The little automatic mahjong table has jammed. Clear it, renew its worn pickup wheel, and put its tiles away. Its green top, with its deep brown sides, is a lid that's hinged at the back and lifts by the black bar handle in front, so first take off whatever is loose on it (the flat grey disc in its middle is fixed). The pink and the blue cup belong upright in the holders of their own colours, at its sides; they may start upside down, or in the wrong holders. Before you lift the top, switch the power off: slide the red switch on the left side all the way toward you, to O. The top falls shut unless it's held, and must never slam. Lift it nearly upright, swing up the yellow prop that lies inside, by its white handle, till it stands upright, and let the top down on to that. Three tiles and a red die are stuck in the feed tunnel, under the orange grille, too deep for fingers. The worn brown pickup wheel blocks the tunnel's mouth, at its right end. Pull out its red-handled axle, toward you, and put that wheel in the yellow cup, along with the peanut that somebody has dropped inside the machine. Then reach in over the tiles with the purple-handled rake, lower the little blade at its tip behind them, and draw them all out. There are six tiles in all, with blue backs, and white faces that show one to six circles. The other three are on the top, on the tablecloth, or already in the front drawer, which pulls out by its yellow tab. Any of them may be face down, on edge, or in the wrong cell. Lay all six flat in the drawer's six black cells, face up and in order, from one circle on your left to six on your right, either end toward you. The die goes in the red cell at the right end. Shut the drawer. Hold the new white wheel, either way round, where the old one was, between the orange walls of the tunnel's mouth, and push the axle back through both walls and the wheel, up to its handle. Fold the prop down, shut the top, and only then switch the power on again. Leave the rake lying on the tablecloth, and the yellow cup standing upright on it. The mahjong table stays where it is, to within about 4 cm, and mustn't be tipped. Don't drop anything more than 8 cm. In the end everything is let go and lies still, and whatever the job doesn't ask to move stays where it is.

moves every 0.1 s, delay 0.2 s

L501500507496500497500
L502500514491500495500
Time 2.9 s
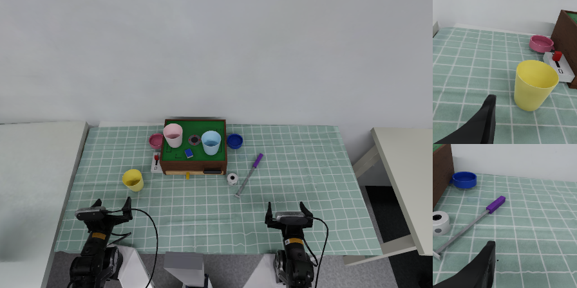C557 R567701317505533594599489498101 L415701320501533594599489503100

L503497521488499492487
L504492526489499491487
L506492530488498490475
L508494533487498489481
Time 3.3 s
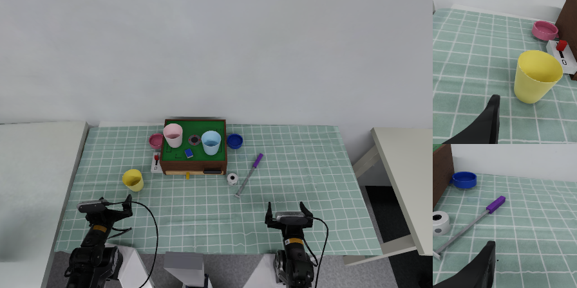C557 R567701317505533594599489498101 L415703324502546589599486506091

L510496537485497488471
L512498540484496488479
L514500544483495487467
L515503546481495487476
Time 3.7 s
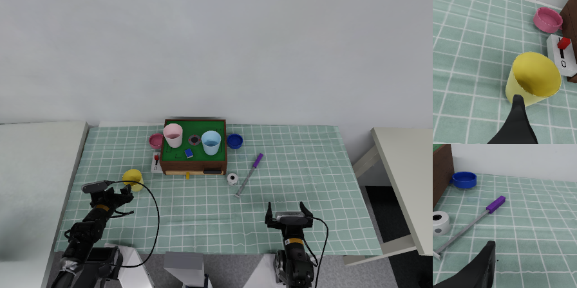C557 R567701317505533594599489498101 L418703334505561579597477511054

L517508548479495488468
L520510550478495487479
L523514552477494486487
L524515552477493486500
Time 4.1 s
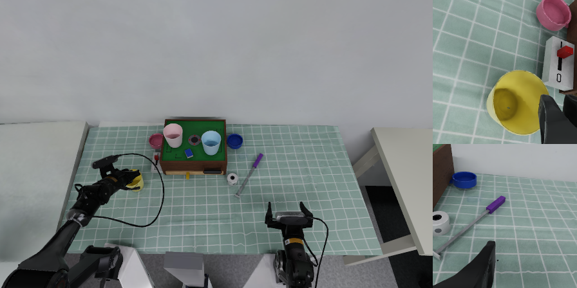C557 R567701317505533594599489498101 L422704348509575565593470521014

L525518552477493486500
L526520550477493487500
L523519543480494488500
L521517535482494490500
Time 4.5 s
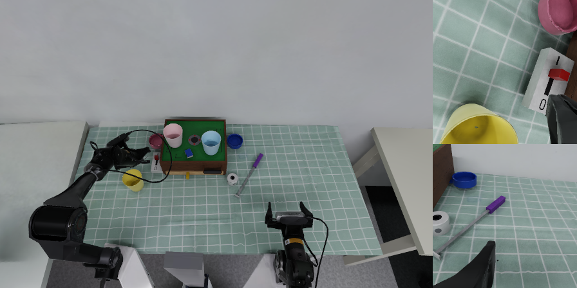C557 R567701317505533594599489498101 L430711368517589541586466539000

L517513526486495492500
L514510520489496493500
L512507514492498494500
L510505511494498495500
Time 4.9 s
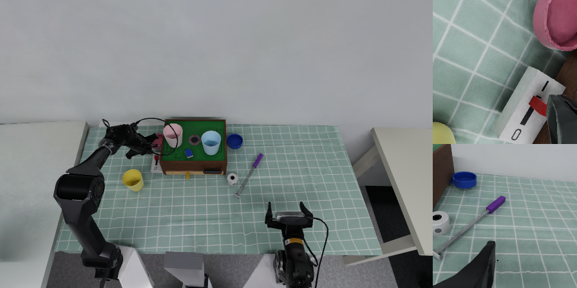C557 R567701317505533594599489498101 L435717380523594525580467551000

L507502506496499497500
L504500503498499498500
L503499501
L503499500
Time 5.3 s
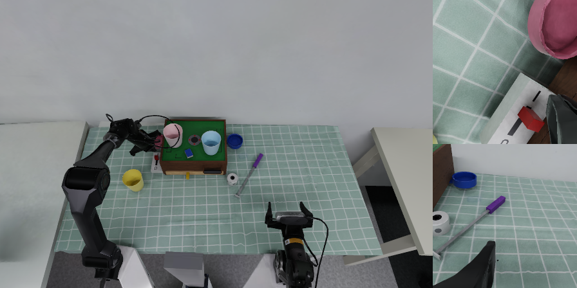C557 R567701317505533594599489498101 L437719383526594520578467554000

L503499500
L503499500
L503499500
L502499500
hold
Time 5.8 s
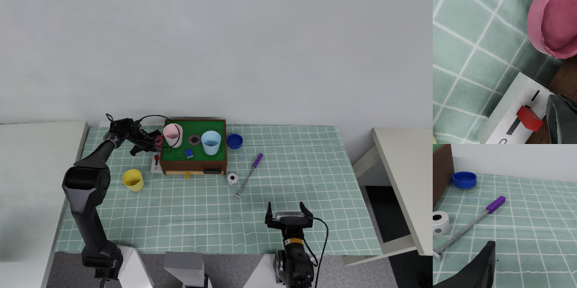C557 R567701317505533594599489498101 L438719383526594520577467554000

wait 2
L503508501
L504516501
L505519499
L504520496
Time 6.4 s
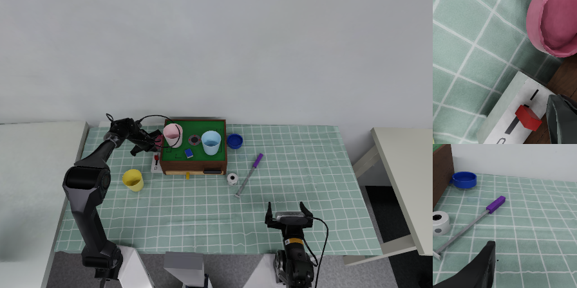C557 R567701317505533594599489498101 L438719383527594519577467555000

L502515491
L501509488
L500504491
L500501490
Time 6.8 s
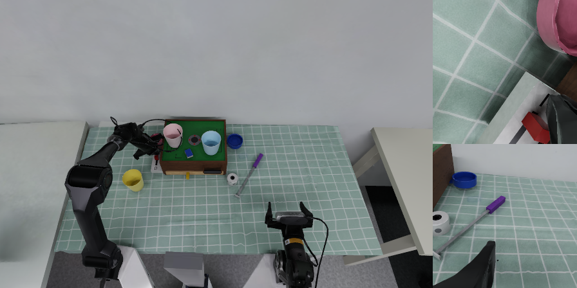C557 R567701317505533594599489498101 L440725382527594519576467556000

L500502488
L500502486
L500503485
L500504484
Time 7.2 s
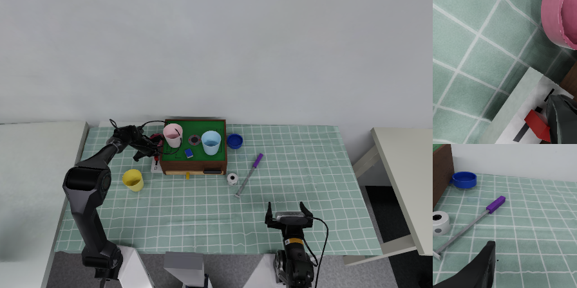C557 R567701317505533594599489498101 L440724380527594521575466556000

L500504484
L500504486
L500504489
L500504491
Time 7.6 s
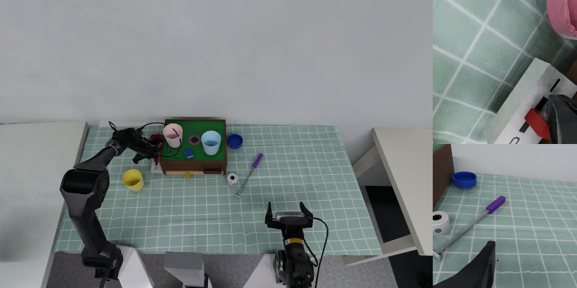C557 R567701317505533594599489498101 L440724378527594521575465556000

L500504492
L500504492
L500504493
L500504495
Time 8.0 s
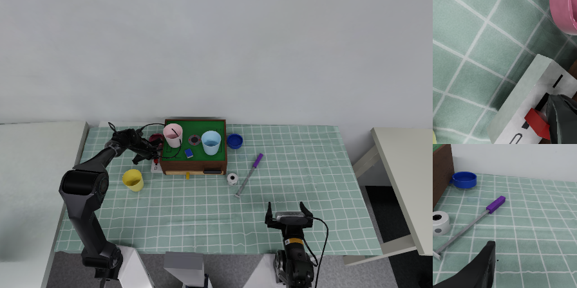C557 R567701317505533594599489498101 L440724377527594521576465555000

L500503497
L500503498
L500502499
L500502499
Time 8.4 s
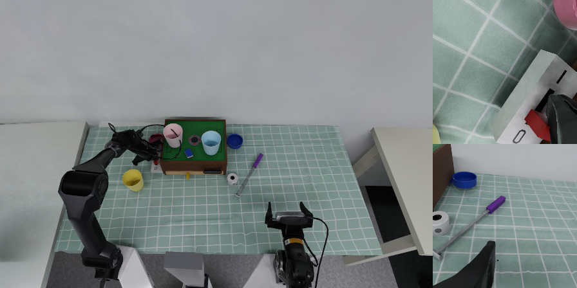C557 R567701317505533594599489498101 L440724376527594521576466555000

L500502499
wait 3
R501501506496501502500 L499494503
R502502513492501504500 L498487506
R502500520490502505492 L495476505
R502496523491503507492 L493466505502500500500
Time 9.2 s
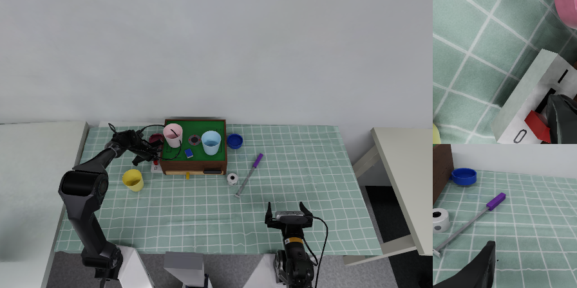C557 R567703318505537593599489498101 L440724375527594520576466555000

R501497527490504508484 L486460499511505504500
R500499530489504508488 L480456493519509507500
R499501534487505509481 L471458480526514512500
R498503537486506509486 L466462471530517515500
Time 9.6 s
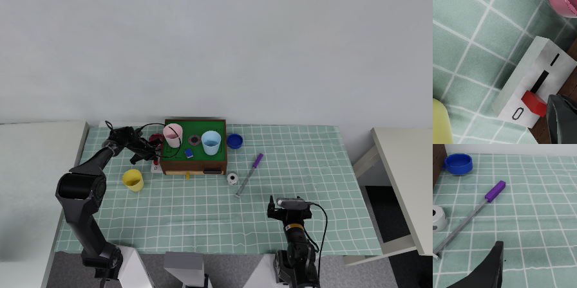C557 R568704325505551586600495496085 L439718372527594519580467551000

R497506541485507509477 L465466466532518518500
R495508544484507508483 L465467465533518519500
R492511548482509508474 L468467466533517519500
R490514550480510507481 L470466466532516520500
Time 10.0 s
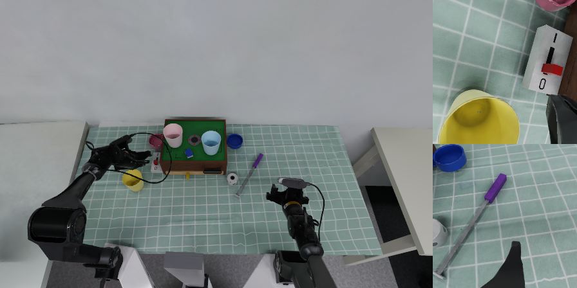C557 R567706337504566575599506490056 L430708359521590539592468524000

R487518551479512506488 L476467471528513518500
R484520551479513505500 L480470475525510516500
R481521551479515503500 L485474482521507513500
R480522550479516502500 L487477486518505511500
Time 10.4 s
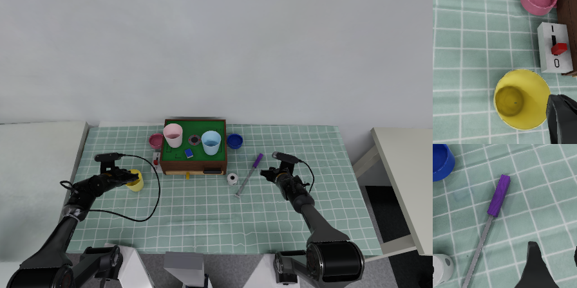C557 R564711355505582557597511477032 L421701346515578561599484496000

R482521542482515501500 L490479492514503509500
R485519534484513501500 L491480495512501507500
R487515524487511501500 L493483499509499504500
R489512519490509501500 L494486502506498502500
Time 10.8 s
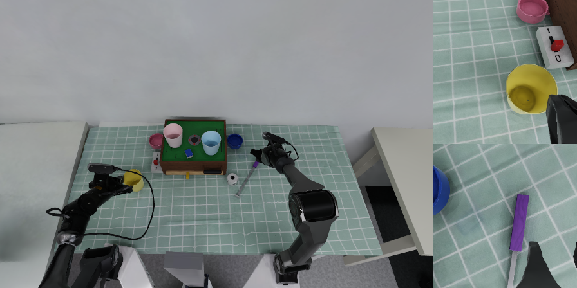C557 R558718373510592537591506460031 L418697339513569571599496486000

R492509513492507500500 L496488503505498501500
R494507509494505500500 L496489504505498500500
R496504504496503500500 L496489504504498500500
R498502500497502500500 L495488505504498501500
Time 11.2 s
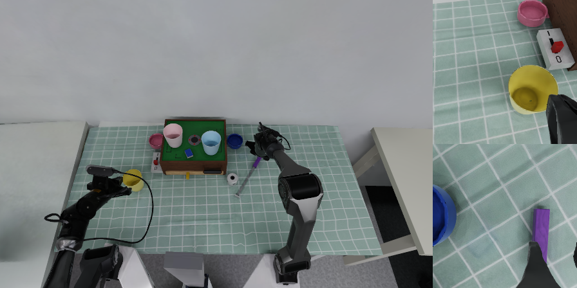C557 R555722380512596527587502452031 L418696338512567573599499485000

R499501499 L496489504504498500500
R499501498 L497490504504498500500
R499501498 L497492504503499501500
R499501498 L499494503
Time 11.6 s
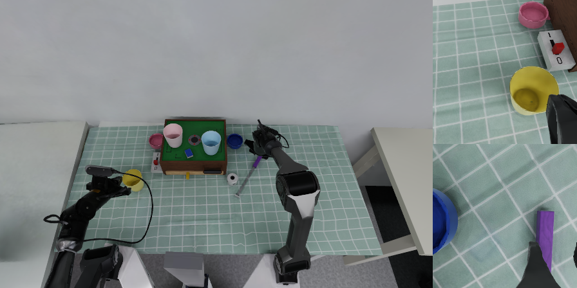C557 R554722381513596524587501450031 L417696338511567574599499486000

L500497502
hold
hold
hold
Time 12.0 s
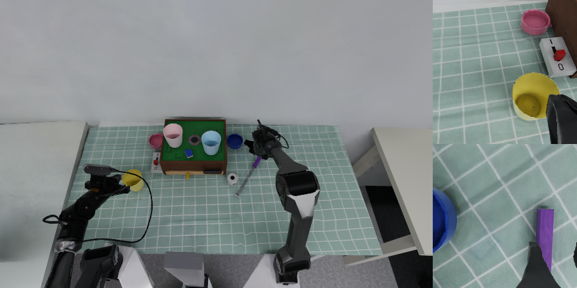C557 R554723380513596523586501450031 L417694339510565576599500487000

hold
hold
R502509503501501500500
R503517506
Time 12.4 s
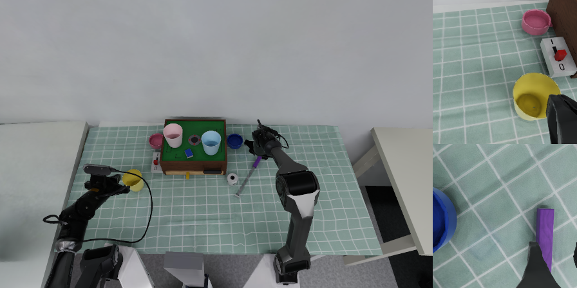C557 R554723380513596523586501449031 L417694339510565576599500488000

R503518507
R504518506
R504516505
R505514504
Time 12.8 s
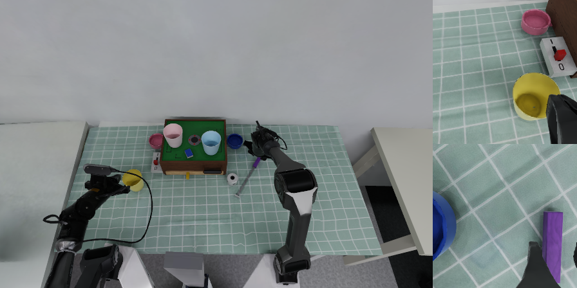C557 R553727382512597523586501449031 L417694339510565576599500487000

R506513503
R507511503
R507508502
R507508502
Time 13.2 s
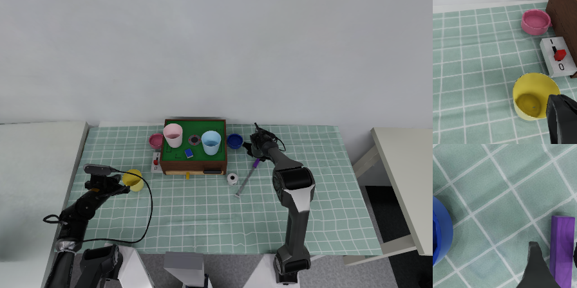C557 R553731383512596523586502449031 L417694339510565576599500487000

R506511502
R506512502
R506508501
R506504501
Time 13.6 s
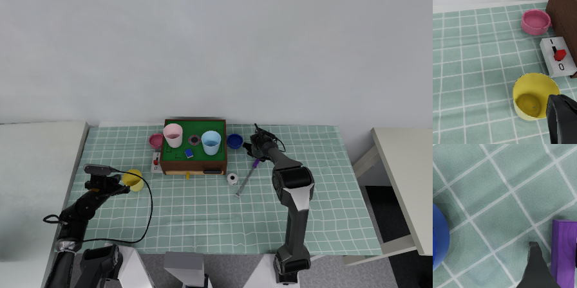C557 R553733383512596524586502449031 L417694339510565576599500487000

R506502501
R506502501
R506502501
R505502501
R505501500
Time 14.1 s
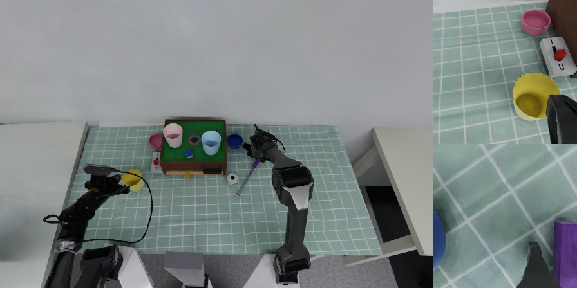C557 R554734384512596523586502449031 L417694339510565576599500487000

R503501500
hold
hold
hold
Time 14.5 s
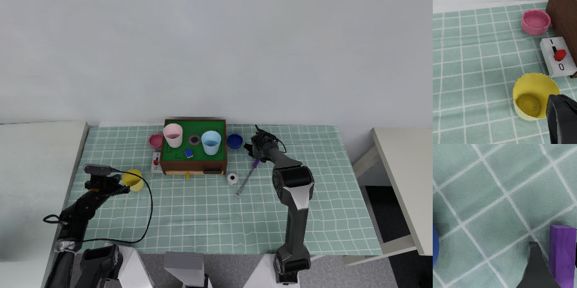C557 R555735384513596524586501449031 L417694339510565576599500487000

hold
R499500500500500500474
R500500499500501500474
R500500500500501500488
R499500500500500500491
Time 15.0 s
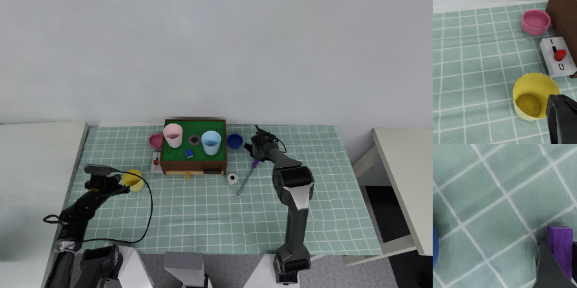C557 R555735384513596524586501449017 L417694339510565576599500487000

R499500499500500500491
R499500499500500500491
R498484494500502500490
R496468489500504500490
R489464469499511500490
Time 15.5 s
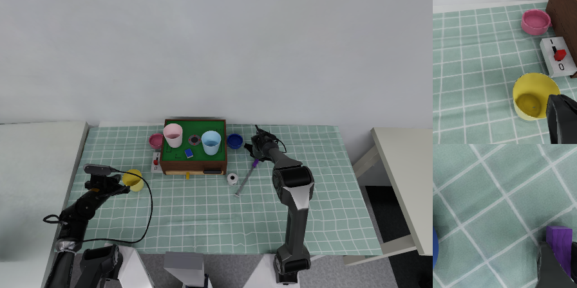C557 R555735384513596524586501448016 L417694339510565576599500487000

R481466451499517501490
R475479438499521501490
R474488433499521501490
R474496432499522500490
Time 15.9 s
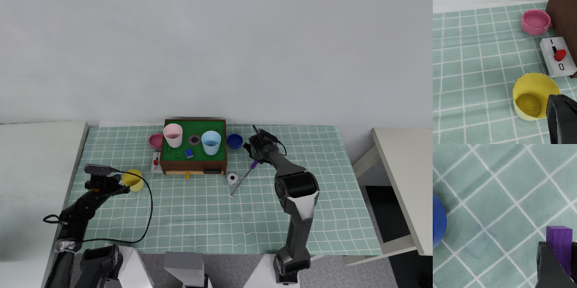C557 R551725374516596522578502438016 L417694339510565576599500487000

R475500433499522500490
R480511447500520500490
R486520459500518500490
R493524477501511500490
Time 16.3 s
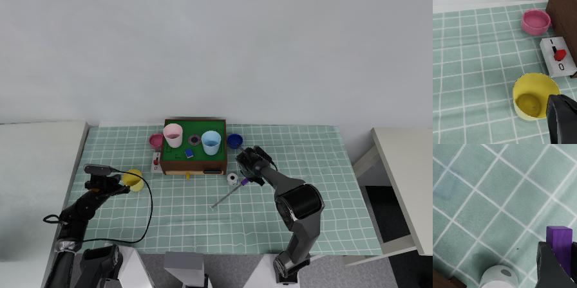C557 R543724354520597517564501423016 L417694339510565576599500487000

R496524491501506500490
R497520499
R498517500
R500510499
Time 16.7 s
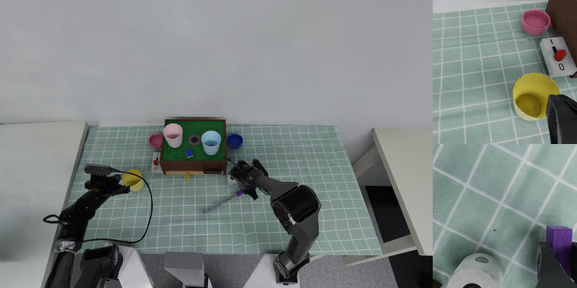C557 R539731344522596514551501414016 L417694339510565576599500487000

R500505499
R500502499
hold
hold
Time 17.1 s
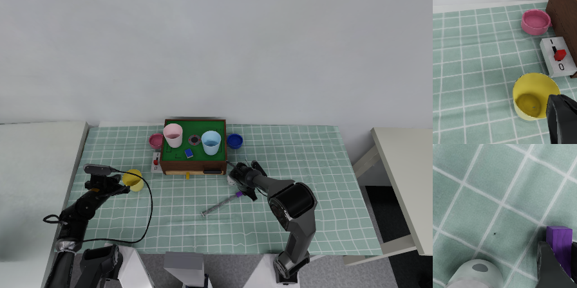C557 R539734344522596515551501414016 L417694339510565576599500487000

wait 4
R500500499500499500514
R500500499500499500511
R500500499500500500507
hold
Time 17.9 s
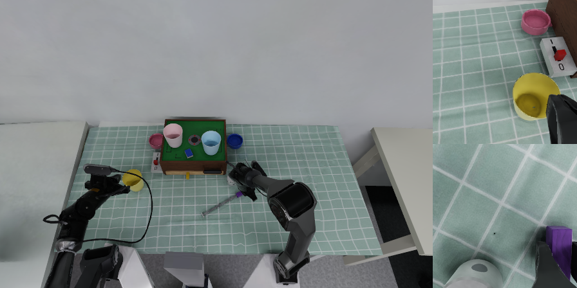C557 R539735344523596515551501414022 L417694339510565576599500487000

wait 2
R497482499
R494465496
R496464498495500509494
R499471500489500517494
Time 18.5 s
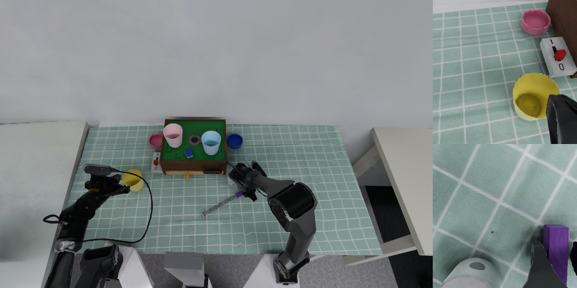C557 R539733343523596515551501414026 L417694339510565576599500487000

R503483502484499524500
R505490503482499528500
R505492504484498528511
R503494504485498527511
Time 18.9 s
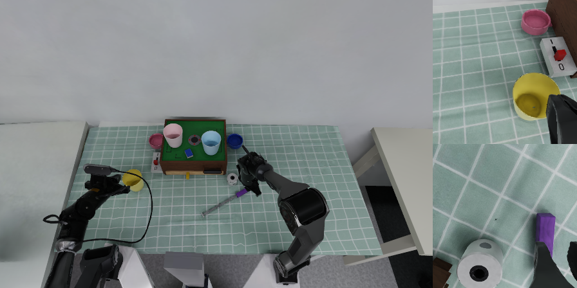C557 R539725344509599506550500414020 L417694339510565576599500487000

R502496503488498522506
R500496502490499518500
R499496501494499512500
R498497501497499507500
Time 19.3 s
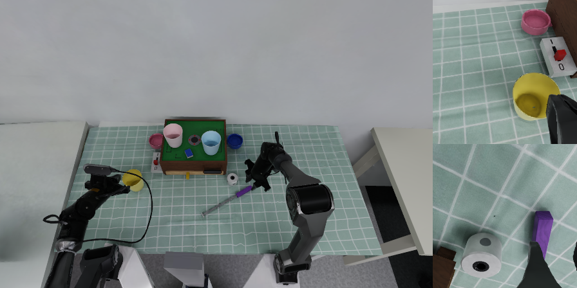C557 R542724345479597488551500414031 L417694339510565576599500487000

R498497502499500504500
R498497502
R499497503
R499498502
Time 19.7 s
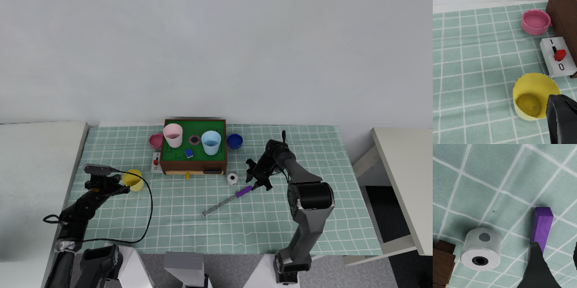C557 R542724345473595484551500414031 L417694339510565576599500487000

R499498502
hold
hold
hold
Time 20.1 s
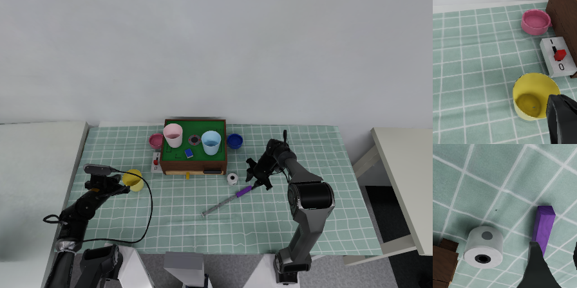C557 R542723345471594484551501414031 L417694339510565576599500487000

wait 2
R497510500
R495517500
R494519500
R494519498
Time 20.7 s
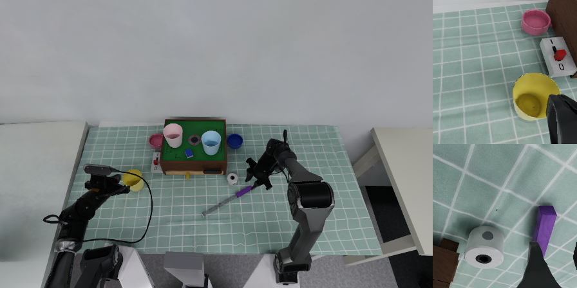C557 R541724346470594484550501414031 L417694339510565576599500487000

R494517497
R494515497
R494513497
R495512497
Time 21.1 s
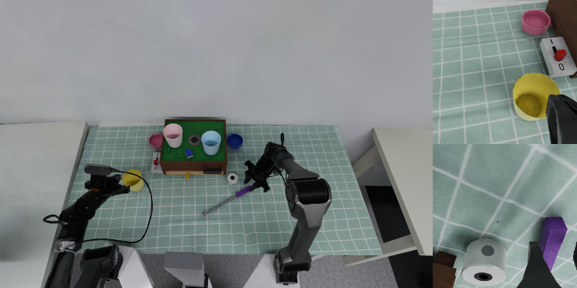C557 R540730345470594484550501413031 L417694339510565576599500487000

R496508498
R496508498
R496509497
R496510497
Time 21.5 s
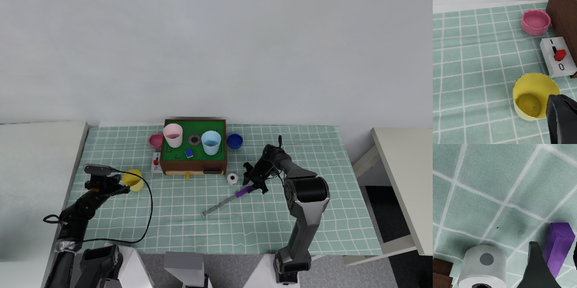C557 R539732345470594484550501413031 L417694339510565576599500487000

R497508497
R498505497
R498503498
R498502498
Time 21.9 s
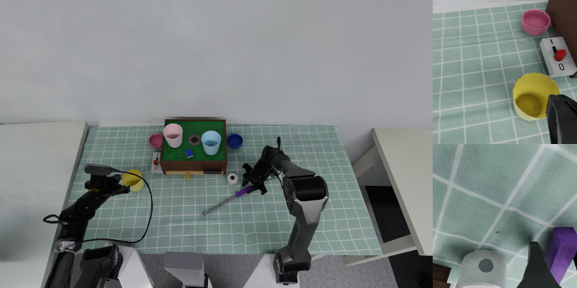C557 R539734345470594484550501413031 L417694339510565576599500487000

R498502498
R498502498
R498502498
hold
hold
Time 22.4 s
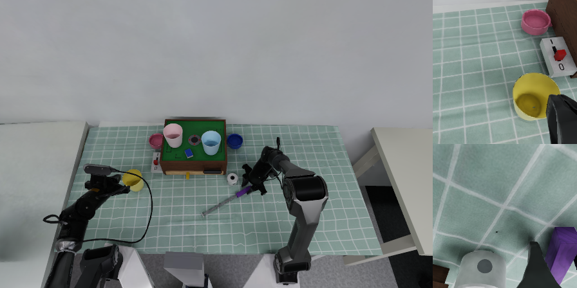C557 R538735345470594484550501413031 L417694339510565576599500487000

hold
hold
R500500500500501500474
R500499500500501500474
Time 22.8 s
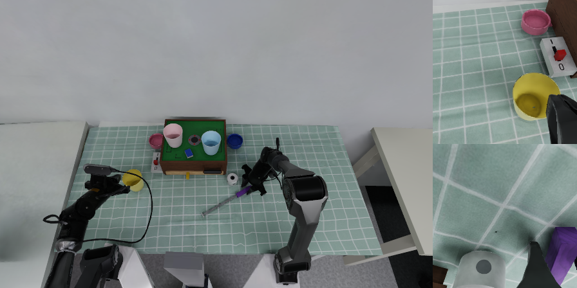C557 R538735344471594484550501414031 L417694339510565576599500487000

R500499500500501500488
R500499500500500500491
R500500500500500500491
R500500500500500500491
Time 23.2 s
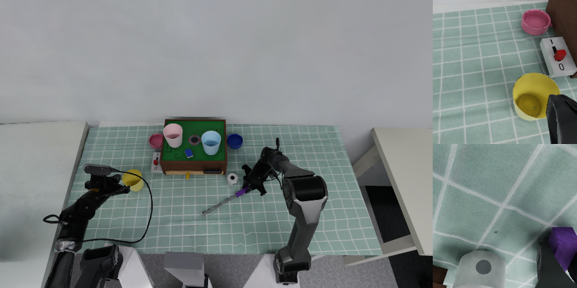C557 R538735344471594484550501414016 L417694339510565576599500487000

R502485499500503500490
R504471499500505500490
R510470495500513500490
R515475494499518500490
R523483492499523500490
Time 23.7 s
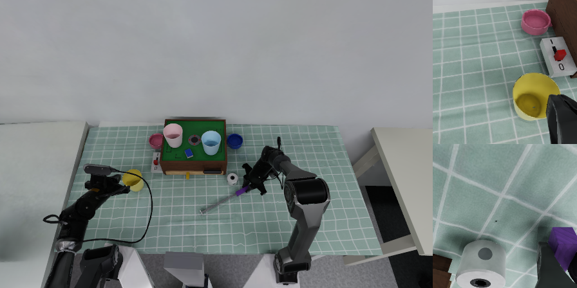C557 R538731344470594486547502412016 L417694339510565576599500487000

R527489489498524500490
R529491488499525500490
R531492490500525500490
R532493490501525501490
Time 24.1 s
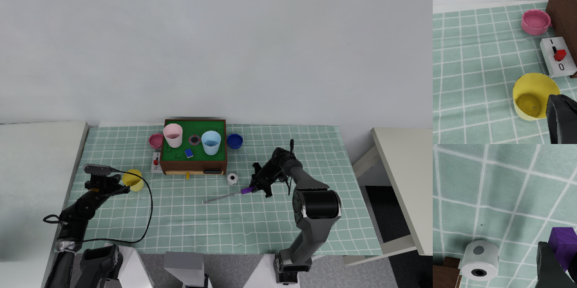C557 R544725341468594492529501404016 L417694339510565576599500487000

R532494490501525501490
R531495491501525500490
R531496492500525500490
R529496494500525500490
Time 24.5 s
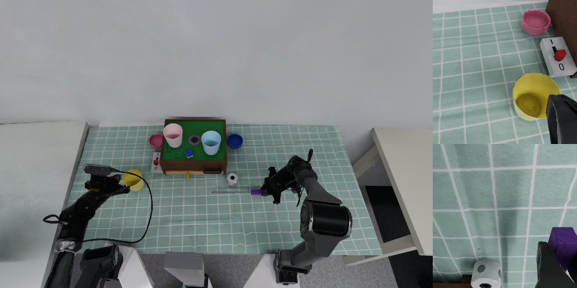C557 R554723336466594502498501400016 L417694339510565576599500487000

R527497495500525501490
R522499499501525501490
R518500501501525501490
R513501505501525500490
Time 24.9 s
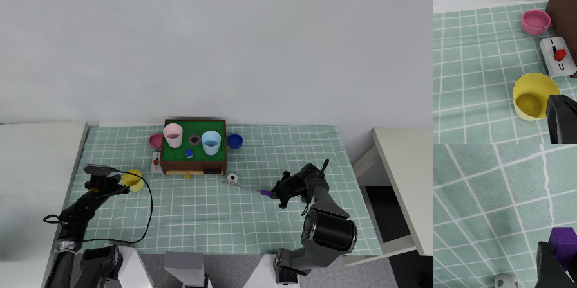C557 R563722333468594510471501404016 L417694339510565576599500487000

R509502508500525500490
R505505510500526500490
R503508511500526500490
R501514510500523500490
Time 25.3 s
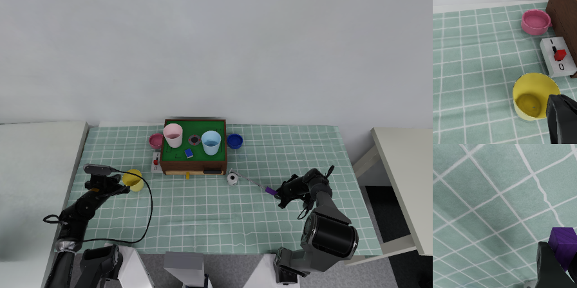C557 R566723333472594519446500416016 L417694339510565576599500487000

R500520509500520499490
R500524506500513500490
R500525503500507500490
R501521502
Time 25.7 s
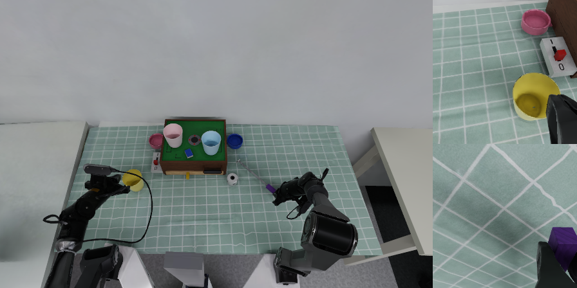C557 R566728336478594525427501432016 L417694339510565576599500487000

R501517502
R501511502
R500506501
R500503500
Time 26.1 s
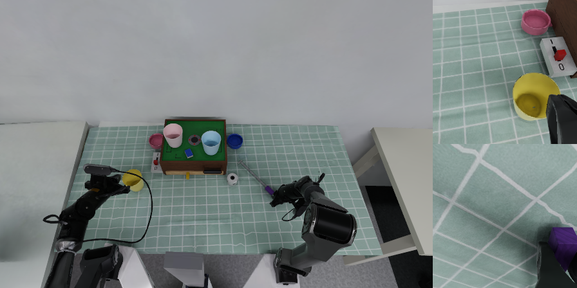C557 R566734336479594526424501436016 L417694339510565576599500487000

R500502500
R500502500
R500502499
hold
hold
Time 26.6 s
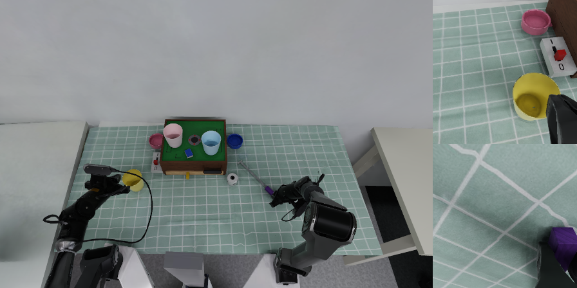C557 R566735337479594526424501435016 L417694339510565576599500487000

hold
hold
hold
R500500500500500500514 L483500491500492499500
R500500500500500500511 L466501482500483499500
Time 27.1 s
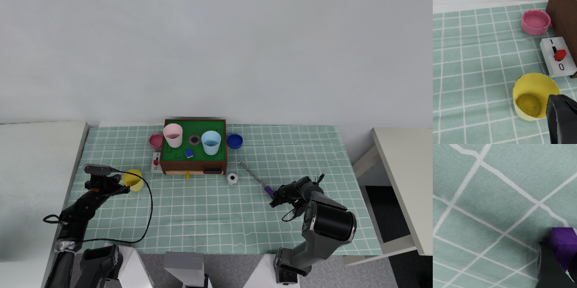C557 R566735336479594526424501435016 L417694339510565576599500487000

R503483496500500500507 L456502474500477499500
R507466493 L457506471498476499500
R491462494502489496500 L458508470497476499500
R475467496505479491500 L458508470497476499500
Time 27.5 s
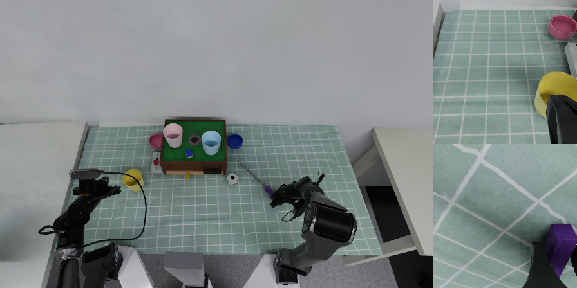C557 R566733336479594526424501435026 L406692335495562578600500506000

R460480500506472488500 L458508470497475498500
R454488502507470488500 L459507470498475498500
R452493505508470489500 L464506473499478498500
R450494508510469489500 L469506476499481498500
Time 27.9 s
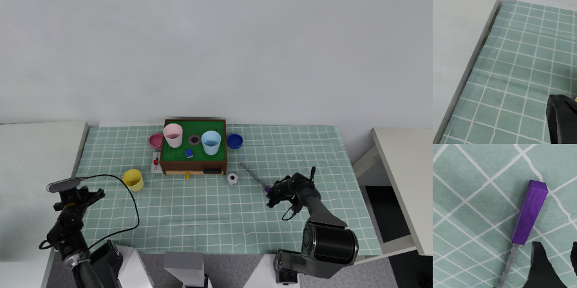C557 R557725335481595525443509419026 L390692326471563572593501536000

R446494511511468489500 L478506481499485498500
R443496511511466489500 L483506485499488498500
R439496510511464488514 L487506489499491498500
R435495509511462487514 L487506490499492498500
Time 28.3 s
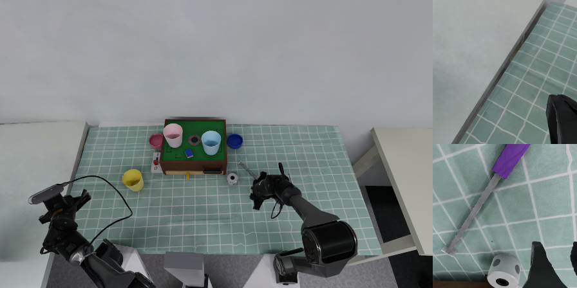C557 R540724336483595525479522405026 L379692318456563564583502555000

R432494509512462487518 L491505493499495498500
R431494508512462486512 L496505496499497498500
R431494505513463485516 L499504498
R431493504514464484511 L500504499
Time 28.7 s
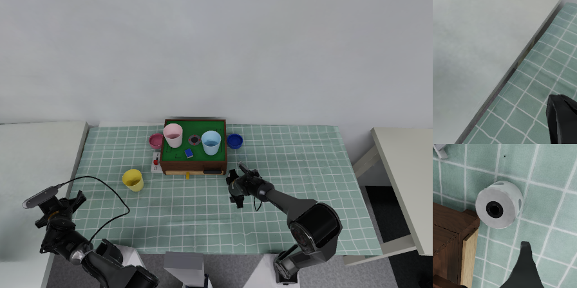C557 R518724338484595528526532409048 L376692316452563561579501561000

R433492503515467484516 L500504499
R433492504517468484511 L500504500
R433492503519470484516 L500503500
R433491503521471485511 L501503500
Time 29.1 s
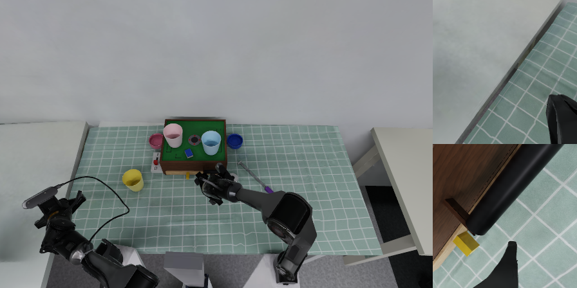C557 R494723339486593535566535434068 L375692315452563560579501562000

R433492500524472485506 L501502500
R433492498526473486500
R433492496528473487511
R433491495529474488511
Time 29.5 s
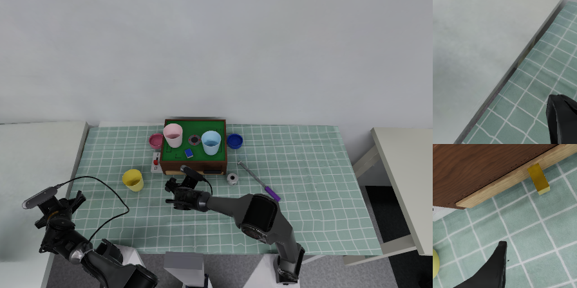C557 R470723339486586550589532469082 L375693316452564560578501562000

R432491496530475488506
R432490497531474489500
R440489502528477490500
R448487508526480492500
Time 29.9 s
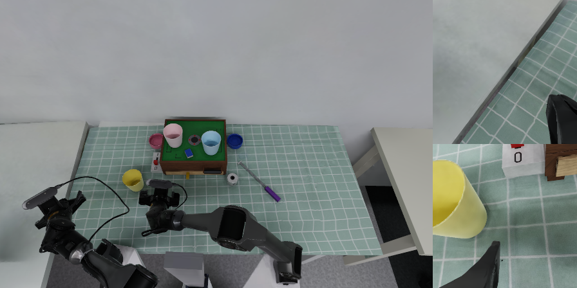C557 R447725336479571567597521508093 L375693315452564560578500562000

R461486513521486494500
R470485515517490496500
R479485514513493497500
R484486513511495498500
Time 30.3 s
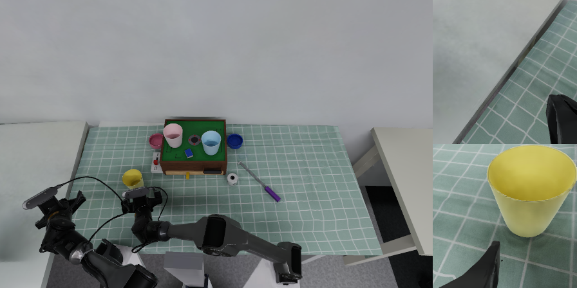C557 R431726336469558575594508533093 L375693315452564560578500562000

R491486510507497500500
R495487508505499501500
R498488507503500502500
R498488507503500502500
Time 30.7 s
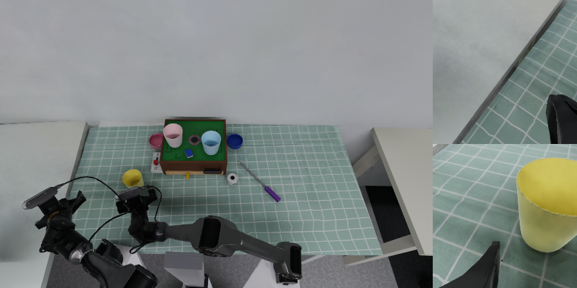C557 R426725338465552578591501540093 L375693315452564560578500562000

R498488507503500502500
R499489506503501502500
R499490505
R499492504
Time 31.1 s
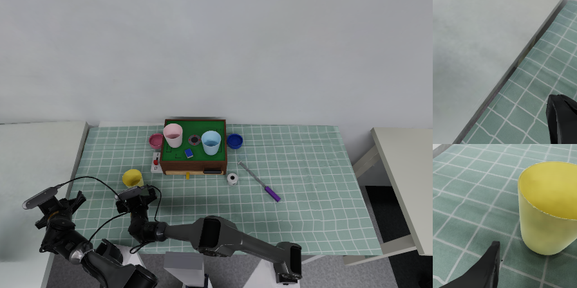C557 R425725339465551578591500541093 L375693315452564560578500562000

R501495503
R502498502
R502499501
hold
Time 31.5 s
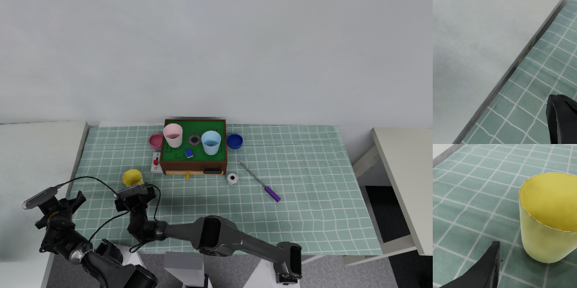C557 R425723340464549579591501541093 L375693315452564560578500562000

hold
hold
hold
R496505508
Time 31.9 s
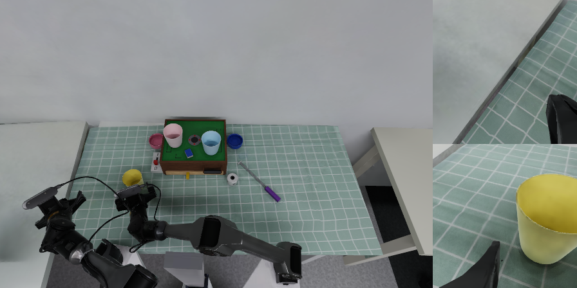C557 R425723340464549580591500541093 L375693315452564560578500562000

R493508515
R493510518
R494513516
R493514512499498498500
R492512508498497499500
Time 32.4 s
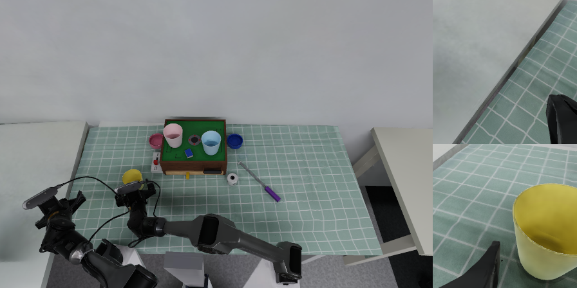C557 R424723345465547581592501539093 L375693315452564560578500562000

R493511506498497499500
R493509505
R494508503
R494508502
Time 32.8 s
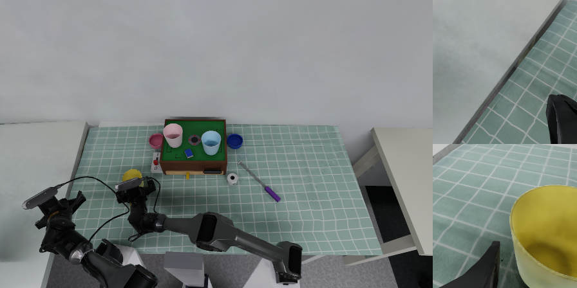C557 R423725349465548580592501539093 L375693315452564560578500562000

R494509503
R494509504
R495508502
R497506500
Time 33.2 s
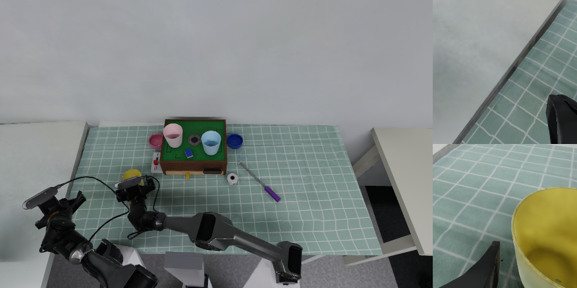C557 R422727351465548580592501540093 L375693315452564560578500562000

R497505498
R496505498
R497505498
R497505498
R498504498
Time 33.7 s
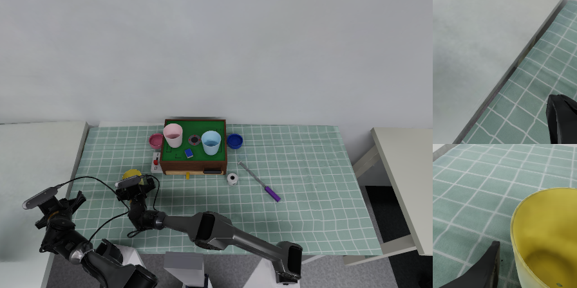C557 R421727351465548580592501540093 L375693315452564560578500562000

R499504499
R499503499
hold
hold
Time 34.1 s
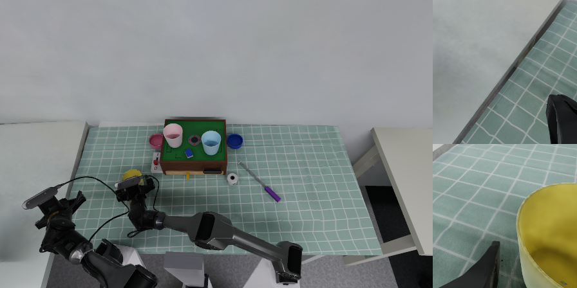C557 R421728351464549579591501541093 L375693315452564560578500562000

hold
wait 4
R500499500500500500495
R500499500500500500495
R500500500500500500491
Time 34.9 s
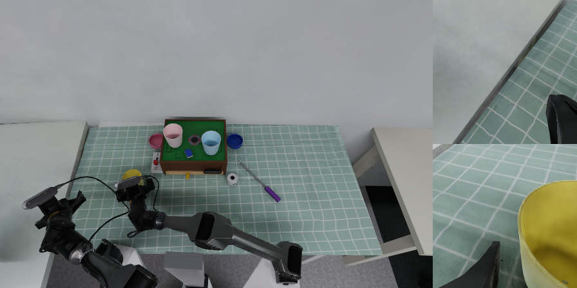C557 R421729351464549579591501541092 L375693315452564560578500562000

R500500500500500500491
R500500500500500500491
R500499500501500500491
R500500500500500500491
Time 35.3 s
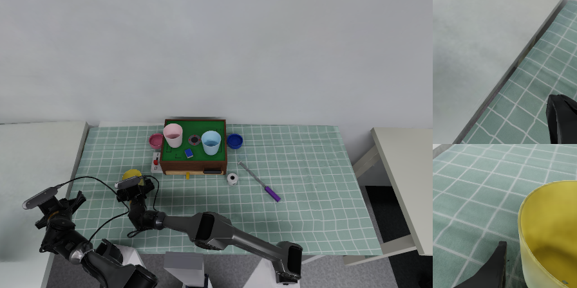C557 R421729351464549579591501541082 L375693315452564560578500562000

R500500500500501500491
R500499500500500500491
R501500500500500500491
R501501500500500499491
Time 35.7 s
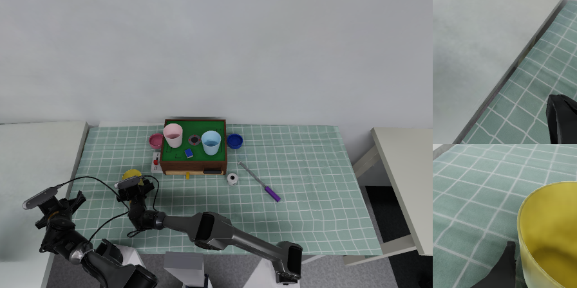C557 R420728351464549579591501541067 L375693315452564560578500562000

R501501500500500499495
R501501500500500499495
R504486499500500499495
R506471499500500499506
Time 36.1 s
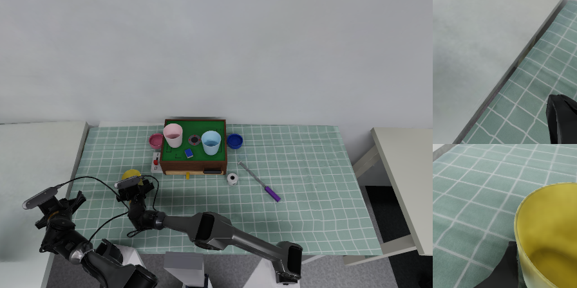C557 R420728351464549579591501541066 L375693315452564560578500562000

R521465498498501499500
R534463498497501499500
R549470497495501499500
R556477498494501500500
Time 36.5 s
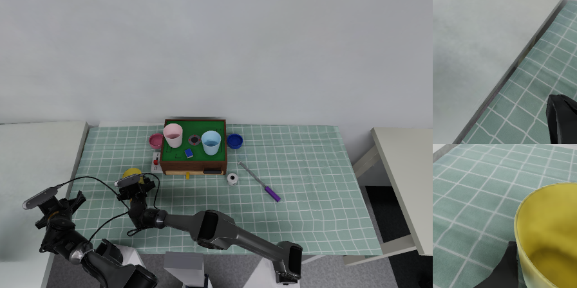C557 R423724350465551578591499542066 L375693315452564560578500562000

R560481497494501500500
R562482496494500500500
R564483495495500500500
R564484495495500501500
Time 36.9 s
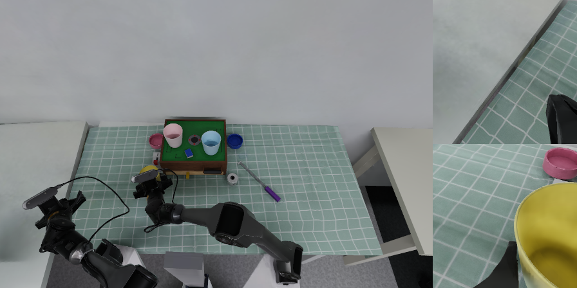C557 R442716348468557575592498540066 L375693315452564560578500562000

R565486495495500501500
R565487495495500501500
R565488496496500501500
R565490497496499501500
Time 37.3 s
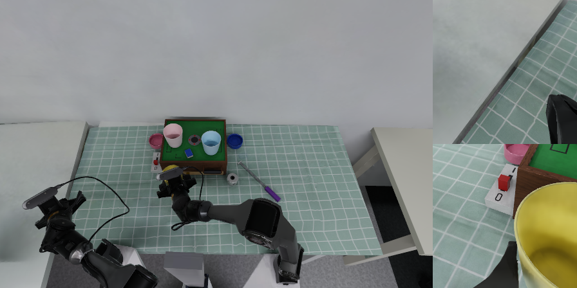C557 R467710346470564571592499540066 L375693315452564560578501562000

R565493499496499500500
R566495501496499500500
R566498503497499500500
R566500505
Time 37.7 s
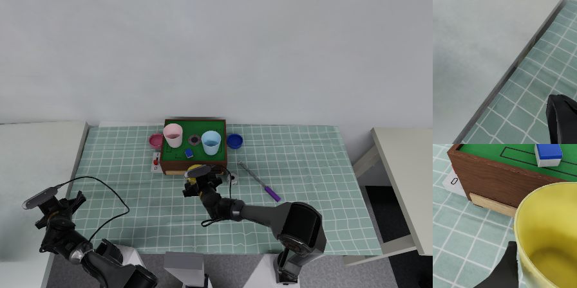C557 R491707345470567568592501539066 L375693315452564560578501562000

R562501509
R557500511
R551500513501499501500
R547500513502499502500
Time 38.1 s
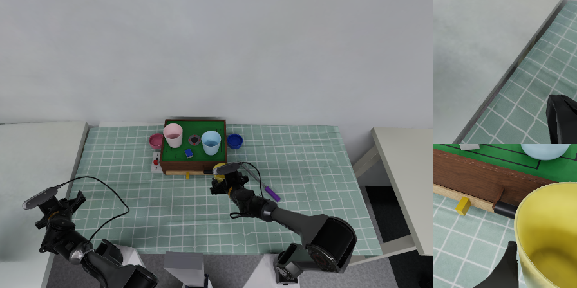C557 R512707346472569567593502537066 L375693315452564560578501562000

R544502514503500503500
R543502514504500503500
R541503514505499502500
R540503514506499502500
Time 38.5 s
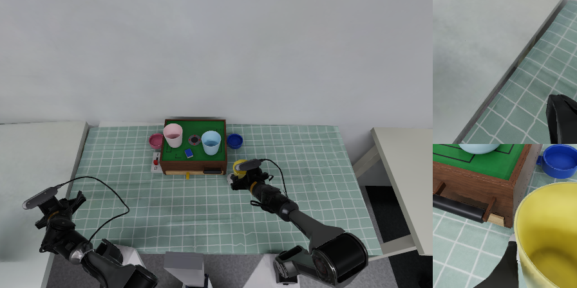C557 R532708351472568568594503535066 L375693315452564560578501562000

R541504515507500503500
R542508516507501503500
R545510517508502503500
R548511518509502503500
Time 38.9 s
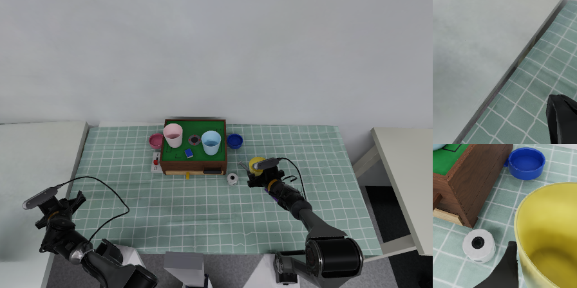C557 R548710355473564572594501534066 L375693315452564560578501562000

R551514520510503503500
R554516521511503503500
R544519519511502503500
R535521517511502502500
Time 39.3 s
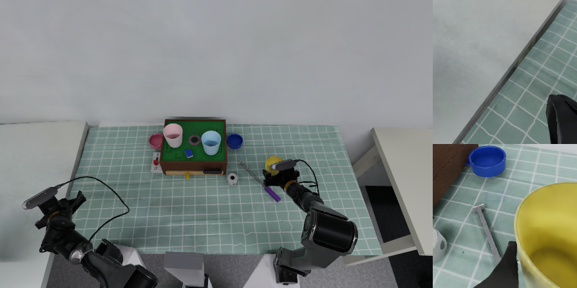C557 R565716360474558577595501531066 L375693315452564560578501562000

R519520512508501502500
R510518508506501501500
R504513507505500501500
R503510506504501501500
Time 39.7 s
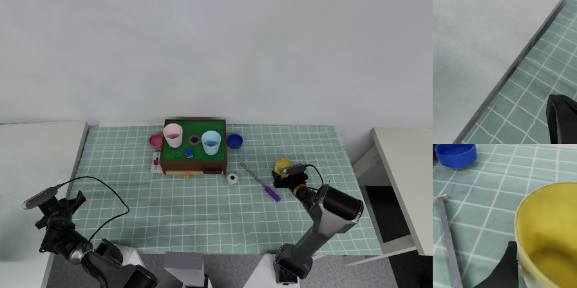C557 R576726363475552581596501529066 L375693315452564560578501562000

R502504505504501501500
R502502503
R502502502
R502502501
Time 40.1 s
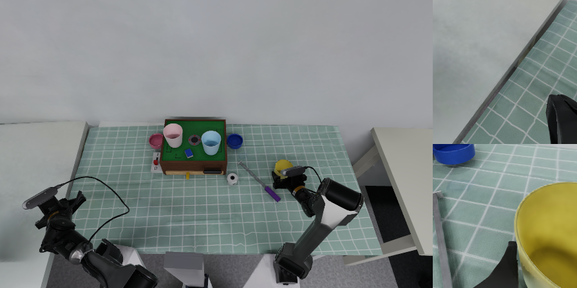C557 R576728364474549583596501529066 L375693315452564560578501562000

R502502501
R502502501
R502502501
R502502501
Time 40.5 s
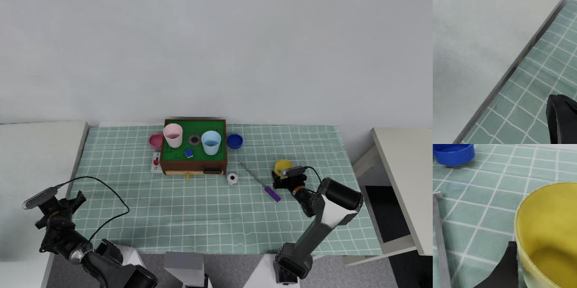C557 R576728364474549584596500529066 L375693315452564560578501562000

R502502500
R501502500
R501502500
R501502500
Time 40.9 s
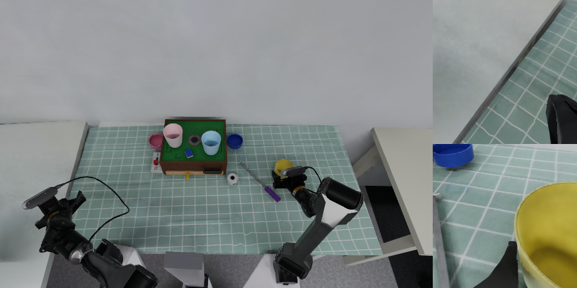C557 R576728365474548584596501529066 L375693315452564560578501562000

R501502500
R501502500499500499520
R501502499499500499520
R500499500500500500511
R499495501
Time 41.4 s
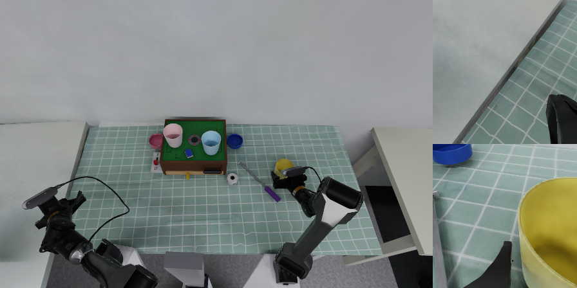C557 R576729365475549584596501529074 L375693315452564560578501562000

R498494501
R498495502
R501487492
R504480483
R504479471500499500500
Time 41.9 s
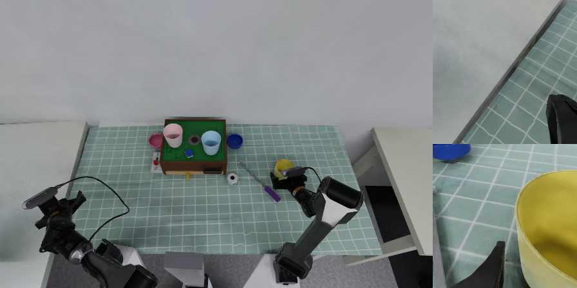C557 R577730364475550583596501528085 L375693315452564560578501562000

R500482463
R491492457496496499495
R483500455495494498495
R470505461494491498491
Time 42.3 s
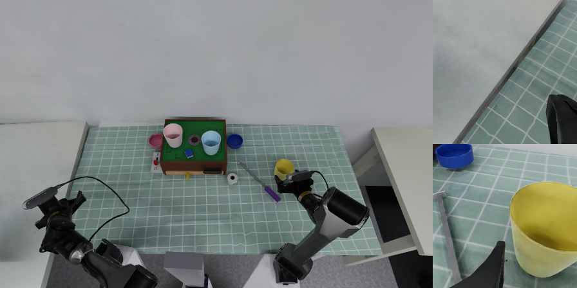C557 R579722356476548584596499528084 L375693315452564560578501562000

R461507468494488498491
R453507480494486498491
R448507490494484497491
R447506497494484498491
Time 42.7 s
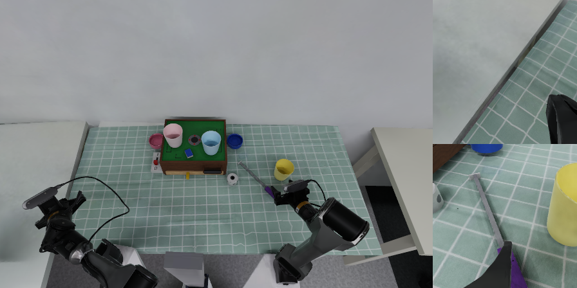C557 R570722345469552579593499537072 L375693315452564560578501562000

R449505502494485498493
R450504506495486498500
R450502510495486498500
R453502511496487498500
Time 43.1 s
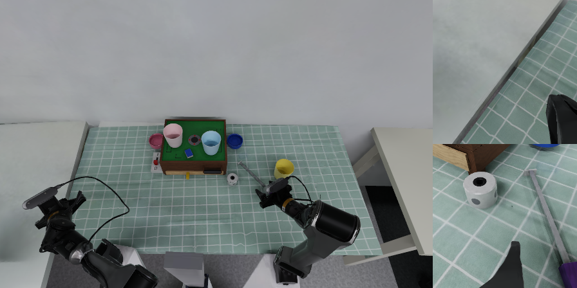C557 R554724344457557570585499553061 L375693315452564560578501562000

R455503511496489499500
R464505508496491499500
R471506506496494499500
R479505504497496498500
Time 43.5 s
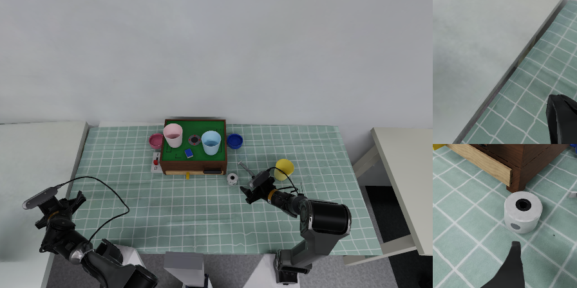C557 R536724348446560559573499568060 L375693315452564560578501562000

R484505503497497498500
R491504502498498499500
R496504501
R498503500
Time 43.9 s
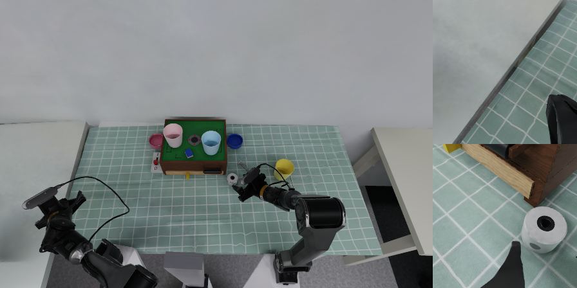C557 R529725350444562554569500572060 L375693315452564560578501562000

R498503499
R499502499
R499502500
R499502500
hold
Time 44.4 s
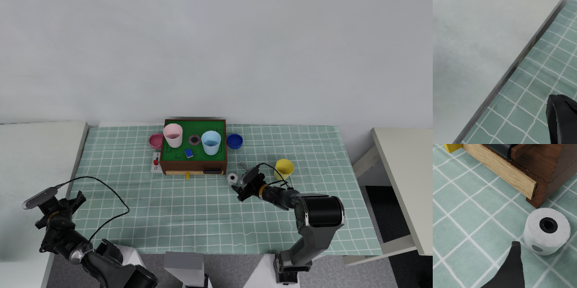C557 R529725350443563554569500573060 L375693315452564560578501562000

hold
hold
hold
hold
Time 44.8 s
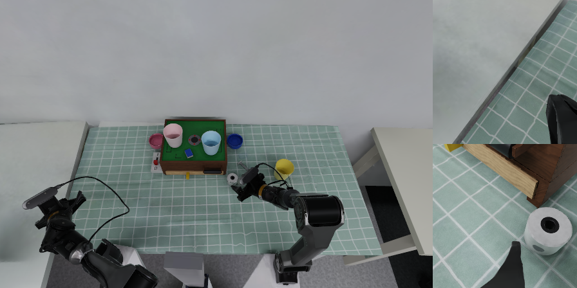C557 R529726350444563553569500573060 L375693315452564560578501562000

R495506505
R490511510
R489512512
R490510511501501500500
R491507510
R492505508
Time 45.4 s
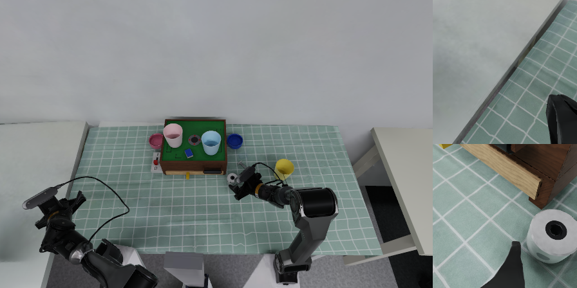C557 R526730353444564552569502572060 L375693315452564560578501562000

R493504507
R494503506
R494503506
R493502506
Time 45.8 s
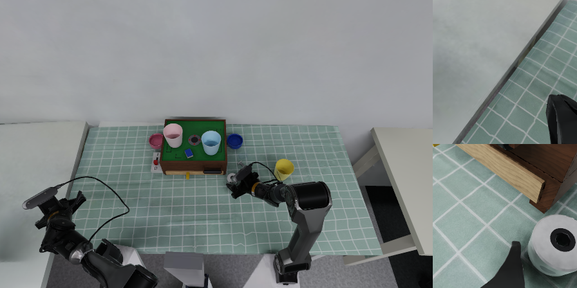C557 R524733355445565553570502571060 L375693315452564560578501562000

R494501506
R495499504
R497498503
R498497502
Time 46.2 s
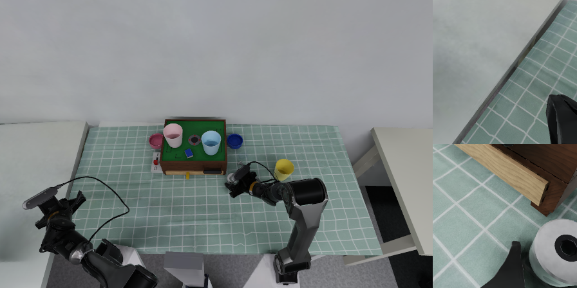C557 R523734357445565553570502571060 L375693315452564560578501562000

R498497501
R498497501
R498497501
R499498501
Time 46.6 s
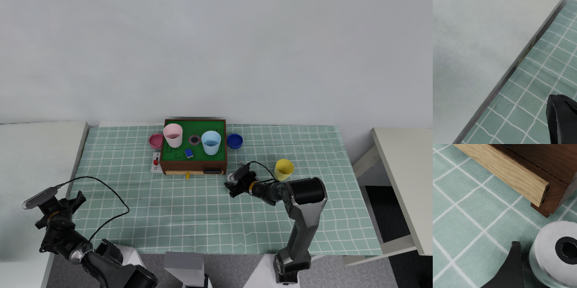C557 R522734357445565553570502571060 L375693315452564560578501562000

hold
hold
hold
hold
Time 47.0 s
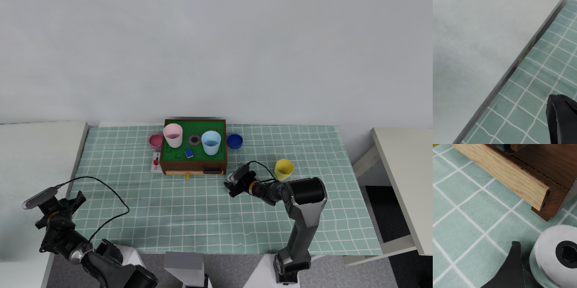C557 R522734357444564553570501572060 L375693315452564560578501562000

R500500500500500500492
R500500500500500500492
R500500500500500500485
R500500500500500500485
R500500500500500500485
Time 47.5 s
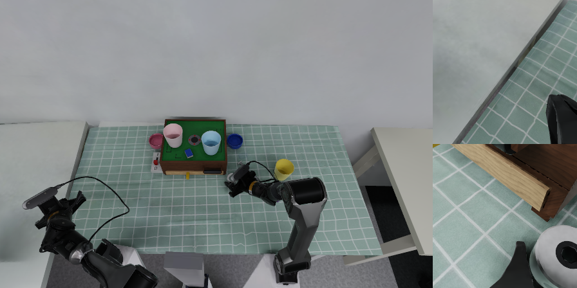C557 R522734357444564553570501572050 L375693315452564560578501562000

R500500500500500500487
R500500500500500500492
R500500500500500500492
R500486499502498496492
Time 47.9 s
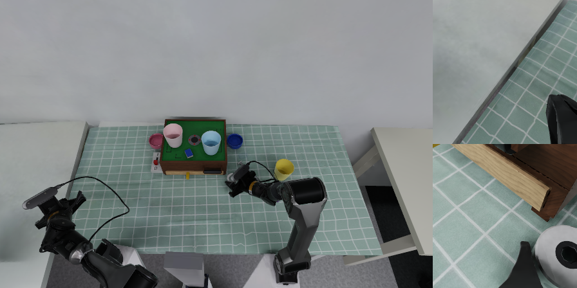C557 R522734357444564553570501572046 L375693315452564560578501562000

R501473498504496492490
R503474493509490479490
R505482489512484469490
R509493485514479461490
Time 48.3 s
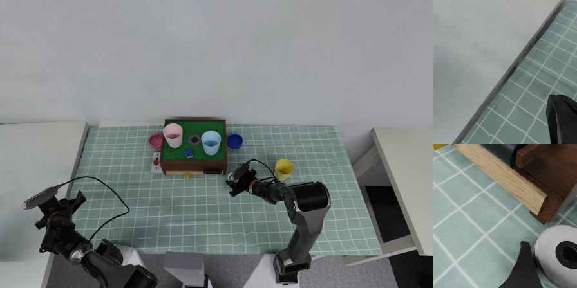C557 R522731357446565554568497573046 L375693315452564560578501562000

R513497484514477458490
R516498482512475457490
R518497482511475457490
R519496483509475457490
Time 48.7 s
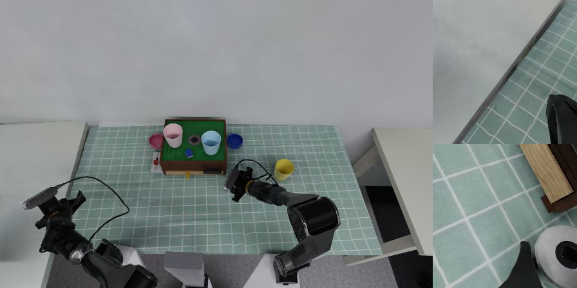C557 R523727352460576552544466583046 L375693315452564560578501562000

R520494484507474457490
R521493483505473457490
R522492483503474458490
R522490484502474458490
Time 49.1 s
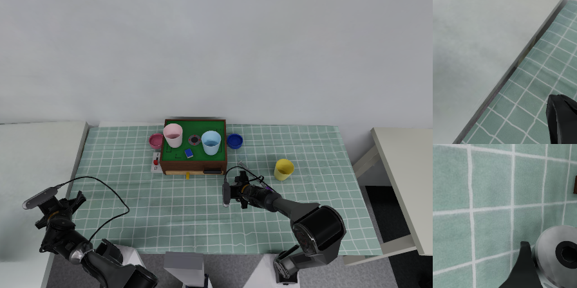C557 R527727345486585550488448585046 L375693315452564560578501562000

R522489486501473458490
R521490488501473457490
R521491489501473457490
R518500493500476461490
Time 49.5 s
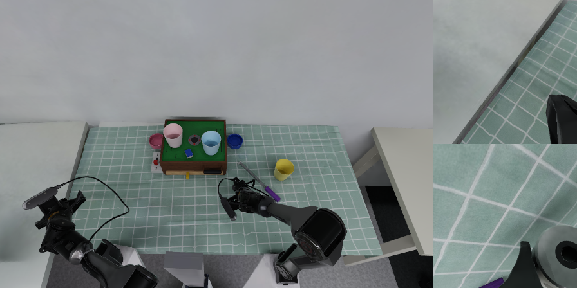C557 R532725338509587549442465573046 L375693315452564560578501562000

R515508496500479465490
R511515499500487477490
R509518501501494487490
R508516501502499494490
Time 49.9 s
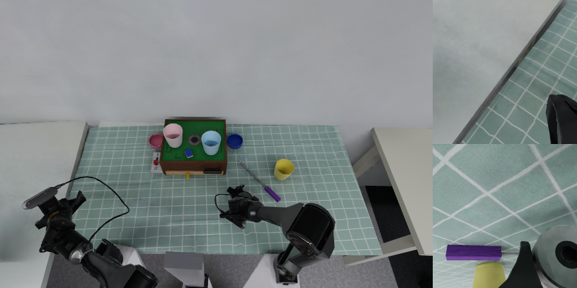C557 R535727335528580553415494553046 L375693315452564560578501562000

R506514501502500497490
R504507501
R504503501
R505500500
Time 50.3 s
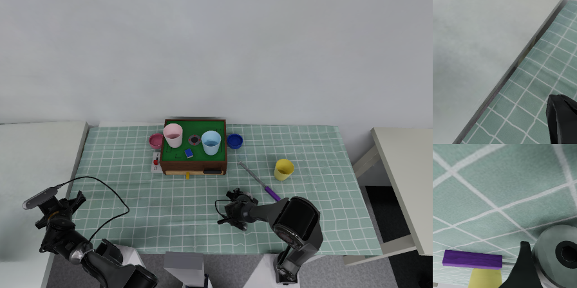C557 R536733335531579554413500550046 L375693315452564560578501562000

R505500500
R505500500
R505500500
R505500499
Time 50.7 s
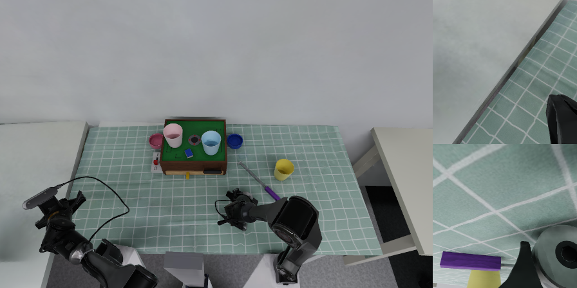C557 R536733335531578554413500549046 L375693315452564560578501562000

R505500499
R504500499
R504500499
R503500500
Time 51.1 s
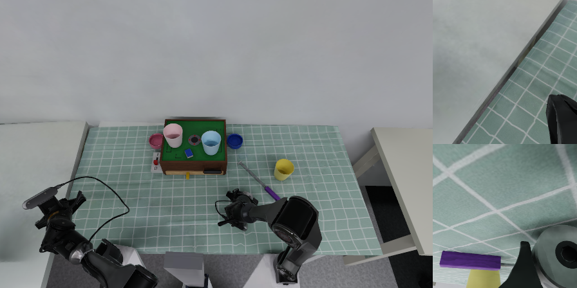C557 R536733335531578555413500549046 L375693315452564560578501562000

hold
hold
hold
R500500500500501500514
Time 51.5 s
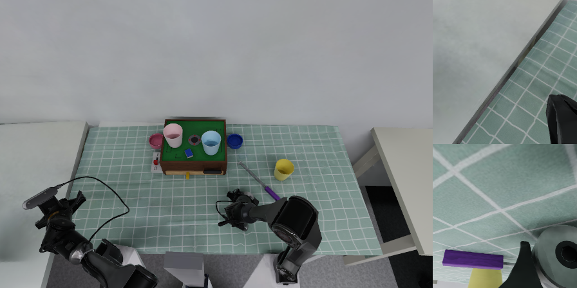C557 R537733335532577555413501549046 L375693315452564560578501562000

R500500500500501500511
R500500500500500500506
hold
hold
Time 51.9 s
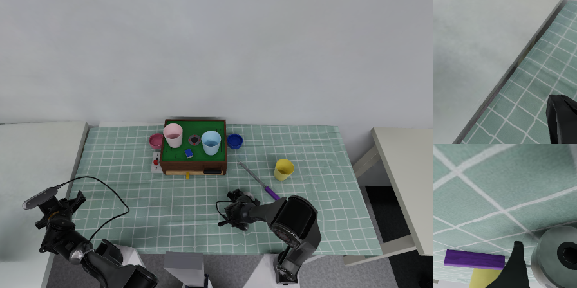C557 R537733335533577554413502549056 L375693315452564560578501562000

hold
R497492496
R494485492
R493480489
R492477489
R489477491501502506500
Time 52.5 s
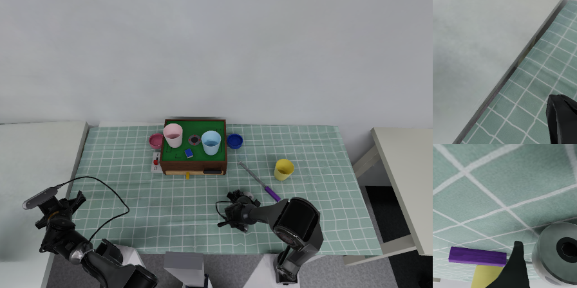C557 R537731333533577554414502550056 L375693315452564560578501562000

R487477492502504511500
R485481495502506517500
R484484497503506520500
R482486499503507523500
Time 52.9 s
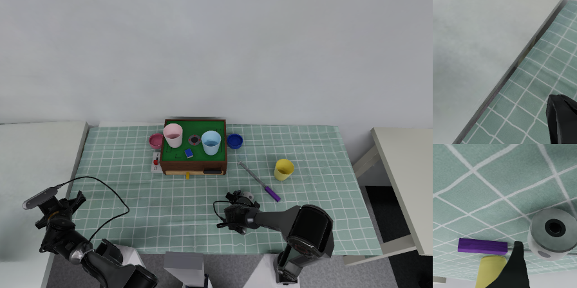C557 R534725330530579554415496553056 L375693315452564560578501562000

R481488500503508524500
R481490502502509526500
R481491504502510528500
R480491507502511530500
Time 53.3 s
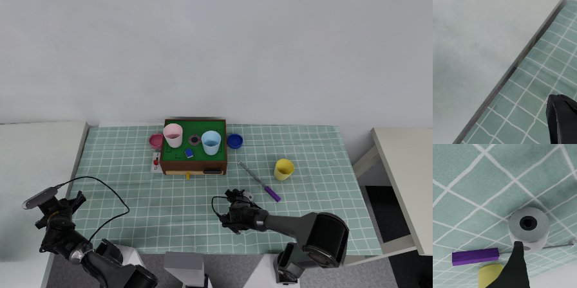C557 R529720329516582555423476559056 L375693315452564560578501562000

R479491510502511532500
R477489516501513538511
R474486521501514542511
R473481525500515545515
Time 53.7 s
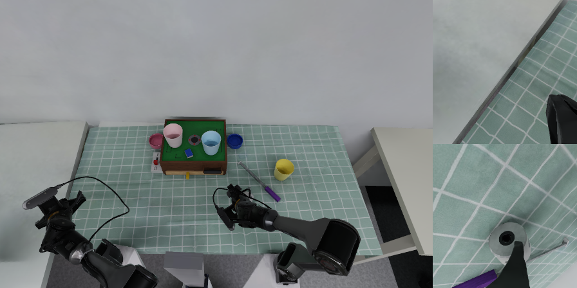C557 R525718332498583556444453568059 L375693315452564560578501562000

R472477527498515547510
R474473530496514547514
R475469531494513548510
R477467534490513547505
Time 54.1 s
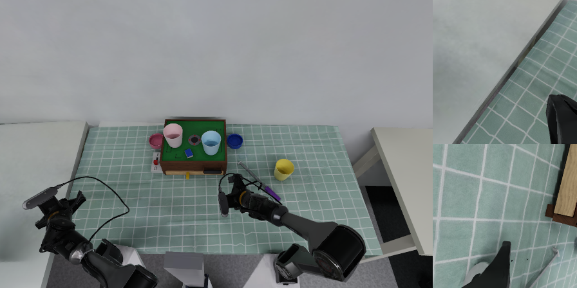C557 R520715339475578558479437575075 L375693315452564560578501562000

R476465536487511547500
R476461539485509547511
R477459541484508546511
R481461539485507541506
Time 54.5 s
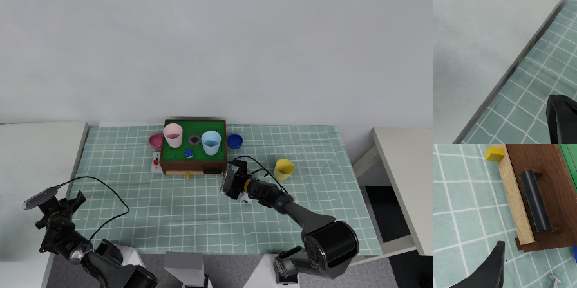C557 R515707350450563559525445580085 L375693315452564560578501562000

R484464535486505536500
R487470527489503528500
R490474522492502523500
R492479516494501517500
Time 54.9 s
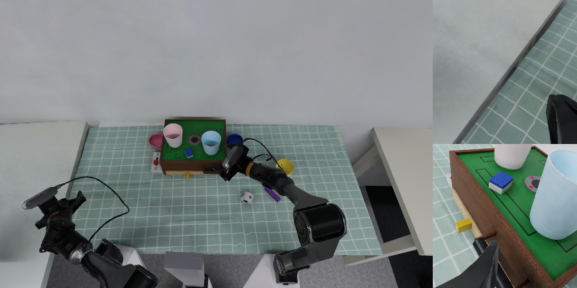C557 R510697365430544557555482581096 L375693315452564560578501562000

R494481513496500514500
R495485509498500509500
R497488505501499506500
R498490503502499504500
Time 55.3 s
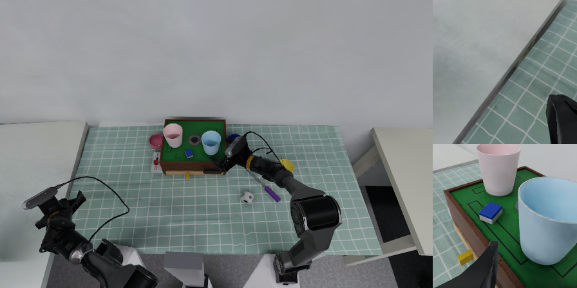C557 R508693370425536556559499581096 L375693315452564560578501562000

R498490502502499503500
R498490502502499503500
R498490502502499502500
R499492502
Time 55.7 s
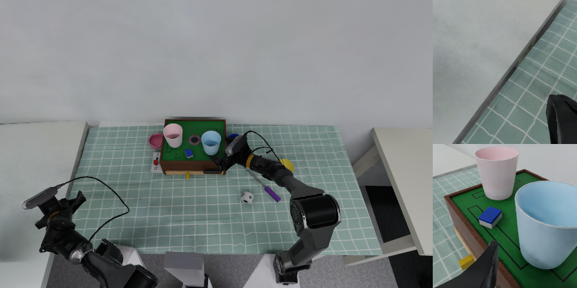C557 R508693371425535555559501581096 L375693315452564560578501562000

R499495501
R500497500
hold
hold
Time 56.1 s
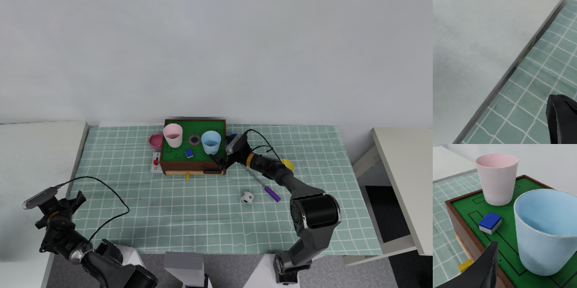C557 R507691371424533555559500581096 L375693315452564560578501562000

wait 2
R492502505
R486505510
R485507511500501500500
R486509510
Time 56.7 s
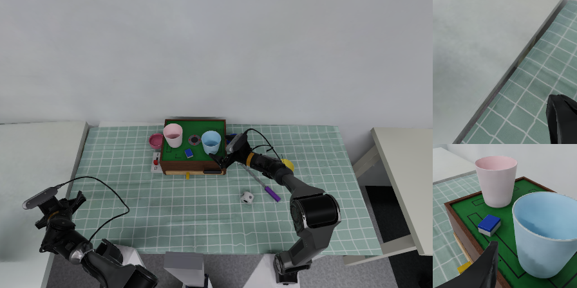C557 R507690372424533556559500581096 L375693315452564560578501562000

R488509509
R489508508
R491508507
R492507506
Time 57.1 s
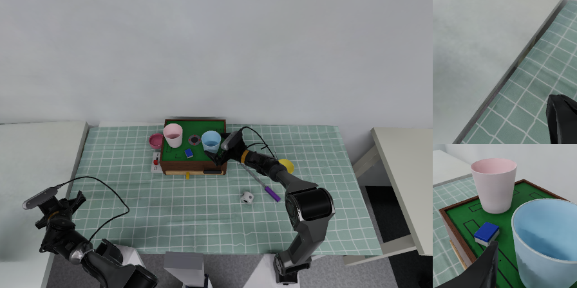C557 R503692375423532556559501581096 L375693315452564560578501562000

R492507505
R492507505
R493507505
R495506503
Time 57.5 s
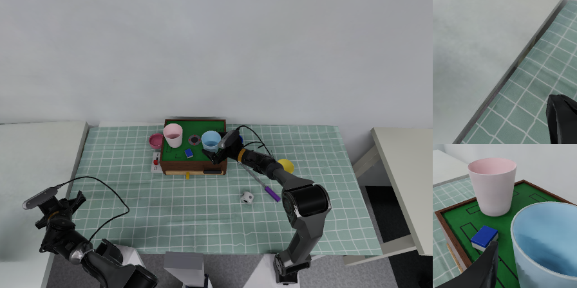C557 R500693378424532556559501580096 L375693315452564560578501562000

R497505502
R498504501
R498504500
R498504500
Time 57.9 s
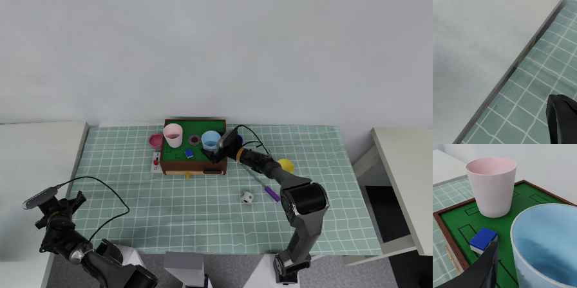C557 R499693379424532556560501580096 L375693315452564560578501562000

R498505500
R499504500
R499503500
hold
hold
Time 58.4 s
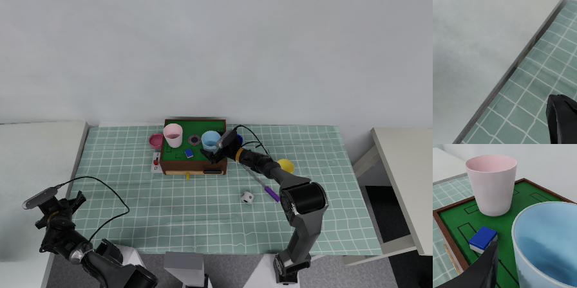C557 R499694379424533556560501580096 L375693315452564560578501562000

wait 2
R501500500500500501495
R500500500500500501495
R500500500500500501491
R500500499500500501491
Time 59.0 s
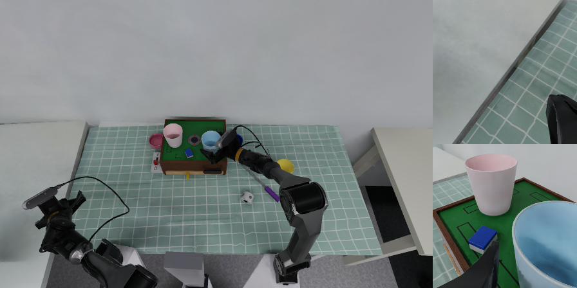C557 R499694379424533557560500580093 L375693315452564560578501562000

R500500499500500500491
R500500499500499500491
R500500499500499500491
R500500499500499500491
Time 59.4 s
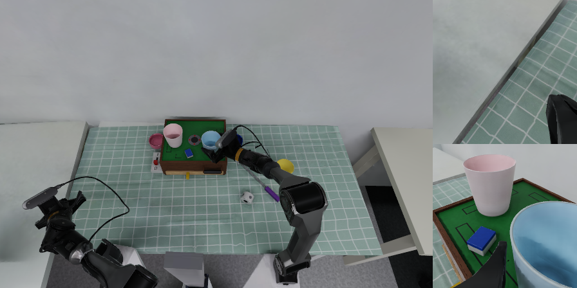C557 R499694379424532557560500580080 L375693315452564560578501562000

R499501499500500500491
R499501499500500500491
R500501499500500500491
R501501500500500500495
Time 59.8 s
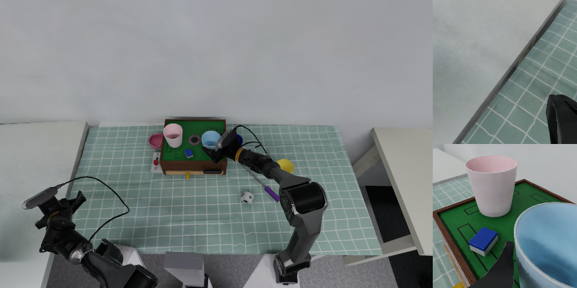C557 R499694379424532556560500580070 L375693315452564560578501562000

R501501500499500500495
R501485499499500500495
R500470499499500500505
R518465510501503500500
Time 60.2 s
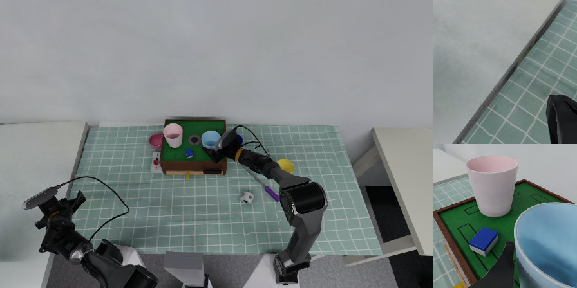C557 R499694378424532556560501580070 L375693315452564560578501562000

R536464522505506500500
R552478533505508500500
R559490537505507500500
R556503538504506500500
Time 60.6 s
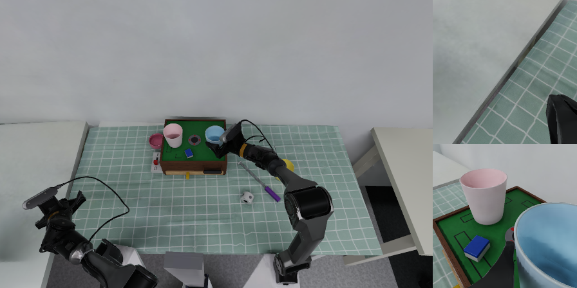C557 R505687382426533558562501579070 L375693315452564560578501562000

R552515539502505499500
R535530539501503499500
R520539539500502499500
R506540531
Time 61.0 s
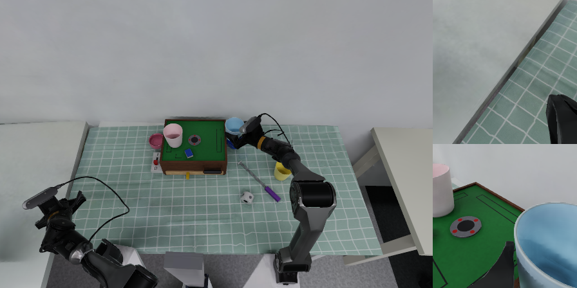C557 R522689392430531564567500574070 L375693315452564560578501562000

R500535524500501501500
R498524516
R498517511
R499510507503500501500
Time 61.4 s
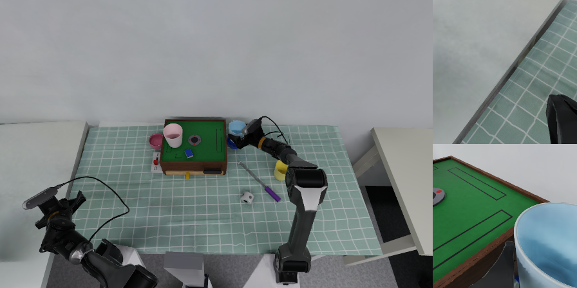C557 R527707402432535564569502573070 L375693315452564560578501562000

R499506506503500501500
R499500505503500501500
R499495504503500500500
R499492503503500500500
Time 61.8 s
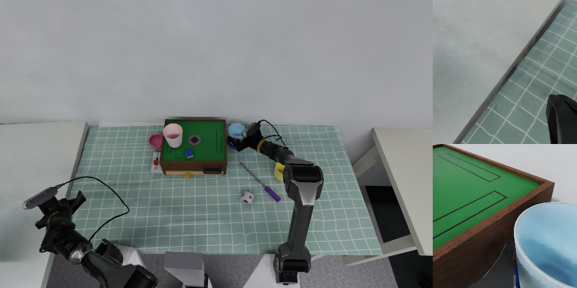C557 R527713403432535564569502572070 L375693315452564560578501562000

R499492503
R499492503
R499492503
R499493503
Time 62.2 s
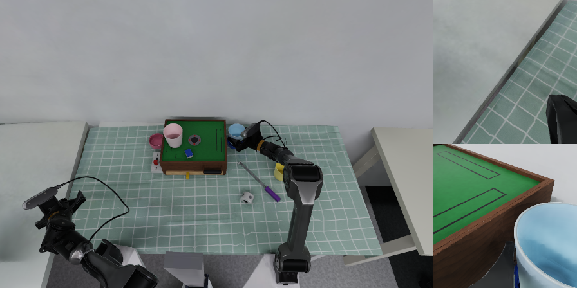C557 R527714404432534565569502572070 L375693315452564560578501562000

R499494502
R499495501
R500496501
R500497500
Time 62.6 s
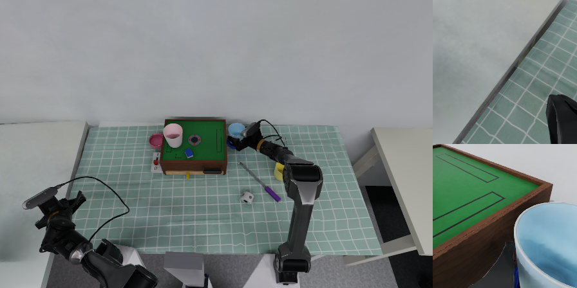C557 R527713404432534565569501572070 L375693315452564560578501562000

R500498500
hold
hold
hold
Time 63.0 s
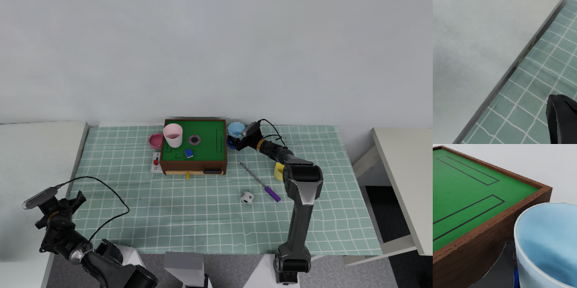C557 R526712404432533565569500572070 L375693315452564560578501562000

R500504501
R499508501
R499510501
R499510501
R500513500
R500514500
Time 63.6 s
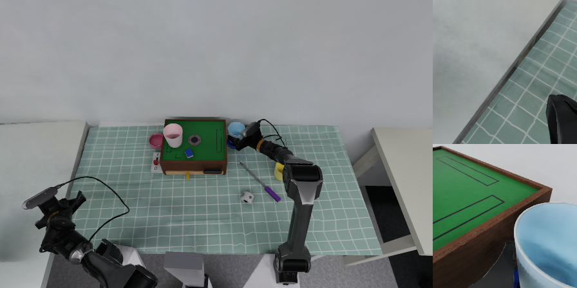C557 R526713405432532566569500572070 L375693315452564560578501562000

R500515500
R500515500
R500512500
R500509500
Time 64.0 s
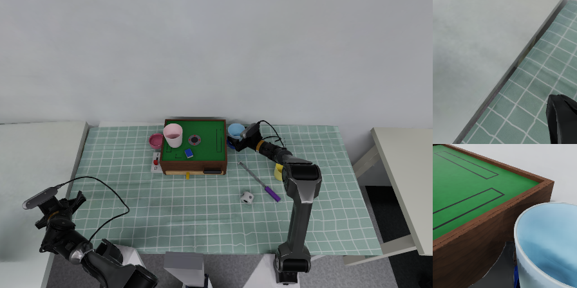C557 R526715405432532566569499572070 L375693315452564560578501562000

R500507499
R500507499
R500507499
R500507499
R500506499
R500504499
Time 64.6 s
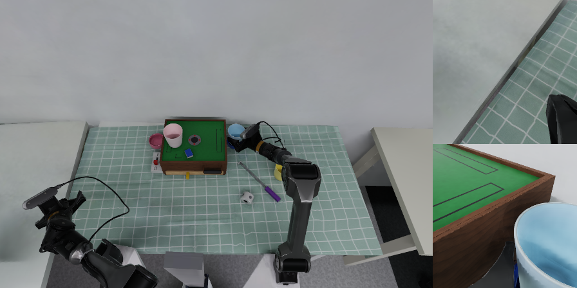C557 R526716405432532566569500572070 L375693315452564560578501562000

R500503500
hold
hold
hold
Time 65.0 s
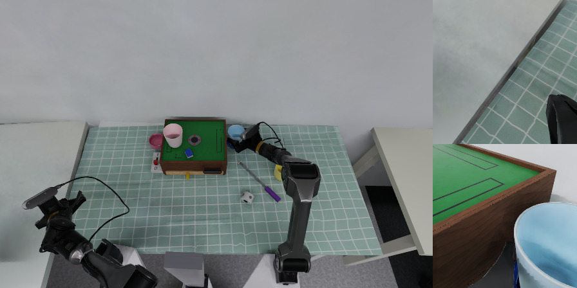C557 R526717405432533565569500572070 L375693315452564560578501562000

hold
hold
R500499500501500500520 L512499512501508500500
R500499500501500500520 L525499524502515499500
R510492490500500500512 L534498532502520499500
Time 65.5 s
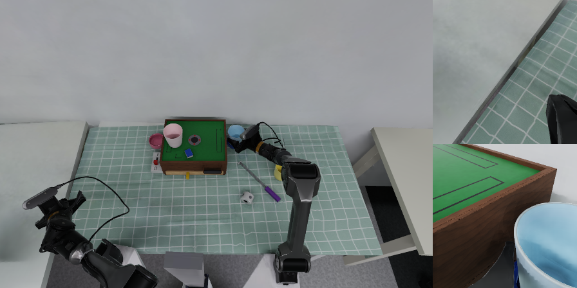C557 R526718405432533565569500572070 L375693315452564560578501562000

R521485480 L536497535503521498500
R526480465498507498500 L536497534502521498514
R530478457497515496500 L536496535502520499509
R525481449496521493500 L538493537503520499523
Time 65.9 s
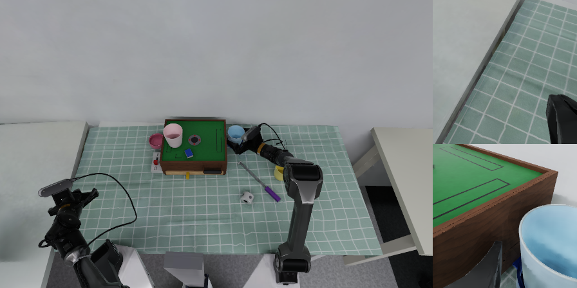C557 R527716402431532565569500573090 L386693324467564570590498544000

R523484446495525492500 L538491538503520500517
R522487443494526491500 L541490541503521500531
R522488441493526491500 L545489543503521500523
R526488442491524492500 L548489543503521501532
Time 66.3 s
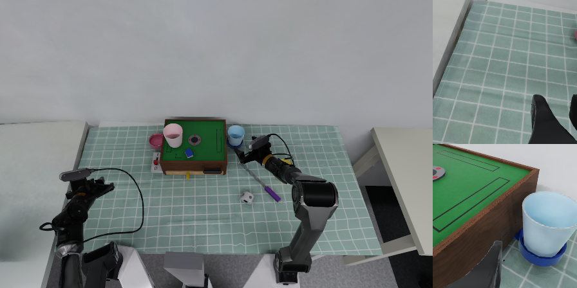C557 R536707383450539577584498555090 L401693337490564576598496517032

R528488442490522493500 L550488544503520500522
R532488443488518496500 L551488543503519501529
R534490443487514497500 L552488543502518502519
R537491446487511500500 L553490542502518501520
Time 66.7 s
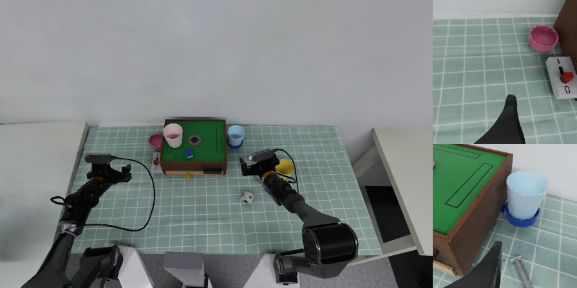C557 R543700364475548584595493531090 L418692351509564576600496492075

R537495454488510499500 L553488541502517502512
R528499466490505500500 L535491528502511502506
R523500471492501501500 L535491527502510501500
R521499473493500502500 L539491530502512501500
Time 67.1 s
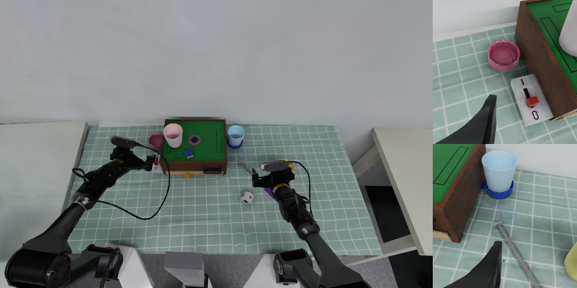C557 R553695348488557581598495518090 L436691363524565573596497471099

R518499476495500503500 L541491531502513502500
R514500479495500502500 L538491528502511502500
R510500483497499502500 L529492522501508501500
R508500486497499502500 L523494517501507500500
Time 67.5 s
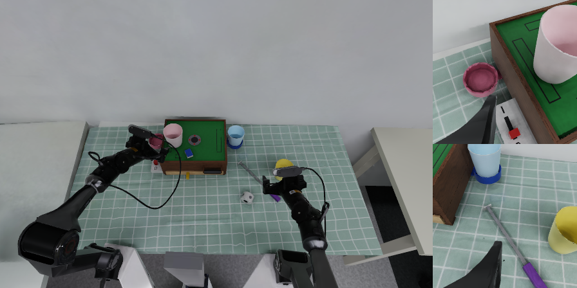C557 R561693340489562578599498516090 L448690372532564570591499459100

R504500491 L517495512501505501500
R500501495 L514496509501505501500
R498500497 L509496506500503500500
R499500498 L505496503
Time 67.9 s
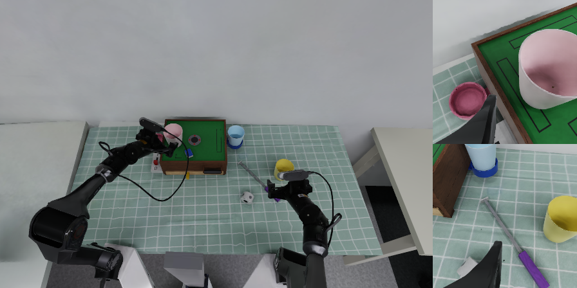C557 R564693337488563576599501515090 L455689378536564568588501453100

R499500498 L503496501
R499500498 L503496501
R499499498 L502496501
R499499499 L502496501
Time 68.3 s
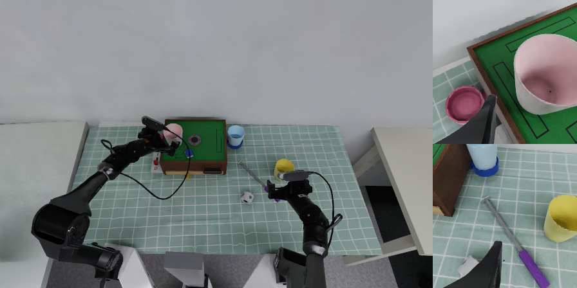C557 R564693336487564576599501516090 L457689379536564567588500452100

L502497501
L501498500
L501499500
hold
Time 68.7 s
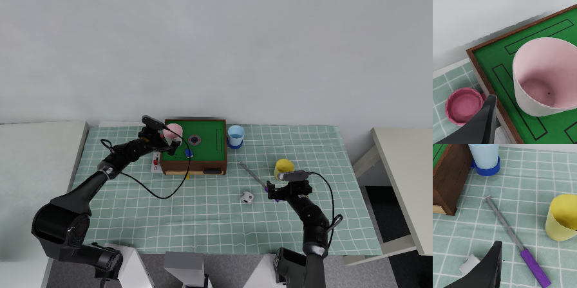C557 R564693336487564576599501516090 L457688379537564567587500452100

hold
hold
hold
L504507507
L506511512
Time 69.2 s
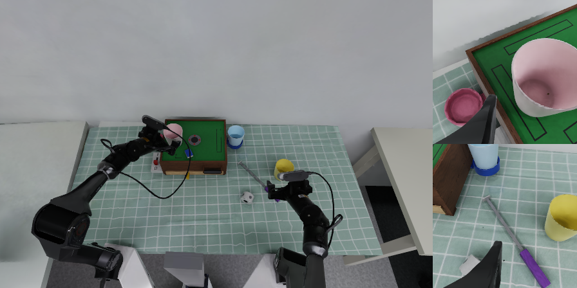C557 R564693336487564576599501516090 L457688379537564567587500451100

L507512514
L506509514
L505506513
L504504511
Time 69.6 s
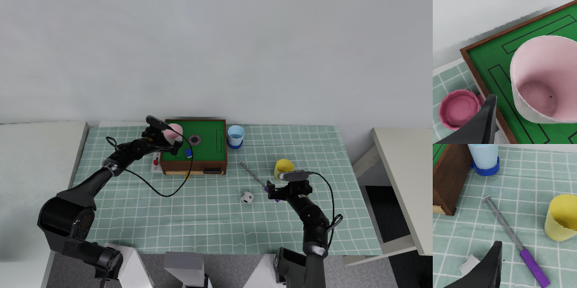C557 R564693336487564576599501516090 L459692381537566566587500450100

L503503510
L502502508502500500500
L502503508
L502503508
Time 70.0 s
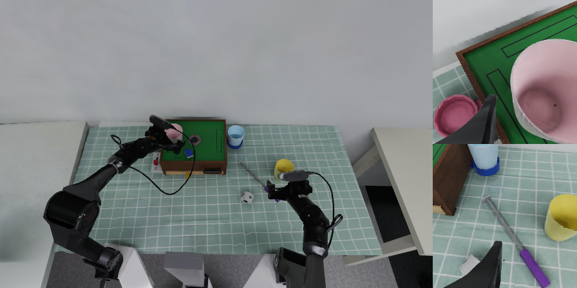C557 R564693336487564576599501516090 L461695384537566566587500450100

L502502508
L501500506
L500498504
L499498503
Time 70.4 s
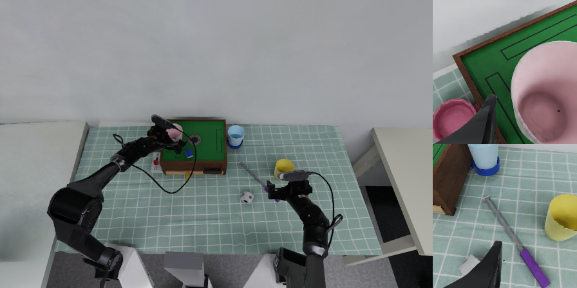C557 R564693336487564576599501516090 L462697386538566565586501450100

L499497503
L499497503
L499498503
L499499502
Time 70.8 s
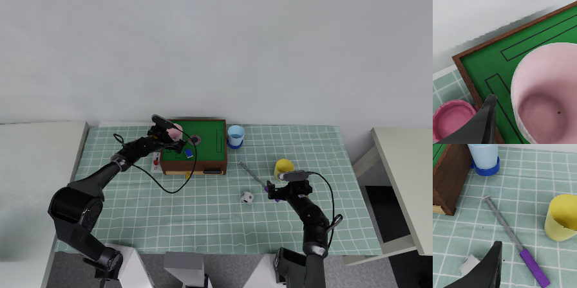C557 R564693336487564576599501516090 L462697386538565566586501450100

hold
hold
hold
hold
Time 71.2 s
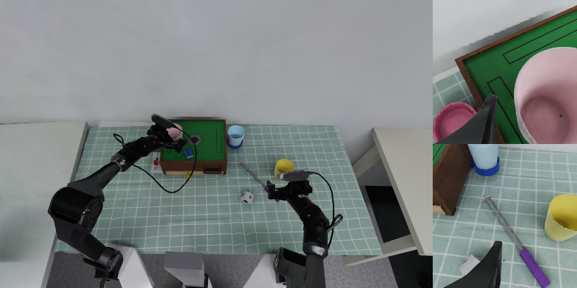C557 R564693336487564576599501516090 L462696387538564567587501450100

L500500500500500500495
L500500500500500500495
L500501500500500500491
L500500500500500500491
L500500500500500500491
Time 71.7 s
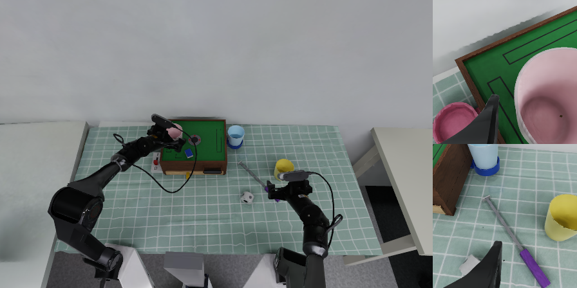C557 R564693336487564576599501516090 L462696387538564567587501450094

L500501500500500500491
L500501499500500500491
L500501499500500500491
L500501499500500500491
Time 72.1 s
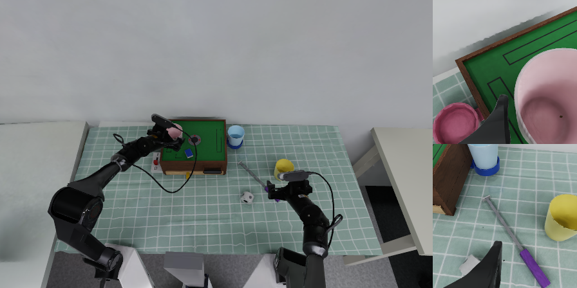C557 R564693336487564576599501516090 L462696387538564567587501450080

L499501499499500500491
L500501499499500500491
L500501499499500500491
L500501499499500500495
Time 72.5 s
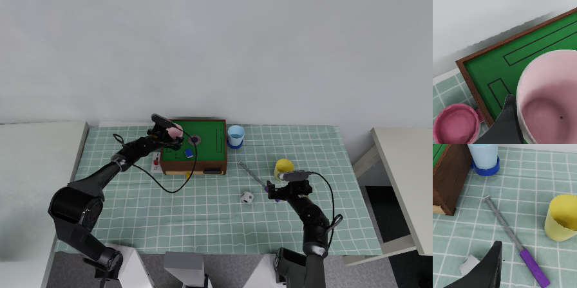C557 R564693336487564576599501516090 L462696387538564567587501450070

L500501499500500500495
L499486499500500500495
L499472499500501501505
L484466505499505502500
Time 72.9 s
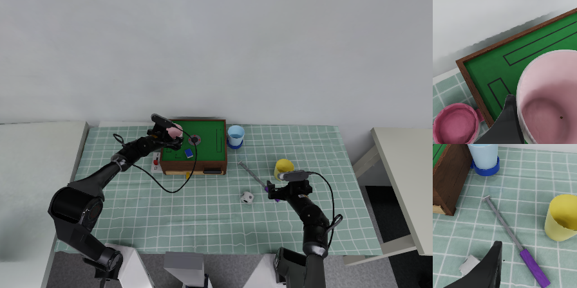C557 R564693336487564576599501516090 L462696387538564567587501451070

L468463512500509503500
L452477519501513503500
L446492522501514502500
L451512523501516501500
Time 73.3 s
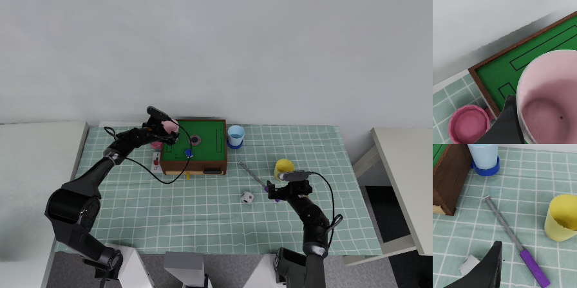C557 R564693336487564576599501516090 L456688389540567563584502445070

L456525524501517500500
L473536523502517499500
L486541521502517497500
L497538517503514496500
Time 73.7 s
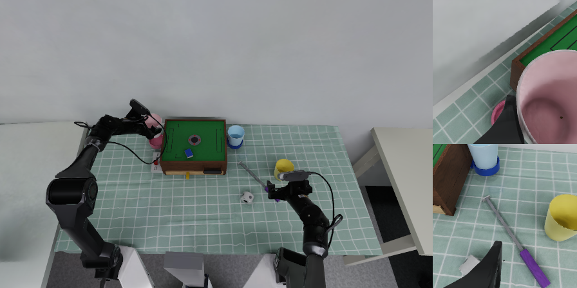C557 R564693336487564576599501516090 L439694398548568555574502433070

L503532512503512496500
L504522508503508497500
L503515506503504497500
L500508504502502498500
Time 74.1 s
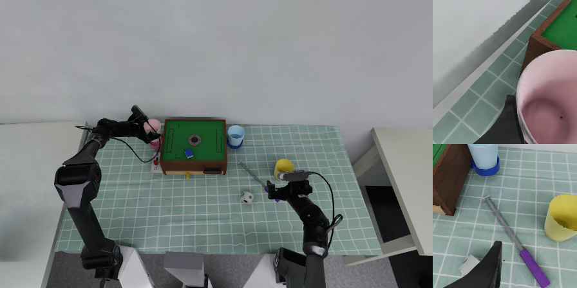C557 R564693336487564576599501516090 L438710402557567547563501423070

L499506503
L498503502
L498500502
L498498502
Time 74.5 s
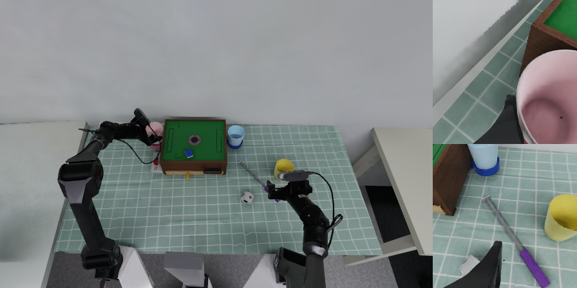C557 R564693336487564576599501516090 L439714403559566546560501420070

L498498502
L498498501
hold
hold
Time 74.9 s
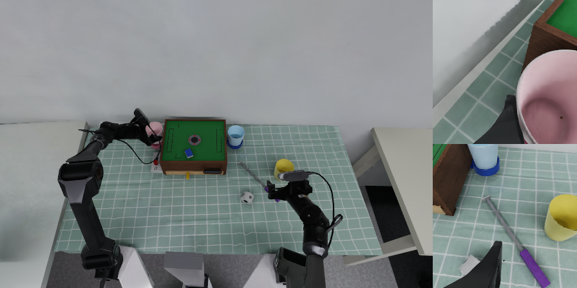C557 R564693336487564576599501516090 L438714404560565547561501421070

hold
hold
L500504500
L500508500501500499500
L499510500
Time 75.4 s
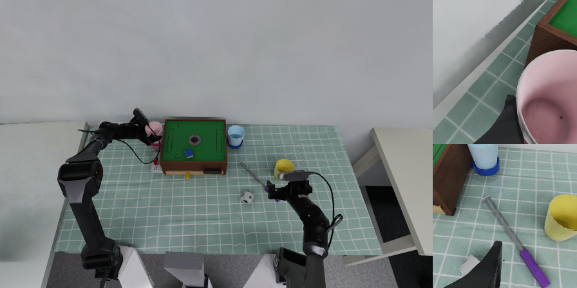C557 R564693336487564576599501516090 L438714404560565547561501421070

L499509500
L498508501
L499508502
L499509501
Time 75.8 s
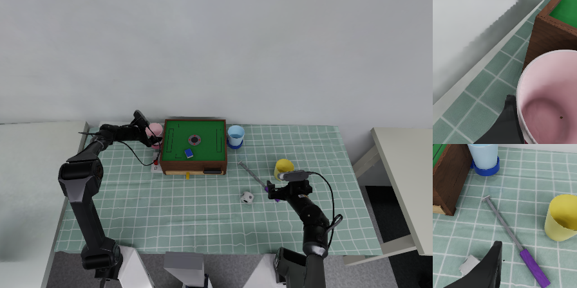C557 R564693336487564576599501516090 L438716404561564547561501421070

L499510501
L499507500
L499504500
L499502501
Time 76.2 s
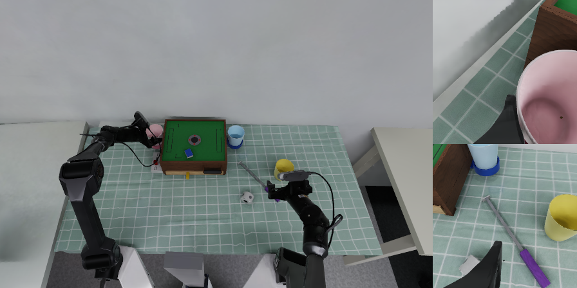C557 R564693336487564576599501516090 L438719404561564547561501421070

hold
hold
hold
hold
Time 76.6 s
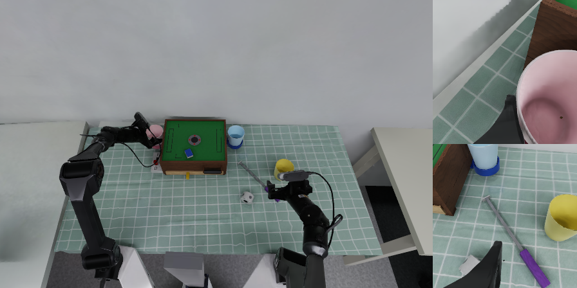C557 R564693336487564576599501516090 L438719404561564547561501421070

hold
hold
L500500500500499500520
L500500500500500500520
L500500500500500500511
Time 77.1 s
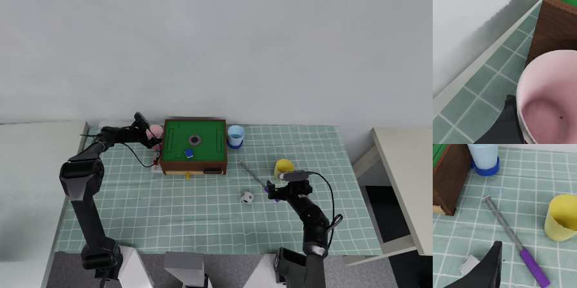C557 R564693336487564576599501516090 L438720404561564547561501421070

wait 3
L495491494
L488482489
L484476481499498501500
L482473475499497501500
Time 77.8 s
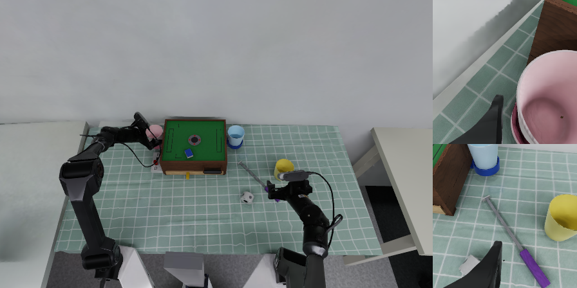C557 R564693336487564576599501516090 L437719404560564548562501421089

L487479466498493502495
L491485458498489502495
L495493451497486503491
L497496448497484504491
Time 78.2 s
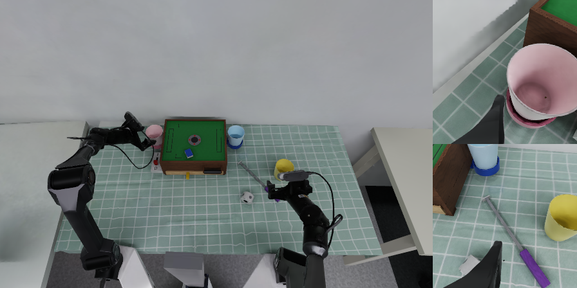C557 R564693336487564576599501516090 L431711395556565551566502425086

L501498443497482504491
L505500439498481503491
L513503443499480502491
L519504448500480502491
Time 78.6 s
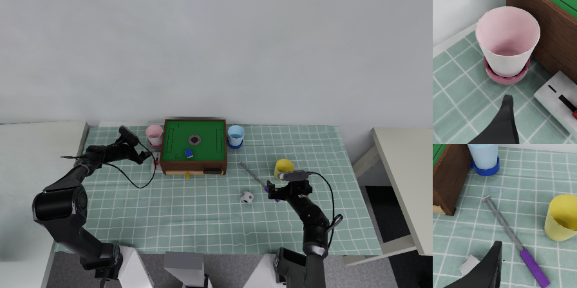C557 R564693336487564576599501516090 L430709376543569558578503438072

L524505463501482501491
L525504475501483500491
L525504485502485499491
L525503489503486498491
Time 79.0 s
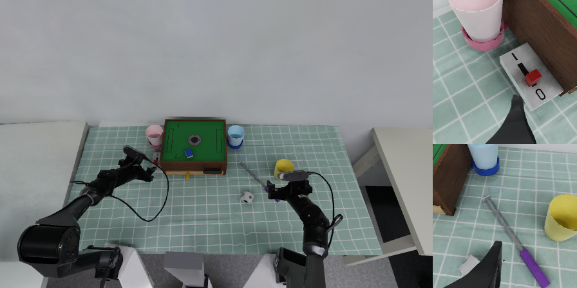C557 R564693336487564576599501516090 L437710359530571564588505454059

L526504491503487498491
L527505492504487498491
L529508493504487498491
L530510493504486498491
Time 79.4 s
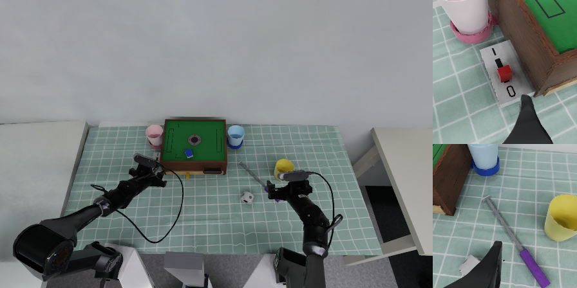C557 R564693336487564576599501516090 L447712354521568570594505466045

L534512494505485497491
L538512496506484497492
L540510499508484496495
L539509500508485496500
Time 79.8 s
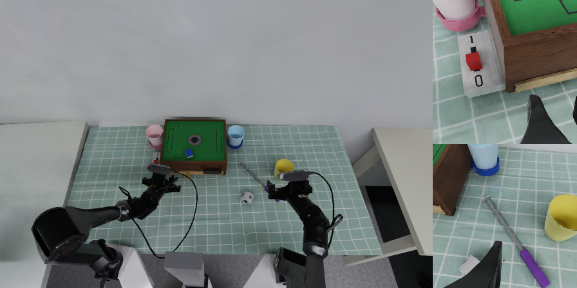C557 R564693336487564576599501516090 L456716351513567573597505478033

L532507501508488496500
L525506502507490497500
L518504502506493498500
L515502503505495498500
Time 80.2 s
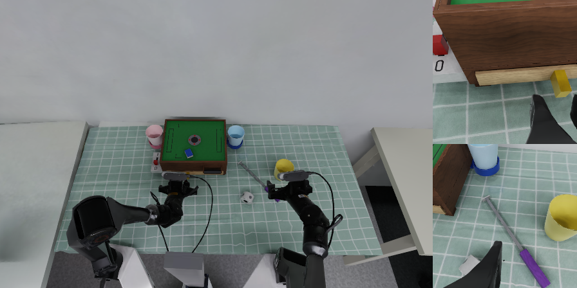C557 R564693336487564576599501516090 L470721349503561579600503495028

L510499503504497498500
L507497502503498499500
L504496502
L503496502
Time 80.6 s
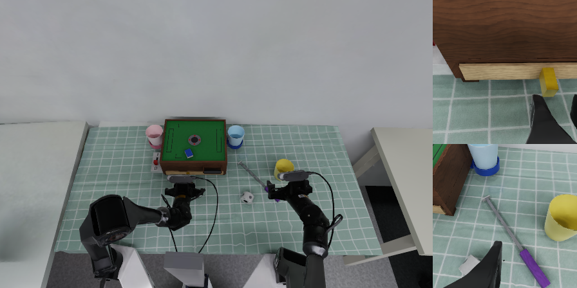C557 R564693336487564576599501516090 L473724349499559581600501500028

L503496502
L503496502
L503497502
L502498501
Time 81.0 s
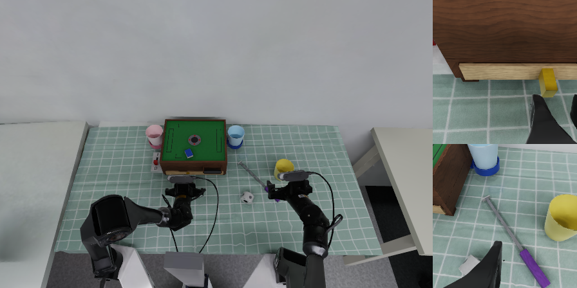C557 R564693336487564576599501516090 L474723349499558581600501501028

L501499501
hold
hold
L501505509
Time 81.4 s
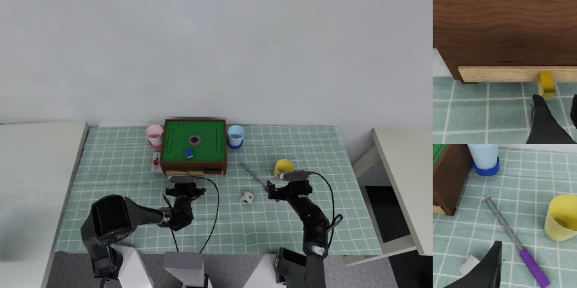C557 R564693336487564576599501516090 L474723349498557582600501501028

L501511518
L500513521
L500514520
L500511514
L501508510
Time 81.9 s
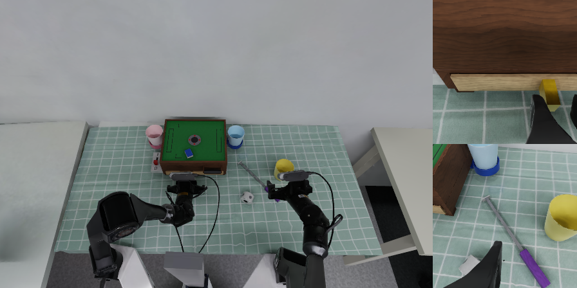C557 R564693336487564576599501516090 L474726354498556583600502501028

L501505506
L501503503
L500502501499501499494
L500502500499500499494
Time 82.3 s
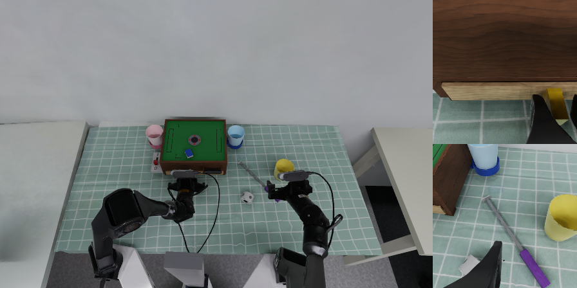C557 R564693336487564576599501516090 L475728357498556583600502501028

L499503500499500499488
L499503500499500500488
L499502500499500500490
L500502500499501500492
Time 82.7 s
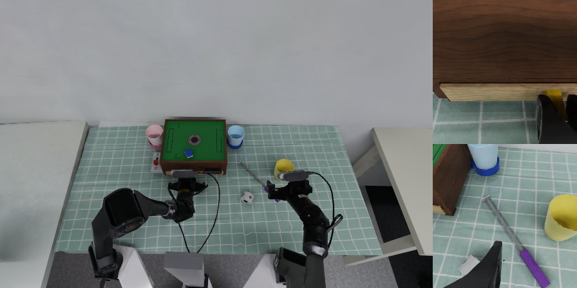C557 R564693336487564576599501516090 L475728358499556583600501501018

L501502499499501500493
L501502499499501500495
L502502499499501500495
L502502487499501500504
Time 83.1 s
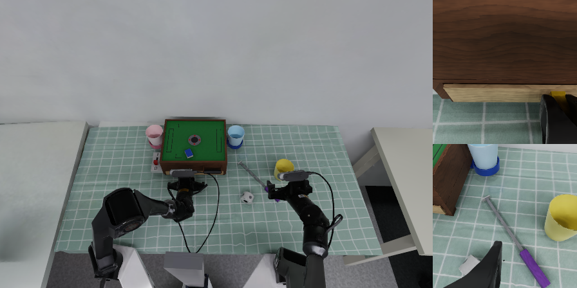C557 R564693336487564576599501516090 L474728358498556583600501502012

L502502474
L502502477
L502503474
L502503474
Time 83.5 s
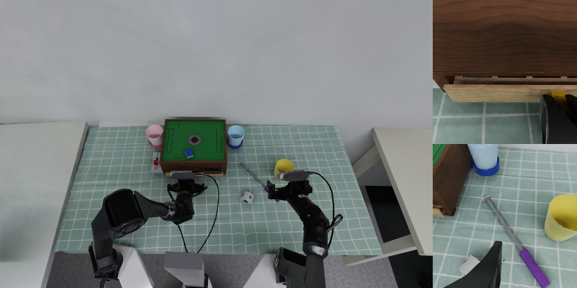C557 R564693336487564576599501516090 L474728355498556583600501502012

L501503472
L501502479
L501502482
L501502483
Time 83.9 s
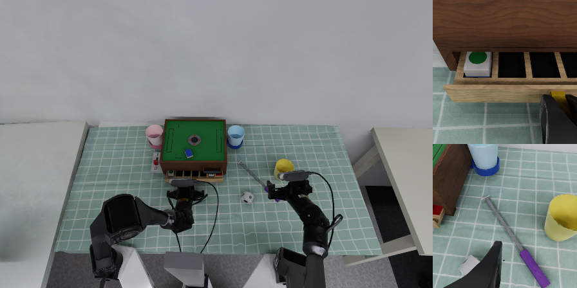C557 R564693336487564576599501516090 L474728349498555583600501502012

L501502483
L501502484
L501502485
L501502486
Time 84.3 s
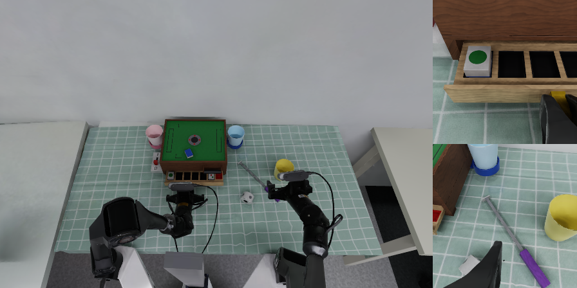C557 R564693336487564576599501516090 L474728345498555583600501502012

L501502486
L501502488
L501502491
L501502493
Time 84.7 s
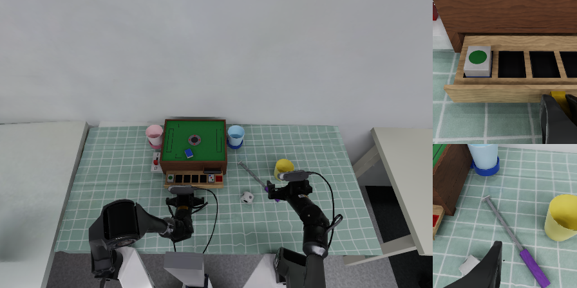C557 R564693336487564576599501516090 L474728342498555583600501502012

L501502494
L501502494
L501502494
L501502495
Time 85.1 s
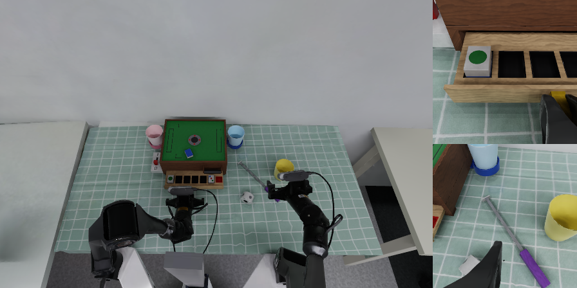C557 R564693336487564576599501516090 L474728341498555583600501502012

L501502497
L501502498
L501502499
hold
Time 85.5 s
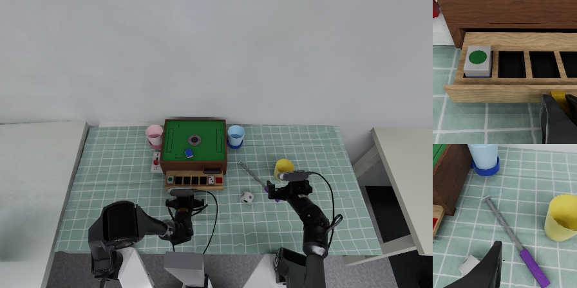C557 R564693336487564576599501516090 L474728340498555583600501502012

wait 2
R489499499502497499500 L501502498498501500515
R477498498504494499500 L501502498498501500515
R468498496506492499495 L499500500499500500509
R466500495506492500495 L495495504
R465500495507490501491 L495482494
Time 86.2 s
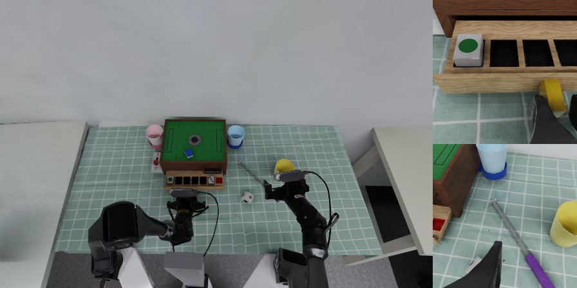C557 R559692336484561578598499521089 L476730338501559581600500499026

R465499496508489501491 L495469484502498501500
R460498496509487501491 L498457489503510503500
R456498496510485502491 L499450500504521504500
R447497496513481503491 L495454515503526505500
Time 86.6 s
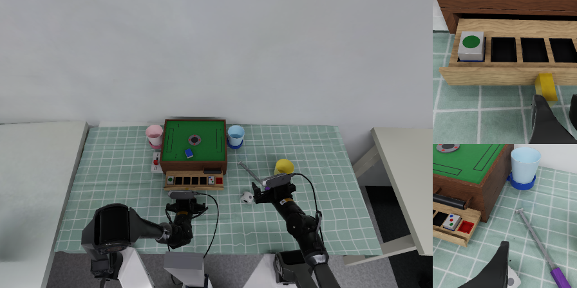C557 R546691335473554580594497534077 L476725334503560580600497498026

R440496495515477503491 L492462525502528506500
R448496499515480502491 L490470529502525506506
R459497498511483502491 L492481521503517506506
R475500498505487502491 L493490512503508505500
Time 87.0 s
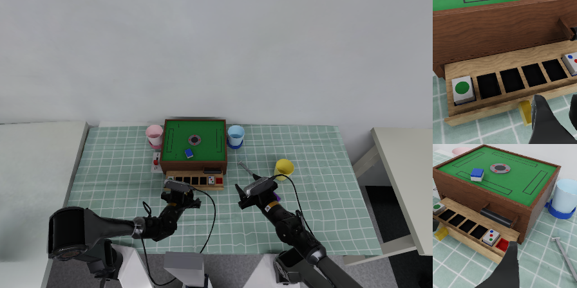C557 R531688334456542579586494551065 L477713336522561576596497474026

R465500495506480503491 L492488516503509504500
R459499496507475503491 L489484523502513503500
R453496495509471503491 L488480529503517504500
R460493495508473503491 L490478530503519504500
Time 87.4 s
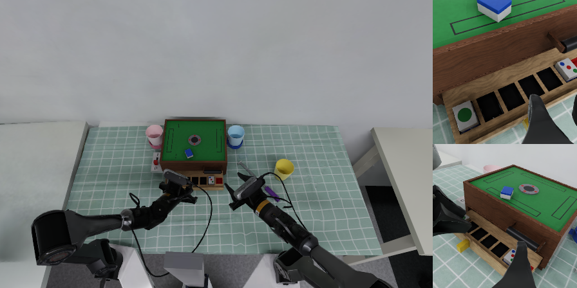C557 R519687334442532575576489564051 L477709340534562571591499458032

R468492497507477503492 L491475532504519503500
R478493498505482503495 L491476533504521502500
R483496498503485502500 L490477534504522502500
R491499499501491501500 L488482536503523503512
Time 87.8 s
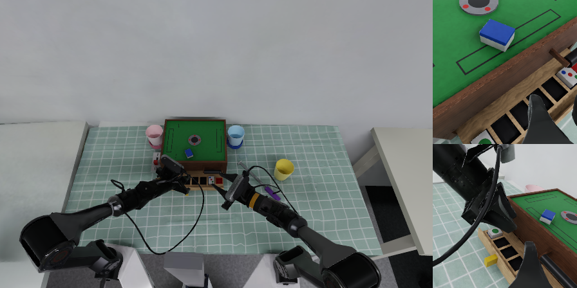C557 R505685334420524555552482584037 L474704349549564560578499438032

R496501500500496500500 L488487536502524503512
R499502501 L487491533502521503506
R500503501 L488493529502518503500
R500503501 L488495524503513502500
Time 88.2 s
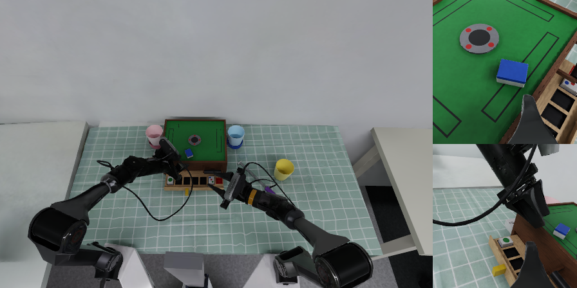C557 R501684334414521547543480588036 L473699360563564544559498419043

R500503501 L489496521503510502500
R500503501 L490497516503505502500
R500502501 L492497513503502502500
L492498511503499502500
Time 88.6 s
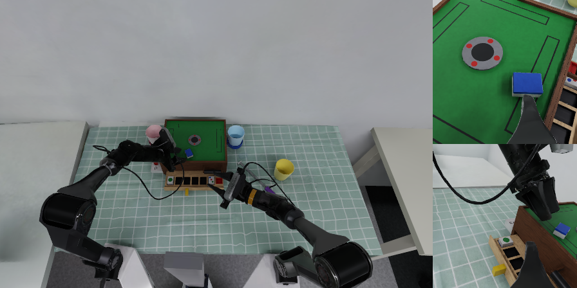C557 R501684334414522547543481588036 L472698365569564533545497411043

L492498511503498501500
L492498511503497501500
L492498511503497501500
L494498510503498501500
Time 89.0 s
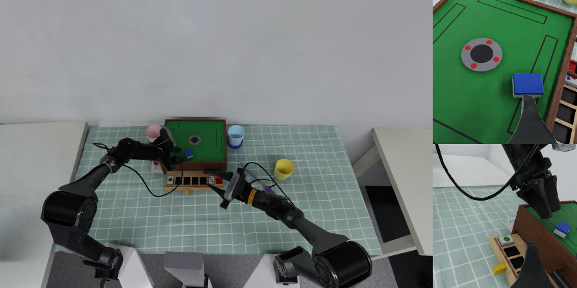C557 R501684334414522547543481588036 L471698365570565531542497409043

L496498508503498501500
L497499505
L498500503
hold
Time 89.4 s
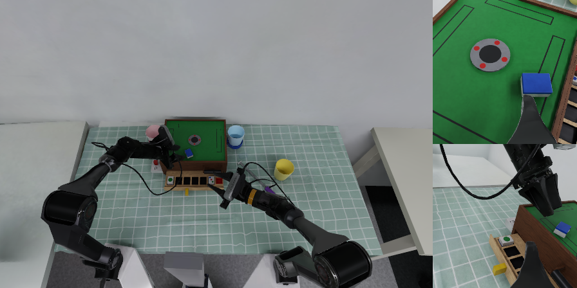C557 R501685334414522547543481588036 L470697367569565533543499410043

hold
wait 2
L507506504
L512510507
L514512509500501499500
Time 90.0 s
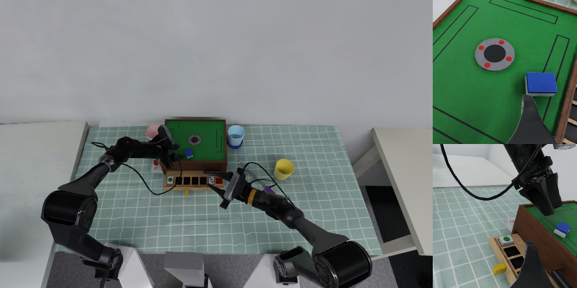C557 R501685334414522547543481588036 L470697368568565534544501410043

L514510508
L513507506
L512505504
L511505503
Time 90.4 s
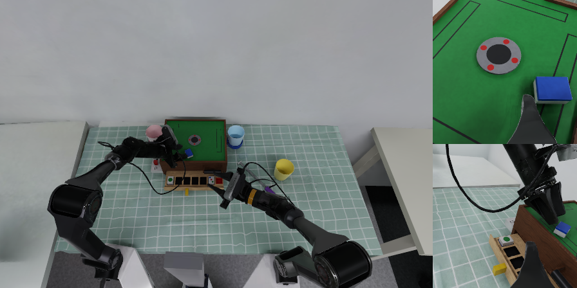C557 R501684334414522547543481588036 L472702371568565534544500410043

L509503502
L508503502
L509503502
L510504502
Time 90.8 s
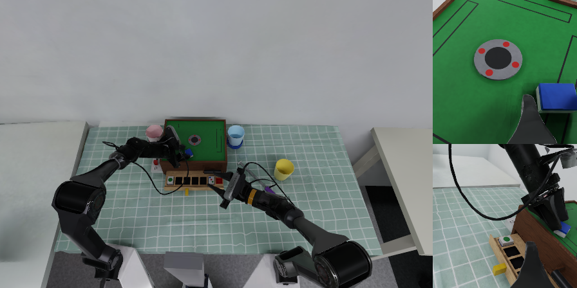C557 R501684334414522547543481588036 L475704372568565534544500410043

L509502502
L506501501
L505499500
L504499499
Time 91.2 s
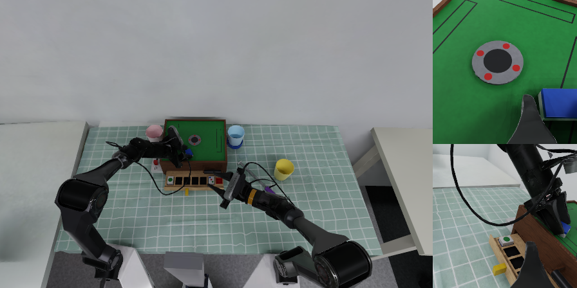C557 R501684334414522547543481588036 L476705373568565534544500410043

L504499499
L504499499
L503499499
L502499500
hold
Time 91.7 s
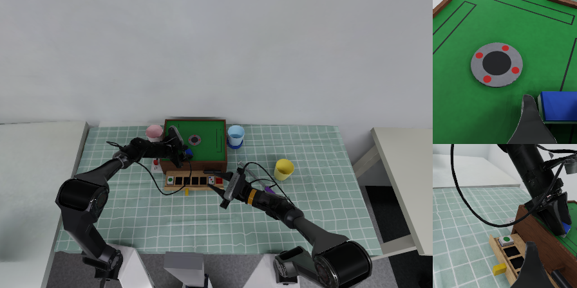C557 R501684334414522547543481588036 L477705373569564534544500410043

hold
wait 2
L500500499500500500494
L500500499500500500494
L500500500500500500488
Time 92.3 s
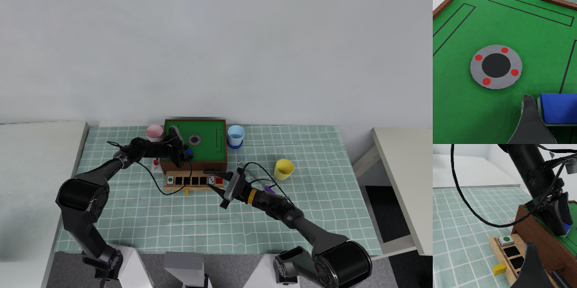C557 R501684334414522547543481588036 L477705373569564534544501410043

L500500500500500500488
L500500500500500500488
L500500500500500500488
L500500500500500500494
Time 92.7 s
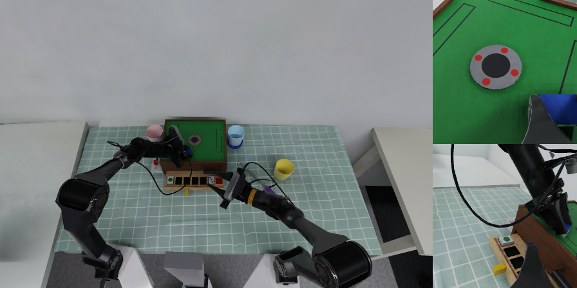C557 R501684334414522547543481588036 L477705373569564534544501410031

L500500500500500500494
L501484498499497500494
L502468496498493499504
L510462486494482497500
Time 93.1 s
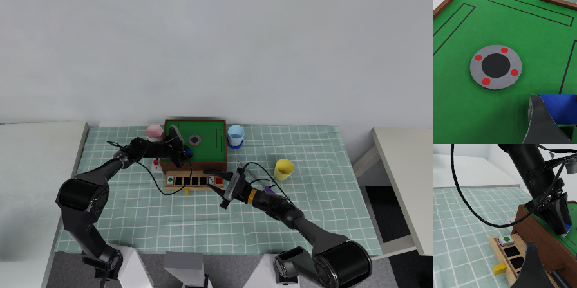C557 R501684334414522547543481588036 L477705373569564534544501410031

L516462477492474495500
L519472470492471492500
L518482467492471489500
L515490469494475487500
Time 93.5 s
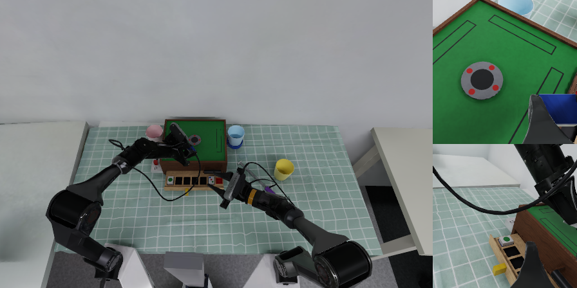C557 R501684334414522547543481588036 L483693367564564542559493420031

L513492472496477485500
L510493475497481482500
L508494477498484479500
L506494478498487479500
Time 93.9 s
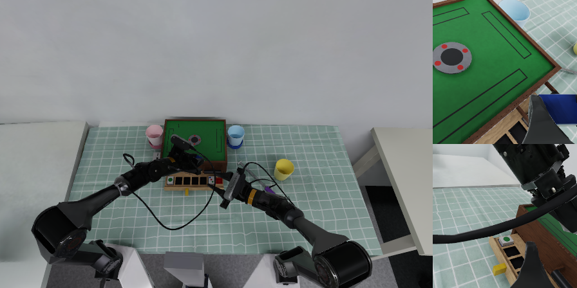C557 R501684334414522547543481588036 L489690355559560554577477440031

L502495488499493484500
L499495493500493485500
L499495494499497486500
L499496489497501480500
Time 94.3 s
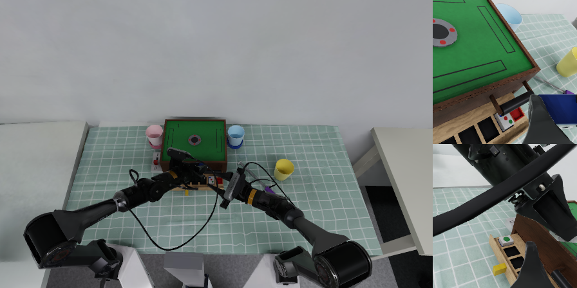C557 R501684334414522547543481588036 L491689349562551560579460453031

L499495484495503473500
L497495483492506470500
L496493483491508470500
L497492486492509477500
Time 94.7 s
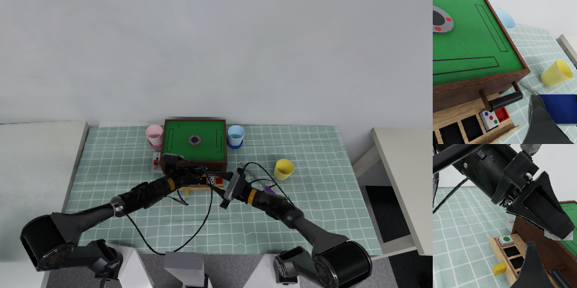C557 R501684334414522547543481588036 L490690346570540560570442457031

L498493488493508482500
L499496492496506489500
L499499494498504495500
L499502496
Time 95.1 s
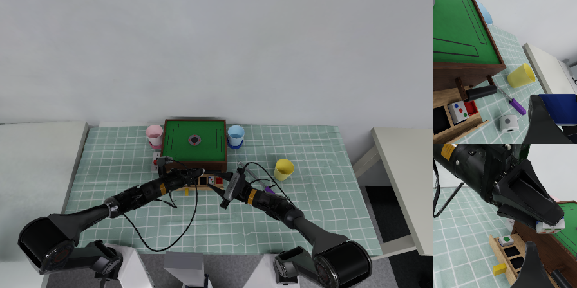C557 R501684334414522547543481588036 L489687343582525552549423460031

L499503497
L499503497
L499503497
L500503498
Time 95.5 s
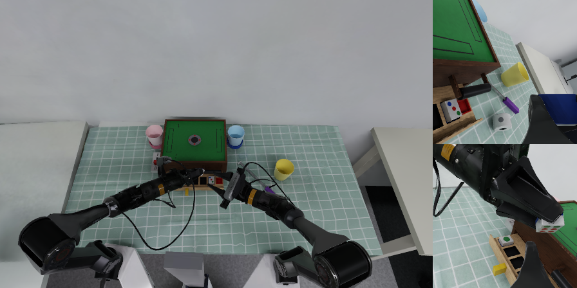C557 R501684334414522547543481588036 L489687342583524550546421461031

L500502498
hold
hold
hold
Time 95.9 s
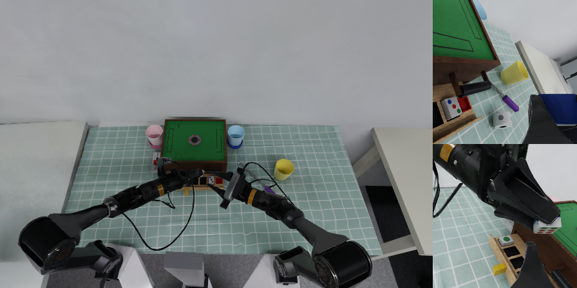C557 R501684334414522547543481588036 L489687342584524549546421460031

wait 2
R492502505499501500500
R486504508498501501500
R487504508
R487503508500501500500
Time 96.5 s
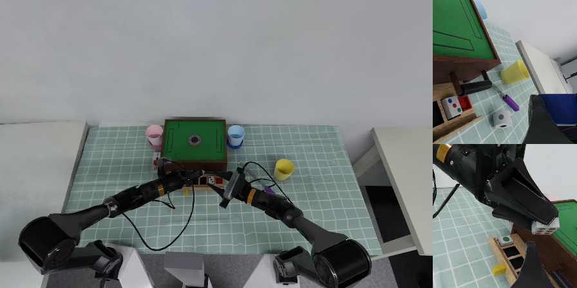C557 R500685335415522547544483588036 L489687342584524549546421460031

R488502507
R489501506
R491501505
R491501504
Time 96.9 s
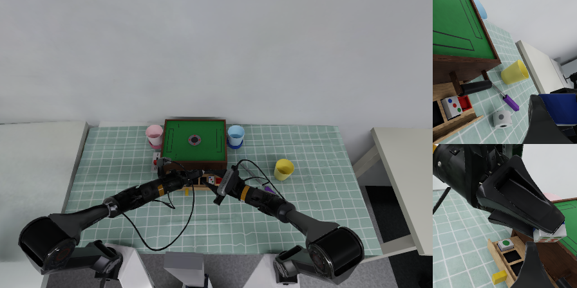C557 R496687338415523548546485588036 L489687342584524549546421460031

R493501503
R493500503
R492501503
R492501502
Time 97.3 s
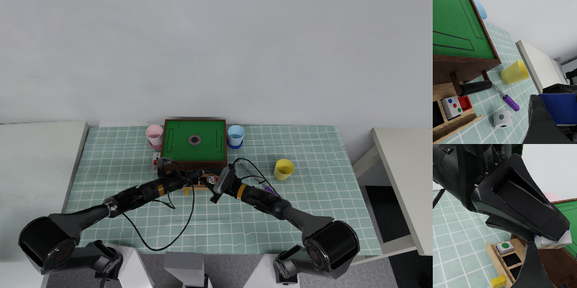C557 R494687339416523548546485588036 L489687342584524549546421460031

R495500501
R497499500
R499499499
R499499499
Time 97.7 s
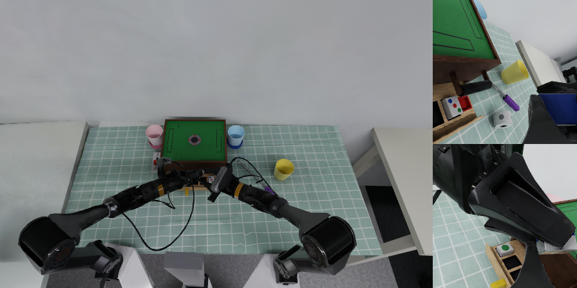C557 R492688340416523548546485588036 L489687342584524549546421460031

hold
hold
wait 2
R499499499501500501494
R499499499500500501494
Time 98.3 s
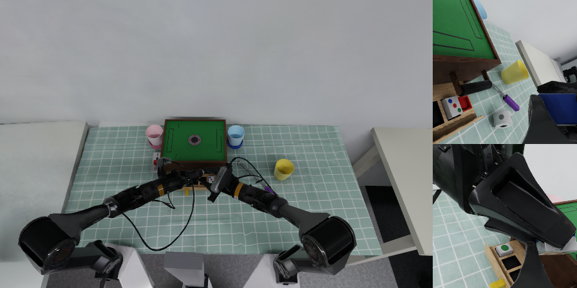C557 R492688340416523548546484587036 L489687342584524549546421460031

R500499500500500501488
R500500499500500501488
R500500500500500501488
R500500499500500500488
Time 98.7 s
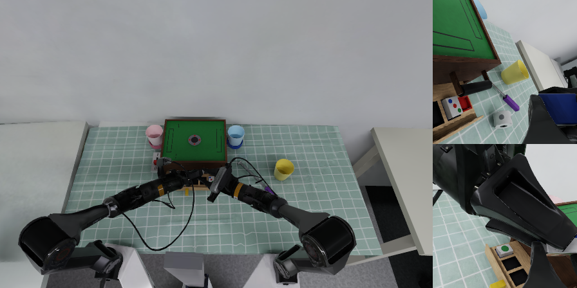C557 R491688340415523548545483588025 L489687342584524549546421460031

R500500500500500500494
R500500500500500500494
R501500500500501500494
R500499500500500500504
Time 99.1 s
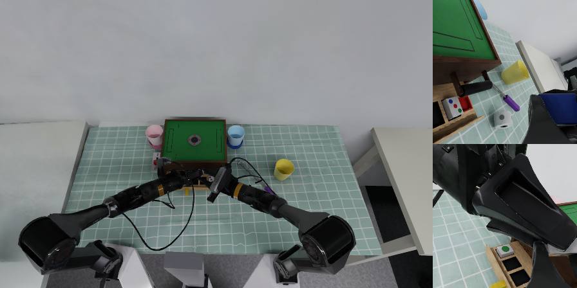C557 R491688340415523548545483588023 L489687342584524549546421460031

R501500500
hold
hold
L500500501500500500514
L500500501500500500512
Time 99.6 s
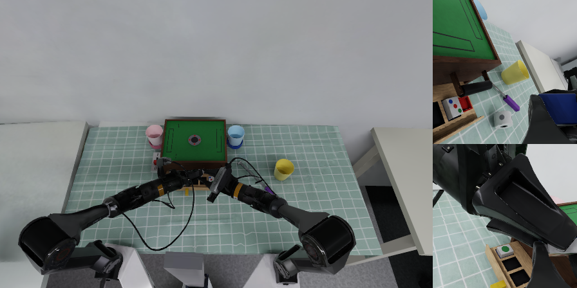C557 R491688340415523548545483588023 L489687342584524549546421460031

L500500500500500500507
hold
hold
hold
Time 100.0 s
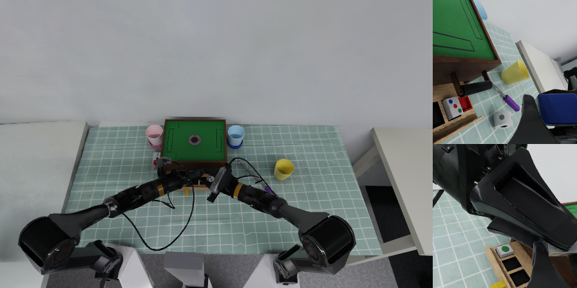C557 R491688340415523548545483588023 L489687342584524549546421460043

L486497492
L472493483
L463497480502493507500
L461502481505487514500
R497508495508497488500 L456510489506483522500
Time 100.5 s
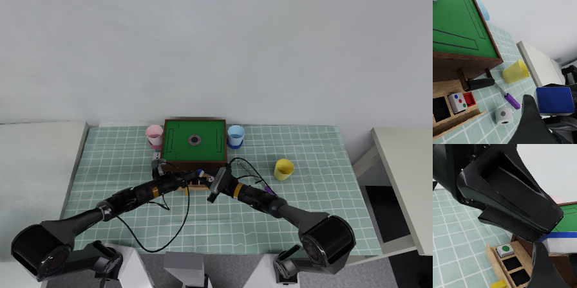C557 R491688340415523548545483588023 L483686339583524550547421461043

R494518490516493476500 L452515495505481526500
R493525487522489466500 L444516499503482529500
R492526487525487462500 L438516500501484531500
R493525488525486461500 L436515501500485530500
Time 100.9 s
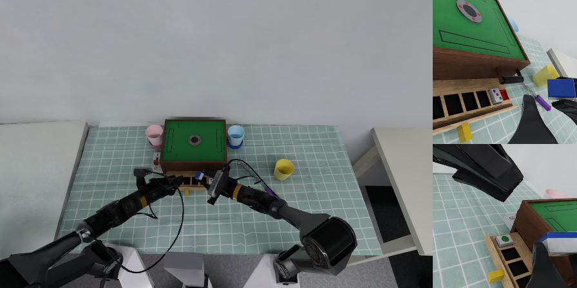C557 R491691338417531547538470587023 L469687336566536566569437465043

R496516494518490473500 L455509500499492520500
R497515494517490473500 L454505501499494518500
R496516493519489470500 L453501503499495518500
R496520491522487464500 L449500503499496520500
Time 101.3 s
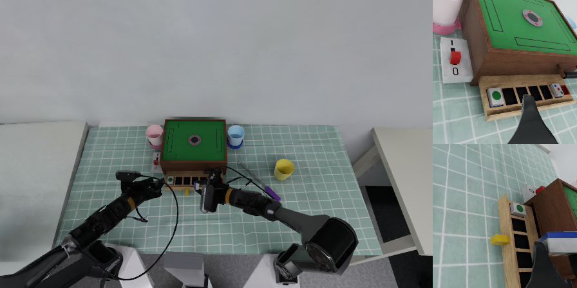C557 R488699334426551544508442581023 L451692336542552574589461476043

R497522492524485461500 L453500502498497518500
R498524493523485460500 L457500501499498517500
R499524493522484459500 L461499501499498515500
R499523493521485459500 L463498502500498514500
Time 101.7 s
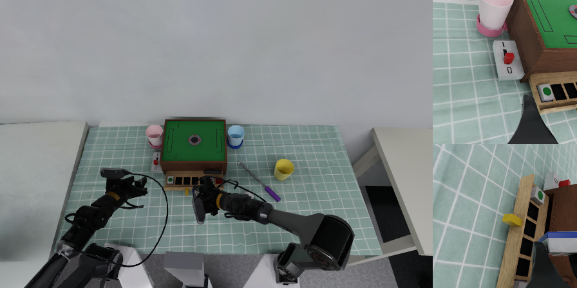C557 R486705330441566547471429564023 L433694337525561575597481483043

R500522493521485459500 L470497502500499511500
R501521493521486459500 L476496502500500509500
R501520494522485459500 L484496501500501506500
R501520495522485459500 L488495501501501505500
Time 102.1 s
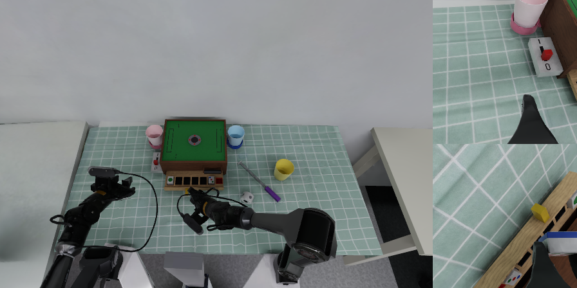C557 R485712326464576554431440539023 L421695338513564576599495487043

R502520496522485459500 L494496501
R502519497522485459500 L499496501
R502522499519487465500 L502497501
R501524500516490472500 L502497501
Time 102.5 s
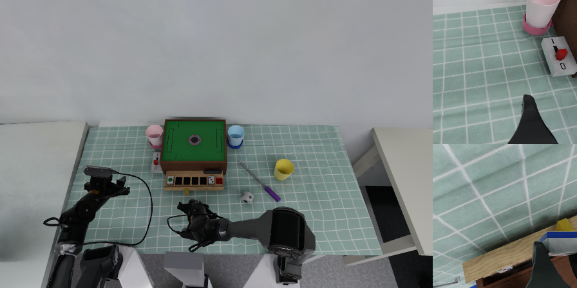C557 R484720323487575565405471514023 L416694338509564577599502487043

R501523501511494483500 L502497501
R500520502507497491500 L502497501
R500514502504499496500 L502497501
R501511502503500498500 L501498500
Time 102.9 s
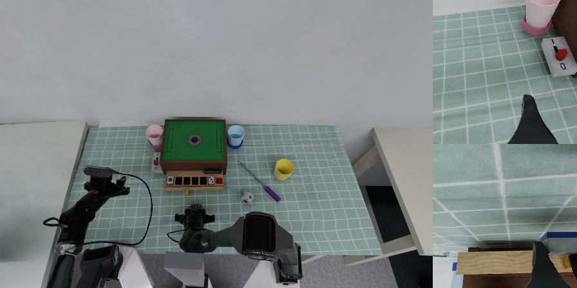C557 R484730322499568574400498500023 L416694339509564577599502487043

R501507501
R501504501
R502502500
R502501500
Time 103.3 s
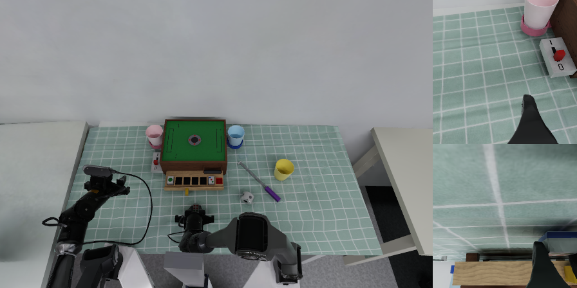C557 R484733323499566575400499500023 L417693339510564577599501487043

R502501500
R502501500
R502501500
R502500501
R502499501
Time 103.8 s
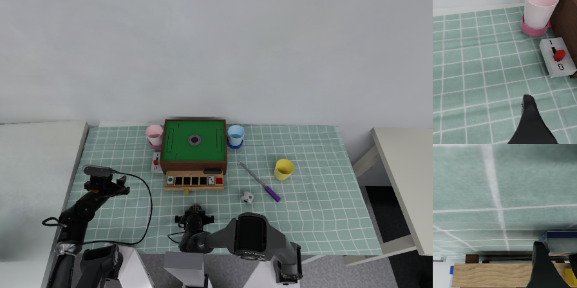C557 R484734323499566575400500500023 L417693339510564577599501487043

hold
hold
hold
hold
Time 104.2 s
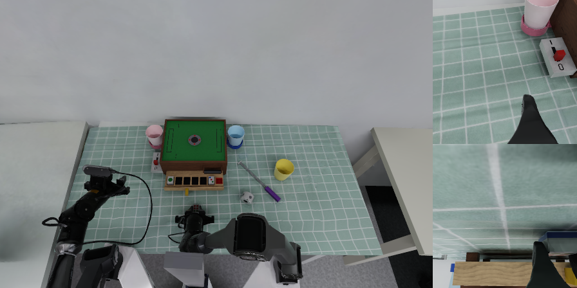C557 R484733323500565576400500500023 L417693339510564577599501487043

R500500500500500500514 L508500501498500499500
R500500500500500500511 L516500502497500498500
R501487488500500500506 L521500503496500498496
R501474476 L521500504496499499500
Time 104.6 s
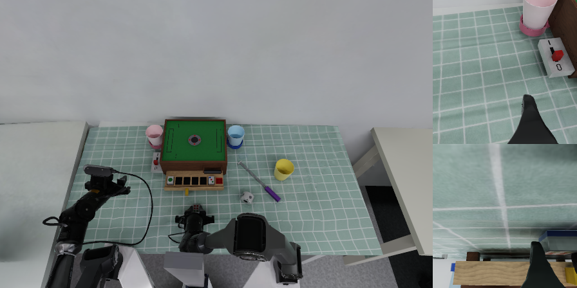C557 R484733323500565576400501500031 L418693338511564576599500486043

R505467481499510512500 L522500505497499499494
R510466491498519524500 L523499506498498499500
R514471509497527534500 L525500505498498500500
R518476522497531538500 L526501504498498500500
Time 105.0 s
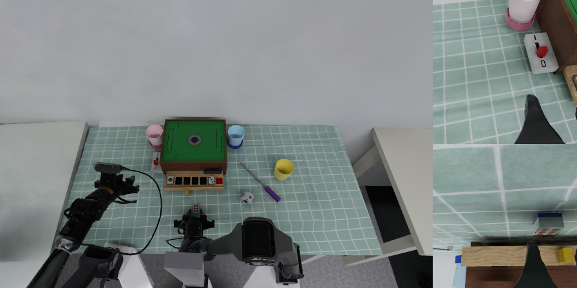C557 R485726317499565576400495503034 L426694339512569572599497486037

R521480532497533539500 L526502503498497501500
R519481536497532540500 L527502503499496501500
R517482539498531541500 L528502502500496502500
R515482540498530541500 L528503502501495502500
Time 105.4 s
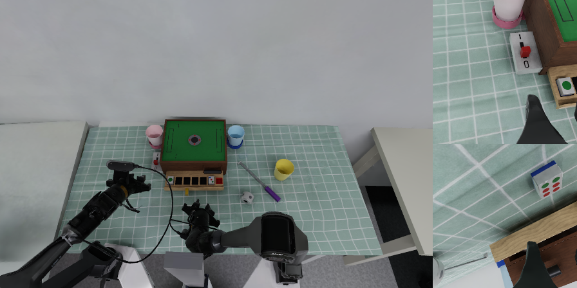C557 R490719323500565576413463532034 L434694340512571570599496487036

R513482540498529539500 L524503502502495502500
R510482539498528537500 L520503502502496503500
R507485533498523531500 L515500502502497502500
R502485528499519527500 L512500502502498502500
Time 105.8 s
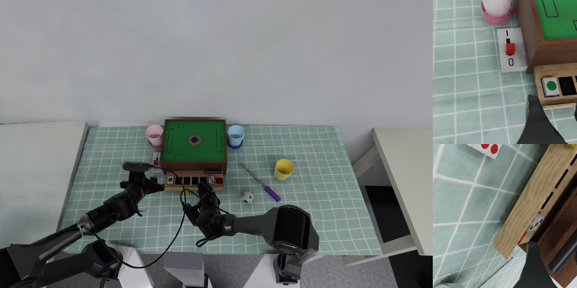C557 R498713338500565576458431559034 L445696340507572569600499492036

R499486521500514522500 L507500502
R497487517500511518500 L503499501
R496490511500506512500
R495491507500503508500
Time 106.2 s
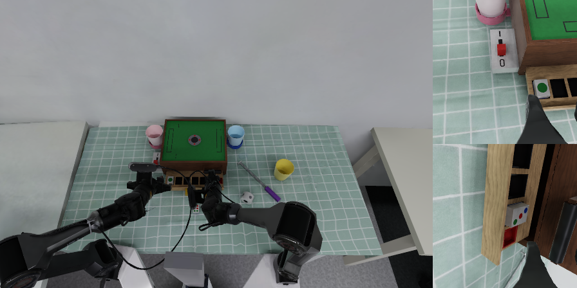C557 R501710346501566575490425566034 L449697340505572570600499494036

R495493504500501506500
R495493503500500505500 L500499501
R495493503500500505500
R495493503500500504500
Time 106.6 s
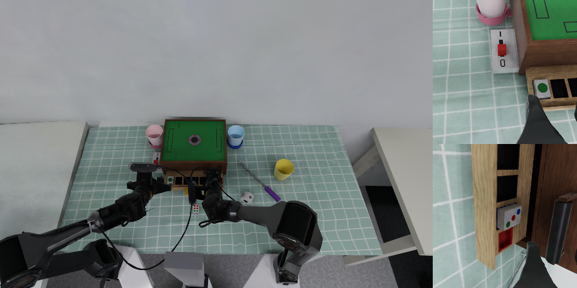C557 R502710347500566575496425566034 L449697340505571570600500494036

R496494502501500504500
R497497501
hold
hold
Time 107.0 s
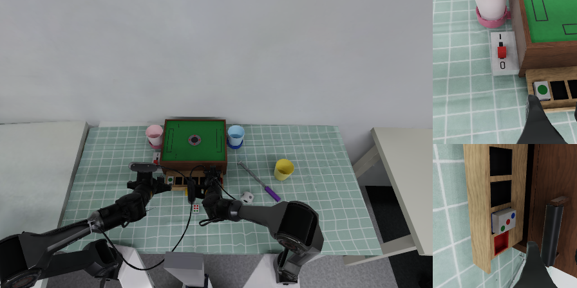C557 R501708348498565576499424565034 L449696340504571571600500494036

hold
hold
R501505507
R501509512
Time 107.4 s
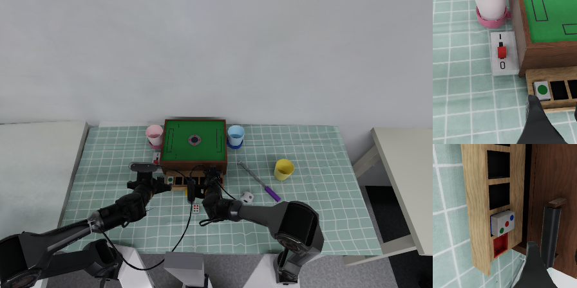C557 R500708348497565576499424565034 L449696340504571571600500494036

R501511514
R500511510
R498509509
R498508508
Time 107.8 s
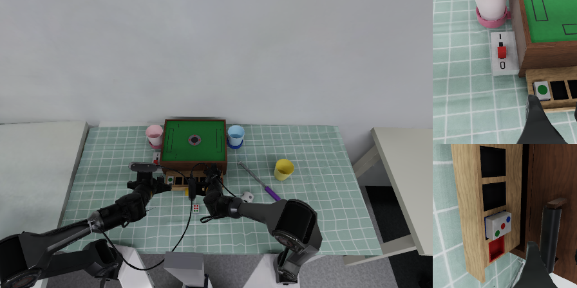C557 R501709351497565576500424565034 L449696340504571571600500494036

R498508508
R499508508
R499507506
R499507506
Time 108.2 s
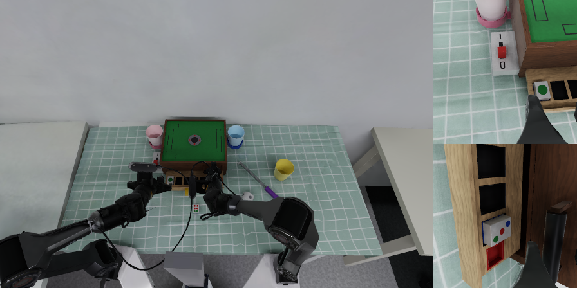C557 R501711354497565576500424565034 L449696340504571571600500494036

R498508506
R498506504
R499505502
R499504501500500499466
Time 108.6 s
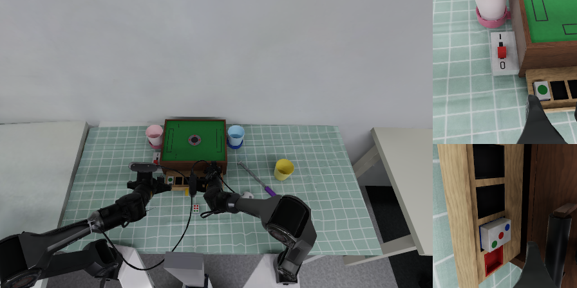C557 R501713356497565576500424565034 L449696340504571571600500494036

R499503501500500499466
R500504501500501499481
R500501501500501499485
R500500501501501499485
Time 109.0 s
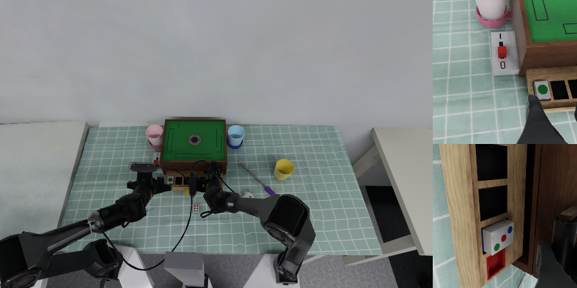C557 R501714356497565576499424565016 L449696340504571571600500494036

R500500501501500499485
hold
hold
hold
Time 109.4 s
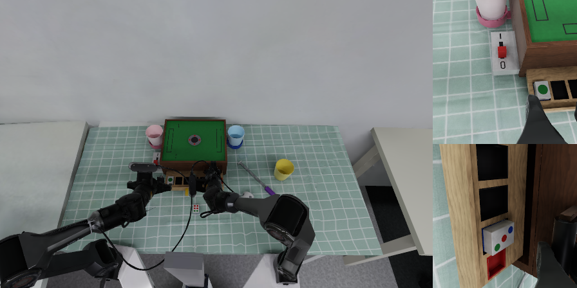C557 R501714356497565576499424565016 L449696340504571571600500494036

hold
R500478501504500500490
R501456501507500500490
R501438505510500500490
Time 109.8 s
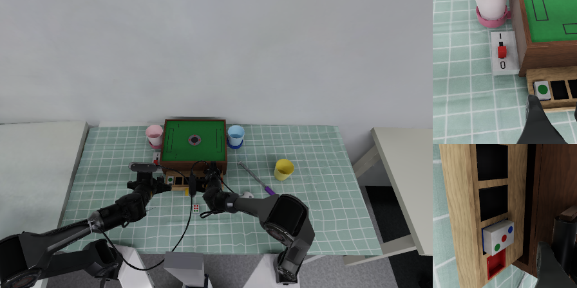C557 R501714356498565576499424565016 L449696340504571571600500494036

R502426510512501500490
R501424516513500501490
R501424522514499501490
R500426529514499501490
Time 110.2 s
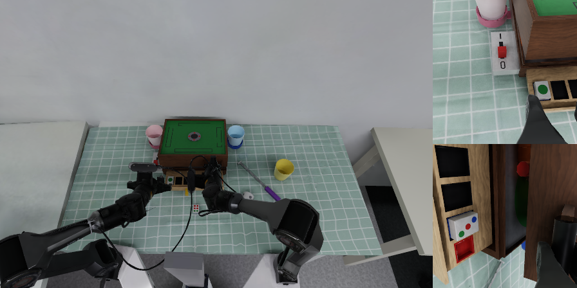C557 R501701356499560580499420560016 L449696340504571571600500494036

R500431534513499501490
R500438538513499501490
R500445541512498501490
R500452544511498501490
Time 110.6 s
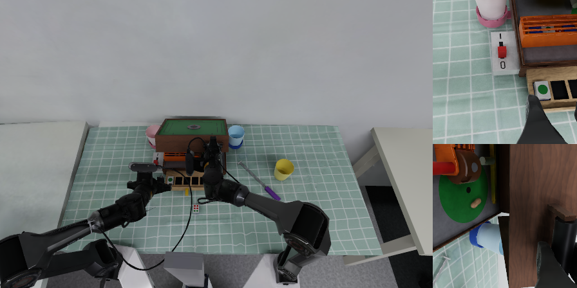C557 R501675366500546589500411546016 L449696340504571571600500494036

R499455546511498501490
R499460550511498501490
R499463552511498501490
R499473543508498501490
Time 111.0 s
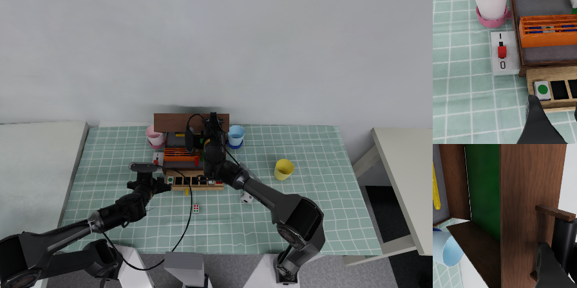C557 R500658381500533594500406533016 L449696340504571571600500494036

R499483531506498501490
R499489521504498500490
R499492516503498501490
R499494513
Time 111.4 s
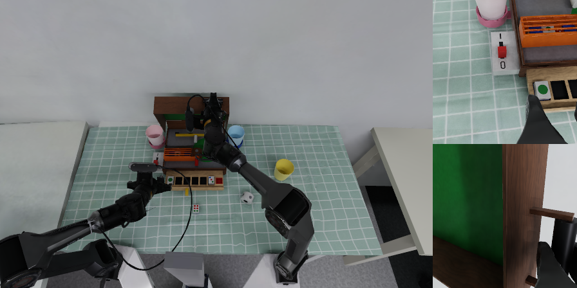C557 R500650394499524597500403524016 L449696340504571571600500494036

R500495511502498500490
R500495509
R500495509
R500495509502498500490
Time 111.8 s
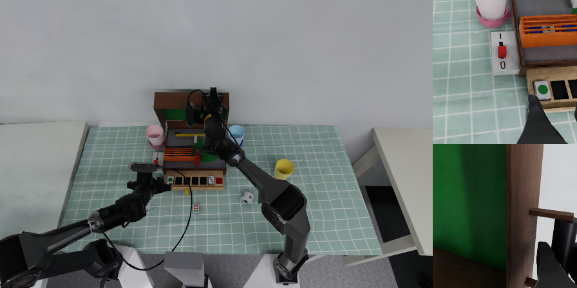C557 R500649398499522598500402522016 L449696340504571571600500494036

R500496507
R500497504
R500497503
R500498502
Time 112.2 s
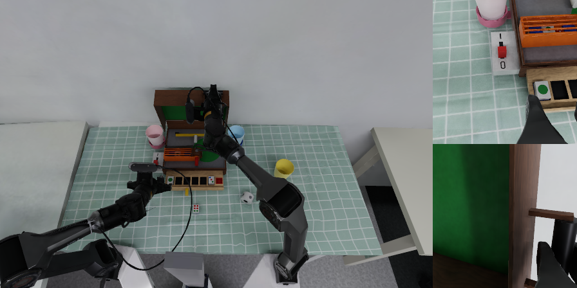C557 R500648401499520598500402520016 L449696340504571571600500494036

R500498501
R500498500
R500498500
hold
hold
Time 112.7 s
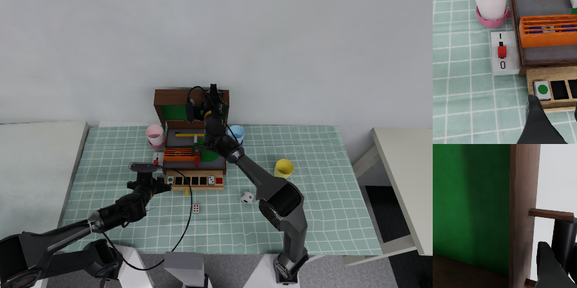C557 R500648402499520598500402520016 L449696340504571571600500494036

hold
hold
hold
hold
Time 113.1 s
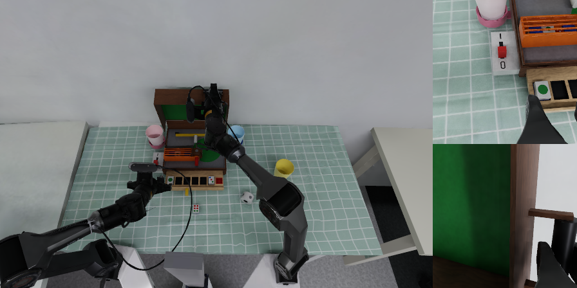C557 R500648402498520598500402520016 L449696340504571571600500494036

hold
hold
L510502520499499500500
L520504540497498500500
L528503554497498499500
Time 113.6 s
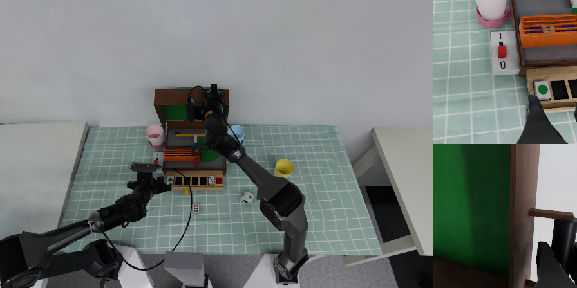C557 R500648402498520598500402520016 L449696340504571571600500494036

L533500559498500497500
L533502560498499496500
L532503560497499496500
L532504560498499496500
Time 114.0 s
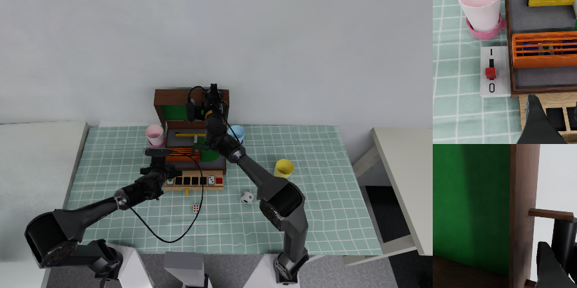C557 R500648402498520598500402520016 L457700356500574567600503497036

L531504559498499497500
L531506557498499497500
L531507554498499497500
L526510543498499498500
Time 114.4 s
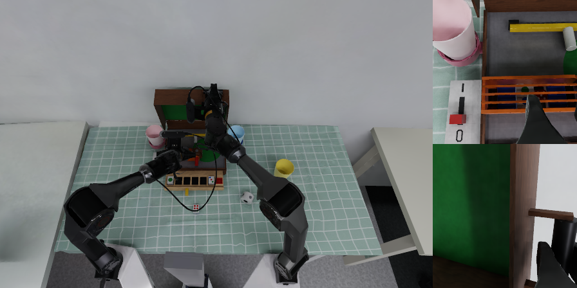C557 R500648402498520598500402520016 L468704376500577564600501499036

L522510534498499498500
L517509524498499499500
L515506519498499499500
L511502514
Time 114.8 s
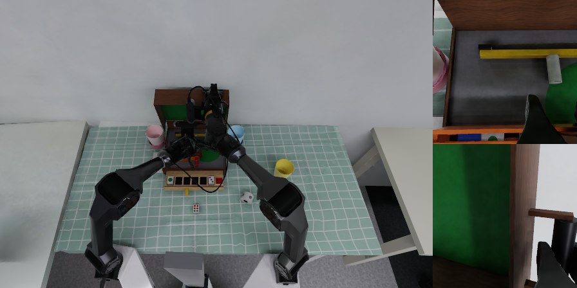C557 R500648402498520598500402520016 L477710389499579561600501500036

L509500511499499498500
L506497508
L504495505
L502493503
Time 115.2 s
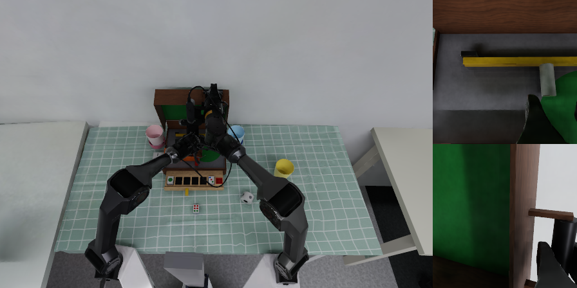C557 R500648402498520598500402520016 L480714393498581559600502501036

L501493503
L502493503
L502493503
L501493503
L500495502
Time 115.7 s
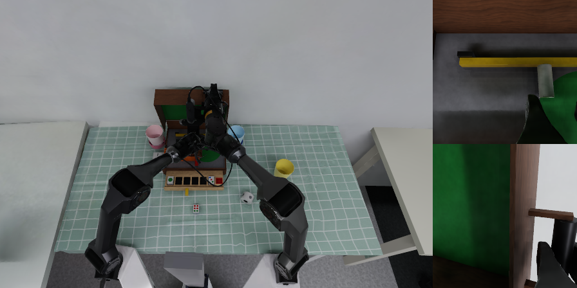C557 R500648402498520598500402520016 L481714393498581559600501501036

L499497501
L500497501
L500498501
L500498500
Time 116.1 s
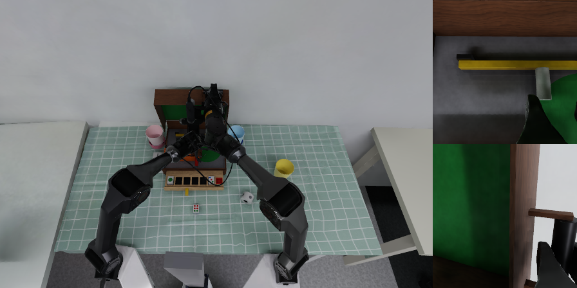C557 R500648402498520598500402520016 L481713393499581559600500501036

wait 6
L499508507
L499516513
L499520516
L500522516
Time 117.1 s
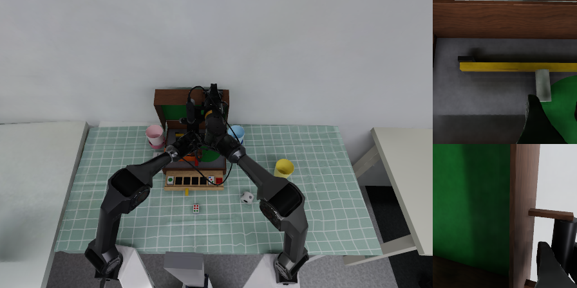C557 R500648402498520598500402520016 L481713394499581559600500501036

L502517513
L503512510
L503506506
L502504504
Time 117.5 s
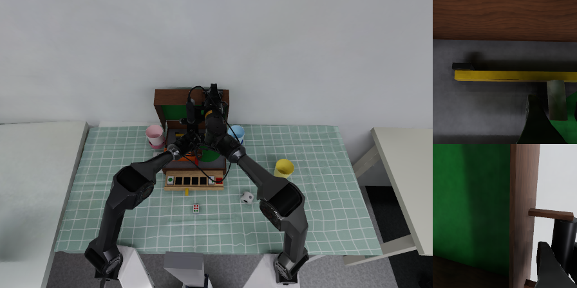C557 R500648402498520598500402520016 L480719398499581558600500502036

L502502503501501501495
L502502503501501501495
L502503503500501501492
L502503503500501501492
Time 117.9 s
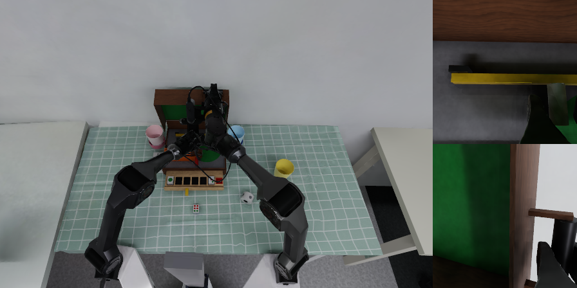C557 R500648402498520598500402520016 L480720399499581559600500502032

L501502502500501501492
L500502500500500501492
L500501500500500500492
L500500500500500500492
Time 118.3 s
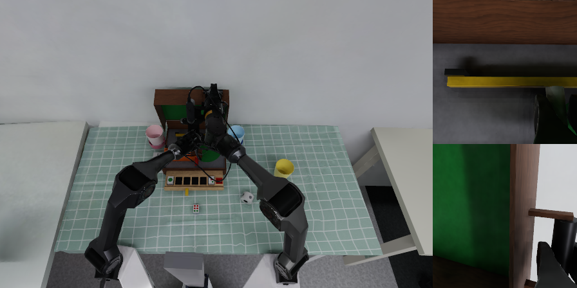C557 R500648402498520598500402520016 L481720400499581559600500501022

L500500500500500500493
L501500500500500500494
L501500500500500500495
L500500500500500500495
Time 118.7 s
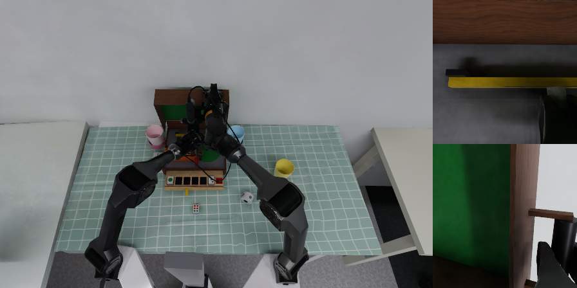C557 R500648402498520598500402520016 L481720400499581559600501501015

L497487500504500504506
L494473499508500508500
L487464499511500511500
L480457499512500513500
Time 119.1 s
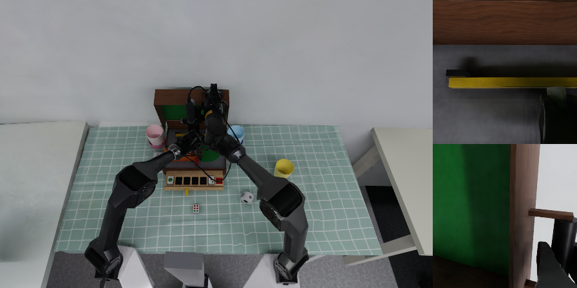C557 R500648402498520598500402520016 L481720400498581559600501501015

L473459499513500514500
L469463498512501514500
L465471498512501514500
L465479498510501513500
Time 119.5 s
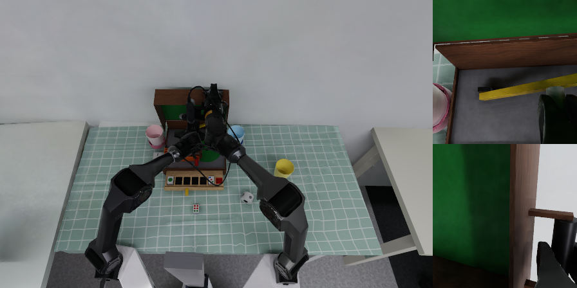C557 R500648402498520598500402520016 L477708400490571570599514501015

L470485498508501511500
L474492499506501509500
L477495499505501507500
L480497499504501505500
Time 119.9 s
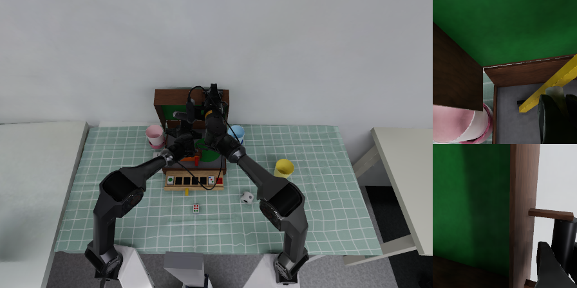C557 R500648402498520598500402520016 L468700400483560578596526501015

L483498499503500504500
L485499499503500504500
L486500499503500504500
L485500499502500503500
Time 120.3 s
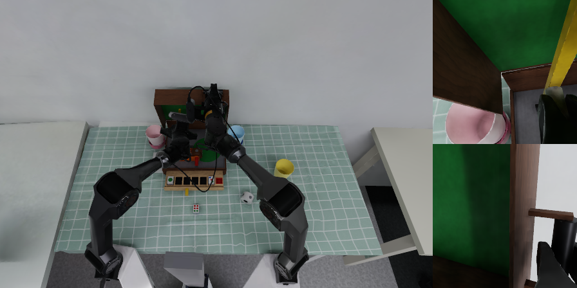C557 R500648402498520598500402520016 L463699399481556581595531501015

L485500499502500503500
L487501500502500503500
L490501500
L493501500
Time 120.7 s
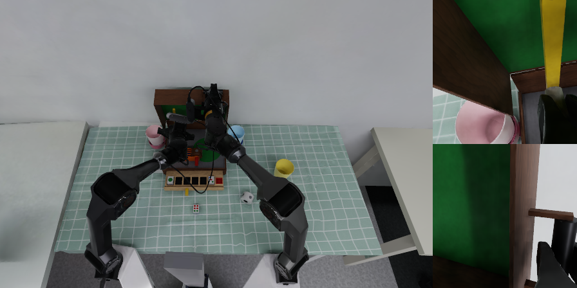C557 R500648402498520598500402520016 L460698399480552583594534501015

L494501500
L494501500
L494501500
L495501500
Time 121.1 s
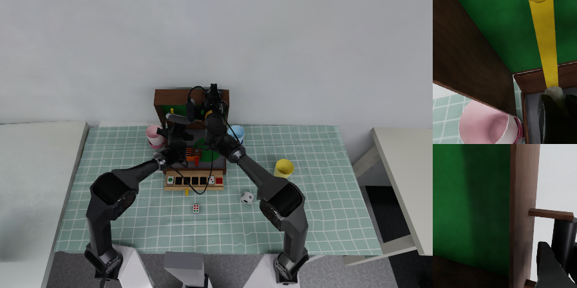C557 R500648402498520598500402520016 L460698399480551583594535501015

L496501500
L498501500
hold
hold
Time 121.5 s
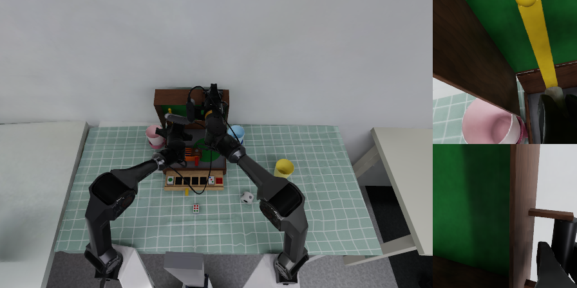C557 R500648402498520598500402520016 L459698399480551584594535501015

hold
L499501500500500500518
L500500500500500500518
L500500499500500500510
L503501498
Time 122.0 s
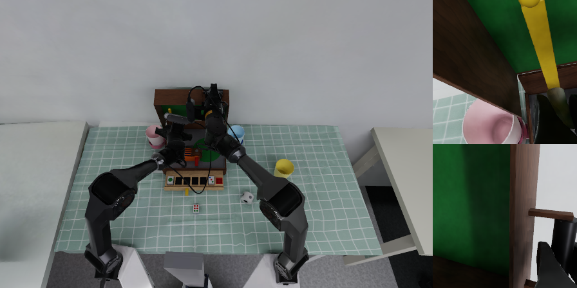C557 R500648402498520598500402520016 L458698400480551584594535501027

L504501498
L503500498
L502500489
L502501480
R500503493499500500490 L502500474
R500505487498500500490 L501497475
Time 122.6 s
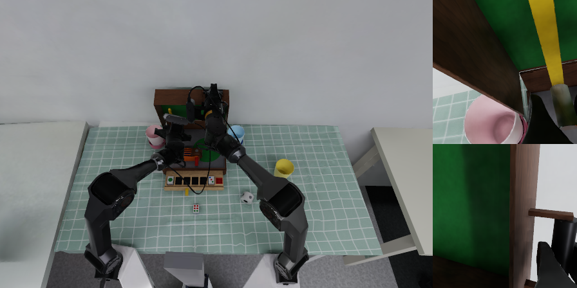C557 R500648402498520598500402520016 L457699398480552583594535501032

R501506487 L500495481
R501505488498500500490 L499495489
R500505489498500500490 L499495496
R500505490498500500490 L499495498
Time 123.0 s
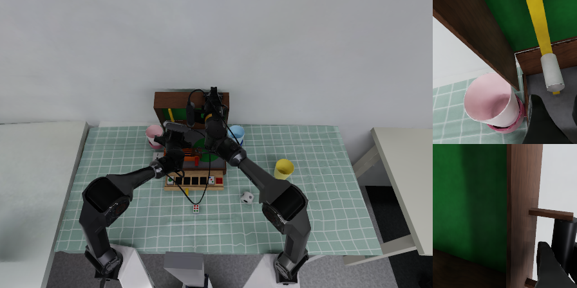C557 R500649398498522598500402522016 L458700391480552583594535500032

R500504494 L499495499
R500503494 L499495499
R500504493498500500490 L499495499
R501505493 L499496499
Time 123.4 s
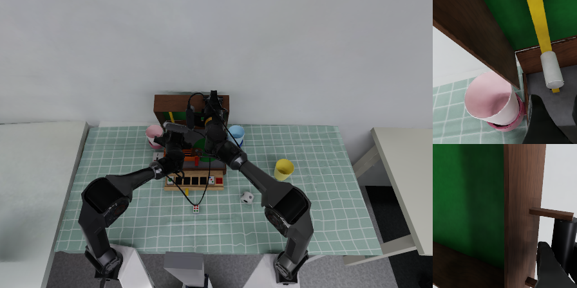C557 R500650395498524597500403524016 L458700390480552583594535501032

R501505493 L499498499
R500504495
R500502497
R501502498
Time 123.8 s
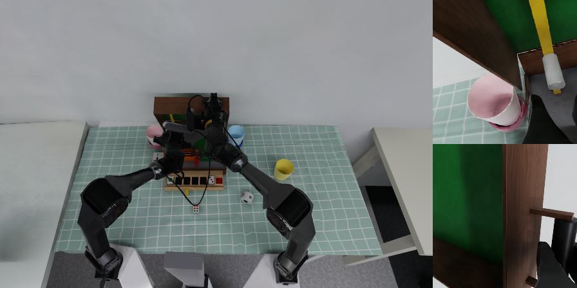C557 R500651393498525597500403525016 L458699390480551584594535501032

R501502498
R501502498
R501502498
R501502498
R501502498
R501502498
R501502498
R501502498499500500518 L486495485495502496500
R501502498499500500518 L471490469490505492500
R501502498499500500513 L462488458488507489500
R499506500 L458489456488507487500
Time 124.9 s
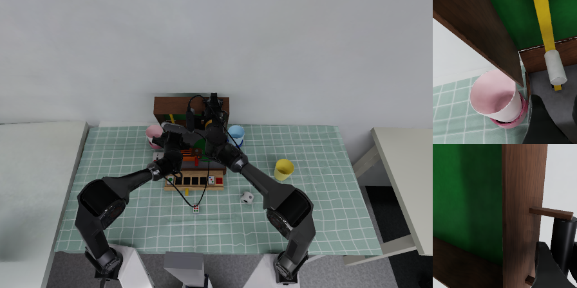C557 R501650393497524597500403524025 L456697387482553583594534499032

R499505484 L460493454490507487500
R499500468 L462495453492508487500
R501511461491501512500 L465498451496507488500
R503522461485503524500 L467499451498506488500
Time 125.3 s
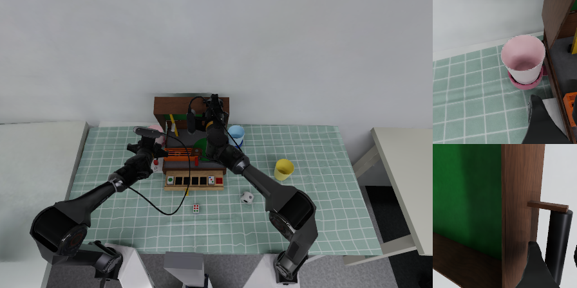C557 R501650390498525597499403525032 L439692372492565576597521492032

R504544473478505534500 L471501452501504490500
R504560484475505538500 L474501454503503491500
R502568496474505539500 L478501461504502492500
R501569503475505539500 L482500467504501494500
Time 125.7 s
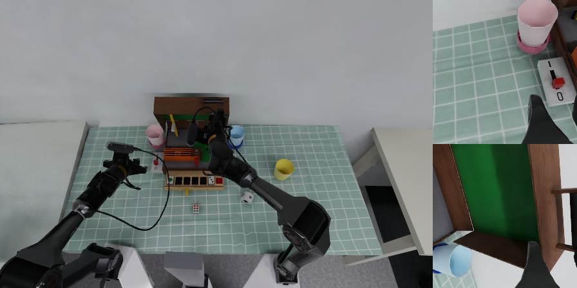C557 R502655378494536593518409537032 L427693356502569572599510487032

R501566509476506539500 L487499475504501495500
R501565512477506540500 L489500480503500496500
R501565514480507539500 L493500486503499497500
R501565514483509538500 L494499490503499498500
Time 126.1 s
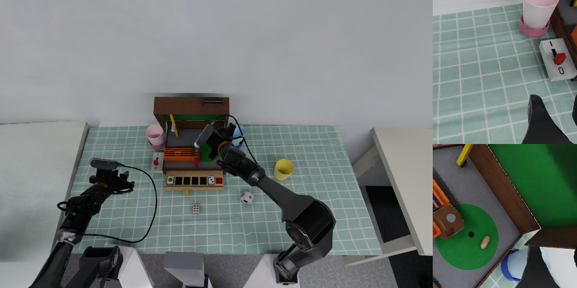C557 R505678377481556581555438556032 L419694343508567574599503486032

R499556512488510532500 L496499495502499498500
R498546510492510527500 L497498499
R497533507496510521500 L499497502
R498525507499509515500 L499497503
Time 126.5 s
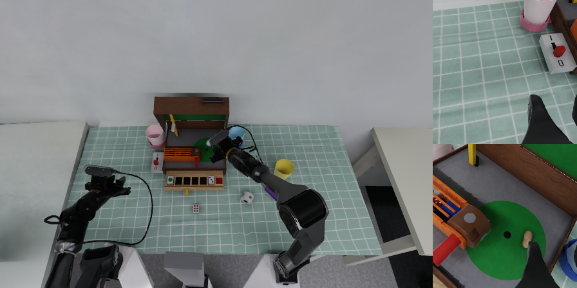C557 R507702380464561570580482557032 L417694338510566575599501486032

R500518507500508511500 L498497503
R499514507501506508500 L498497503
R499509505501504505500 L498497503
R499505504501502503500 L499498502
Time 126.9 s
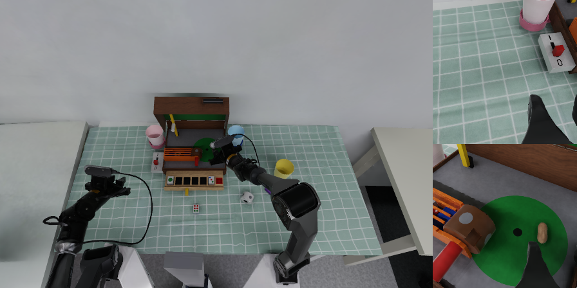C557 R507711381461558572587498549032 L417694338510566575599500486032

R500502504 L499498502
R500502503 L499498502
R499502503 L499498501
R499502503 L499498501
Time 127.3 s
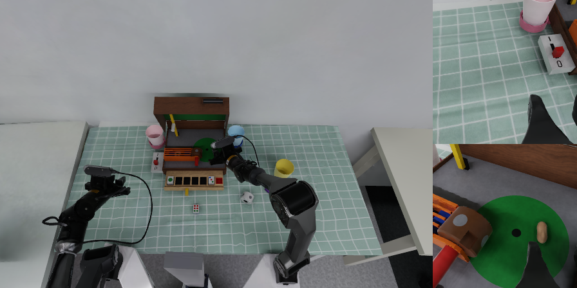C557 R507712382461557573588501547032 L417694338511565575599500486032

R499502502
hold
hold
hold
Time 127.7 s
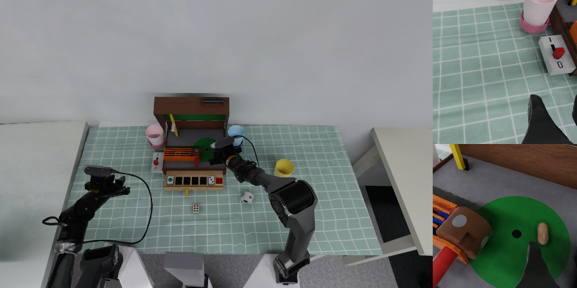C557 R507713382461556573588501547032 L417694338510565575599500486032

hold
R496505507
R492510512
R491510513
R492506514
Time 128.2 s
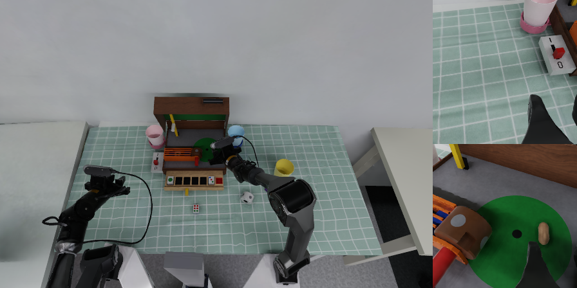C557 R506714383461556573588501547032 L417694338510565576599500486032

R493503513
R493502512
R494501511
R495500510
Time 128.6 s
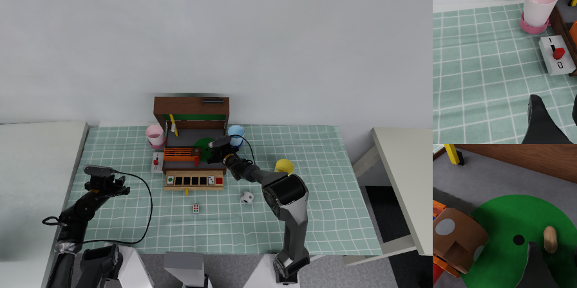C557 R504718387461557572588501547032 L417694338510565576599500486032

R495500509
R495500509
R496500508
R497498506
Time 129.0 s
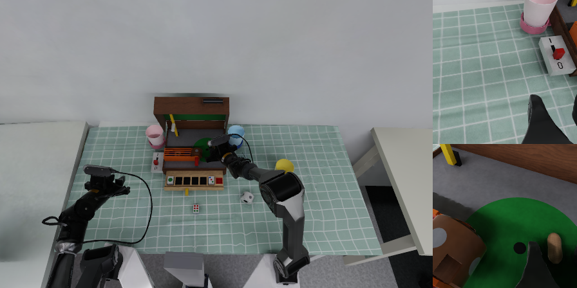C557 R503720389461557572588501547032 L417694338510565576599500486032

R498496504
R498496503
R498496503
R499497503
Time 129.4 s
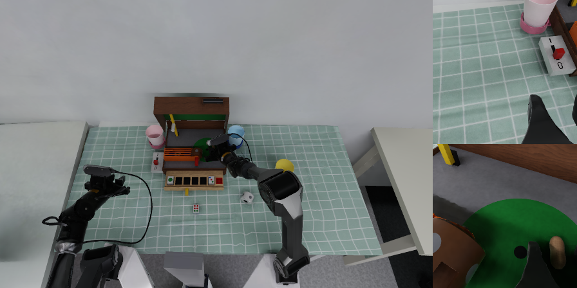C557 R503721390461557572588501547032 L417694338510565576599500486032

R499498501
hold
hold
hold
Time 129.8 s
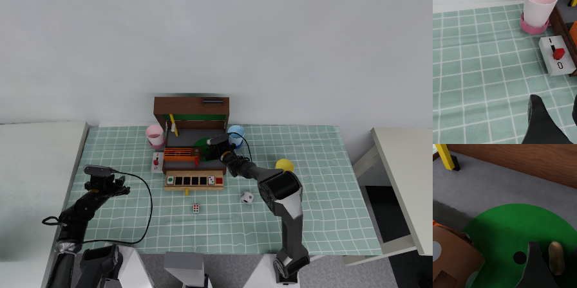C557 R502720391461556573588501547032 L417694338510565576599500487032

R500500500500499500495
R500500500500499500495
R500500500500500500492
R500500500500500500492
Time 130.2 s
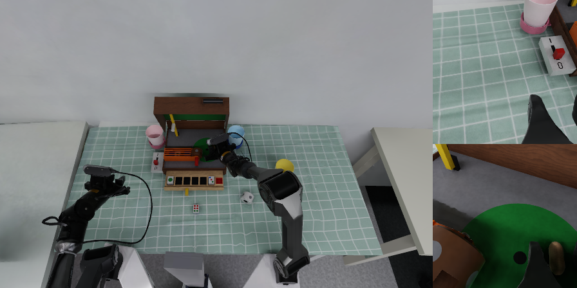C557 R502720391461556573588501547029 L417694338510565576599500487032

R501500501500500500492
R501500501500500500492
R501500500500500500492
R500500500500500500493
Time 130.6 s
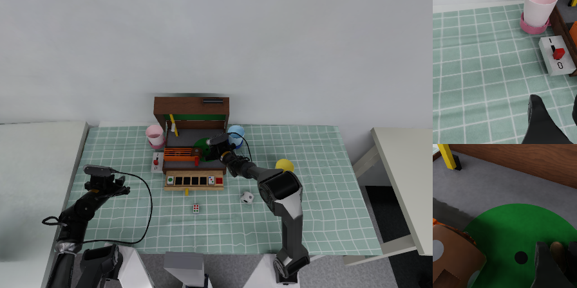C557 R502720391461556573588501547018 L417694338510565576599500487032

R500500500500500500495
R500500499500500500495
R500500500500500500495
R500500500500500500495
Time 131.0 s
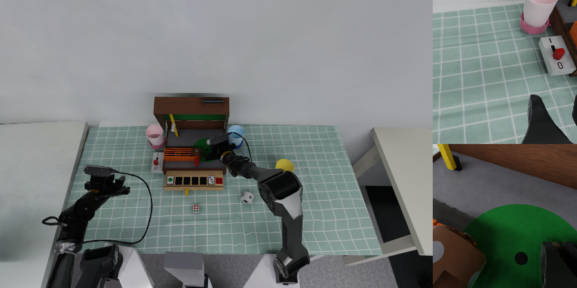C557 R502720391460556573588501547009 L417694338510565576599500487032

R500500500500500500495
R506492489500500500506
R511483479
R526477473494504499500
R538475471489507498500
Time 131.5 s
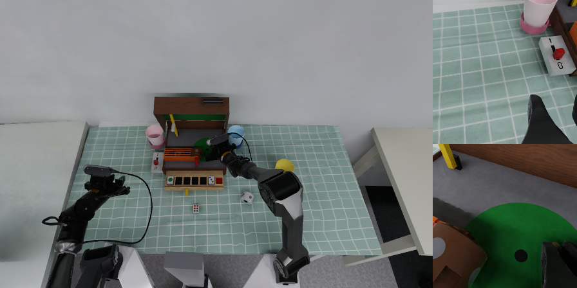C557 R503719389461556573588501547009 L417694338510565576599500487032

R552482474483512496500
R564490478480515495500
R569496480478516494500
R569499480478516495500
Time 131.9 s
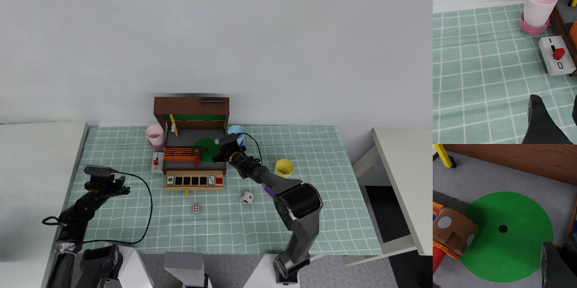C557 R514710381467564569592504540009 L417694338510565576599500487032

R568498481478516496500
R566495482479515496500
R566493483479515496500
R565494482479514496500
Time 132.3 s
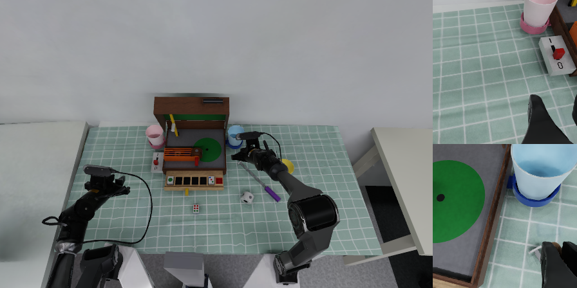C557 R534710376482579558597506523009 L417694338510565576599500487032

R564495481480514497500
R562496481480513497500
R553500483482511498500
R545504485484509498500
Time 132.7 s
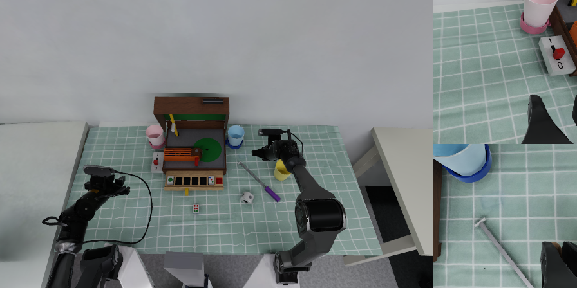C557 R559707371495592539600505501009 L417694338510565576599500487032

R534507487487506499500
R527507489489505499500
R520506491492503499500
R516505492493502499500
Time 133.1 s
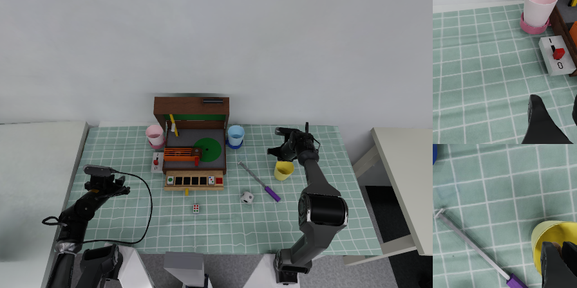C557 R572707368500596527599503490009 L417694338510565576599500487032

R510504494495501499500
R506503495497500499500
R503502496
R502501496
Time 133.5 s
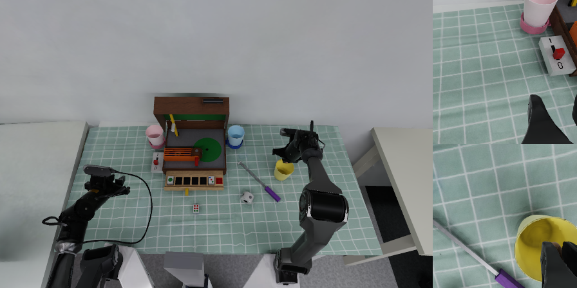C557 R577708366501598520599502486009 L417694338510565576599500487032

R502501496
R502501497
R502501497
R501501497
hold
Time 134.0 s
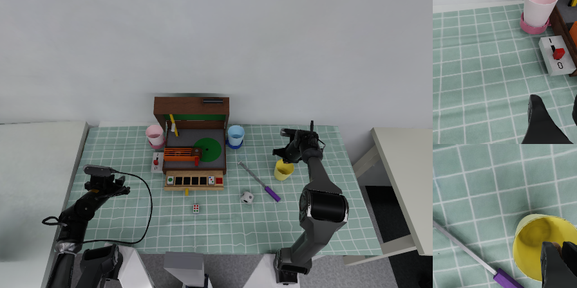C557 R577708366502598520599501486009 L417694338510565576599500487032

hold
hold
R499514502
R499528504
R499525504
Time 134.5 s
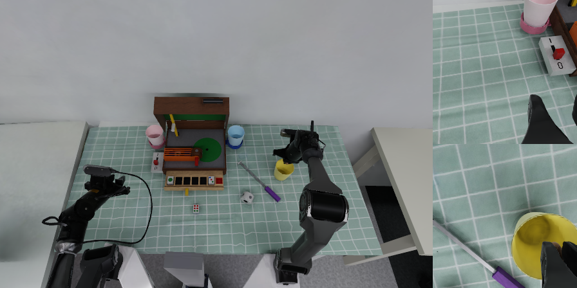C557 R577708365502598519599501487009 L417694338510565576599500487032

R499526504
R499524504
R499525504
R498518503
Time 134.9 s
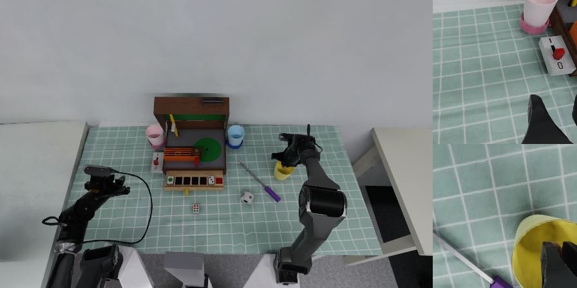C557 R578716365501598518599501486009 L417694338510565576599500487032

R498514503
R498513503
R498513502
R498513502
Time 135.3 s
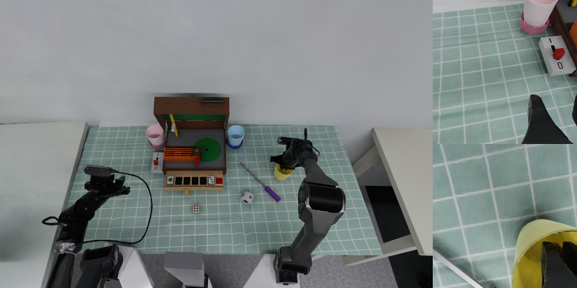C557 R578723366502598518599501486009 L417694338510565576599500487032

R498511502
R498510502
R498510502
R498510502
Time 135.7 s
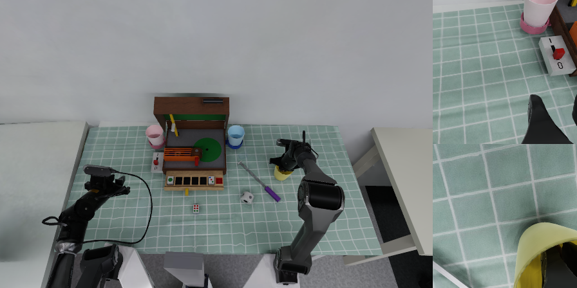C557 R578726366502598518599501486009 L417694338510565576599500487032

R498507502
R498504502
R498502502
R498502501
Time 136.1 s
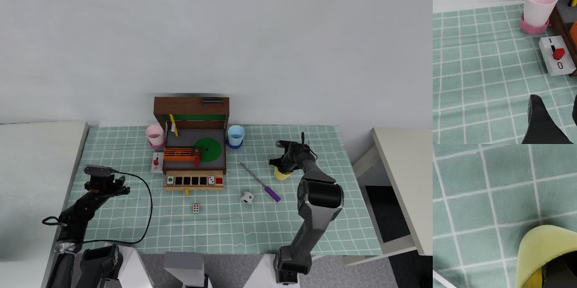C557 R578728366502598518599501486009 L417694338510565576599500487032

R498502501
R498502501
R498502501
R498501501
hold
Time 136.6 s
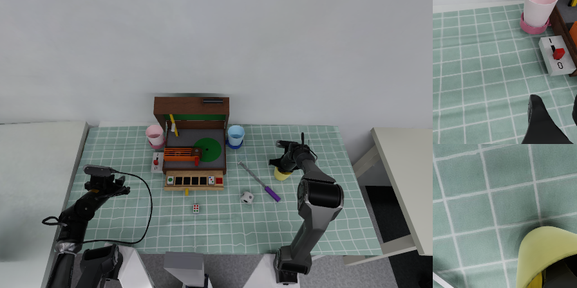C557 R578729366502598519599501486009 L417694338510565576599500487032

hold
hold
R499500500500500501514
R500500500500500501511
R500494500500500500506
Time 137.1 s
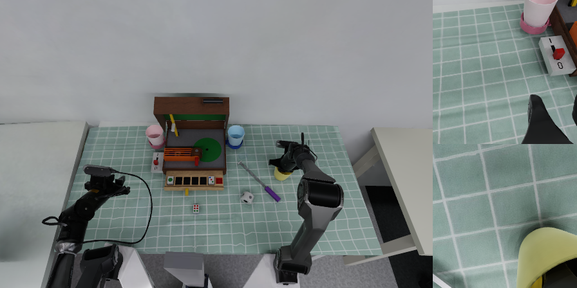C557 R578729366502598519599501486011 L417694338510565576599500487032

R500491498
R500486498
R500481498
R500477499
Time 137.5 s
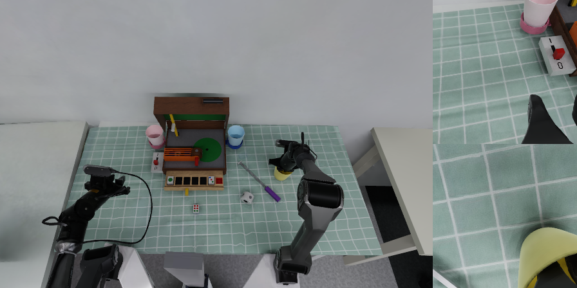C557 R577728366502598519599501487017 L417694338510565576599500487032

R500475501
R500475501
R501475501
R501475500
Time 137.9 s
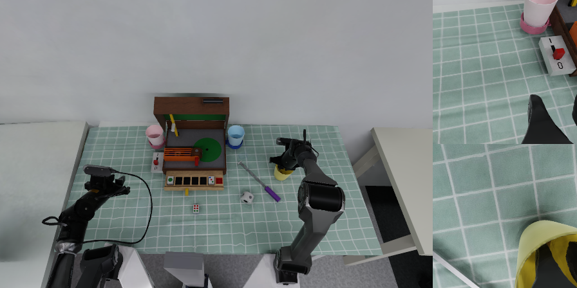C557 R577724366501598518599501487018 L417694338510565576599500487032

R500475500
R498476500501499501500
R497477500502498501500
R492479500503494502500 L513509510504501498500
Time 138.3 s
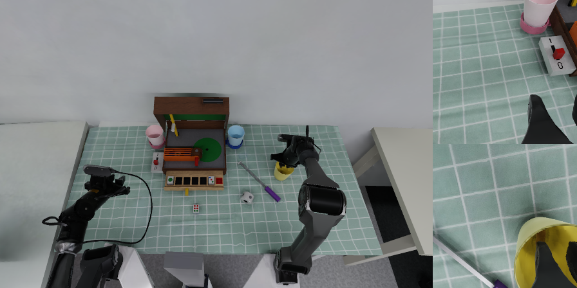C557 R577718366501598518599501488018 L417694338510565576599500487032

R488481501504491502500 L525518519507503496500
R482483501505487503500 L532522522508502495500
R478485501505486504500 L532524520506501495500
R467488501506481505500 L532520517505500496500
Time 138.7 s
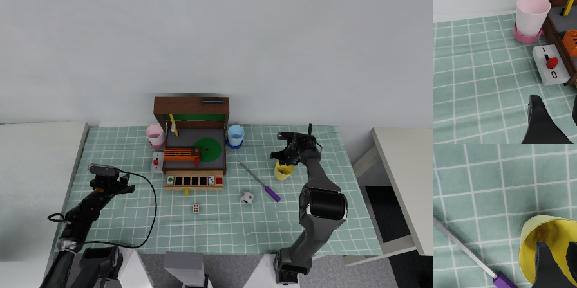C557 R576713366499598520600502493018 L420694341512560579599500485032

R457490500507477506500 L532517515504499497500
R444492501510470507505 L533516513503497498500
R435492502512466508505 L533516511503496500500
R429492502513463509510 L536515510503495501500
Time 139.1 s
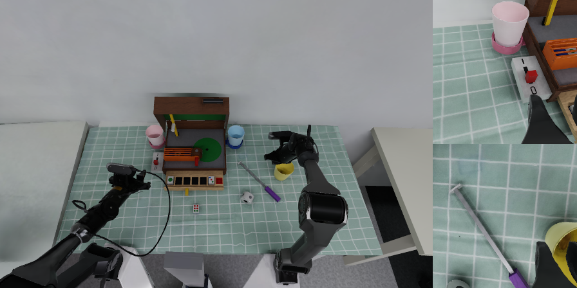C557 R565710366488596524598508517020 L434701349518554582598494482032

R427492502513463510508 L540512510503495501500
R427493501513463510509 L549509512504494501500
R427495501512463509506 L556508512505492500500
R427498501512463509500 L561509512506492501500
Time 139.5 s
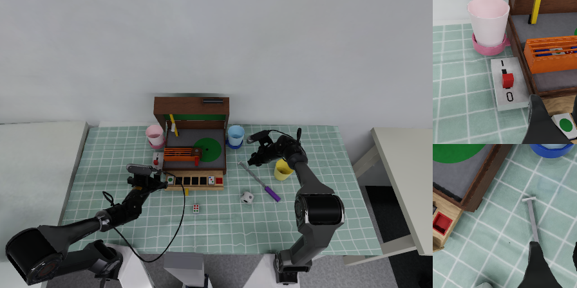C557 R542709367467590527582513556032 L448706352514552584599497485032

R427496502513462510500 L563509511506491501500
R427494506513462511511 L555509509505492501500
R428492508513462512511 L547509508504493501500
R438491511510466511505 L535508506503495502500
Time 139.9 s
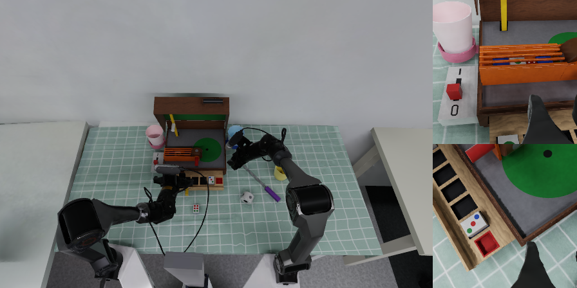C557 R518710369448583520550510586038 L469709356507546588600498493032

R448490513508470511500 L528507505503496502500
R462490514505477509500 L520506503502497502500
R472490512504482508500 L515505502502498502500
R481491509502487506500 L508503501
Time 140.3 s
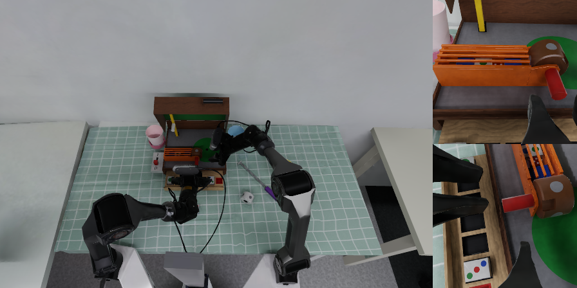C557 R499710374434575508515503599046 L481712359501543590600498500032

R485491506502489505500 L504502499
R490492502501493504500 L502501498
R493493499500496503500 L502501498
R495493497499497502500 L502501498
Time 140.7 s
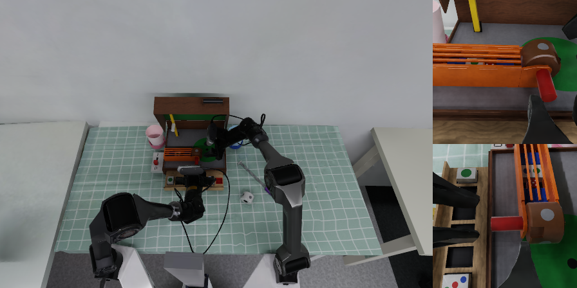C557 R494709379430572502502500600046 L483712360499542591600499502032

R496493497 L502502498
R496493497 L501501498
R497494497
R497495498
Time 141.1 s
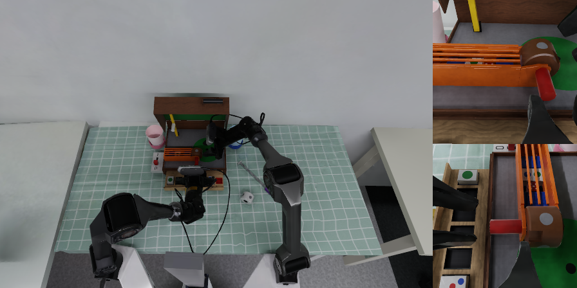C557 R493709379429571500499500600046 L484713359499542591600499502032

R498497498
R499498499
hold
hold
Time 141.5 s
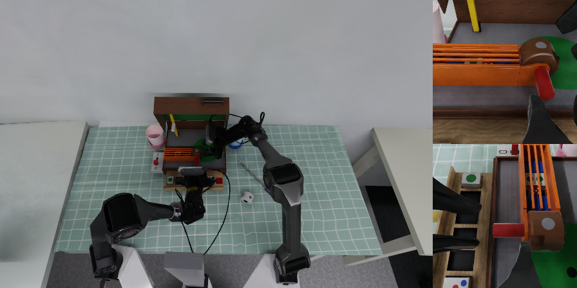C557 R492708379429570499498500600046 L484713359499542591600500501032

hold
L500504508
L499507515
L500508517
R497503500 L501506517
R494506499 L503504514
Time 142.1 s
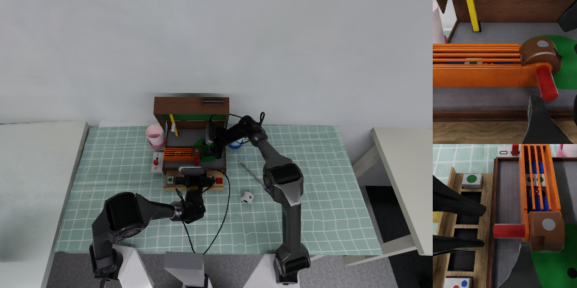C557 R492708379429570498498500600046 L483714361498542591600502501032

R492508499 L503503511
R492510500 L503503510
R494511500 L503503509
R497509501 L503502507
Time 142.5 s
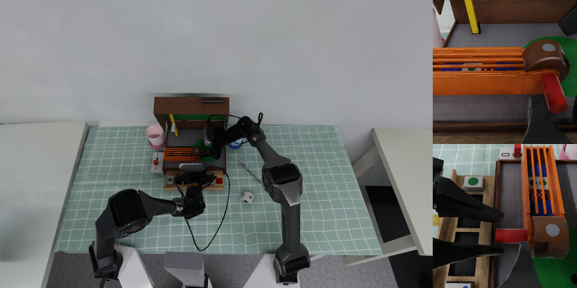C557 R490708378428570498497500600046 L483716364498542591600502501032

R497509501 L502502507
R496509501 L502502508
R496509501 L502502508
R498507501 L503501506
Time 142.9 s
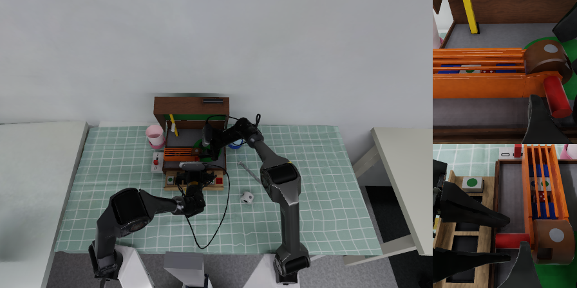C557 R488710378428570498498501600046 L483716366498542591600502501032

R500506501 L503500504
R500505501500500500492 L503500503500501498492
R501505501500500500492 L503500503500501498492
R501504501500500500485 L502500503499500498485
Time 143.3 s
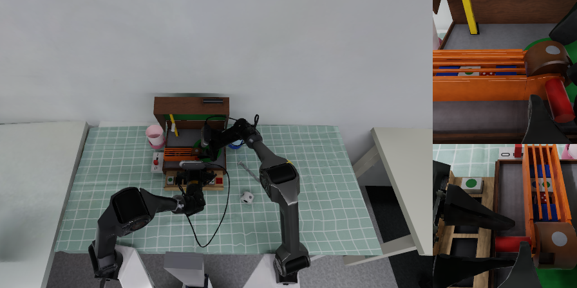C557 R487711378428570498498501600046 L483717367498542591600502501032

R501503501500501499485 L502501502499500499485
R501502501500501499486 L501500501500500499488
R501502500500500500487 L502500500500500500490
R501502500500500500492 L501500500500500500494
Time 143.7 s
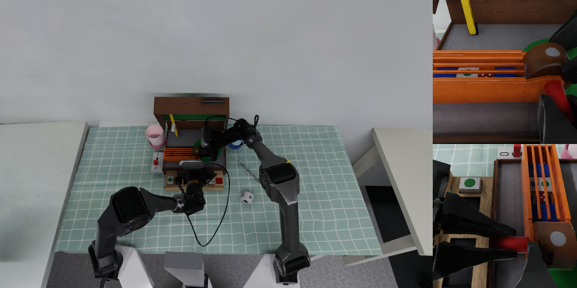C557 R487711378428569498498500600033 L484717368499542591600501501015

R501502500500500499492 L501500500500501500494
R501502500500500499492 L501500500500500500494
hold
hold
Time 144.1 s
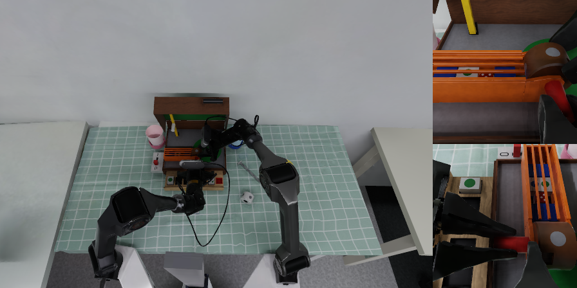C557 R487711378428569498498501600033 L484717368499542591600501501014

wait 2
L501501494
L502501488
L500501482
L500501476
L500501473
L500501479
L500502481
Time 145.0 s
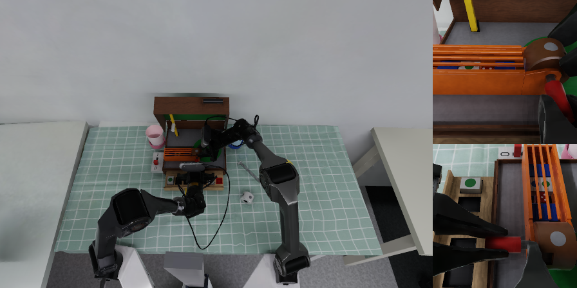C557 R487711378428569498498501600033 L484717365498541591600501502014

L500502482
L500501481
L500501482
L499501482
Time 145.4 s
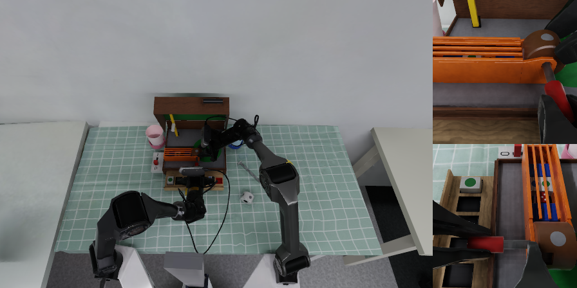C557 R487711378428569498498500600033 L484717361498541591600500502014

L499501482
L499501483
L499501486
L499501490
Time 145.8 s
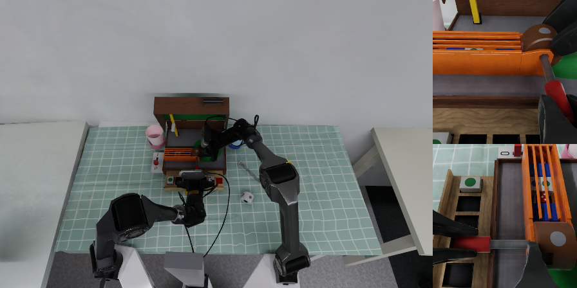C557 R487711378428570498498500600033 L484717358498541591600500502014

R499497500 L498501493
R499497500 L495500496
R499497500 L494500496
R499497500 L494500496
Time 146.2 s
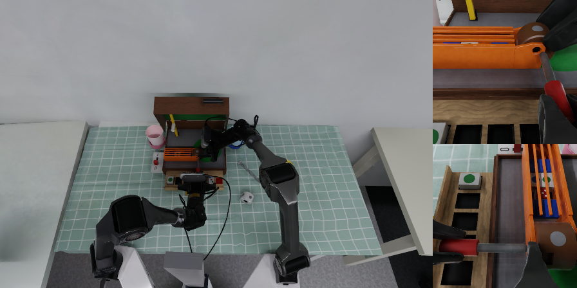C557 R488712378429570498498500600033 L485717355499541591600500501014

R499497500 L495500497
R499498499 L496499499
R499498500 L497498500
R499498500 L498498500
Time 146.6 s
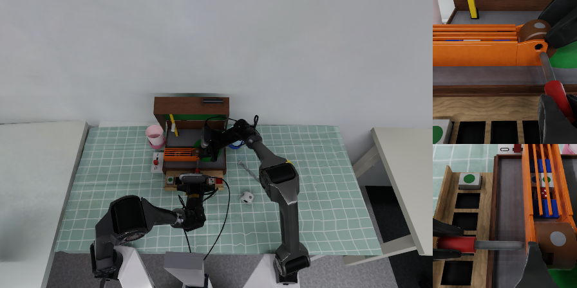C557 R488712378429570498498500600033 L484717354499542591600501501014

R499498500
R499498500
R499498500
hold
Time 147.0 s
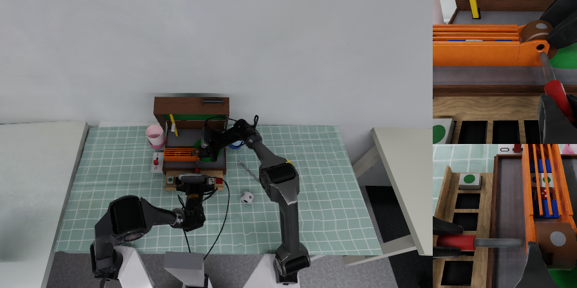C557 R488712378429570498498500600033 L484717354499542591600501501014

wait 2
R502492500
R505486500
R507481499
R508476498
R511474497500500500490
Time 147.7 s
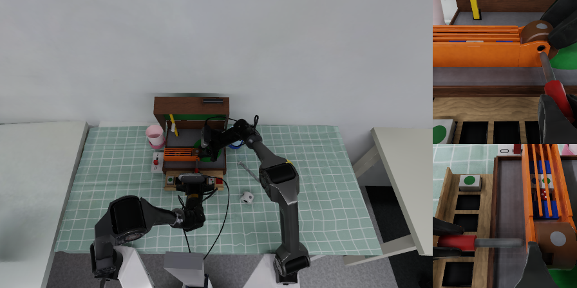C557 R488712378429570498498501600033 L484717354498542591600501501014

R513475495500502499490
R521480488499509497490
R528485481498515495490
R536492474497520493490
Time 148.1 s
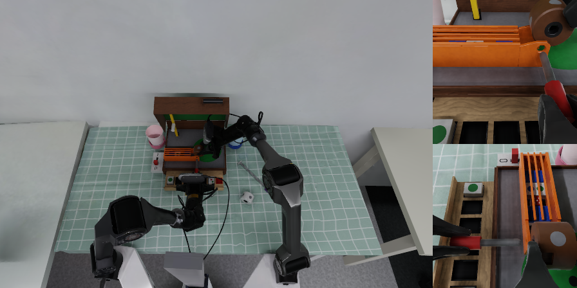C557 R490704378428570500501500600033 L484717354498542591600501501014

R541496476498524491490
R555497484496530490490
R565497489493535490490
R573497496491538490490
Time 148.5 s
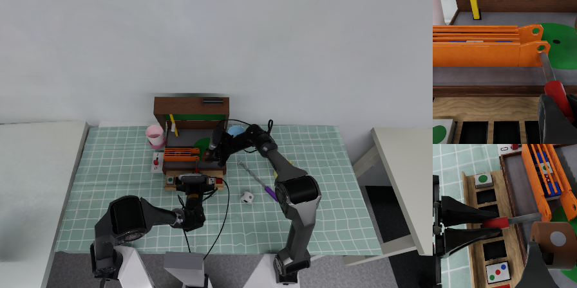C557 R499701368433574508518505598033 L484717354498542591600501501014

R576497501490540490490
R577498503489540490490
R577498504489540490490
R578499503488540489490
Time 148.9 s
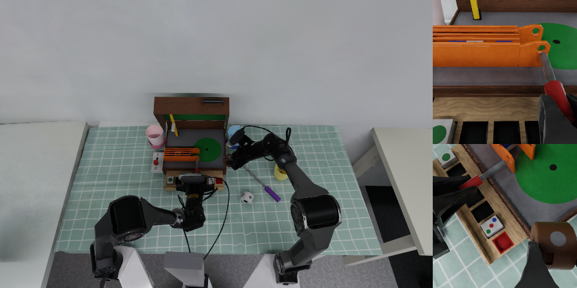C557 R523700364451584524560512579033 L484717354498542591600501501014

R577499500487540489490
R577499500487540489490
R577498501488540489490
R568499501490536490490
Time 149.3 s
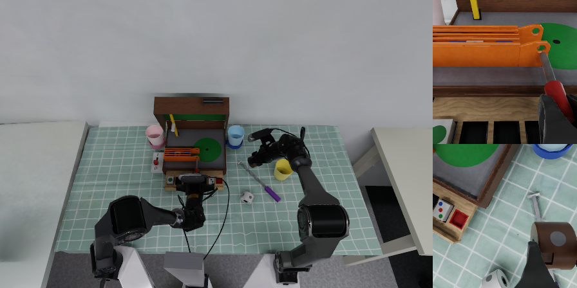C557 R547701363473592528589513543033 L484717354498542591600501501014

R560502501491531491490
R546505501493524492490
R538506501494518493490
R529504502496513495490
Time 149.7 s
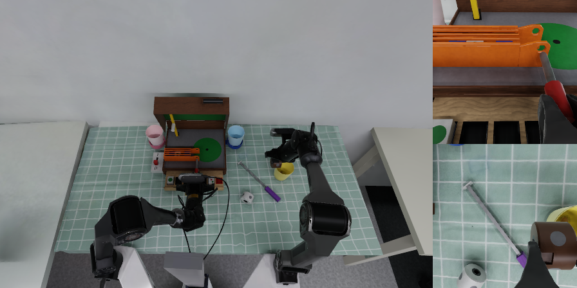C557 R567701362492597523600508504033 L484717354498542591600501501014

R524503502497510496490
R517501502499506496490
R512500502500504497490
R509499502500502497490
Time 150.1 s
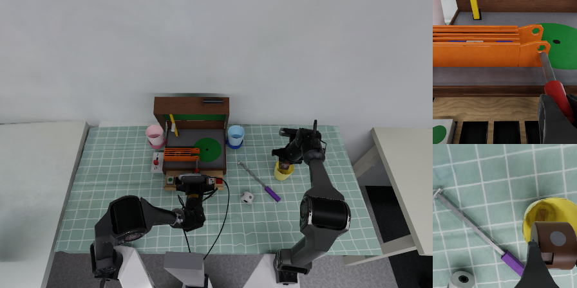C557 R574703362498598518599504489033 L484717354498542591600501501014

R507499503
R507499503
R507499503
R506499502
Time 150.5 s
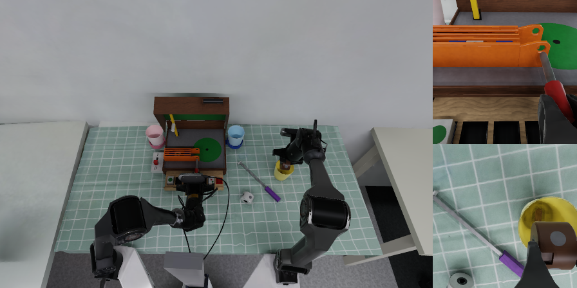C557 R575703362499598517599503487033 L484717354498542591600501501014

R504499501
R502499501
hold
hold
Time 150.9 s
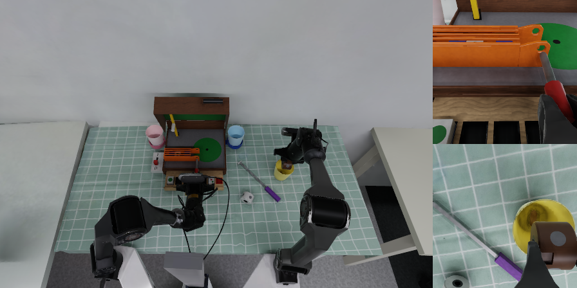C557 R577702362501598518599501487033 L484717354498542591600501501014

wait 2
R500512501
R500522503
R500520502
R500522502
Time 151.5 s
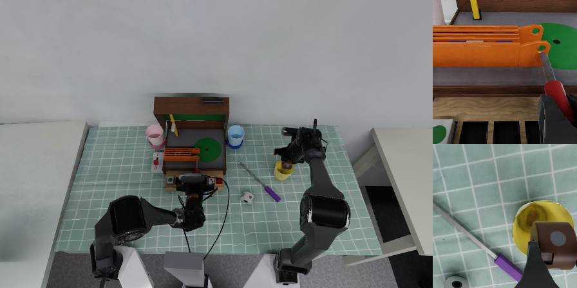C557 R577704363501598518599501487033 L484717354498542591600501501014

R500521501
R500521501
R500515501
R500513501
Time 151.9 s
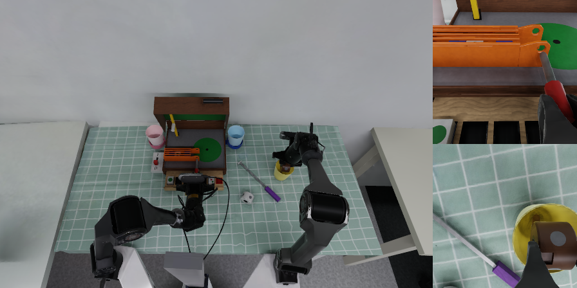C557 R577710363501599517599501487033 L484717354498542591600501501014

R500512501
R499512501
R499512500
R499511500
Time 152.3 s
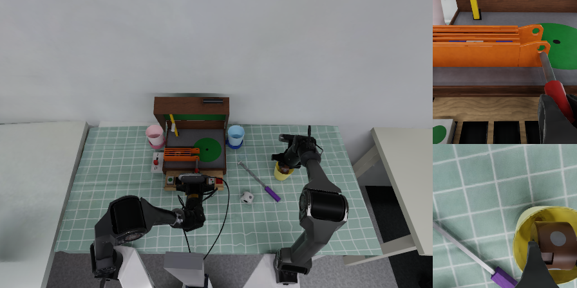C557 R577714363501598517599501487033 L484717354498542591600501501014

R499511500
R499510500
R499508500
R499505500
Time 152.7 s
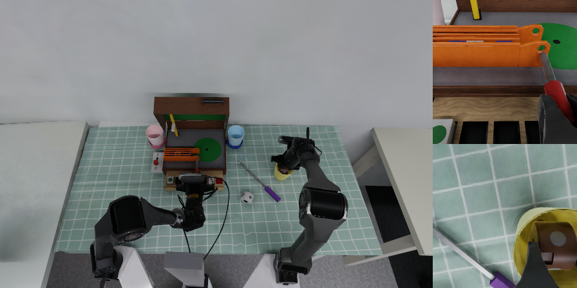C557 R577717363501598517599501487033 L484717354498542591600501501014

R499503500
R499502500
R499502500
R499503500
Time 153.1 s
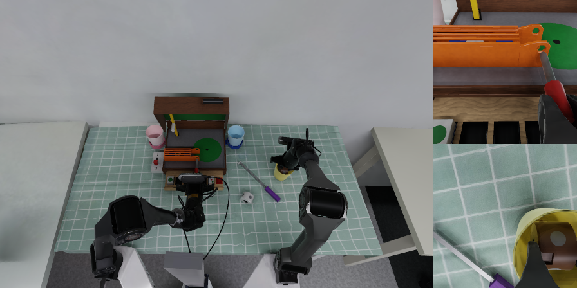C557 R577718363501598517599501487033 L484717354498542591600501501014

R499502500
hold
hold
hold
R499500500500500500514
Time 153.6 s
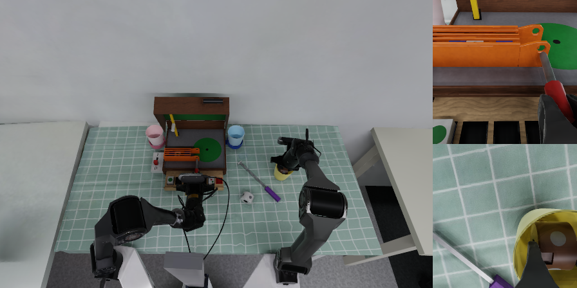C557 R577719363501598518599501487033 L484717354498542591600501501014

R499500500500500500506
hold
hold
hold
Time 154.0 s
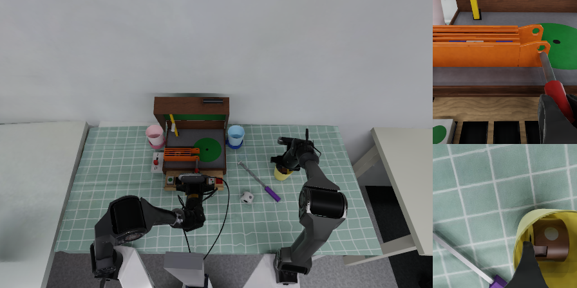C557 R577719363501598518599501487040 L484717354498542591600501501014

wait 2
R500487498501498500500
R500474496501497500500
R499471485503487501500
R498473475506478501500
R497486464507471502495
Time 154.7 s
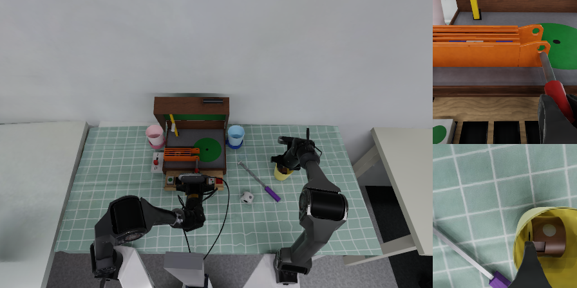C557 R577717363502598518599501488039 L484717354498542591600501501014

R496498457507469502495
R494511457508467502495
R493518457508466501500
R493522464508468501500
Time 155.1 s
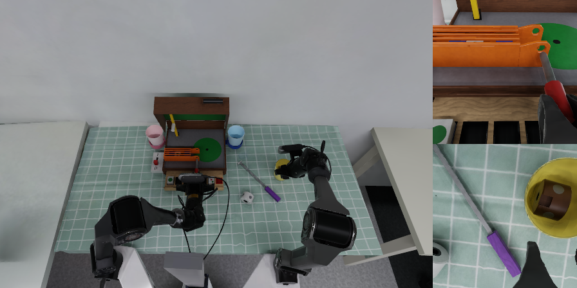C557 R576711352493597523599503515034 L484717354498542591600501501014

R493521469507471501500
R495517478506477501500
R496513483505482500500
R497509488504487500500
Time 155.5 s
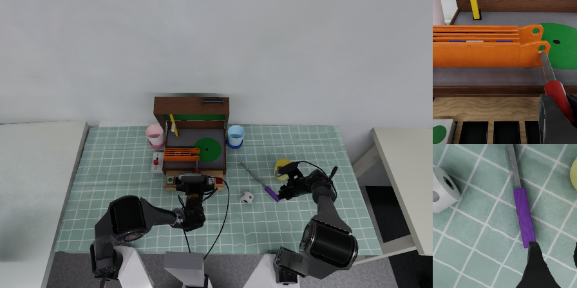C557 R573719338482595524587504549032 L484717354498542591600501501014

R497507491504490500500
R499503495503494500500
R500500498502497500500
hold
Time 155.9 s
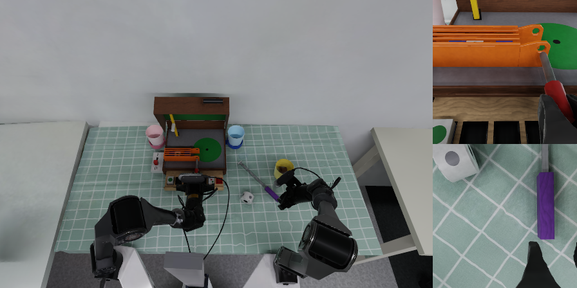C557 R571723332476594524576502565032 L484717354498542591600501501014

R500498501
hold
R500498501
hold
hold
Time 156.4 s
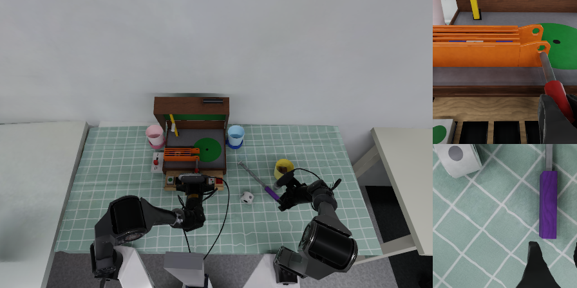C557 R571724332476594525575502566032 L484717354498542591600501501014

hold
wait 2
R497509504
R495516507
R495519507
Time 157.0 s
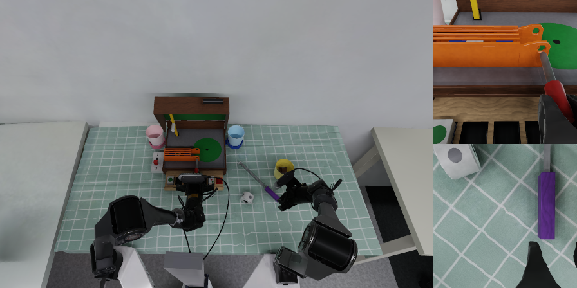C557 R571723332476594526575501566032 L484717354498542591600501501014

R494519506
R495517505
R495515504
R495514502
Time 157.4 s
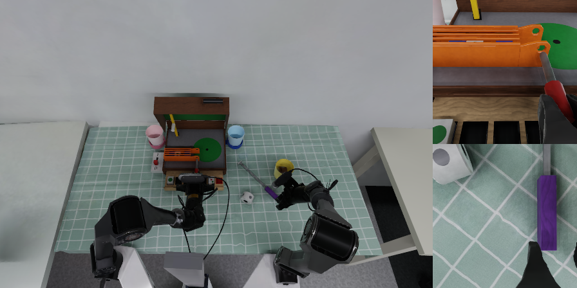C557 R571728334477594526576501565032 L484717354498542591600501501014

R495513501
R496510501
R496509501
R496510501
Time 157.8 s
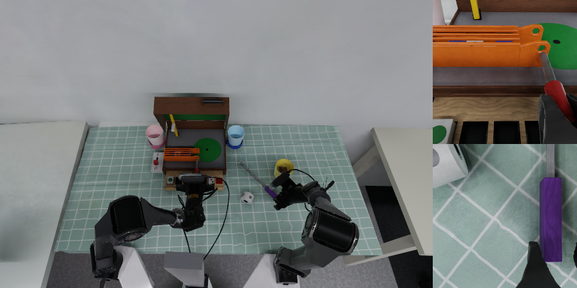C557 R570732336477593527576500565032 L484717354498542591600501501014

R496510500
R496508499
R496506499
R497504499
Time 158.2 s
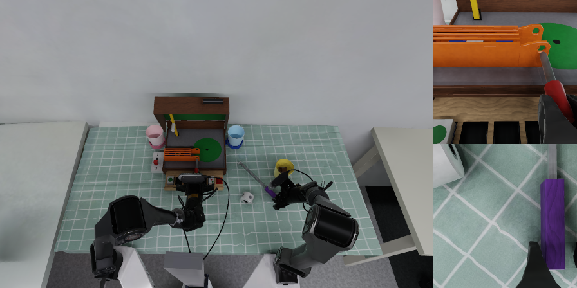C557 R569733337477593527576500565032 L484717354498542591600501501014

R497504498
R497504498
R497504498
R498503498
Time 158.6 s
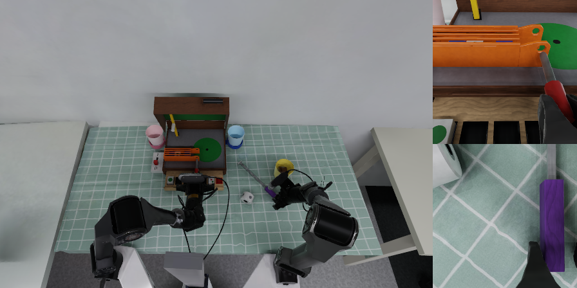C557 R569734337477593527576500565032 L484717354498542591600501501014

R499502499
hold
hold
hold
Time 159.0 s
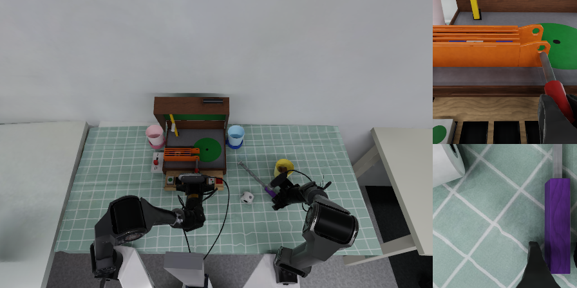C557 R569735336477594526576501565032 L484717354498542591600501501014

hold
R500500500500500500474
R500500500500500500474
R500500500500500500488
R500500500500500500491
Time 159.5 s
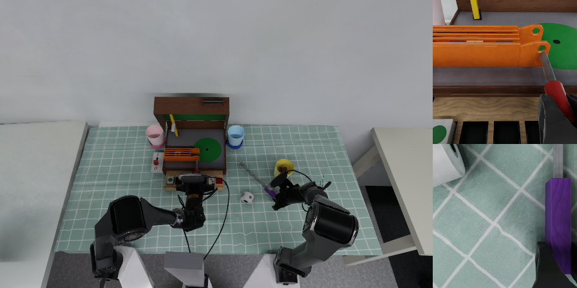C557 R569735336477594526575501566017 L484717354498542591600501501014

R500500500500500500491
R500500500500500500491
R499485501
R499470501501499501490
R493457511502492502490
R487453520504485503490
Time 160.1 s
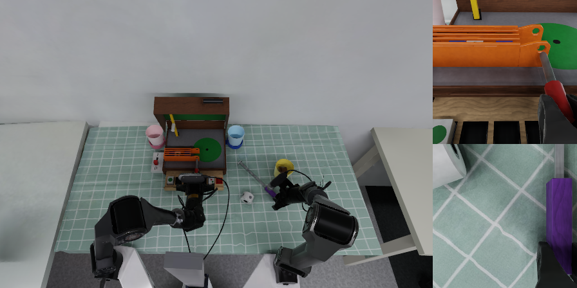C557 R569735336476594526576501566015 L484717354498542591600501501014

R481459529503480502490
R476467533503478501490
R473478535501477500490
R472487535500477498490
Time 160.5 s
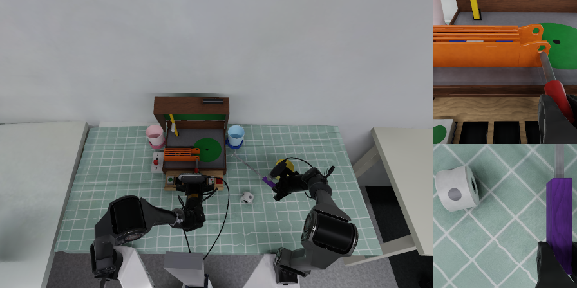C557 R564720344470592525564500577015 L484717354498542591600501501014

R471493535499476497490
R471495535499476497490
R474496533499478497490
R477496530499480497490
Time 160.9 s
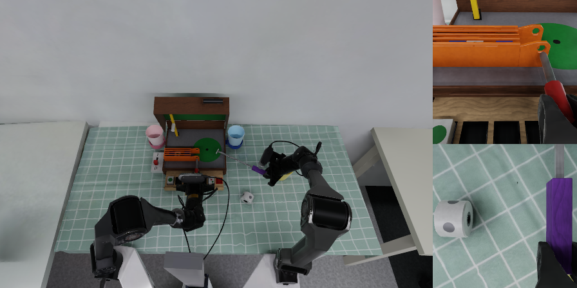C557 R556717355465592518545499589015 L484717354498542591600501501014

R482497524499484498490
R486497519499486498490
R490497514500489498490
R492496511500491499490
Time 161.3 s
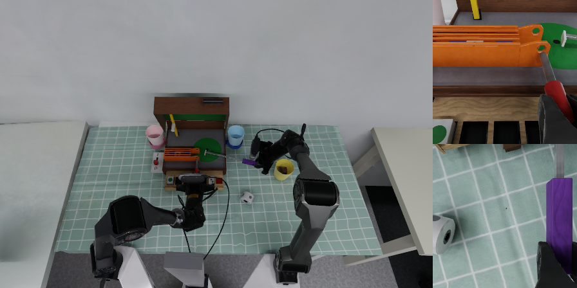C557 R547717367464593508522500598016 L484717354498542591600501501014

R496496506500495499490
R499496503
R501496501
R501496501
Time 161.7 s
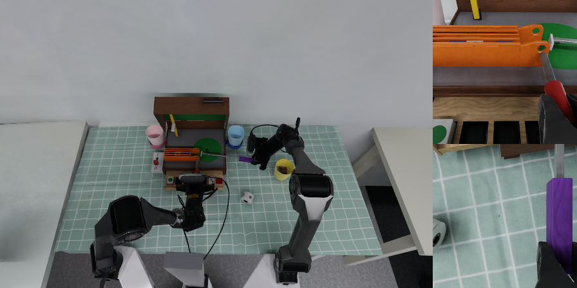C557 R544717371464593505514501599016 L484717354498542591600501501014

R501496501
R501495501
R501496500
R501498500
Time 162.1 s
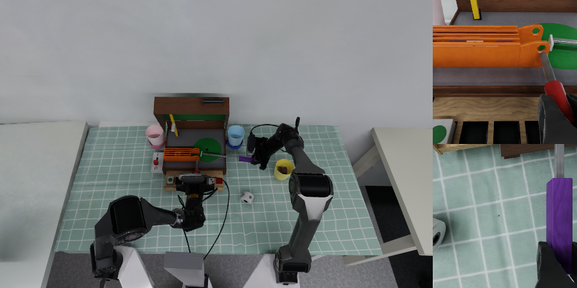C557 R544717371465593504513501599016 L484717354498542591600501501014

hold
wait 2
R491499500
R483499500
R479500501500501499490
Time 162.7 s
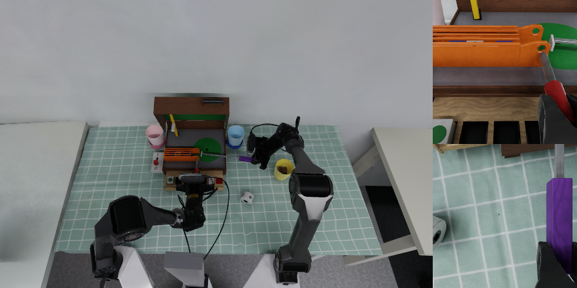C557 R544717371465594504512501599016 L484717354498542591600501501014

R481500502
R485500503
R489500503
R491501503
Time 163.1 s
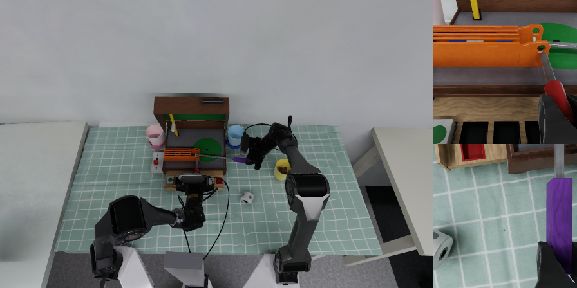C557 R538717370465594502512502599016 L484717354498542591600501501014

R491501503
R491501504
R491501503
R493501504
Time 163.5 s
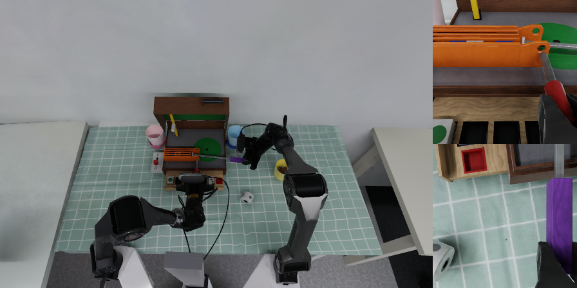C557 R535716370466594502512502599016 L484717354498542591600501501014

R497502504
R499502504
R500502503
R500502503
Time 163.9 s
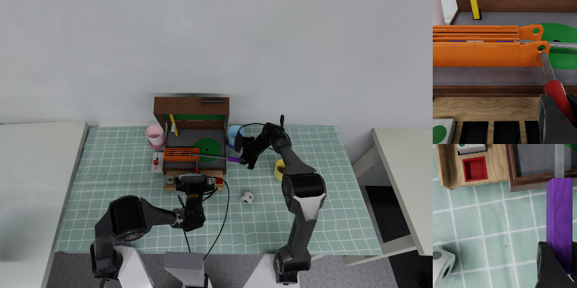C557 R532716370466594502512502599016 L484717354498542591600501501014

R500502503
R500502502
R500502501
hold
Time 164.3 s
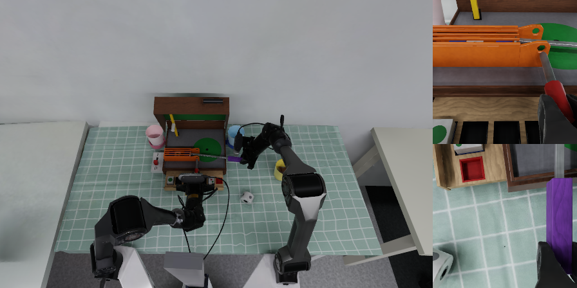C557 R532716371466594503513501599016 L484717354498542591600501501014

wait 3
R499498499
R499495499
R488495501500498500490
R477495504500497500490
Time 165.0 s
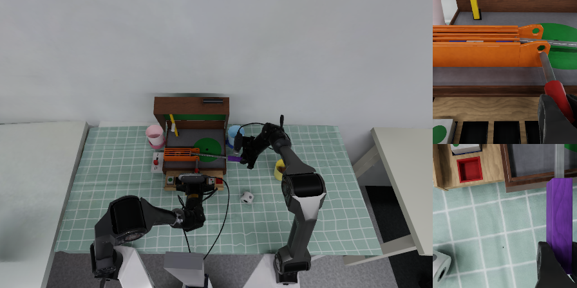C557 R532716371466594504513501599016 L484717354498542591600501501014

R468495505500496501490
R466497504499496501490
R468497504499496500490
R469497504499496500490
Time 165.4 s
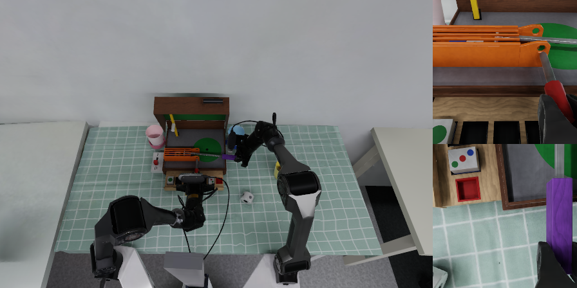C557 R525716373466594504510500599016 L484717354498542591600501501014

R473497503499497500490
R476497501
R478497500499498500490
R478497500
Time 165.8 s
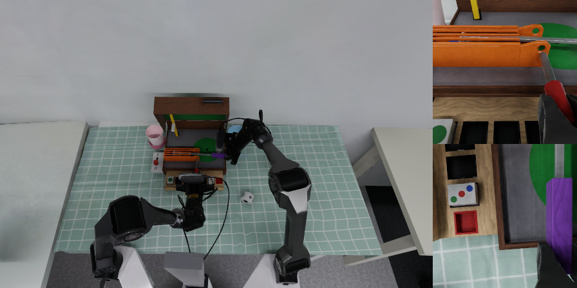C557 R514716375465594502506500600016 L484717354498542591600501501014

R485498500
R493498500
R499504500
R501511500
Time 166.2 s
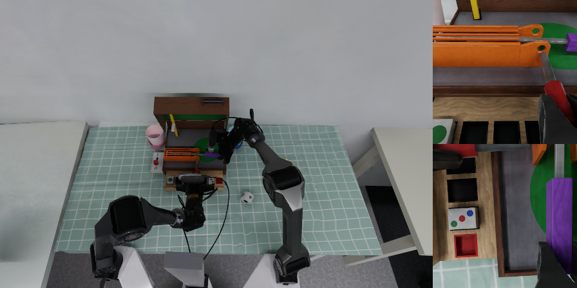C557 R508716375465594501505500600016 L484717354498542591600501501014

R501509500
R501506500
R511502500
R521501499501501500490
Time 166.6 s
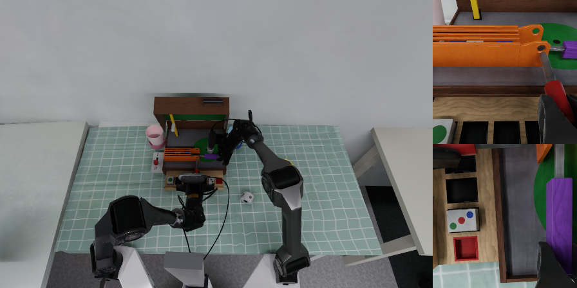C557 R507718375466594500505501600016 L484717354498542591600501501014

R528501497
R533500497500502500490
R534500496
R534500495500502500490
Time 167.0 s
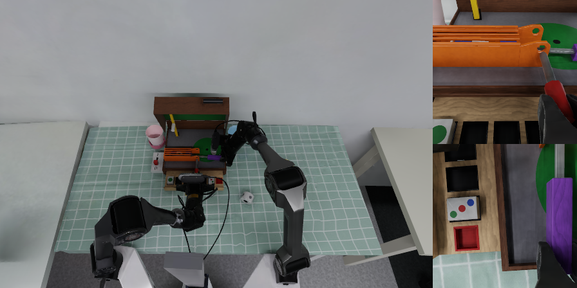C557 R511719374466594501506501600016 L484717354498542591600501501014

R533499494500503500490
R533499493500504500490
R533499494501504500490
R533499496
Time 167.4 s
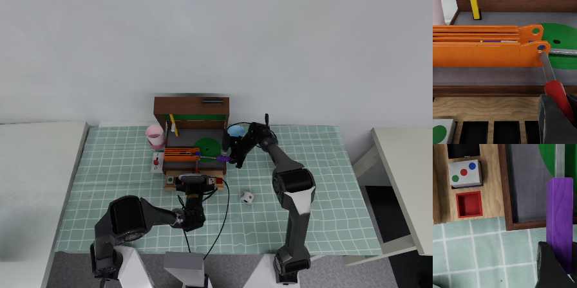C557 R522719372466594502510502600016 L484717354498542591600501501014

R531499498
R529498499
R526498500
R525498500
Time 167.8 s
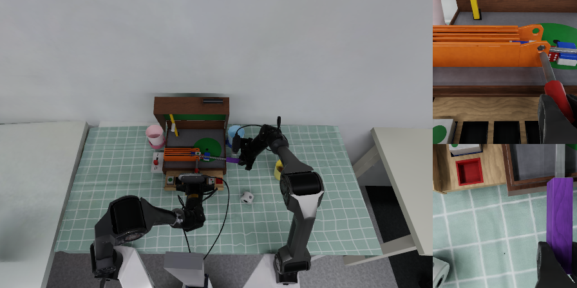C557 R532719371466594503513501599016 L484717354498542591600501501014

R524498499
R524498498
R524497497
R524497497
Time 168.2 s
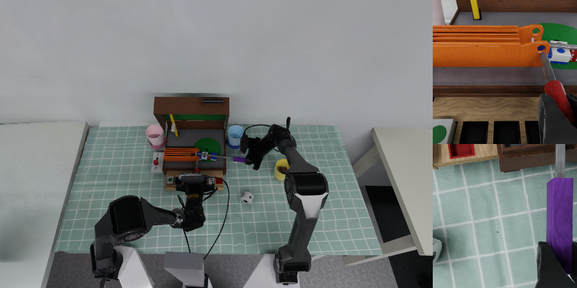C557 R539719372466594505513500599016 L484717354498542591600501501014

R516498496
R509497496
R504497496
R503497496
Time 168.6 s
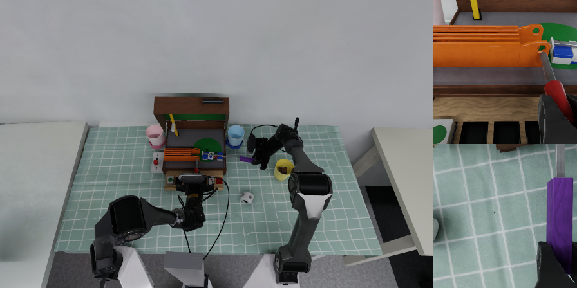C557 R545719372466594505513500599016 L484717354498542591600501501014

R502492494
R501486493
R500478490
R501473489
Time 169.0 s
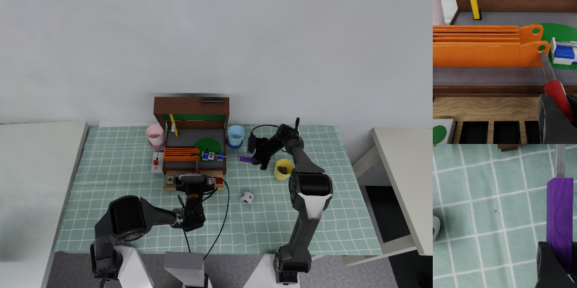C557 R545719371466594504513500599016 L484717354498542591600501501014

R501479492
R501487496
R502493500
R502495501
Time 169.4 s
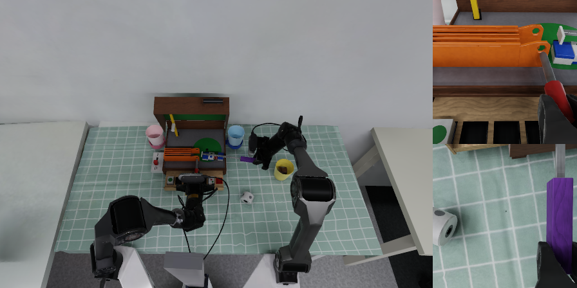C557 R545713368465594503512501599016 L484717354498542591600501501014

R501495501
R501496501
R501497501
R501498500
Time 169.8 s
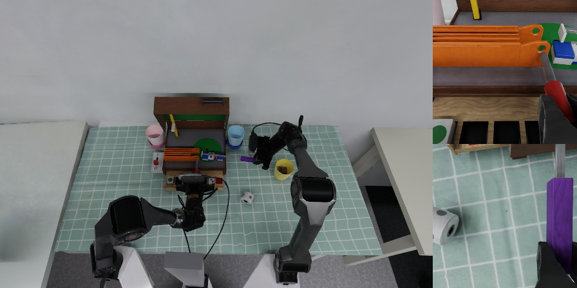C557 R545712368465594503512501599016 L484717354498542591600501501014

hold
hold
hold
hold
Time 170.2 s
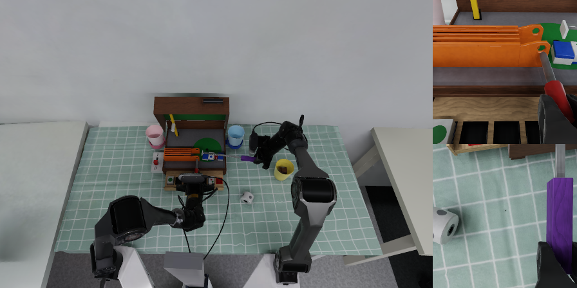C557 R545711369465594504512500599016 L484717354498542591600501501014

R510503488500508500490
R521505475500515501490
R528507466500521501490
R530508466500524502490
R528509467501524503490
R527511467501524503490
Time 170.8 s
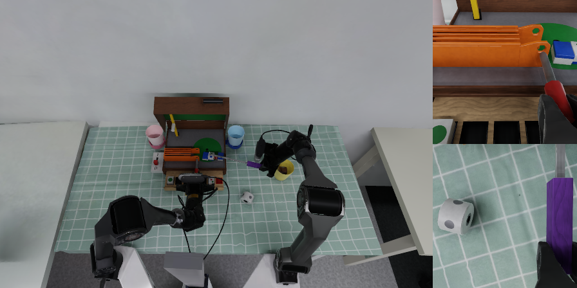C557 R551712361466594507524501597016 L484717354498542591600501501014

R526515466501524502490
R526518466500525501490
R523525469499525499490
R522531471499524498490
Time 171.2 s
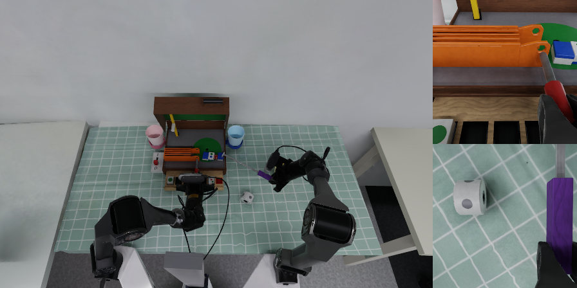C557 R561714348467593516549502587016 L484717354498542591600501501014

R516535478499520498490
R512537485499516498490
R507533494500510498490
R504530498500506499490
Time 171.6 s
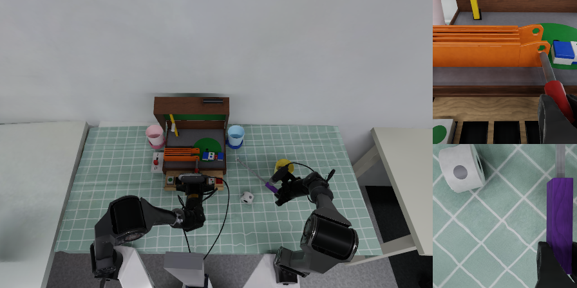C557 R568723337474594522569503572016 L484717354498542591600501501014

R502525500
R500521499
R500514499
R500509498
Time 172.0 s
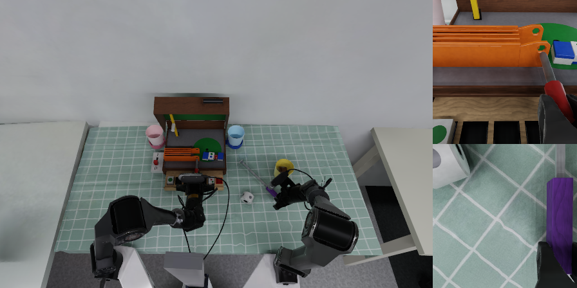C557 R569732336477594524576501565016 L484717354498542591600501501014

R500506497
R499506497
R499506497
R499506497
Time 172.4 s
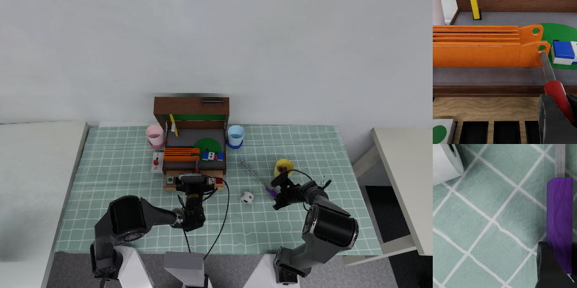C557 R570734336478594525576500565016 L484717354498542591600501501014

R499505497
R499503498
hold
hold
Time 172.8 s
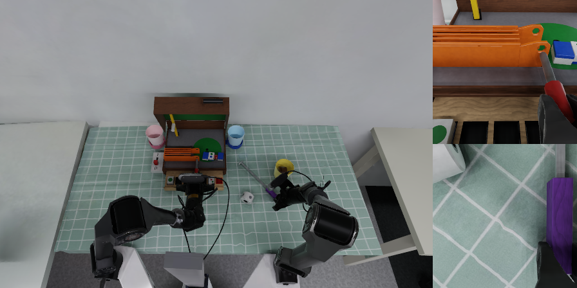C557 R569735335478594524576502565016 L484717354498542591600501501014

hold
R500501499500499500514
R500501499500500500511
R500500500500500500507
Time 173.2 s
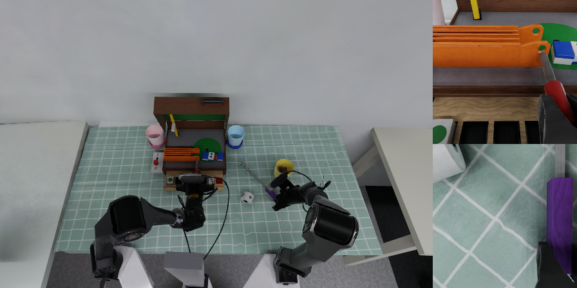C557 R569735335478594524576501565017 L484717354498542591600501501014

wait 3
R502494500
R503488499
R503483498
R504480497
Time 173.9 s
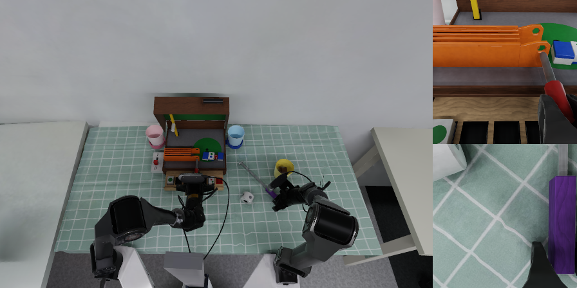C557 R569735335478594524576502565026 L484717354498542591600501501014

R504480497
R504480497
R502480497500499500500
R501480497500498500500
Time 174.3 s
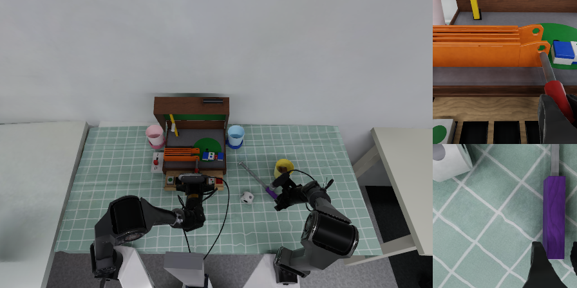C557 R570730334478594524576501565026 L484717354498542591600501501014

R497481497500496499500
R494482497500495499500
R490484497499494499500
R487486498499493499500
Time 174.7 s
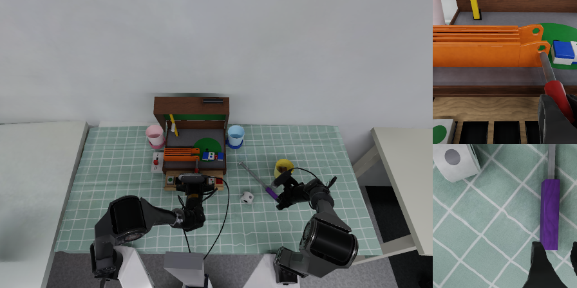C557 R570725333477594524575501566026 L484717354498542591600501501014

R484487498499493499505
R482488499500493499505
R469487499500490498508
R458485499499486498506
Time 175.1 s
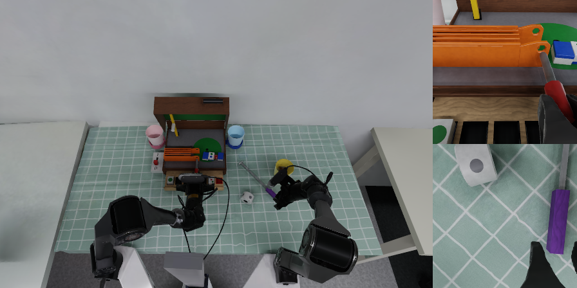C557 R565721333476595521570501572029 L484717354498542591600501501014

R455486498499486498500
R457487498499487498500
R466489499499490498511
R473490500500492498511
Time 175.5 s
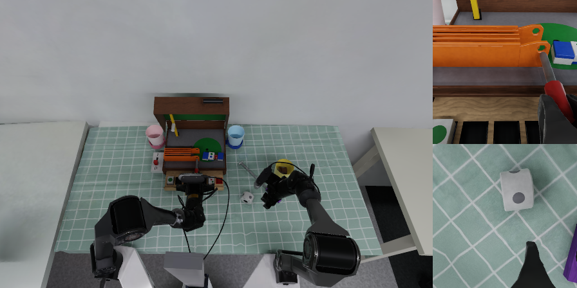C557 R552718333475596516558501582036 L484717354498542591600501501014

R481493500500495498505
R485495499499496499500
R492497500
R497498500
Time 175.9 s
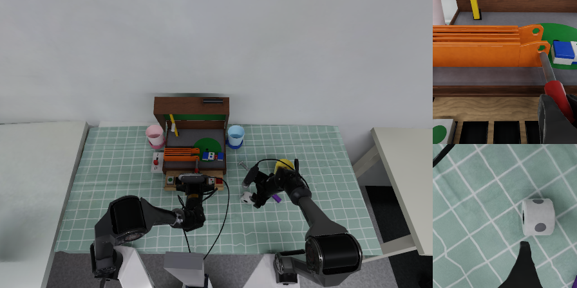C557 R543715333475596514550500586046 L484717354498542591600501501014

hold
hold
hold
hold
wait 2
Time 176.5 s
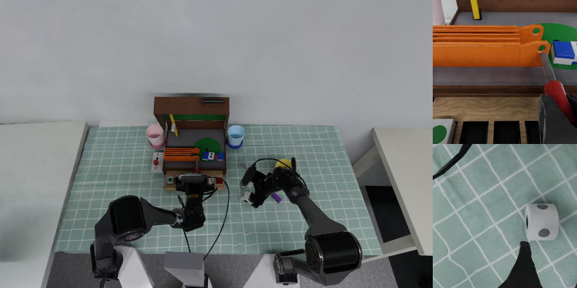C557 R541715333475596513549501587046 L484717354498542591600501501014

hold
hold
R497509501
R494517502500499500500
R494519502
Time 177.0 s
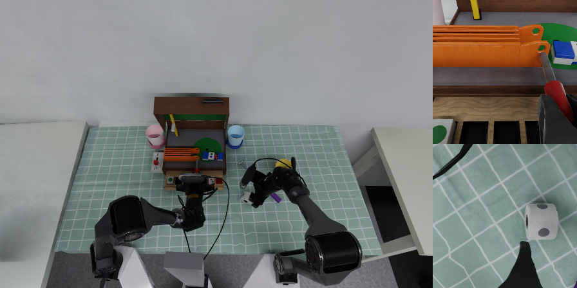C557 R541715333476596512549501587046 L484717354498542591600501501014

R495519502
R495516502
R496514502
R496512502
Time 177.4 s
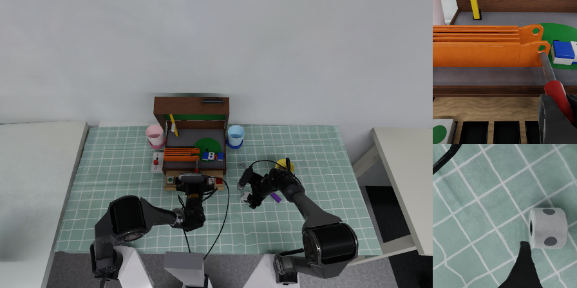C557 R540720333476597511548502588046 L484717354498542591600501501014

R497511501
R498508500
R498508500
R497509500
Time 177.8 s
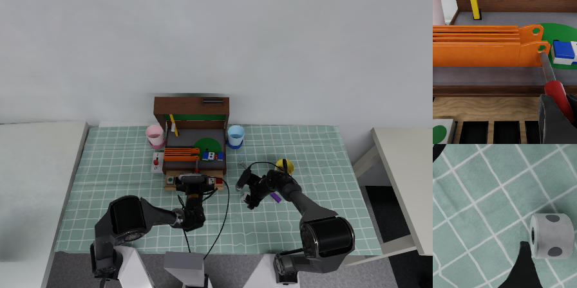C557 R539724334476596511548502587046 L484717354498542591600501501014

R497509500
R498506500
R499504500
R500503499
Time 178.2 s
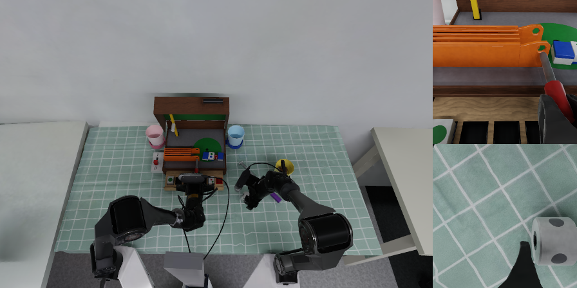C557 R538726334476596511548502588046 L484717354498542591600501501014

R500502499
R500502499
R500502499
hold
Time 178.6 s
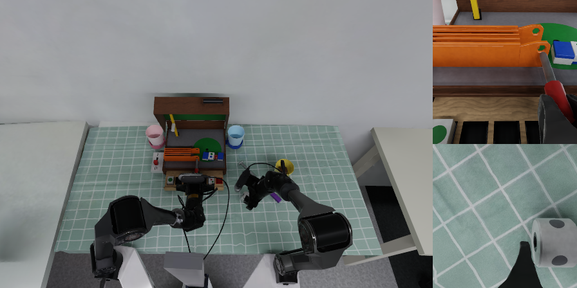C557 R538726334476596511548502588046 L484717354498542591600501501014

hold
hold
hold
hold
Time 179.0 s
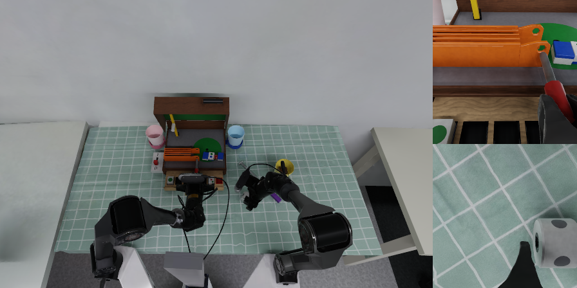C557 R538727334476596512548502588046 L484717354498542591600501501014

R500500500500500500492
R500500500500500500492
R500500500500500500485
R500500500500500500485
R500500500500500500486
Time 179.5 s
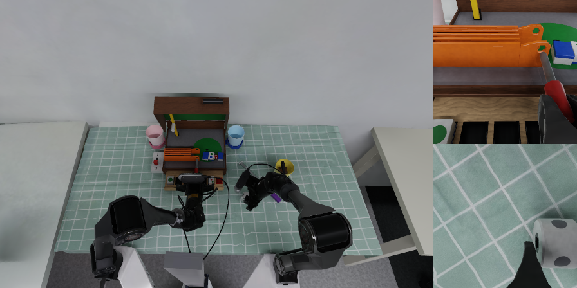C557 R538727334476596512548502588039 L484717354498542591600501501014

R500500500500500500487
R500500500500500500492
R500500500500500500492
R500485500500500500492
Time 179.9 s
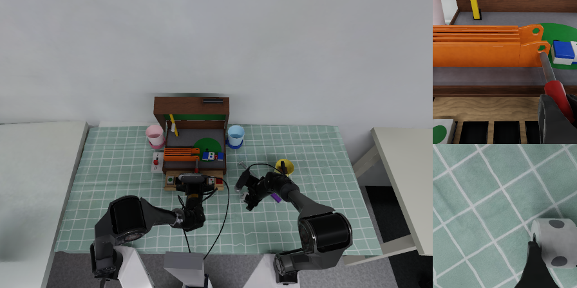C557 R538727334476596512548501588033 L484717354498542591600501501014

R500470499
R488457510503494506490
R476453520506489512490
R461459531508485517490
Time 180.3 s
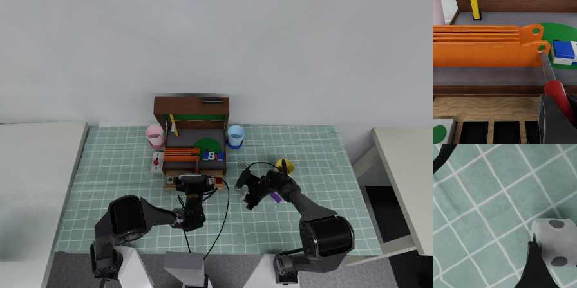C557 R537723334475596511547502588033 L484717354498542591600501501014

R453467538509484519490
R450475542507484518490
R448478542506484517490
R448479542504484515490
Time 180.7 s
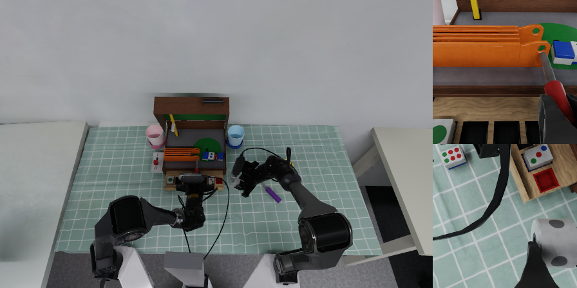C557 R526711345457589514533501594033 L484717354498542591600501501014

R447480542504484515490
R449482541503485513490
R450484540502485512490
R457486534501487510490
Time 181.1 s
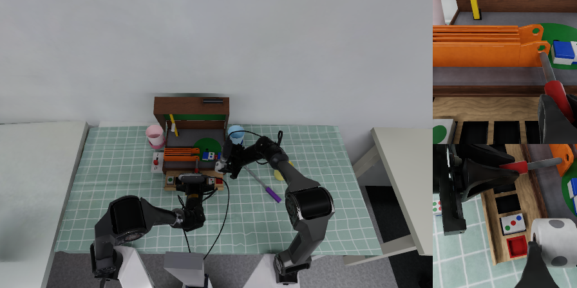C557 R510707361441580510517500598033 L484717354498542591600501501014

R464488528500489509490
R472489520500492507490
R478490515500493506490
R483490510500494504490
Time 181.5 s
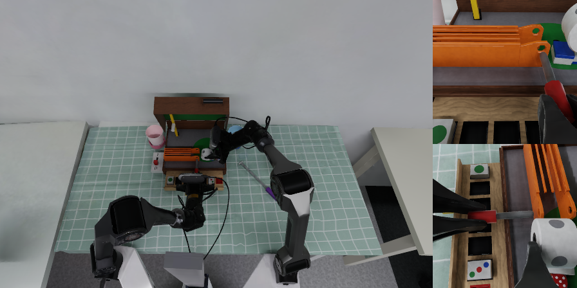C557 R498705373433574504506500600033 L484717354498542591600501501014

R486490507500495504490
R491491503500497503490
R494492500
R496492499
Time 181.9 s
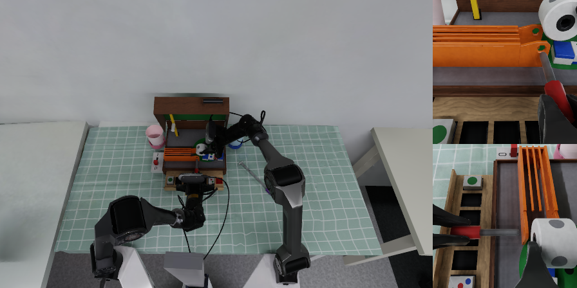C557 R492705378430571500499500600033 L484717354498542591600501501014

R497492498
R497492498
R497493498
R498495499
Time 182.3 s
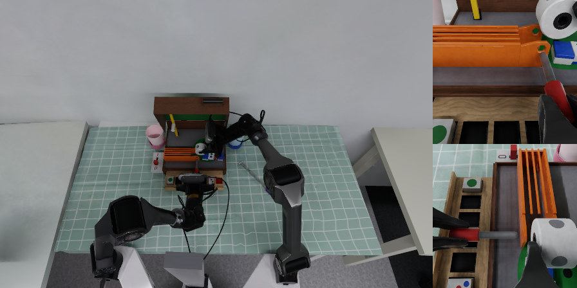C557 R492705379429571499499500600033 L484717354498542591600501501014

R499497500
R500498500
hold
hold
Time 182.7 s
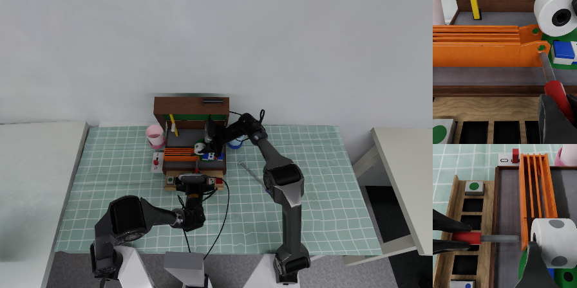C557 R491703378428570499498500600033 L484717354498542591600501501014

R498504500 L500500501
R496510500499500500490 L500499502
R494515500 L500499502
R494518501 L500499502
R495519501
R497516501
R498515500
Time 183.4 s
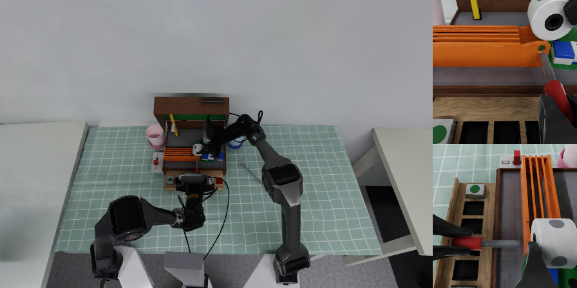C557 R489705378428569498498501600033 L484717354498542591600501501014

R498515501
R497516501
R497516501
R498515501
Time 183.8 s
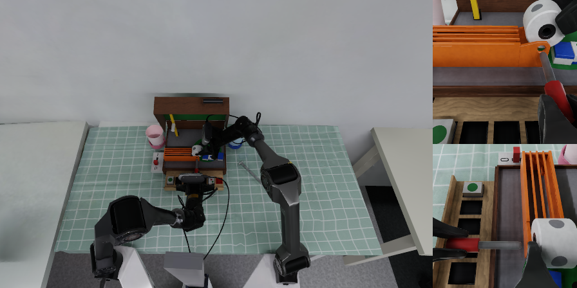C557 R488707378428569498498501600033 L484717354498542591600501501014

R499512501
R500510501
R501509500
R501508500
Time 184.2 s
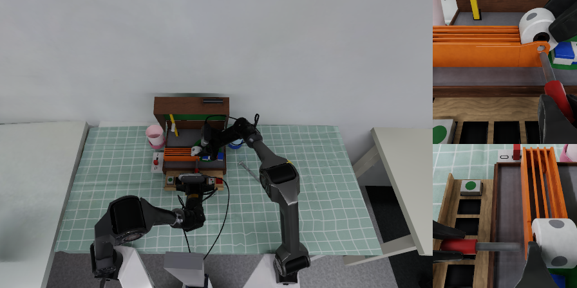C557 R487710378428569498498501600033 L484717354498542591600501501014

R501507500
R501504500
hold
hold
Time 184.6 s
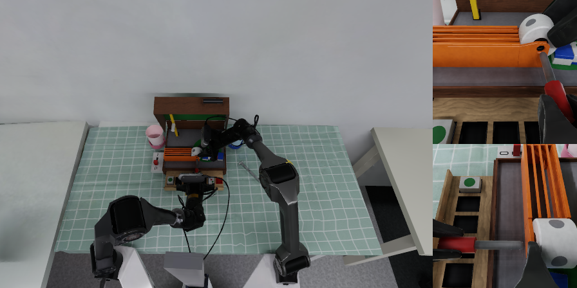C557 R487712378428570498498501600033 L484717354499542591600501501014

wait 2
L500499504
L499499508
L499499509
L500500510
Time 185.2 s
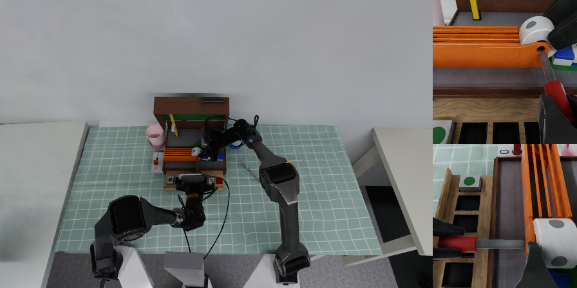C557 R487712378428570498498501600033 L484717355498542591600500501014

L500500511
L500501511
L500501511
L500501512
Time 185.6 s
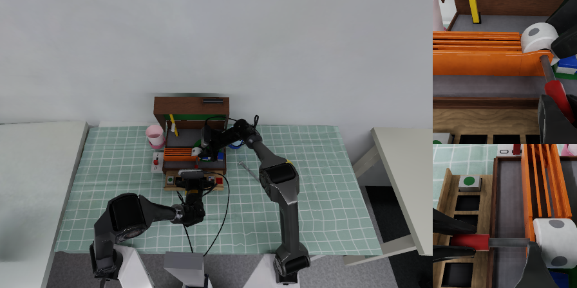C557 R487712378428570498498501600033 L484716358499542591600500502014

L500501511
L500501512
L500501512
L500500511
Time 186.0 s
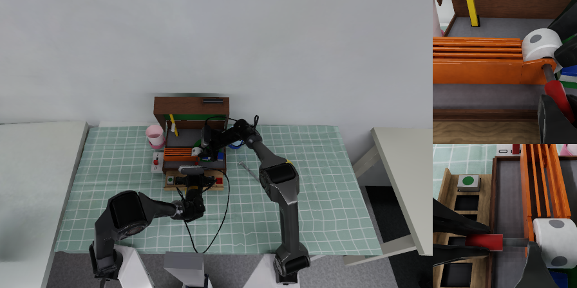C557 R487712378428570499499501600033 L484716361499542591600499501014

L500501508
L500501508
L500500509
L500500510
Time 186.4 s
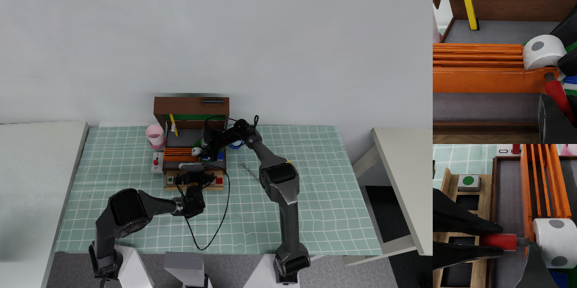C557 R487712378428570498498501600033 L484716365499543590600500501014

L500500509
L500501506
L500501504
L500501502
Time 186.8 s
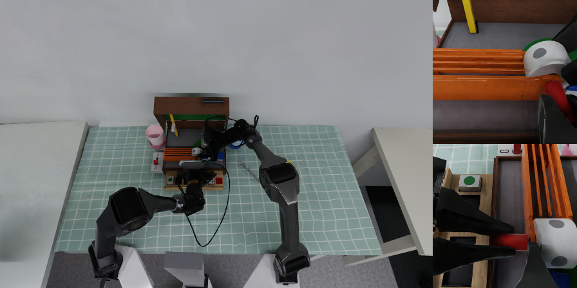C557 R487712378428570498498501600033 L484716367499543590600500501014

hold
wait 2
R500500501500501500514 L500500501501500500516
R500500501500501500512 L500500501501500500516
R500500501500500500507 L500500501501500500510
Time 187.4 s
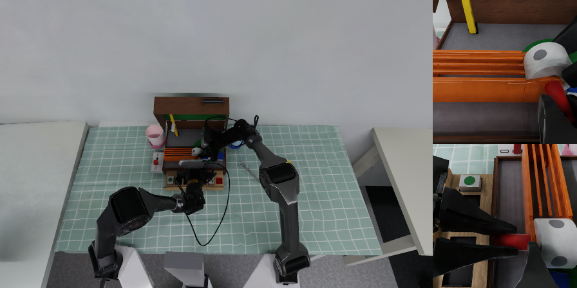C557 R487712378428570498498501600034 L484716368499543590600500501017

L499501500
L498502499
L499501499
R508490499500500499500 L499491486
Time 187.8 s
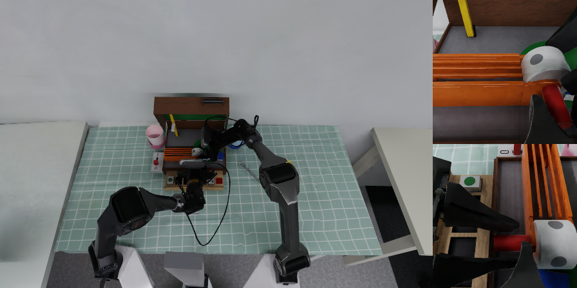C557 R487712378428570498498501600044 L484716368500541591600501500029

R517480497500500497500 L499482472
R525485480501500488500 L484471471498503498500
R533494466502501479500 L469464476497507496500
R533510456501501476500 L455466493497508495500
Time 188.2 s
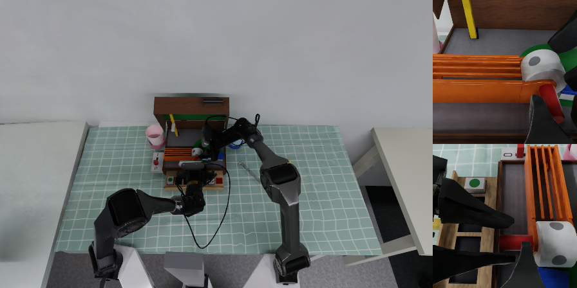C557 R488710377429570497497501600044 L484714366499541591600499501029

R530521455501501476500 L449469506497508495500
R523523463501501480500 L451474512497509495500
R520520470501501483500 L454476512497509496500
R516515479501501487500 L462481509497509497500
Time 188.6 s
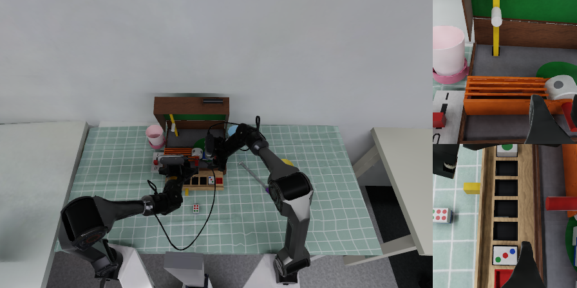C557 R499709362448585497497502600044 L469699364508542590599491496029

R513512483501501489500 L469484507497508498500
R510510488501501492500 L477489504497507499500
R509509491502501494500 L482492502497506499500
R506507495502501496500 L488494500497506499500
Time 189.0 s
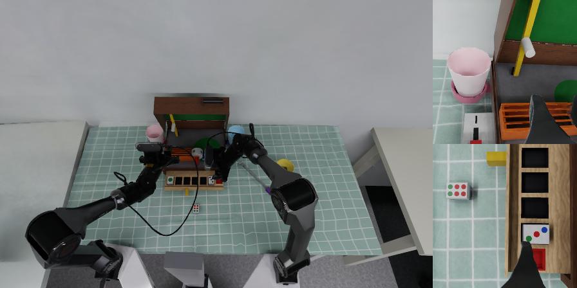C557 R503712354461592497497502600044 L455691370515543589598485490029

R504505498501501497500 L492495500498505499500
R502503500 L497496499499504499500
R502503501 L501497498
R502503501 L503497498
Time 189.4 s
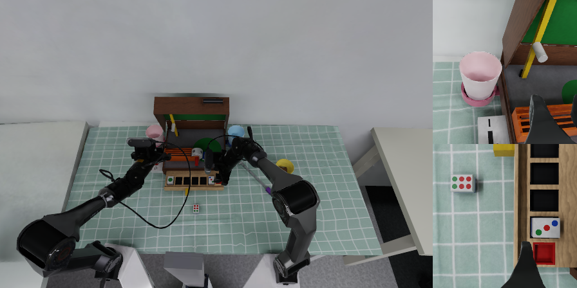C557 R504714352464593497498502600044 L449689371519545587598484487029

R502502501 L503497498
R501502501 L503498497
R501502501 L503497498
L502498498
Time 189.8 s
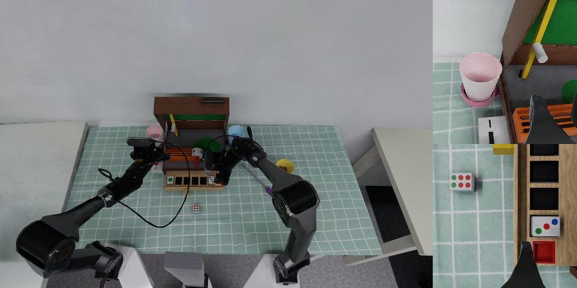C557 R504714352465593498498502600044 L449689371520545587598484486029

L502499499
hold
hold
hold
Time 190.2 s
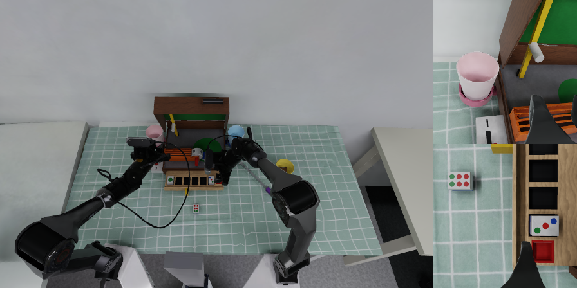C557 R505714352465594498498501600044 L450689370521545587597483485029

R496510500
R493517501
R492521501
R493519501500499501500
R493515501
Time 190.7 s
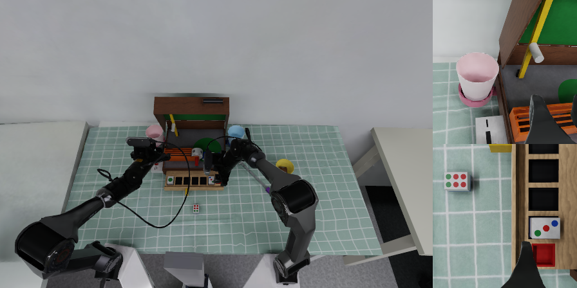C557 R504716352465594499499501600044 L450689371521545587597483485029

R493512500
R493511500
R495509499
R495509499
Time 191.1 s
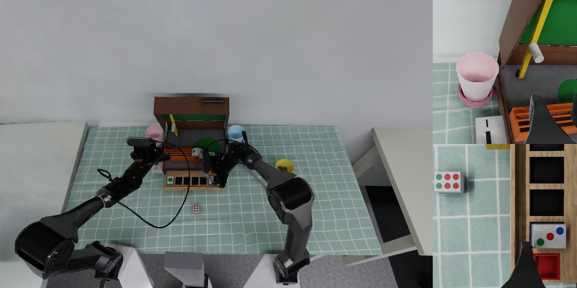C557 R502721353465594499499500600044 L450689371521545587597483485029

R495509499
R495510499
R496509499
R497506499
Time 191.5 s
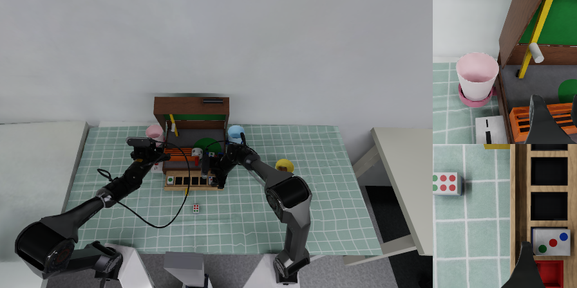C557 R501724353465594499499500600044 L450689371521545587597483485029

R497504499
R498502498
R498502498
R498502498
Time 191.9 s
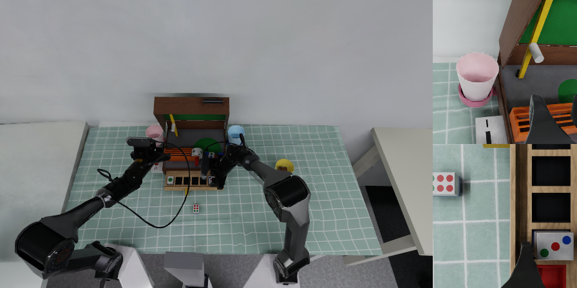C557 R501725353465594499499500600044 L450689371521545587597483485029

R498502499
hold
hold
hold
hold
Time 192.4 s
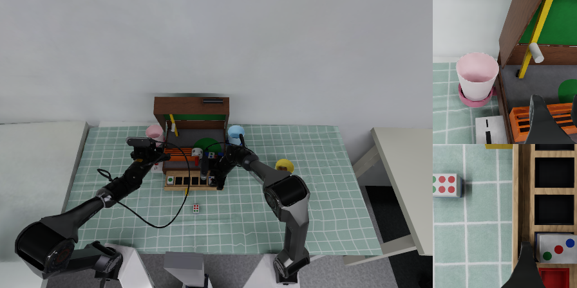C557 R500726352465593499498501600044 L450689371521545587597483485029

R500500500500500500494
R500500500500500500494
R500500500500500500488
R500500500500500500488
R500499500500500500488
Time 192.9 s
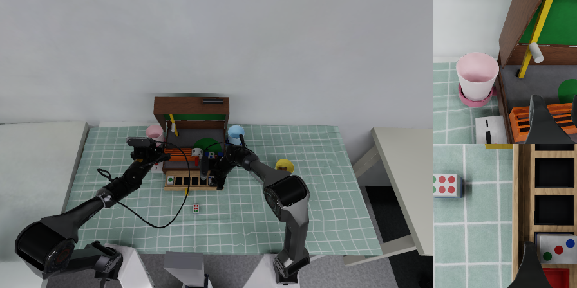C557 R500726352465593499498501600036 L450689371521545587597483485029

R500500500500500500488
R500500500500500500494
R500500500500500500494
R498485500500500500494 L483504486497501502500
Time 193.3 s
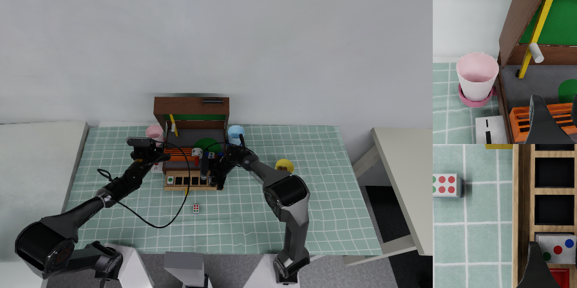C557 R500726352465593499498501600031 L450689371521545587597483485029

R495470499500500500504 L466509471495502504500
R477464499 L454515459493502507500
R458463499502501502500 L451520454491503508500
R448475498 L454519452490503510500
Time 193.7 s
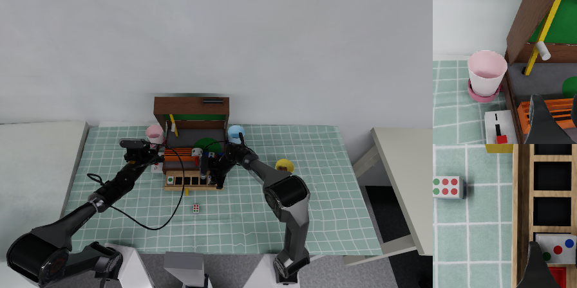C557 R499722353465594498498501600031 L443688366521546586598483485029

R446488497 L457517450490502511500
R457501498 L465516454489501510500
R467509499500501499500 L470516459489500509500
R482513500 L478514468491499507500
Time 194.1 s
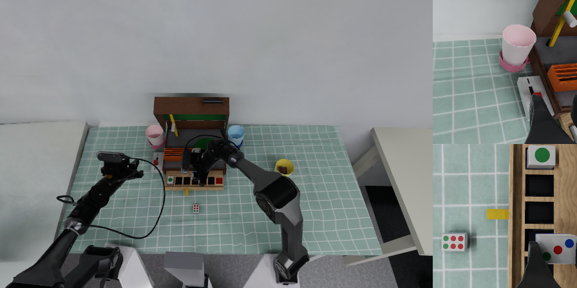C557 R481715352462593500497499600031 L426690352517554582598492485029

R491515502 L483513474492499506500
R496513505 L488512480493499506500
R499511505 L491511483494500505500
R500507503 L494510488495499502500
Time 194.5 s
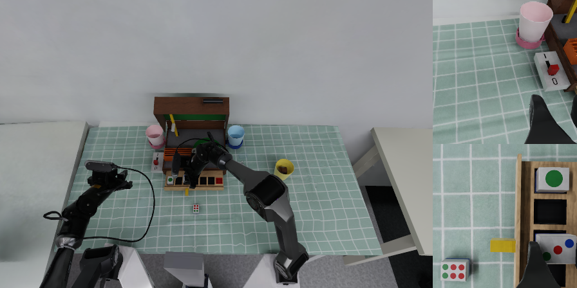C557 R475720351463593499497500600031 L419691342512561579599498486029

R501503502 L496509493497500501500
L498508496
L499508497
L501508497
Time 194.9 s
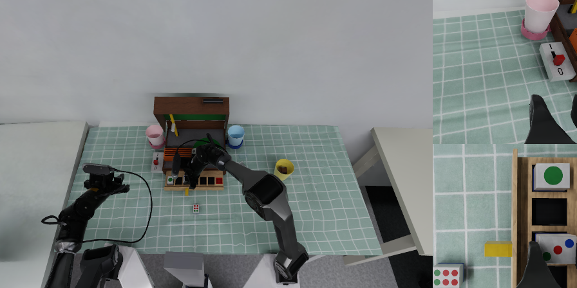C557 R475722352464593500498499600031 L417692340510563577599500487029

L501508497
L501506497
L500503498
hold
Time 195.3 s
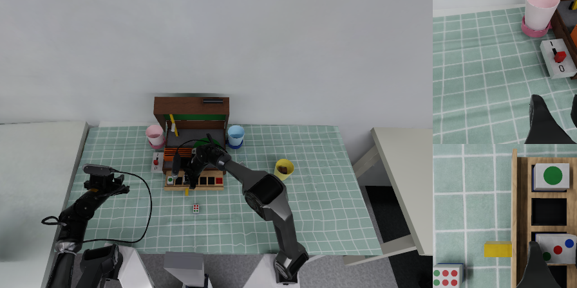C557 R475722352463593500498499600031 L416693339510564577599501487029

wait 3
R500501501
R500502501
R500503500
R501504500499500499500
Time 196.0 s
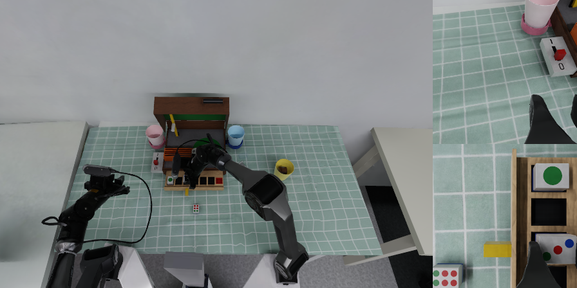C557 R475722352463593500498499600031 L416694339510564576599501487029

R501505499
R501506499
R500507499498500499500
R501508499
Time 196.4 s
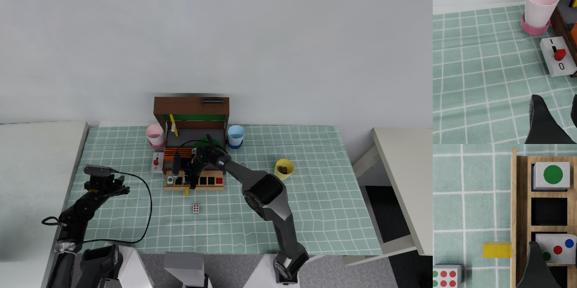C557 R475723352464593500498499600031 L416694339510564576599501487029

R500507499
R500504499
R499503499
R500502499
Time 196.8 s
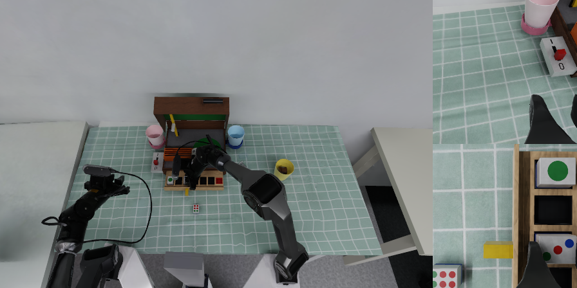C557 R475725352464593499498500600031 L416694339510564576599501487029

R500502499
R499502499
R499502499
R500502499
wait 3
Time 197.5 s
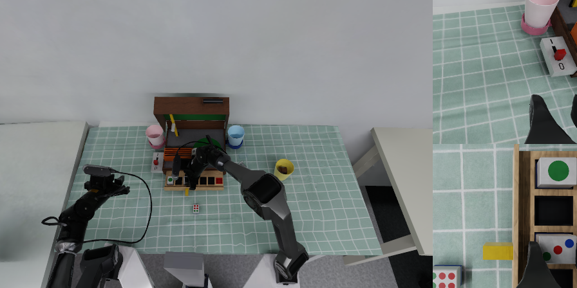C557 R475725352464593499498500600031 L416694339510564576599501487029

R500500499499500499514
R500500499499500499511
R506483499499500499506 L522503511499511501500
R511465501 L544506522498522502500
R512456495507506504500 L559505530498529504500
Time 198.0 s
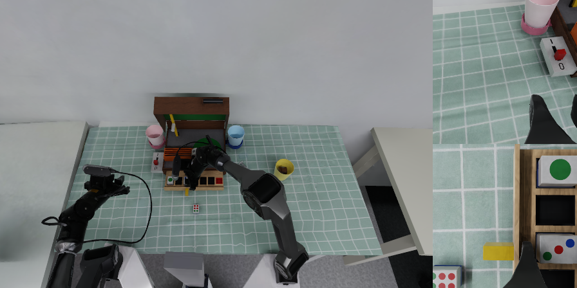C557 R475726352465594498498501600042 L417694339511564576599501485029

R513453491514512508500 L563501535500531504500
R511463481520517512500 L564500536501530504500
R508472474522518514500 L564501535501530505500
R508477469522517518495 L565502534500530505500
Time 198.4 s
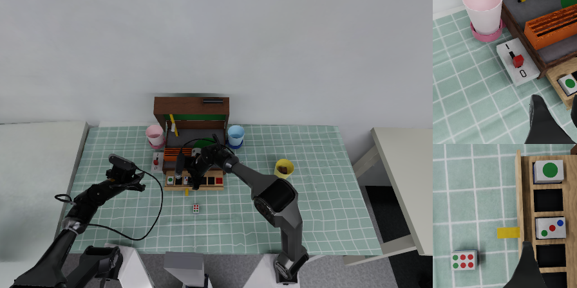C557 R479714348461592507505495600042 L436697347532569566589502455029

R509477469521516521495 L565502534501530504500
R514476472518512527500 L567504531500531504500
R516474473515508531500 L568505529499531503500
R516474486513505527500 L569505528499531503500
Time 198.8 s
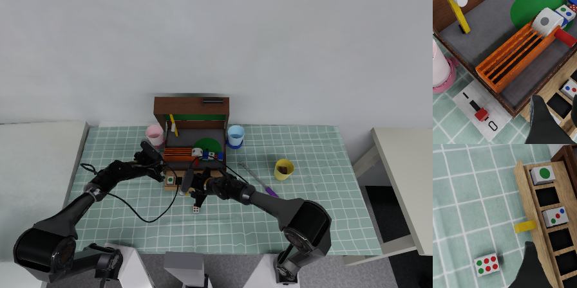C557 R484708336451580535526475593038 L457699358548571551569506428029

R512476492507501522500 L546503517500521501500
R506481493502497516500 L524502507500512501500
R513479486501494521500 L530503510500515502500
R521478483500492523500 L547507519499522502514
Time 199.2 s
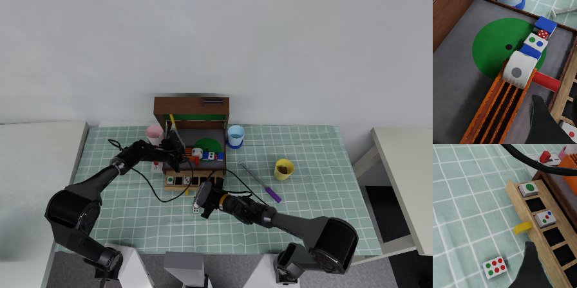C557 R490703330436561548539472588038 L475702366559573535545506411029

R524475482499491524500 L559512524498529502514
R520475485499491520500 L553519519497528503507
R517477486498491517500 L544522515497524503500
R513482488499492513500 L532520510498518503500
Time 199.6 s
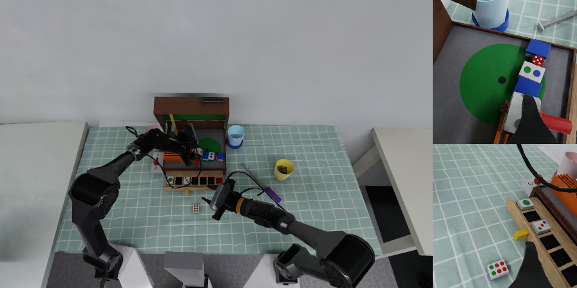C557 R497697327422544544540481590038 L489705373564574520525505403043

R510486489499493510500 L525516507498514503500
R505491491499495506500 L518512505499511502500
R501494494500497503500 L515509503499509502500
R499497495 L509505501500506501500
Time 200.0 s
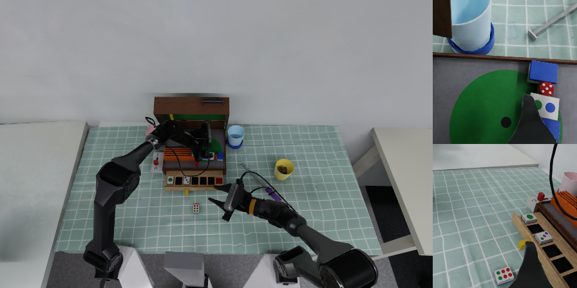C557 R502692324414533539537487592038 L500711378565576505506502400043

R500498497 L506502499500503501500
R499498497 L504501498
R499497497 L503500498
R499497497 L503500498
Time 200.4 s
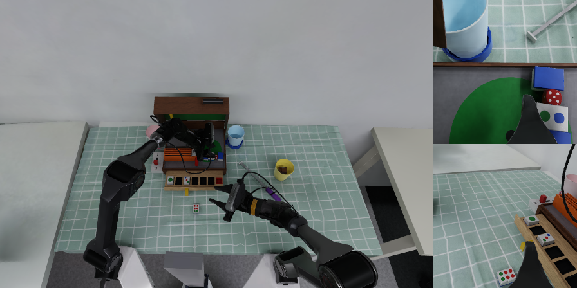C557 R502692324413532538536488593038 L502713379565576501501501400043

R500498498 L503500498
L503500499
L502500499
hold
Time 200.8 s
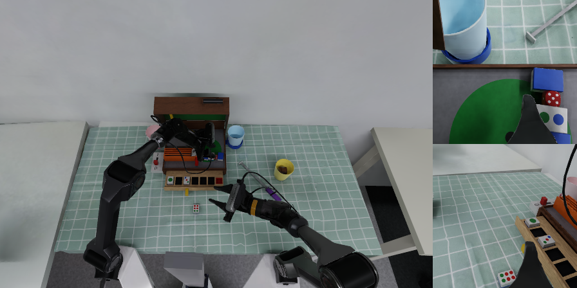C557 R502691323413531537535488593038 L503713378565576501500501400043

hold
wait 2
L504506500499503500500
L508510499499506500500
L510512498499507500500
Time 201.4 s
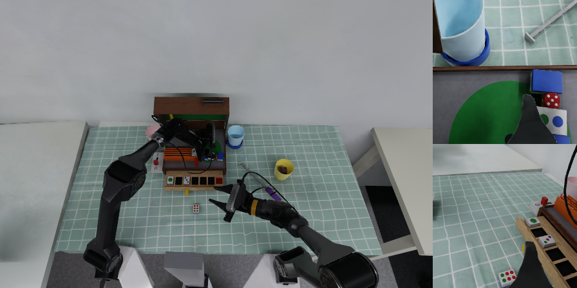C557 R502691323412531537535488593038 L503713378564576501499501400043

L508510498500506500500
L507507499501504500500
L506506500
L506505500
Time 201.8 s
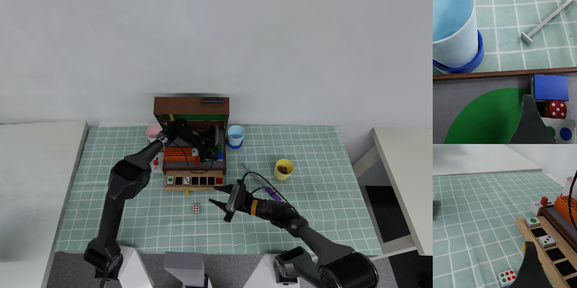C557 R502691323412531537535488593038 L506717378564577496494499400043

L506505501
L506505502
L506505502
L504503502
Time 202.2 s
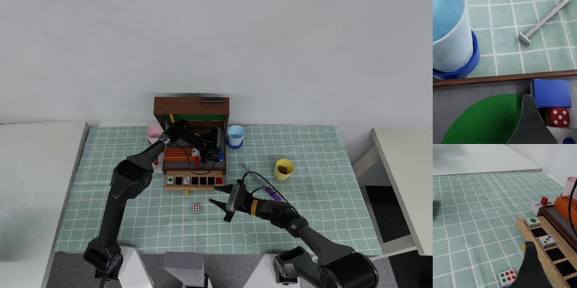C557 R502691323412531537535488593038 L508719377564577494492499400043

L503500503
L502498504
L502498504
L501499503
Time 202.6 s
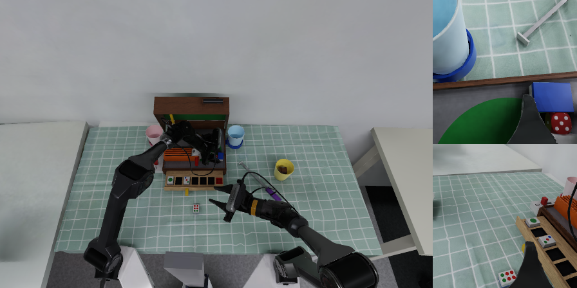C557 R502691323412531537535488593038 L508721376563577493491498400043

L501499503
L501499502
hold
hold
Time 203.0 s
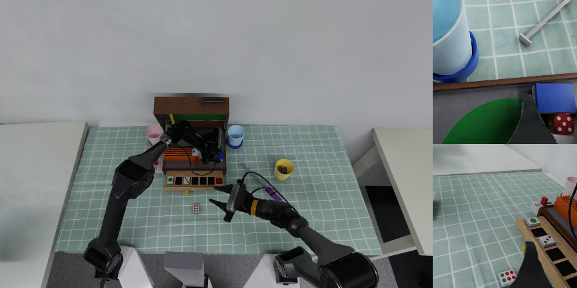C557 R502691323412531537535488593038 L509721377564577494492500400043

hold
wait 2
L500500499499500500494
L500500499499500500494
L500500499499500500488
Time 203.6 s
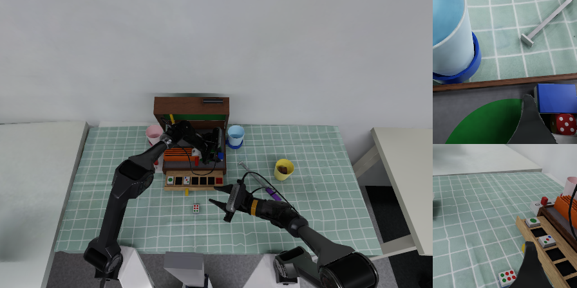C557 R502691323412531537535488593038 L509721378564577495492500400042

L500500500499500500488
L500500500500500500488
L500500500500500500488
L500500501500500500494
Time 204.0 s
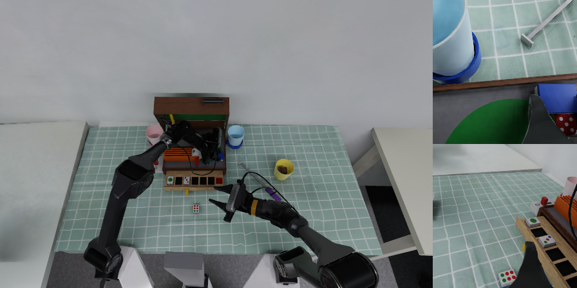C557 R502691323412531537535488593038 L509720377564577495492500400031

L500500500500500500494
R500500500 L500485498500497500494
R499500500 L499469497499495499504
R500500500 L496462487497485498500
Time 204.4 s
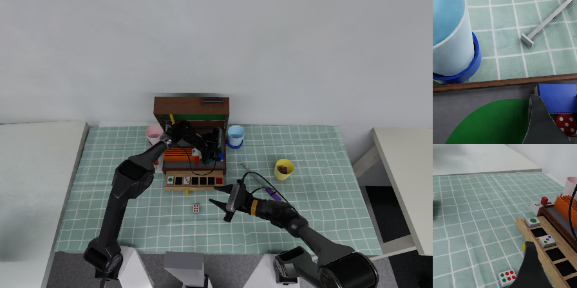C557 R502691323412531537535488593038 L509720378564577495492500400031

L492461478495477498500
L488466468494470498500
L487469464493466497500
L484471457493463494500
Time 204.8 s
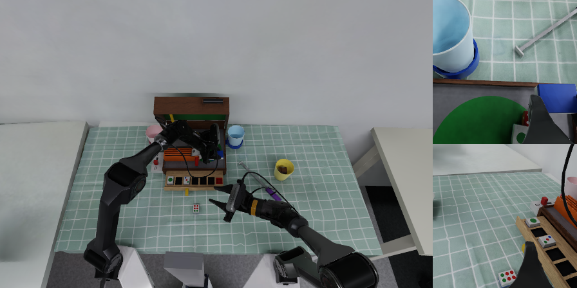C557 R502691323412531537535488593038 L507709372565576503509496400031

L482472453493461493500
L481478452494462491500
L482483454495462488500
L484490461496467485500
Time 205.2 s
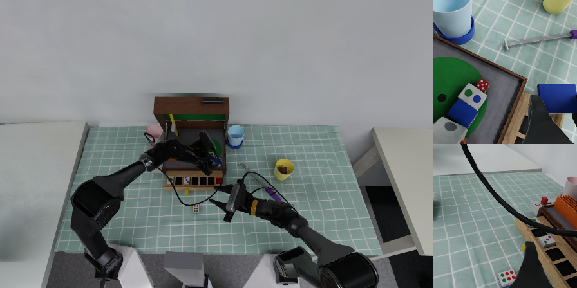C557 R502691323412531537535488593038 L502699356564574523547486413031

L486494467497470483500
L487498473497476481500
L489499475496480478500
L490499477495483477500
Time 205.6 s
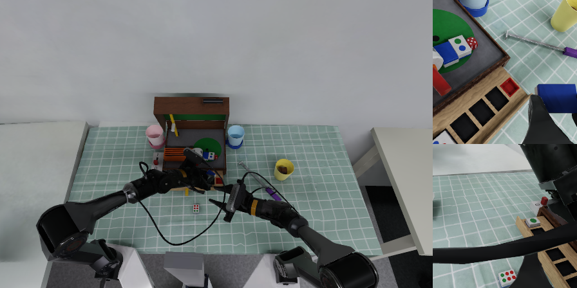C557 R502691323412531537535488593038 L498696343562568540571474434031

L494497488497491483500
L494496493498492484500
L496496494497496485500
L493497489493499479500
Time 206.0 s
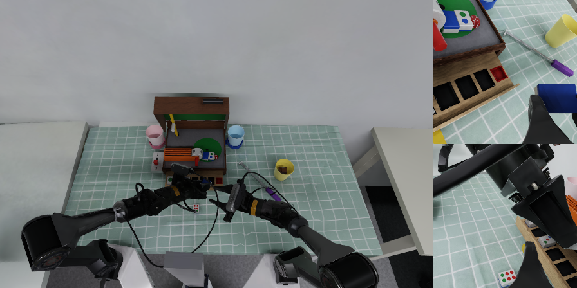C557 R502691323412531537535488593038 L494697334566557549575454453031

L491497484489500474500
L490497483486502472500
L491496483486504474500
L493494487489504479500
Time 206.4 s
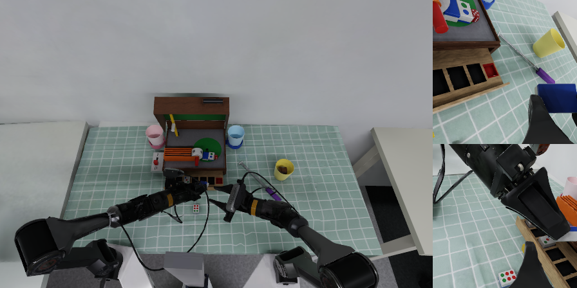C557 R502691323412531537535488593038 L492697332572548549568438460031

L494493489491505484500
L497495492495504490500
L499497493498503495500
L499499494
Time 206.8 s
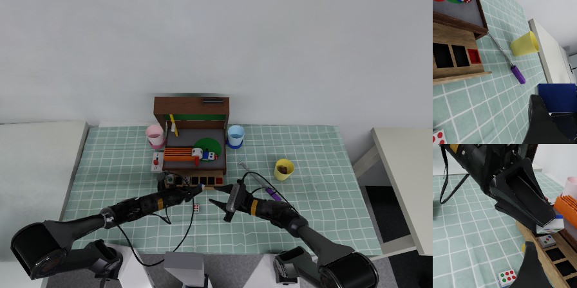C557 R502691323412531537535488593038 L488696329584535542548417472031

L499501495
L499500496
L500500496
L500500497
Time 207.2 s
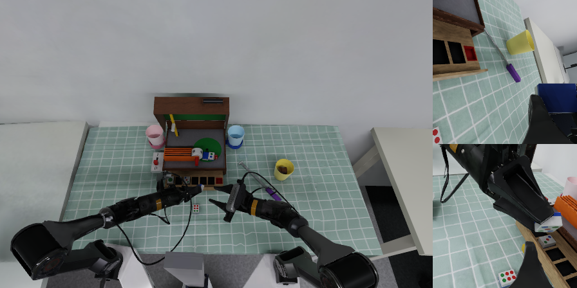C557 R502691323412531537535488593038 L488696329585533541546415473031

L500500498
hold
hold
hold
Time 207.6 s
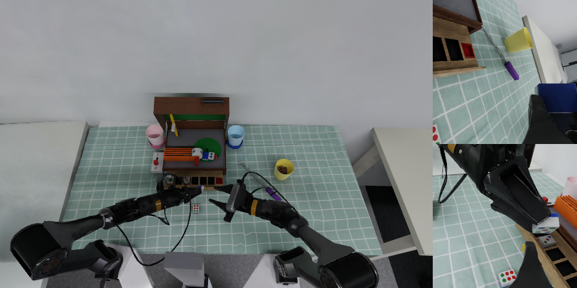C557 R502691323412531537535488593038 L488696327586533539545415472031

hold
R491504504
R485506507
R486506508
R487505510
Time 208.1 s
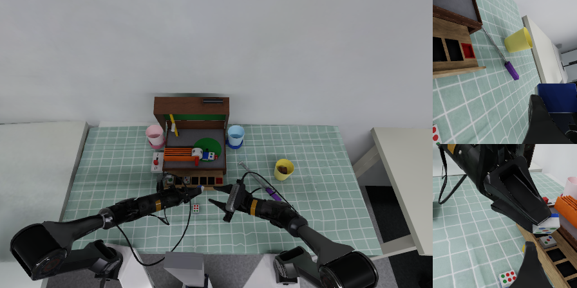C557 R501691323412531536535489593038 L488696328586533540545415472031

R487504510
R488504509
R490503509
R491503508
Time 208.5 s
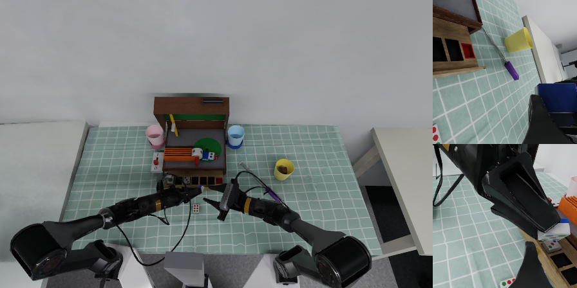C557 R497693325412531536535489593038 L488696328586533540545415472031

R492503507
R491503506500501500500
R491503507
R492503507
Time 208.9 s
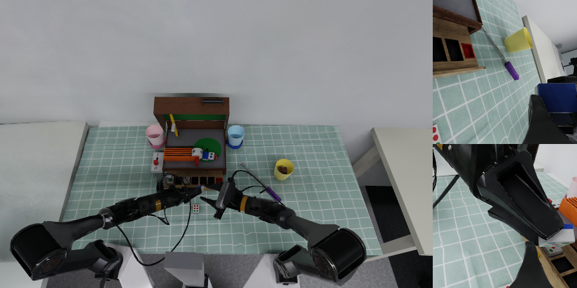C557 R494694326412531537535489593038 L488696328586533540545415472031

R494502506
R496501504
R498500503
R498500503
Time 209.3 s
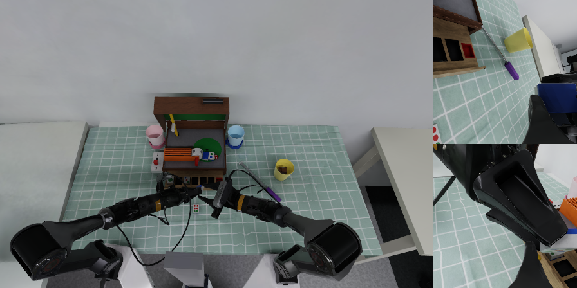C557 R493695327412531537536490593038 L488696328586533540545415472031

R498501503
R498500503
R499500502
hold
hold
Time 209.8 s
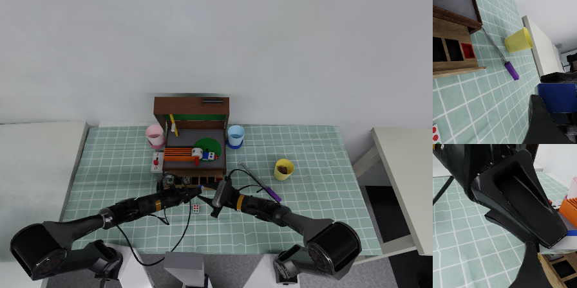C557 R492695328413531537536489593038 L488696328586533540545415472031

hold
R500501500500500500494
R500500500500500500494
R500500500500500500488
R500500500500500501488
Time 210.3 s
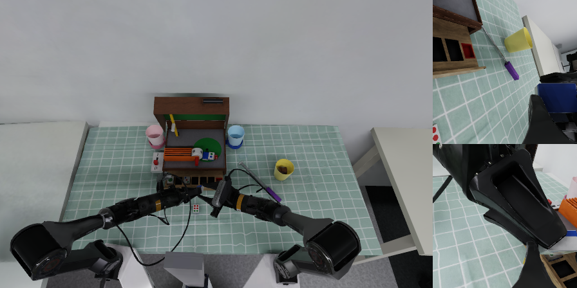C557 R492695328413531537536489593035 L488696328586533540545415472031

R500500500500500501488
R500500500500500500488
R500500500500500500494
R500500500500500500494
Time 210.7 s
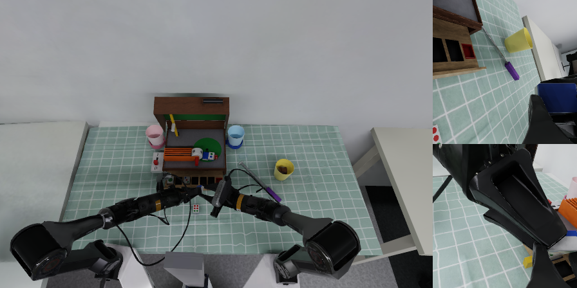C557 R492695328413531538536489593023 L488696328586533540545415472031

R500500500500500500494
R500500500500500500504
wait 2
L500500500500500500514
L500500500500500500512
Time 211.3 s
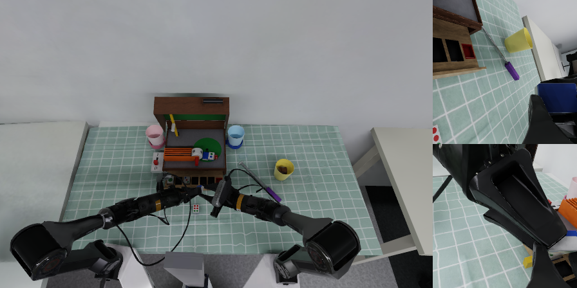C557 R492695328413531538536489593023 L488696328586533540545415472031

L500500500500500500506
hold
hold
hold
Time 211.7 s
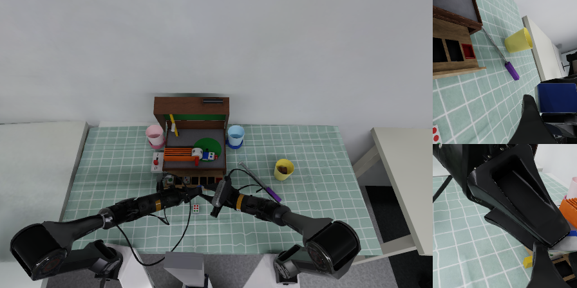C557 R492695328413531538536489593023 L488696328586533540545415472043

L484495492
L468490485500499501500
L462495486504493508500
L463503490508487515500
R499508504510496488500 L458511501510482522500
R497516508521493476500 L453514508509481526500
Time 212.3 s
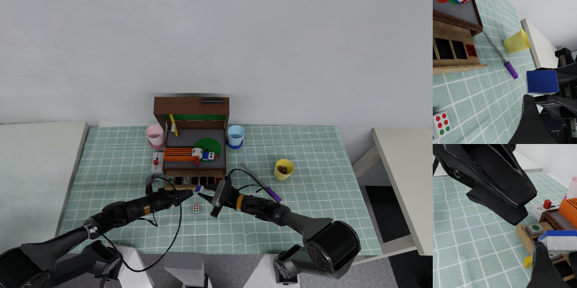C557 R492695328413531538536489593023 L479692324584533544548418469043

R497523511529490466500 L444513514506482529500
R497526511531488462500 L443510515506483529500
R500518508521491474500 L456504512503490522500
R501517509520491473500 L456500511501493520500
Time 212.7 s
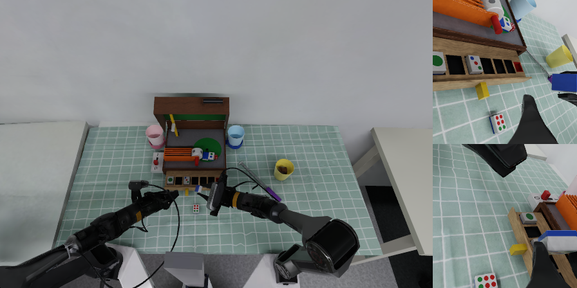C557 R491698330418542539526467591023 L466695325566545561571436471043

R500517511523489470500 L451498513501493521500
R500518514527487464500 L448497513501494522500
R502519516528486461500 L449497511501495522500
R503517518527485459500 L454497510501497519500
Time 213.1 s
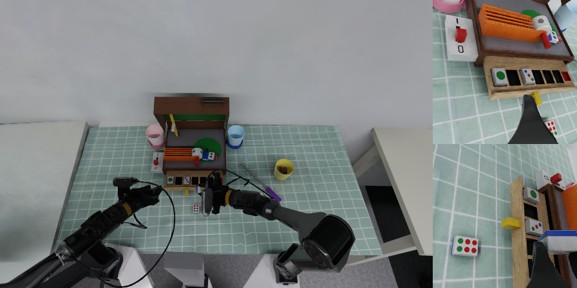C557 R490704333430557542500441581023 L450696330544556570588457479043

R504514519527485459500 L457496510501497517500
R504511519526484458500 L459495510501498516500
R505509519524484458500 L461494510501498515500
R506508520523484457500 L467493509502499512500
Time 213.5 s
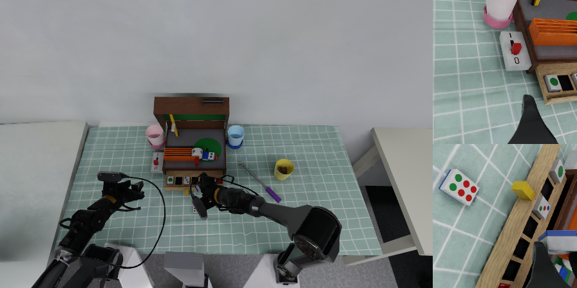C557 R489710338450571550457429556023 L432696334525563574597481484043

R506506521522484457500 L474495508501500510500
R506504521521485457500 L482497506500500507500
R506502521521485458500 L486497506500500505500
R506500519518487463500 L493498504
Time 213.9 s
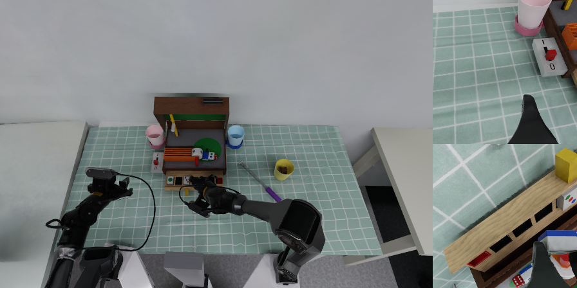C557 R489715344477575562415453525023 L419694337511563577599499487043

R505498517516488469500 L498498503
R504497513512491476500 L501498502
R503496511510493481500 L502498502
R502496508507496488500 L502498502
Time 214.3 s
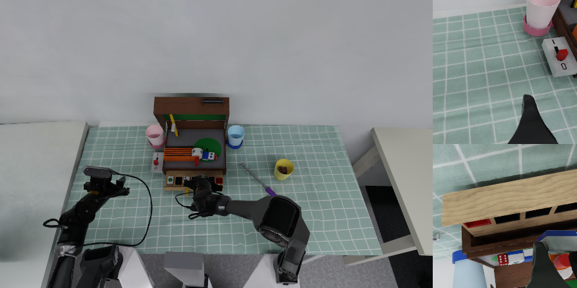C557 R490717348494570571402484507023 L416693338508563577599503487043

R502495505505498493500 L502498502
R502495504503500497500 L502498501
R501495503503500498500
R501495503503500498500
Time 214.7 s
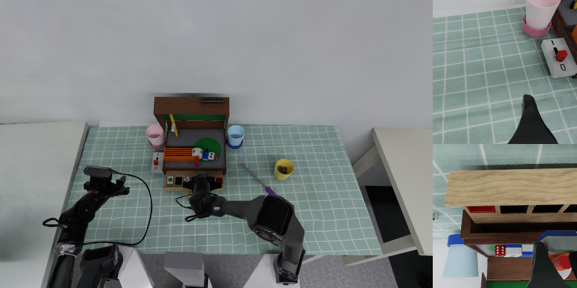C557 R491717350499567574400499500023 L416693339509563577599502487043

R502495503503500498500
R501496502
R501497502
hold
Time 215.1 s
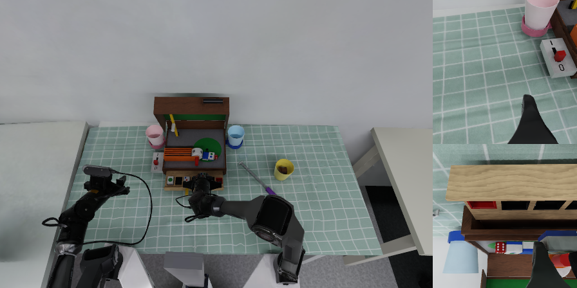C557 R491717351500565576400500500023 L417693339509563577599502487043

hold
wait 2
R485497481
R471494463
R461498448499500501500
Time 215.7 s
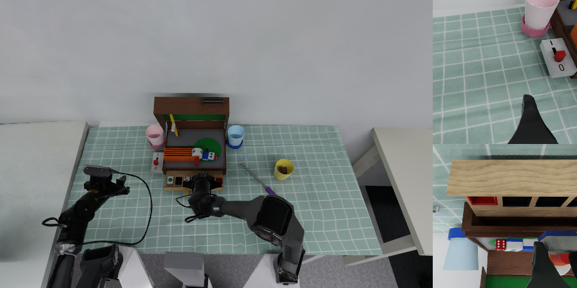C557 R490716351500564577400501500023 L417693339509563577599502487043

R460503443
R462514446497502500500
R463522449497502500500
R473531463497502500500
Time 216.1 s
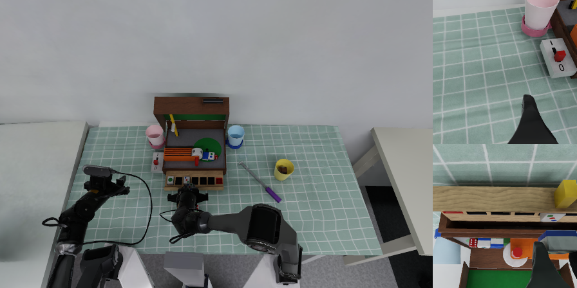C557 R476715335498564577400501497023 L417693339509563577599502487043

R483537475498503500500
R493536488498503500500
R499531496
R500523499
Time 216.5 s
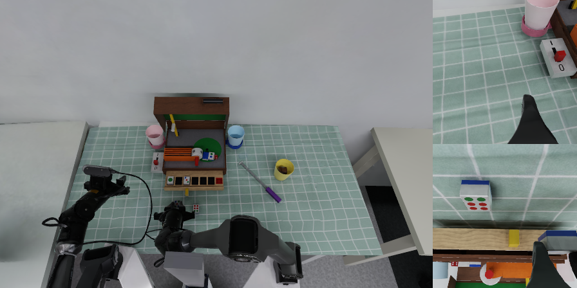C557 R467724323499565576400502497023 L417693339509563577599502487043

R499518499
R499512500
R500507500
R501505500
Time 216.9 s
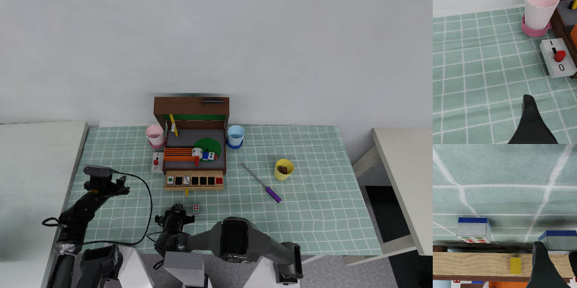C557 R467731323501565576400502500023 L417693339509563577599502487043

R501504500
R501504500
R501504500
R501504499
R502503499
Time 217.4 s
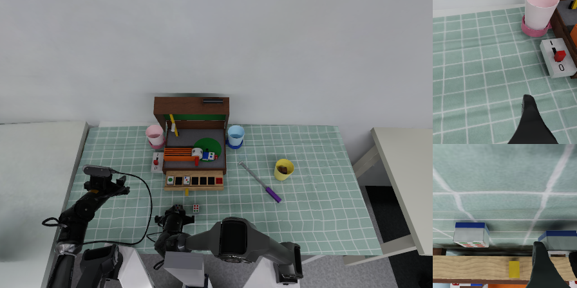C557 R466732322501565576400501500023 L417693339509563577599502487043

R501502500
hold
hold
hold
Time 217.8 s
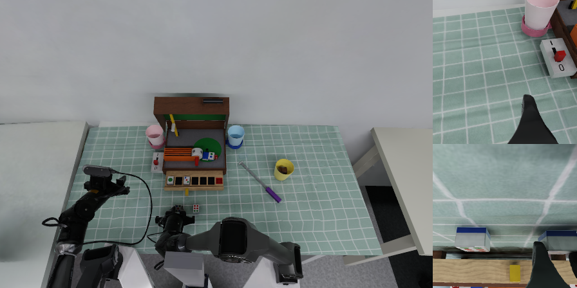C557 R466733322501566575400501500023 L417693339509563577599502487043

hold
R500499500501500500514
R500499500501500500511
R500499500500500500506
hold
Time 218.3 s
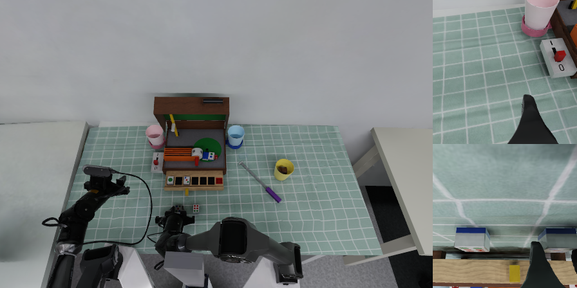C557 R466733322500566575400501499031 L417693339509563577599502487043

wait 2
R501487488
R502474476
R507463488492510508500
R510459504484520517500
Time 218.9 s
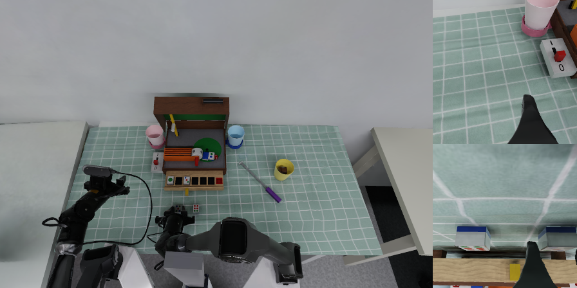C557 R467731321501566575400501500034 L417693339509563577599502487043

R514462530478529523500
R517466548475533525500
R517472557475532526500
R516474559476530528500
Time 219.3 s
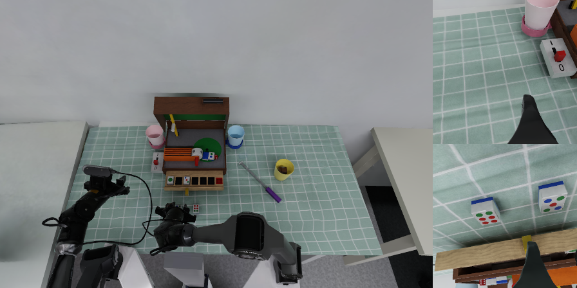C557 R470720324504577563404486524034 L417693339509563577599502487043

R514475559477530529500
R513474559477529529500
R513474559478529530500
R515477559477529530500
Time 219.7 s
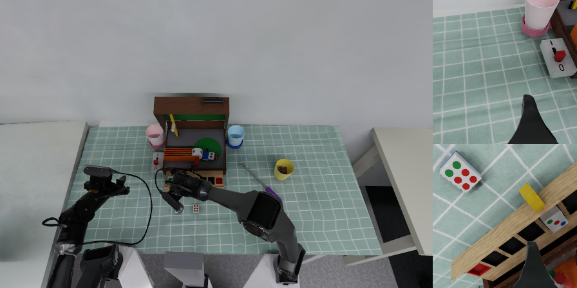C557 R477713342502591542424474560034 L417693339509563577599502487043

R520487555476530529510
R523493552475530529510
R525502539476527528505
R526507529478524526500
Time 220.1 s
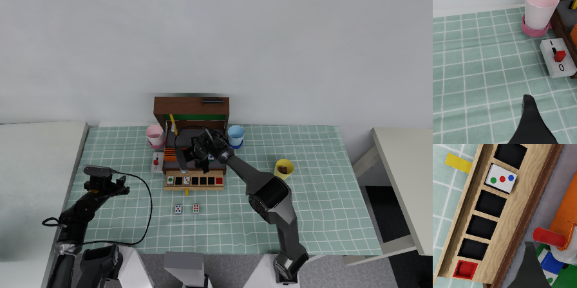C557 R484706364483596522461473588039 L417693339509563577599502487043

R522509517483518521500
R518509510486514517500
R512507506490510513500
R508504506493508511500
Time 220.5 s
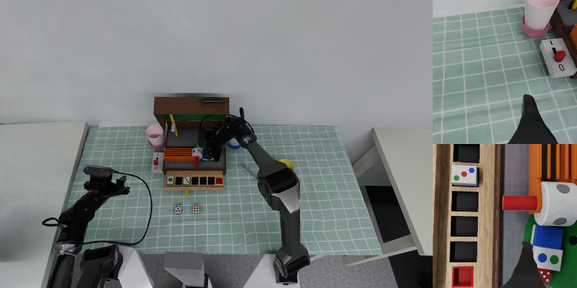C557 R497709376459591506499493600044 L417693339509563577599502487043

R503501505497505507500
R501499504500503505500
R499498503501501503500
R498497503
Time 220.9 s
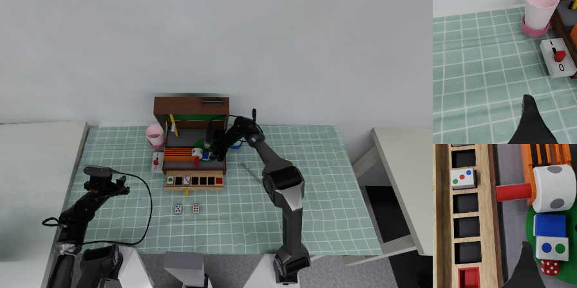C557 R500711376451587502508502600044 L417693339509563577599502487043

R498496504
R498496504
R499496504
R499497503
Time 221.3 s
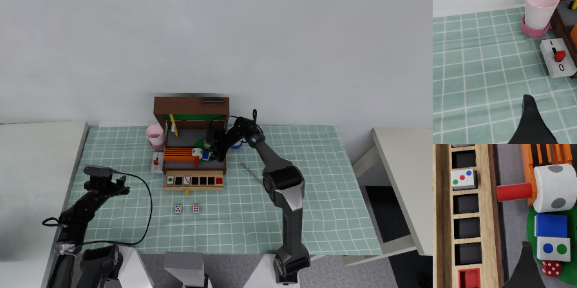C557 R500712376450587502508502600044 L417693339509563577599502487043

R500498502
R500498502
R500498501
hold
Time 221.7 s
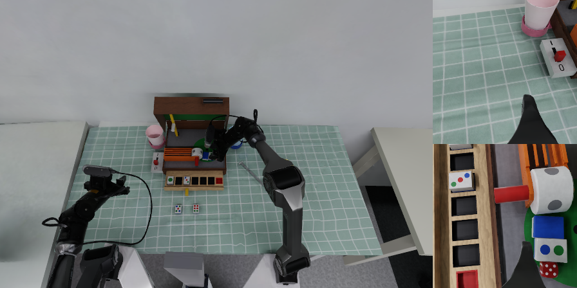C557 R500711377449586503508501600044 L417693339509563577599502487043

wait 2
R500506501500502500500
R501511502500503500500
R501515501500504500500
R502515499499503499500
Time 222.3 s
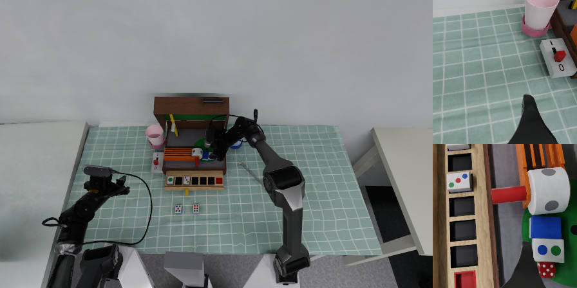C557 R500711378449586504509500600044 L417693339509563577599502487043

R501514499
R501513498
R500513497
R500514497
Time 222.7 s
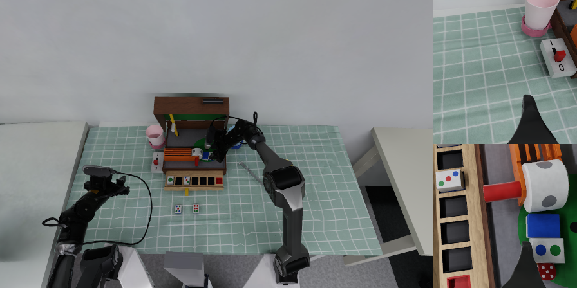C557 R500714378449586507512499599044 L417693339509563577599502487043

R500514497
R500513497
R500511496
R500509496
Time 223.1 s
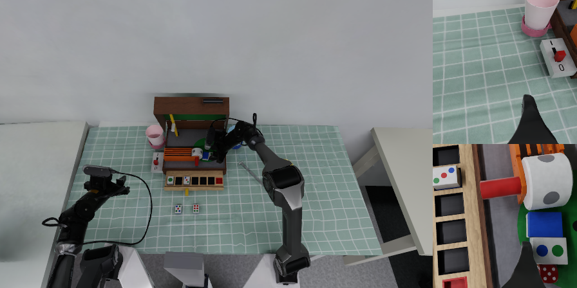C557 R500717379449586507513499599044 L417693339509563577599502487043

R500507496
R500507496
R500506496
R500505497
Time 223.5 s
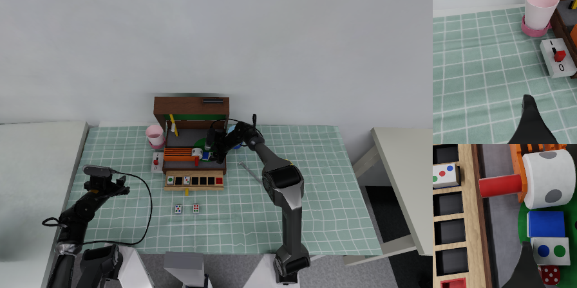C557 R500717379449586507513499599044 L417693339509563577599502487043

R500503498
R500502498
hold
hold
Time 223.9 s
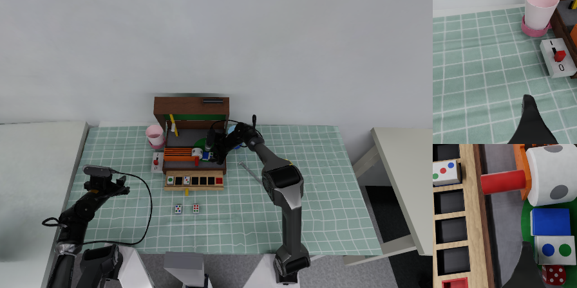C557 R500719378450586506513501599044 L417693339509563577599502487043

hold
hold
R499499501501500500494
R499499501501500500494
R500499500500500500488
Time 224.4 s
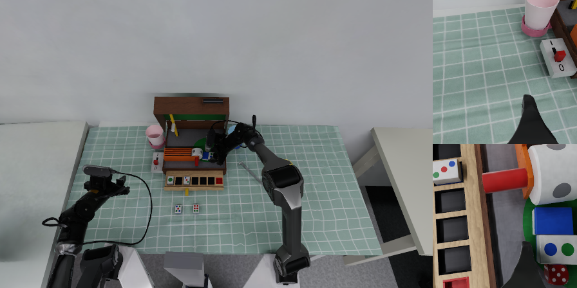C557 R500719378450586506513501599042 L417693339509563577599502487043

R500500500500500500488
R500499500500500500488
R500499500500500500488
R500500500500500500494
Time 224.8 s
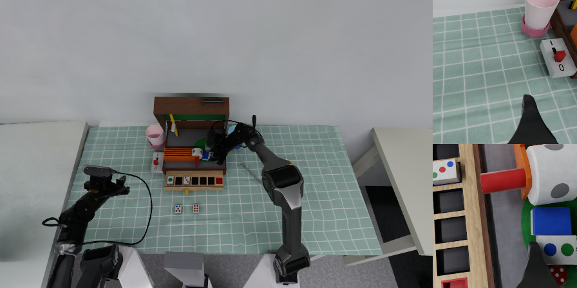C557 R500719378450586506513500599031 L417693339509563577599502487043

R500500500500500500494
R499484498500499501494
R499469497500499502504
R488455488499496509500
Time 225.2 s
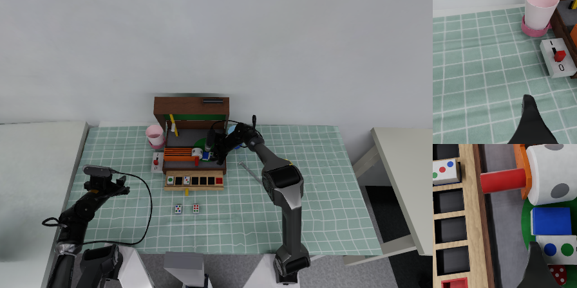C557 R500719378450586506513500599031 L417693339509563577599502487043

R478448479498492515500
R463459470497490516500
R452472465496488515500
R447493464498490506500
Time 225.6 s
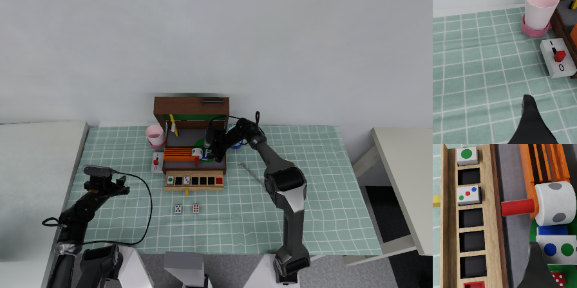C557 R496708374442581502508503600031 L417693339509563577599502487043

R445509462499492498500
R450523463502497492500
R456532465504501489500
R469535473505503489500
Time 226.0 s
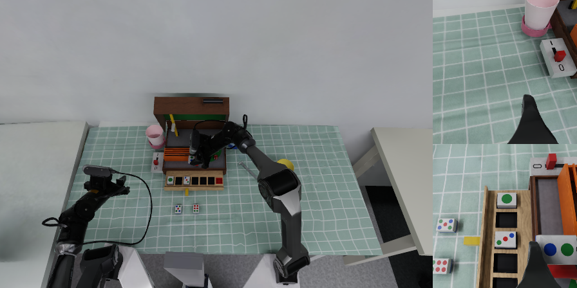C557 R478705363436577494496505600031 L417693339509563577599502487043

R478533480506503490500
R488529490504503494500
R495527498503502496500
R499522502
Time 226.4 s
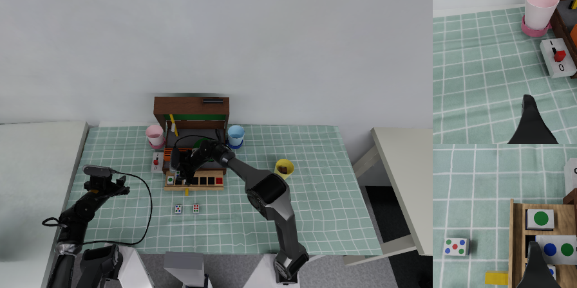C557 R467715352446584498496500600031 L417693339509563577599502487043

R500518503
R501511503
R500505502
R500502501
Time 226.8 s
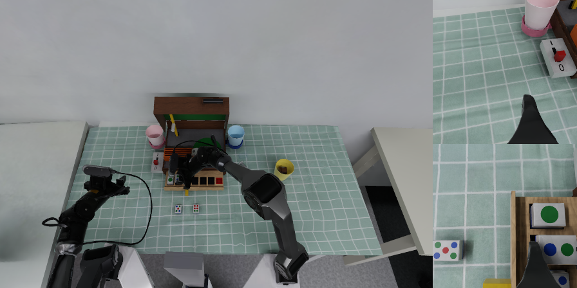C557 R466722352448585500498499600031 L417693339509563577599502487043

hold
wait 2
R499502501
R499503500
R499504500
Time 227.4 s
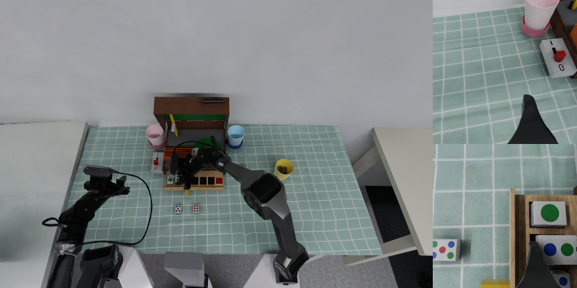C557 R466723352448585500498498600031 L417693339509563577599502487043

R499505499499500499500
R500506498
R500506498
R500505498498500499500
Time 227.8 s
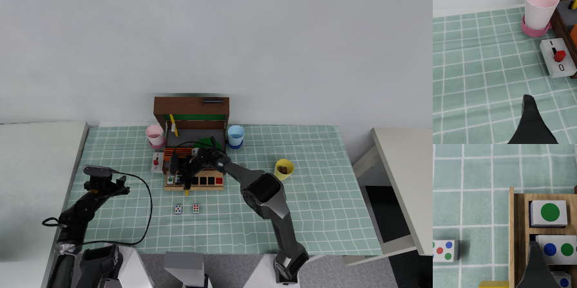C557 R466724353448586500498499600031 L417693339509563577599502487043

R500506498
R500505498
R500504499
R500504499
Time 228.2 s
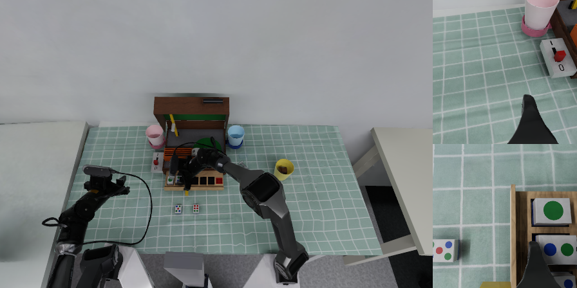C557 R467725352449586500499499600031 L417693339509563577599502487043

R500504499
R500504499
R500504499
hold
hold
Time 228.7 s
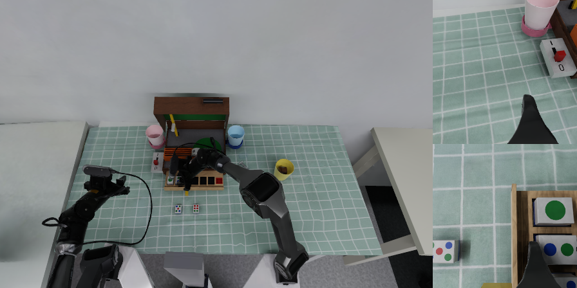C557 R467726352449586499499500600031 L417693339509563577599502487043

hold
R500499499500499500514 L512497499503504500500
R500499499500500500511 L525494499505508501500
R507485500500500500506 L534492498508511501500
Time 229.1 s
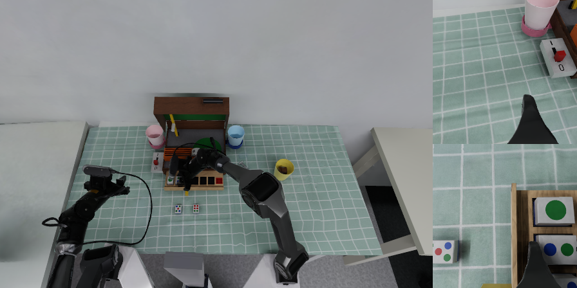C557 R466726352449586499499500600031 L417693339509563577599502487043

R514469500 L535492497510512501500
R520454509500500502494 L537492496512513501500
R524446520499501504494 L540490497513515501500
R526448536499502506494 L546488496515518501495
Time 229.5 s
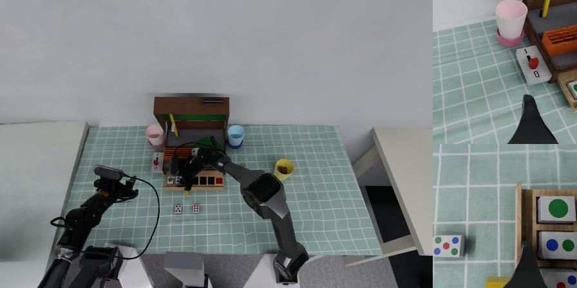C557 R468722351449586497497501600041 L428691338520558579596503473043

R528453544498503507500 L552486495517521500495
R533465544500504508500 L558484494519525499500
R537479542500505509500 L561482493520528499500
R534497533501505508510 L553486496518523500500
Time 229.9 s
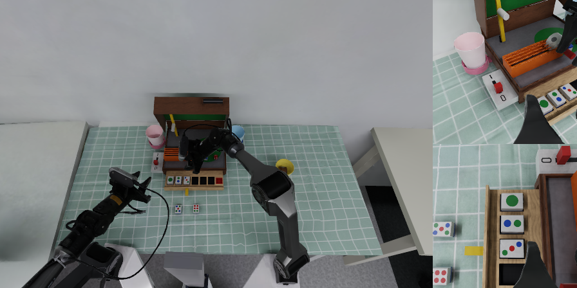C557 R476707363444583498499502600034 L444686337538544581588509453038

R521501520501504505510 L537492497512520499500
R517507515501503504505 L536495497511523499500
R513510513500503504500 L538500495508527500500
R512513512500503504500 L543506493506532501500
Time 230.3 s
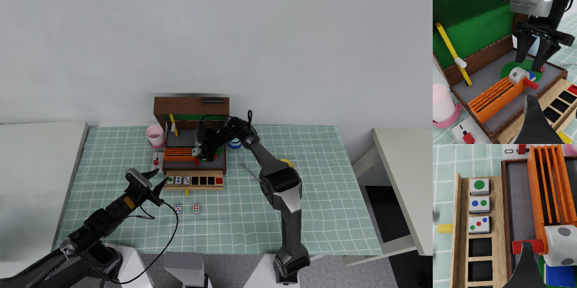C557 R487705373438579502504501600043 L459681336557529577575519437038

R512511513501504503500 L540510490504531502500
R510509511501504502500 L531506493504526501500
R506504507501503502500 L522504496503520500500
R503502504 L517502497503516501500
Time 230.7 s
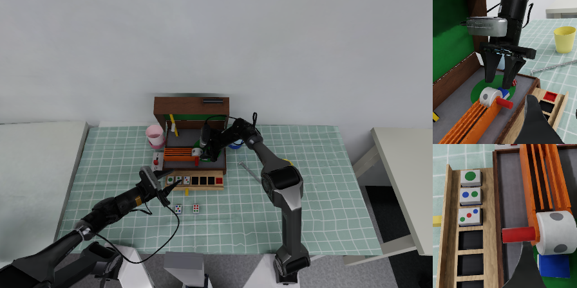C557 R490708376436577503506501600043 L470684336575526561556524420038

R502500503 L510501497502511501500
R502499502 L505500497501506500500
R502499502 L503500497501503500500
R502499502 L502500497
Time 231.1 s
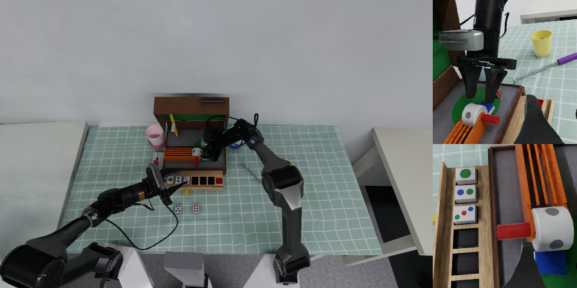C557 R491710377436576504507501600043 L476685336585526547540526412038

R502499502 L501500498
R501499501 L501500498
L501500498
hold
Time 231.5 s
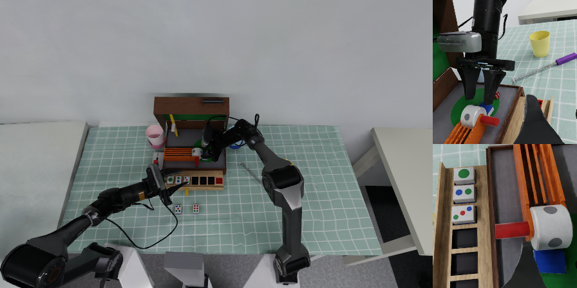C557 R492710377435576504508501600043 L476685336585525545539526412038

hold
hold
hold
hold
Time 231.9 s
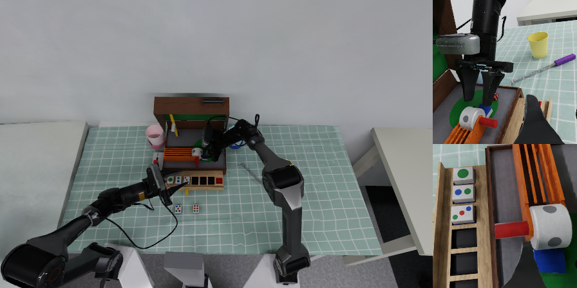C557 R492710377435576505508501600043 L477685335586525545538527412038

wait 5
R500508501
R501514502
R501518502
R501518502
R501518501
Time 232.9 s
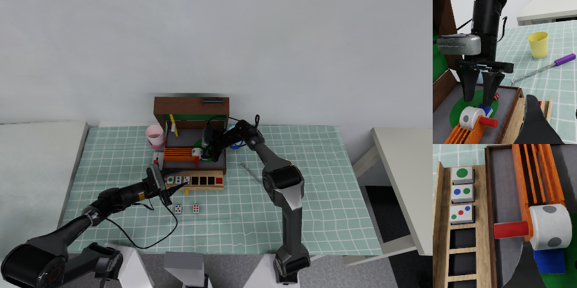C557 R492711378435576506508500600043 L476685335586525545538527412038

R501516501
R501514501
R501514501
R501515501
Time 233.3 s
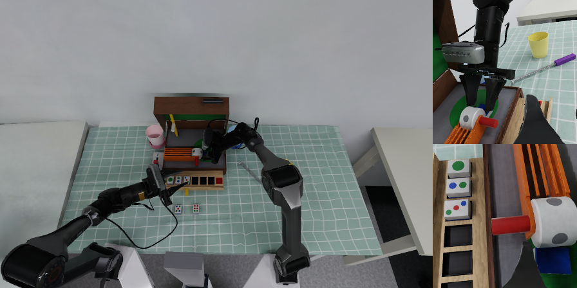C557 R492715378435576506508499600043 L476685335586525545538527412038

R501515500
R501512500
R501509500
R501507500
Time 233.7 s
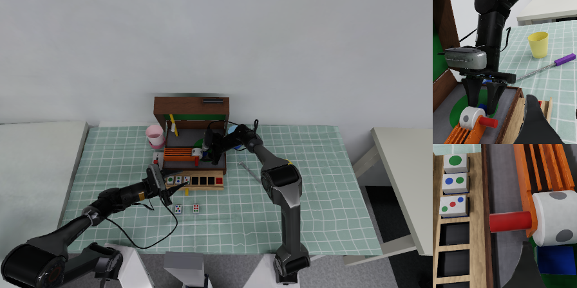C557 R492717378435576506508499600043 L476685335586525545538527412038

R501506500
R501507500
R501506500
R501505500
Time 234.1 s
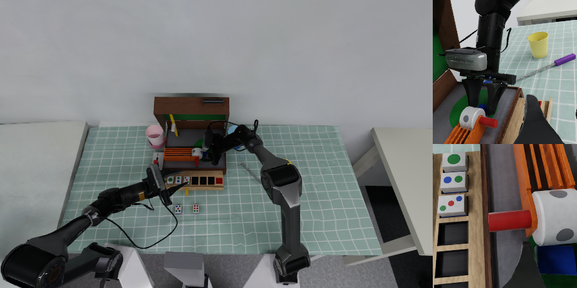C557 R492718378435576506508499600043 L476685335586525545538527412038

R501503500
hold
hold
hold
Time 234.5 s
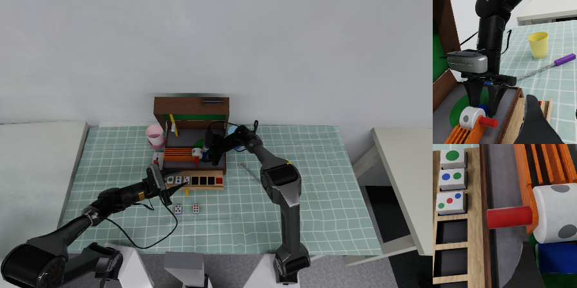C557 R492719378435576505509500600043 L476685335586525545538527412038

R500500500500501500494
R500500500500501500494
R500500500500500500488
R499499500500500500488
R499499500500500500488
R499499500500500500488
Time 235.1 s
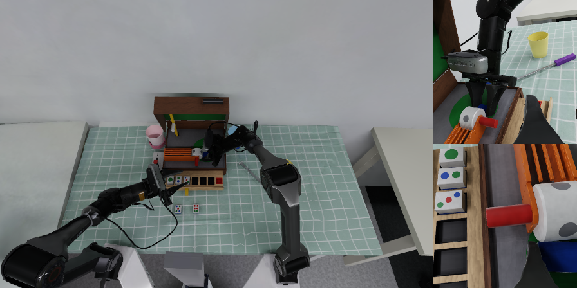C557 R492720378435576506509500600032 L476685335586525545538527412038

R499499500500500500494
R499499500500500500494
R506485498500502500494
R513471496500503501504 L501500500
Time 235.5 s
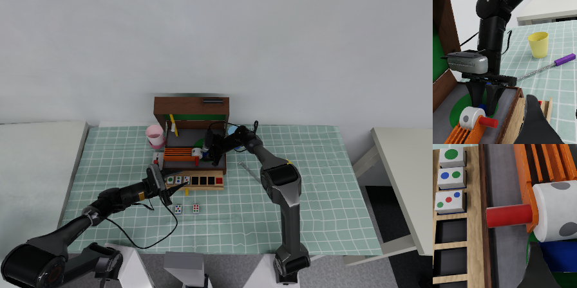C557 R492720378435576506509500600031 L476685335586525545538527412038

R513464485499515503500
R512462474498525504500
R503465461497534505500
R494465456498538506500
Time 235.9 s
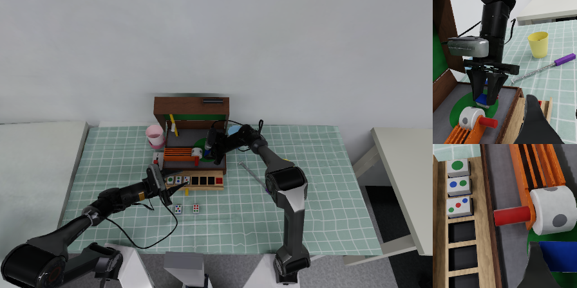C557 R496712375435575511518501598031 L477685335586525545538527412038

R487468454498536508500
R485470458498534509500
R487476465498529511500
R489480469499526513500
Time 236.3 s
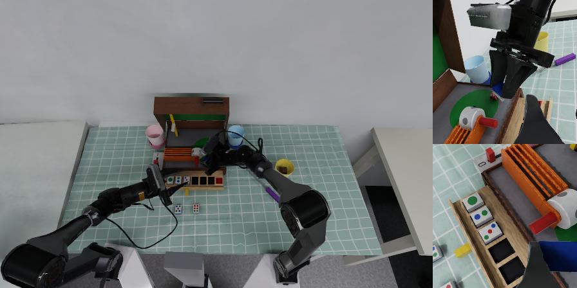C557 R494701360440572534555506583031 L477685335586525545538527412038

R491484474500521516500
R492485478500518519500
R492486482500513521500
R492486484499511523500
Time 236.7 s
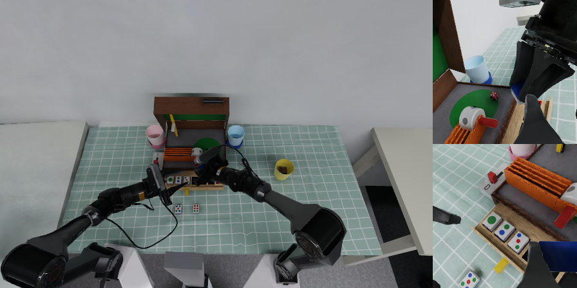C557 R490696349443566549575517564031 L477685335586525545538527412038

R496487491500509520500
R497489493498504519500
R497488493497501522500
R498486491492497528500
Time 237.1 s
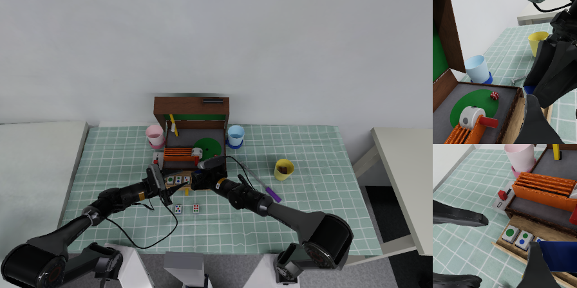C557 R488694344439555556578533553031 L476685336586525545538527412038

R500484491489495533500
R501483492487492532500
R502483492487491527500
R502485494489491520500
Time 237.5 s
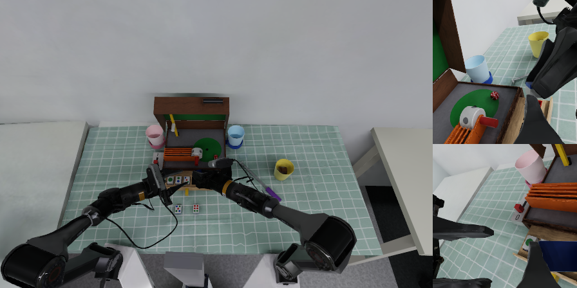C557 R489691343426539555566559547031 L476685336586525545538527412038

R502491495491491515500
R501497495495494509500
R499500495497496504500
R499501496
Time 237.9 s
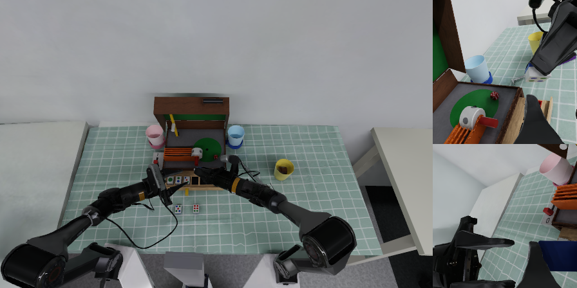C557 R490686343415525546546578543031 L476685336586525545538527412038

R499502497
R499501498
R499501498
hold
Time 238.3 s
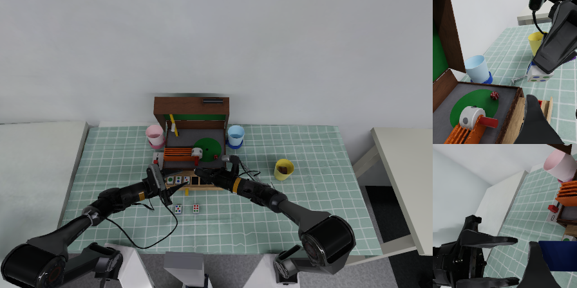C557 R490686342413524544544580542031 L476685336586525545538527412038

hold
hold
hold
hold
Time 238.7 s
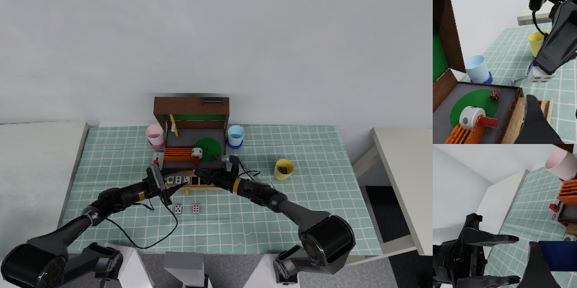C557 R490686342413524543543580543031 L476685336586525545538527412038

L507502505
L514504509500501500500
L513502509
L513499510
L512498509
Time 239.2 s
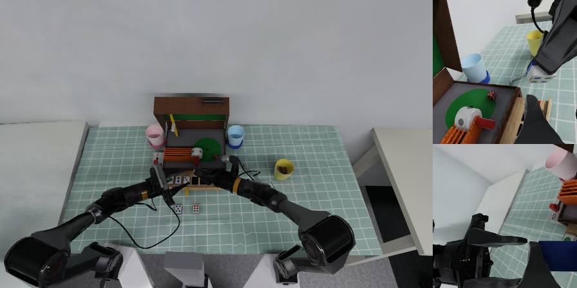C557 R490687342413524543543579543031 L479687336586526544537526411038

L512499509
L510498508
L509498507
L508497506
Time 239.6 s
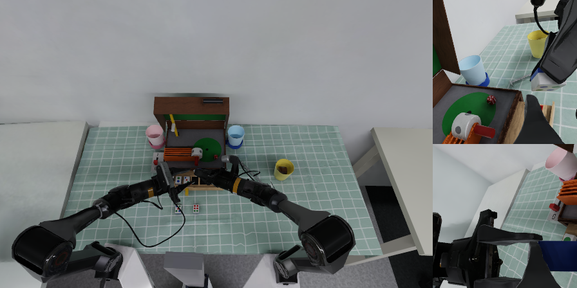C557 R490687342413524543543579543031 L483688339586527544537526411038

L508497506
L508497506
L507497505
L505496504
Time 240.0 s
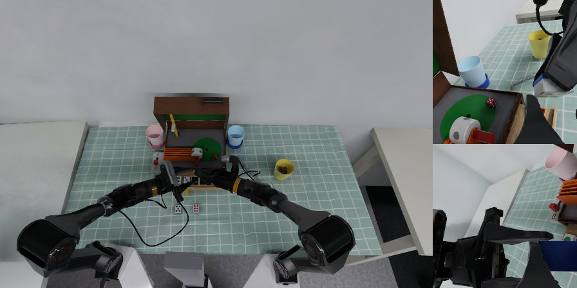C557 R490687342413524543543579543031 L485689340586527544537526411038

L503496503
L502495502
L501495502
L501495502
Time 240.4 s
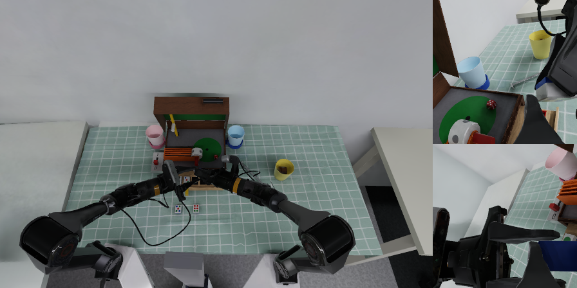C557 R490687342413524543543579543031 L487689341586527544538526411038

L501495502
L501496501
L500498501
hold
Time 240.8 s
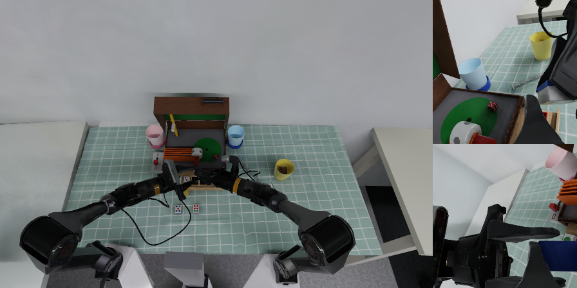C557 R490687342413524543543580543031 L487688341586526544538526411038

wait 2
L500500500500501500494
L500500500500501500494
L501500499500501500488
L501500499500501500488
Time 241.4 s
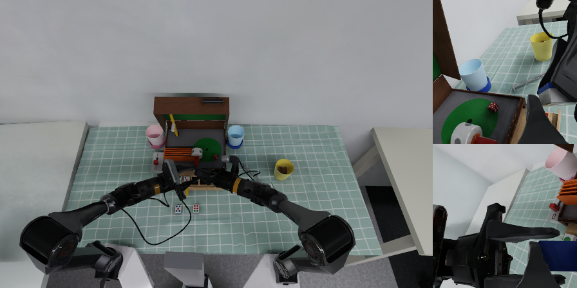C557 R490687342413524543543580543031 L487688341586526544537527411034

L500500499500501499488
L500499499500501499488
L500499499500500500494
L500499499500500500494
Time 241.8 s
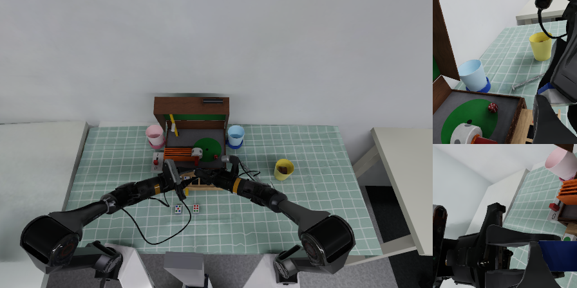C557 R490687342413524543543580543031 L487688341586526544537527411023

L500500499500500500494
L500500499500500500504
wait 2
R500500500501500500514
R500500500501500500512
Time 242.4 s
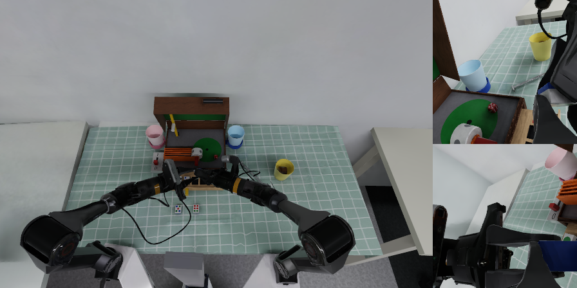C557 R490687342413524543543580543031 L487688341586526543537527411023

R500500500500500500507
hold
hold
hold
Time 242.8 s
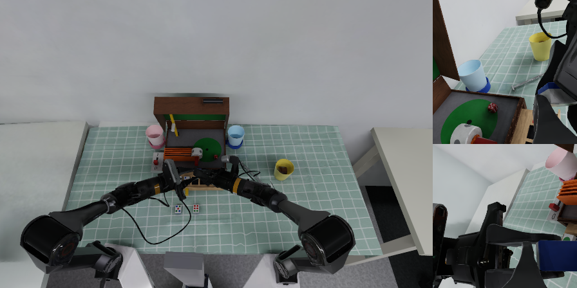C557 R490687342413524543543579543043 L487688341586526543537527411023

R515496493
R530492486500501500500
R539497483504508493500
R539503483509515486500
R540511489510520480500 L501510502508502513500
R542515494509521476500 L501520503517504526500
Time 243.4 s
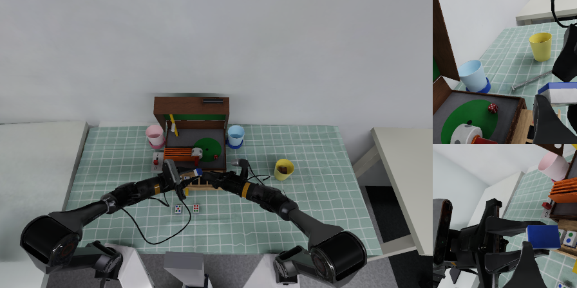C557 R499685338416526548548577542043 L487688341586526543537527411023

R549515497507519474500 L501527506525507537500
R555515497504517472500 L501528508528509540500
R558512499502514473500 L501526509527509541500
R560510501501512474500 L500526509526510542500
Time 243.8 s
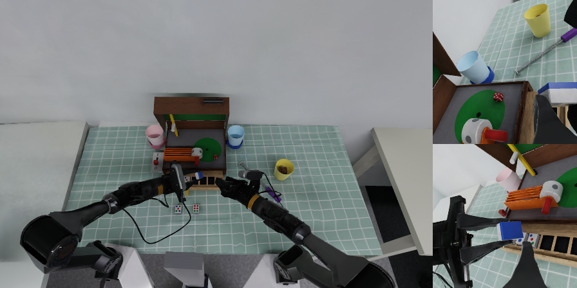C557 R513688335437539567574558535043 L487694341580540545522550416023

R555507501501509477500 L498526511524510543500
R539504500499503484500 L497518509516507530500
R538502500499502485500 L497516510516507530500
R538500501500502486500 L497516510517509534500
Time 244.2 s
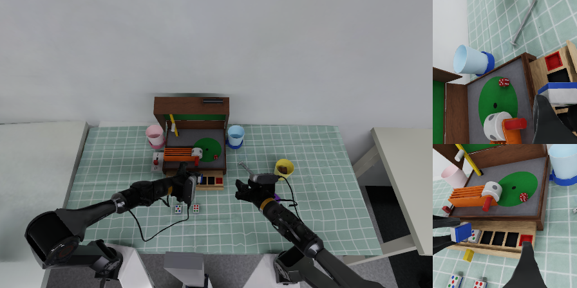C557 R531692334460553575591534524043 L488701343564558550484574435023

R541498502500502485500 L497517512520511541500
R539498502500501486500 L495517513519513545500
R536497502501501487500 L493516513517512545500
R533497502501500488500 L493515512516512545500
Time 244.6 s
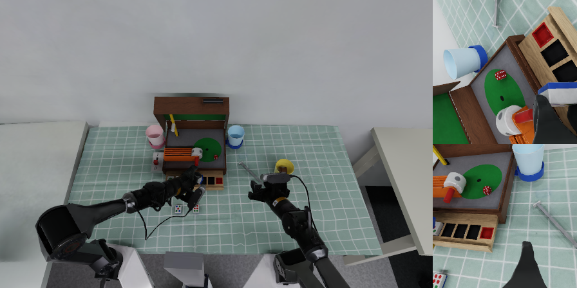C557 R543693335471559575596522519043 L488706345550566556454575452023

R532497502501500489500 L493513512516512546500
R528497502501499490500 L493511512515513547500
R522496502502499492500 L493510512515513547500
R516496501502499494500 L492510511514513547500
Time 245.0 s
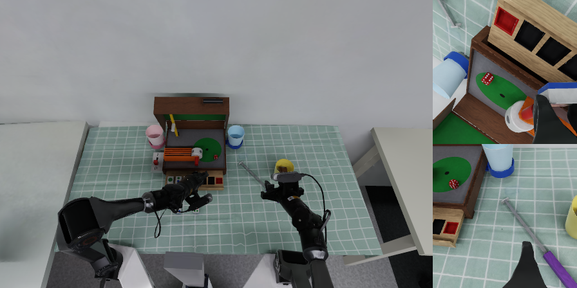C557 R557693335483563576599508515043 L487712348522574564414545477023

R512496501501499496500 L493510510514512546500
R506497501 L495513508511509535500
R502497501 L497514506508506524500
R499497501 L498513505505503513500
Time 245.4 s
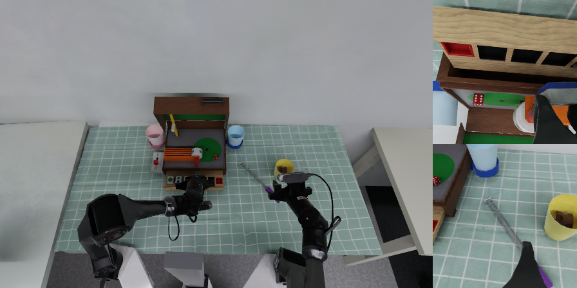C557 R563693335488563577599501515043 L486717350500569572400506494023

R498497501 L500511504504502507500
R498498501 L500505503503500503500
R498498500 L499502502502500502500
R498498500 L499500501502500503500
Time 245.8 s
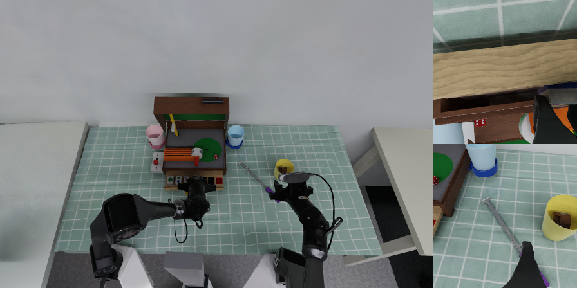C557 R564693335488563577599500515043 L486723351492564576401488500023

L498500501502500503500
L498500501502500503500
L498500502502500503500
L498500501
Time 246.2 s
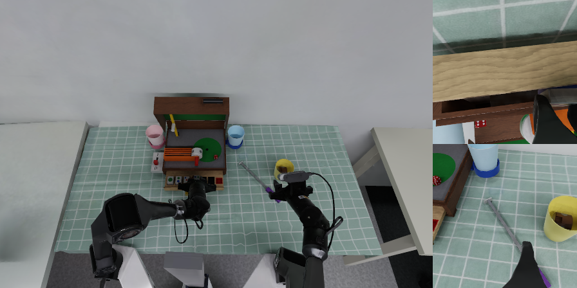C557 R564692335487563577599500516043 L486723351492564577401488500023

hold
hold
hold
hold
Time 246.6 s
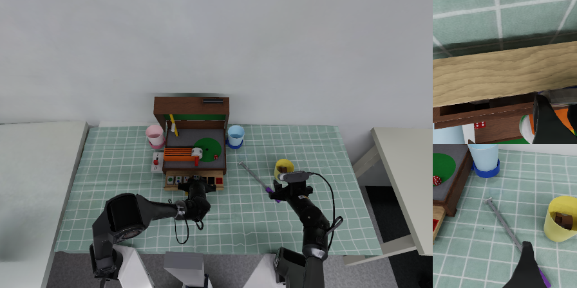C557 R564692335487563577599500516043 L486723352491563578401485500023

hold
L500501500
L501502500
L500503500499500501500
L500504500
L500504500
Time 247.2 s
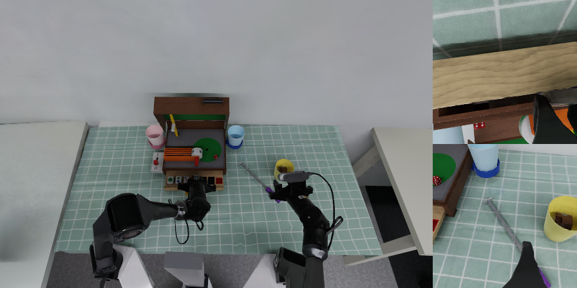C557 R564692335487563577599500516043 L485723352490562578401485500023

L500504500
L500505499499500501500
L499506499
L500504500
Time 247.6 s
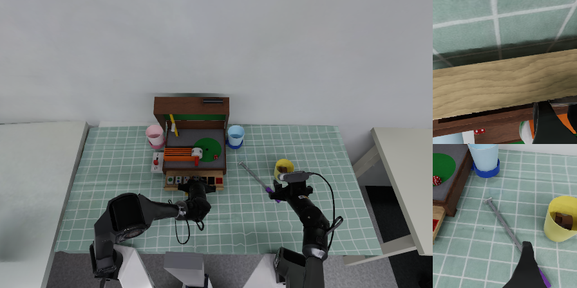C557 R564692335487563577599500516043 L485725351490563577401484500023

L500504500
L500503499
L501503499
L501503499
L501503499
L501503499
L501503499
L501503499
L501503499
L501502499
L501502499
L501502500
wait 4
R492502507498499500500 L500501500499500501514
R484504514495498501500 L500501500499500501511
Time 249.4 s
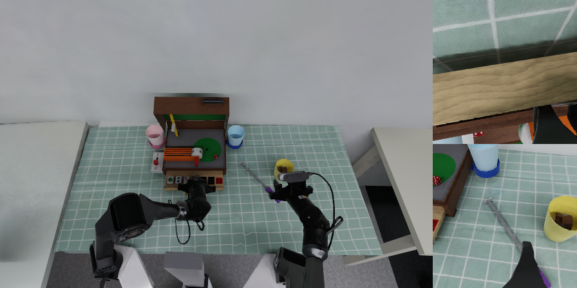C557 R564692335487563577599500516043 L485725352489562577401483500023

R475505521493499502500 L502488489500500500506
R472505525492500502500 L503475479
R465506530492501502494 L494469473497490493500
R459508534491500502494 L484466473495480485500
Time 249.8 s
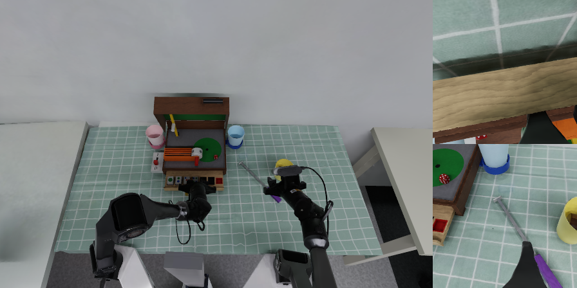C557 R558694340484568571598504519043 L486725350489563577401483501034

R451509536491502502489 L467473483494470479500
R446510536491502500492 L456480490493465476500
R442508535492504499495 L447487496492462475500
R441510532492505498500 L441493497491462475500
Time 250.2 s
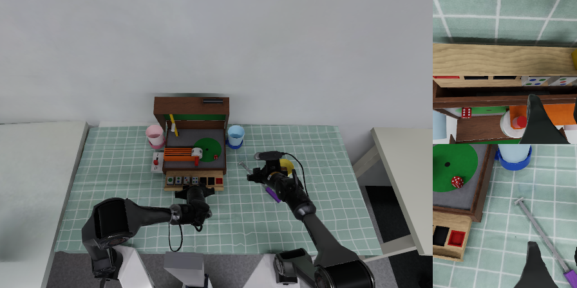C557 R544699351483577561598509517032 L482718342487571569402499483034

R442512528493506496500 L441496497491463475500
R442513525494507495500 L444498496491463474500
R450512520496507495500 L451498497492467477500
R457510516498506495500 L458499496494471480500
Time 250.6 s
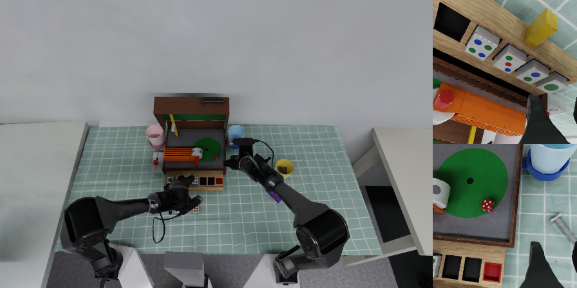C557 R524703363488583554599508510029 L464716343482582554420520443034

R468507511499505496500 L467498496496478484500
R475505509499504497500 L473498496497482486500
R482503506500502497500 L479498497498486490500
R486502504 L483498497498489492500
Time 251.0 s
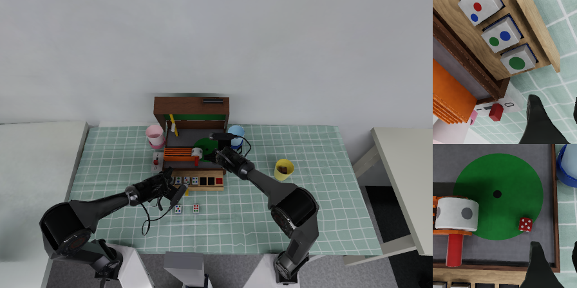C557 R510707369495586551600504503029 L451716343484589542447528420034

R492500502 L489497497499493495500
R496498500 L494496497499496497500
R498497499 L496496497
R498497499 L497496497
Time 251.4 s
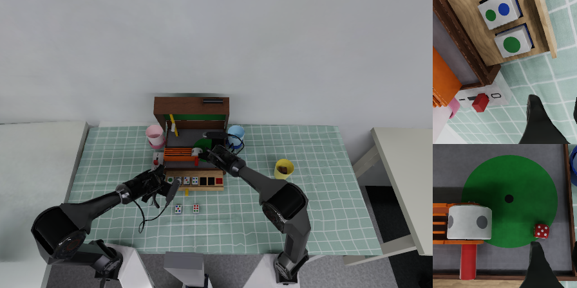C557 R506708371498586550600502502029 L446716343487591539458530414034

R498497499 L497496498
R498497499 L497496498
R499498499 L497497498
L497498498
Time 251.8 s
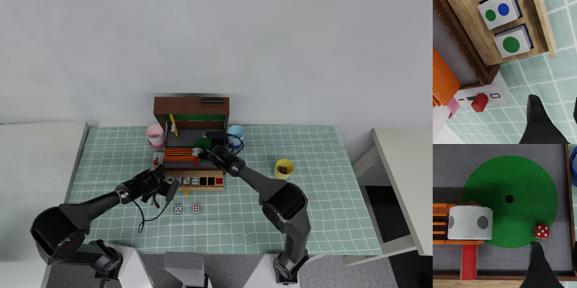C557 R506708371498586551600501502029 L446716343488591539459531414034

L497500498
L498500498
L498501499
hold
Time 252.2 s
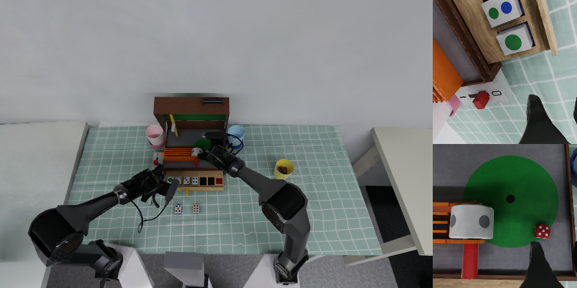C557 R506708371498586551600501502029 L446715343488591539460532414034

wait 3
R499508504500501500500
R499515508
R498517509
R497518510
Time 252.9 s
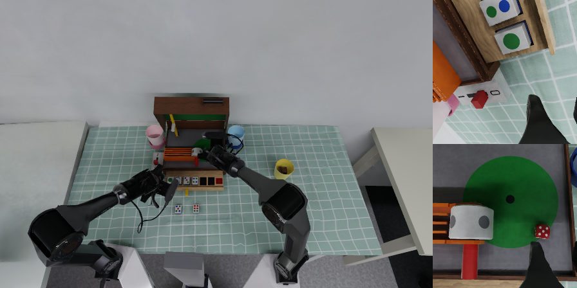C557 R506709371499586551600501502029 L446715343488591539460531414034

R497516510
R499513510
R500511510
R500509509
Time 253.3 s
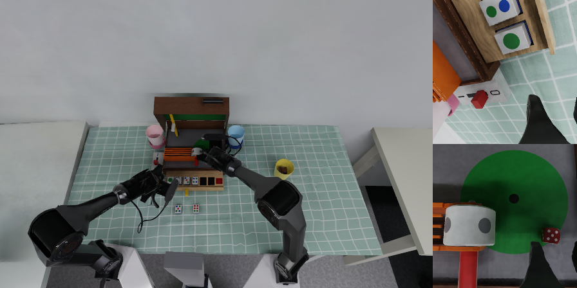C557 R505714373499586551600500502029 L446715343488591539460531414034

R500508508
R500509508
R500509509
R500509509
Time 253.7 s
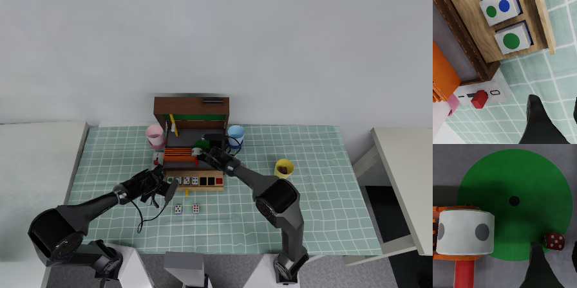C557 R505716374499586551600500502029 L446715343488591539460531414034

R500506507
R500504505
R500503505
R500503505
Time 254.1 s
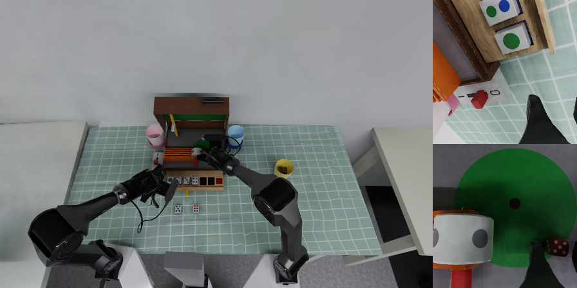C557 R505718375499586551600500502029 L446715343488591539460531414034

R500503505
R501502503
R501502502
hold
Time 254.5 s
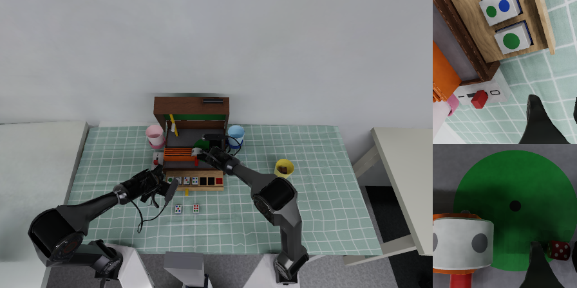C557 R504718376499586551600500502029 L446715343488591539460531414034

hold
hold
hold
hold
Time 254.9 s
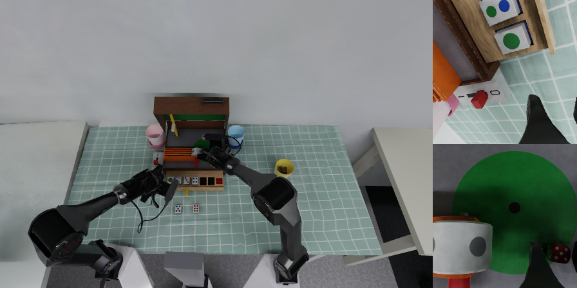C557 R505718376498586551600501502029 L446715343488591539460531414034

R500500500500501500495
R500500500500501500495
R500500499500500500490
R500500499500500500490
R500500499500500500490
R500499499500500500492
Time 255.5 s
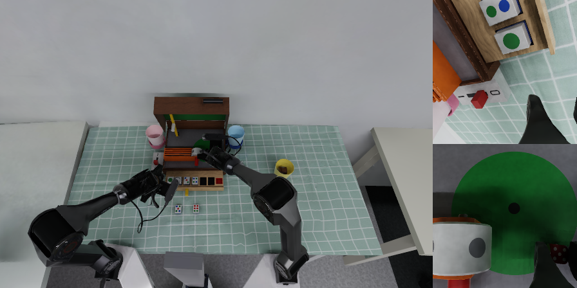C557 R505719377499586551600501501020 L446715343488591539460531414034

R500500499500500500493
R500500499500500500495
R500500499500500500495
R499500499500500500505
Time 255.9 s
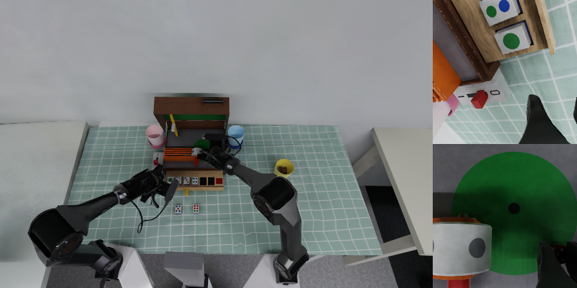C557 R505719377499586551600501501015 L446715343488591539460531414034

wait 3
R501486497
R502471494
R506472474501500501500
R507479456502499503500
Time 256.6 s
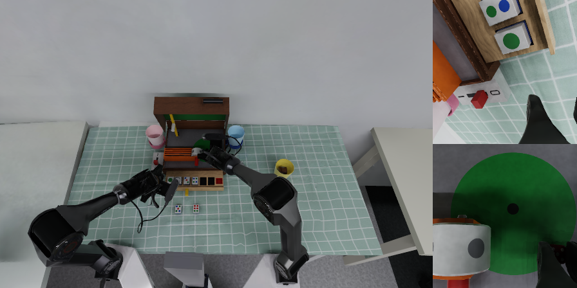C557 R505717376499586551600501501015 L446715343488591539460531414034

R507497445502499503500
R507509446
R505517459
R503520471500500501500
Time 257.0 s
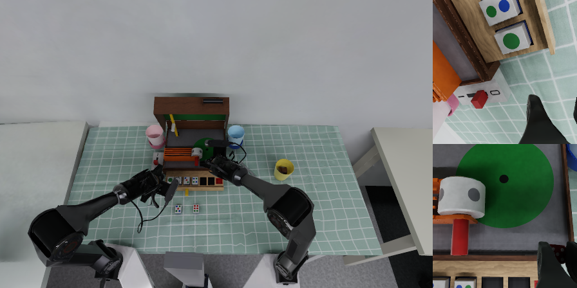C557 R508711365498585552600502501015 L446715343488591539460531414034

R500520484
R498518492
R498515497
R498515499
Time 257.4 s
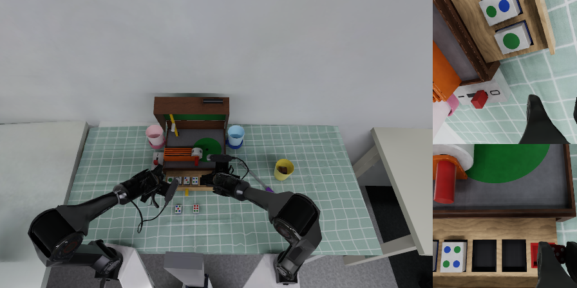C557 R510718353498585553600502501015 L446715343488591539460531414034

R499511499
R499507499
R499504499
R499503499
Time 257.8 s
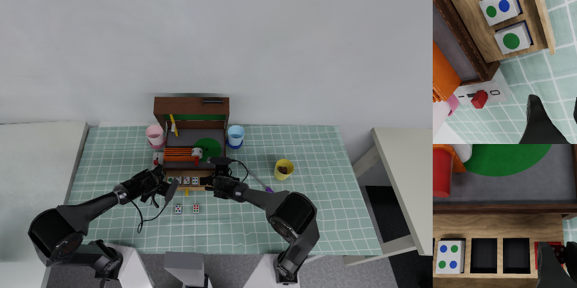C557 R509721353497585553600503501015 L446715343488591539460531414034

R500504499
R500503499
R499502499
hold
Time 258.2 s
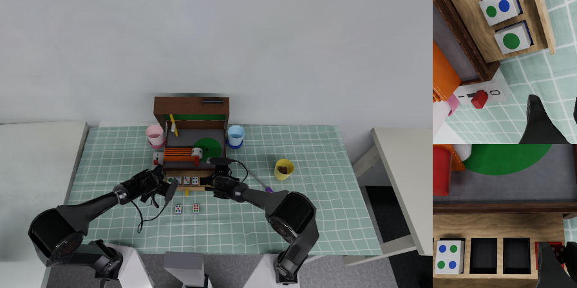C557 R509722353497585553600503501015 L446715343488591539460531414034

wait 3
R500501499
R499502498
R499503498499499499500
R499504499
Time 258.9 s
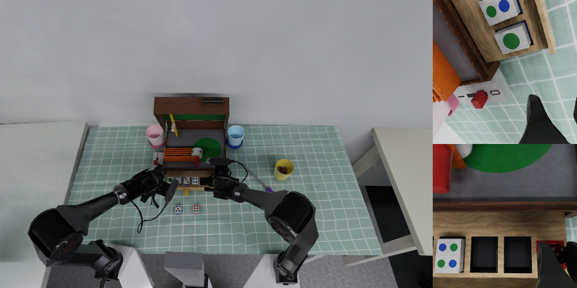C557 R509722352497585553600503501015 L446715343488591539460531414034

R500504499
R500505499499500499500
R501505499
R501506499498500498500
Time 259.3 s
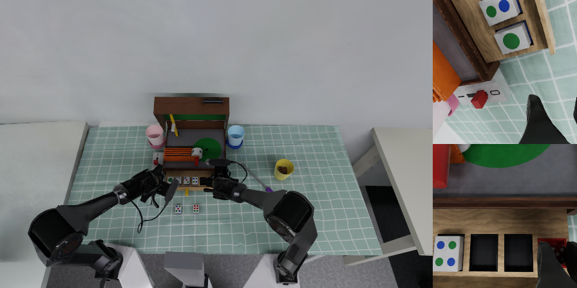C557 R509723352497585552600502501015 L446715343488591539460531414034

R501504499
hold
hold
hold
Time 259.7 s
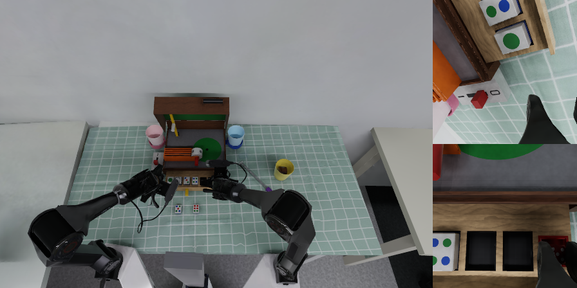C557 R509725351499586551600501502015 L446715343488591539460531414034

hold
R499499501500500501514 L514504487493494493500
R499499501500500501511 L529508475485487485500
R500485494500500500505 L538510468480482480500
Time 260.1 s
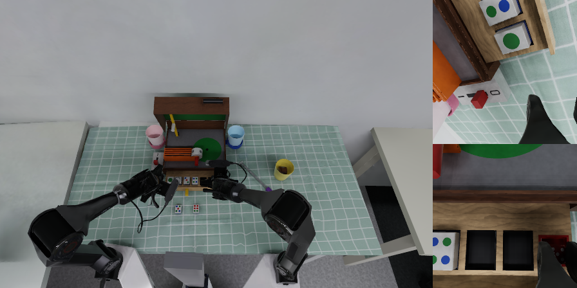C557 R509726351499586551600501502015 L446715343488591539460531414034

R501471488 L544509468480482478500
R513462484499499501500 L540507473483485481500
R524459484497499502500 L535505478485487484500
R538472488494498502500 L528503483489490487510
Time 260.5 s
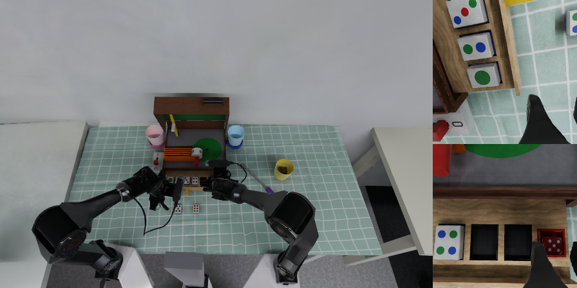C557 R509721349498587550600501502026 L455719333501599517484517403034

R551486492493499500500 L523502487491492489510
R549495495493499500500 L518501491494494492505
R542498496495499500500 L514502492495495494500
R531499497496499500500 L509501496497497496500
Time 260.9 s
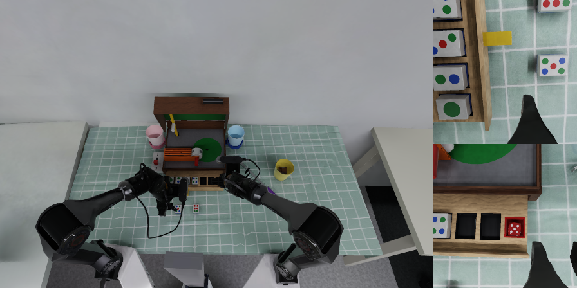C557 R518712346495589546600504504026 L462721327512599505497506400043

R525499498 L506501498498499498500
R519499499 L504501499
R516499499499499501500 L502501500
R510498500 L502501500
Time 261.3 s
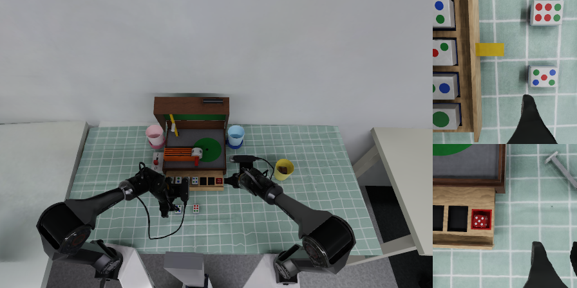C557 R529711345495591541600504504026 L465721325517599501501501400043

R505498500 L503501500
R502498500 L502500500
R502499500 L502500501
R502499500
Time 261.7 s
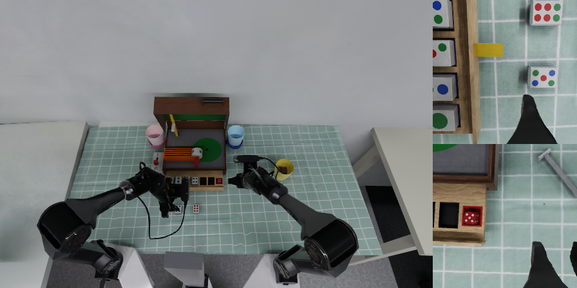C557 R533711345494592539600505506026 L465721324517599500501500400043

R502498500
R502498501
R501499501
hold
hold
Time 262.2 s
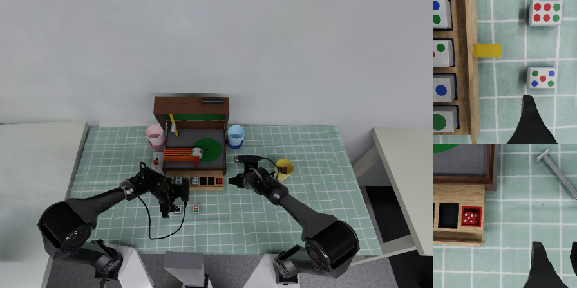C557 R533711344493592540600505505026 L465722324517599500501500400043

hold
hold
L502509500
L503517499
L503522498500499500500
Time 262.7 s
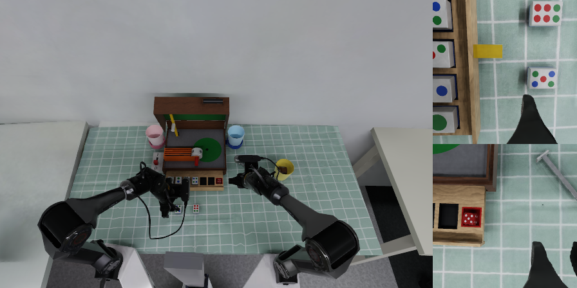C557 R533711345493592540600505505026 L465722324517599500501500400043

L500521496
L499518496
L499515496
L499513496
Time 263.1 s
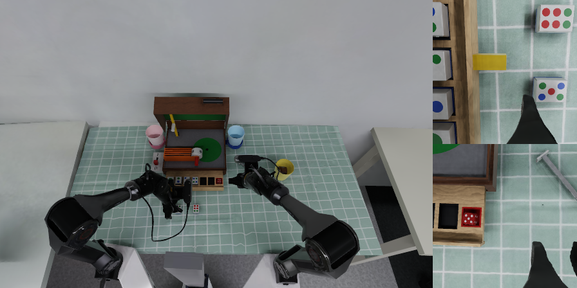C557 R533711345493592540600505505026 L467727325518598502501501400043

L498510496
L497510495
L497511495
L498512495
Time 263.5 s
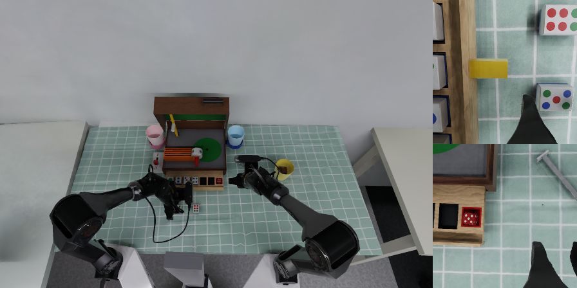C557 R533711345493592540600505505026 L468730325518598502501502400043

L498511496
L497508496
L496505495
L496504495
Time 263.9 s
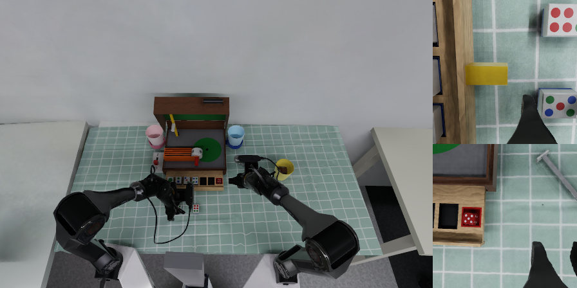C557 R533711345493592540600505505026 L468733325518598502501502400043

L496504495
L496503495
L496503496
L498502497
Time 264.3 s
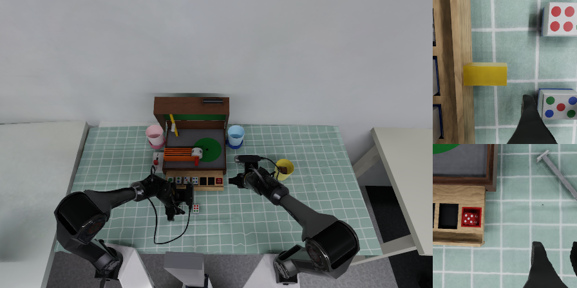C557 R533711345493592540600505505026 L468733325518598502501502400043

L499500499
hold
hold
hold
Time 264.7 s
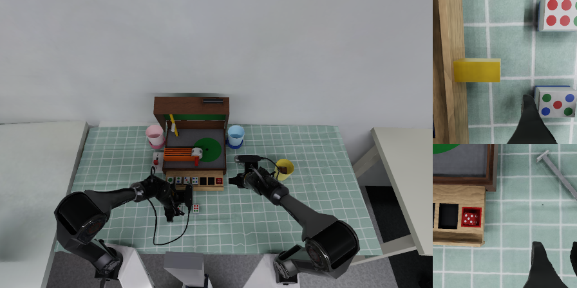C557 R533711345493592540600505505026 L467734324517599501501500400043

L500500500500500500494
L500500500500500500494
L500500500500500500488
L500500500500500500488
L500500500500500500488
L500500500500500500488
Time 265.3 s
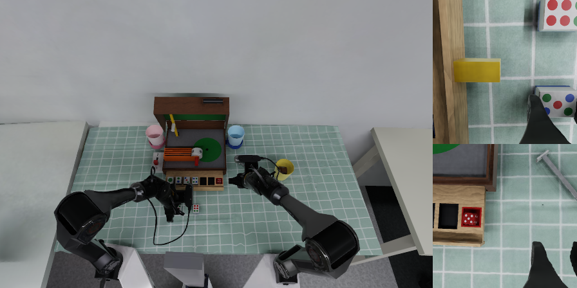C557 R533711345493592540600505505026 L467734324517599501501500400033

L500500500500500500494
L500500500500500500494
R518491497506498502500 L501483501500500500494
R536482493512495504500 L503467502500500500504
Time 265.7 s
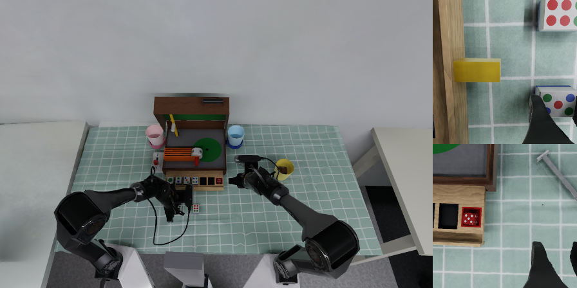C557 R533711345493592540600505505026 L467734324517599501501500400031

R545477491516493504500 L514454514501500499500
R543477491517493502500 L524449524
R537477491517494501500 L533458537502501499500
R534478491517495499500 L536470544
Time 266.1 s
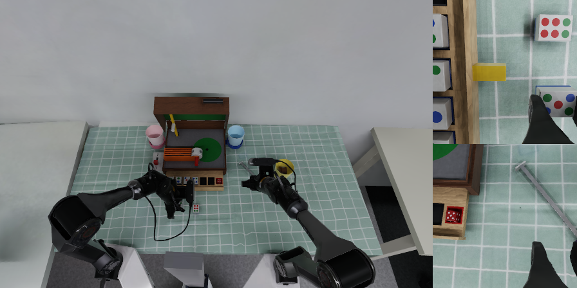C557 R545705342488585551599508509026 L470724326518598501501501400031

R529479491517496498500 L536485548501500501500
R526480492516497497500 L535492550
R521483494514498497500 L529501544501500501500
R516485494512498498500 L523507536
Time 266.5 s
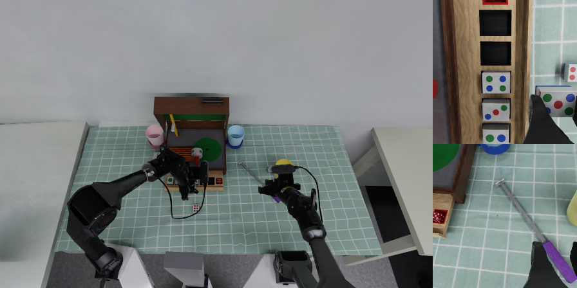C557 R557698338486574565599506514026 L483716341520598502500502400031

R510489494508498499500 L513514524
R507492495506497499500 L506516515
R502495497503497499500 L502515509
R499498498 L501511507
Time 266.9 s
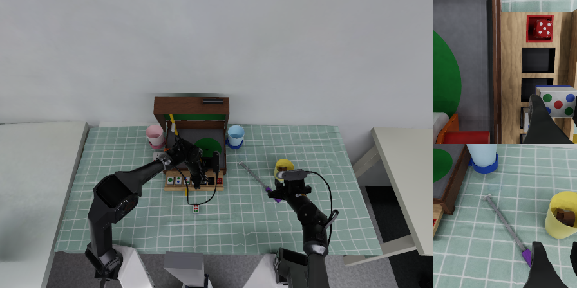C557 R564693336489565575599501514026 L492720350519598501500501400031

R497500499 L501505507
R497501499 L499502505
R496501499 L498501504
R497501499 L498501503
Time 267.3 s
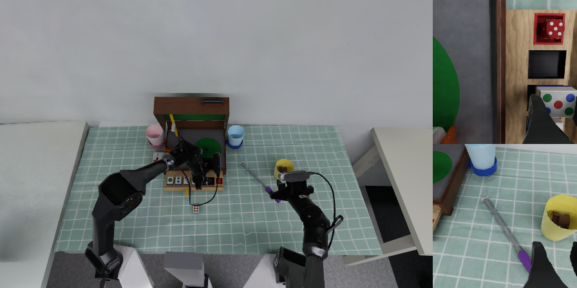C557 R565693336488564576599499515026 L493723351519598501500501400031

R497500499 L498500503
R497500500 L498500503
L498501503
L498501502
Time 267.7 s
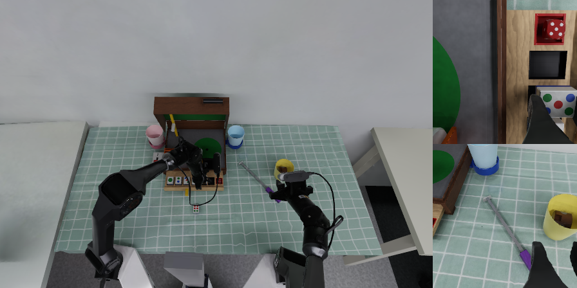C557 R564693335487564576599500516026 L493723351519598502500502400031

L499500502
hold
hold
hold
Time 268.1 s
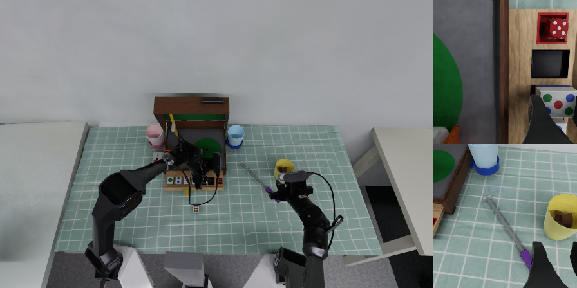C557 R564693335487564576599500516026 L492723352519598502500502400031

hold
L499501501
L498502502
L498503501500499500500
L499504500
L500506499499499501500
L500507499
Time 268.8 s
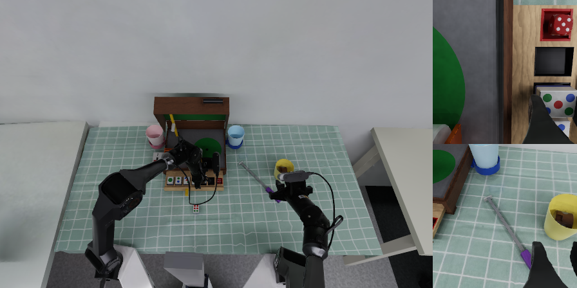C557 R564693335487564576599500517026 L492724353519598502501502400031

L499507498498500501500
L500506498
L500504498
L500504499
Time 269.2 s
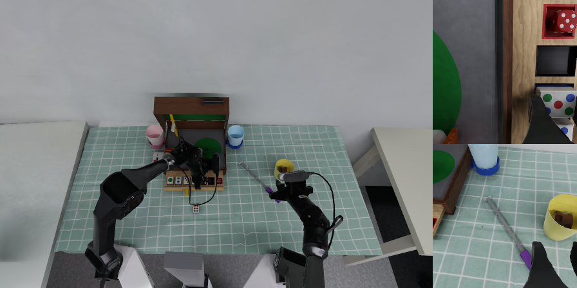C557 R564693335487564576599500516026 L491726352518598502500501400031

L500504499
L500504498
L500504498
L500504499
L500504499
L500503499
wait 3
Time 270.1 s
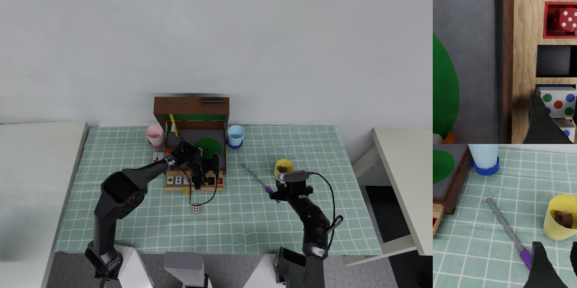C557 R564693335487564576599500516026 L491727352517599501501501400031

L500500499500500500514
L500500499500500500511
L500499499500500500506
L501498500
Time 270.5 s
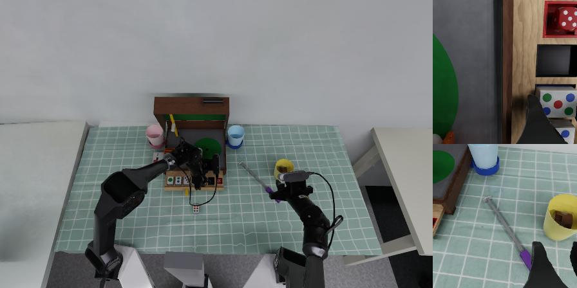C557 R564693335487564576599500516026 L491727352517599501501501400036

L501498501
L501498501
L499481500
L496464500
L491460486500500497494
L485464471501500493494
L483485457500500491494
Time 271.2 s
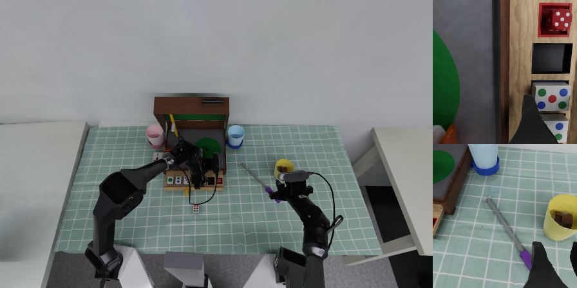C557 R564693336487564576599500516026 L491723352517598500500500400041

L484504449500501491500
L487512454500501492500
L490513460501500492500
L494510469502500493510
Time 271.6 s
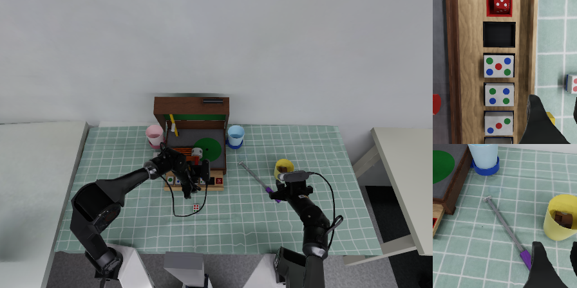C557 R564693336487564576599500516026 L484717340524597500501499400034

L496507476502501495510
L498505483502501496505
L499503487502501497500
L500501492
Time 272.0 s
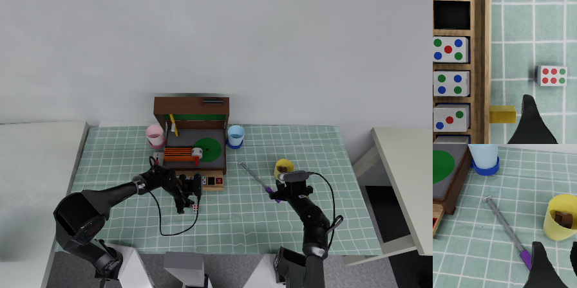C557 R564693336487564576599500516026 L480722328531595500502499400043

L501499496
L502498498
L502498498
L501498498
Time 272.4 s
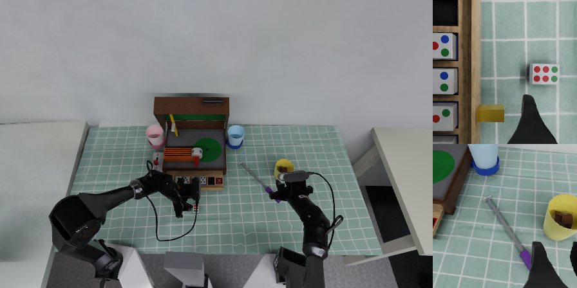C557 R564693336487564576599500516026 L479723325533595501502500400043

hold
hold
hold
hold
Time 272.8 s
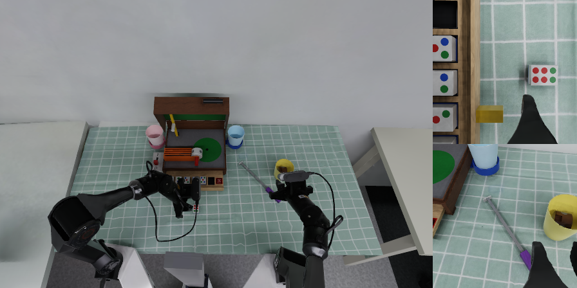C557 R564693336487564576599500516026 L480722325533594501501501400043

L504509500
L508517500
L509521499
L507520499
L505517500499500500500
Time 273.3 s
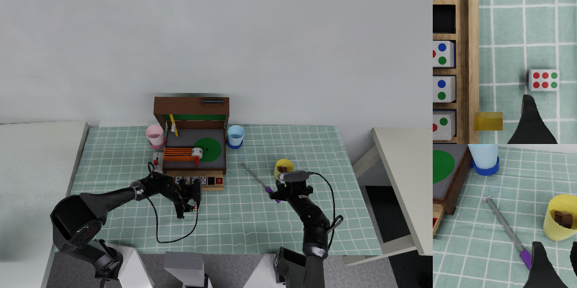C557 R564693336487564576599500516026 L481724325534594502501502400043

L504514500
L504513500
L502510500
L502510500
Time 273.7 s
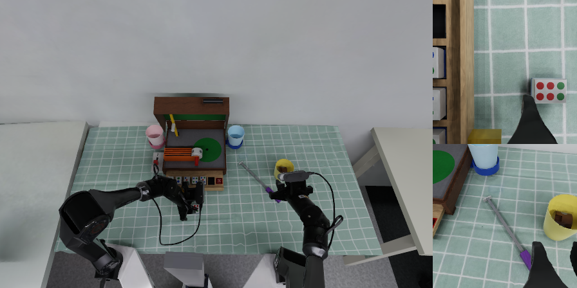C557 R564693336487564576599500516026 L483729325535594502501501400043

L502511500
L502512499
L501510499
L500507499
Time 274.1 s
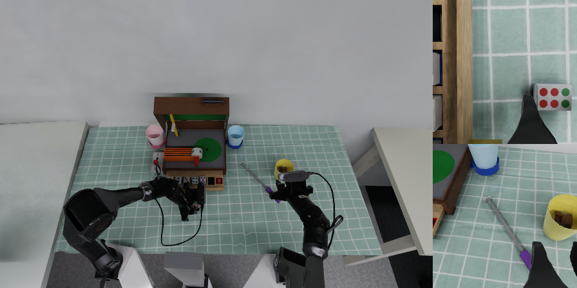C557 R564693336487564576599500516026 L484731325535594502501501400043

L500505499
L499504499
L499504499
L499503500
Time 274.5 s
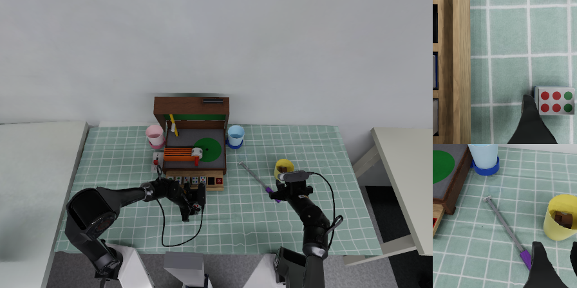C557 R564693336487564576599500516026 L485732325535594502501501400043

L499502500
hold
hold
hold
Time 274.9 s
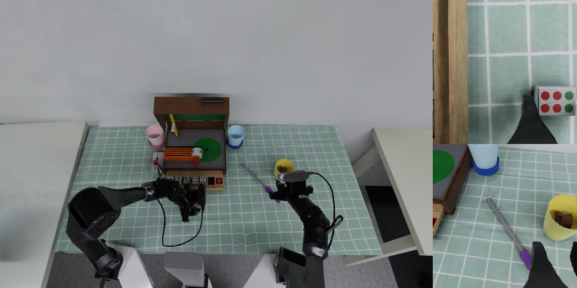C557 R564693336487564576599500516026 L485733324534594501501501400043

L500500500500500500494
L500500500500500500494
L500500500500500500488
L500500500500500500488
L500500500500500500488
L500500500500500500488
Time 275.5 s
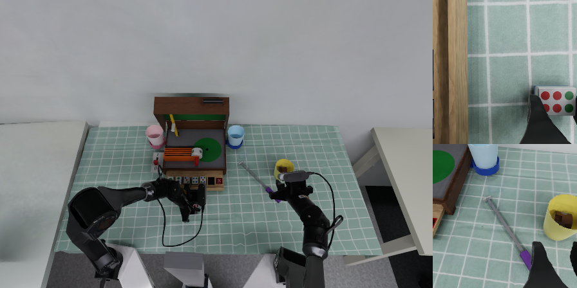C557 R564693336487564576599500516026 L485733324534594501501501400032

L500500500500500500494
L500500500500500500494
L501486502500500500494
L501471503500500500504
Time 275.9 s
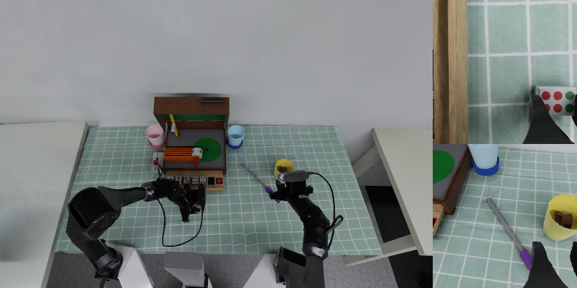C557 R564693336487564576599500516026 L485733324534594501501501400031

L508458516
L515450528501500498500
L521456541
L523464548502500499500
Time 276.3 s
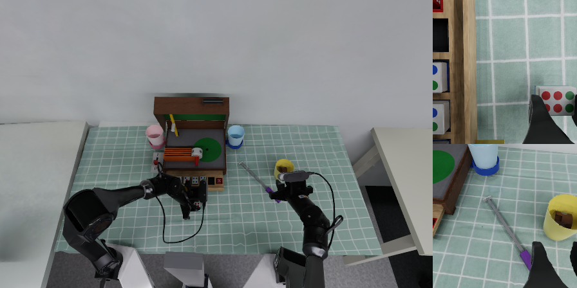C557 R564693336487564576599500516026 L487726326534594500500500400031

L522479550502499500500
L520488550
L516500541
L512507533
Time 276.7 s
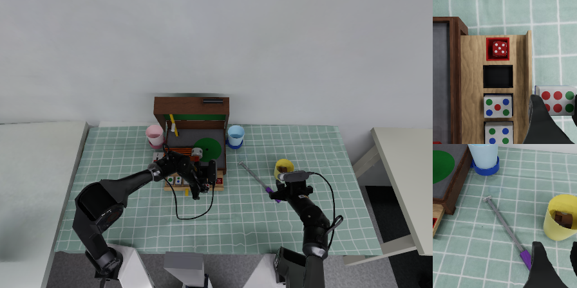C557 R564693336487564576599500516026 L495716339537593501499502400031

L506512520
L502514513
L501511508
L501508507
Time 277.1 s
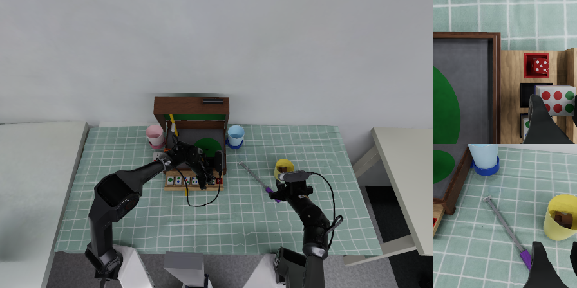C557 R564693336487564576599500516026 L500720350535594501501500400031

L501503506503500499500
L501500504
L500498503
L500498502
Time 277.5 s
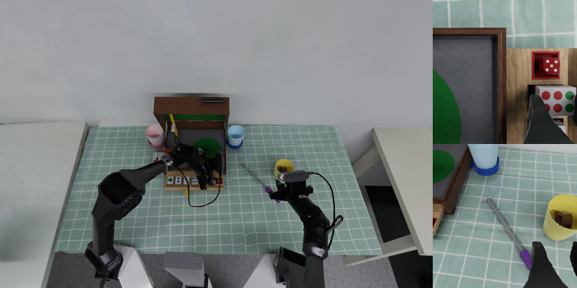C557 R564693336487564576599500516026 L500723352535594502500502400031

L500498502
L500498502
L500498501
L500498501
hold
L499500502
L498501502
L498502502499499500500
L499504501
L500505500
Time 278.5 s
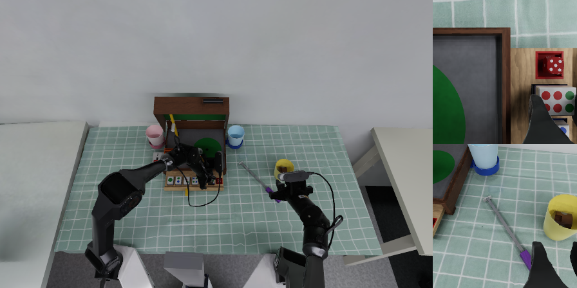C557 R564693336487564576599500516026 L500723353535594503500503400031

L500506499498500501500
L500507498
L499507498
L500505499
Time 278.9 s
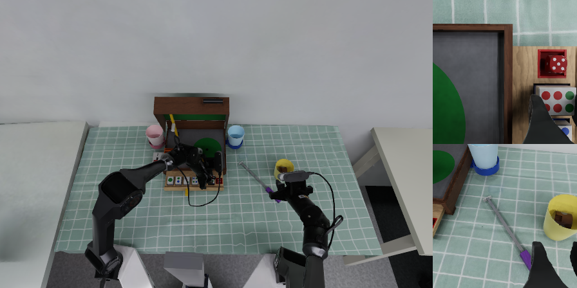C557 R564693336487564576599500516026 L500725353535594502501502400031

L500504499
L500503499
L500502499
L500502499
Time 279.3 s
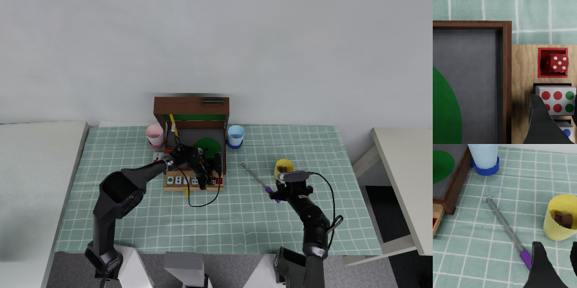C557 R564693336487564576599500516026 L499726352535594501501501400031

hold
hold
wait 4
L500500500500500501514
L500500500500500501511
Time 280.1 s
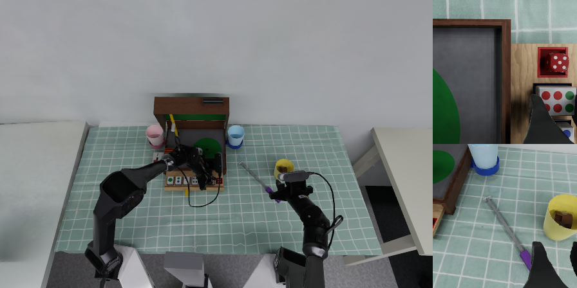C557 R564693336487564576599500516026 L499726352535594501501501400031

L500500500500500501505
hold
hold
hold
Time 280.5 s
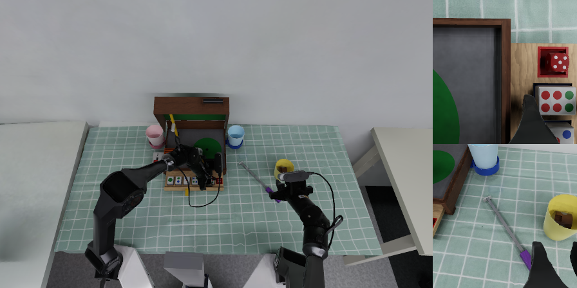C557 R564693336487564576599500516026 L499726352534594501501501400042

L495483500
L490467500
L488463497501487499495
L487465496503474499495
L487479494504462498488
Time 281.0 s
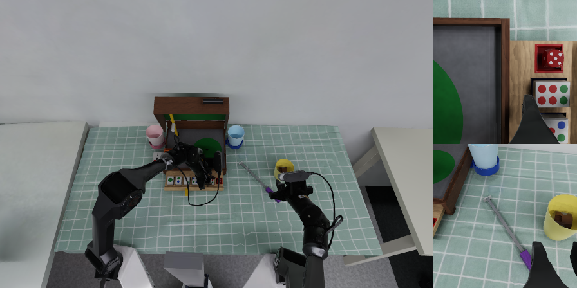C557 R564693336487564576599500516026 L498724352533594501501500400042

L488492490504457498488
L490499488504457497488
L490501488504459496488
L489502489504461495488
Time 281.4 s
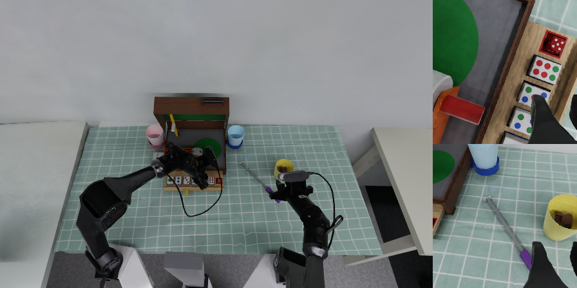C557 R564693336487564576599500516026 L493715350530594515536504407027

L489502489504462494490
L489503488505463494492
L489504488505464494494
L489505488505464494500
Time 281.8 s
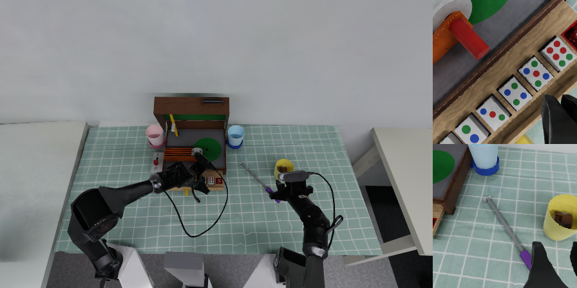C557 R564693336487564576599500516026 L488717345520592533577506437006

L488506487505464494500
L487506487505467495500
L487505488505471496500
L489504491505477497500
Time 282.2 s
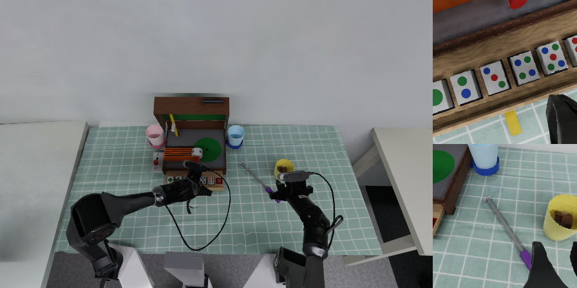C557 R564693336487564576599500516026 L485719341509589544596503473000

L490505493504482498500
L492505495502490500500
L494504497501495501500
L495503497
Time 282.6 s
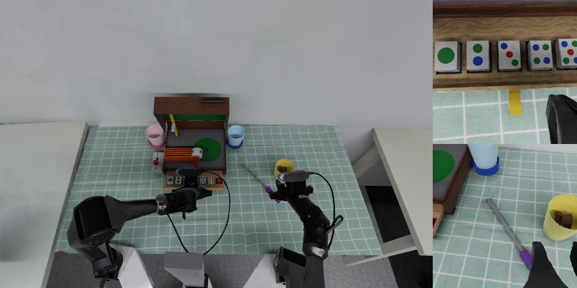C557 R564693336487564576599500516026 L482719338502587550600498499000

L496503497
L496503498
L496503498
L497502498
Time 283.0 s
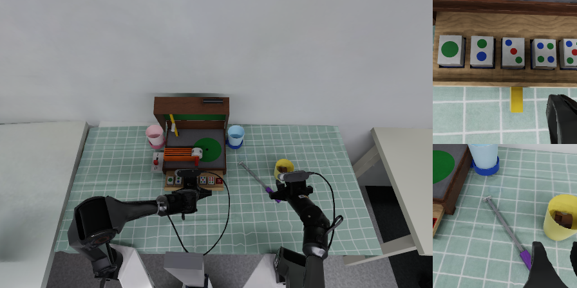C557 R564693336487564576599500516026 L482720338501586550600498502000

L498502499
hold
hold
hold
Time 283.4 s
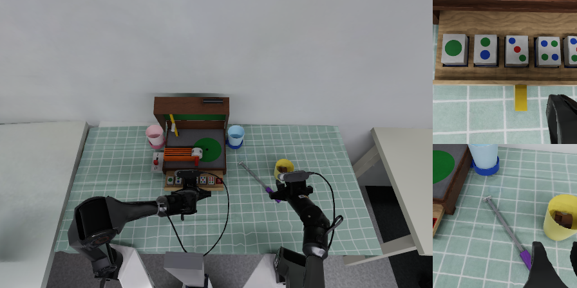C557 R564693336487564576599500516026 L481720337500586551600500501000

hold
L500511501
L500523502499500500500
L501524510
L503518518
L503508526
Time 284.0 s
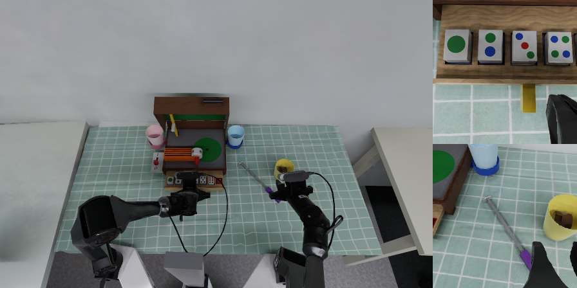C557 R564693336487564576599500516026 L480723337497586550600502502000

L502501532
L504496535
L504494533
L505495526
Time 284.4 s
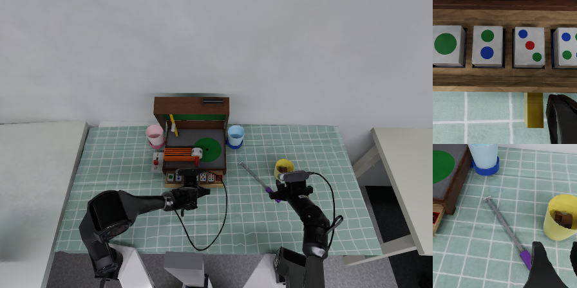C557 R564693336487564576599500516026 L480729344497587549600502502000

L505495522
L505495519
L505495518
L504495516
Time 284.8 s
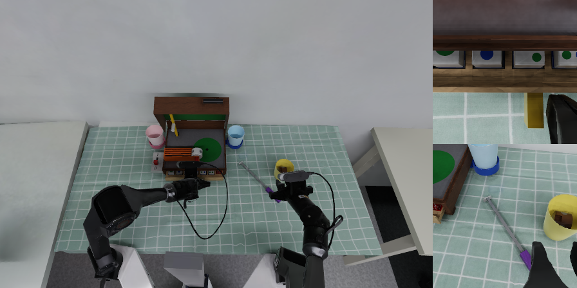C557 R564693336487564576599500516026 L479729351497587549600503501000

L505495513
L504495512
L504495513
L504495514
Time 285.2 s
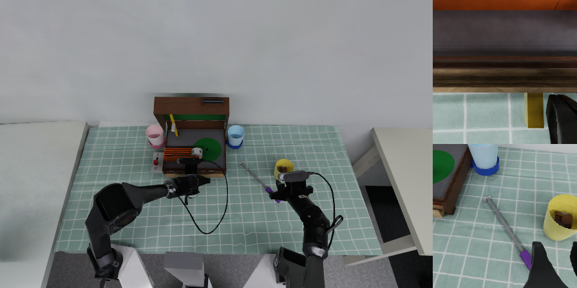C557 R564693336487564576599500516026 L479729355497587549600503501000

L504495512
L504495510501500497500
L505495507
L505495507
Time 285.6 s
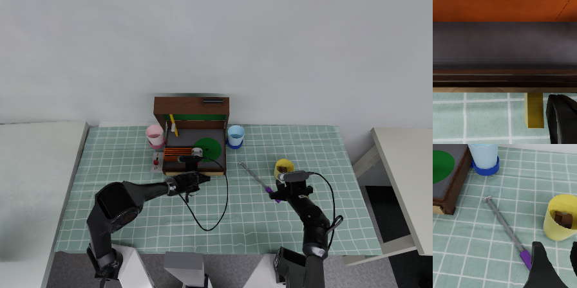C557 R564693336487564576599500516026 L479729357497587549600503501000

L505495506501500497500
L504495506
L504495505
L504496504
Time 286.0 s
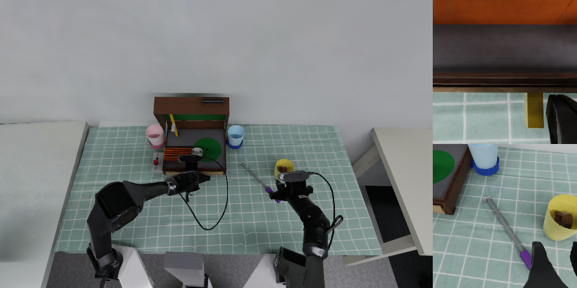C557 R564693336487564576599500516026 L479729357497587549600503501000

L504497503
L503497503
L503497502
L503497502
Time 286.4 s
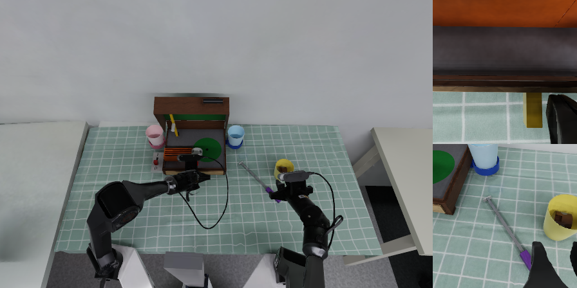C557 R564693336487564576599500516026 L480729358497587549600502502000

L503498502
L503498502
L502498502
L502498502
R494495506501497496500 L501482495502501500500
R487489512502493491500 L500466489
R482483518504491487500 L488453499509502506507
R481482522505490484500 L473449511515502513507
R476481526506488481500 L460460525517501519517
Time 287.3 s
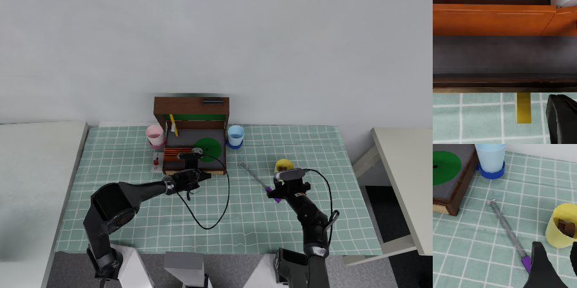C557 R561690337486563577598496521026 L481725358500587550600499500000

R472479530507486479500 L456469536517500520515
R467477533508485477500 L456475544516499519511
R464476535509485475500 L456477549516498518505
R458475536511486473500 L462483542513498516513
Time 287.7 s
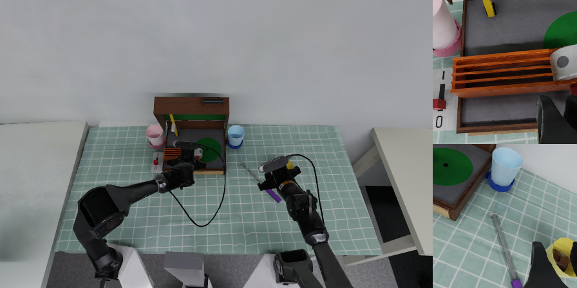C557 R552683346488561578588471537026 L474707369494573568599513495018

R455475536512486471500 L467489536511498514511
R454472534514489471500 L475495525508499511506
R454469533515490471500 L480498519506499509500
R456465532515492471509 L486500513504499507500
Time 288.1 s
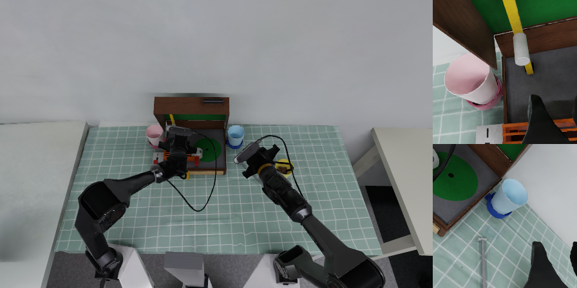C557 R536675358490555583567442547026 L464699385485559580596527498032

R458462533515493472508 L488501509503498505500
R459461533515494472500 L491503504501498504500
R460461533515494472500 L493506499500497503500
R465467529514495475500 L494507497499497502500
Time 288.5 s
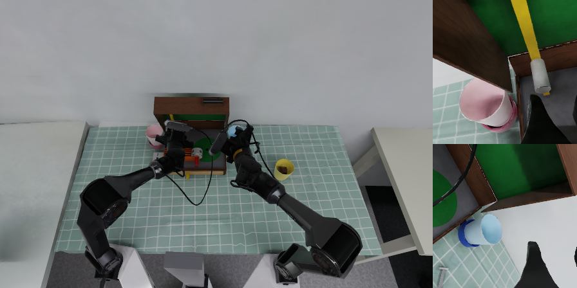C557 R519663370495543590540418542033 L461697390483553583594533499033

R471472525512496477500 L494507496499497502500
R478480519509497482500 L494507495499497502500
R483485515507498485500 L494507495499497502500
R489490511505499489500 L494507496499498502500
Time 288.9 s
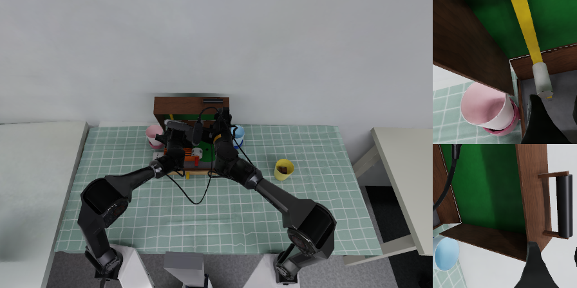C557 R507653379496532595515406532033 L460697391483552584594533499033

R491493509504500491500 L494506496498498502500
R496496505503501494500 L496505497
R500499503501501496500 L498504497
R502501502 L499503498
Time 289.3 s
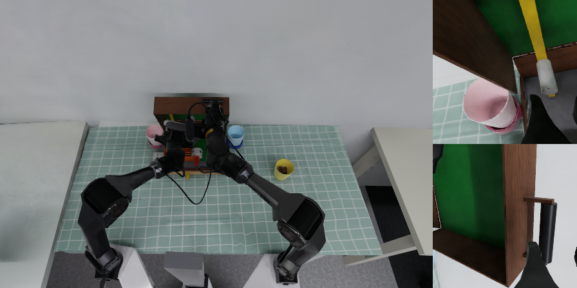C557 R501648383496526596502403526033 L459698391481552583594533500033

R503501501 L499502498
R503501501
R503502502
R503502501
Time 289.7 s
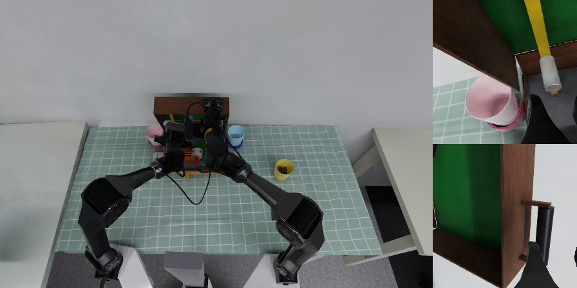C557 R500648383496525597500403525033 L459698390480552583594535501033

R502501501
hold
hold
hold
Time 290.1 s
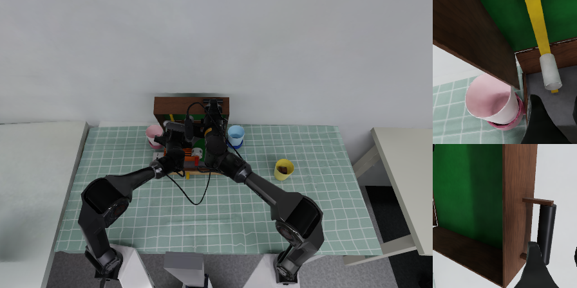C557 R500648383497525597499403525033 L458699390480553582594535501033

hold
R500502508
R500504514
R500504517500501500500
R501503513
R500502511
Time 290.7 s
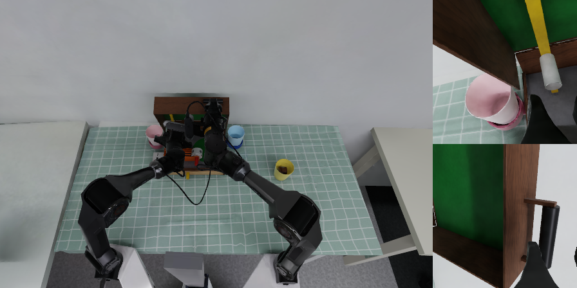C557 R500649386499525597499403525033 L458699390480553582594535501033

R499502510
R499502510
R499502510
R499502508
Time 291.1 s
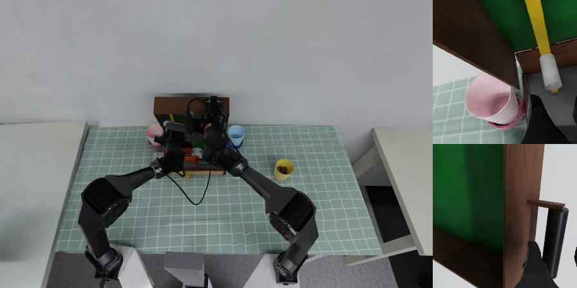C557 R501650389500525597499403525033 L458699390480553582594535501033

R499501507
R499501507
R499501506
R499501504
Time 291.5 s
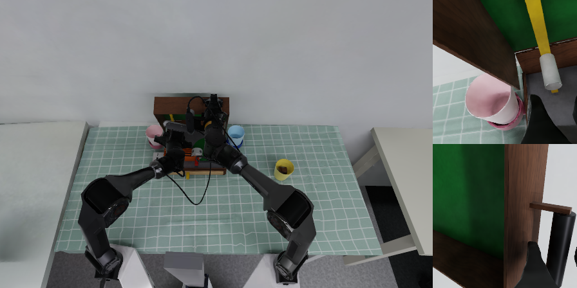C557 R501651392500525597498403525033 L458699390480553582594535501033

R499500502500499501467
R499500501500499501467
R499499501500499501482
R499500500500499501485
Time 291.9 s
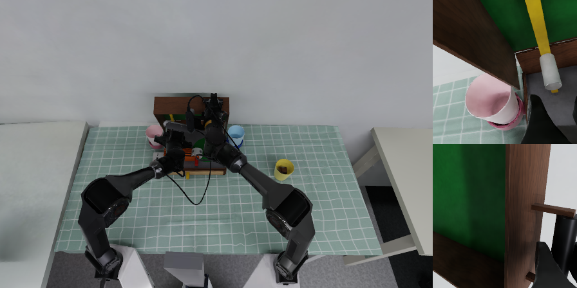C557 R501651393500525597499403525017 L458699390480553582594535501033

R499500500500499501485
R499500500500499501485
hold
hold
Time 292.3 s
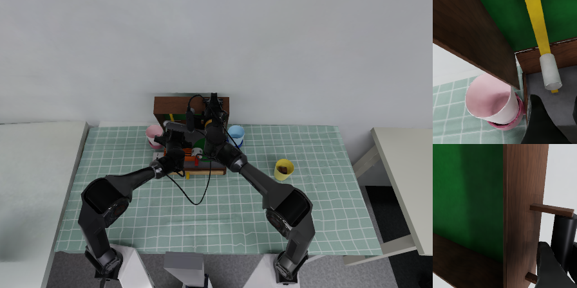C557 R501651393500525597499403525016 L458699390480553582594535501033

hold
hold
R499498506501500500490
R499496512502500500490
R499494515503500500490
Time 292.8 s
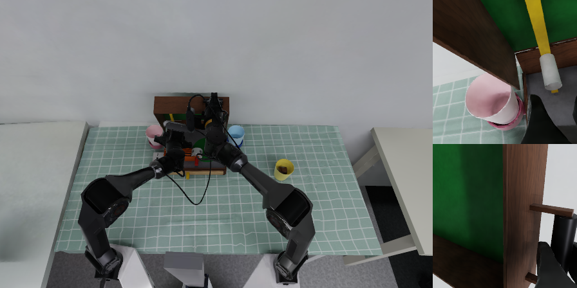C557 R501651393499525597500403525016 L458699390480553582594535501033

R499495514
R499496512503500500490
R499496511
R500496511
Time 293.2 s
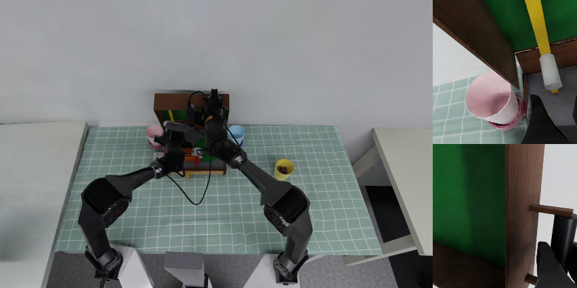C557 R501649397499523597500403523016 L458699390480553582594535501033

R500496511502500500490
R499496510
R500498507
R500498505
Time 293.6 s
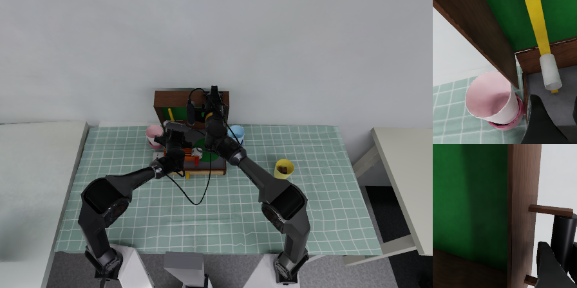C557 R501648400499521598500402521016 L458699390480553582594535501033

R500499503
R500499502
R500499502
R500499502
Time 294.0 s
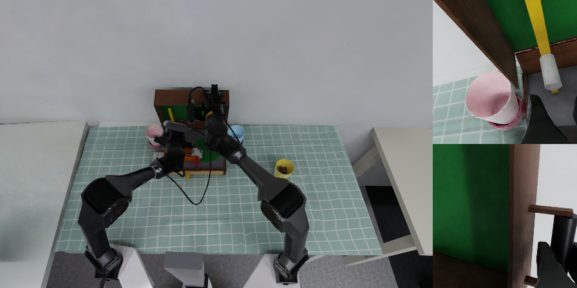C557 R501648401498521598500402521016 L458699390480553582594535501033

hold
hold
hold
hold
L500499510
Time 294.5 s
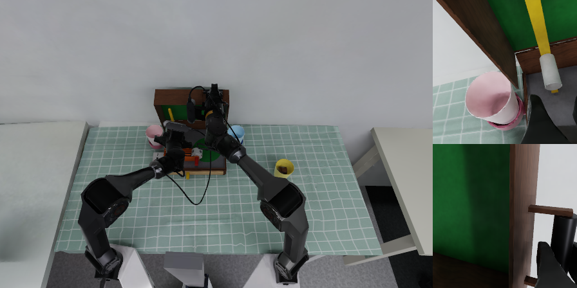C557 R501648402498521598500402521016 L458699390480553582594535501033

L501497520
L502496525
L502498526
L501502519
L501504514
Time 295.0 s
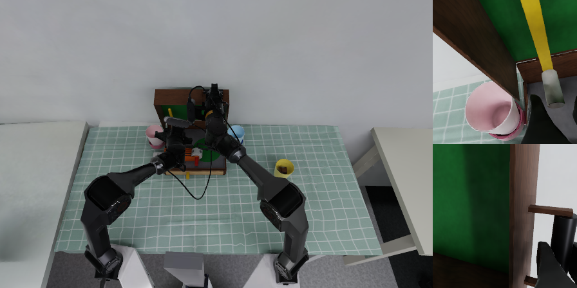C557 R501648402498521598500402521016 L459697395479552583594535501033

L502504508
L503503505
L503502504501501499495
L503501504501501499495
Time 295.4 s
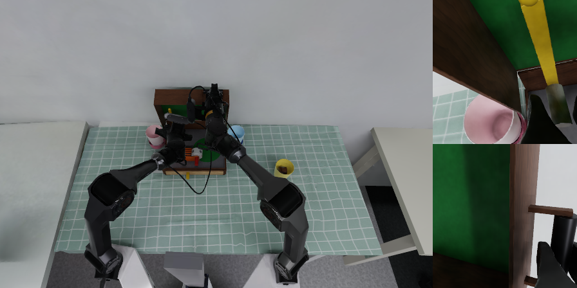C557 R501648402498521598500402521016 L458698399479553582593535501033

L503501504501500499492
L502501503501500500492
L501500503501500500492
L501499502501500500492
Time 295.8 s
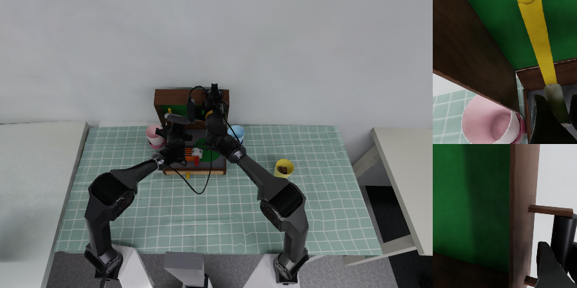C557 R501648402498521598500402521016 L459698399480553582594535501024

L501499502501500500492
L501499501500500500493
L501499501500500500494
L500499501500501500495
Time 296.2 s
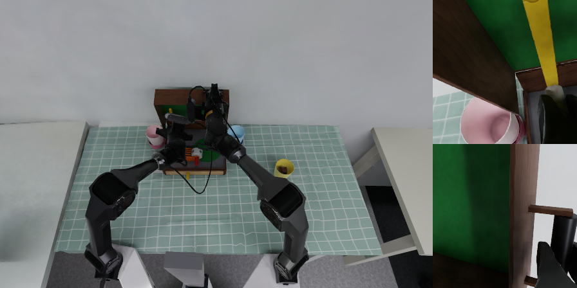C557 R501648402498521598500402521016 L459699399480552583594535501015

L500500501500501500495
L515502501496499495506
L530504501492498490500
L528504501492498491500
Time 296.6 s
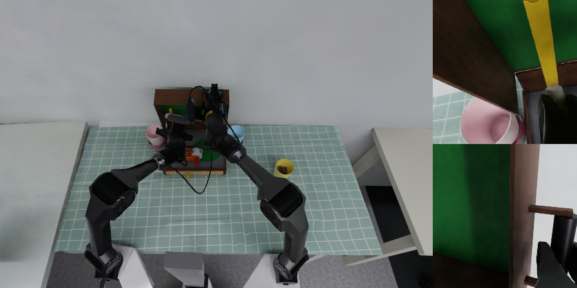C557 R501648402498521598500402521016 L459699399480553582594534501015

L527511501491498491500
L529516500489498490500
L524513500491499491500
L522520500490499490500
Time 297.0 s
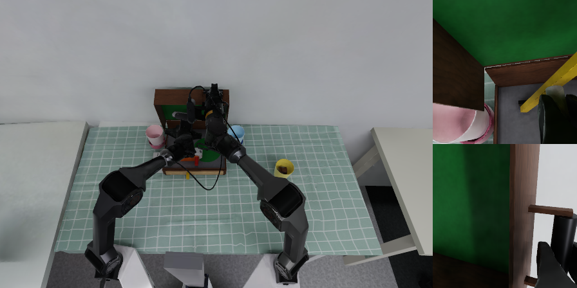C557 R501648402498521598500402521016 L469701399484562577597525501015

L520524499490499490500
L518522499491499491500
L513522499492500492500
L510521499493500492500
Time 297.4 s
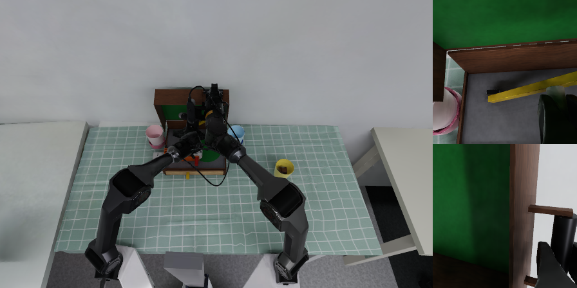C557 R501648402498521598500402521016 L477708400489571569599515501015

L508519499494500493500
L507518498494500494500
L504512498496500495500
L503510498496500496500
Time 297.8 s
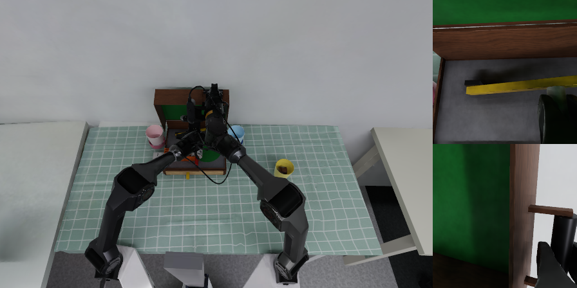C557 R501648402498521598500402521016 L480714400493576564600508501015

L503510498496500496500
L503511498496500496500
L503512498496500496500
L502512498496500496500
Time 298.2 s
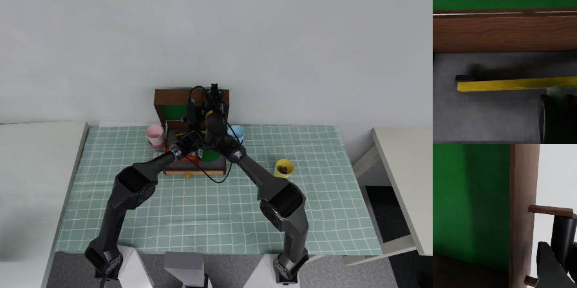C557 R501648402498521598500402521016 L480717400495578562600505501015

L502509498497501496500
L502506498498500497500
L502504498
L502504498
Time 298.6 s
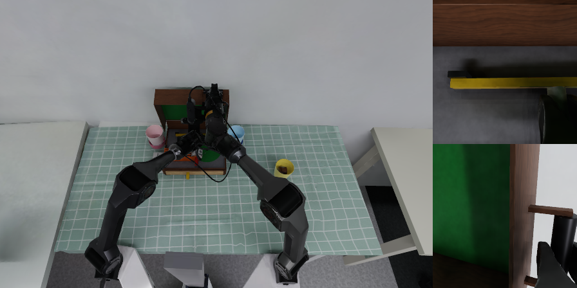C557 R501648402498521598500402521016 L481720400498580559600502501015

L502503498
L502503498
L502503498
L501502498
L501502498
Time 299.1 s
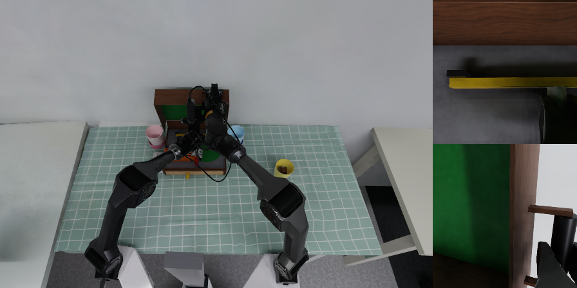C557 R501648402498521598500402521016 L481720400498581559600502501015

L501501498
hold
hold
L500499499500500500518
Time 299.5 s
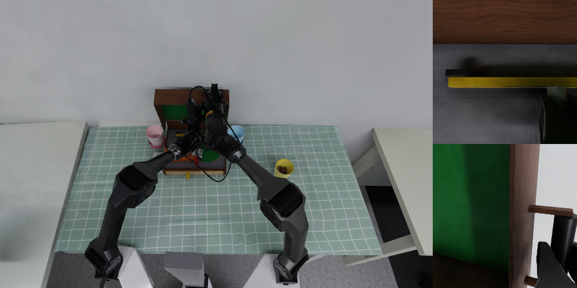C557 R501648402498521598500402521016 L481721400499581559600501501015

L500497499500500500518
L499497499500500500510
L498497500
L498482493
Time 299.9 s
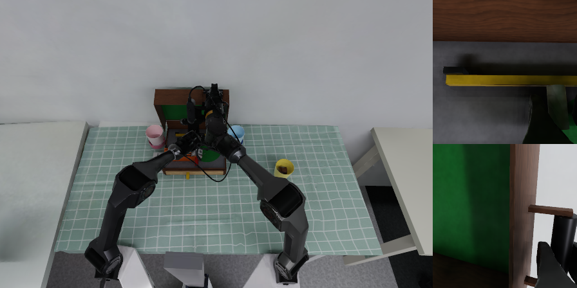C557 R501648402498521598500402521016 L481721399499581558600500501031

L499467486
L497460481500501501500
L496461477500503501500
L491475476498505500500
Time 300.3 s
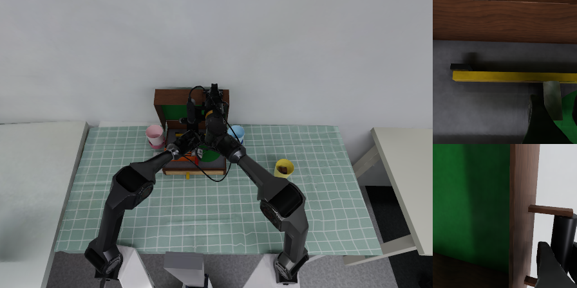C557 R501648402498521598500402521016 L481716397500581559600498502032

L485487475497507498500
L475494469494509497495
L467495465493511495495
L459495462492512494492
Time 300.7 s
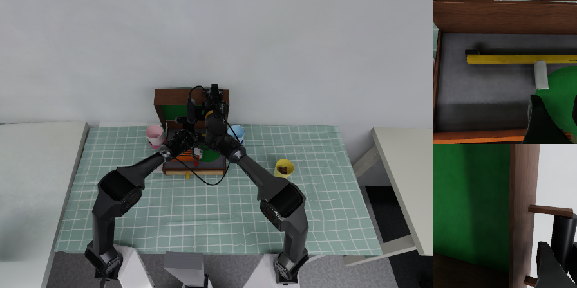C557 R501648402498521598500402521016 L478708389506582556600495497031

L456496459491513493492
L455501459491513493492
L455506458491513493492
L457515465492513493492
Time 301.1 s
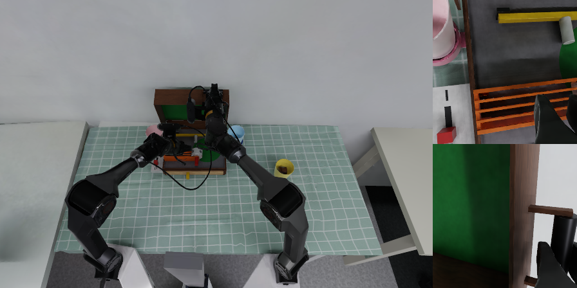C557 R501648402498521598500402521016 L466707378517587547599487489021

L459523471492514493494
L466525480493513494495
L473524485494512495495
L481520490496509496495
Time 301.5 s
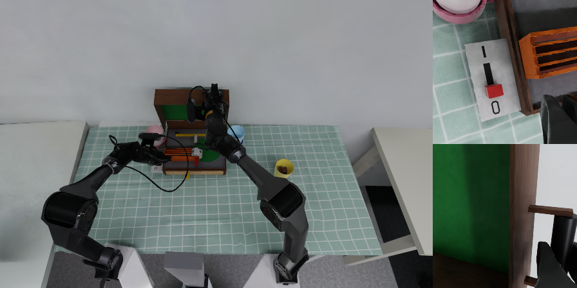C557 R501648402498521598500402521016 L450712366530589535595476480010

L485519491496508497500
L490516492496507497500
L493513493497506497500
L497508494497505498500
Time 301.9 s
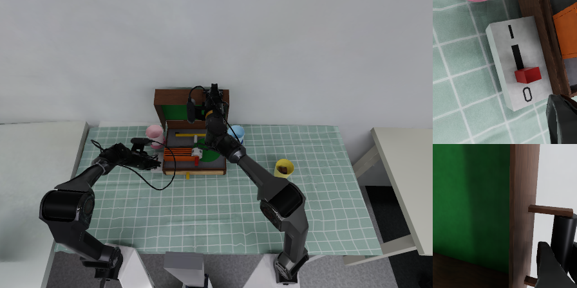C557 R501648402498521598500402521016 L442718364537589528592470474000

L500505495498504499500
L502503495498503499500
L502502495498503499500
L502502495498503499500
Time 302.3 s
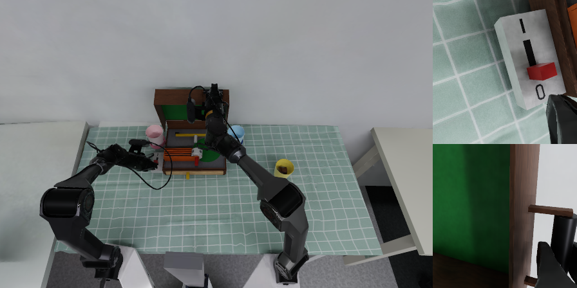C557 R501648402498521598500402521016 L439721363539588527591468472000

L501502496498503500500
L501502496498503500500
L501501498
hold
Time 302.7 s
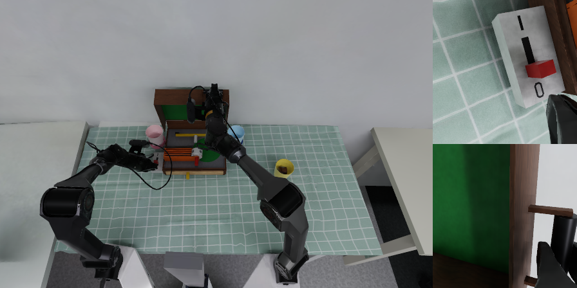C557 R501648402498521598500402521016 L439721363540588526590468471000

hold
L499499502
L499499502
L499499502
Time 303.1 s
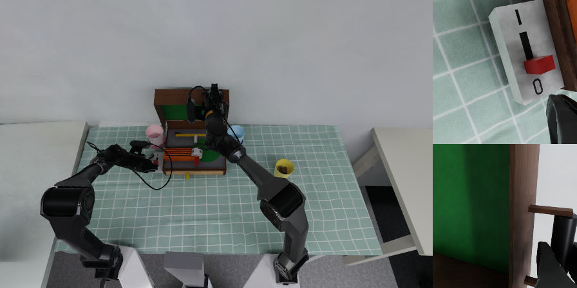C557 R501648402498521598500402521016 L440722362540588523590467471000

hold
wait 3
R500507486498500500490
R500513472495500499490
R502517464493500499490
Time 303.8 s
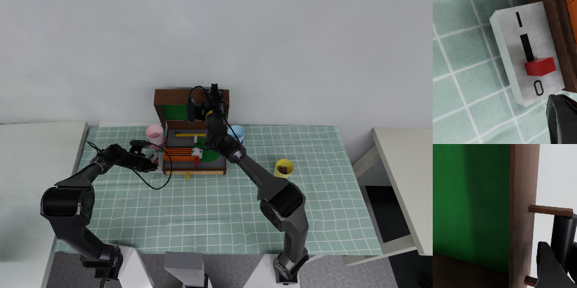C557 R501648401498521598500402521016 L440721362540588524590467470000

R502521462493500499490
R502525461492500499490
R501526462492500500490
R501529464492500499490
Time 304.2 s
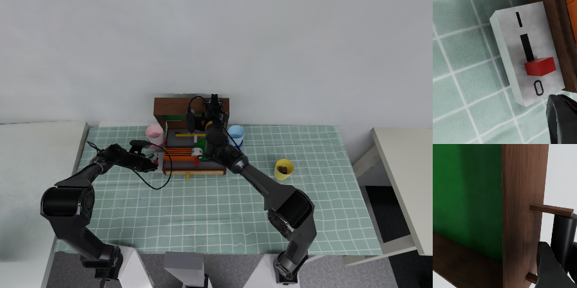C557 R501652390498527596500404527016 L440721362540588524590467470000

R501532465492500499490
R501533466492500499490
R501536468491500499490
R501539470491500499490
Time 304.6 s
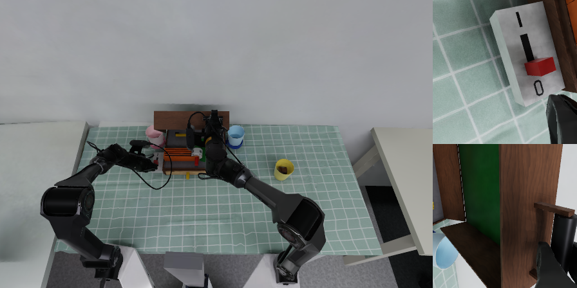C557 R501660379498534594500406534016 L440721362540588524590467470000

R501539472491500499490
R501542474491500499490
R500545476491500499490
R500545478492500499490
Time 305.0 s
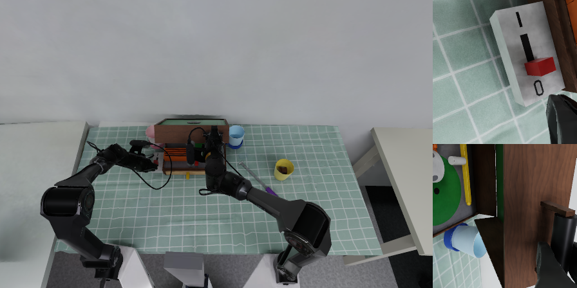C557 R501670369498542591500409542016 L440721362540588524590467470000

R499546481492500499490
R499547484492500500490
R498546486492499500490
R498547489492499500490
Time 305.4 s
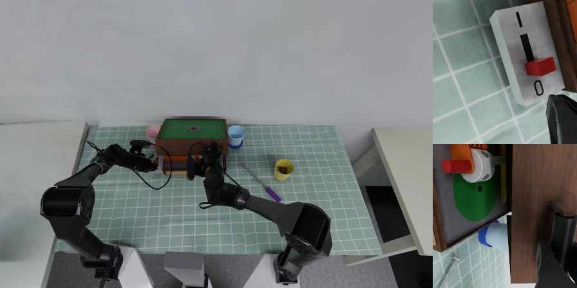C557 R501683361499550587499413550016 L440721362540588524590467470000

R498546493493499500490
R498541495494499500490
R499527499496499500490
R499520501498499500490
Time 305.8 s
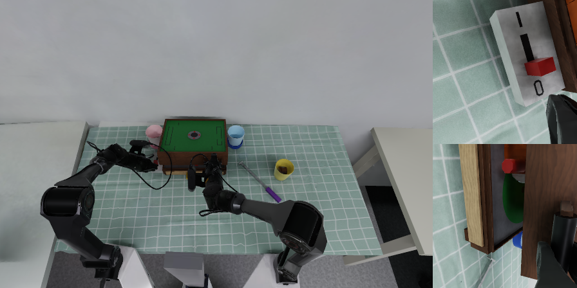C557 R501699356499559581499419559016 L440721362540588524590467470000

R499517501498499500490
R499516501
R499514502498499500490
R499510502
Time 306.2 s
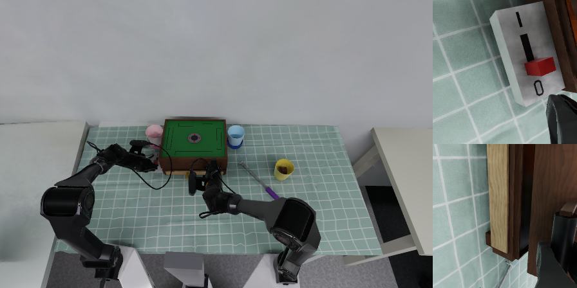C557 R501706355499562578499422562016 L440721362540588524590467470000

R499508502
R499507502
R499506502500499500490
R499506502
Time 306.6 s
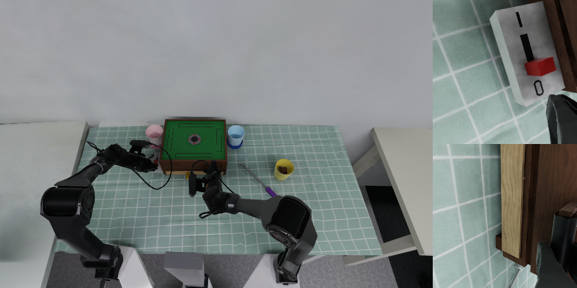C557 R501711355499564577499423564016 L440721362540588524590467470000

R499506502499499500490
R499505501
R499503501
R499503501
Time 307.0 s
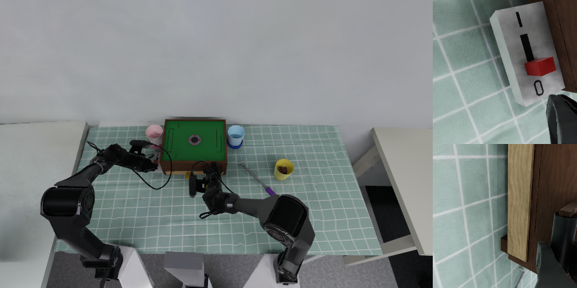C557 R501713356499565576499424565016 L440721362540588524590467470000

R499503501
R499503501
R499503501
R499503501
R499503501
R499503501
R499503501
R499503501
R499503501500499500518 L501505507
R499503501500499500518 L501511514
R499497493500499500514 L501509517
R501491487 L501504516
R502490486 L501500513
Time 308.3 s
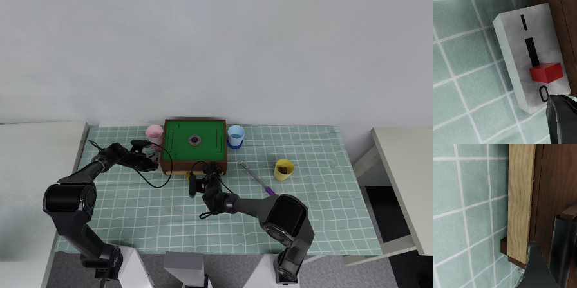C557 R501714356499564576498424564031 L440723364540589523590467470000

R504489485 L501498511
R505490485 L501498510
R506490486 L500498511
R506491488 L500498510
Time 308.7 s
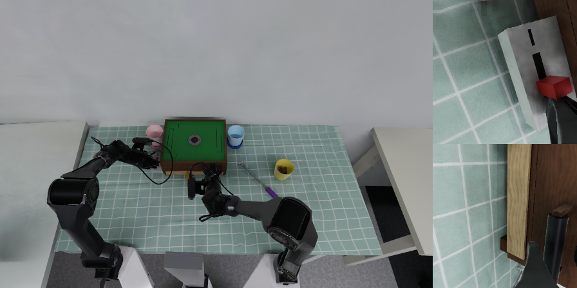C557 R500711353498564577499423564033 L440725367540589522589467469000

R506493490 L500498509
R505496493 L500497510
R505498495 L500497511
R505499496 L500497512
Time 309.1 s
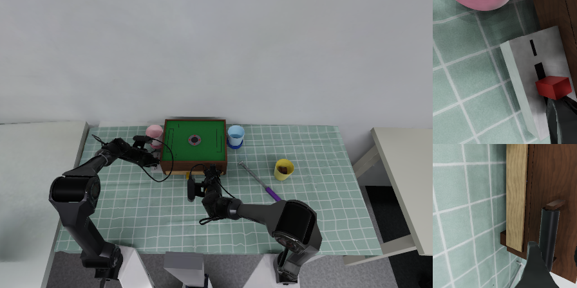C557 R500708350498564577499423564033 L440725370541589522589467469000

R505499496 L500497511
R505499496 L500497508
R505499496 L500498506
R503499497 L500498505
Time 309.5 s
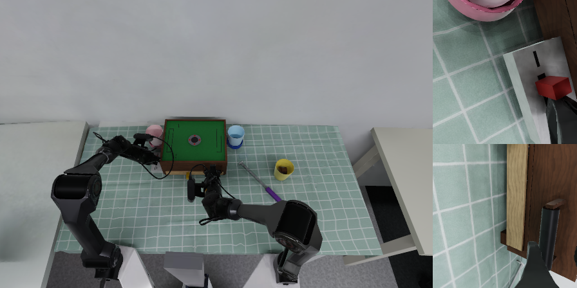C557 R500708350498564577499423564033 L440725372540589521589467469000

R502500498 L500498504
L500498504
L500498504
L500498504
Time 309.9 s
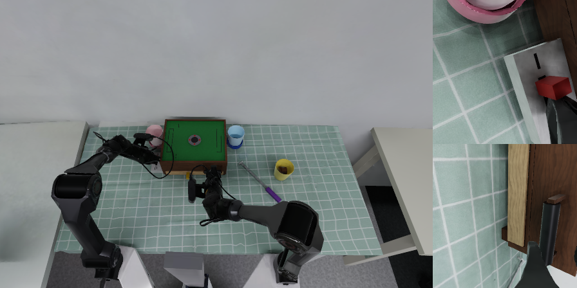C557 R501708349499564576499424564033 L440725372540589521589467469000

L500498503
L500498503
L500498503
L500498503
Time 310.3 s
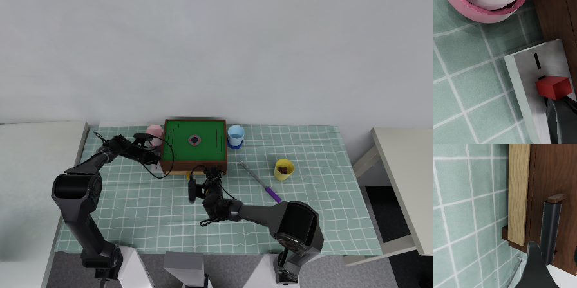C557 R501708349499564576499424564033 L440725372540589521589467470000

L499498503
L499498503
L500499502
L500499502
L499499502
L499499502
L500499502
L500499502
L500499502
L499499502
L499499502
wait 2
R520491498495507510500 L498488498
R541483496490513520500 L496477495
R555479494488517528500 L490464488506497502500
R559480494488518530500 L484455481510495503500
R556484492490517530510 L478460468513493505513
R552485492492517529510 L476475451511493507513
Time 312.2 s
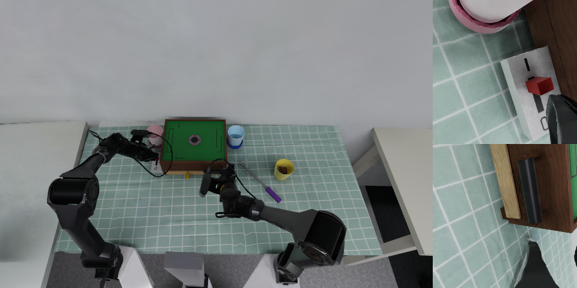C557 R515702347496570571526432569033 L438716374539587530590470470000

R547488492495517528511 L475487442511492508533
R543489492497518527507 L474490440512492508526
R539490492499518525500 L474493442512492508524
R537490492500519524500 L475495444512493508512
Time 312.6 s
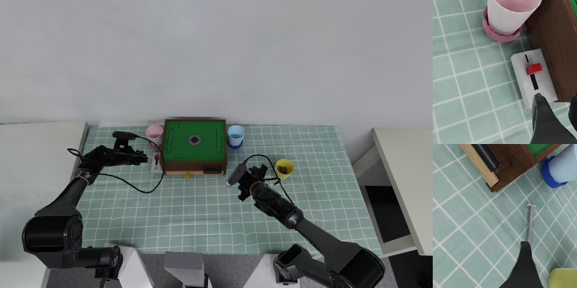C557 R535697343489574567561453563047 L430701363529580553595483475031

R535490493502519523511 L480499450510494507516
R533490494503519522511 L484502455507495506512
R530491495503518520506 L488506463504497505506
R529491496503518518500 L491509468501498504500
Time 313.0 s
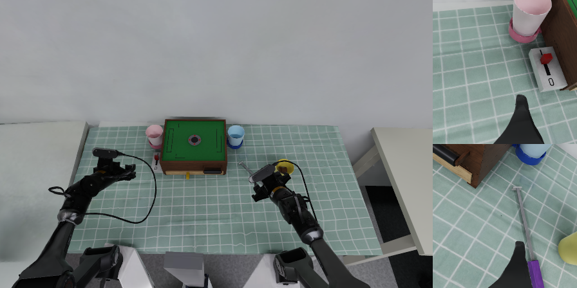C557 R549696339485572568585474546056 L421693349516568571598494483057

R526494496503516515500 L494512474499499503500
R524495496503514513500 L497514477498500502500
R519496497502511510500 L501518482496501501500
R516496499502508509500 L504520485494502500500
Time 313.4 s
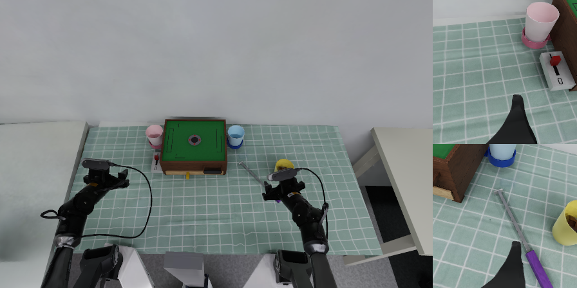C557 R558694337486567573596491528060 L417689343510562578599499488060

R510497500502505505500 L506521488492502499500
R505498501 L506520489493502499500
R503498502 L505520489493502499500
R502498502 L505520490493502499500
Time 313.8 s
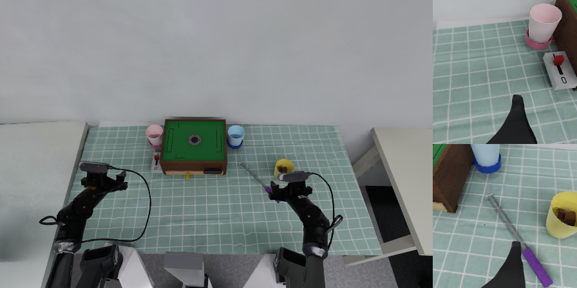C557 R563693335486565575599501517060 L415688341508560580599502489060

R502498502 L505516491494502499500
R502498502 L504511494495502499500
R502498502 L503506496497502500500
R502498502 L501503498
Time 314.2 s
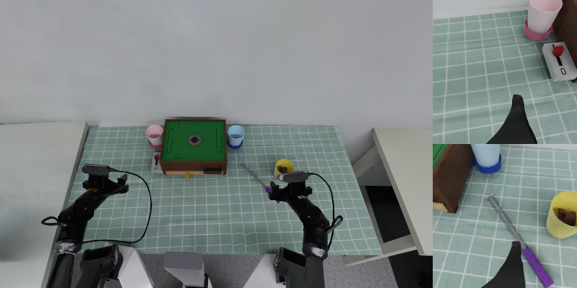C557 R563693335486564575599502517060 L416692339508563578599501489060

R502499502
R502499501
R502499501
hold
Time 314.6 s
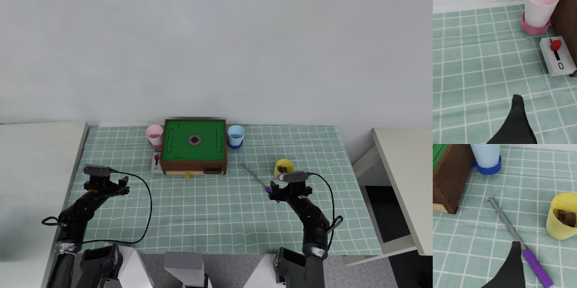C557 R563693335486564576599501516060 L416693338510565576599500487060

hold
hold
hold
hold
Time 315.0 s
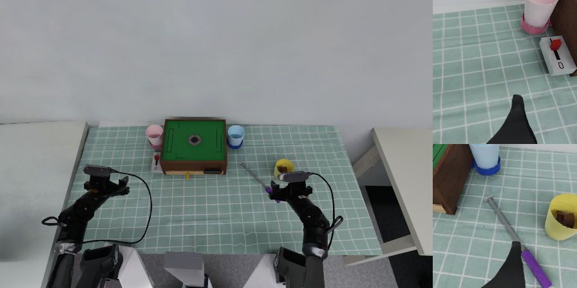C557 R564693335487564576599501516060 L417693338510565576599501486060

hold
hold
hold
hold
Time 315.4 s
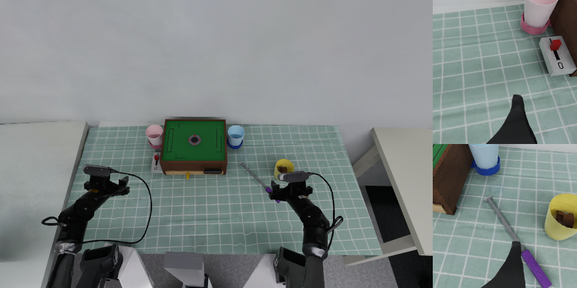C557 R564693335487564576599501516060 L417693338510565576599501487060

hold
hold
hold
hold
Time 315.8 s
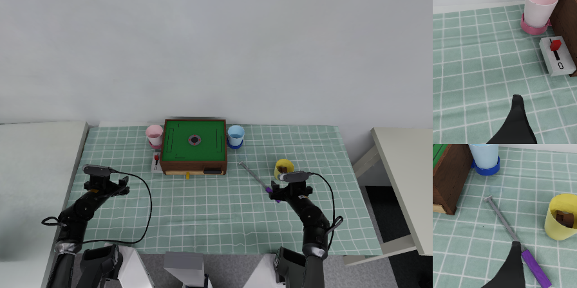C557 R564693335487564576599501516060 L417693338510565576599501487060

done
